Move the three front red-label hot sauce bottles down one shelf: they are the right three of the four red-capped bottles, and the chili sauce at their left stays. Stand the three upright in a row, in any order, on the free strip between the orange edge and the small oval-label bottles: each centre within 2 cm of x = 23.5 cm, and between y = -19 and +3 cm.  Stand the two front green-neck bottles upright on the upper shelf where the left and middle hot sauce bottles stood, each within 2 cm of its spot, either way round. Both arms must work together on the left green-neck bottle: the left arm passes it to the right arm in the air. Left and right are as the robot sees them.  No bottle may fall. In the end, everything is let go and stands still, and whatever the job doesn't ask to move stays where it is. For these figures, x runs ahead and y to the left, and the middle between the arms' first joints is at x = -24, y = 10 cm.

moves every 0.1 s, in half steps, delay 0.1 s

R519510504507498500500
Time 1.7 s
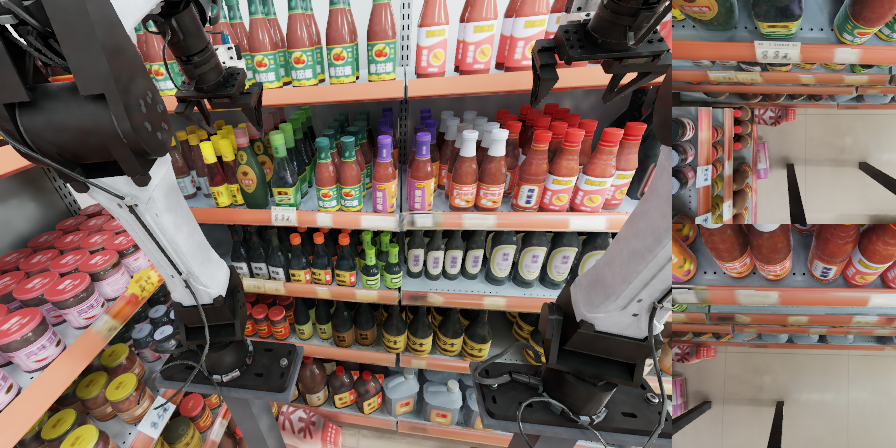C532 R586531373506587549599502484095 L451534393507590543599499486095

R538520506514496498500
R558532509522494497495
R562528517532486494495
R565522526539482494500
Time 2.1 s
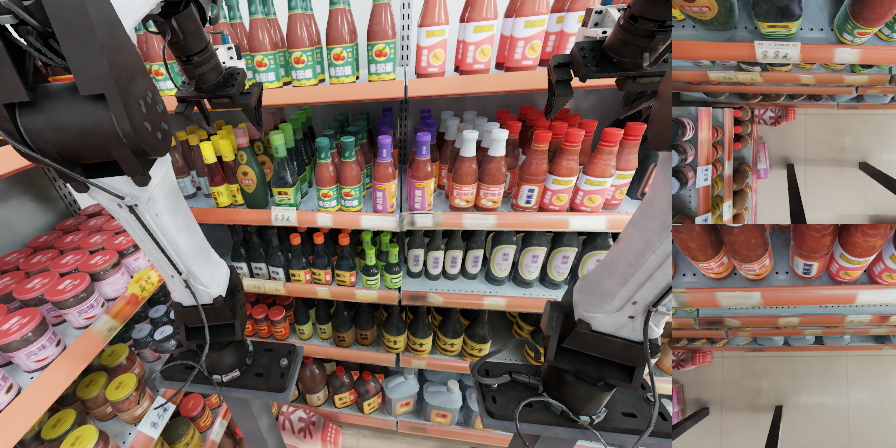C532 R594537372507586551598503481092 L451534393507590543599499486095

R543504530535480494500
R542504534536478492500
R545506534539478492500
R558518529540478493500
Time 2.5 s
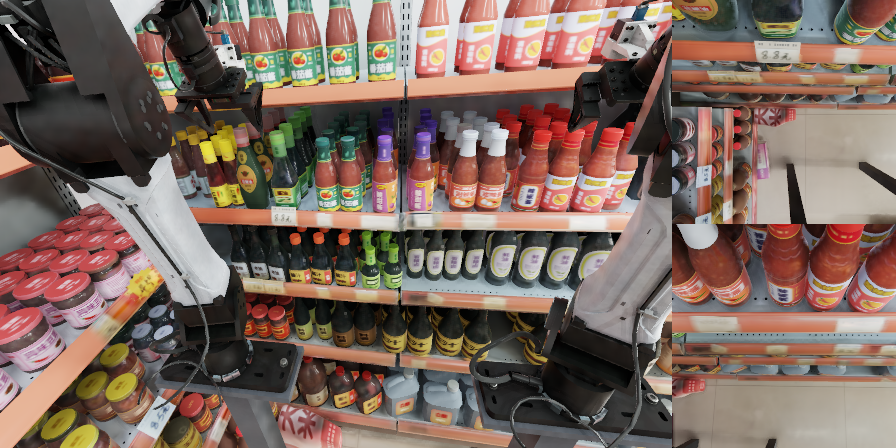C532 R605543374507577563599504484090 L451534393507590543599499486095

R548510526535480494500
R549506532538478493492
R552512534539478492492
R562524531539480494500
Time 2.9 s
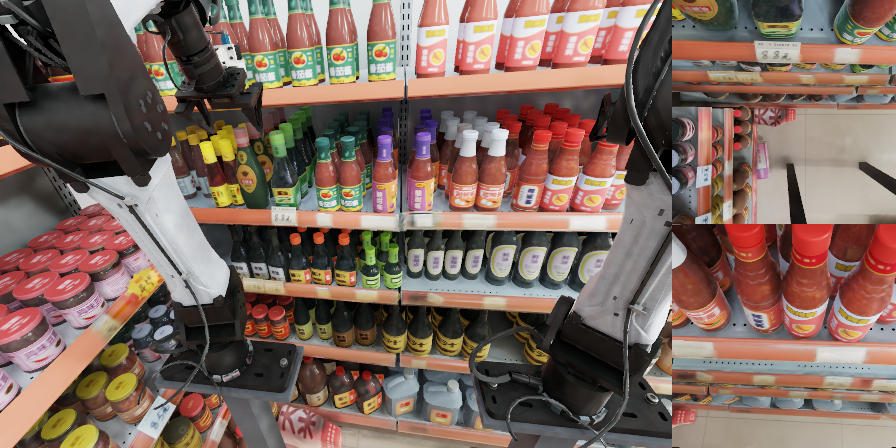C532 R615548375505567574599505488083 L451534393507590543599499486095

R548516526534482495500
R550510527536480492495
R552508527539480492495
R564518525542482494500
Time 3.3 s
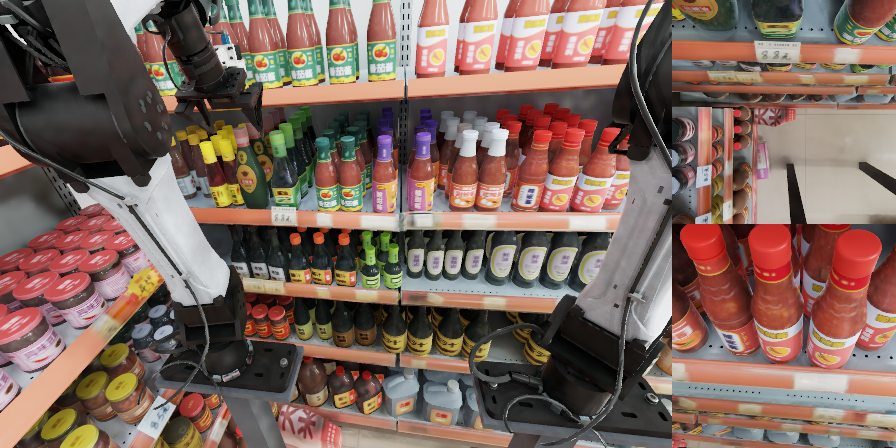C532 R626554378503557582600505493079 L451534393507590543599499486095

R549516522534482495500
R546510522535482494500
R542502521536482492500
R541506518535484494500
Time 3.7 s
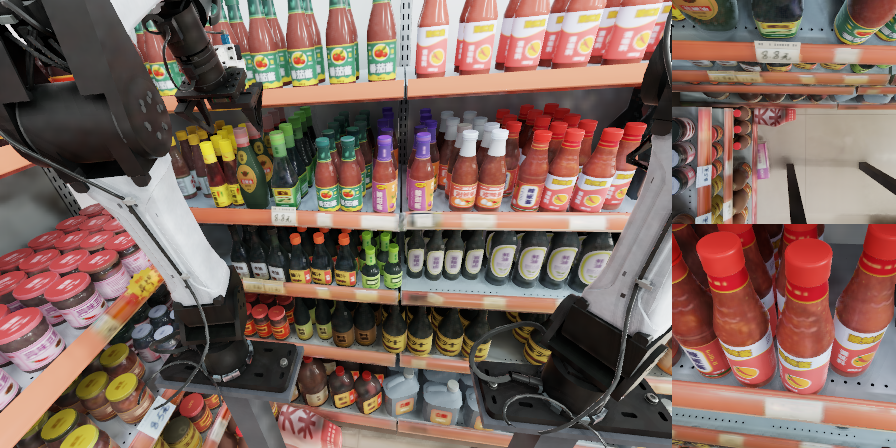C532 R636559380501545589600505497078 L451534393507590543599499486095

R535510514530486497500
R526504512525486496500
R513496510520488497500
R508494509517490500494
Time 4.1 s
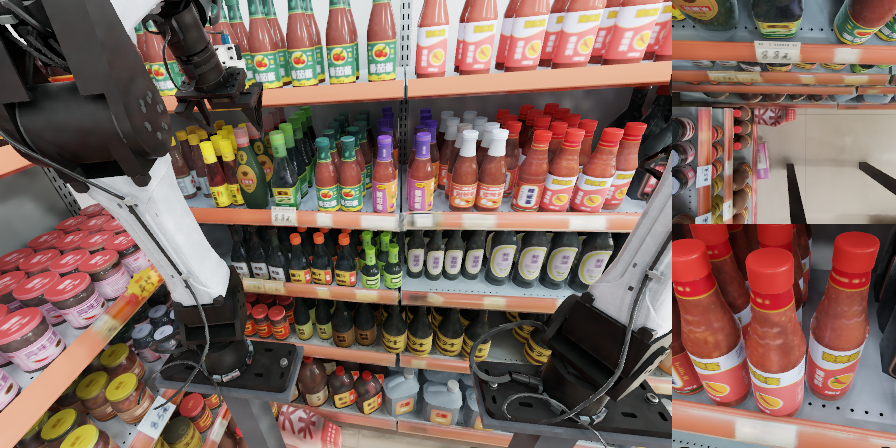C532 R643563381499536593600503500078 L451534393507590543599499486095

R508494506516492502494
R511500506515492504500
R510504503512492504500
R509504504512492504500
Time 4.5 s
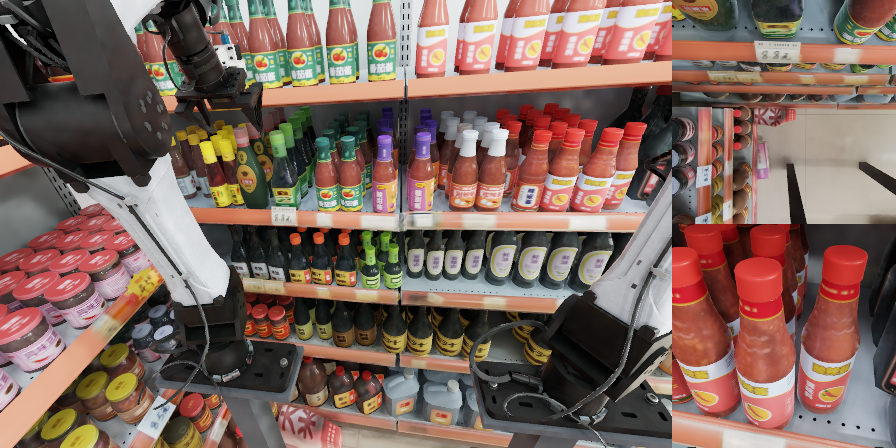C532 R645564382497531595600502502073 L451534393506590543599499486095

R509500504512494504500
R509498504512494504500
R506494502509494504500
R500494500508494503500
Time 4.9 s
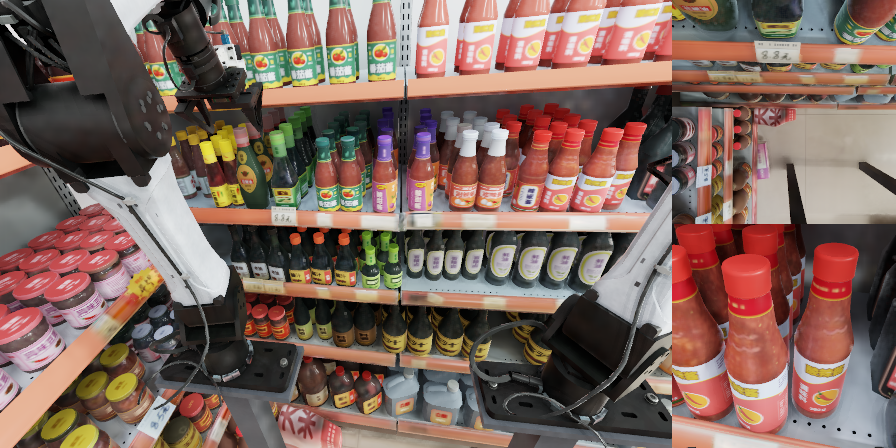C532 R647565383497528596600502503073 L451534393506590543599499486095

R497492500505494504500
R497492500505494504500
R497492500505494504500
R497492500505494504500
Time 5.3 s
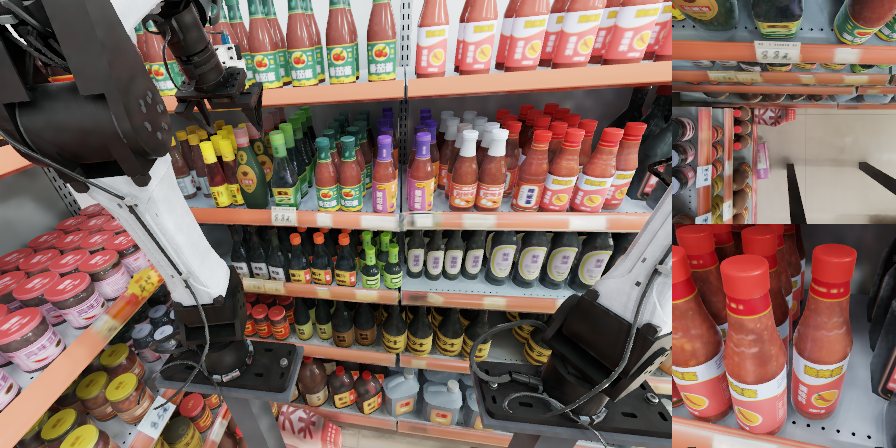C532 R647564383496527596600502504073 L451534393506590543599499486095

R497494500503496502500
R497496500
hold
hold
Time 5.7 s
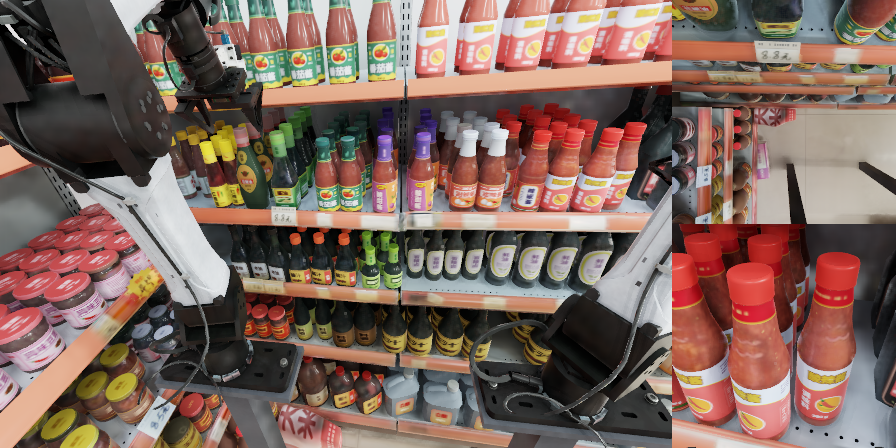C532 R647564383494525597600502506073 L451534393506590543599499486095

hold
hold
hold
R496508515499498502500
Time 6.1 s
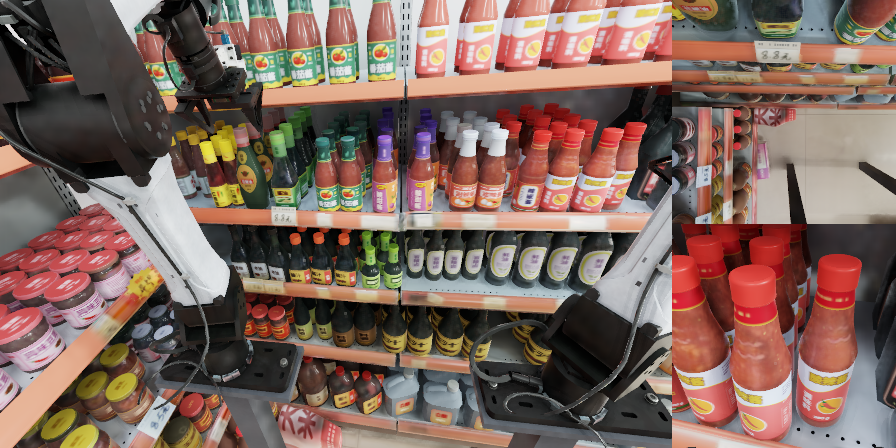C532 R647564383494525597600503506073 L451534393506590543599499486095

R492514531499494502500
R488518549500492500500
R483520562501490498500
R484516565501490496494
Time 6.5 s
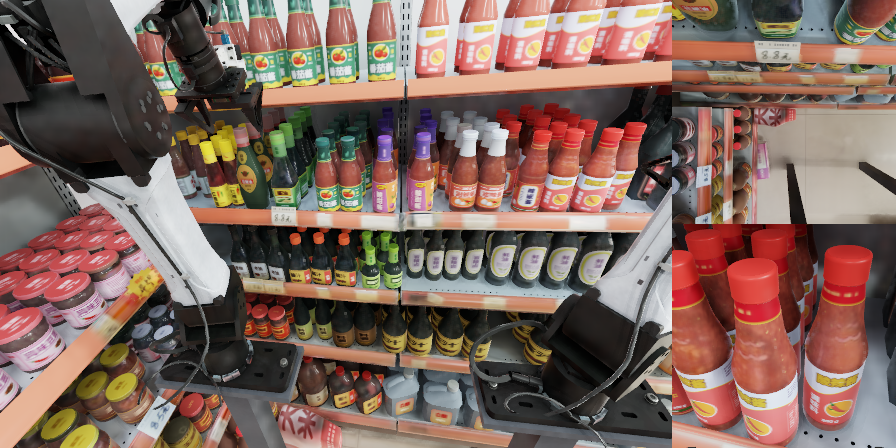C532 R645567388489525596599506510073 L451534393506590543599499486095

R490514563500492493494
R493512562502492491495
R493514562502492491500
R492518564500494493500
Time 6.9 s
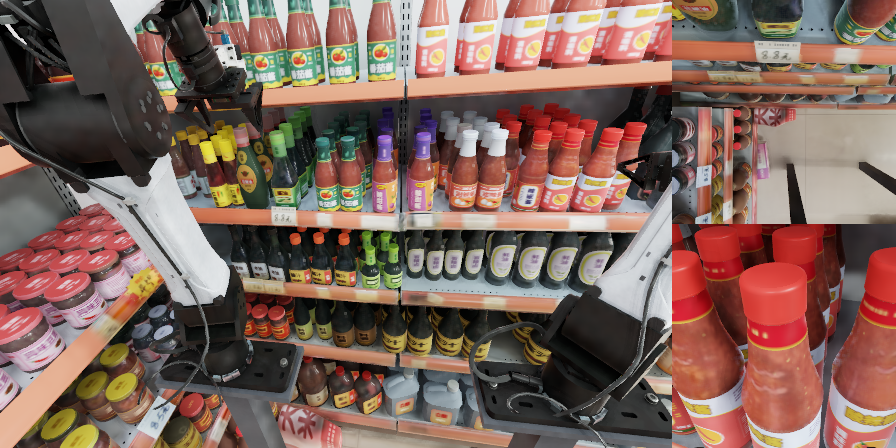C532 R642570397482525595598506517066 L451534393506590543599499486095

R492520561500494493500
R494524555500496493500
R496528549500498493500
R500534540500500493500
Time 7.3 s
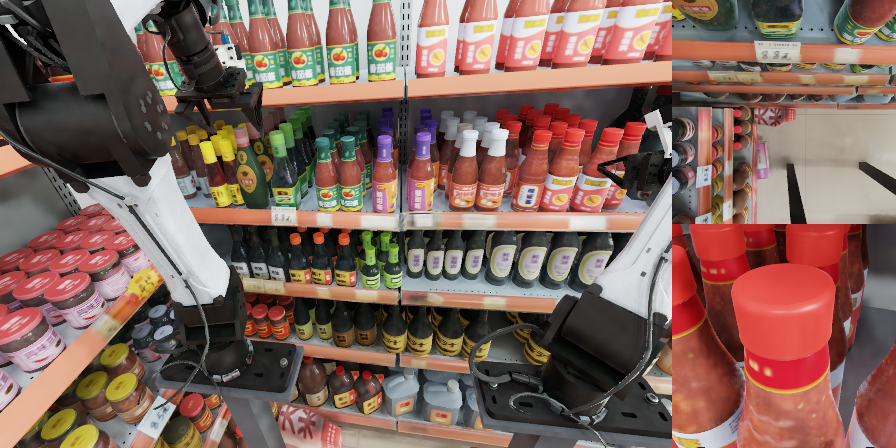C532 R640573405477525594597506522066 L451534393506590543599499486095

R500536533500502493500
R504536525500502493500
R504534521502504491500
R504534518502504491500
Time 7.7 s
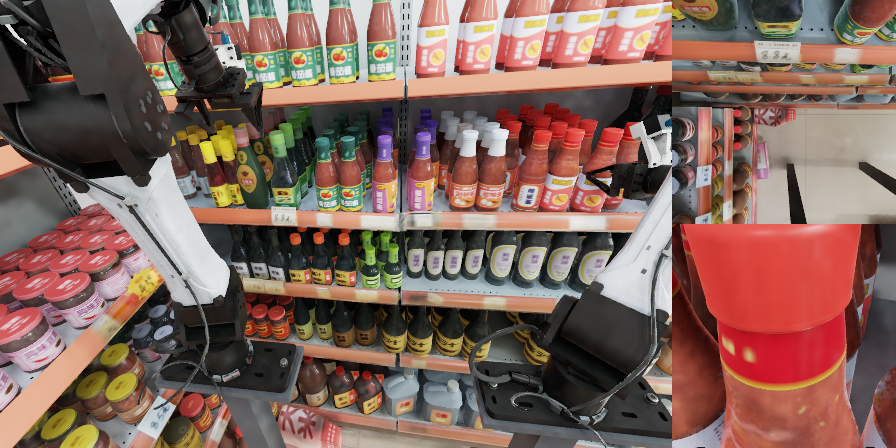C532 R639580409475525594597507524066 L451534393506590543599499486095

R502536517502504491500
R498538516500504493500
R496542515499504494500
R496532512499502494500
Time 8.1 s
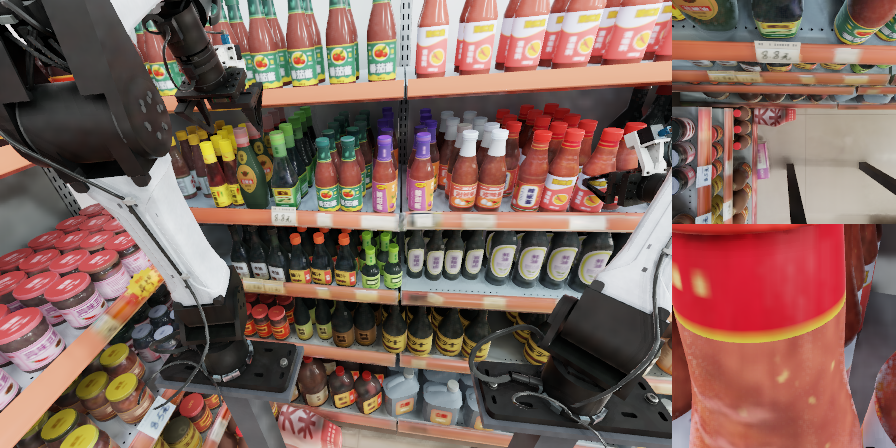C532 R640584410476524594597505523066 L451534393506590543599499486095

R497524508
R496514505
R496508505499504494500
R496508505499504494500
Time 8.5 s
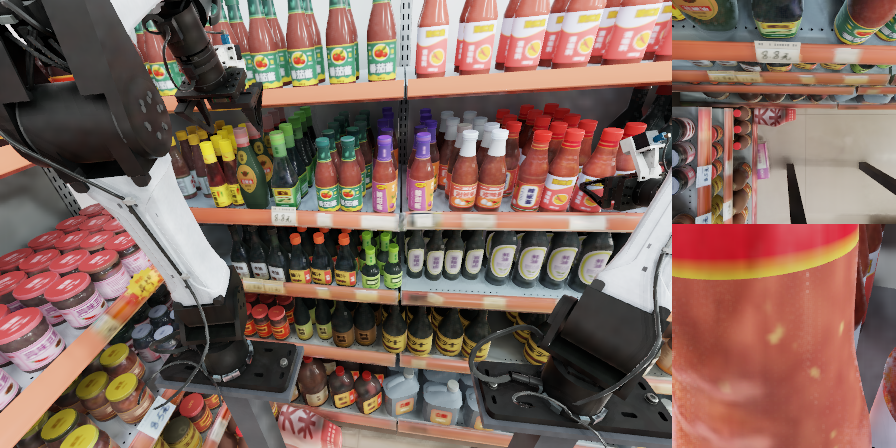C532 R640586411476525594597505523066 L451534393506590543599499486095

R496510505
R496508502500502497465
R497506500498502499465
R500504500498502499475
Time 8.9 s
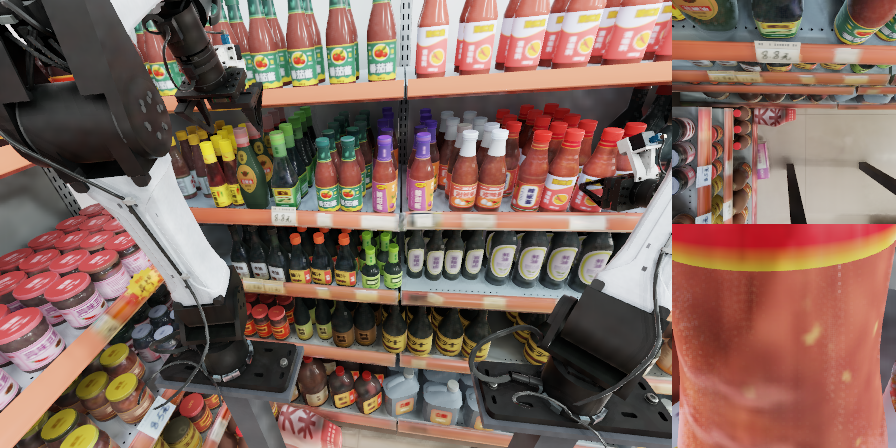C532 R639587412477525594597504523056 L451534393506590543599499486095

R500504500498502499475
R500504500498502499476
R502482501500500500490
R500460503502500501490
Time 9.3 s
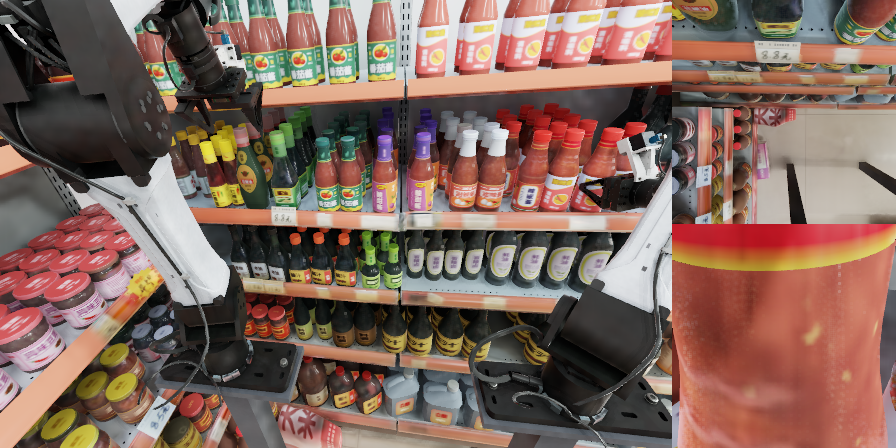C532 R639587412477525594597503523056 L451534393506590543599499486095

R501440506504500501490
R502420507507500500490
R502422507507500500490
R501422506510498497490
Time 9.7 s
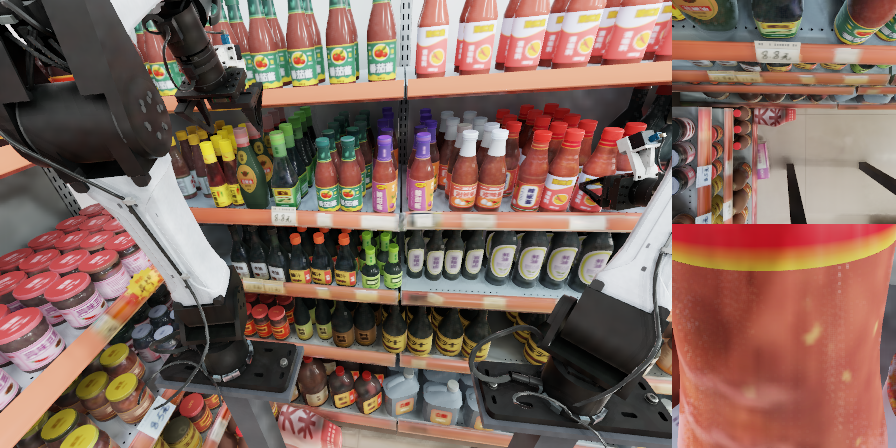C532 R639587412479526594598506520056 L451534393506590543599499486095

R500424507512496494490
R500424507513494492490
R500424507516494492490
R500424507516492492490
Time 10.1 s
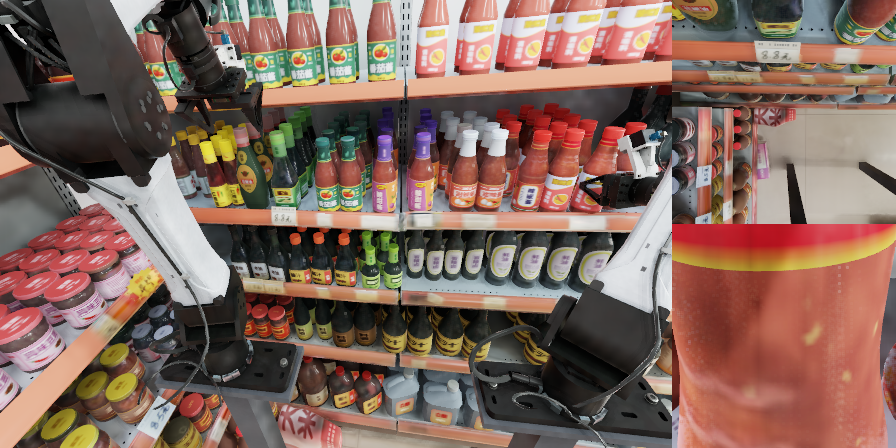C532 R639586412480528594598509519056 L451534393506590543599499486095

R501426506514492491490
R501434506516492489490
R502448507514492491490
R502468504510494493490
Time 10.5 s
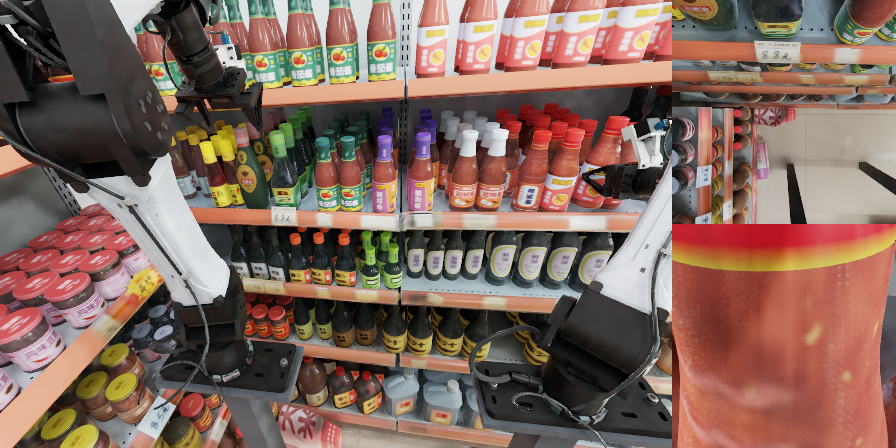C532 R639579412478524595598506521056 L451534393506590543599499486095

R503488502506498495490
hold
hold
R503504500
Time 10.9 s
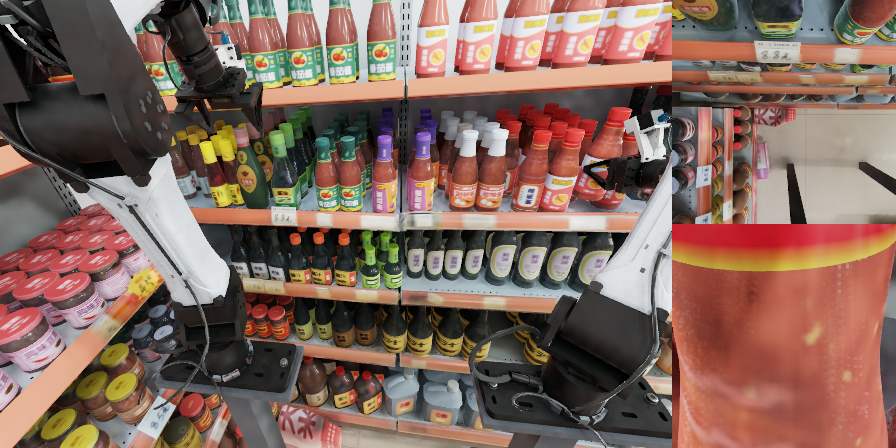C532 R639576413477522595597504523056 L451534393506590543599499486095

R503506500
R500508500
R500508500
R501508498
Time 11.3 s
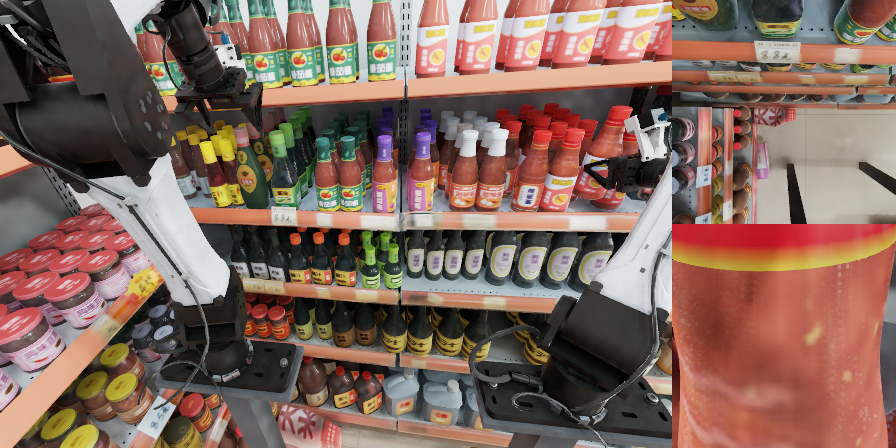C532 R639576413477521595597503523056 L451534393506590543599499486095

R501510498
R501508498
R498508499
R498508499
R500508500
R501508498
R501508498
R501508498
R498508499
R500508500
R500506500
R503504500
hold
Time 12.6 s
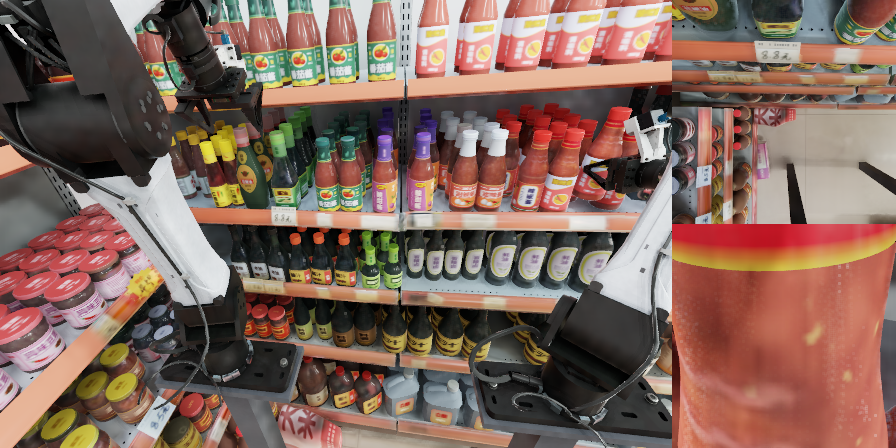C532 R639577413478522595597503522056 L451534393506590543599499486095

R506502479
R510500460497500500490
R513498432497502500490
R513488412498502499490
R506474409502500497490
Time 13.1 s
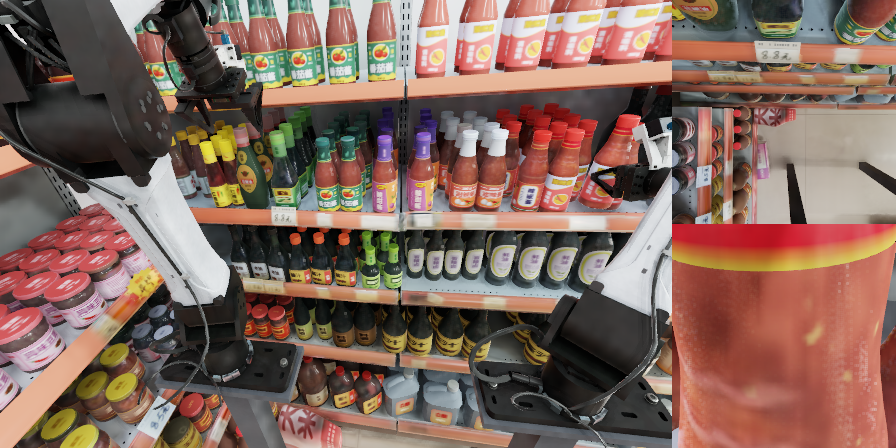C532 R643581404482526595598507516056 L451534393506590543599499486095

R485470414505496494490
R466478419508492493490
R451490418507490498490
R436512445507484498490
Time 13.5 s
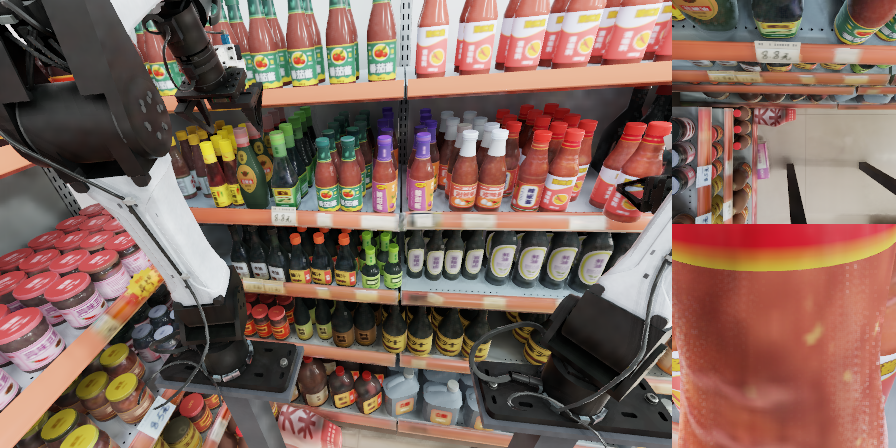C532 R643580392487527596599505512056 L451534393506590543599499486095

R424526471507482498490
R414536491508478499490
R427520500510478497490
R431516508512476494490
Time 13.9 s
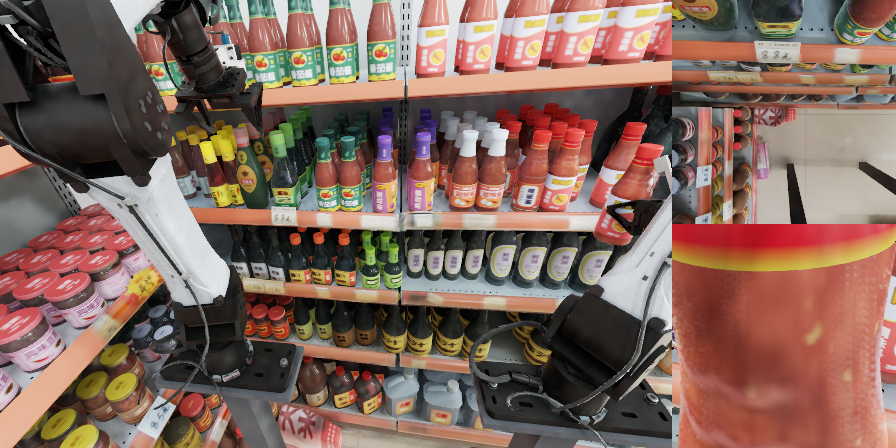C532 R633589385484529594599508514056 L451534393506590543599499486095

R432522511513476492490
R419540512512476497490
R426538509509478502490
R426544509508476503490
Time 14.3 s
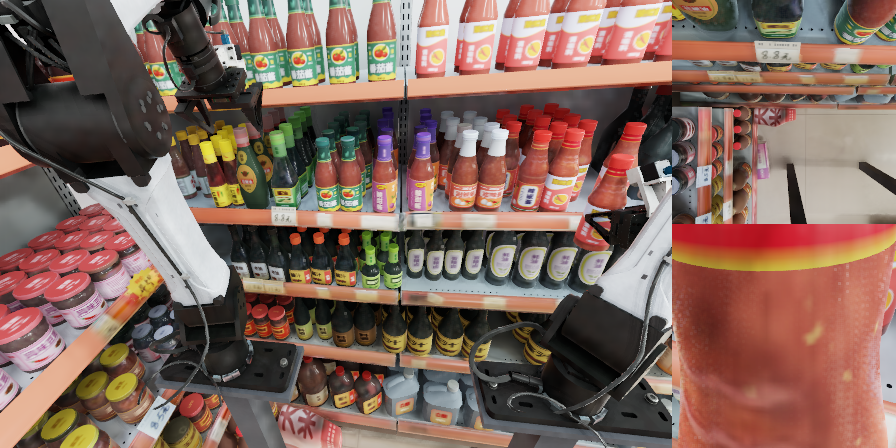C532 R625594387479528594598504521056 L451534393506590543599499486095

R428540509509476502490
R421550508509474502490
R426542505508478503490
R425542504508476503490
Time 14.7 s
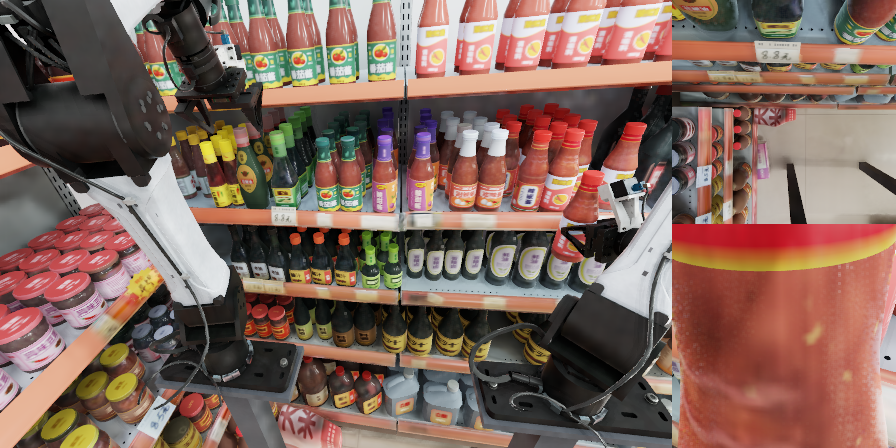C532 R616602389472528592596504528056 L451534393506590543599499486095

R425542506509476502490
R418550506509474502490
R426542502508476503490
R424542501506476505490
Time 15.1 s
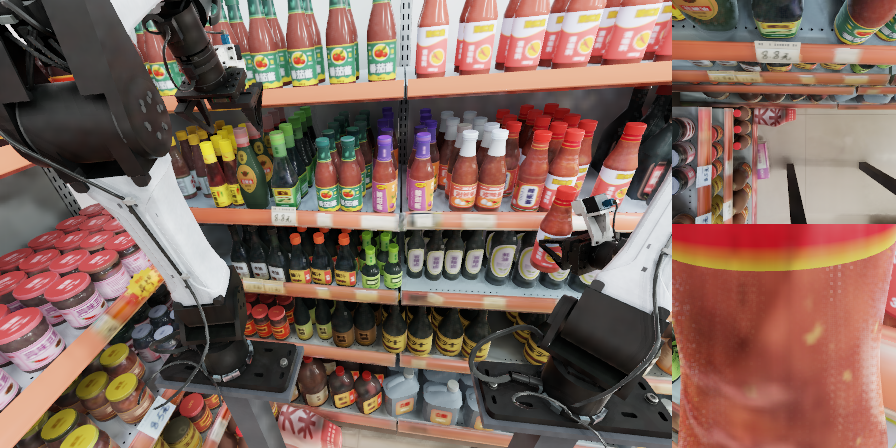C532 R608609390467528590594503534056 L451534393506590543599499486095

R428542503508476503490
R418552503508474503490
R426544499505478506490
R427544498504480505490
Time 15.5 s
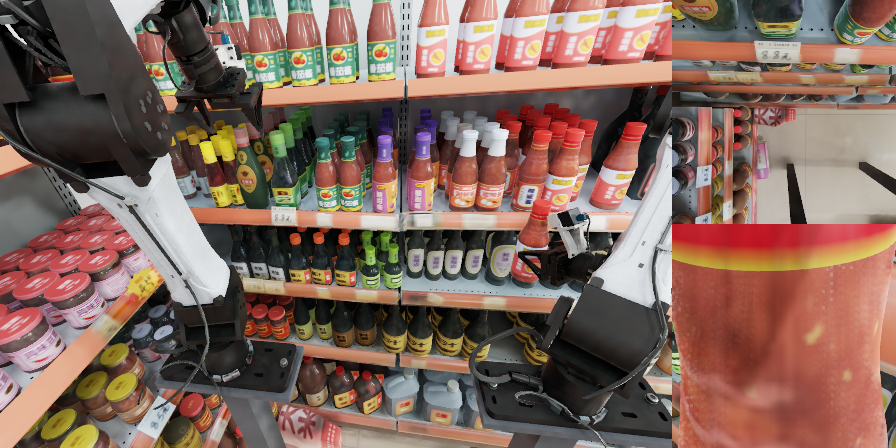C532 R598618392459528587591503542056 L451534393506590543599499486095

R430546500505480504490
R425558504502480504490
R436550502499484504490
R442552504496488502490
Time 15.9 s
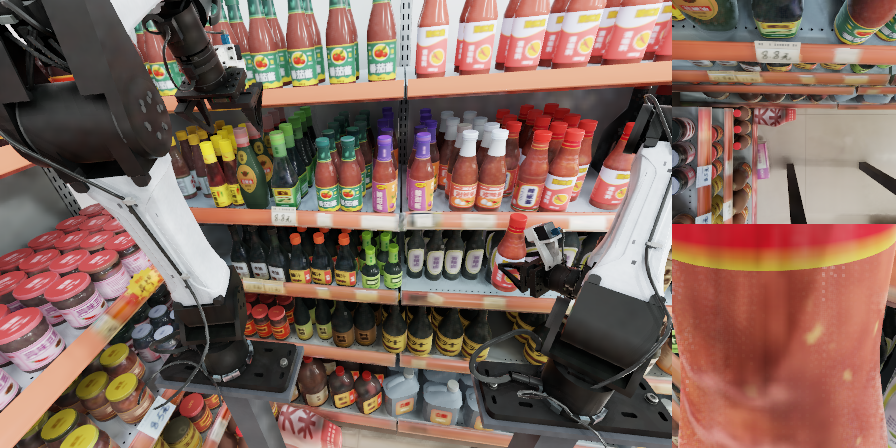C532 R588626393451527583587503550056 L451534393506590543599499486095

R447554508497492498490
R442568511492494497490
R448560503493494500490
R449560504490496500490
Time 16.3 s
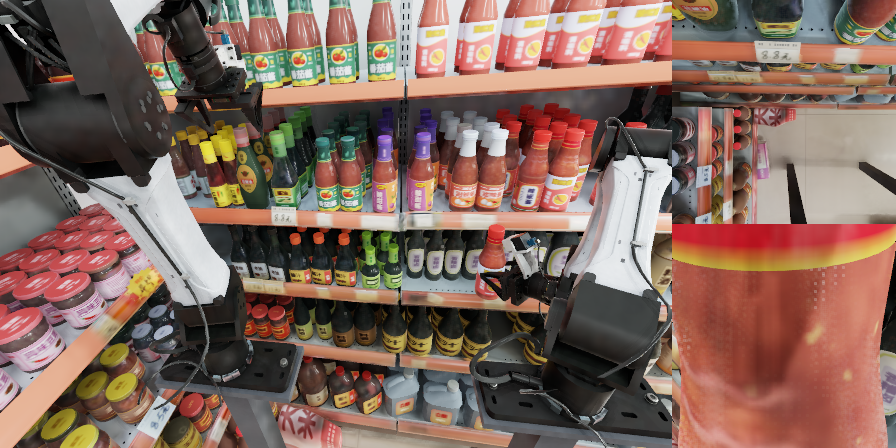C532 R580635395448530580584502554056 L451534393506590543599499486095

R451560508492500497490
R448570513491500496490
R452558504491500498490
R457544520492500501490
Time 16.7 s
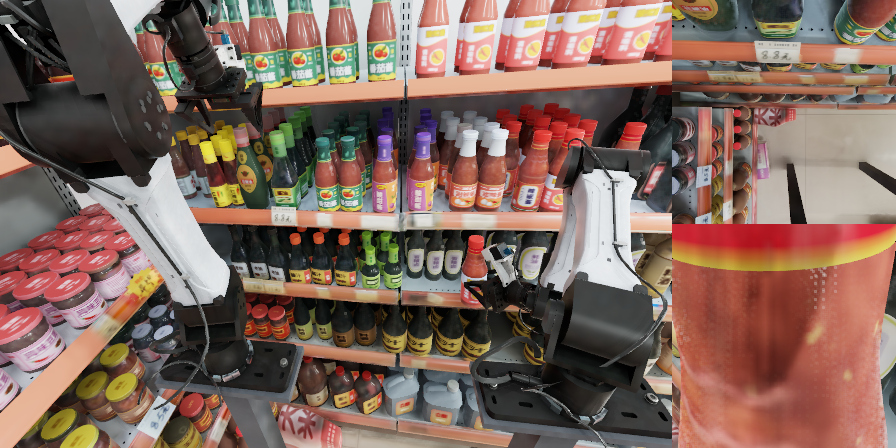C532 R573644398448535578583502555056 L451534393506590543599499486095

R463532542
R474524545
R467520550
R469518552496504505490
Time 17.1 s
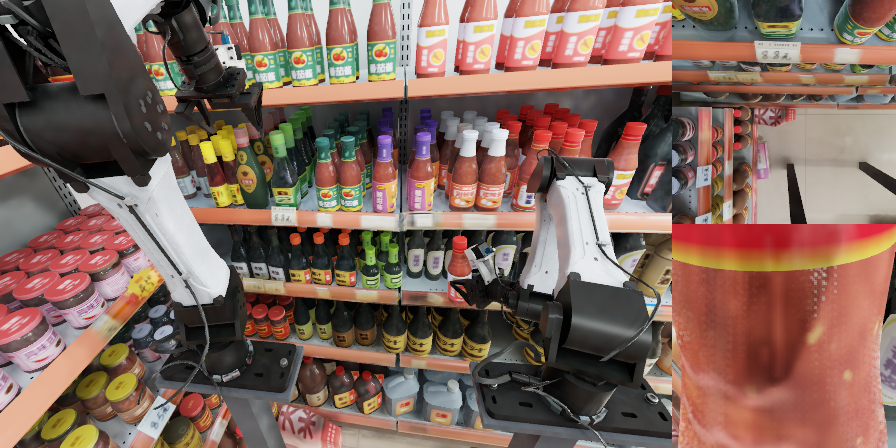C532 R569646405448535578583501555056 L451534393506590543599499486095

R469520564498504506490
R467520570500504507490
R477524540495504506490
R479528532492504507490
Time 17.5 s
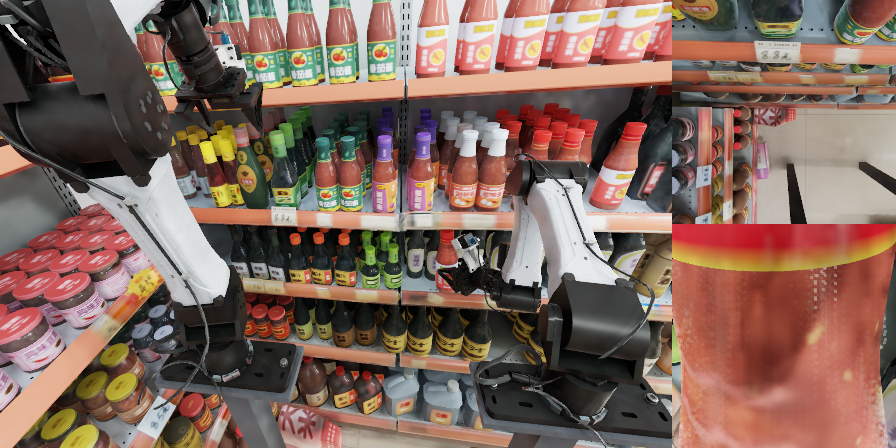C532 R563646419447530579583499556056 L451534393506590543599499486095

R482530527492504507490
R482530534496504505490
R484520525
R490526513
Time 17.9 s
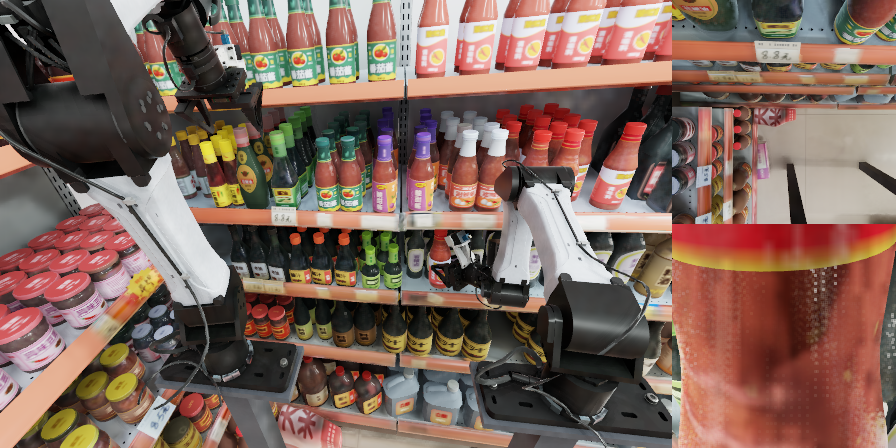C532 R561648425447530580584501555056 L451534393506590543599499486095

R495536504
R496542502498502503490
R494540498
R495532496
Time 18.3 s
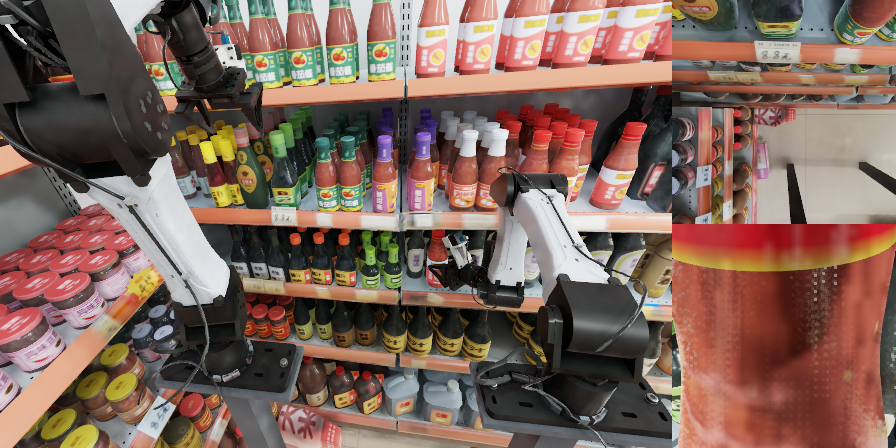C532 R561652426447530580584503554056 L451534393506590543599499486095

R494526498502500501490
R496524499504500501490
R494524498506500502490
R495518496506500502490
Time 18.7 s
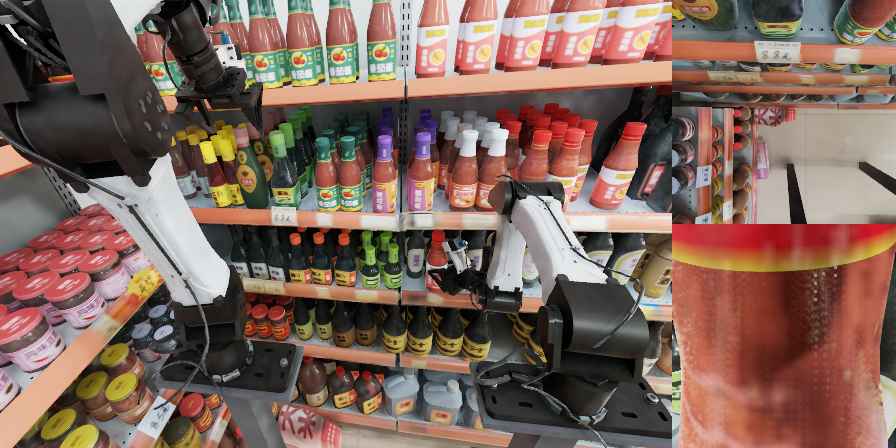C532 R561656426447530580584505554056 L451534393506590543599499486095

R496508499507500500490
R494502498506500499490
R495502496
R495502496
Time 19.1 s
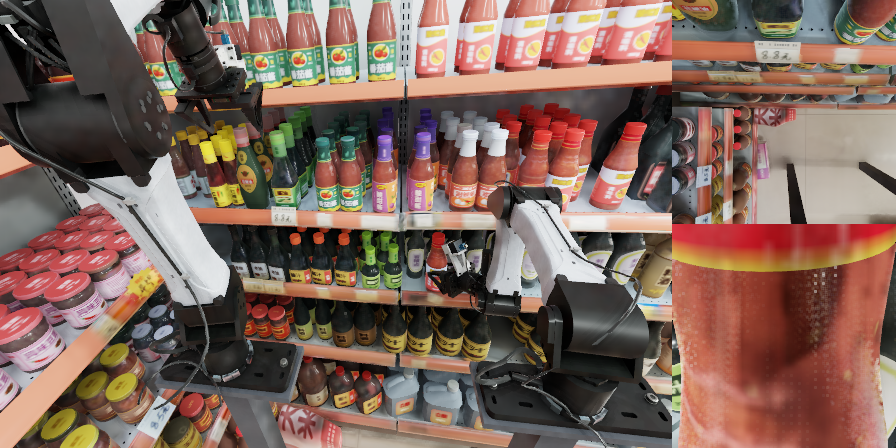C532 R561657426447529580584505554056 L451534393506590543599499486095

R495502496
R495502496
R496502499
hold
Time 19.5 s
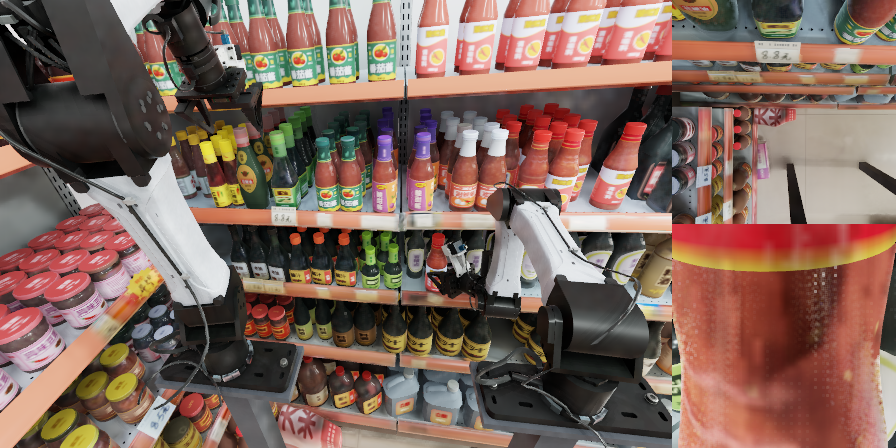C532 R560657425447527580584503554056 L451534393506590543599499486095

hold
hold
hold
R503502500500502500514
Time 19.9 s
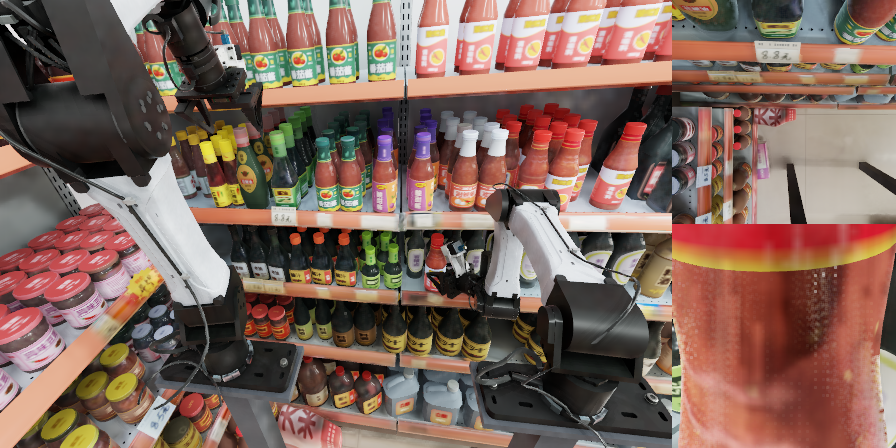C532 R560657425447527580584503554056 L451534393506590543599499486095

R503502500500502500514
R501502498500500500511
R500520490490500503500
R498528486485500504500
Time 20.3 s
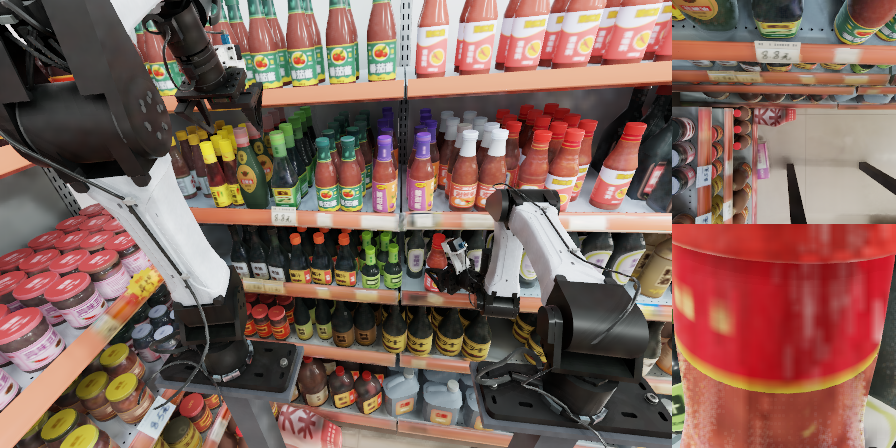C532 R560653427447522582584498554068 L451534393506590543599500486095

R498528486485500504500
R510526467482500501500
R523522450481500498500
R535510434485500496505
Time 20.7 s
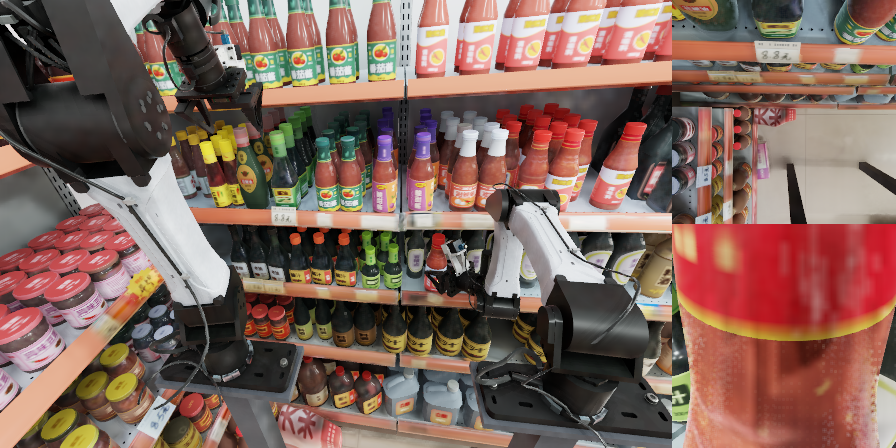C532 R560657423447528580584503554068 L451534393506590543599500486095

R551490436494500495505
R543476460502496494500
R534464458506494492500
R527458450507492490500
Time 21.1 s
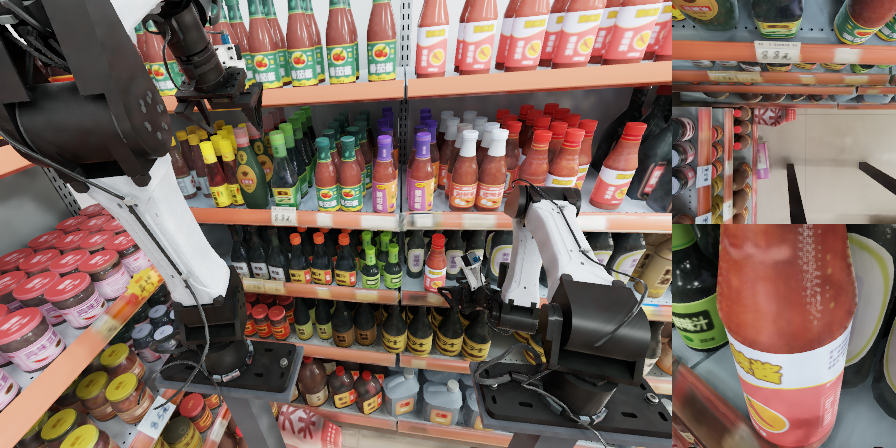C532 R567659412450534580586508551072 L451534393506590543599500486095

R526456432504492491500
R519466454506492492500
R526458459510494493500
R530452457512494494500
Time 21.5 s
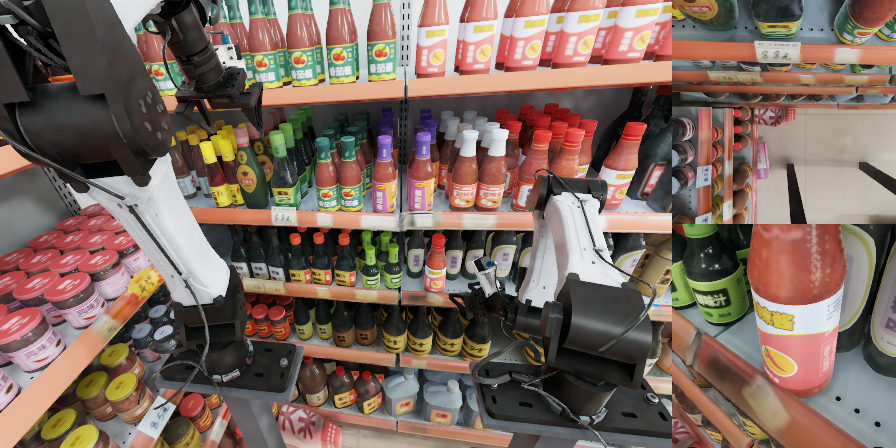C532 R572656402450536579586507551072 L451534393506590543599500486095

R534440445511494496500
R530450457511496496500
R547432468514498498500
R563412470517502500500
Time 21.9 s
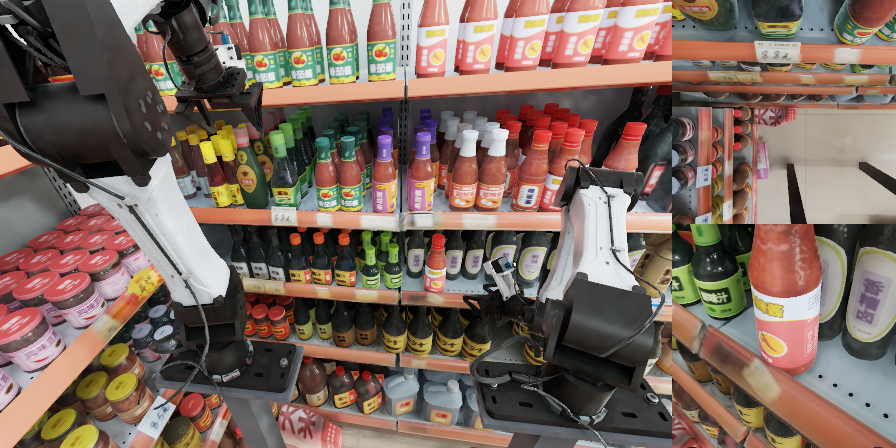C532 R578649394452535581587505549072 L451534393506590543599500486095

R583390472516506502500
R597380478516510502500
R592384481513508502500
R582390477508508506500
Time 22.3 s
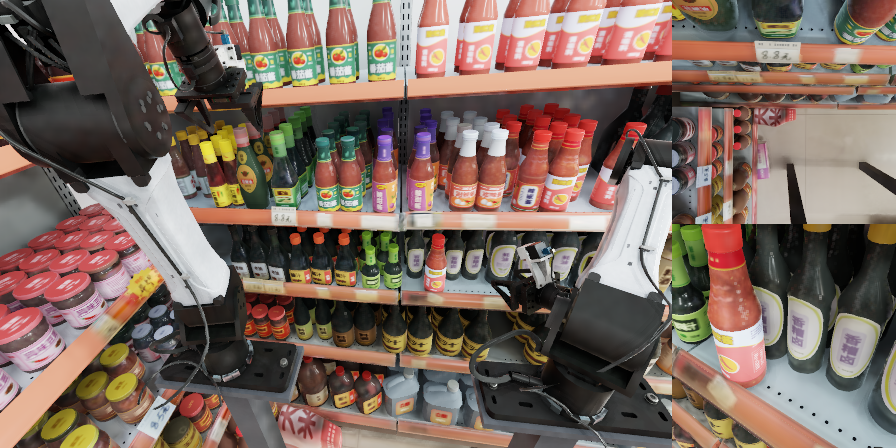C532 R596630391461528588592500540072 L451534393506590543599500486095

R578398473501510508500
R579400472498512509500
R578402473497512510500
R582402474497514510500
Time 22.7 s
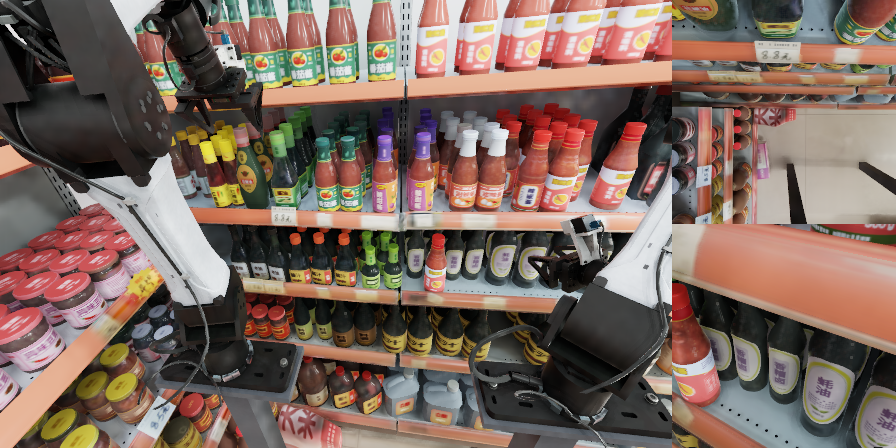C532 R612613388471526592595499531072 L451534393506590543599500486095

R584402481497512510500
R587402488497512510500
R587402500497510510500
R587404508496510512500
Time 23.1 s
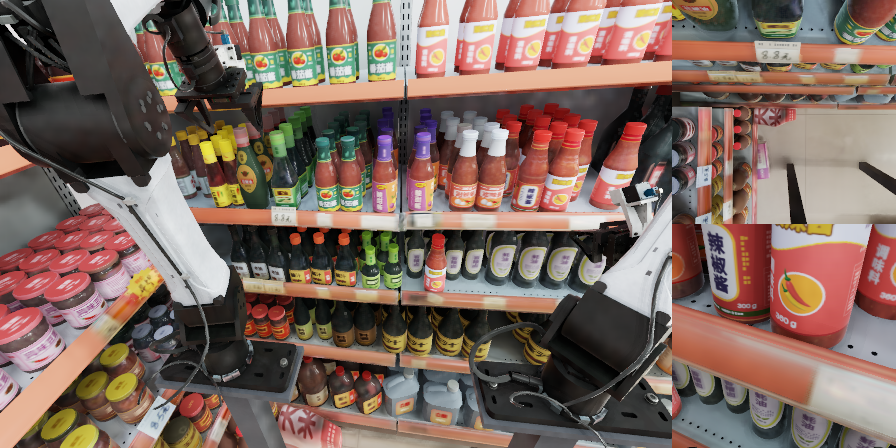C532 R629597387480525595598498521072 L451534393506590543599500486095

R590404517498510513500
R593404522498512513500
R595406526498514513500
R595408526496516512500
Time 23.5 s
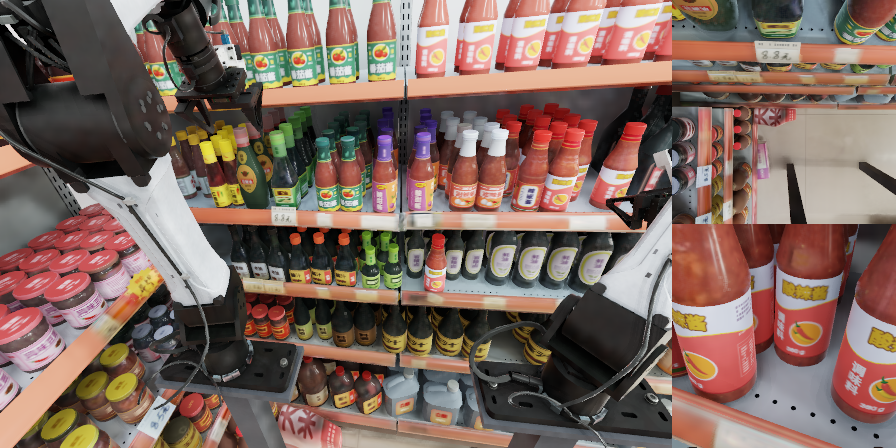C532 R645581393484524596599498517072 L451534393506590543599500486095

R580428520495516514500
R566452512493514512500
R539488502491510516500
R521510496492508514500
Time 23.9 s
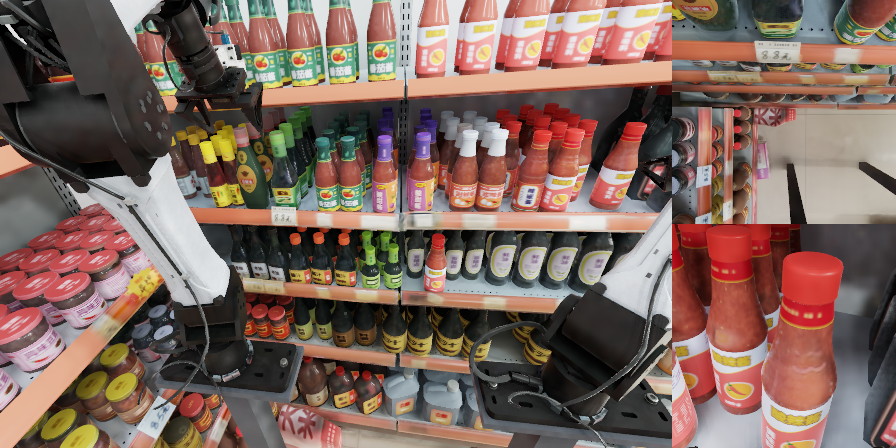C532 R655569397489523597599497512072 L451534393506590543599500486095

R510518493493506512500
R508514493496504509500
R508512493495504506500
R508512493495504506500
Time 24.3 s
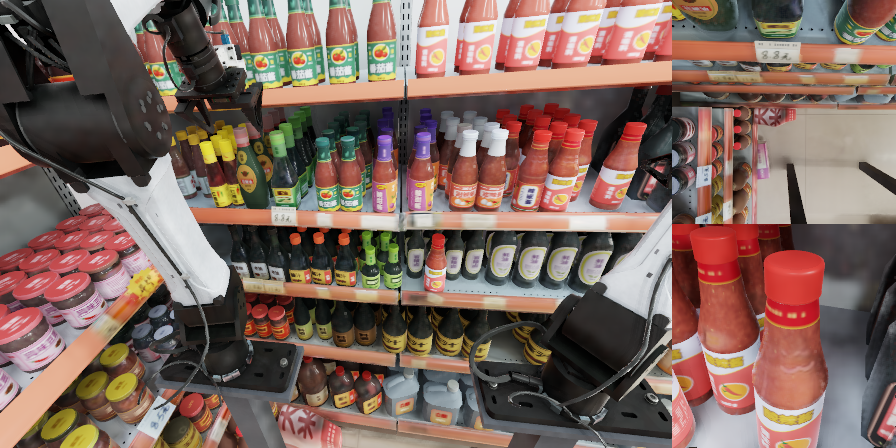C532 R656570397490524596599501510072 L451534393506590543599500486095

R506508495
R507504498
R503498500
R503496502
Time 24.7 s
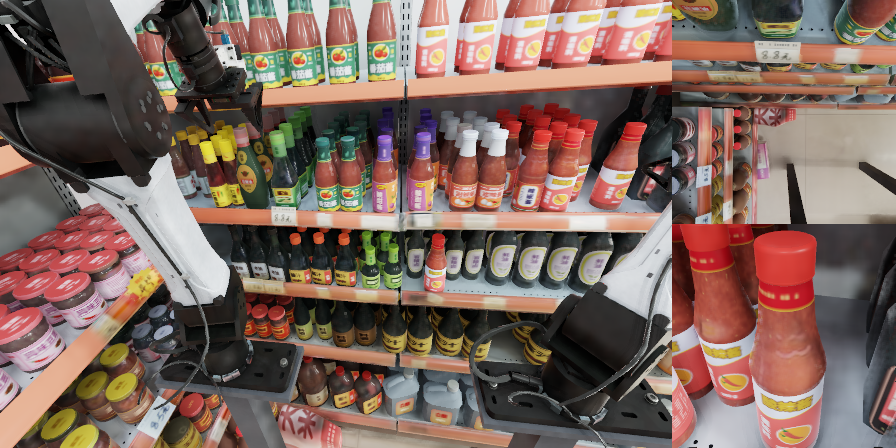C532 R657571396491526596600504509072 L451534393506590543599500486095

R502494501
R502494501
hold
hold
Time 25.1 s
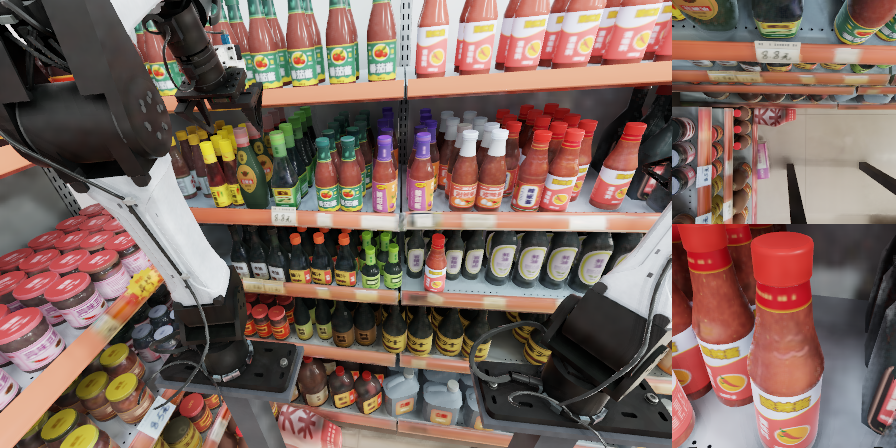C532 R657571396491526596600504509072 L451534393506590543599500486095

R499502522
R496506542501498498500
R495512566501496498500
R488514586501494498500
R487520590502494497500
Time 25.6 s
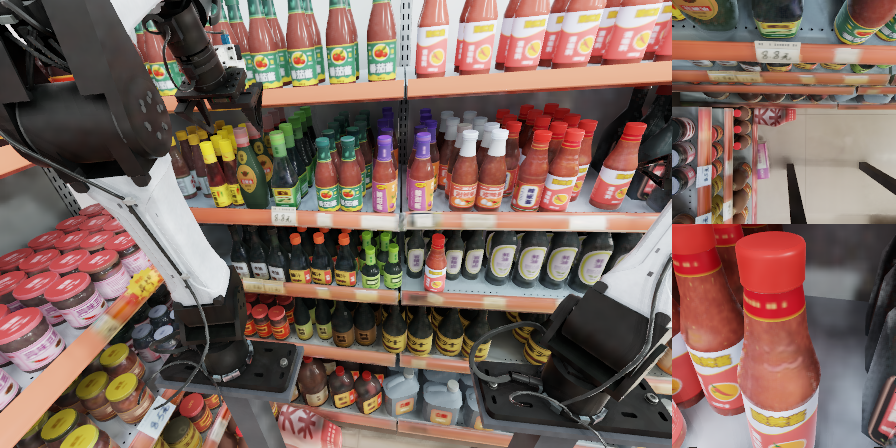C532 R657573403489526596599505510072 L451534393506590543599500486095

R489522584
R495534564
R498542546
R500546530
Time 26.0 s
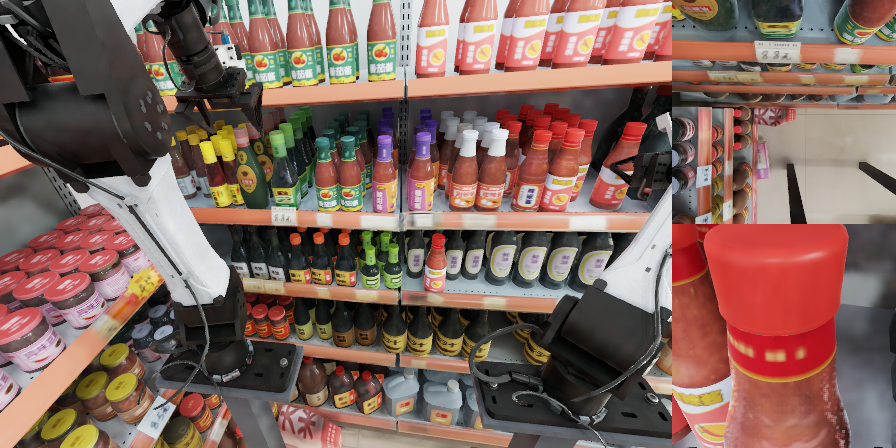C532 R655579414487527596599506512072 L451534393506590543599500486095

R502544524
R499540522504498495500
R494540521505498494500
R494524518505498494500
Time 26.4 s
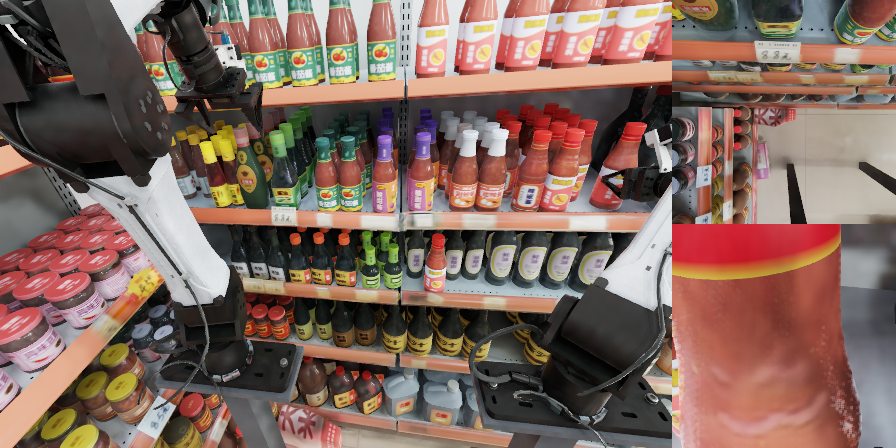C532 R656588416488527596599506511072 L451534393506590543599500486095

R494508515505498494500
R493496512505498494500
R493494510504498495500
R493496510
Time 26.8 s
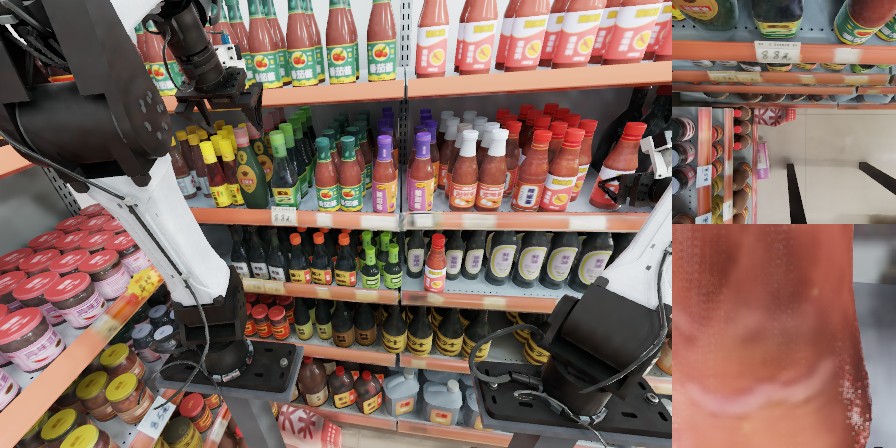C532 R656589416488526596599505511072 L451534393506590543599500486095

R493496510
R491498508502498497460
R494500505501498498460
R499500502501500498475
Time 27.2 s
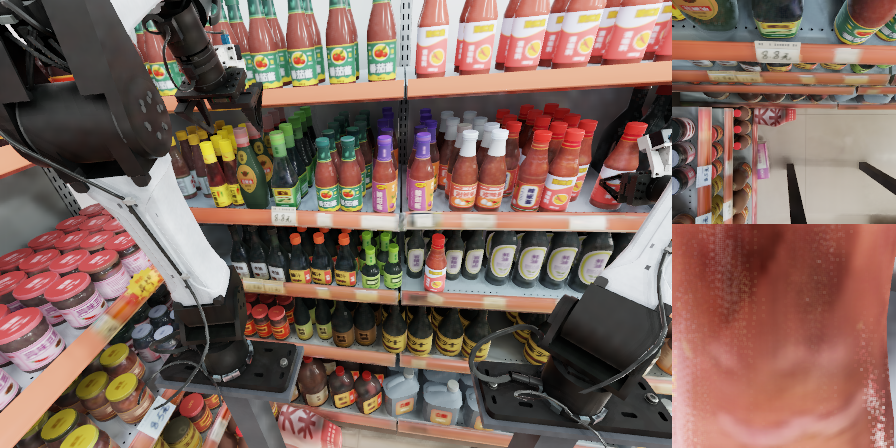C532 R656589418488526596599504511056 L451534393506590543599500486095

R498500499501500498476
R498500499501500498476
R498488499
R498476499
R498454499
R498432499
R498422499
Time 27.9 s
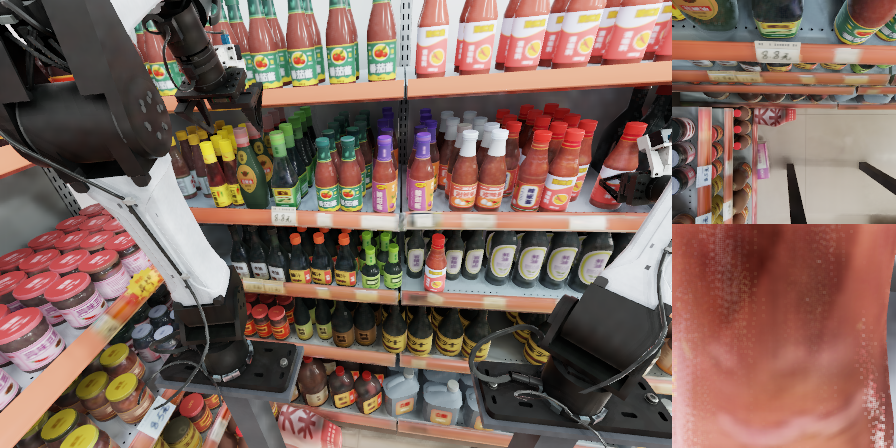C532 R656589418488526596599504511056 L451534393506590543599500486095

R500410500
R500412503504498495490
R502412504507496490490
R502412507510496487490
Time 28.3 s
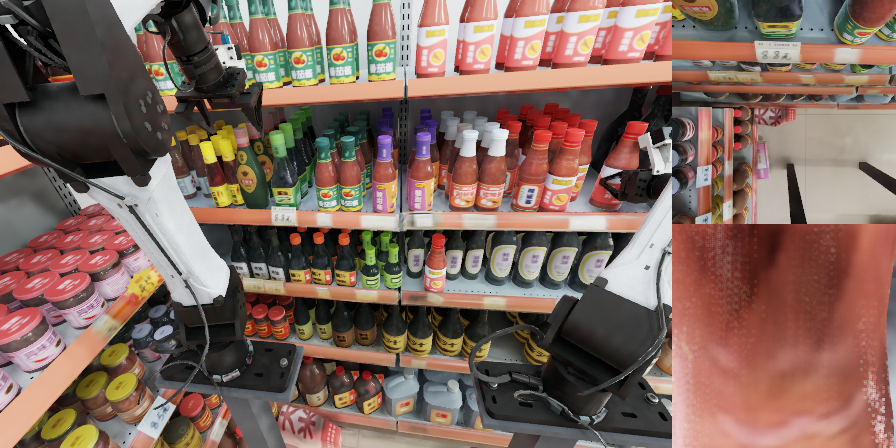C532 R655588417488530595599510510056 L451534393506590543599500486095

R502412507511496486490
R502412507512496487490
R502414507512496487490
R504414508514496485490
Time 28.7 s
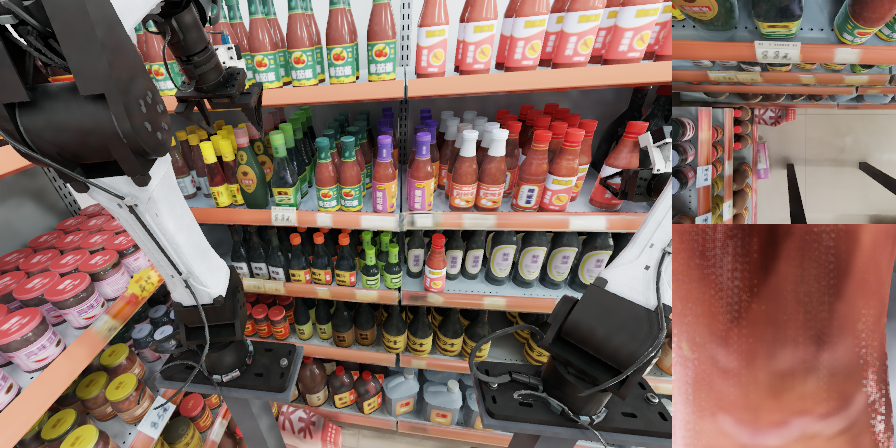C532 R655588417487531594599512509056 L451534393506590543599500486095

R506420509515496484490
R505436506514496485490
R499466504509496492490
R496494502505496496490
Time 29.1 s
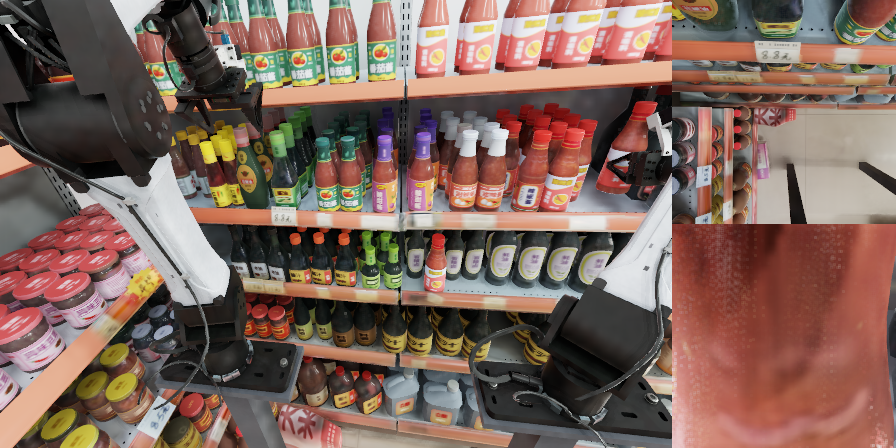C532 R656576418489526596599504510056 L451534393506590543599500486095

R496510499
R496512499
R498514499
R498516499
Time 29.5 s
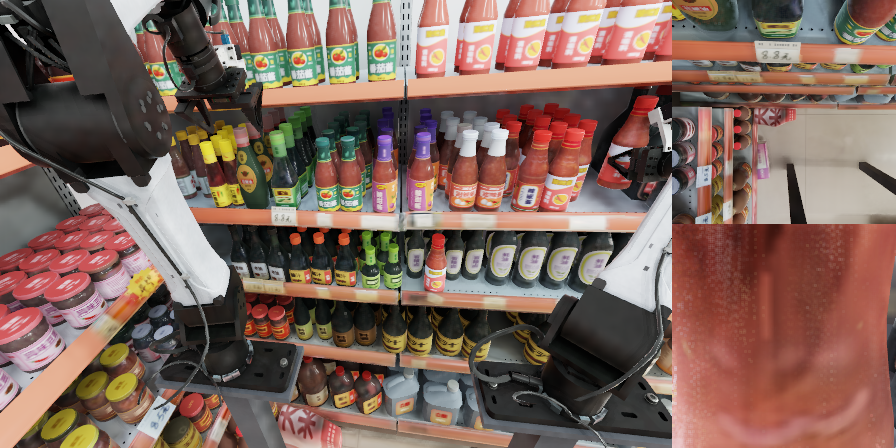C532 R656575418488525596599503511056 L451534393506590543599500486095

R498518499
R500520497
R500520497
R500520497
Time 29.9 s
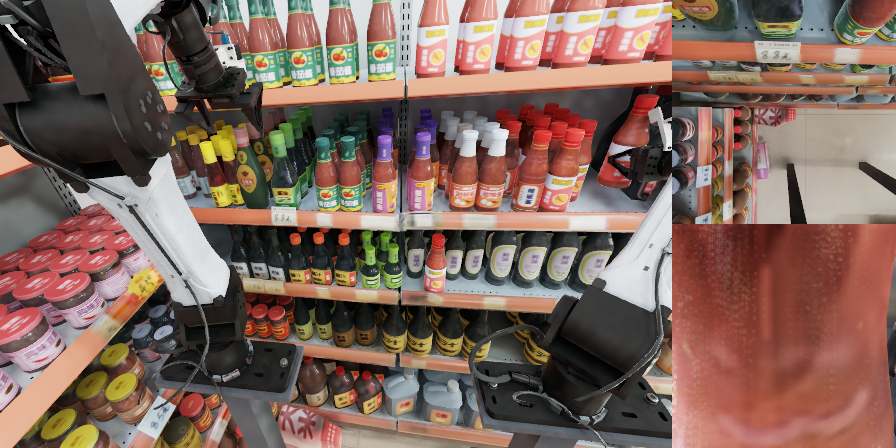C532 R656575418488524596599502512056 L451534393506590543599500486095

R500520497
R500518497
R500516497
R500512497
R500506500
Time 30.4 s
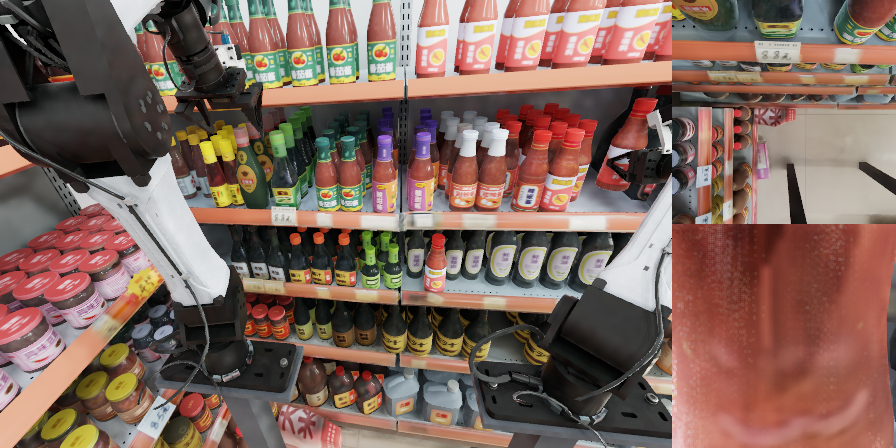C532 R655577418488525596599504512056 L451534393506590543599500486095

hold
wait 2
R504498481
R507496460
R508494433
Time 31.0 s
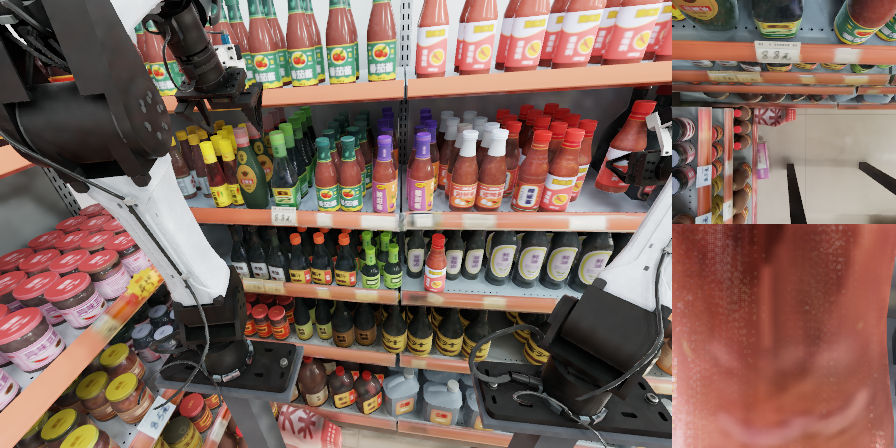C532 R655579417487526596599504512056 L451534393506590543599500486095

R512482411503502500490
R511466408505502496490
R500446410508500493490
R488438416510496490490
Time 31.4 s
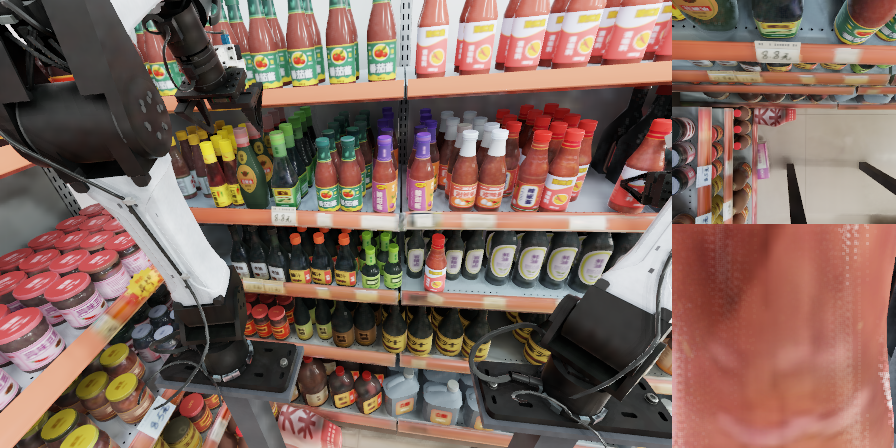C532 R658584402491528596599508507056 L451534393506590543599500486095

R478444413509496492490
R476454439506494495490
R464478445506492499490
R451496448506492499490
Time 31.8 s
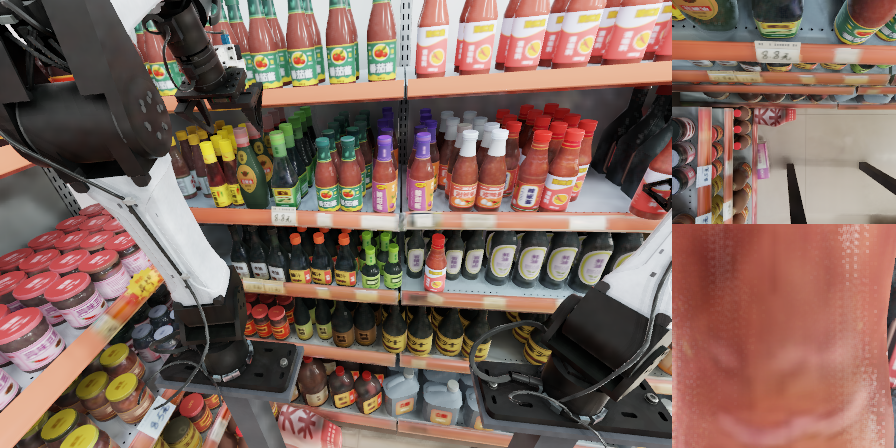C532 R657581392493526596600504507056 L451534393506590543599500486095

R436510442504490501490
R428516463506488499490
R432514481506486495490
R430516497509484492490
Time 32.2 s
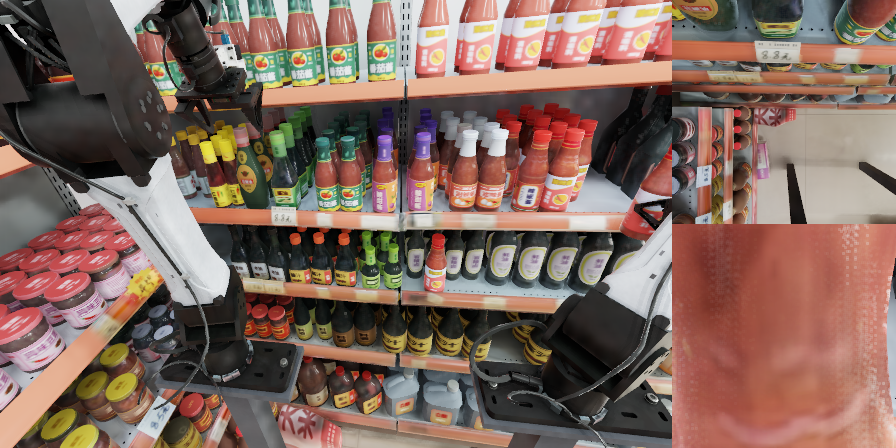C532 R647590384490527596599508508056 L451534393506590543599500486095

R448502503509486492490
R443506510510484493490
R436518512508482496490
R426536509507482500490
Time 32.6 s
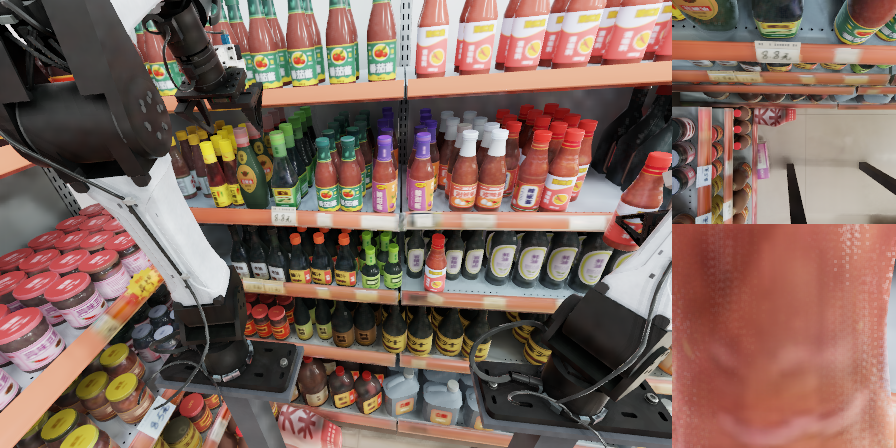C532 R640593385487526596599503513056 L451534393506590543599500486095

R437534508505484504490
R435542506505484504490
R435544506505484504490
R425552506505482504490
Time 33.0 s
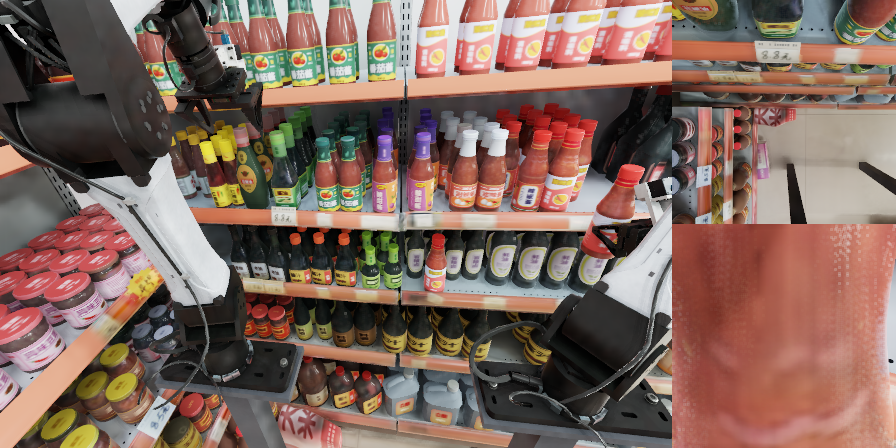C532 R632600386482526595598502519056 L451534393506590543599500486095

R436540505504484505490
R436540505504484505490
R436540505505484504490
R424552505505482504490
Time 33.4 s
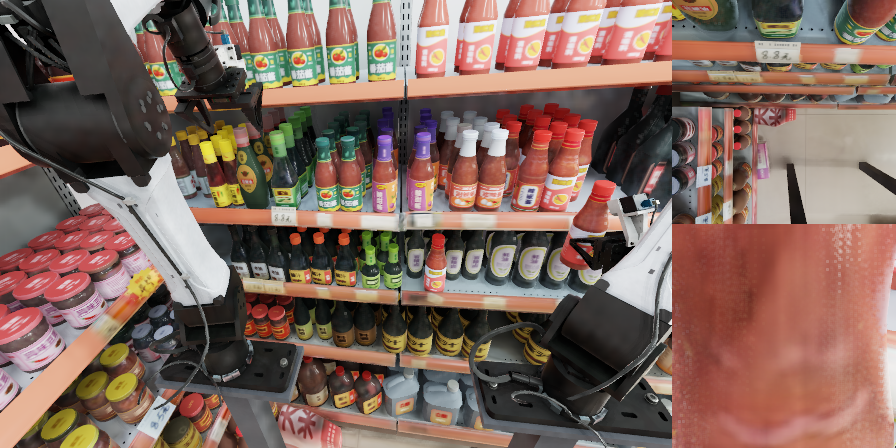C532 R624607387477526594597502524056 L451534393506590543599500486095

R432544501502484507490
R434544501502484507490
R439544504504484505490
R431554506504482505490
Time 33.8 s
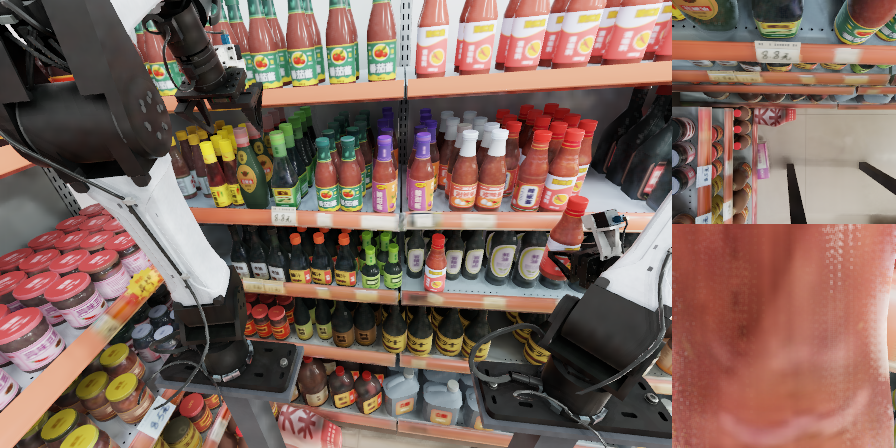C532 R615616389471525592595501530055 L451534393506590543599500486095

R436544502502484507490
R438544503501484506490
R442546504501486506490
R435560506500486507490
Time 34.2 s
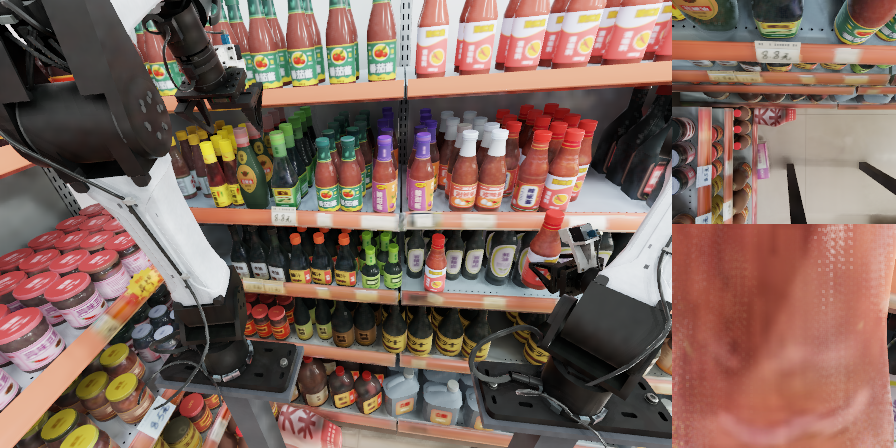C532 R607625391464525590593500537055 L451534393506590543599500486095

R446550502498488509490
R449550504497490508490
R456550509498494503490
R450564513495494504490
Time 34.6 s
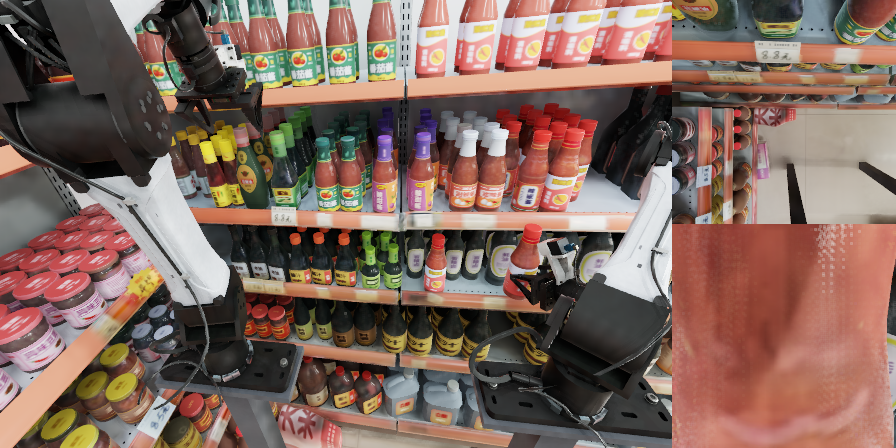C532 R599633392458524588590499543055 L451534393506590543599500486095

R456556505491496506490
R457556508491498506490
R459558514490500503490
R456570519490502503490
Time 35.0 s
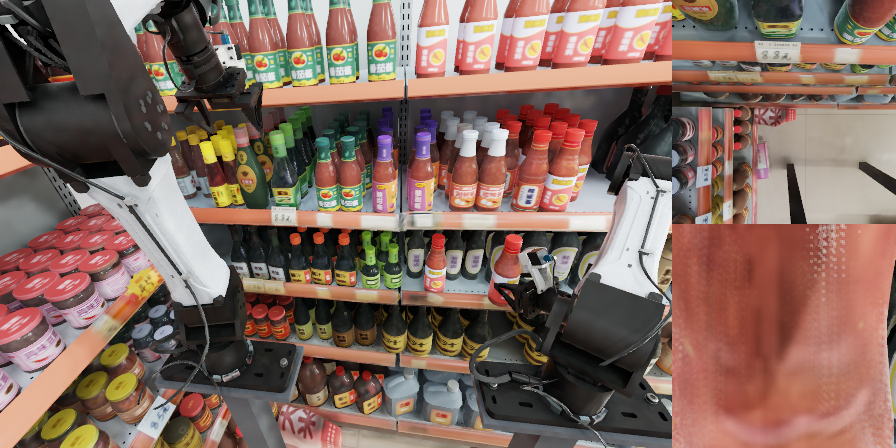C532 R592642395455525586588499547055 L451534393506590543599500486095

R451560536488502503490
R456542552488504506490
R478520546490506503490
R486510555493510502490
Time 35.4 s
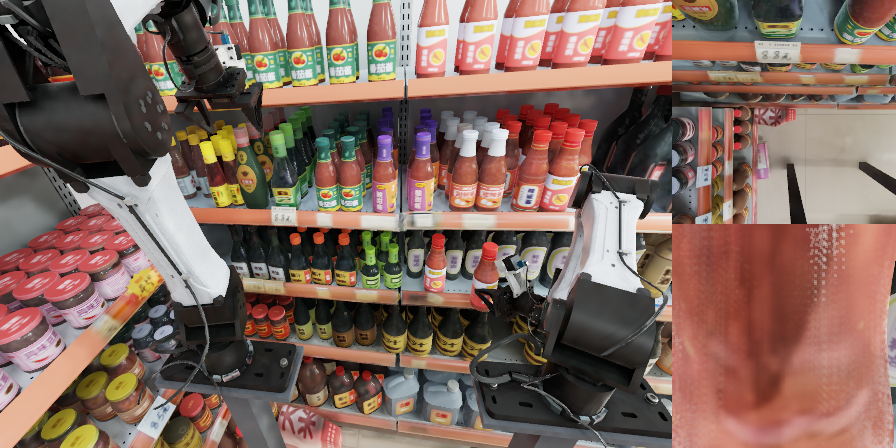C532 R583649402451528583586500551055 L451534393506590543599500486095

R487512558491512506490
R484514571492512507490
R478514576494510505490
R485516546491510506490
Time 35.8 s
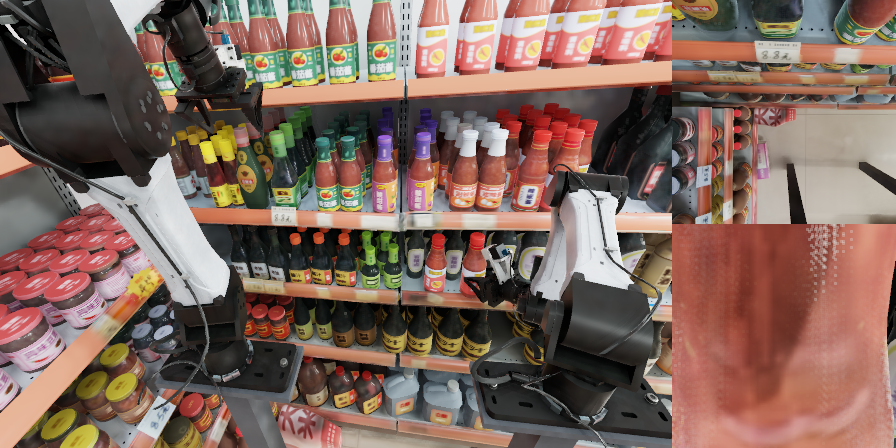C532 R579649414452526583586498551055 L451534393506590543599500486095

R491522538490510507490
R494528535488512509490
R496528542490512507490
R496534529490510507490
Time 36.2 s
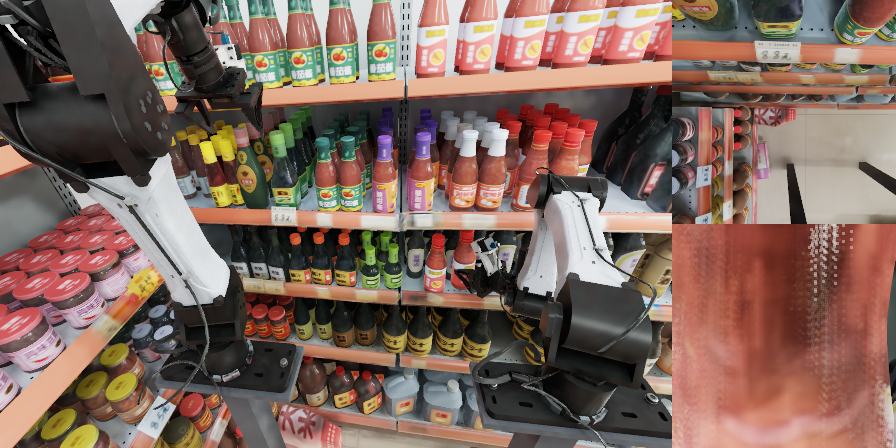C532 R577650420452526584586499550055 L451534393506590543599500486095

R498538516491510506490
R505542506489510504490
R506538502489510504490
R506530502492508504490
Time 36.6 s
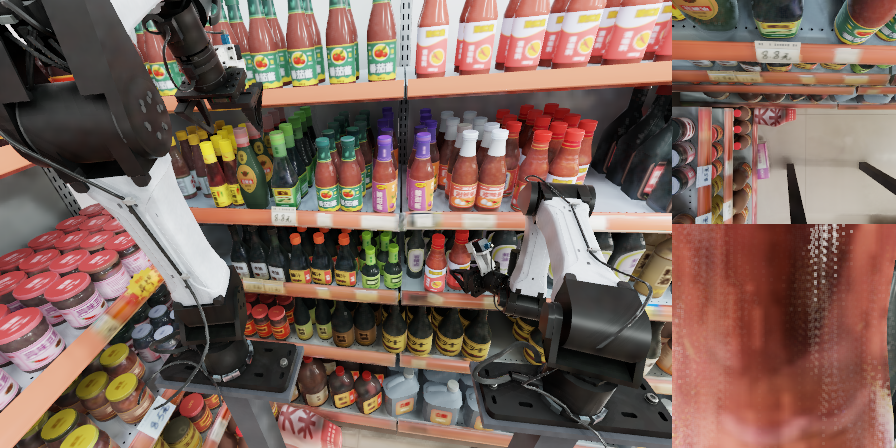C532 R576654423452526584587500550055 L451534393506590543599500486095

R506524505495508504490
R506526505498508503490
R506526502498508503490
R504522501498508503490
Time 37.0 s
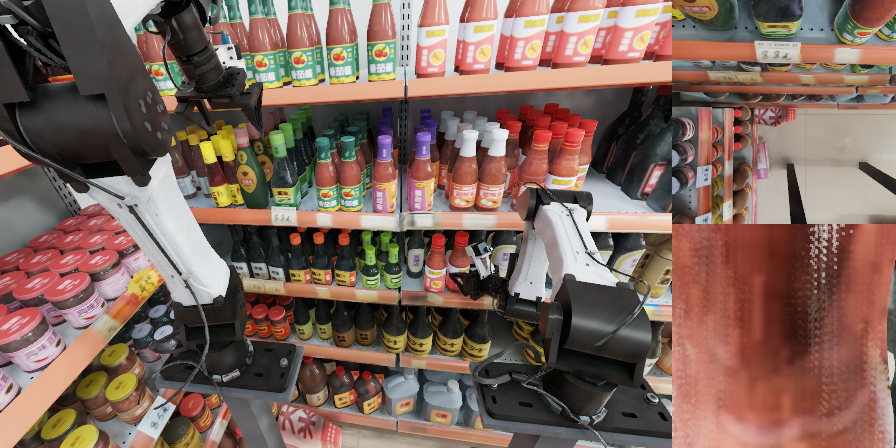C532 R576658423452527584587502549055 L451534393506590543599500486095

R506512502499508502490
R506506505499508502490
R506506502497506500490
R506506502497506500490
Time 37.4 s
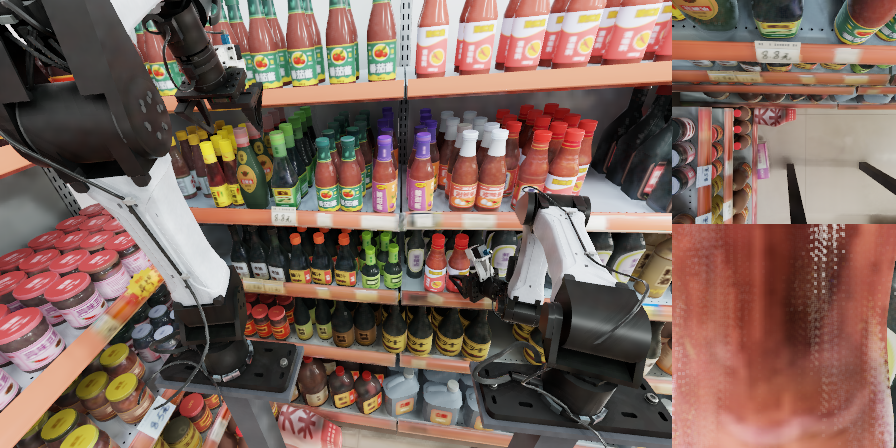C532 R576658423452526584587502549055 L451534393506590543599500486095

R506506502497506500490
R506506502497506500490
R504506501497506500490
R503506500
R501506498
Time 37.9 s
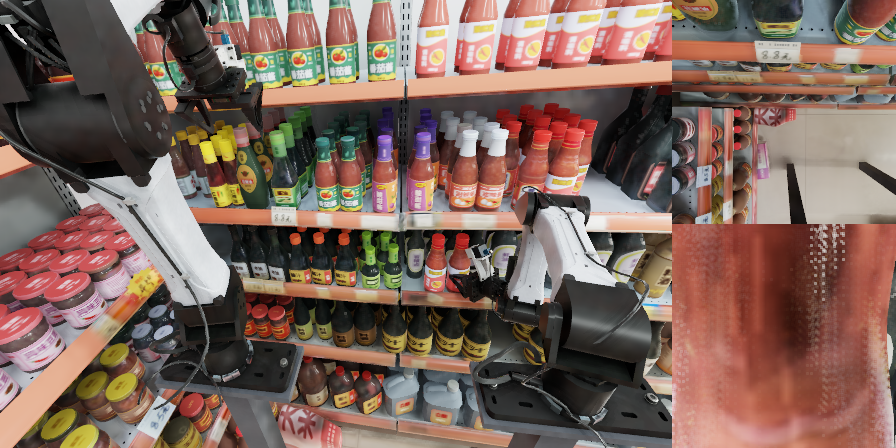C532 R576658423454526585588503547055 L451534393506590543599500486095

R500506497
R500506497
R500506497
R500506497
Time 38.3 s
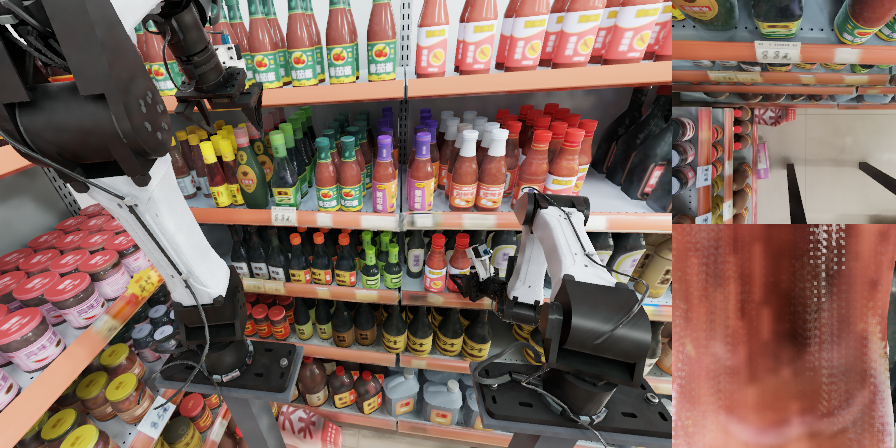C532 R577658424454526585588503547055 L451534393506590543599500486095

R500504497
R500504497
R500504497
R500504497
R500504497
R500504497
R500504497
R500504497
R500504497
R500504497
R500504497
R500504497
R500504497499500502514
R500504497499500502514
R500504497499500502512
R500504497
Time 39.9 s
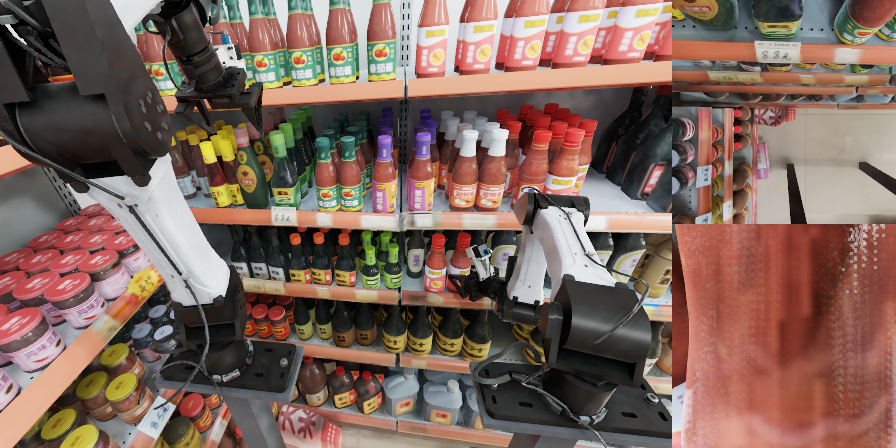C532 R577658424454526585588502547068 L451534393506590543599500486095

R500506497
R500506497
R510504477
R520502460496500499500
R530498437496498499505
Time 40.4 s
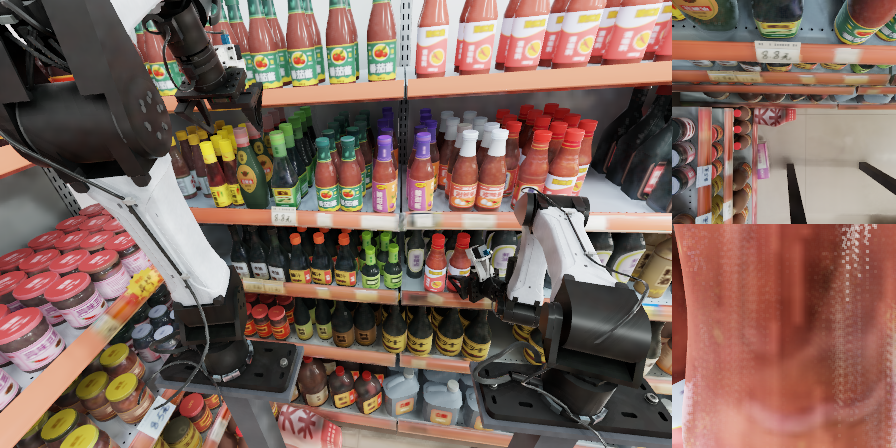C532 R577660421455527585589504546068 L451534393506590543599500486095

R540490427500498497505
R534478448505496496500
R526462449509492494500
R521452448510490493500
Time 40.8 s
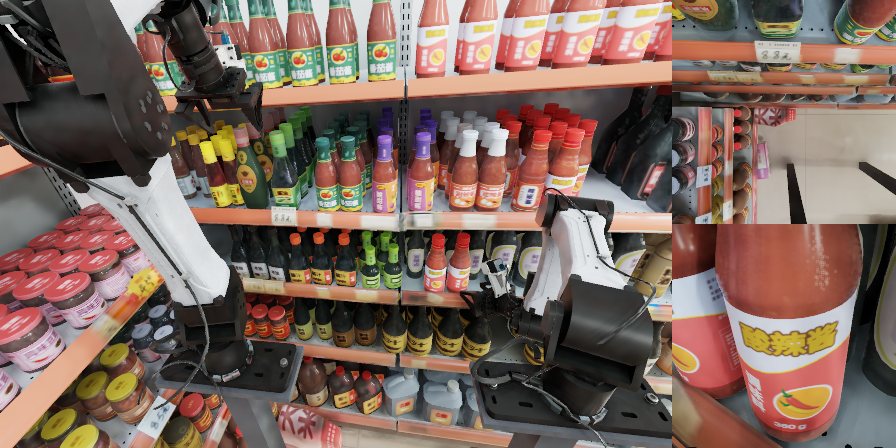C532 R583662408457532585590508542073 L451534393506590543599500486095

R521444438513490492500
R517450460513492492500
R526432452515492494500
R534410438515492494500
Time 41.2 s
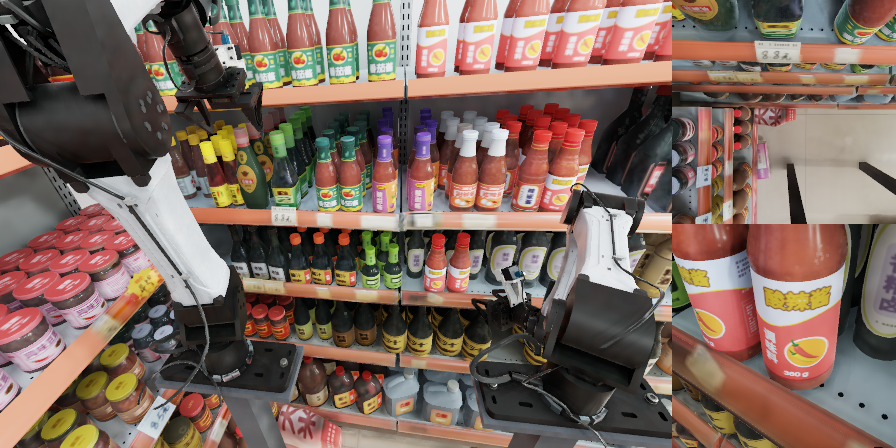C532 R586659398457532585590507543073 L451534393506590543599500486095

R548376443514496495500
R563360460515500496500
R556354482512498497500
R550356487510498500500
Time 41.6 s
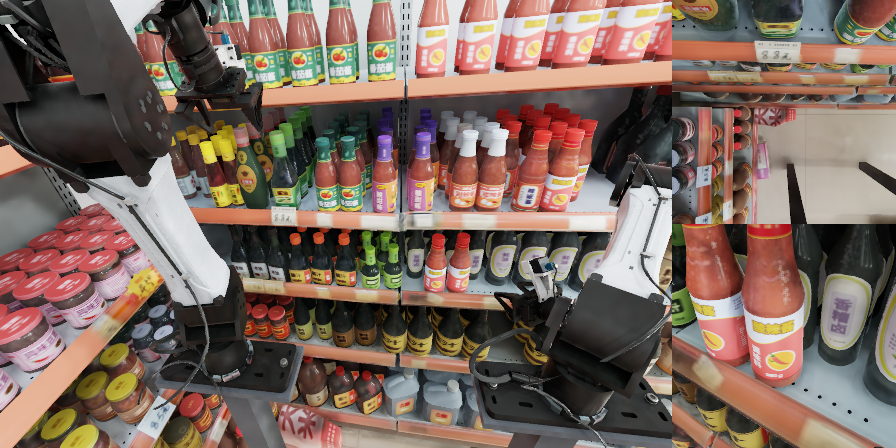C532 R597638390463528589592501538073 L451534393506590543599500486095

R546360485504500505500
R544366481500502507500
R546370479497506510500
R543372480496506512500
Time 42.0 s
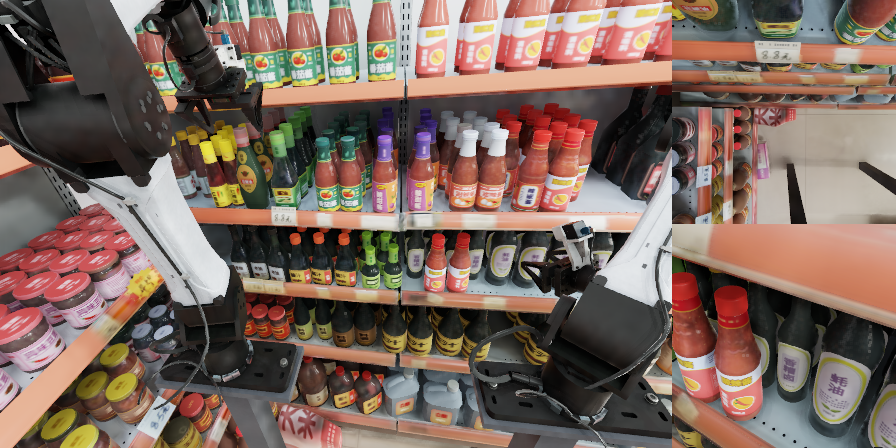C532 R608615389468526591594496534073 L451534393506590543599500486095

R544376485494506515500
R544378491494504515500
R550378503495504516500
R552378511495502516500
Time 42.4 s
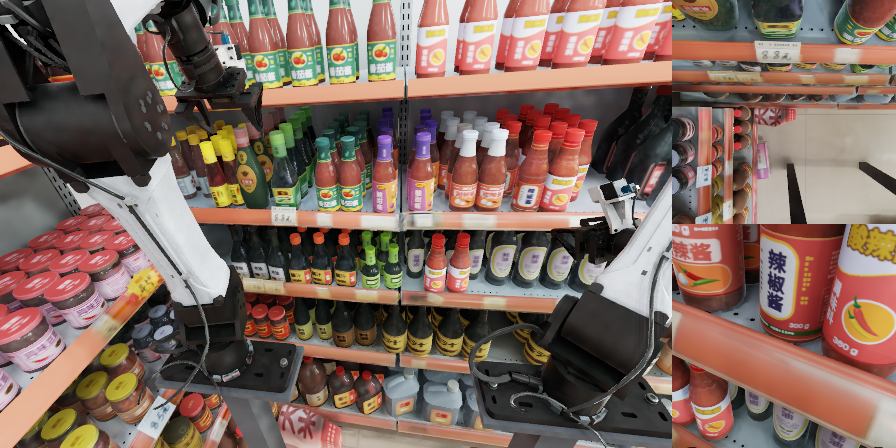C532 R619594390474526593596496529073 L451534393506590543599500486095

R551380518495502516500
R550382523495502516500
R537400518495502516500
R527420510494502518500
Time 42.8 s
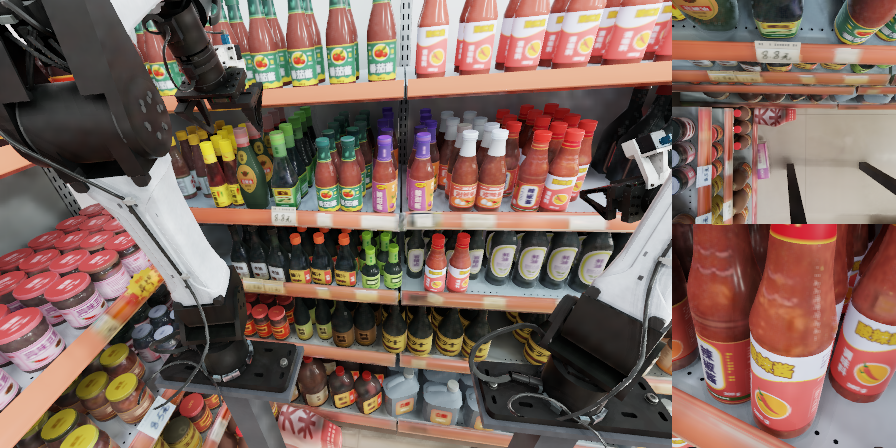C532 R630577395475525594596496527073 L451534393506590543599500486095

R510452500495502516500
R500468493496502515500
R494478491497500510500
R496476492500500507500
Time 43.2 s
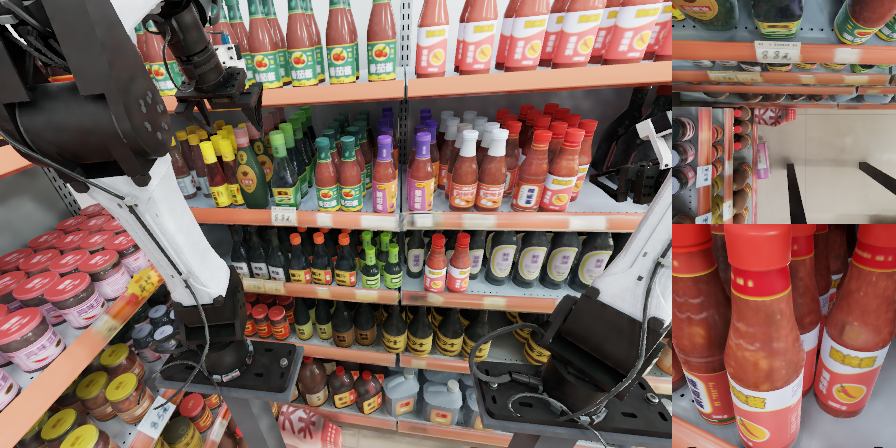C532 R632574396475526593597502526073 L451534393506590543599500486095

R498474493
R499472494
R498472496
R498476499
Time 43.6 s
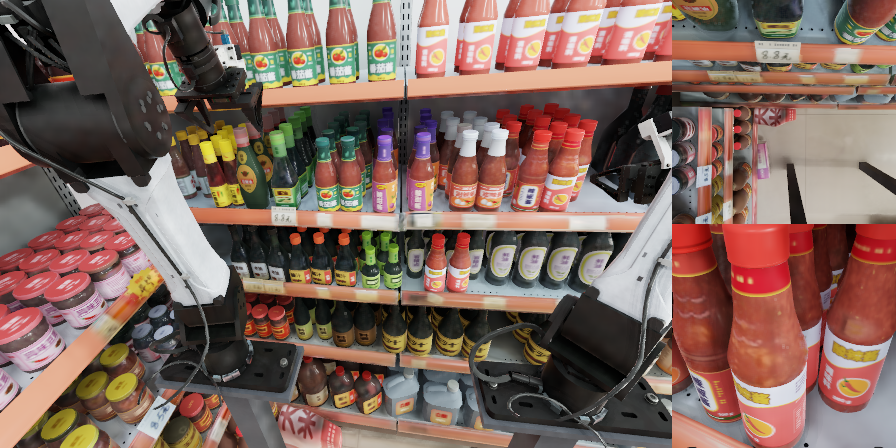C532 R631573395475526593597504525073 L451534393506590543599500486095

R497484500
R497496500
hold
hold
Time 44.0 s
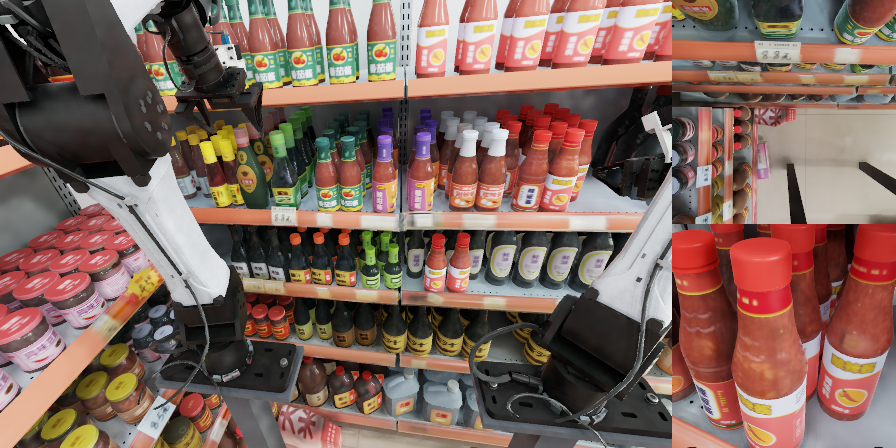C532 R631570395474525593597504526073 L451534393506590543599500486095

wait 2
R491506518500494500500
R484510538500490500500
R476516562500484500500
R464528581499478502500
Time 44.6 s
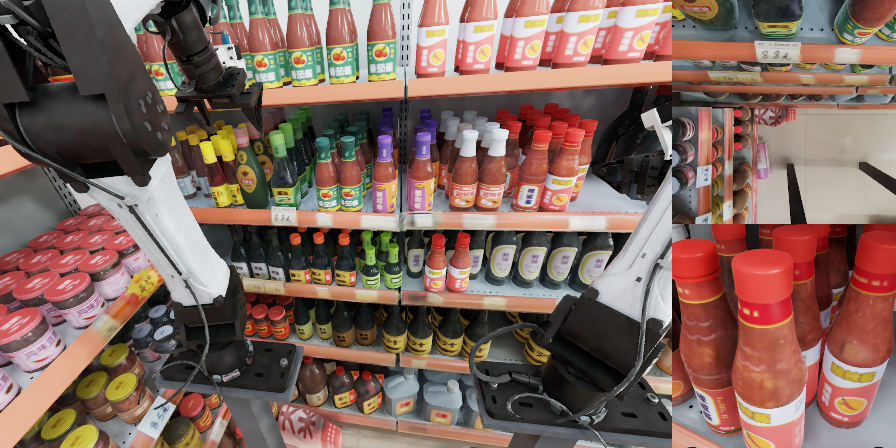C532 R630569399471524593596502529073 L451534393506590543599500486095

R463544582496478502500
R467548578496480502500
R477558558497486500500
R483568542497490500500
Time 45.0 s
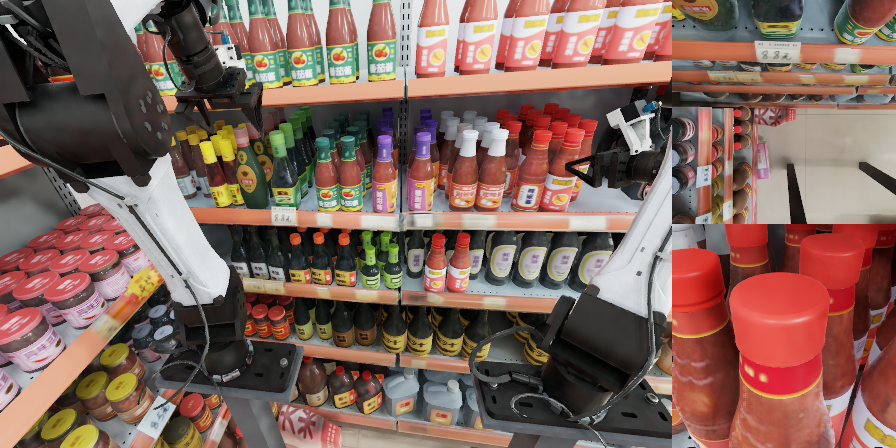C532 R625572410462524589592502539073 L451534393506590543599500486095

R488576526
R493574522
R493568520
R491568518
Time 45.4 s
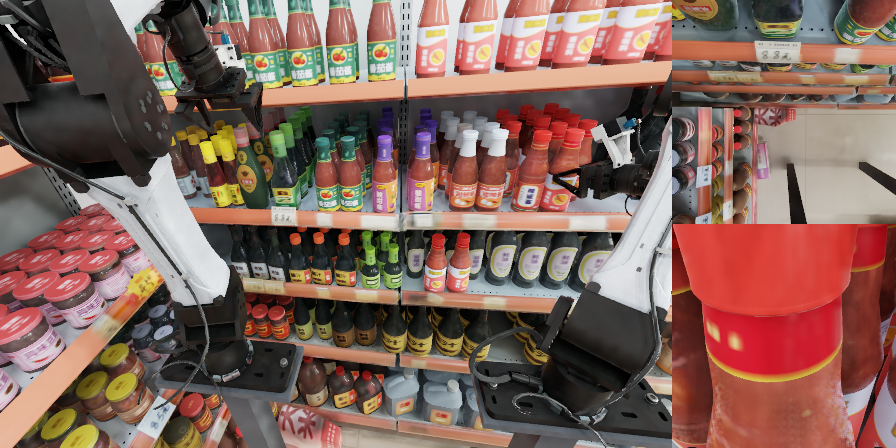C532 R624581414459525588591503542073 L451534393506590543599500486095

R490556513
R490546507
R492536504
R492534504
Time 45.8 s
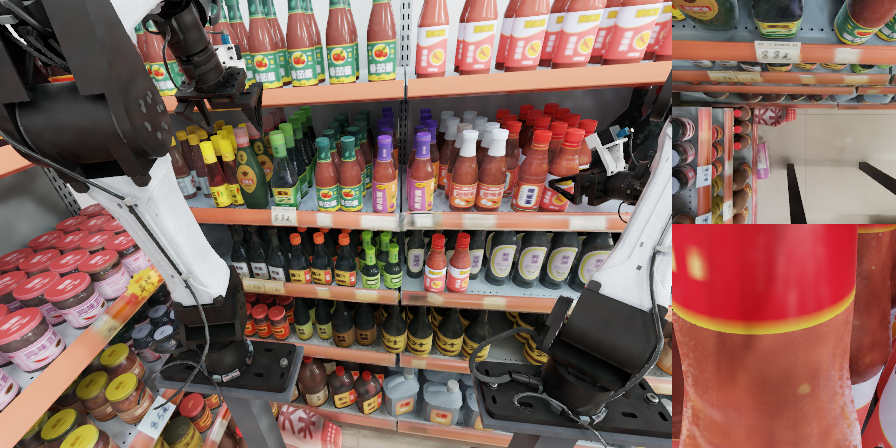C532 R624584415458524588590501543073 L451534393506590543599500486095

R490536503495502504500
R490536503495502504500
R492534501493502502460
R496522502494502501460
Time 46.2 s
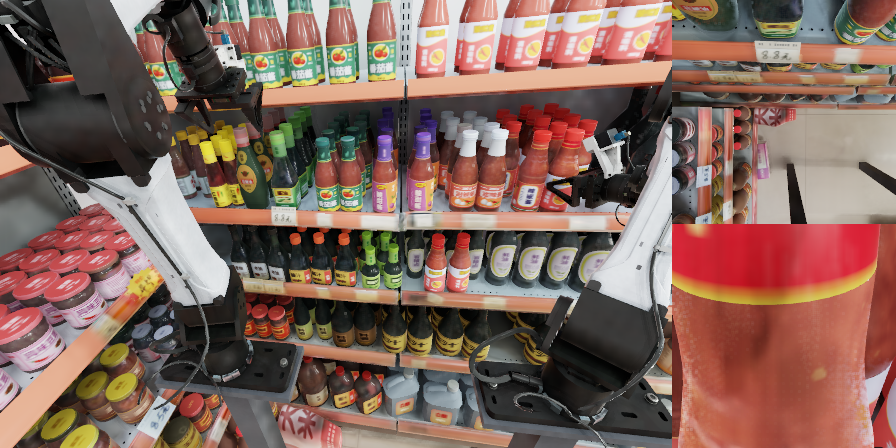C532 R623587416458524587590503543057 L451534393506590543599500486095

R502510501498502499475
R502510501498502499475
R502510501498502499475
R502496501
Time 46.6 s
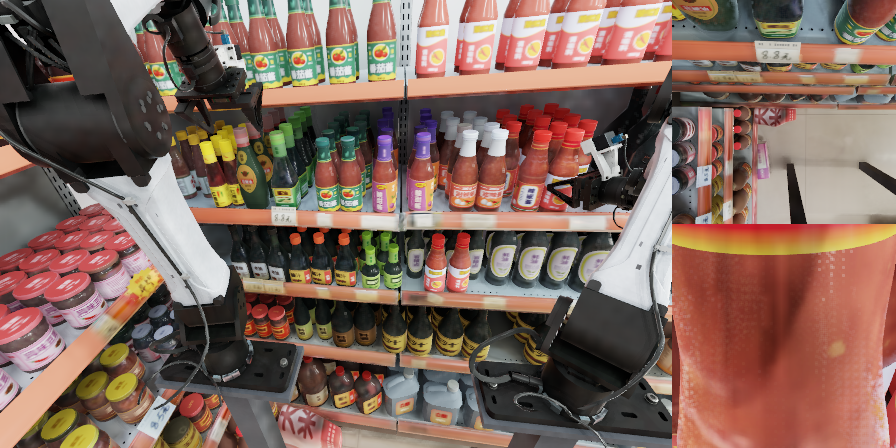C532 R623587416458524588590503543056 L451534393506590543599500486095

R502484501
R500462500
R500440500
R502428501
R502418501503500500490
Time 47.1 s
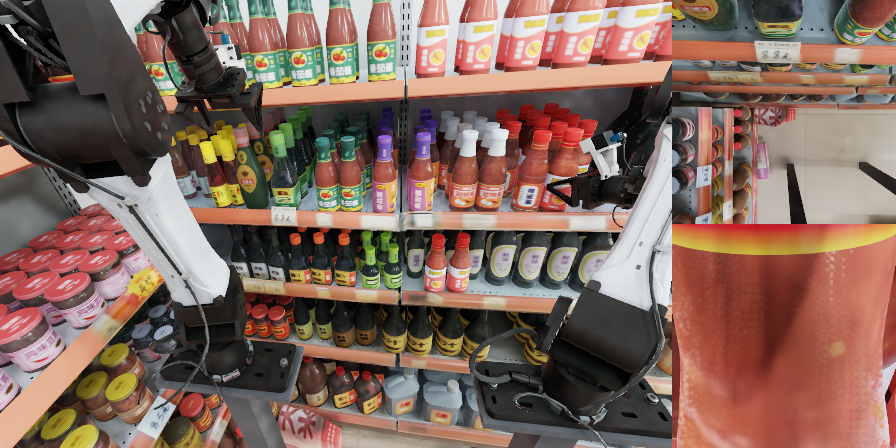C532 R622587416459527587591505541056 L451534393506590543599500486095

R503418502508498499490
R502420504512496497490
R502420504514494495490
R502420504515494494490
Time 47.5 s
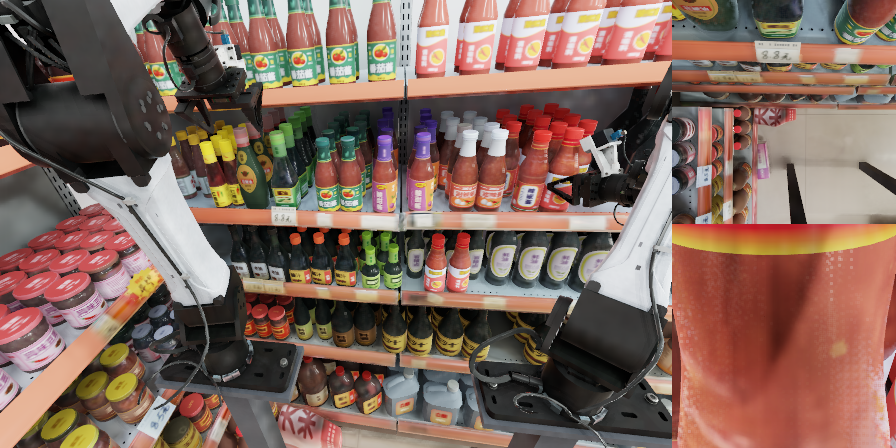C532 R623587415460529587592509539056 L451534393506590543599500486095

R501420506515494494490
R502422507518494493490
R504428508519494492490
R502442507516494492490
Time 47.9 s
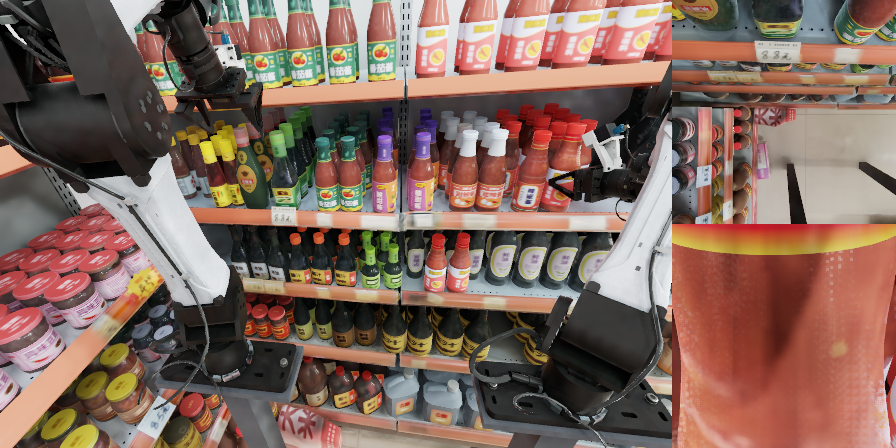C532 R623583416460529587592509539056 L451534393506590543599500486095

R498464503514494495490
R497486500510494497490
hold
R498504499
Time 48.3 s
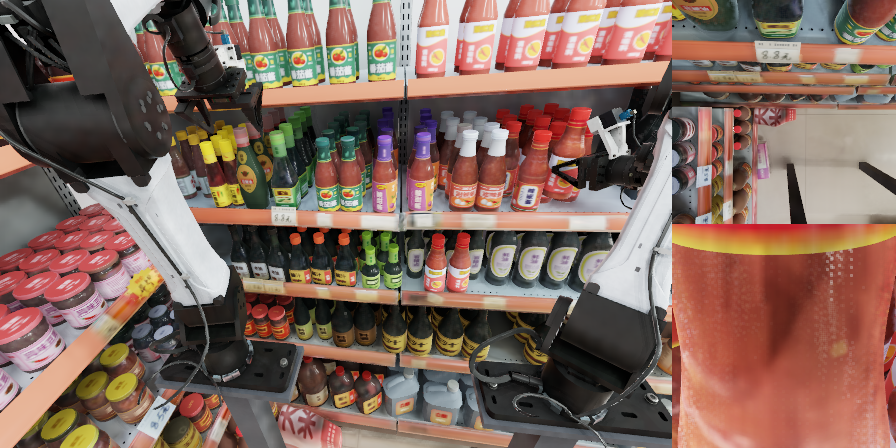C532 R623576416458524588591504542056 L451534393506590543599500486095

R500508500
R501510498
R501512498
R500512500
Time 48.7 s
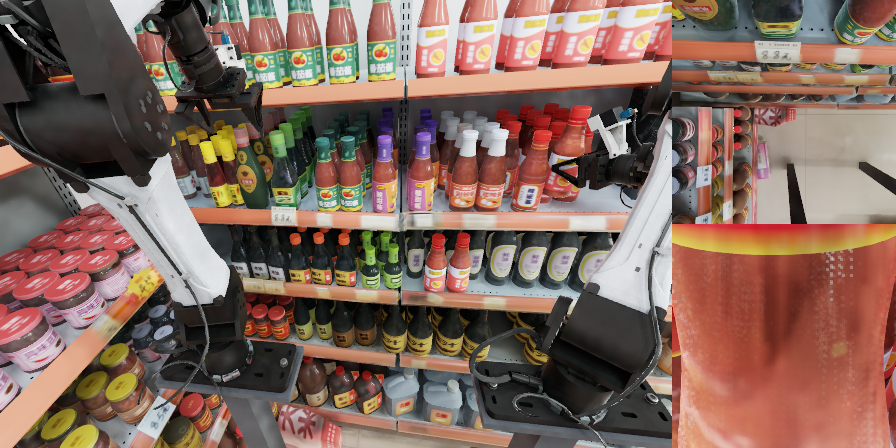C532 R622576417458523588590503543056 L451534393506590543599500486095

R500512500
R500512500
R501510498
R501512498
R500510500
R500510500
R500510500
R501510498
R500506500
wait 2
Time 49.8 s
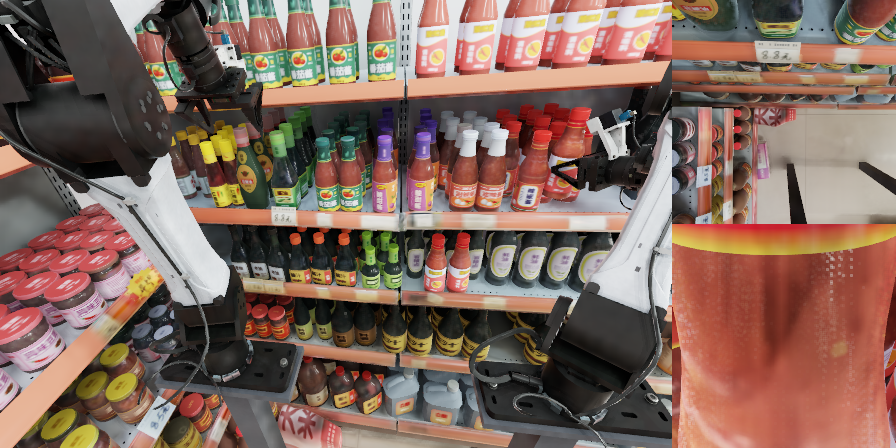C532 R622577417458523588590503543056 L451534393506590543599500486095

hold
R510500480
R518500459
R528498433499510502490
R529492414500518503490
R519482414502522501490
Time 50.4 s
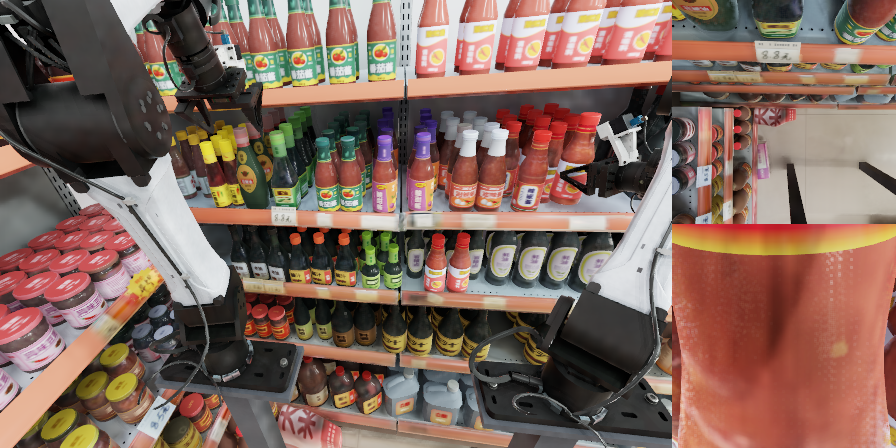C532 R627581408463526589593507537056 L451534393506590543599500486095

R507464420506518495490
R502456427510514490490
R496464422510512490490
R494474441508508493490
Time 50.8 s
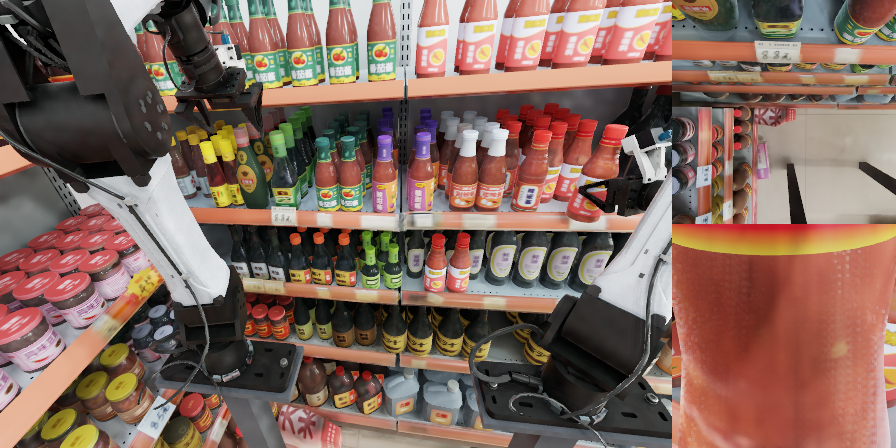C532 R628581395472526592596508527056 L451534393506590543599500486095

R483502460508502493490
R470526477508496493490
R458546479508494493490
R468536486506494495490
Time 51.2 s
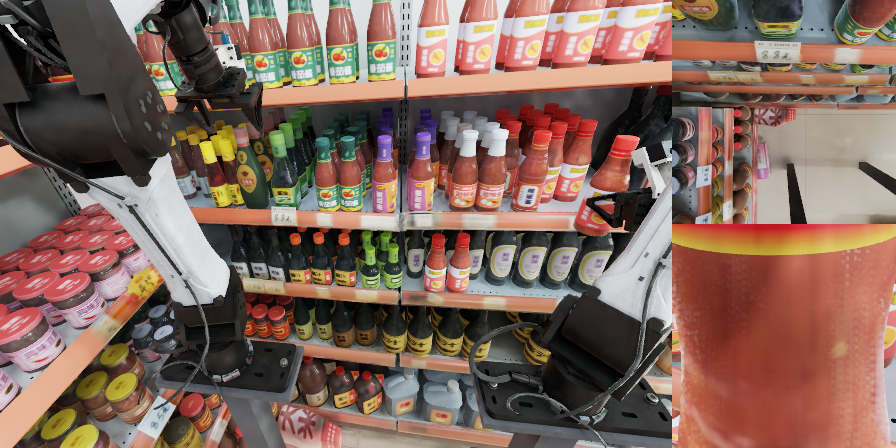C532 R625586388476526593597507523056 L451534393506590543599500486095

R471546496508492496490
R470554503509490494490
R462568504508488496490
R462554504507490498490
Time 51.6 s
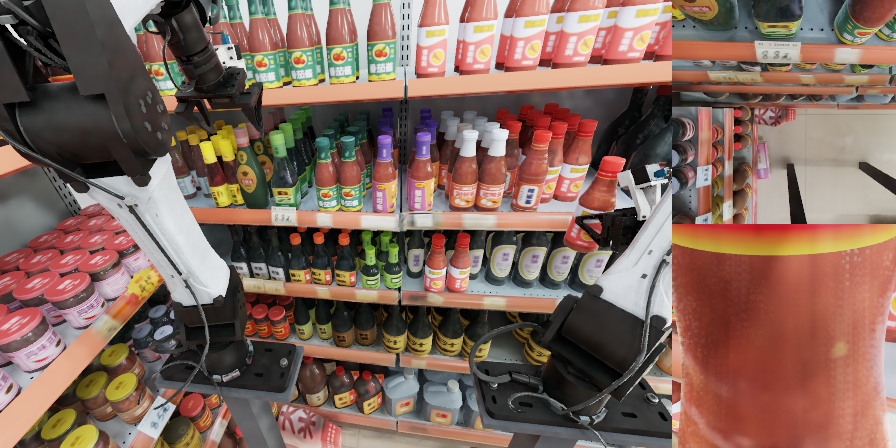C532 R622597387475526593597506525056 L451534393506590543599500486095

R462550507508488496490
R464550508509488494490
R461564508508488496490
R462552504507490498490
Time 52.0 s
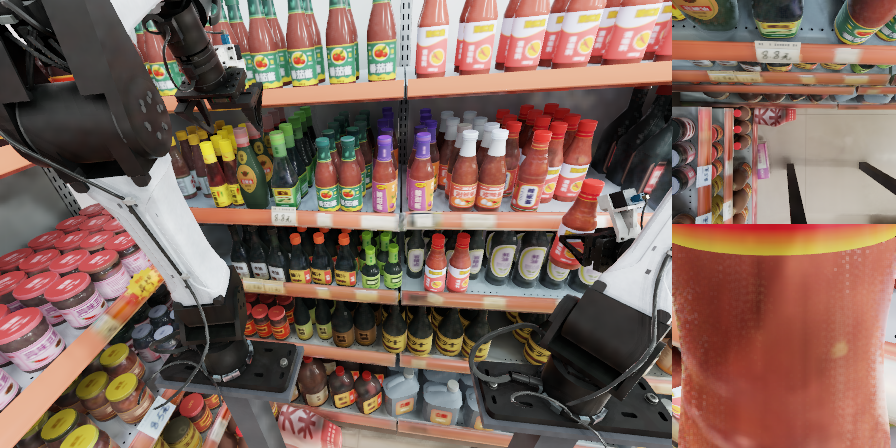C532 R618608388472526592596505528056 L451534393506590543599500486095

R462552504507490498490
R465552506508490496490
R464566508507488498490
R468554506506490499490
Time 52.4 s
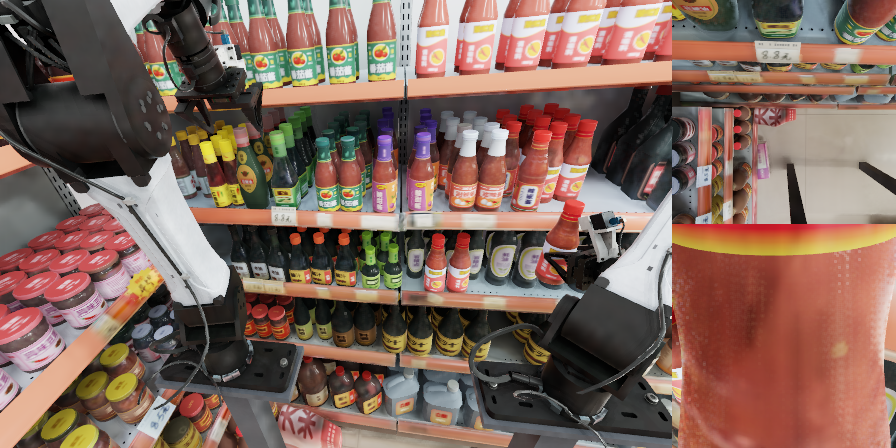C532 R613619388469526591595505531056 L451534393506590543599500486095

R473550510507490498490
R475550514508490496490
R471566516507488498490
R470554510504490501490
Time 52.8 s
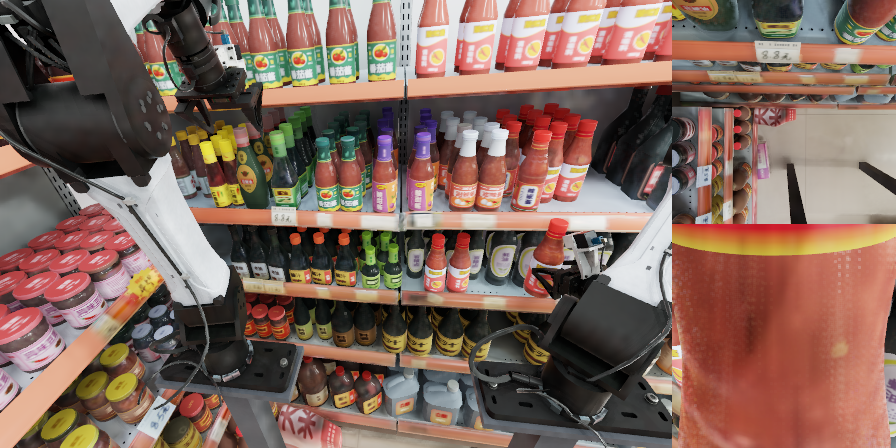C532 R610630390466525590594503535056 L451534393506590543599500486095

R468556509503490502490
R470558510504490501490
R469570514504490501490
R468556509502492504490
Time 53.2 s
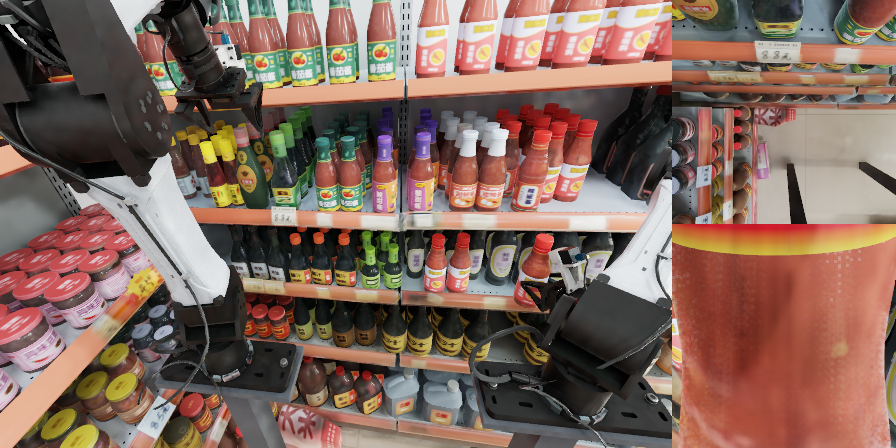C532 R607642392463525589592501538056 L451534393506590543599500486095

R462540527499492504490
R463528550499492504490
R472518551
R471514558
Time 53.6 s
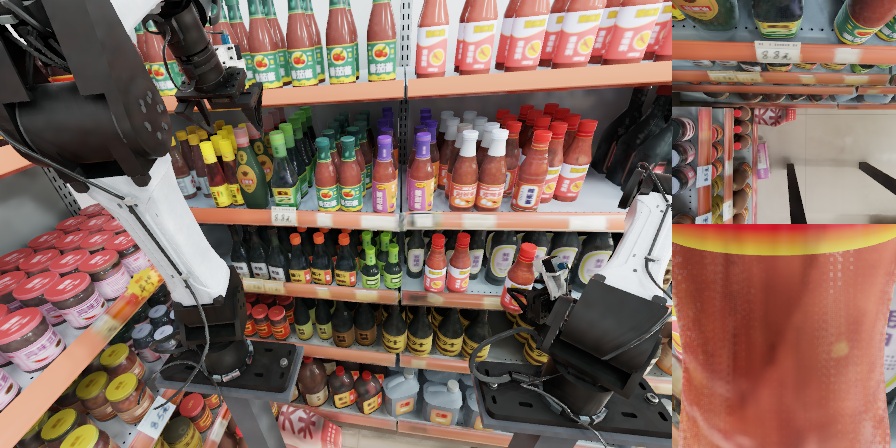C532 R601647399456523587589500545056 L451534393506590543599500486095

R472512561494502505490
R476510575493504502490
R474508585493504502490
R485508556493506502490
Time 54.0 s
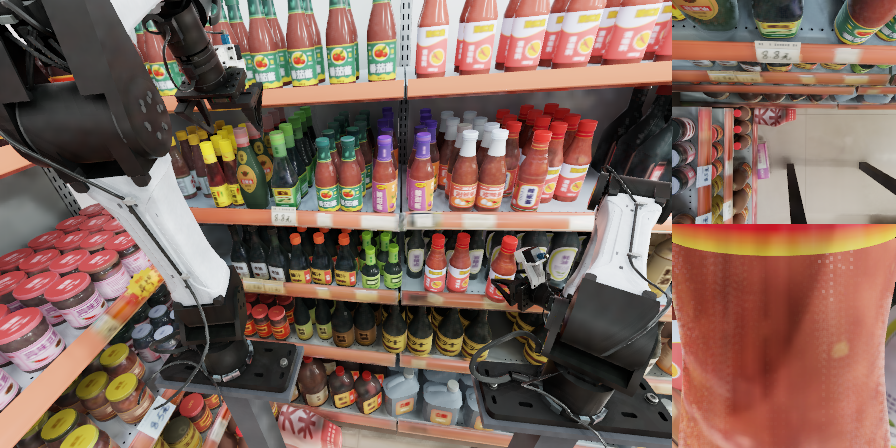C532 R596648410453523585588500548056 L451534393506590543599500486095

R490514547492510504490
R492520541489510504490
R494520545490510503490
R494514535492510501490
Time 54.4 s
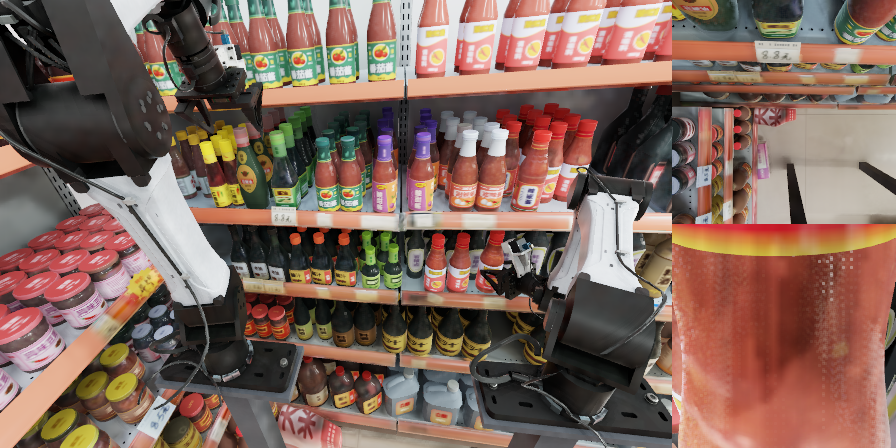C532 R594649417453524585588501548056 L451534393506590543599500486095

R496522522493508502490
R502532511492510504490
R506538512493510502490
R503530510493508502490
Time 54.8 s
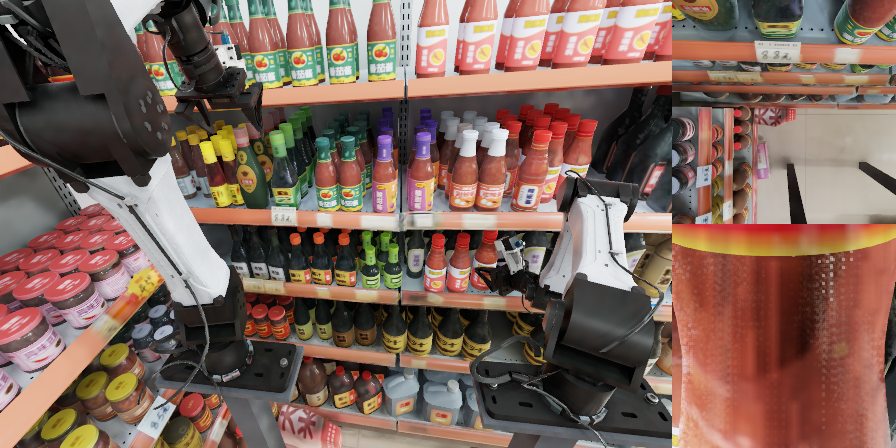C532 R592652420453525585588502548056 L451534393506590543599500486095

R503524510494508501490
R502520507497506500490
R505522506497506500490
R504524505497506500490
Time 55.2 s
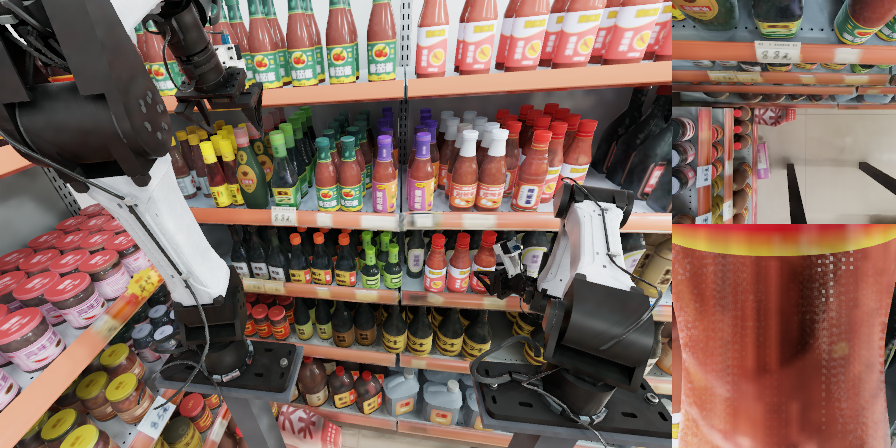C532 R592655421453525585588503548056 L451534393506590543599500486095

R503520502497508500490
R505512504497508500490
R504506505498506499490
R504504505498506499490
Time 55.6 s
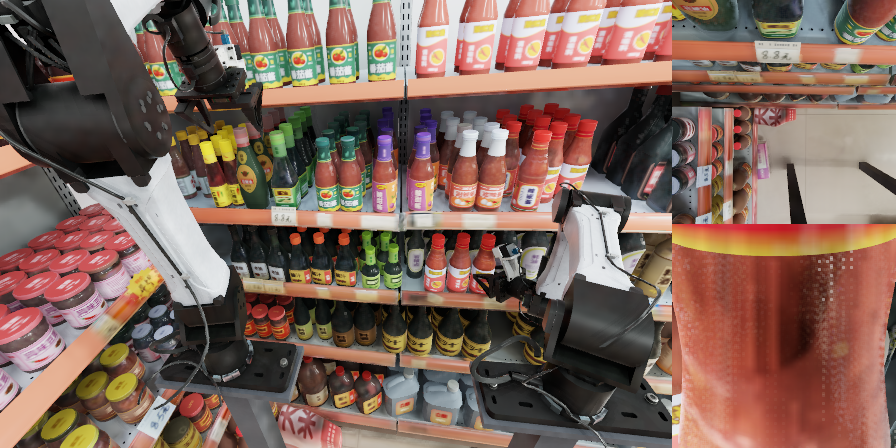C532 R592657421454526585588503547056 L451534393506590543599500486095

R504504505498506499490
R504504505498506499490
R504504505498506499490
R504504505
R503504502
R503504500
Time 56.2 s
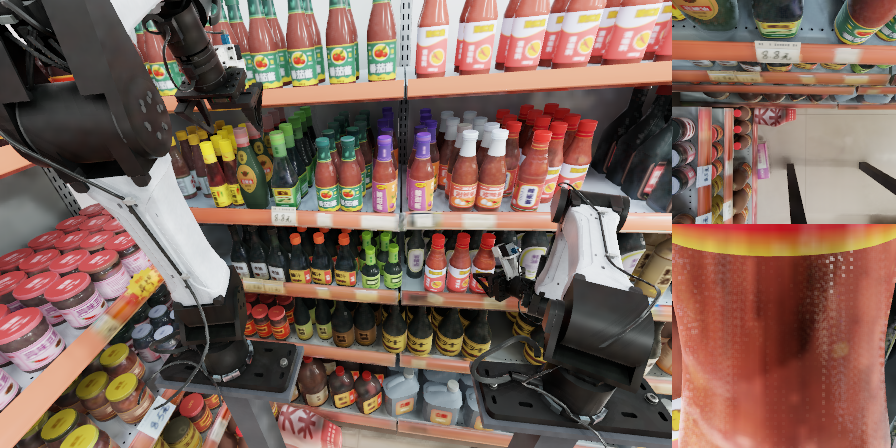C532 R592657421455526585589503546056 L451534393506590543599500486095

R501504498
R501504498
R500504497
R500504497
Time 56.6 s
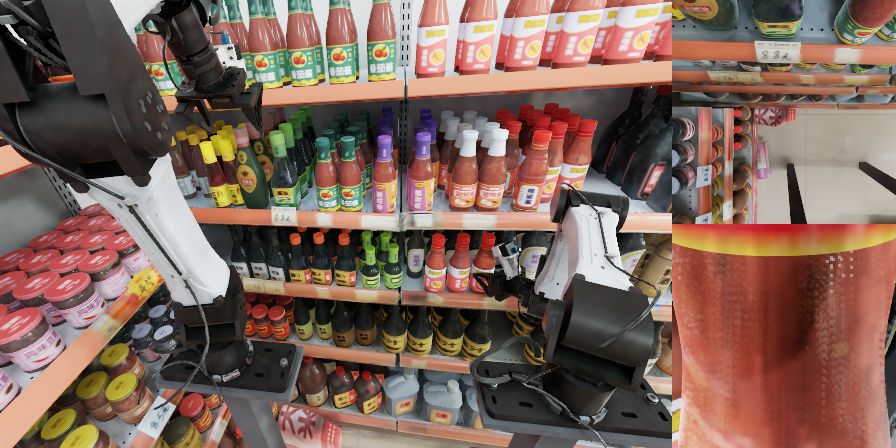C532 R593657422456526586589503545056 L451534393506590543599500486095

R500504497
R500504497
R500504497
R500504497
R500504497
R500504497
R500504497
R500504497
R500504497
R500504497
R500504497
R500504497
R500504497499500502514
R500504497499500502514
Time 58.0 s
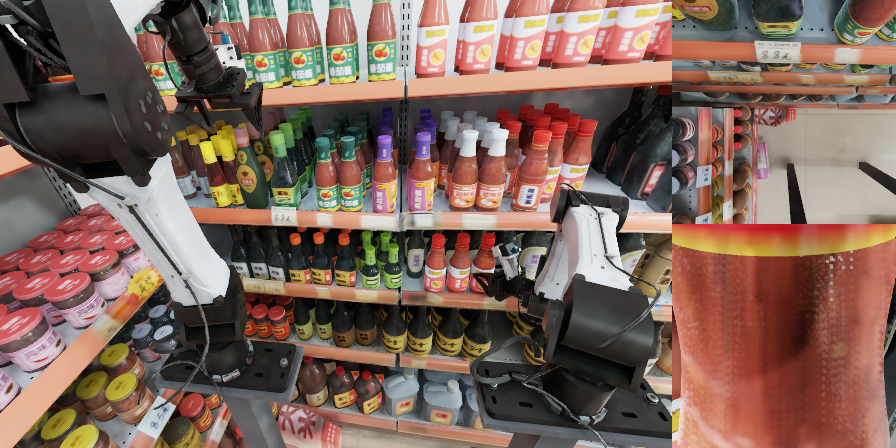C532 R593657422456526586589503545057 L451534393506590543599500486095

R500504497499500502511
R500506497
R500506497
R498504499
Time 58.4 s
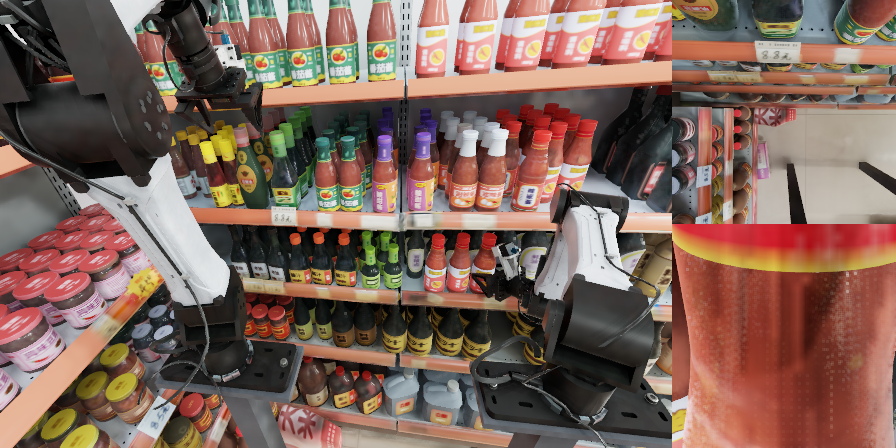C532 R593657422456526586589502545068 L451534393506590543599500486095

R508502479
R519502462
R526500435496500502505
R534494421497498500505
R524486438
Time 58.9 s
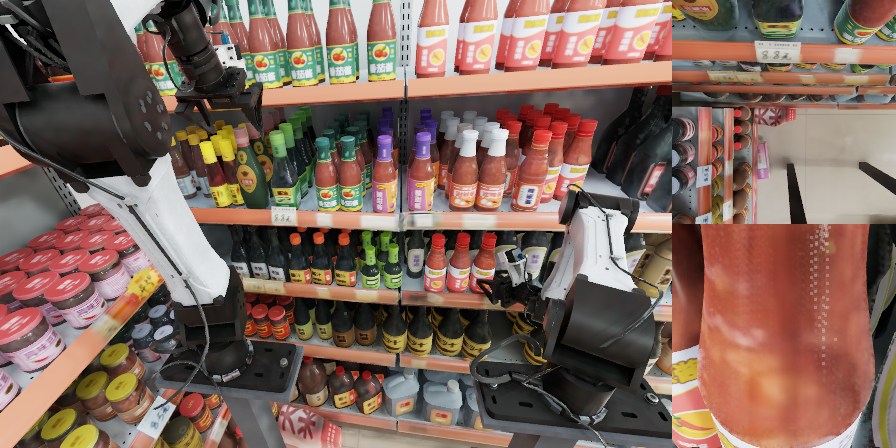C532 R597660412458529586591506542073 L451534393506590543599500486095

R505470444504492495500
R489458444505490494500
R480454443503488492500
R458458463502488491500
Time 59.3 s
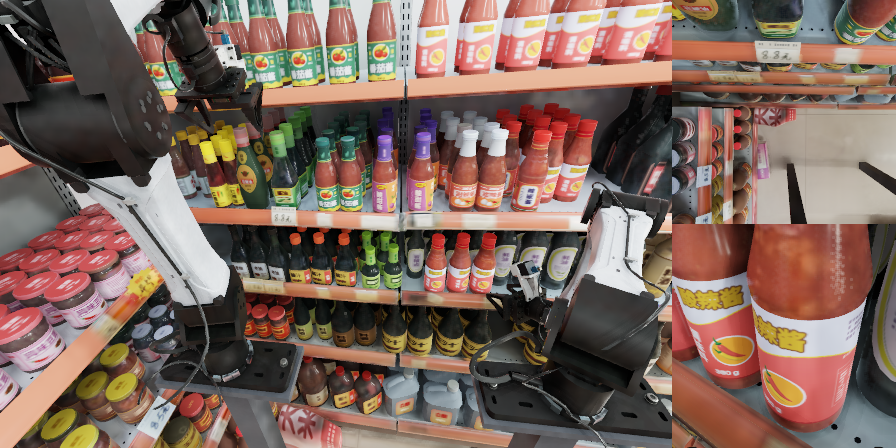C532 R597659403458531585591507542073 L451534393506590543599500486095

R440464487500490490500
R421466506498492489500
R441468516500494487500
R447468520497498488500
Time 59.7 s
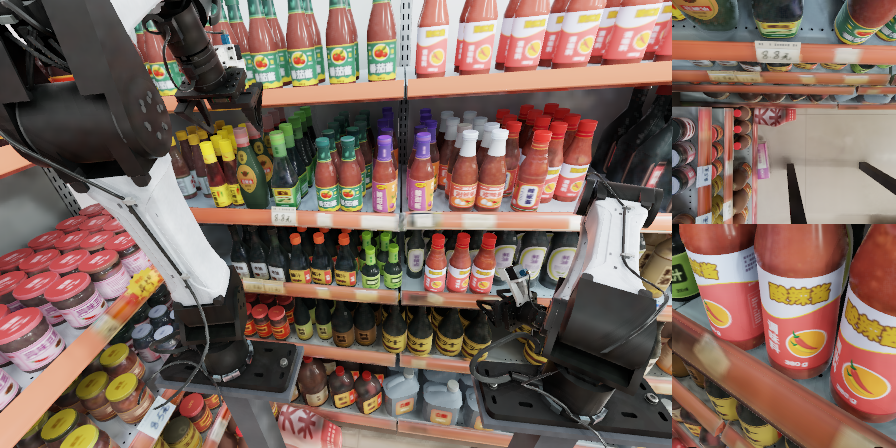C532 R583658397453536580587506548073 L451534393506590543599500486095

R453466530495504486500
R442464531492504487500
R450470527494504491500
R452472527496506492500
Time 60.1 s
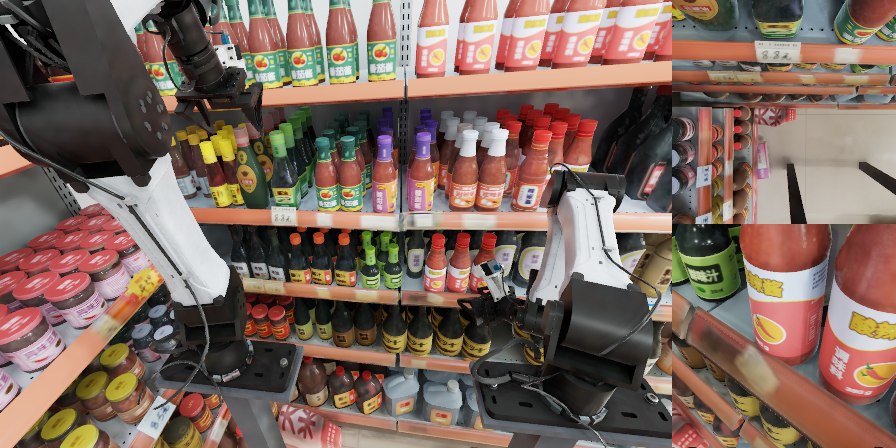C532 R571656398453543577586504551073 L451534393506590543599500486095

R452474527496508492500
R438470529494508491500
R448468529498504493500
R452468534499506494500
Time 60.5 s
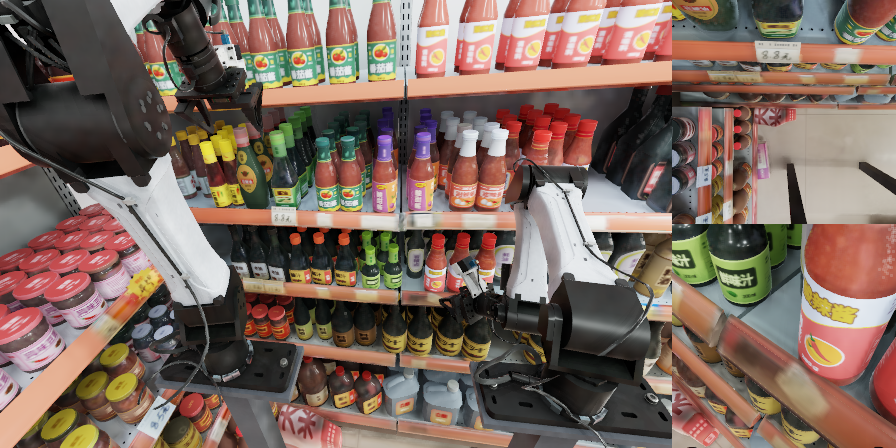C532 R559655399453549574585504552073 L451534393506590543599500486095

R453472540499510494500
R439472542498510496500
R445472534500506497500
R457474540501508498500
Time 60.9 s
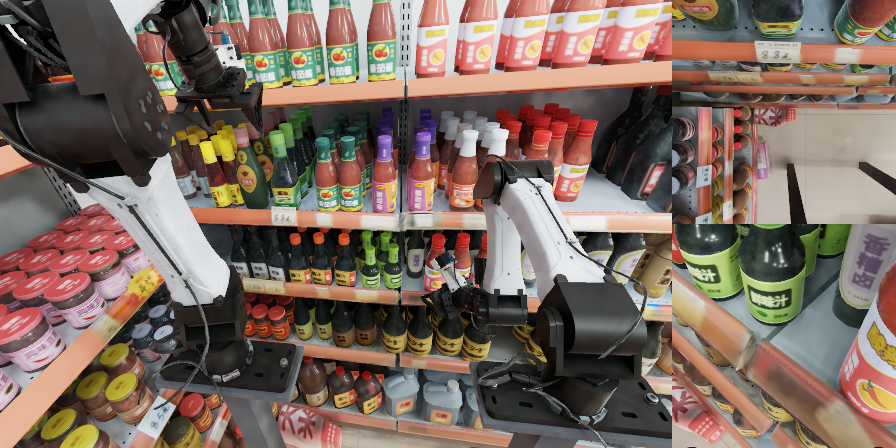C532 R549655402454552572585502552073 L451534393506590543599500486095

R468476546503510500500
R465478546502510501500
R459476544502506501500
R468476536502506501500
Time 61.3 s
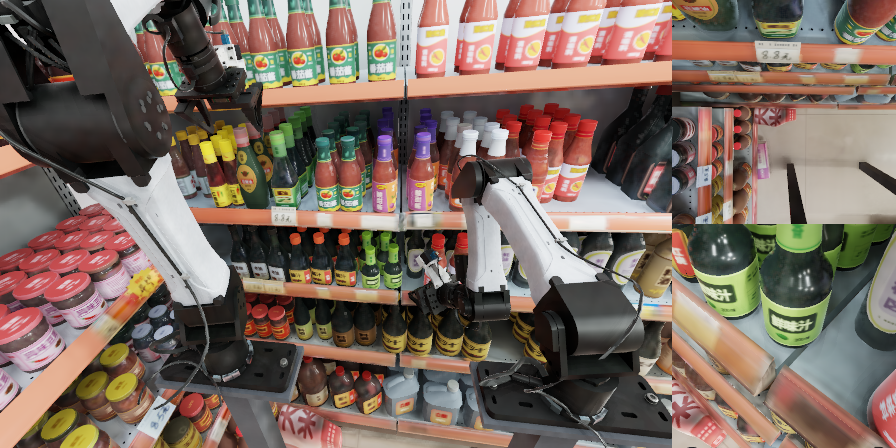C532 R543655406456553573586502551073 L451534393506590543599500486095

R479476534503508502500
R484478531506508505500
R483476530508506506500
R482478527508504506500
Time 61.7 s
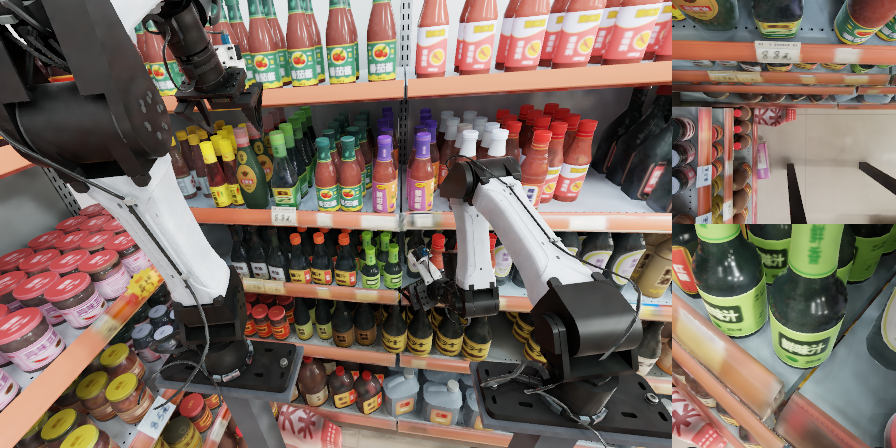C532 R540654409457552574587502549073 L451534393506590543599500486095

R482482521509502504500
R483484520509502504500
R485486514509502504500
R490490507505504504500
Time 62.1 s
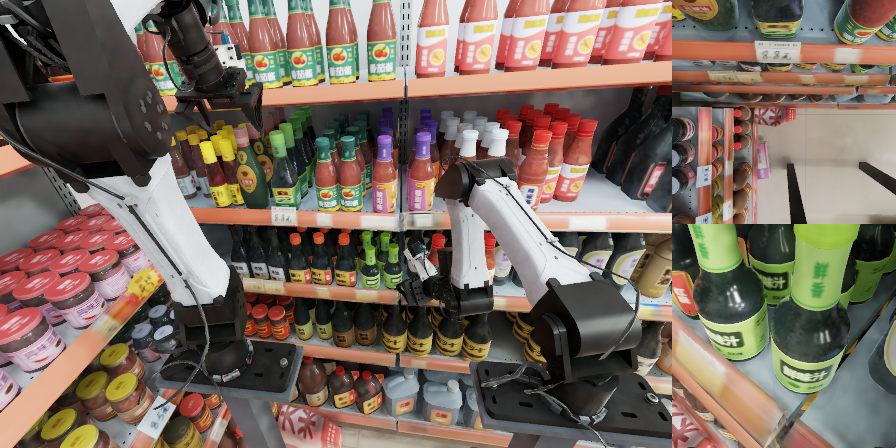C532 R537653412457549576587501549073 L451534393506590543599500486095

R494490505
R496490505
R498490506
R496490505
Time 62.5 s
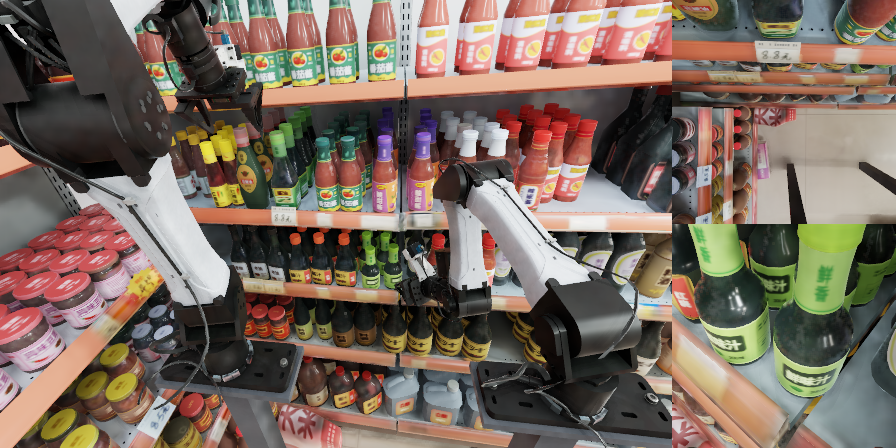C532 R537653412457549576588502548073 L451534393506590543599500486095

R496490505
R496490505
R498492503
R499494502
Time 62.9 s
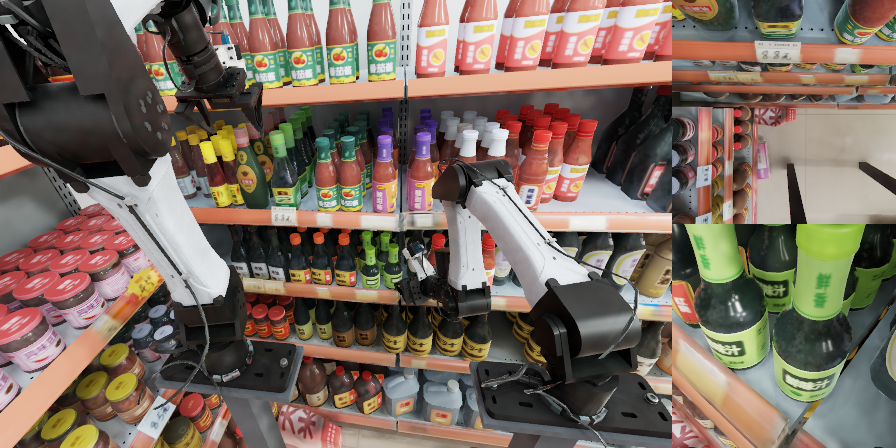C532 R537652412457548577588502548073 L451534393506590543599500486095

R500496500
hold
hold
hold
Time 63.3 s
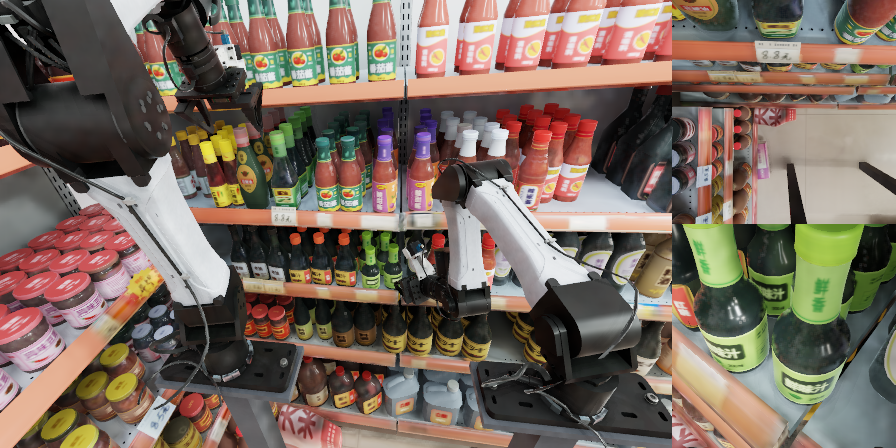C532 R537652412457547577588502547073 L451534393506590543599500486095

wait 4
R497510518502504501500
R496524535502508501500
R493540552508512503500
R495562554508516506500
R495568546507516508500
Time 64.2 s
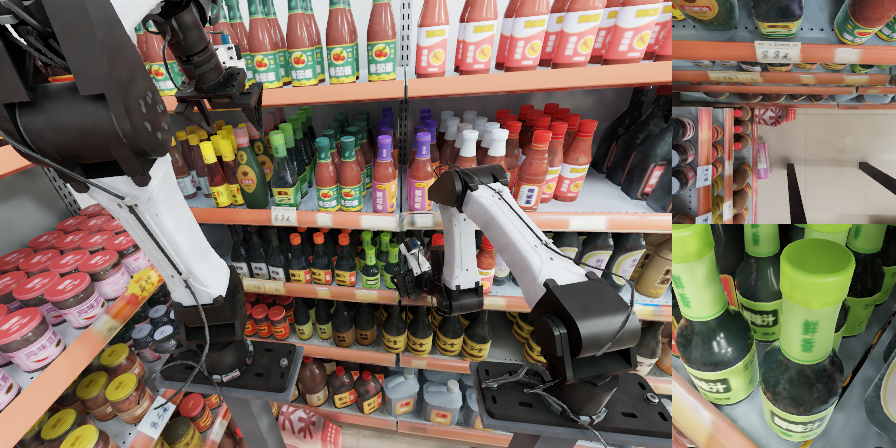C532 R535654421459541582590501545073 L451534393506590543599500486095

R494556545507514508500
R491532548510510507500
R489520552511508506500
R488522543511504506500
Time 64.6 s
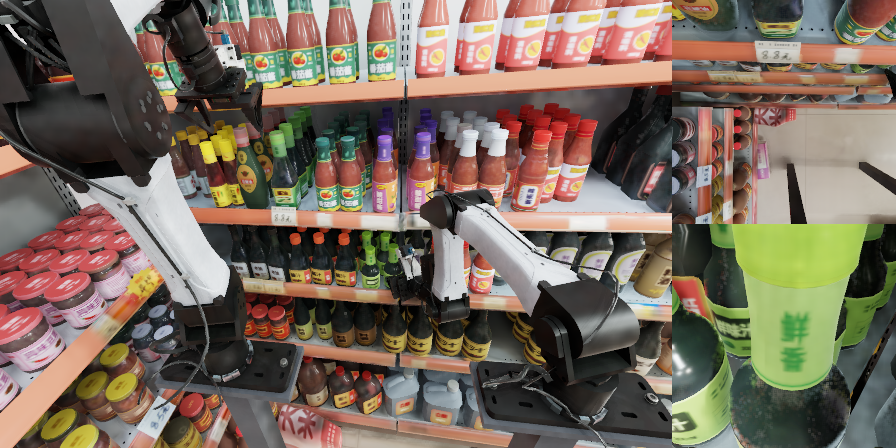C532 R532660430462533586591501540073 L451534393506590543599500486095

R488528536511504508500
R494532515504502505500
R499528502
R504518495
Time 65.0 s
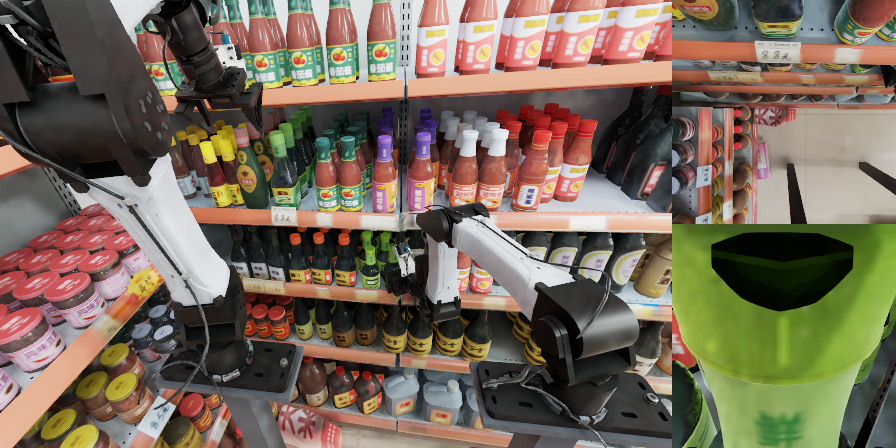C532 R530661435461527588592501540073 L451534393506590543599500486095

R502514497
R502514497
R502514497
R504514495497502500460
R504512495498502499460
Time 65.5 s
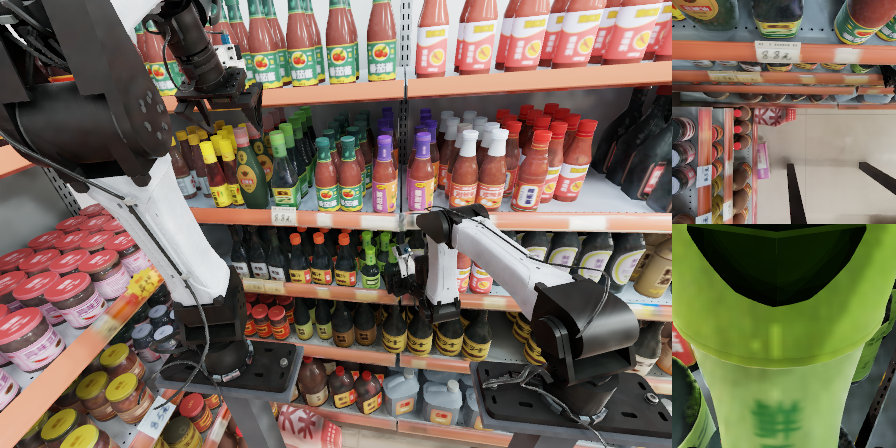C532 R530662435461527588592502540054 L451534393506590543599500486095

R502508497498502499477
R502508497498500499477
R502508497498500499477
R502488497
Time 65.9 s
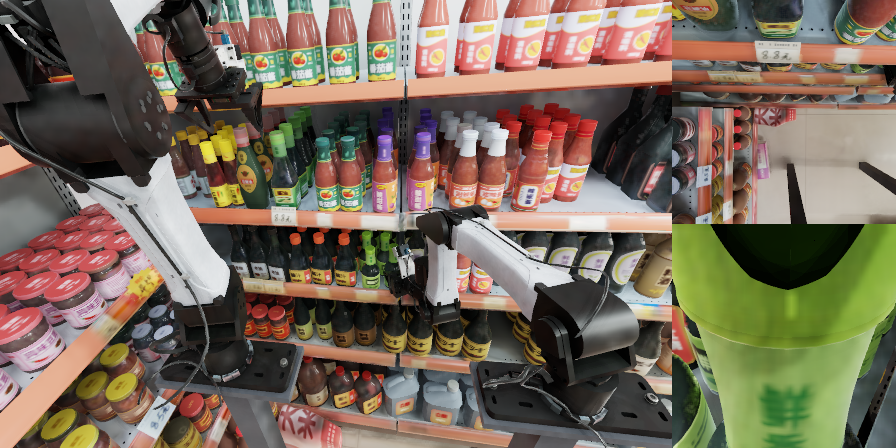C532 R530662435462527588592502539054 L451534393506590543599500486095

R502468497
R502450497
R502428507
R503432520
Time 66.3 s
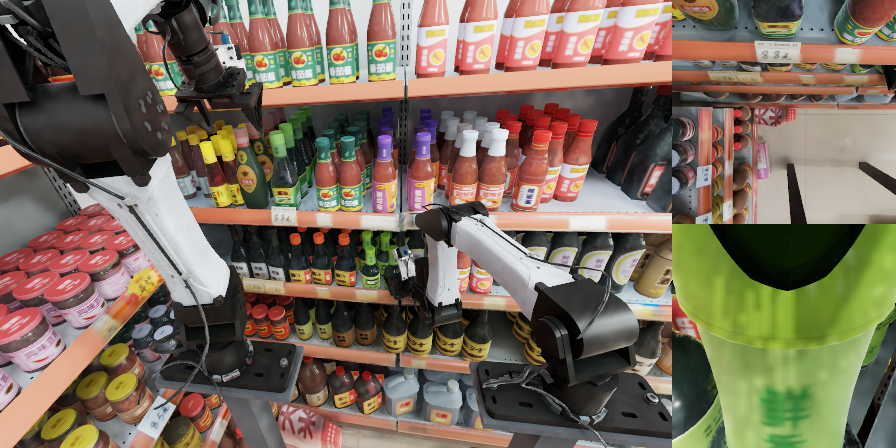C532 R530662431461532586592503540054 L451534393506590543599500486095

R501434528509502502490
R498438529513500502490
R496436529515498504490
R496436529515498504490
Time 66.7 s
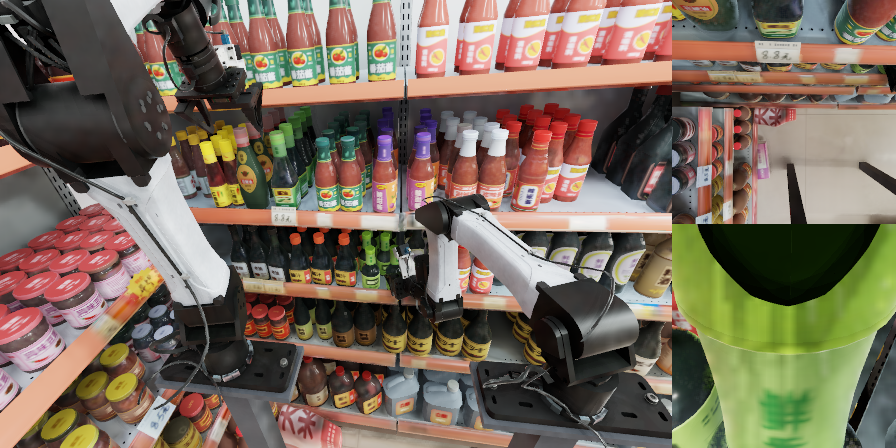C532 R531662431464535586593503538054 L451534393506590543599500486095

R493436530515498504490
R493438530516496505490
R492444527516496505490
R493454522515498504490
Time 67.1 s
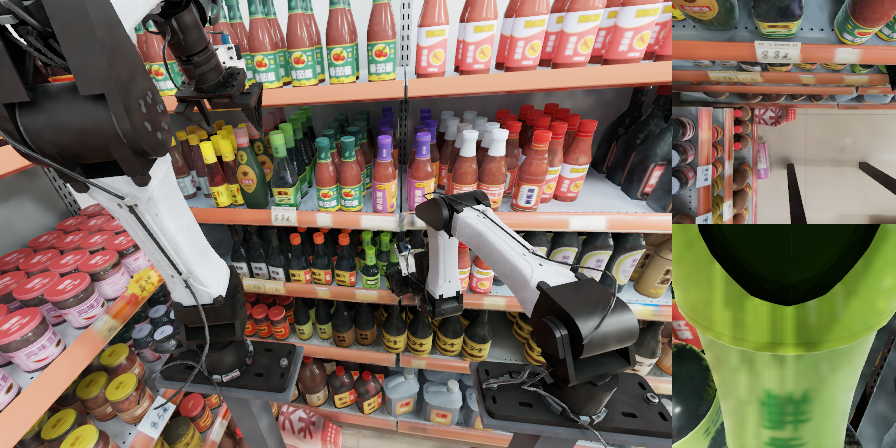C532 R531659432463534586592503538054 L451534393506590543599500486095

R498466516513498502490
R500476510509500502490
R501486506506500502490
R501492506
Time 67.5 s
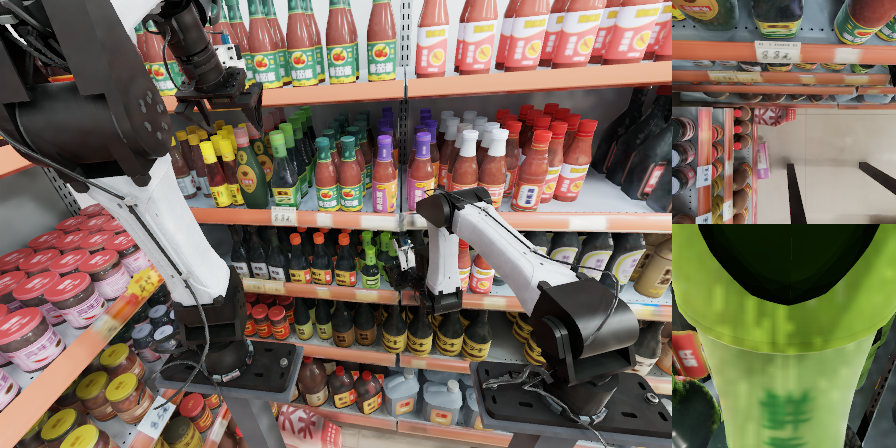C532 R530655434462530587592502539054 L451534393506590543599500486095

R499494504
R500496503
hold
hold
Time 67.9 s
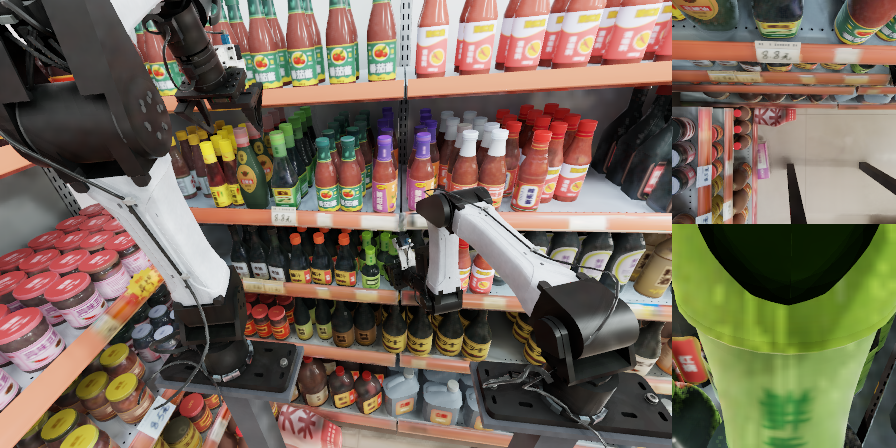C532 R530654434462529588592502539054 L451534393506590543599500486095

hold
R508500486491500496490
R515498466483500492490
R526500439476500489490
R532508424471500486490
R533518410469498484490
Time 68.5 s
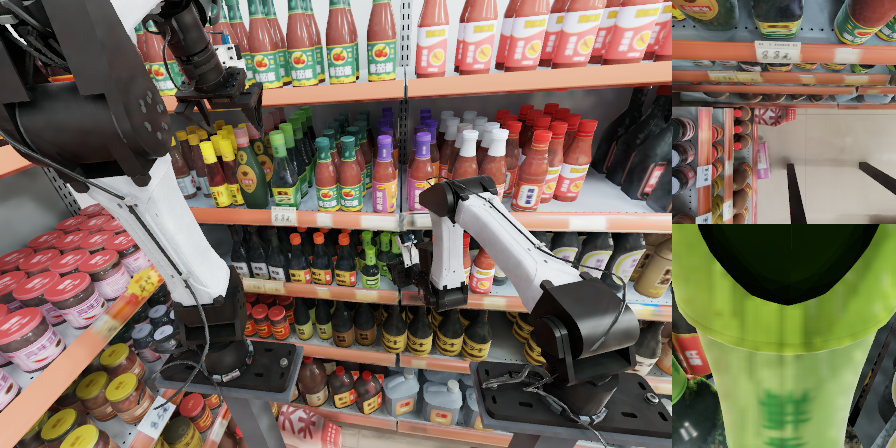C532 R533650428464535586592503538054 L451534393506590543599500486095

R533524402469498484490
R530524400471496486490
R529518402474496488490
R530510403477496488490
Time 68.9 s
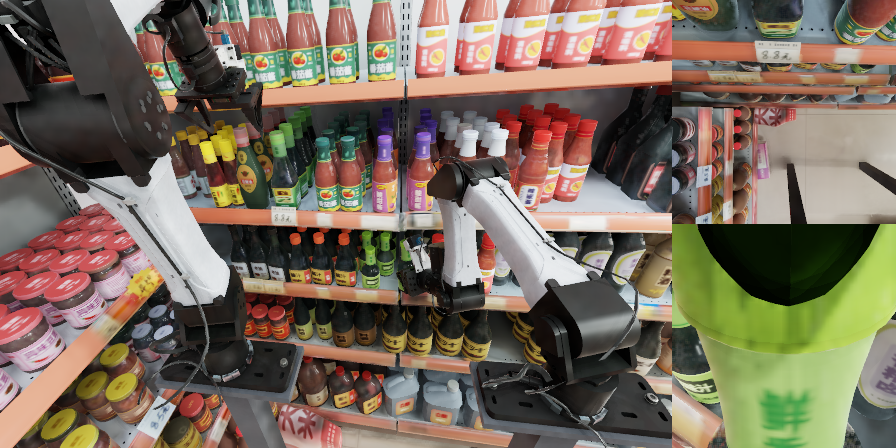C532 R539650414466548581593503537054 L451534393506590543599500486095

R529502404478496489490
R518502429484496491490
R527490440490494493490 L505512504503500500500
R538478443492494494490 L510524507508498499500
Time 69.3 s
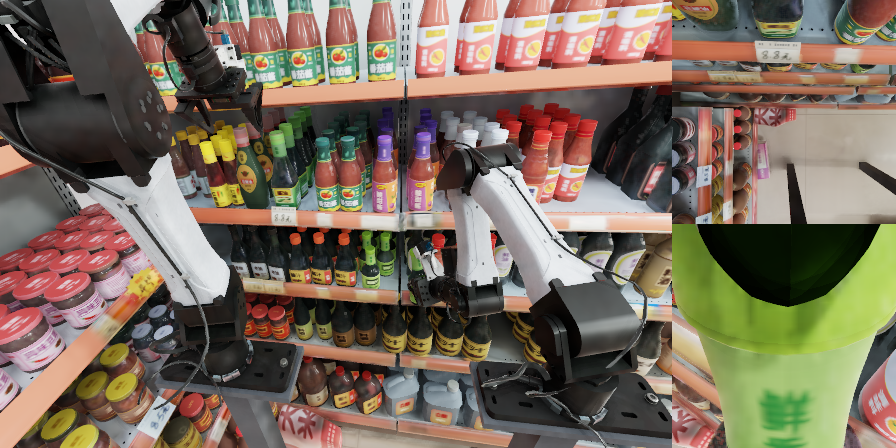C532 R543647404468555577593503537054 L451534393506590543599500486095

R552468437492494494490 L513534512511498498500
R535480446491494496490 L513518512511498498500
R530480457496492499490 L514516521518496499500
R532476464497490500490 L515524526521494498500
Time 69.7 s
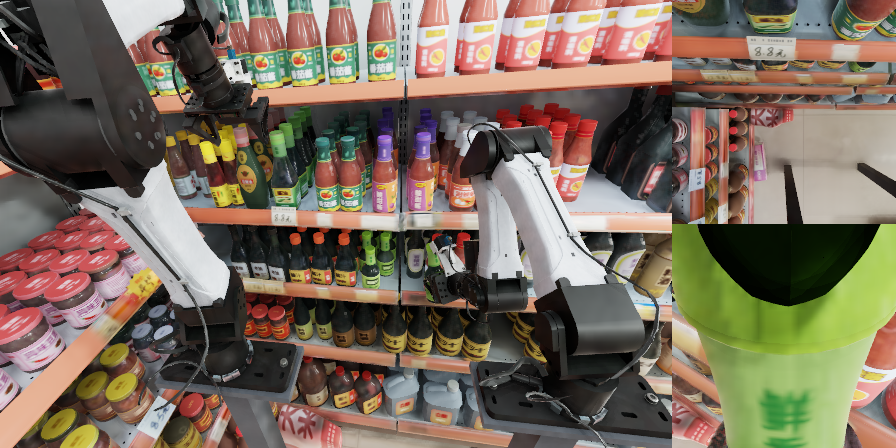C532 R552640399471556578594501534054 L453540393507589544599499486095

R542462461499488502490 L519540524522494497500
R534474465497490500490 L514522525520494497500
R528480463498488503490 L514518531522494497500
R522486457496486505490 L516520535525494496500
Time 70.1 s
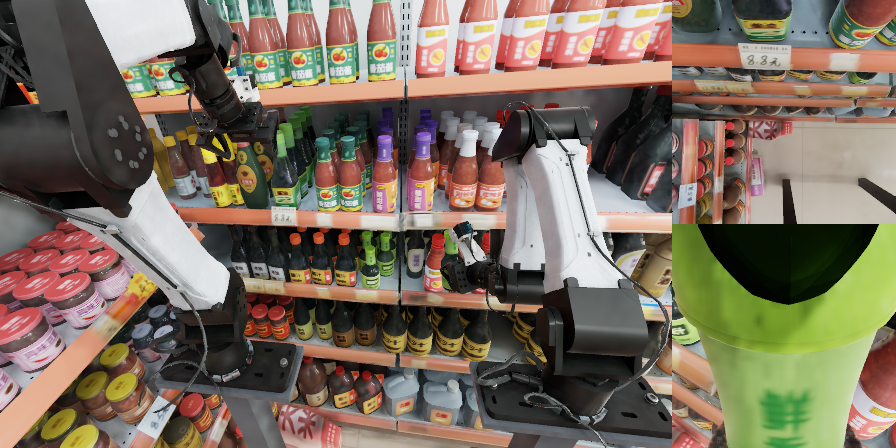C532 R562630399472550582595499532054 L456547395507587549599499487095

R528480449497486508490 L520534530525494496500
R522488454494488508490 L515520526522494497500
R518486459496486509490 L514516531524494498500
R517484460499484512490 L515516536527494498500
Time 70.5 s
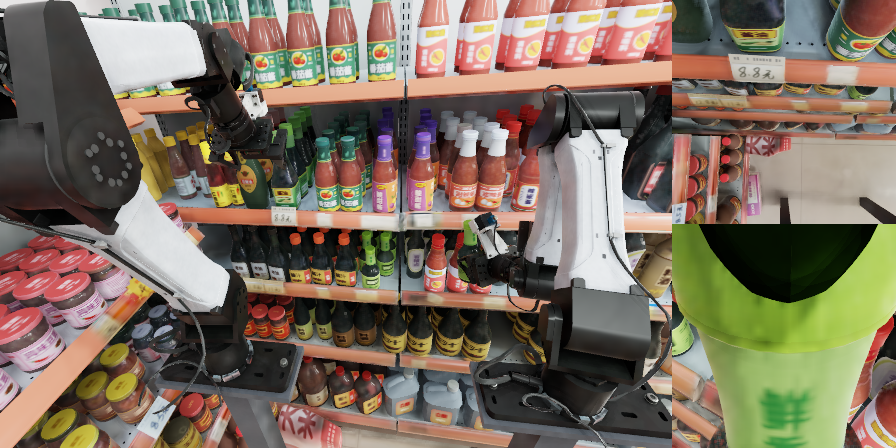C532 R572622397472543586595497532054 L459554397507582556599499489095

R521476456499484514490 L519530532525494496500
R512490457496486512490 L514518528522494497500
R508490459495484514490 L514514531525494496500
R507488458494484515490 L516514535528492496500
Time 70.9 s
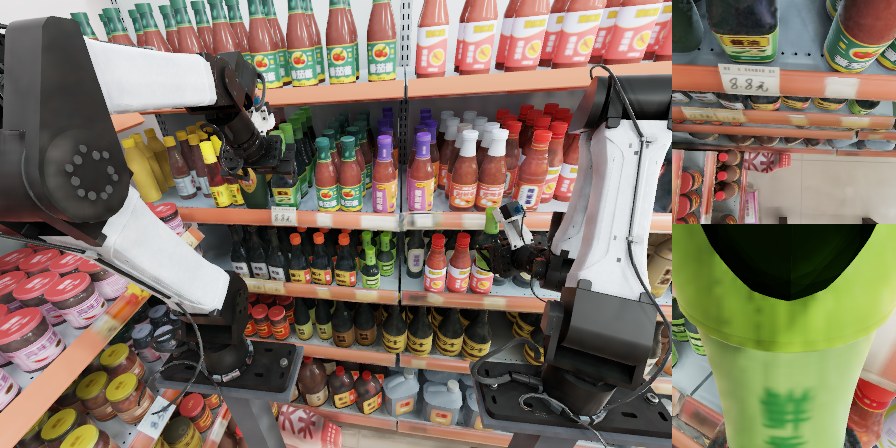C532 R581613396471536589594495532054 L461561399507579561599499490095

R515480456496484519490 L520526533528492496500
R509490462492486517490 L513516530524494495500
R506494465491486518490 L513512532525494496500
R507492468488484519490 L516512535528492496500
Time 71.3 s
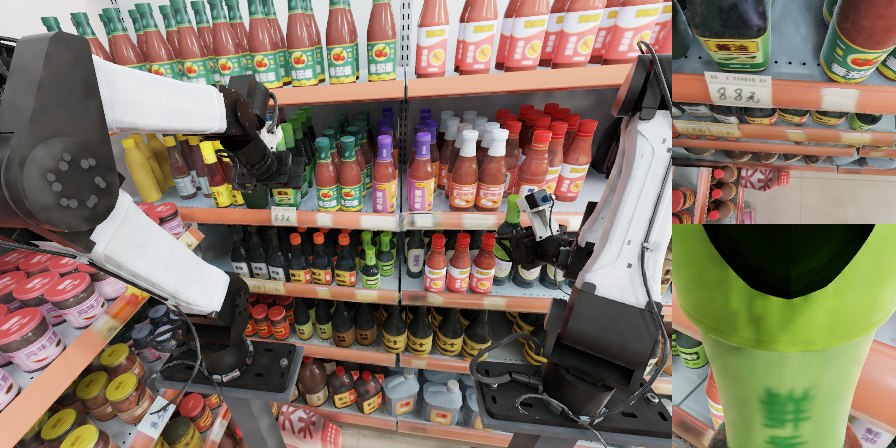C532 R589605394471530591594494532054 L464568401507574567600499491095

R518480466490486520490 L523526532528494496500
R512490471490488517490 L517516528524494495500
R510494470487488520490 L516516532524492495500
R510500470483488522490 L519522534526492495500
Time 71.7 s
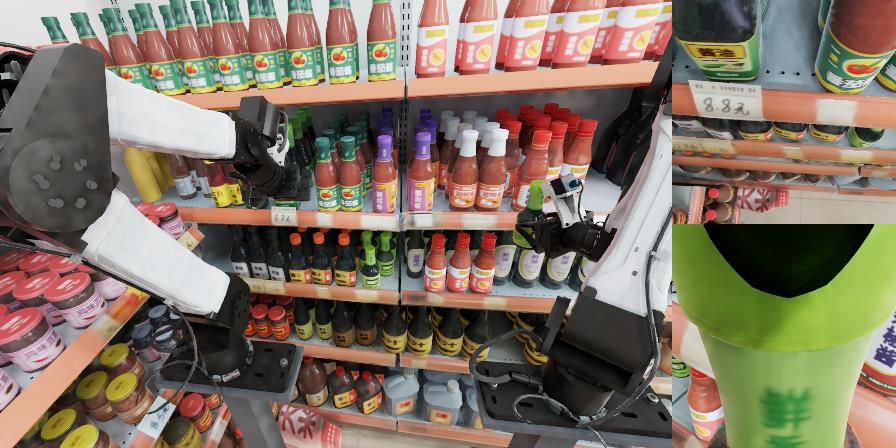C532 R598596392471527592594491532054 L467574403507569573600499492095

R520490470483490522490 L527540530525492496500
R515496474486492522490 L519528524521492496500
R514498475486492522490 L521520528524490495500
R515504476484494525490 L526518532529490494500
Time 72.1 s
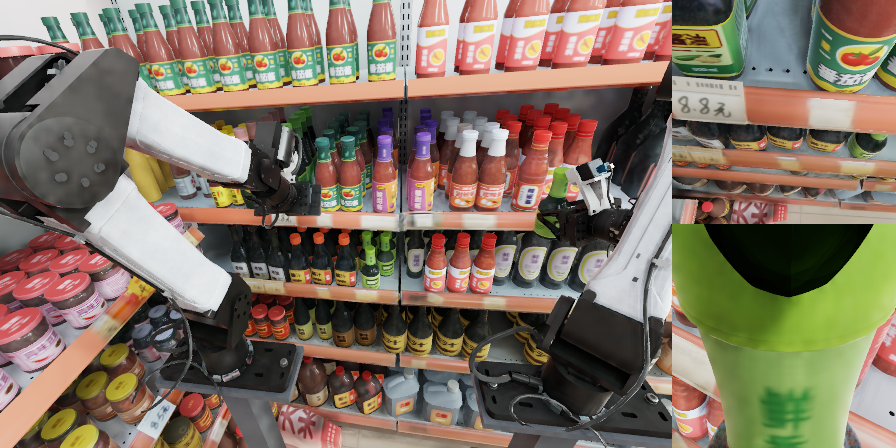C532 R606590391473528592595491530054 L470583404506566575600499492095

R528494479485496526490 L532538527528490496500
R519494482488496523490 L523526522524490495500
R522496484490496523490 L525518524526488492500
R524500485491496526490 L532516527529488492500
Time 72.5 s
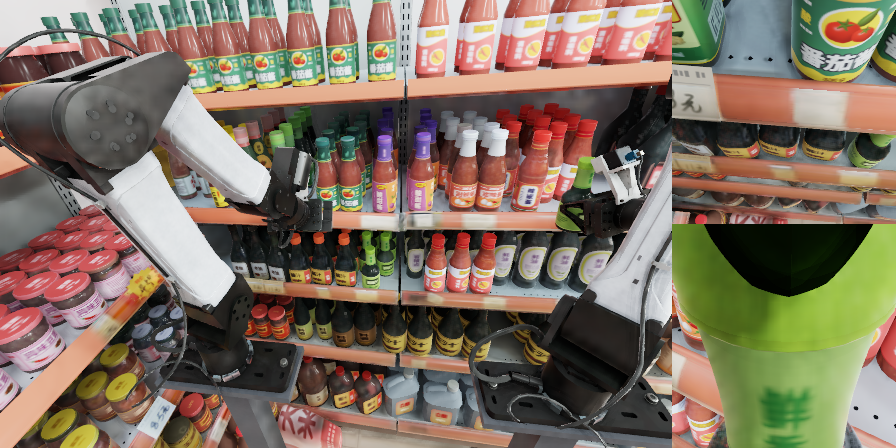C532 R616585390477530593596492527054 L475592405505561579600501494095

R537496488491498526490 L541538518528488493500
R526502489492498524490 L528528513522490494500
R517512498491496526490 L529520514524486491492
R511524508490494530490 L534516518528486489492
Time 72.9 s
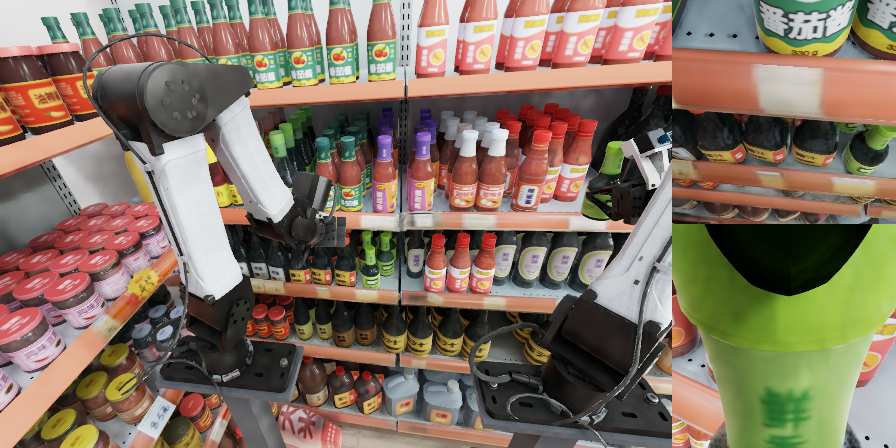C532 R628578389482529594597489521054 L481602406503556583600501496091

R521520518490494530490 L544538511524486491500
R511522516490492530490 L534528508520488493500
R489528524490490530490 L535516514523486490500
R468540533489488532490 L542514521527484488500
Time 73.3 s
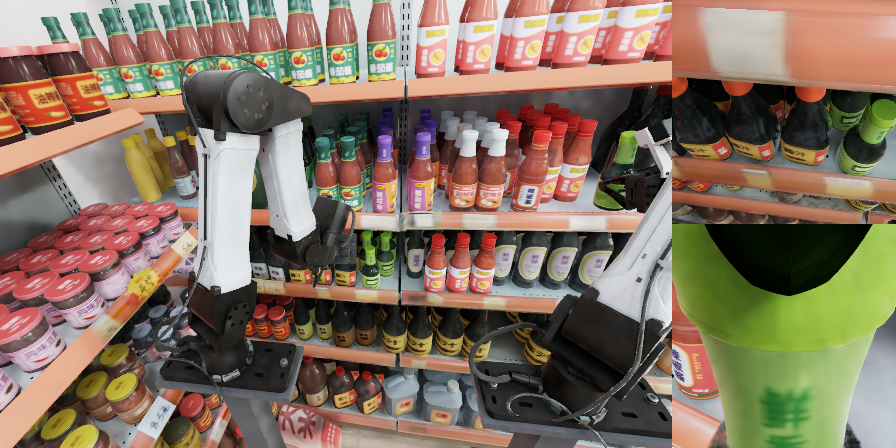C532 R634575394483529594597489521054 L488612405501553585600503498087

R459548544489488532490 L549536514523486490500
R458546543488488529490 L534532508519486492500
R464540545489490524490 L531532506519486492493
R471536546490492520490 L534534505519484492493
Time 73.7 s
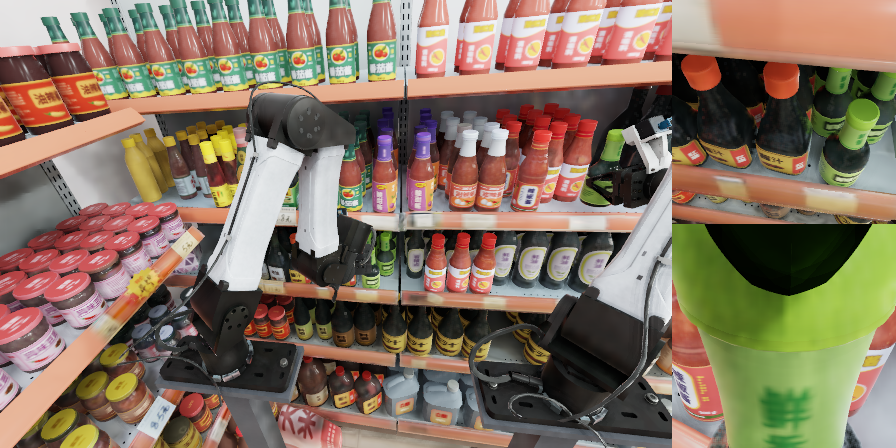C532 R630577399477528593596494526054 L495619405499548588600502500086

R472538551490492517490 L542552501518484493500
R473542542488494519490 L528542499514486495500
R473546542488494519490 L524544498515486496500
R475548544487496518490 L523548500515486496500
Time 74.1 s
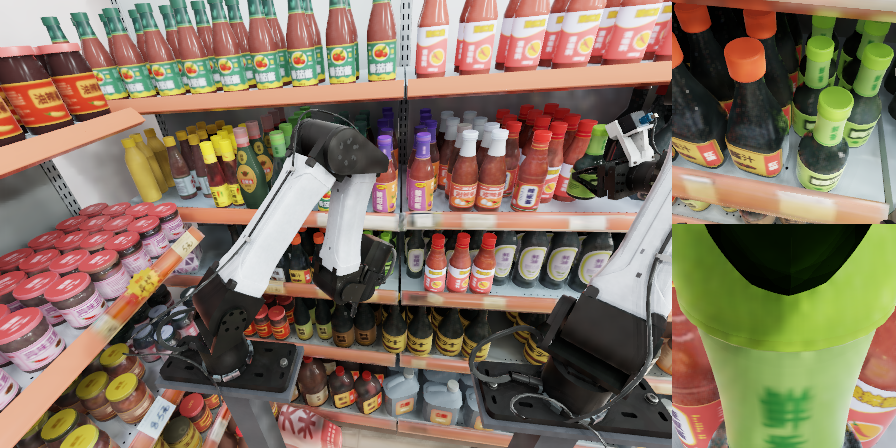C532 R628576406474528593596494529054 L503628405498543590600500503081

R473550550487494518490 L532564497514486498500
R474548541488494516490 L523552492510488500500
R480556527488496516490 L518550506510488500495
R485564514488498516490 L511554516509488502495
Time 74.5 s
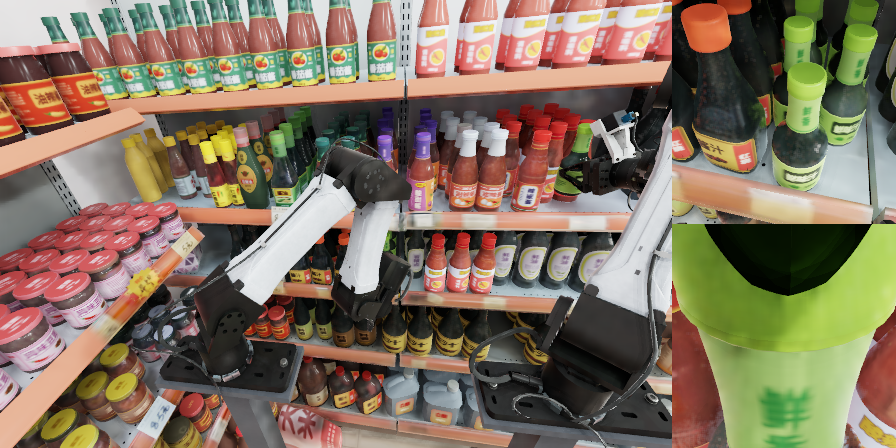C532 R625577414472527592595495531054 L511637406496537593600497506079

R488568509486498515490 L511564518508490503500
R485568506486496515490 L503556512506490505500
R482568507486496515490 L498544513505492506500
R482566504489496514490 L494534515505494506500
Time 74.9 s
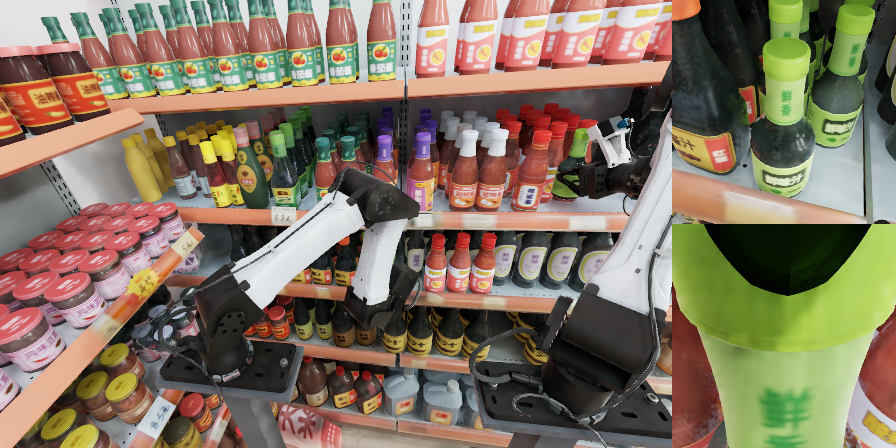C532 R626581414472528592595496530054 L515645410493534594600495509076

R482566504489496514490 L492530514504496505500
R482564501489496514490 L490528510502496507500
R480562500486494515490 L486522509502496507500
R478566499485494516490 L484516505502496507500
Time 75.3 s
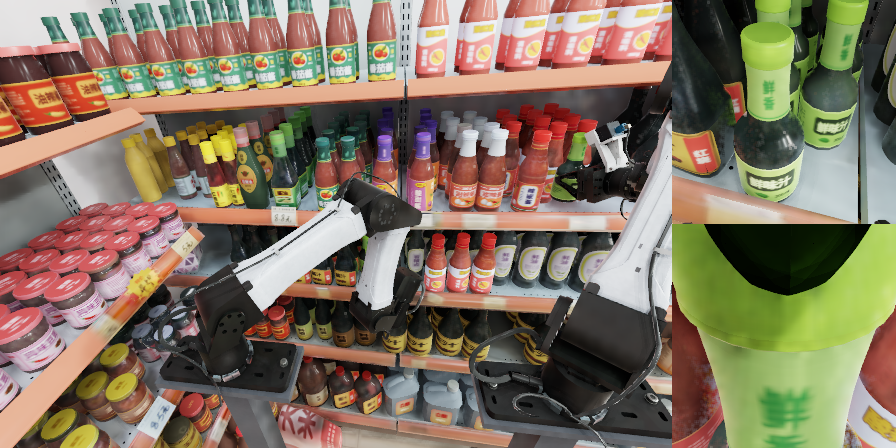C532 R626583415473527592595495530054 L517648412494532594600495508076

R477568498485494516490 L480514500500496507500
R477570498485496516490 L480512497500496507500
R478570499486494515490 L481512498501496506500
R477566498488494513490 L481512498501496506500
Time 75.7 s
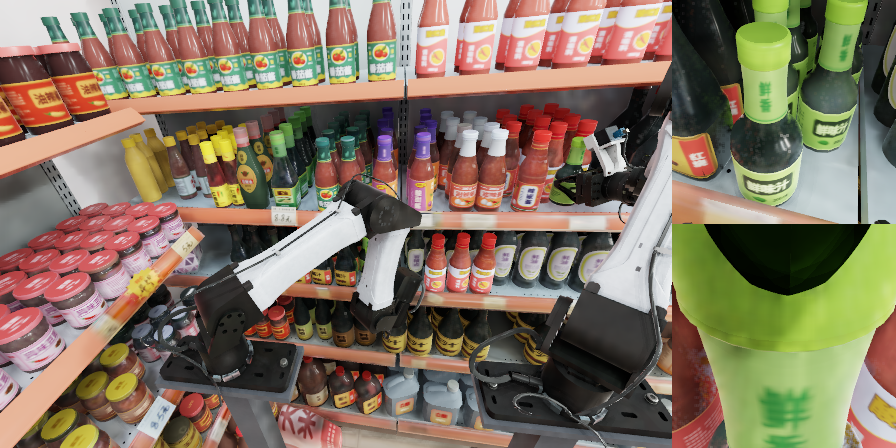C532 R626585415472528592595496530054 L517649412494532595600496508076

R478562496486494515490 L481510498501496506500
R478556496488494513490 L487506500
R478552496488496513490 L494500501
R476552495488494513490
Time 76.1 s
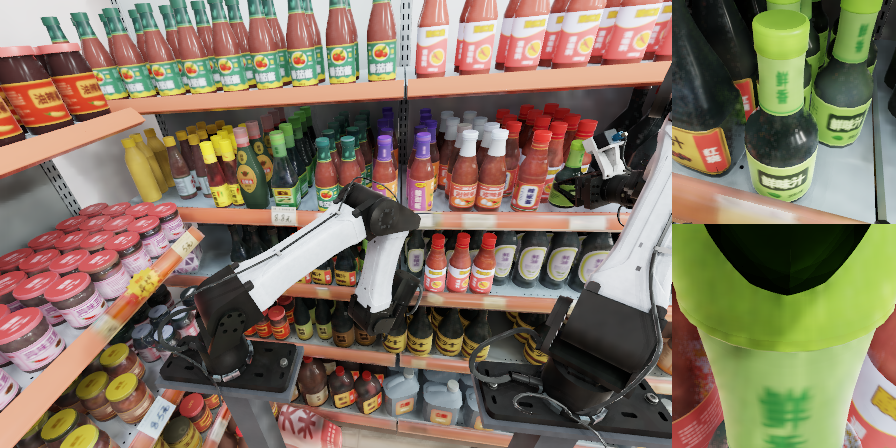C532 R627586415472528592595496530054 L515650412491532594600499510076

R476554495486494515490
R476550495488496513490
R481534496492496511490
R487514498495496506490
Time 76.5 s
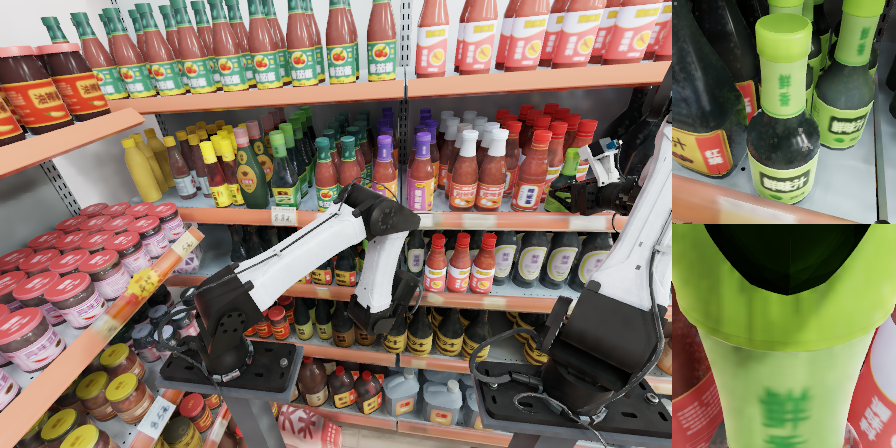C532 R625591415470530591595500531054 L515650412491531595599498510076

R491512496495498506490
R492512494495498506490
R494512495495500506490
R495512496496500505490
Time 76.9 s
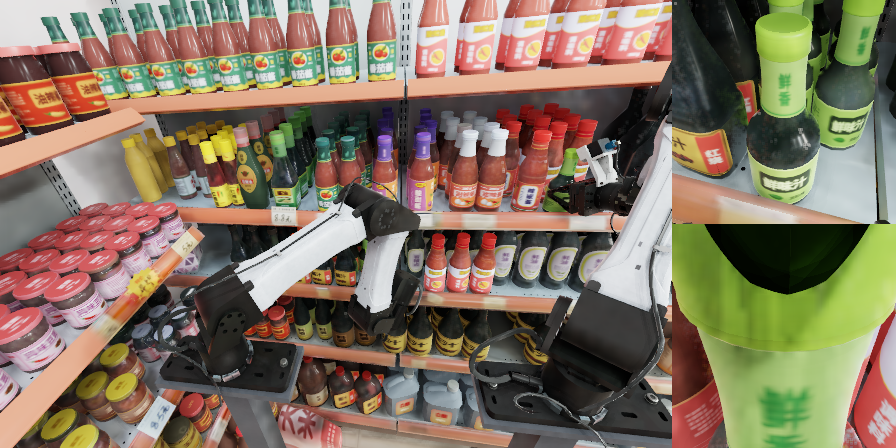C532 R624591415469529590595501532054 L515650412491531595599498510076

R497512498
R497512498
R498512496
R498510496
R498510496
R498510496
R498510496
R498510496
R497510498
R498510496
R498510496
R500510497
R500510497496502502517
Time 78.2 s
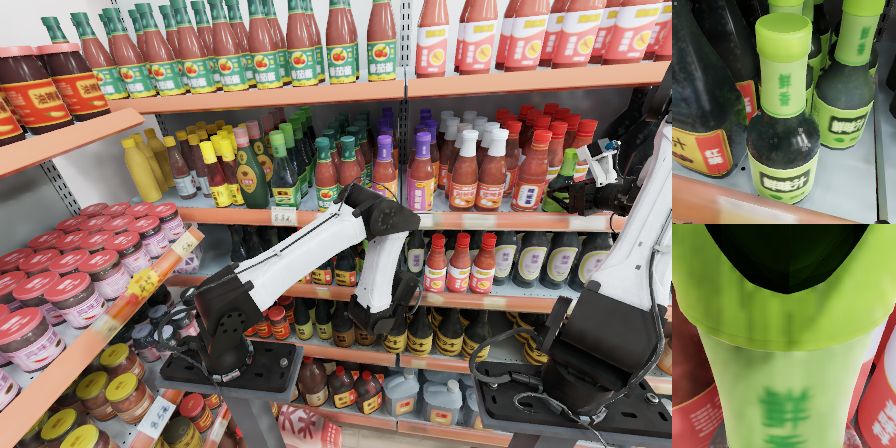C532 R624591415468529590595501533054 L515650412491531595599498510076

R500510497496502502518
R500508497496502502514
R508488506
R512472511507500490500
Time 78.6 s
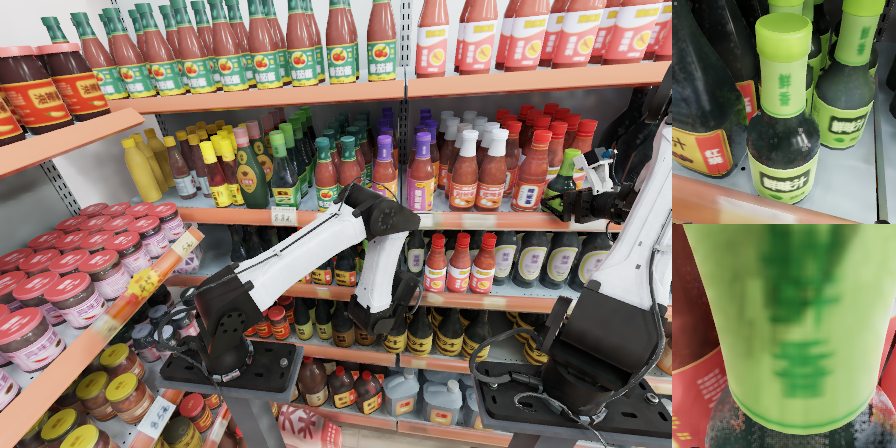C532 R622596413467532589594508532070 L515650412491531595599498510076

R512472511509500492500
R517470490509500492500 L499514514
R524470471509500492500 L496528529498502499500
R532468444508504493500 L493538542500504500500
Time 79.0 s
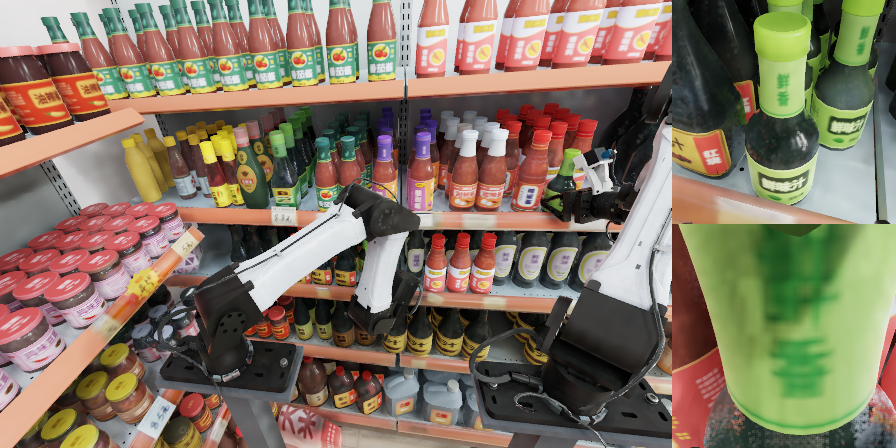C532 R622596413467532589594507532070 L515651413491531595599498510076

R534466421508508493500 L493542550500508500500
R525470424506506495500 L500532543500510500500
R510472423506502495500 L508520539501510498495
R500474420506502495500 L513512540503510500495
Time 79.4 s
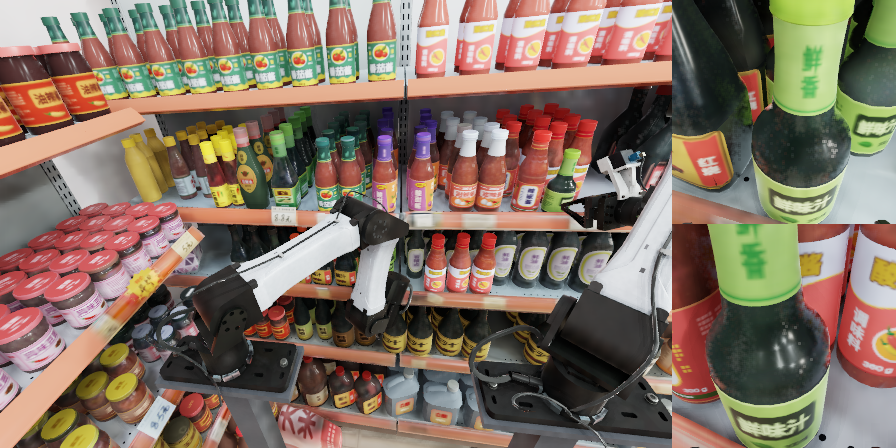C532 R629594402475533591597505524070 L512659420490532594599499511074

R492476414507500498500 L513510540504508498500
R473472420507500498500 L508510539503508500500
R451470428508498496500 L505508536503506500500
R431470436508494496500 L506506535503506500500
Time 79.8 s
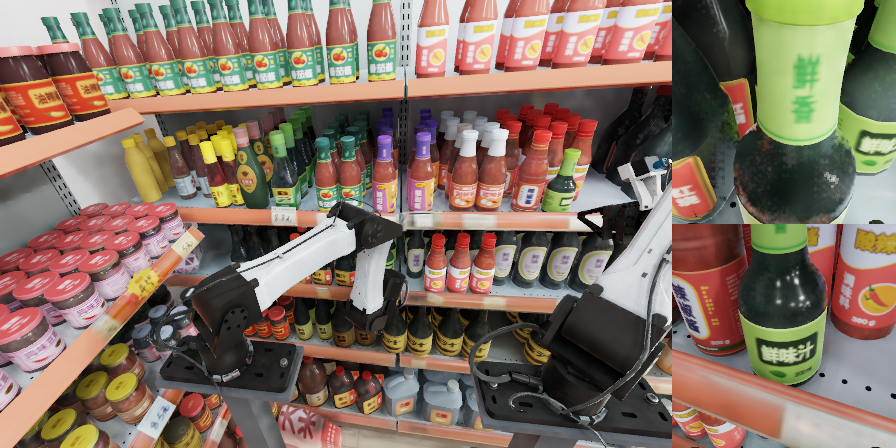C532 R627593388479533592598506520070 L512661427491530595600499510072

R420470457508490496500 L506504535506506499500
R415472476508488496500 L506504532504506501500
R410476487508488496500 L506504529504506501500
R431478496508490496500 L506500522503506500500
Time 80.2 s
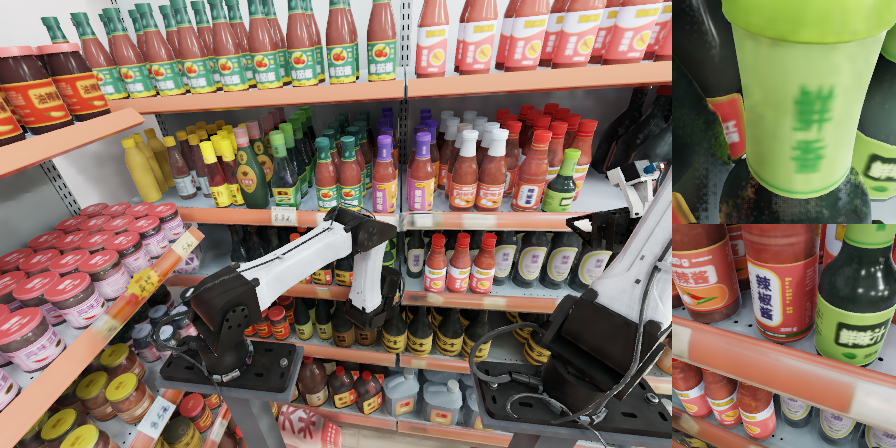C532 R613591383475533591597506524070 L512662432491528596600499509072

R436476499508492496500 L508498513501506498500
R436476499508494496500 L508496506501506498500
R420478497505492496500 L508498503
R443480500505496496500 L508496503
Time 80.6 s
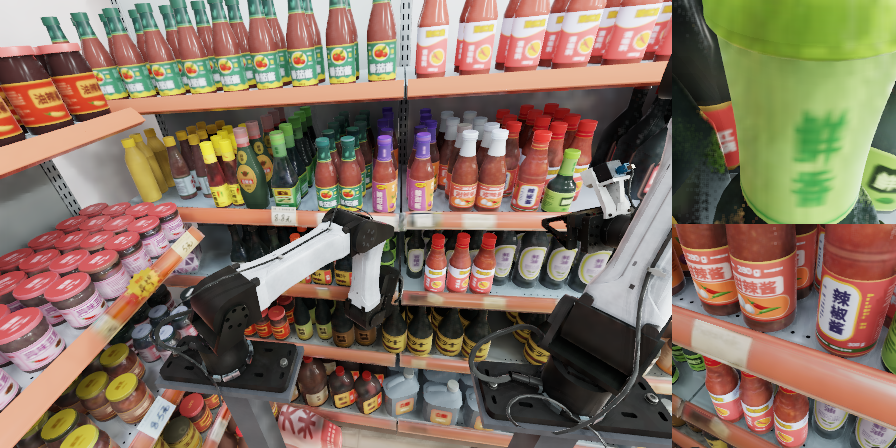C532 R600589382470531590595505530070 L512662433492527596600499509072

R447478500505496496500 L506496505
R442478501505498496500 L505496504
R421478498506494499500 L505496504
R444480501506498499500 L503498502
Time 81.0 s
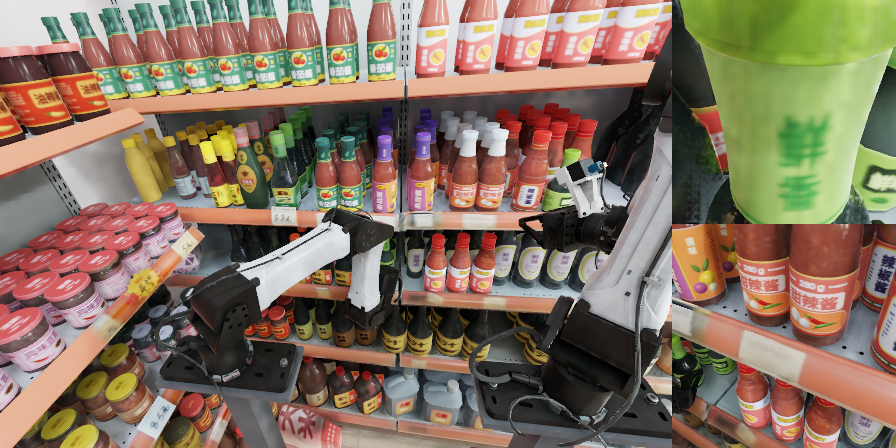C532 R588587382465531589594504535070 L513662433494527596600498507072

R452470504510492500492
R449460504513486502492
R435454504516480502500
R429444502520470507492 L498500499499500502460
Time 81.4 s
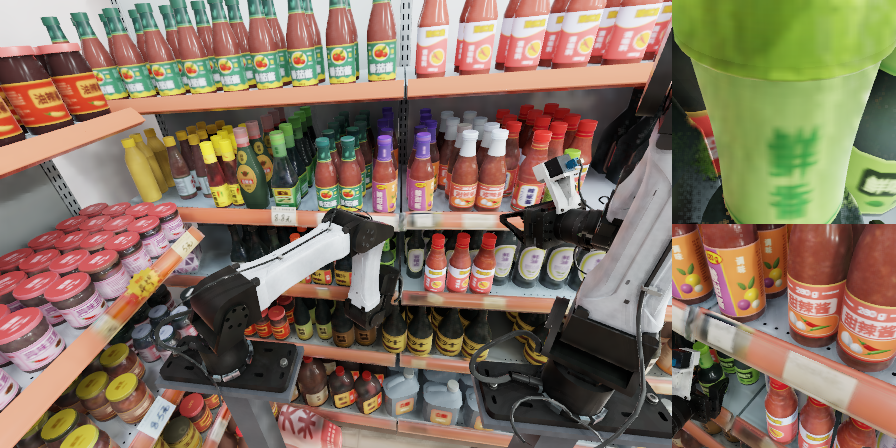C532 R581584383461528588592504540063 L513662434495527596600498506072

R427438500522462511492 L498500499500500500460
R436438499522458511491 L498500499500500500477
R442434501522454511494 L498500499500500500477
R449432502524456511492 L498500499500500500477
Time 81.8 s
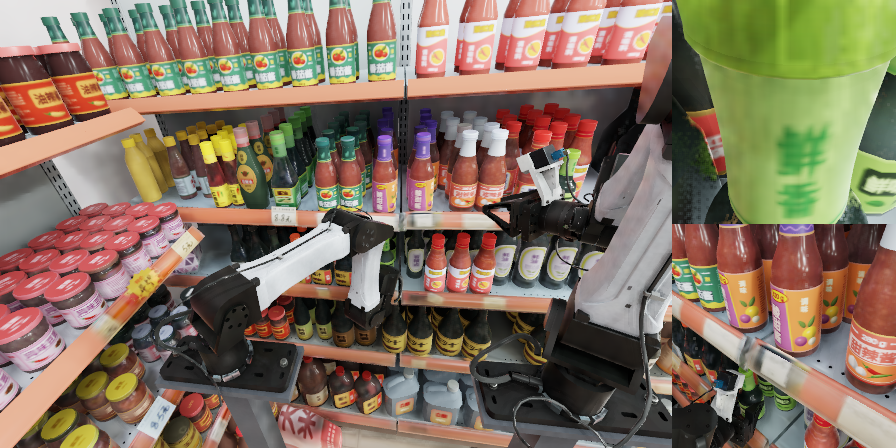C532 R569576383443518580582505557050 L513662434495527596600498506054

R450438500520456513494
R462458494514468511500 L500484500
R478468496511480506500 L500472500
R491478496509488502500 L500462503
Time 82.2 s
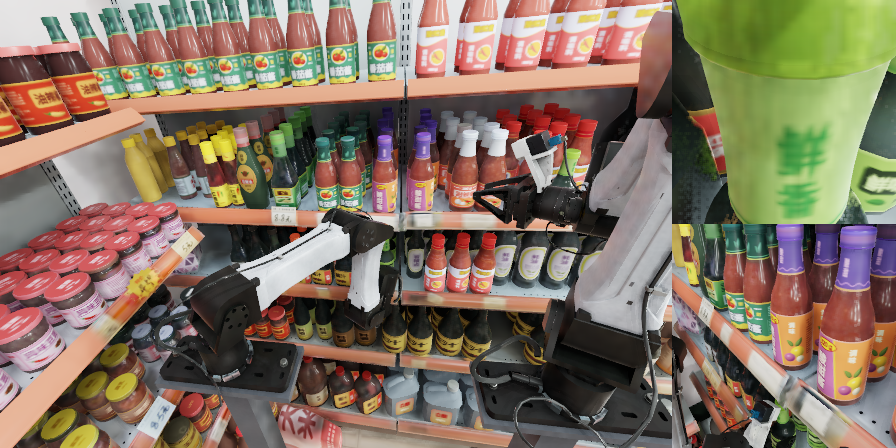C532 R563570384431510571572505569045 L513662433495527596600498506054

R494484498507492500500 L504462508
R496486499506494499500 L507456508
R497488500506496499500 L508454509
R498490499506496499500 L508450509
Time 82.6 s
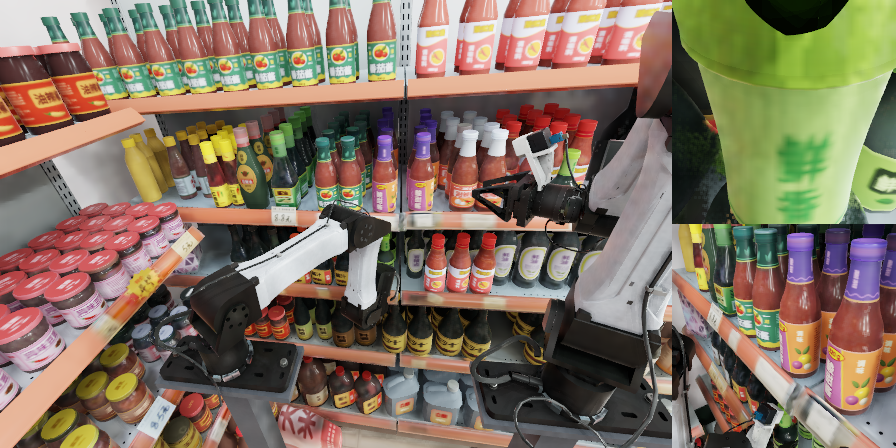C532 R563569384429509570571505571045 L511661433496529596600498505054

R500494500 L510448510
L510446510506496499490
L512444511506496499490
L512448511506496499490
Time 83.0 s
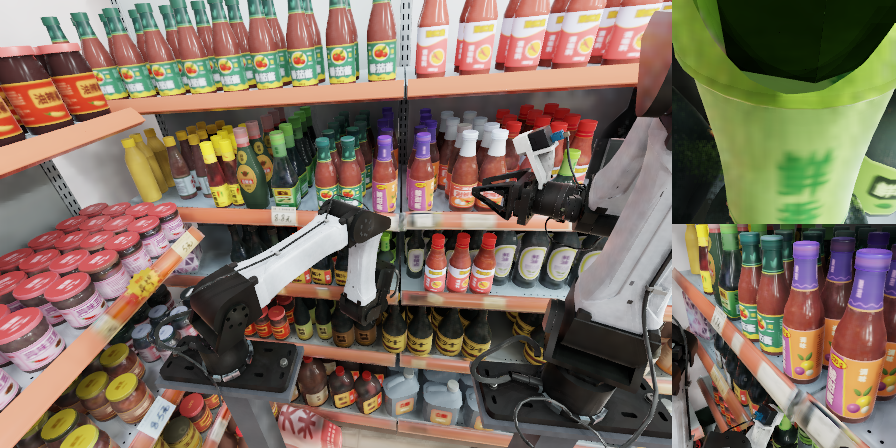C532 R563568384428507569569503572045 L511659433495530595600499505054

L513452512507496498490
L516454515507496498490
L516454515508496496490
L516454515508496496490
L516454515508496496490
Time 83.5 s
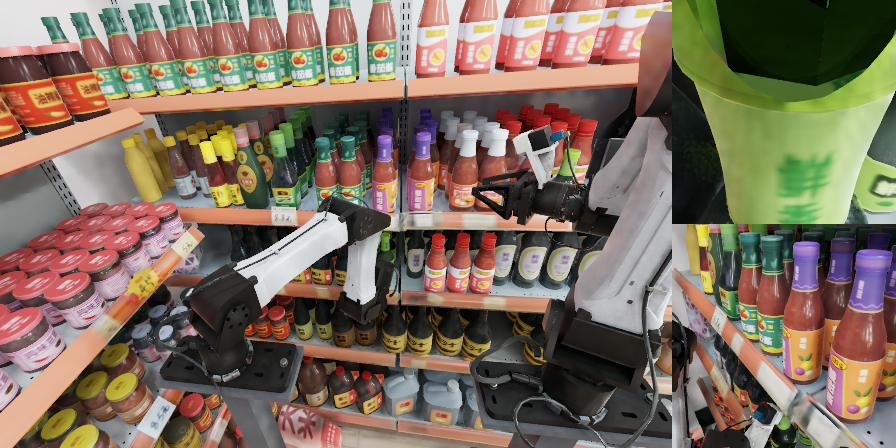C532 R563568384428507569569503572045 L510658432495531595600500505054

L516456515508496496490
L516458515509496494490
L512464514510496493490
L506476509506498495490
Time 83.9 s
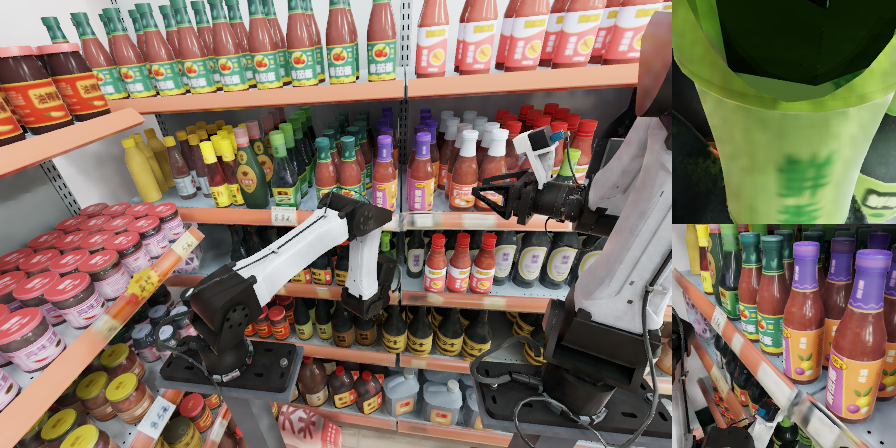C532 R563568384428507569569503572045 L512654434494529595600500506054

L501490506505498496490
L500494503
L500494503
L503496502
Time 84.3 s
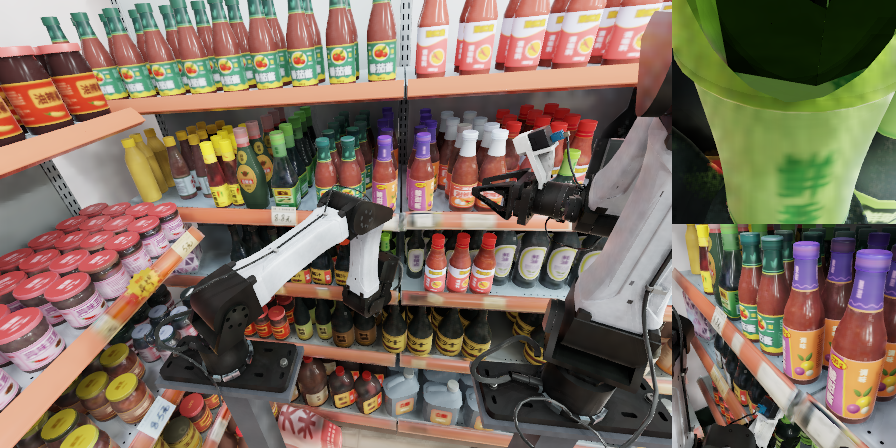C532 R563568384428507569569503572045 L512653434493528596600499507054

hold
hold
hold
hold
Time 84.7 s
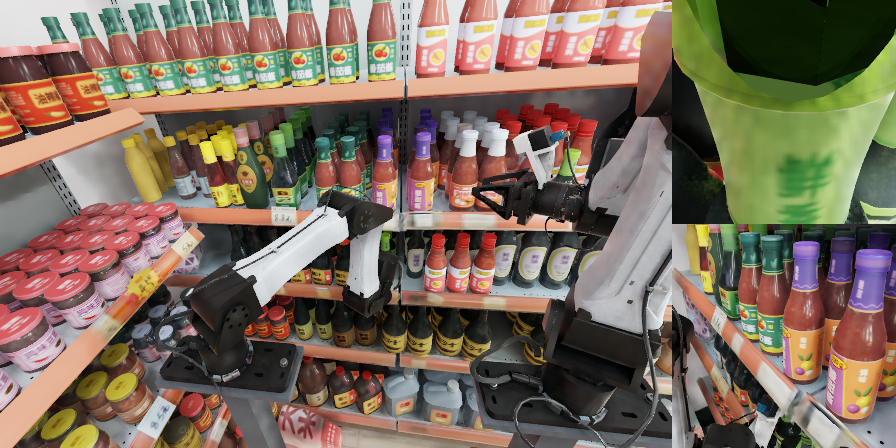C532 R563568384428507569569503572045 L512652434493527596600498507054

L498506499
L498506499
L498506499
L498506499
L497506498
L497506498
L497506498
L498506496
L498506496
L497506498
L497506498
L497506498
L500506497
L500506497
L500504477
L501502456
L501500428
L505492414
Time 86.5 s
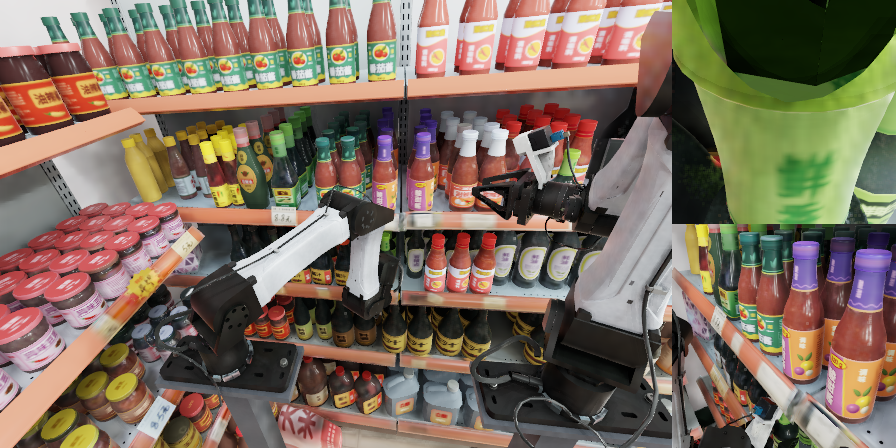C532 R563568384428507569569503572045 L512653431494528596600500506054

L506480425502496494490
L503464430504494491490
L499452434506492489490
L499440434507492488490
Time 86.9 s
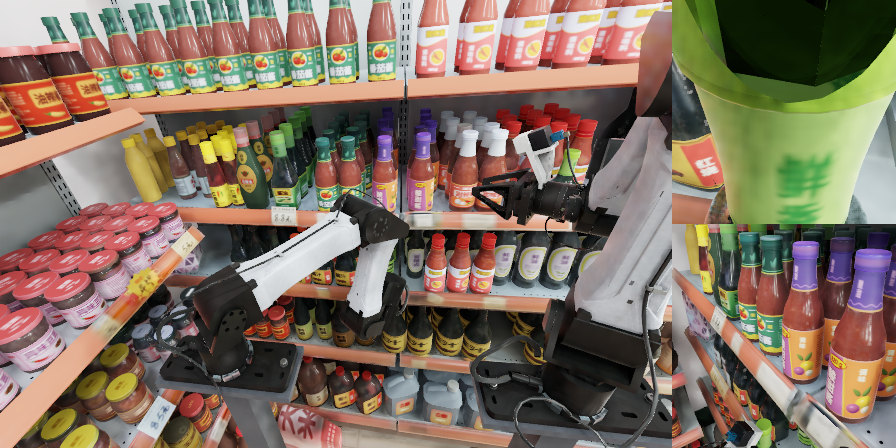C532 R563568384428507569569503572045 L512655413496532595600505502054

L506442459508492486490
L517412468507502488490
L524382471504514488490
L537350478503526490490
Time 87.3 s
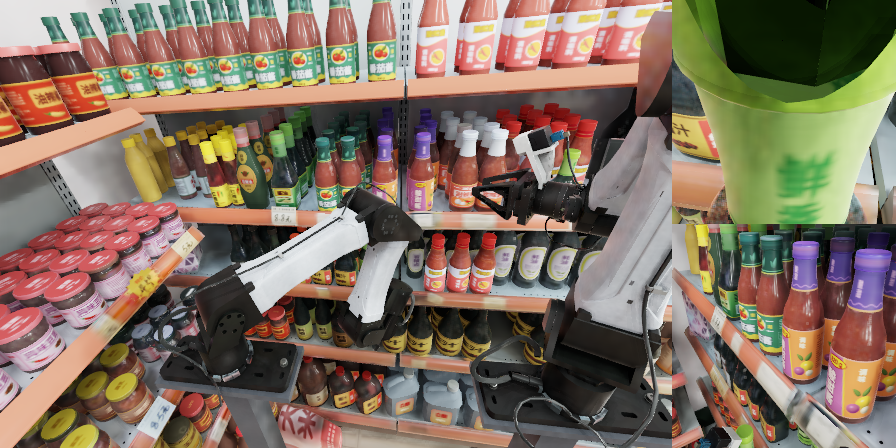C532 R563568384428507569569503572045 L513646405500532595600503499054

L555338486504538488490
L575348494506548489490
L577360490505554494490
L577382488504558498490
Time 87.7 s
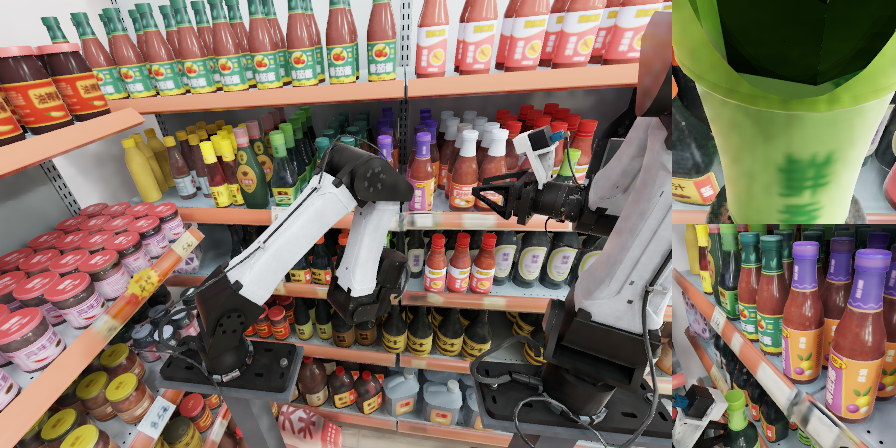C532 R563568384428507569569503572045 L520622403519530593598498480054

L578398483502560501490
L578414486502560501490
L576426485500560503490
L577436480499562504490
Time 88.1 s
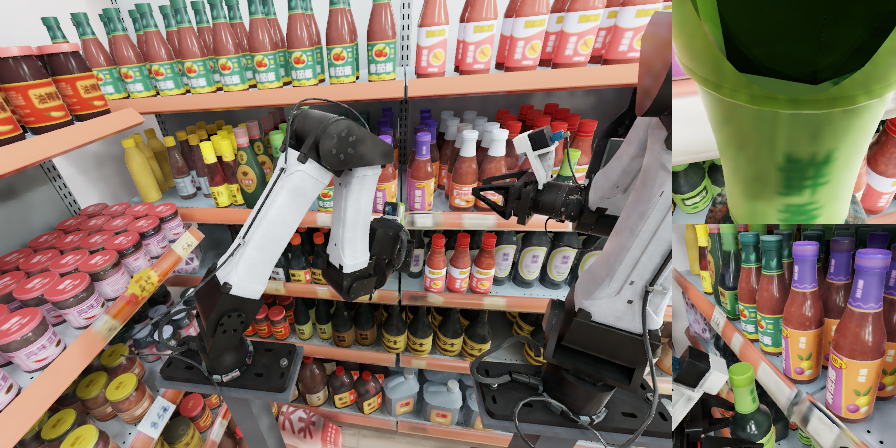C532 R563568384428507569569503572045 L530608402541527587591497458054

L578440479499564504490
L580436477499564502490
L586430479500564500490
L583428480500560497490
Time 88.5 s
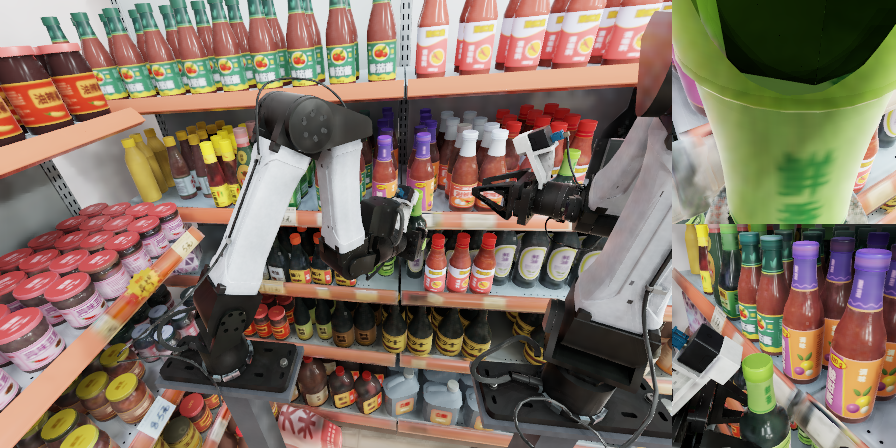C532 R563568384428507569569503572045 L539600401562529573576498436054

L576428479501556496490
L553448480500540497490
L532464484500528497490
L520474487500516497490
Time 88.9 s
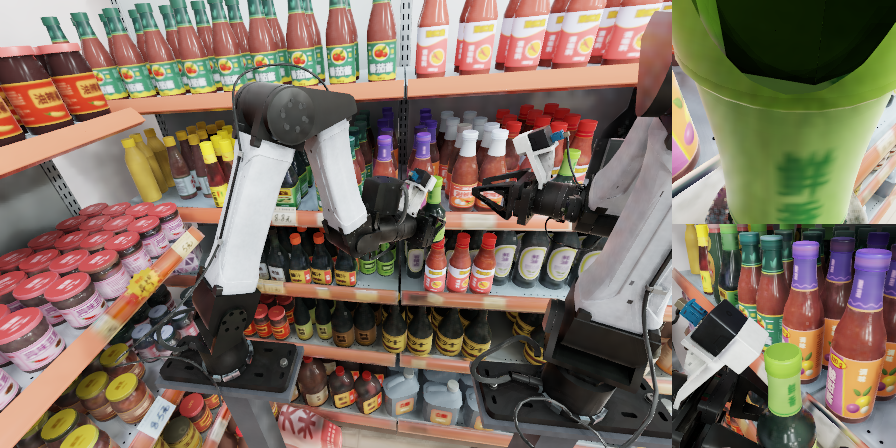C532 R563568384428507569569503572045 L548595399577530557560497420054

L515470494502512494490
L513462500505508494490
L514458501506508492490
L512460504506506492490
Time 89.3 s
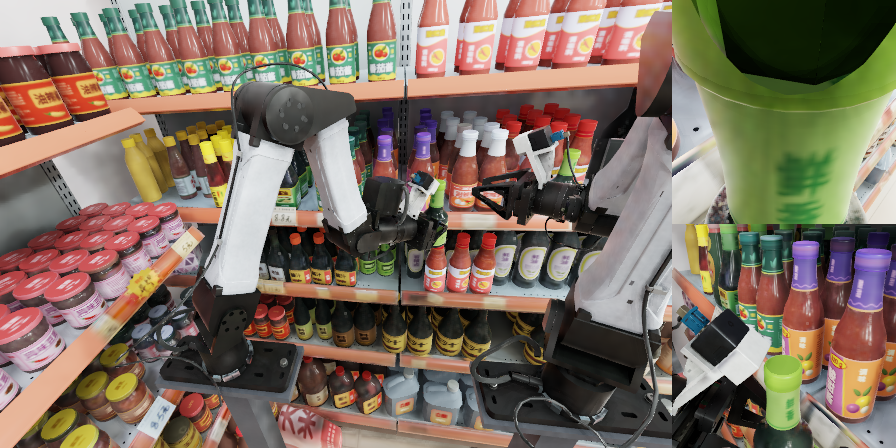C532 R563568384428507569569503572045 L549595397578532554558497418054

L509466504504504491490
L505480504504502495490
L502494501
hold
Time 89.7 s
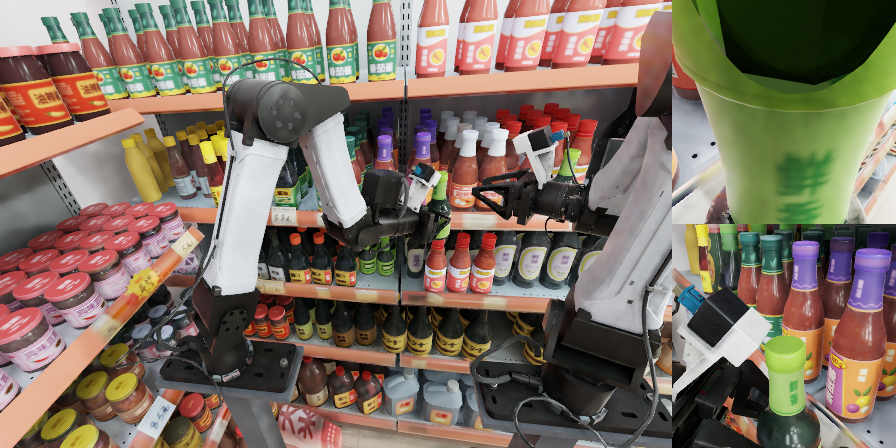C532 R563568384428507569569503572045 L550591398580529553556497417054

hold
R490508510
R482514521
R468522536500502500500
R462524544501506498500
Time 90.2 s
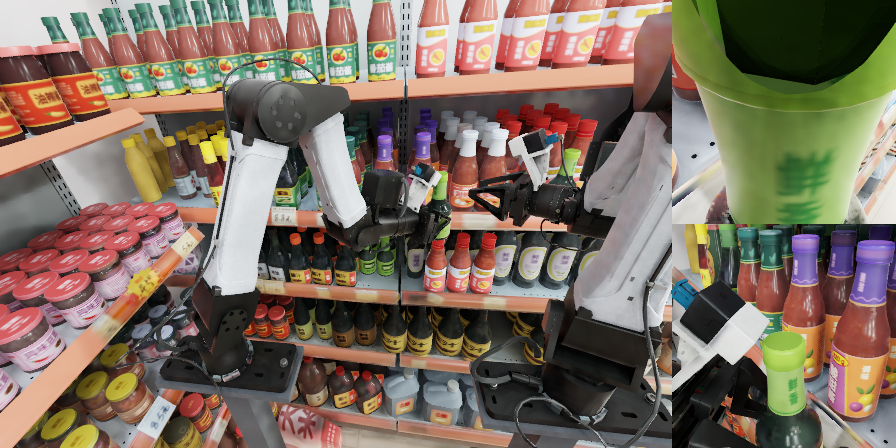C532 R560571386427508568569505573045 L550591398580529553556497417054

R461516548504506498500
R468508546507508498500
R481498536510506497500
R486488535510506497500
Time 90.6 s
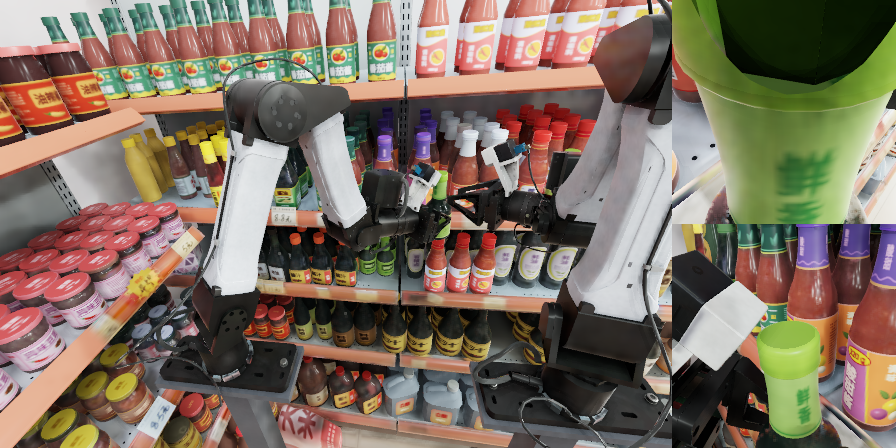C532 R554576391427510568568507573045 L550591398580528553556497417054

R488484533510504497500
R483486530510502497500
R486490522506500499500
R488492519
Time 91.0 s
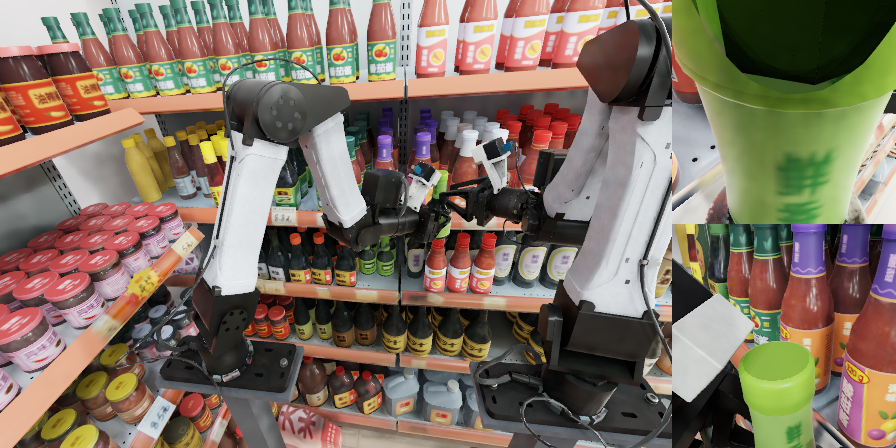C532 R551576396428510568569505572045 L550591398580528553556497417054

R490490517506502499500
R487492518
R485492516
R487490518506502499500
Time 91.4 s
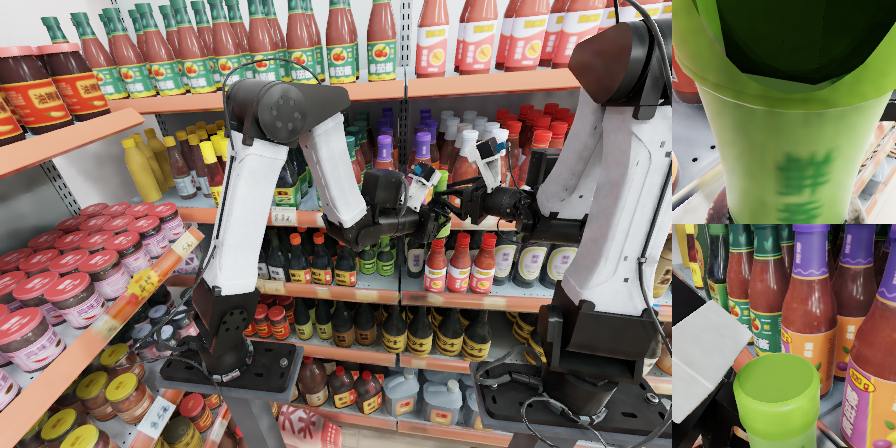C532 R549576397428510568569505572045 L550591398580528553556497417054

R492490514506502499500
R497490510
R500490507
R498490506
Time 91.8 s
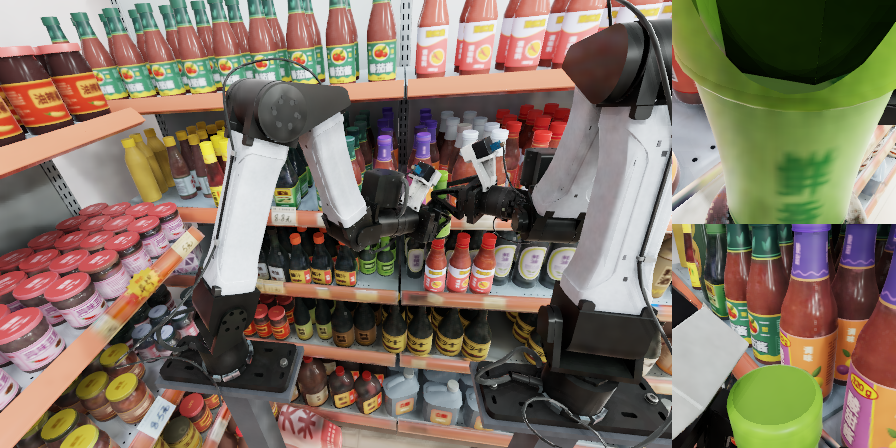C532 R548576398428510569569505572045 L550591398580528553556497417054

R498490506
R498490506
R499490504504500501462
R498494503504500501462
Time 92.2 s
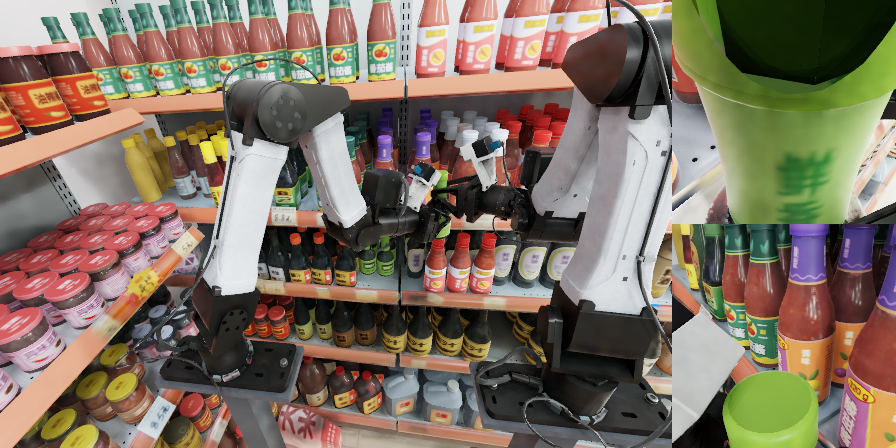C532 R548576399428509568569504572030 L550590398580528553556497417054

R500496503503500500478
R500498503503500500478 L500504497
R502498501501500498479 L500504497
hold
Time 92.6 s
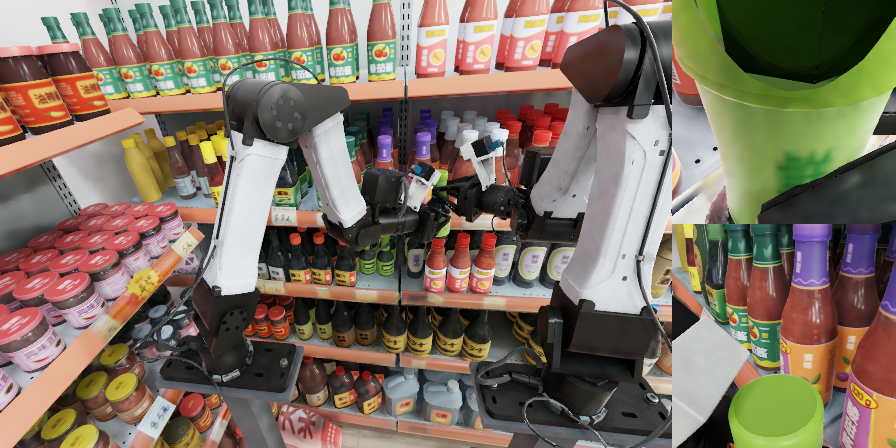C532 R548575399428508568569504572029 L550590398580528553556498417054

hold
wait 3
L498504499
L498504499
L500504497
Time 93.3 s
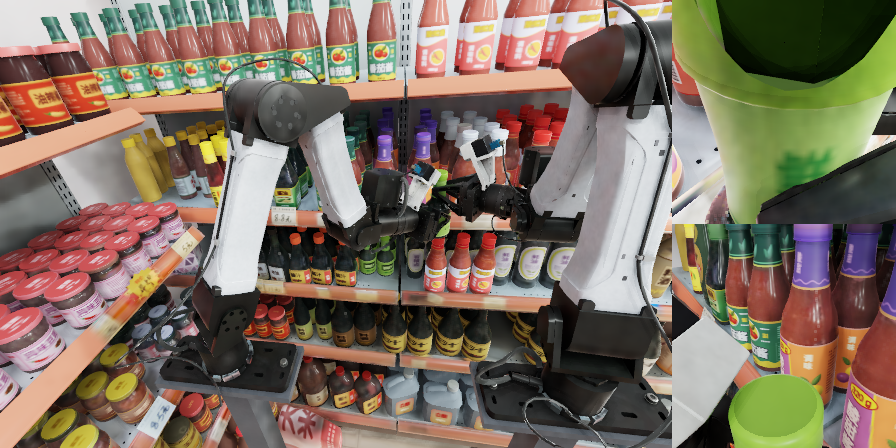C532 R548575399427508568569504573029 L550590398580528554556498417054

L500504497
L500504497
hold
hold
hold
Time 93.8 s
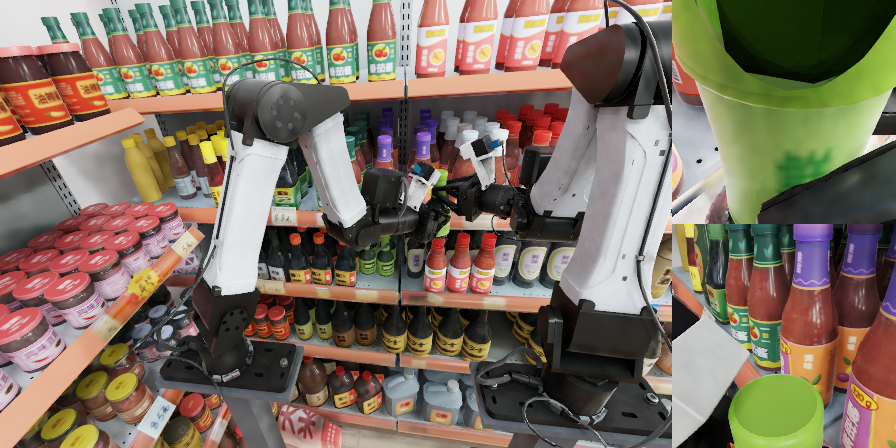C532 R548575399427508568569504573029 L550590398580528554556497417054

hold
hold
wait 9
L498502499497500500533
L498502499497500500533
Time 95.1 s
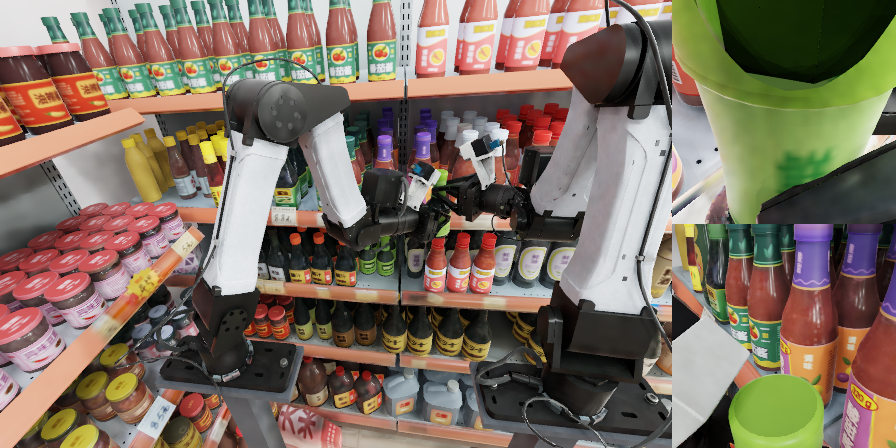C532 R548575399428509568569503572029 L550590399580527554556497417061

L498506499499500502524
R497494498 L497516498495500506500
R495494496 L497516498495500506500
R495494496 L497516498496500505500
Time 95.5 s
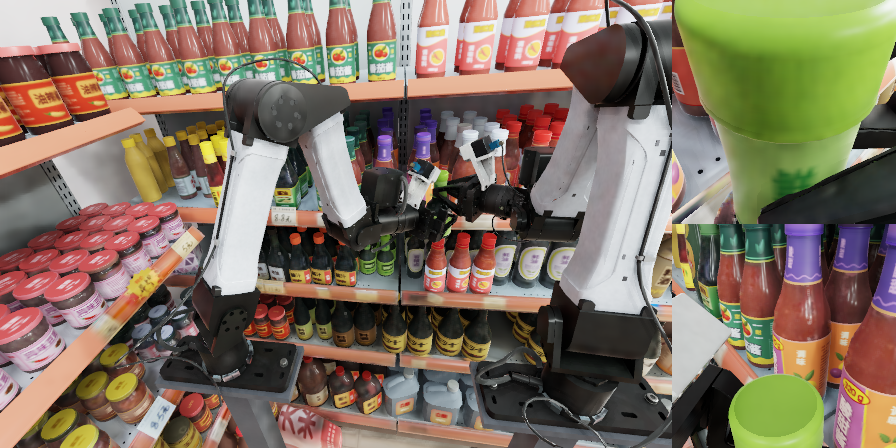C532 R548576400429509570570503571029 L551589399580525554556497417085

R495494496 L482518487496500505500
R495494496 L467518478496500505500
R497494498 L445516464
R497494498 L437498458
R498494499 L450484470505500494500
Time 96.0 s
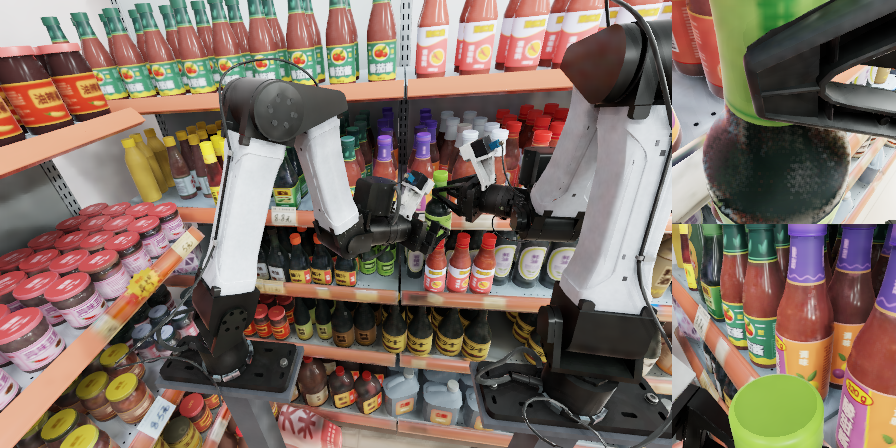C532 R548576399428509569570504572029 L544594393579531552556496417085

R514490495502506501490 L446478482508496493500
R529484494502512501490 L437478488508494493500
R533480492502514501490 L434480488506492495500
R554472491502520501490 L432476501506488495500
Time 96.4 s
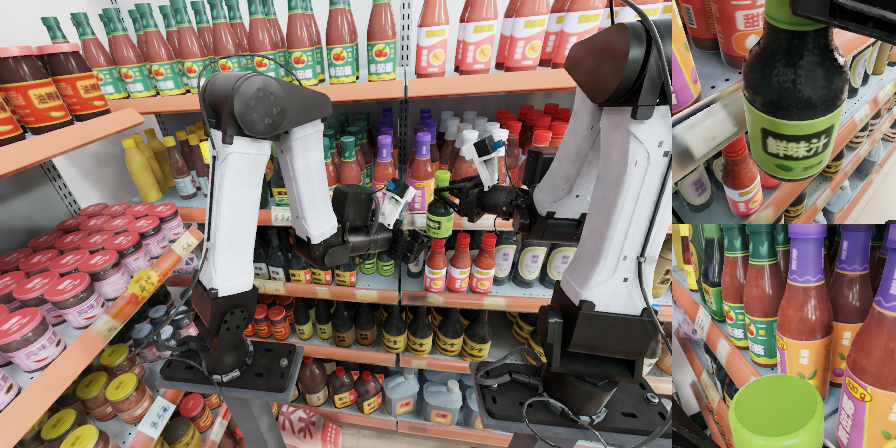C532 R550574398430508571571503570029 L532594388578531554558496419085

R570470487500526500490 L428472513506486495500
R578472486496530502490 L423474520506482495500
R581480486493528502490 L424478521505482496500
R582490487492526504490 L430482517504484498500
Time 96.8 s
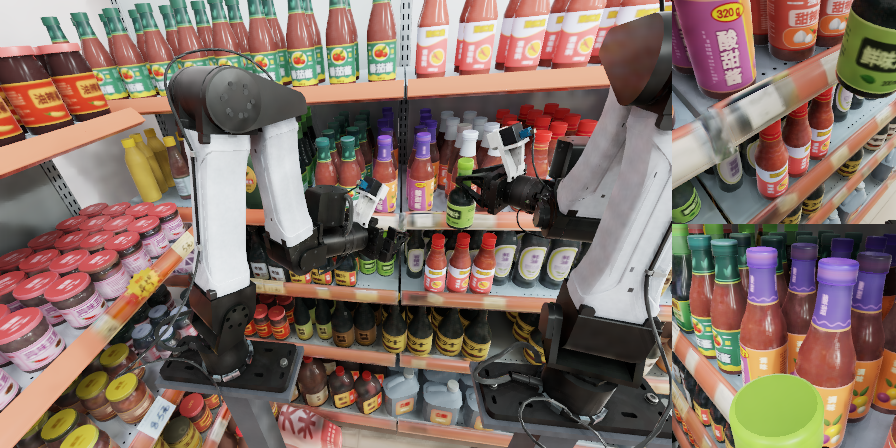C532 R562567396440505580580499560029 L520591390573529562565496425085

R588498486489526504490 L430482517504484498500
R560506490489518504490 L450486513506490499500
R557506490491514506490 L464492508504492501500
R563504492492512504490 L474494505503494502500
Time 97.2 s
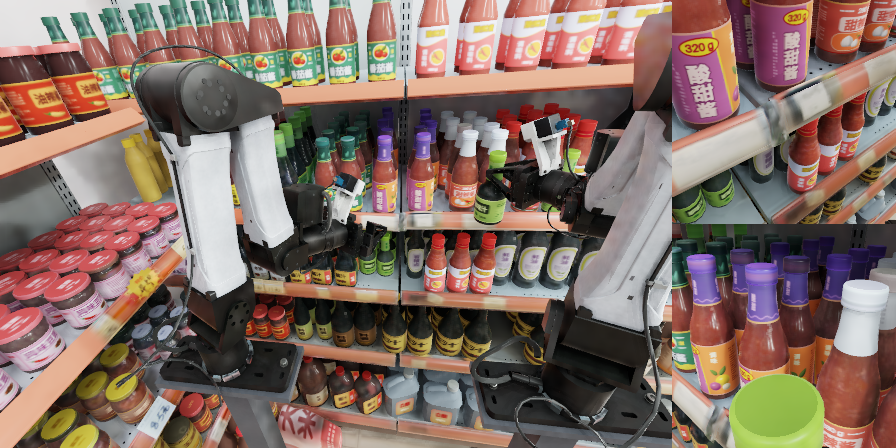C532 R574566394451506587587501550029 L511589392568528567571495430085

R583502492495514504490 L467492508503494502500
R567498498497512500490 L474494508
R566494502498510499490 L483504502
R569500502497508500490 L495512496
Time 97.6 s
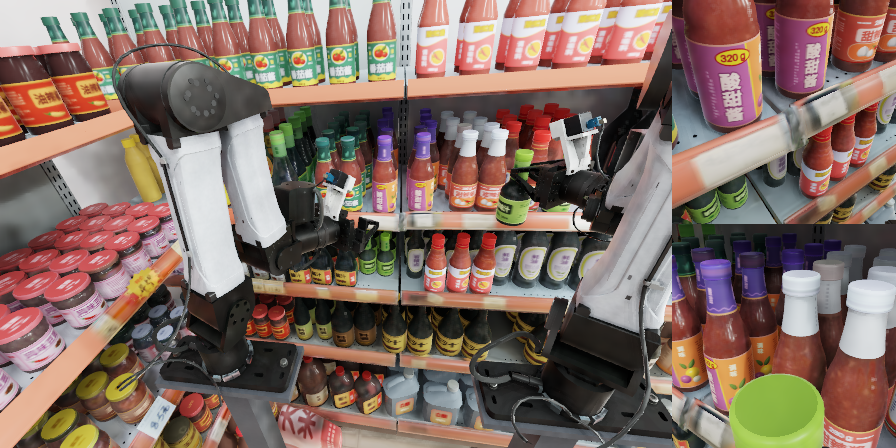C532 R585565392458507591591502542029 L507587393566525570573496432085

R586502499496510502490 L495512496
R570506500496510502490 L497510498
R566506499496508502490 L497510498
R568506499496508502490 L496510499
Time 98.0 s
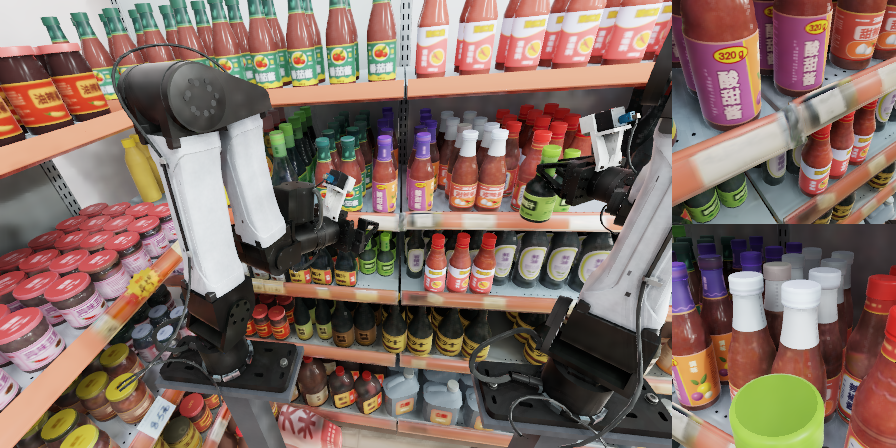C532 R597564391464507593593502535029 L507588393567526570573496432085

R586504499496510502490 L496506499
R572506501496510502490 L497504500
R567506500496508502490
R571508498495508504490
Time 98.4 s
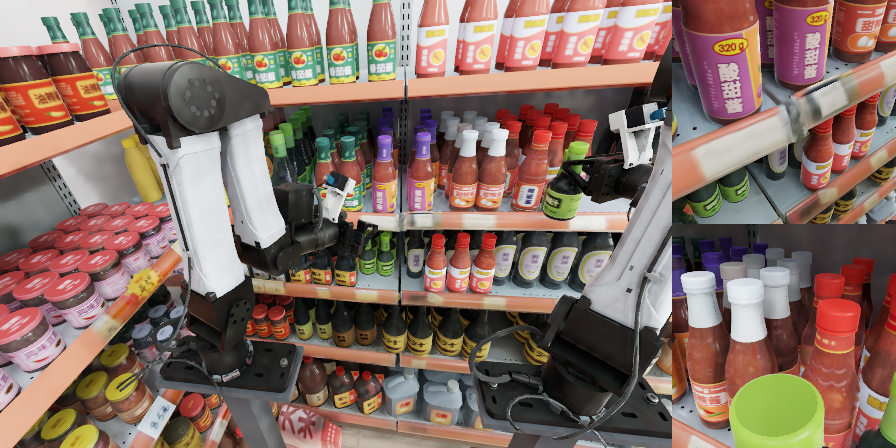C532 R608563390470507595595501530029 L506588393566527570573497432085

R587506498496510505490
R572506497496510505490
R570508497496510505490
R570508497496510505490
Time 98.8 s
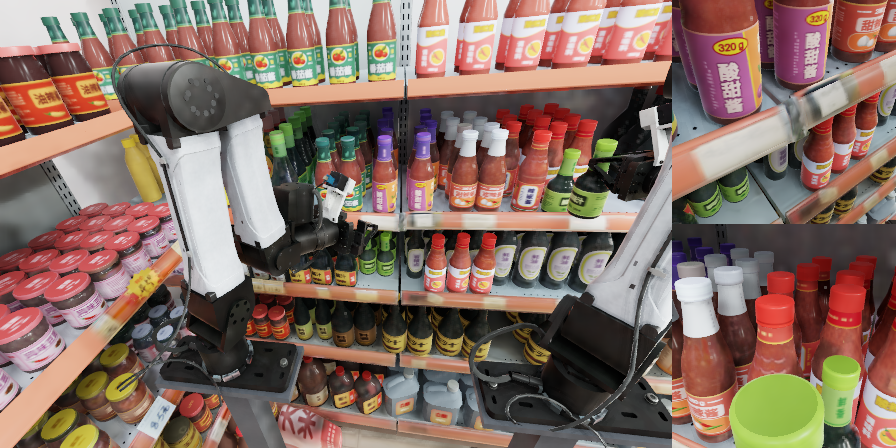C532 R620562389476506597597501524029 L506588393566528570573497432085

R587506498496512505490
R572506497496510505490
R572508507496510505490
R574510518496510505490
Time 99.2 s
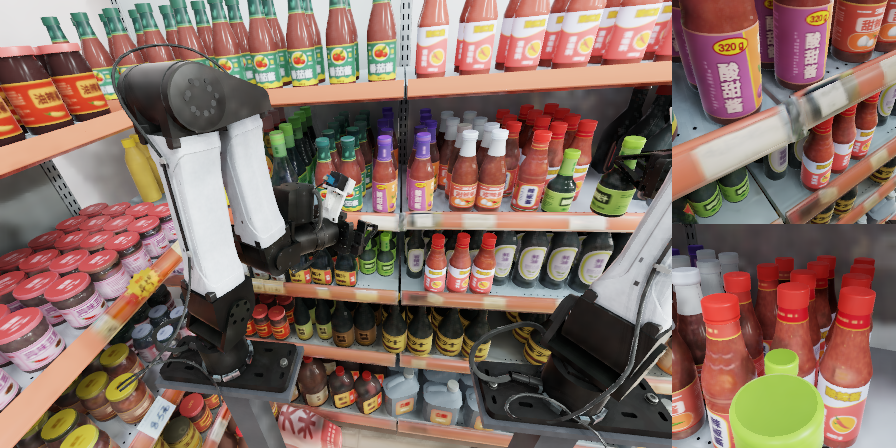C532 R632562388482506598598501518029 L506588393566528570573497432085

R579512522495512506490
R558512546495510506490
R538514566495510506490
R524516558494510508490
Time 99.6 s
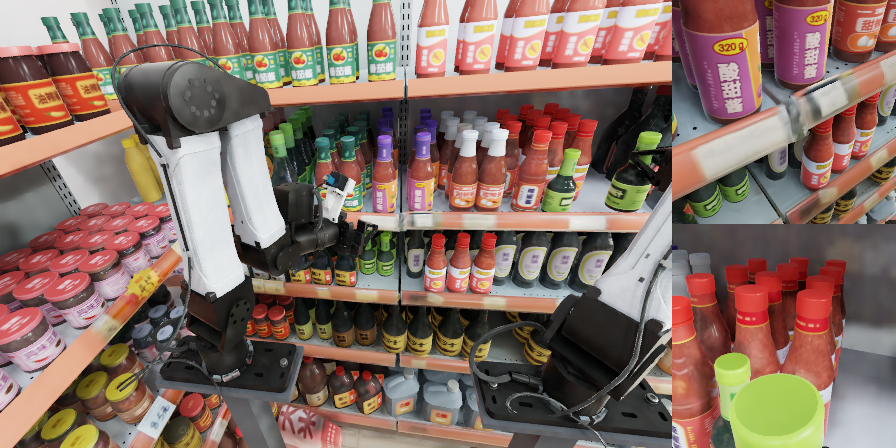C532 R640562393485506599599500515029 L506588393566528570573497432085

R510516573494508508490
R508514579495508506490
R516510562496508505490
R514514565498508503490
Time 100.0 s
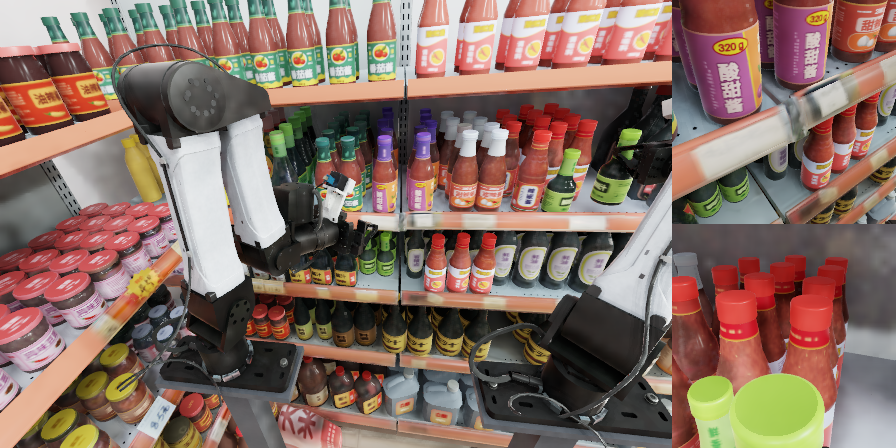C532 R638563403484507598599502516029 L506588393566528570573497432085

R515516564498510503490
R520514557499510502490
R515524544499508502490
R517530528500508500490
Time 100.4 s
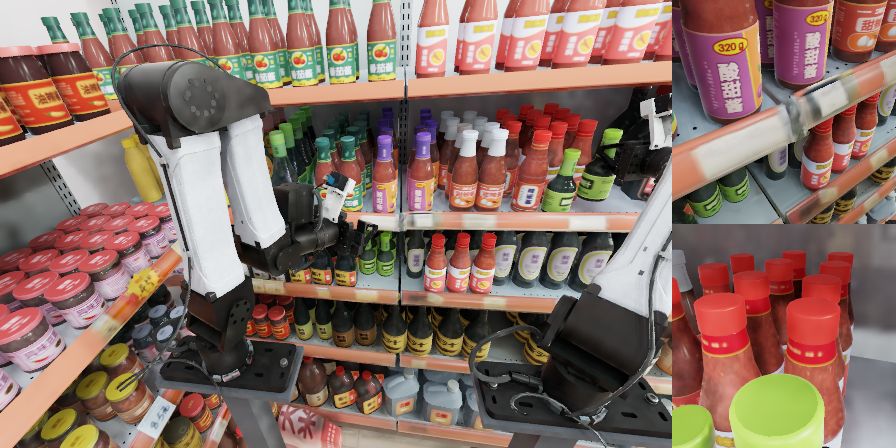C532 R637566411484508598599504516029 L506588393566528570573497432085

R520526517500508500490
R518526516500508500490
R515522514501506498490
R513522512
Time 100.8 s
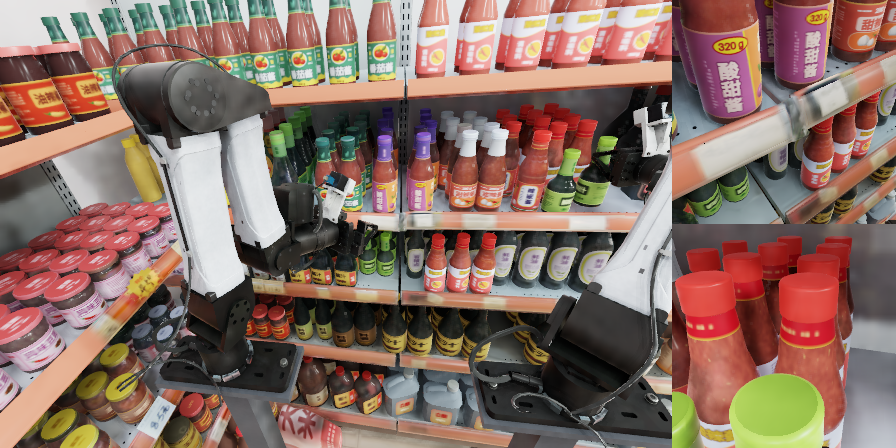C532 R638570412486508599599504514029 L506589393566528570573497432085

R512520511
R510520510
R510520510
R508526509
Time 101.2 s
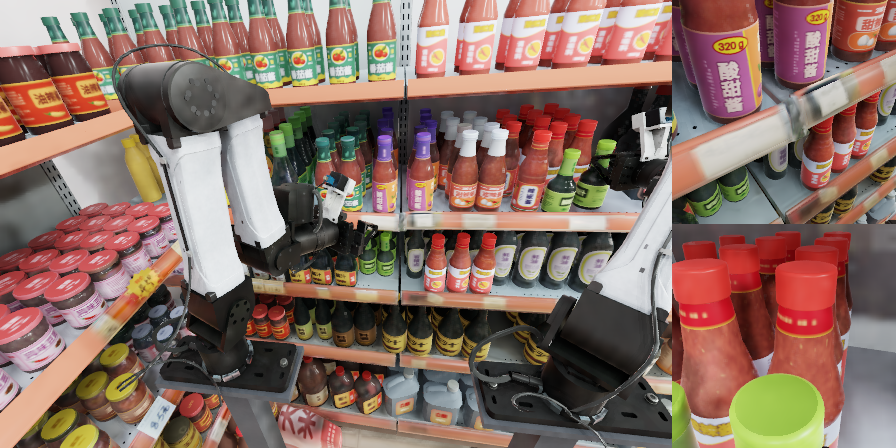C532 R639572412486508599599503514029 L506589393566528570573497432085

R508530509
R508526509
R507520508
R507516508
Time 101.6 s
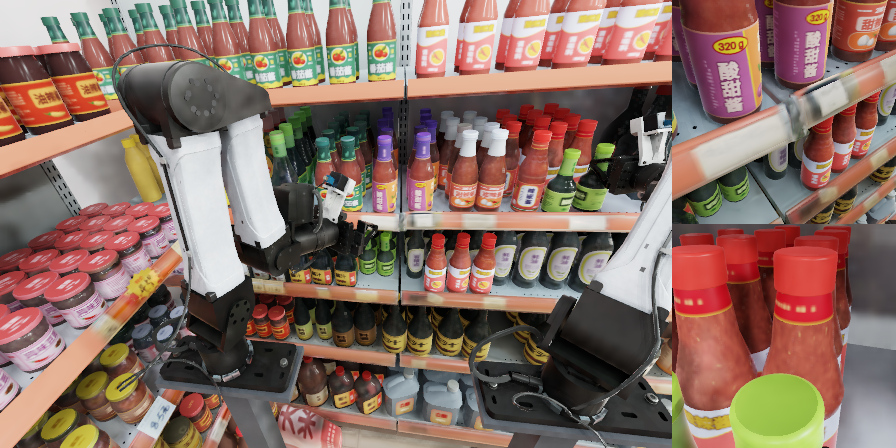C532 R639574413486508599599503514029 L506589393566528570573497432085

R507514508
R507516508
R507516508498504503490
R505514506
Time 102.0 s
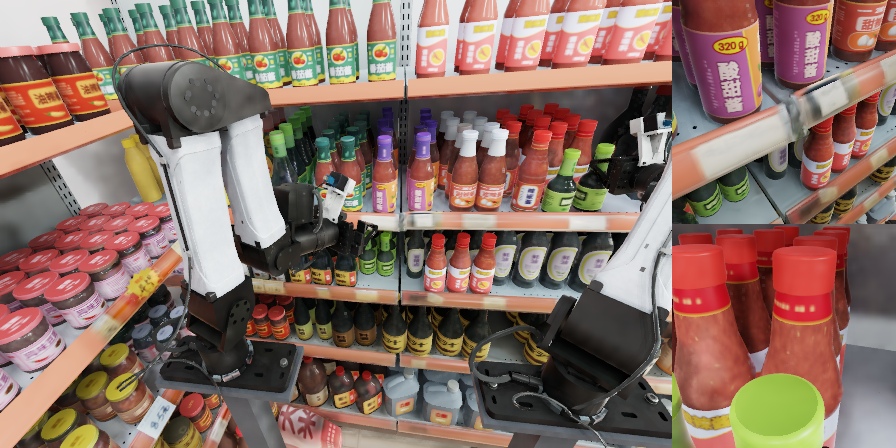C532 R639575413486508599599503513029 L506589393566528570573497432085

R504508505
R504498505
R503496502
R503496502
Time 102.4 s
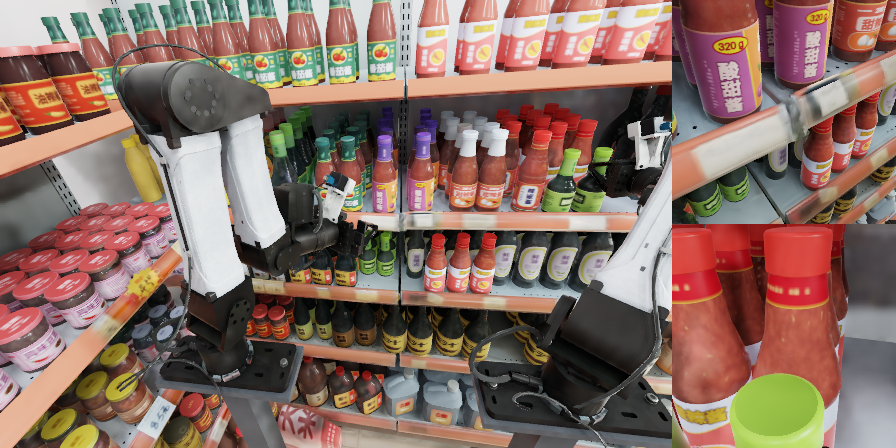C532 R639576413487509599599504512029 L506589393566528570573497432085

R503496502
hold
hold
hold
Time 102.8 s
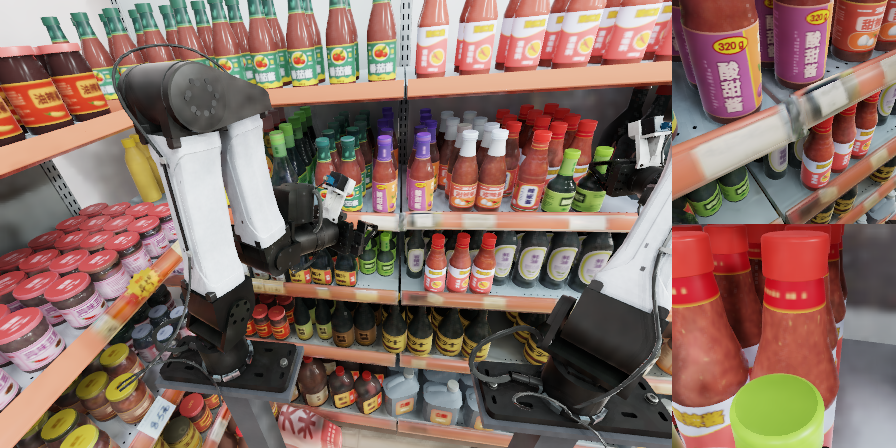C532 R640576414488508599599503512029 L506589393566528570573497432085

hold
hold
R498502499500500500526
R498502499500500500526
R498502499500500500520
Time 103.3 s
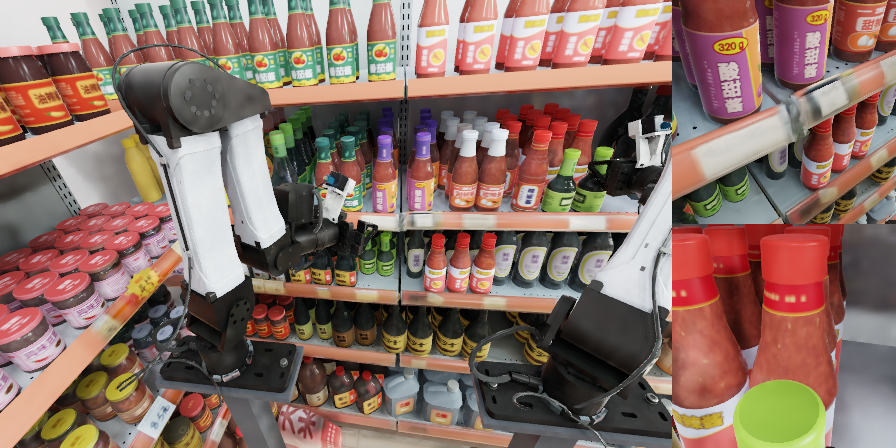C532 R640574414488507599599501512053 L506588393566528570573497432085

R497512498496500505500
R495516496495500506500
R495518496495500506500
R497516480495500506500
R499516464495500506500
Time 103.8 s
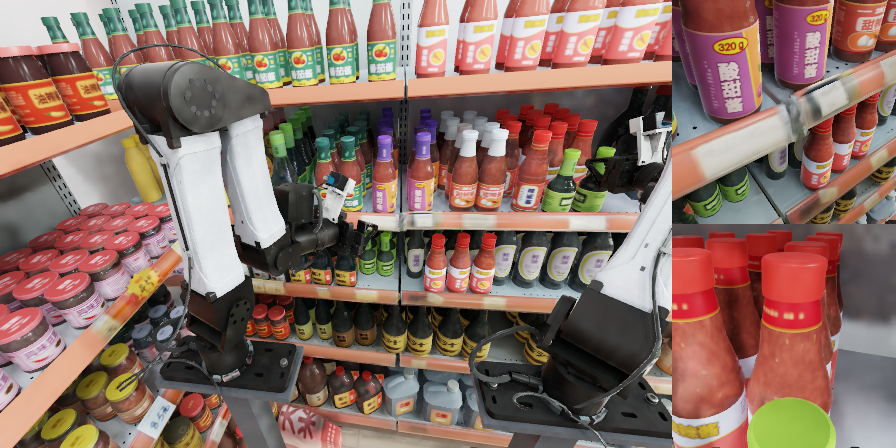C532 R640574414488506599599500512054 L506588393566528570573497432085

R502512437495500506500
R510500417
R514476405498502499500
R510460407499502494500
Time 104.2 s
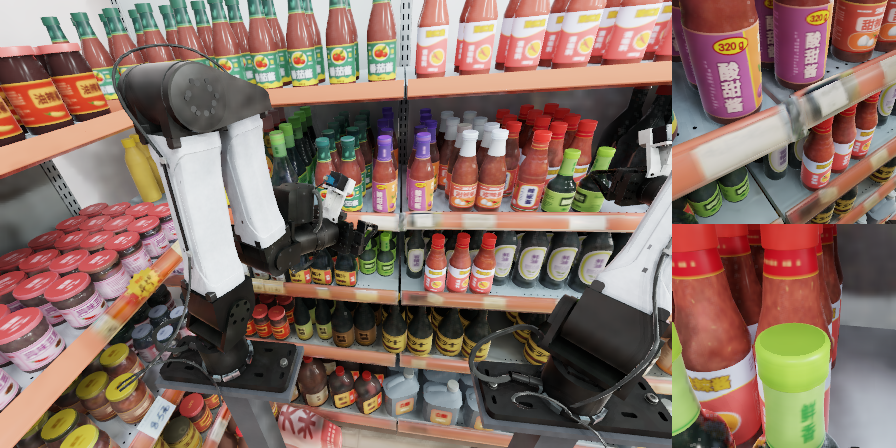C532 R641578405489509599599506511054 L506588393566528570573497432085

R500462430498500493500
R496456435494506495500
R497454430487512498500
R496456435486514499500
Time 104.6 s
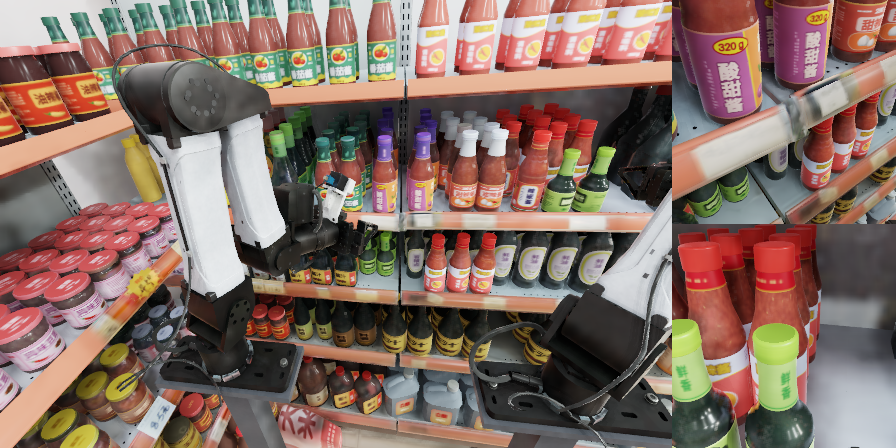C532 R643570393494511599600504506054 L506588393566528570573497432085

R502460441487514498500
R500490463489510502500
R497516478490506507500
R498524486492504507500
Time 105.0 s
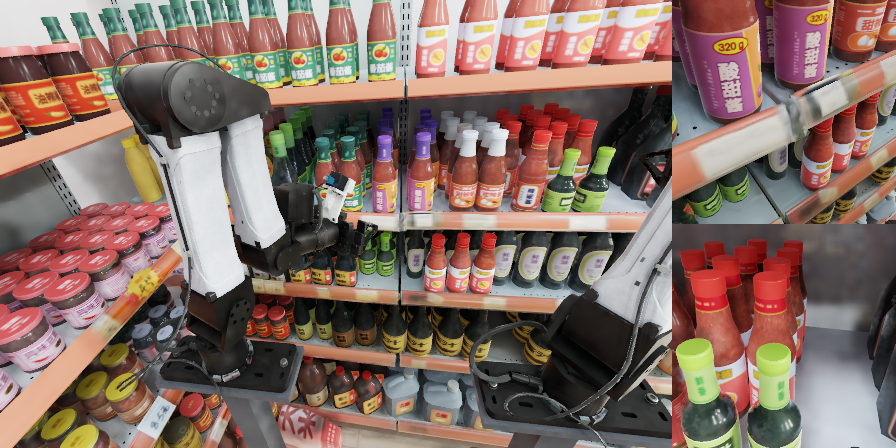C532 R643562387499514599600502501054 L506588393566528570573497432085

R498518489495504504500
R500510490
R500508490
R502504491
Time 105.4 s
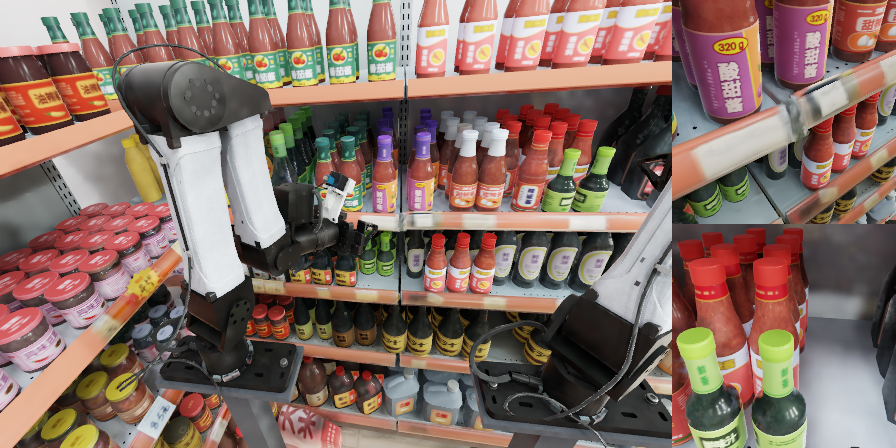C532 R643564386499516599600504500054 L506588393566528570573497432085

R502500494
R501494496
R498494499
R500494500
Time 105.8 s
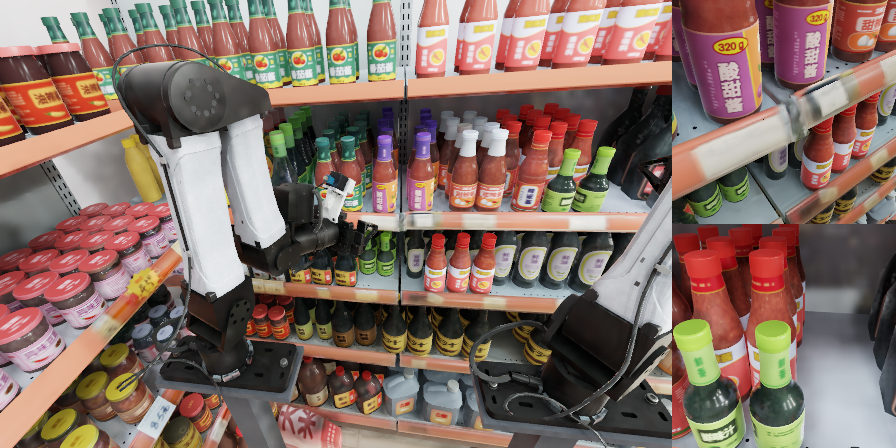C532 R643565385500517599600503499054 L506588393566528570573497432085

hold
hold
hold
hold
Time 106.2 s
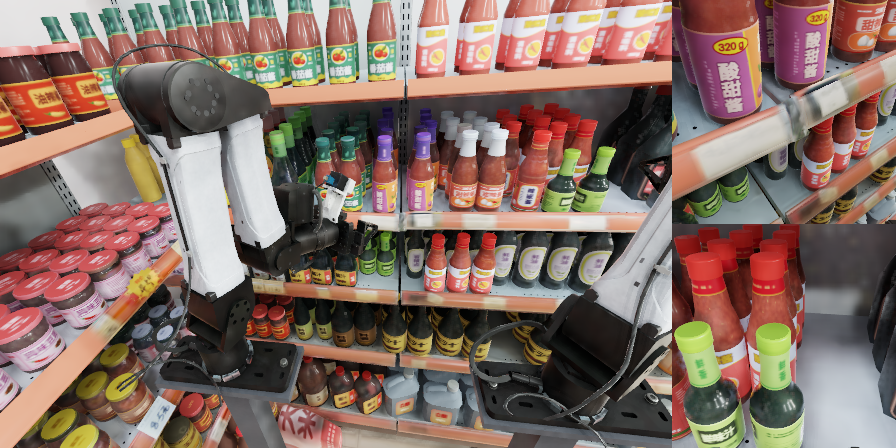C532 R643565385500517599600503499054 L506588393566528570573497432085

hold
hold
hold
hold
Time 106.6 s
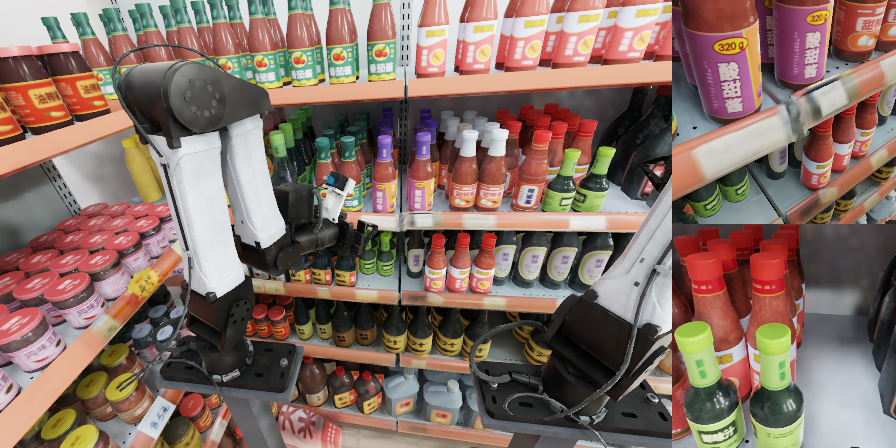C532 R643565385500517599600503499054 L506588393566528570573497432085

hold
hold
hold
hold
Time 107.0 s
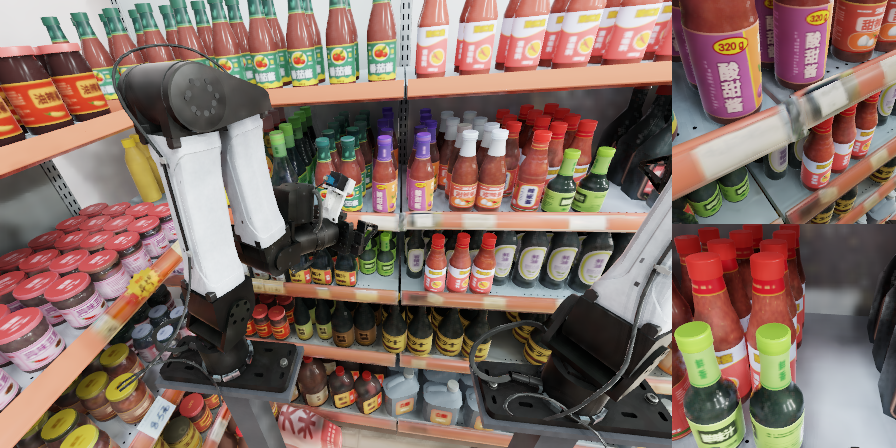C532 R643565385500517599600503499054 L506588393566528570573497432085

done
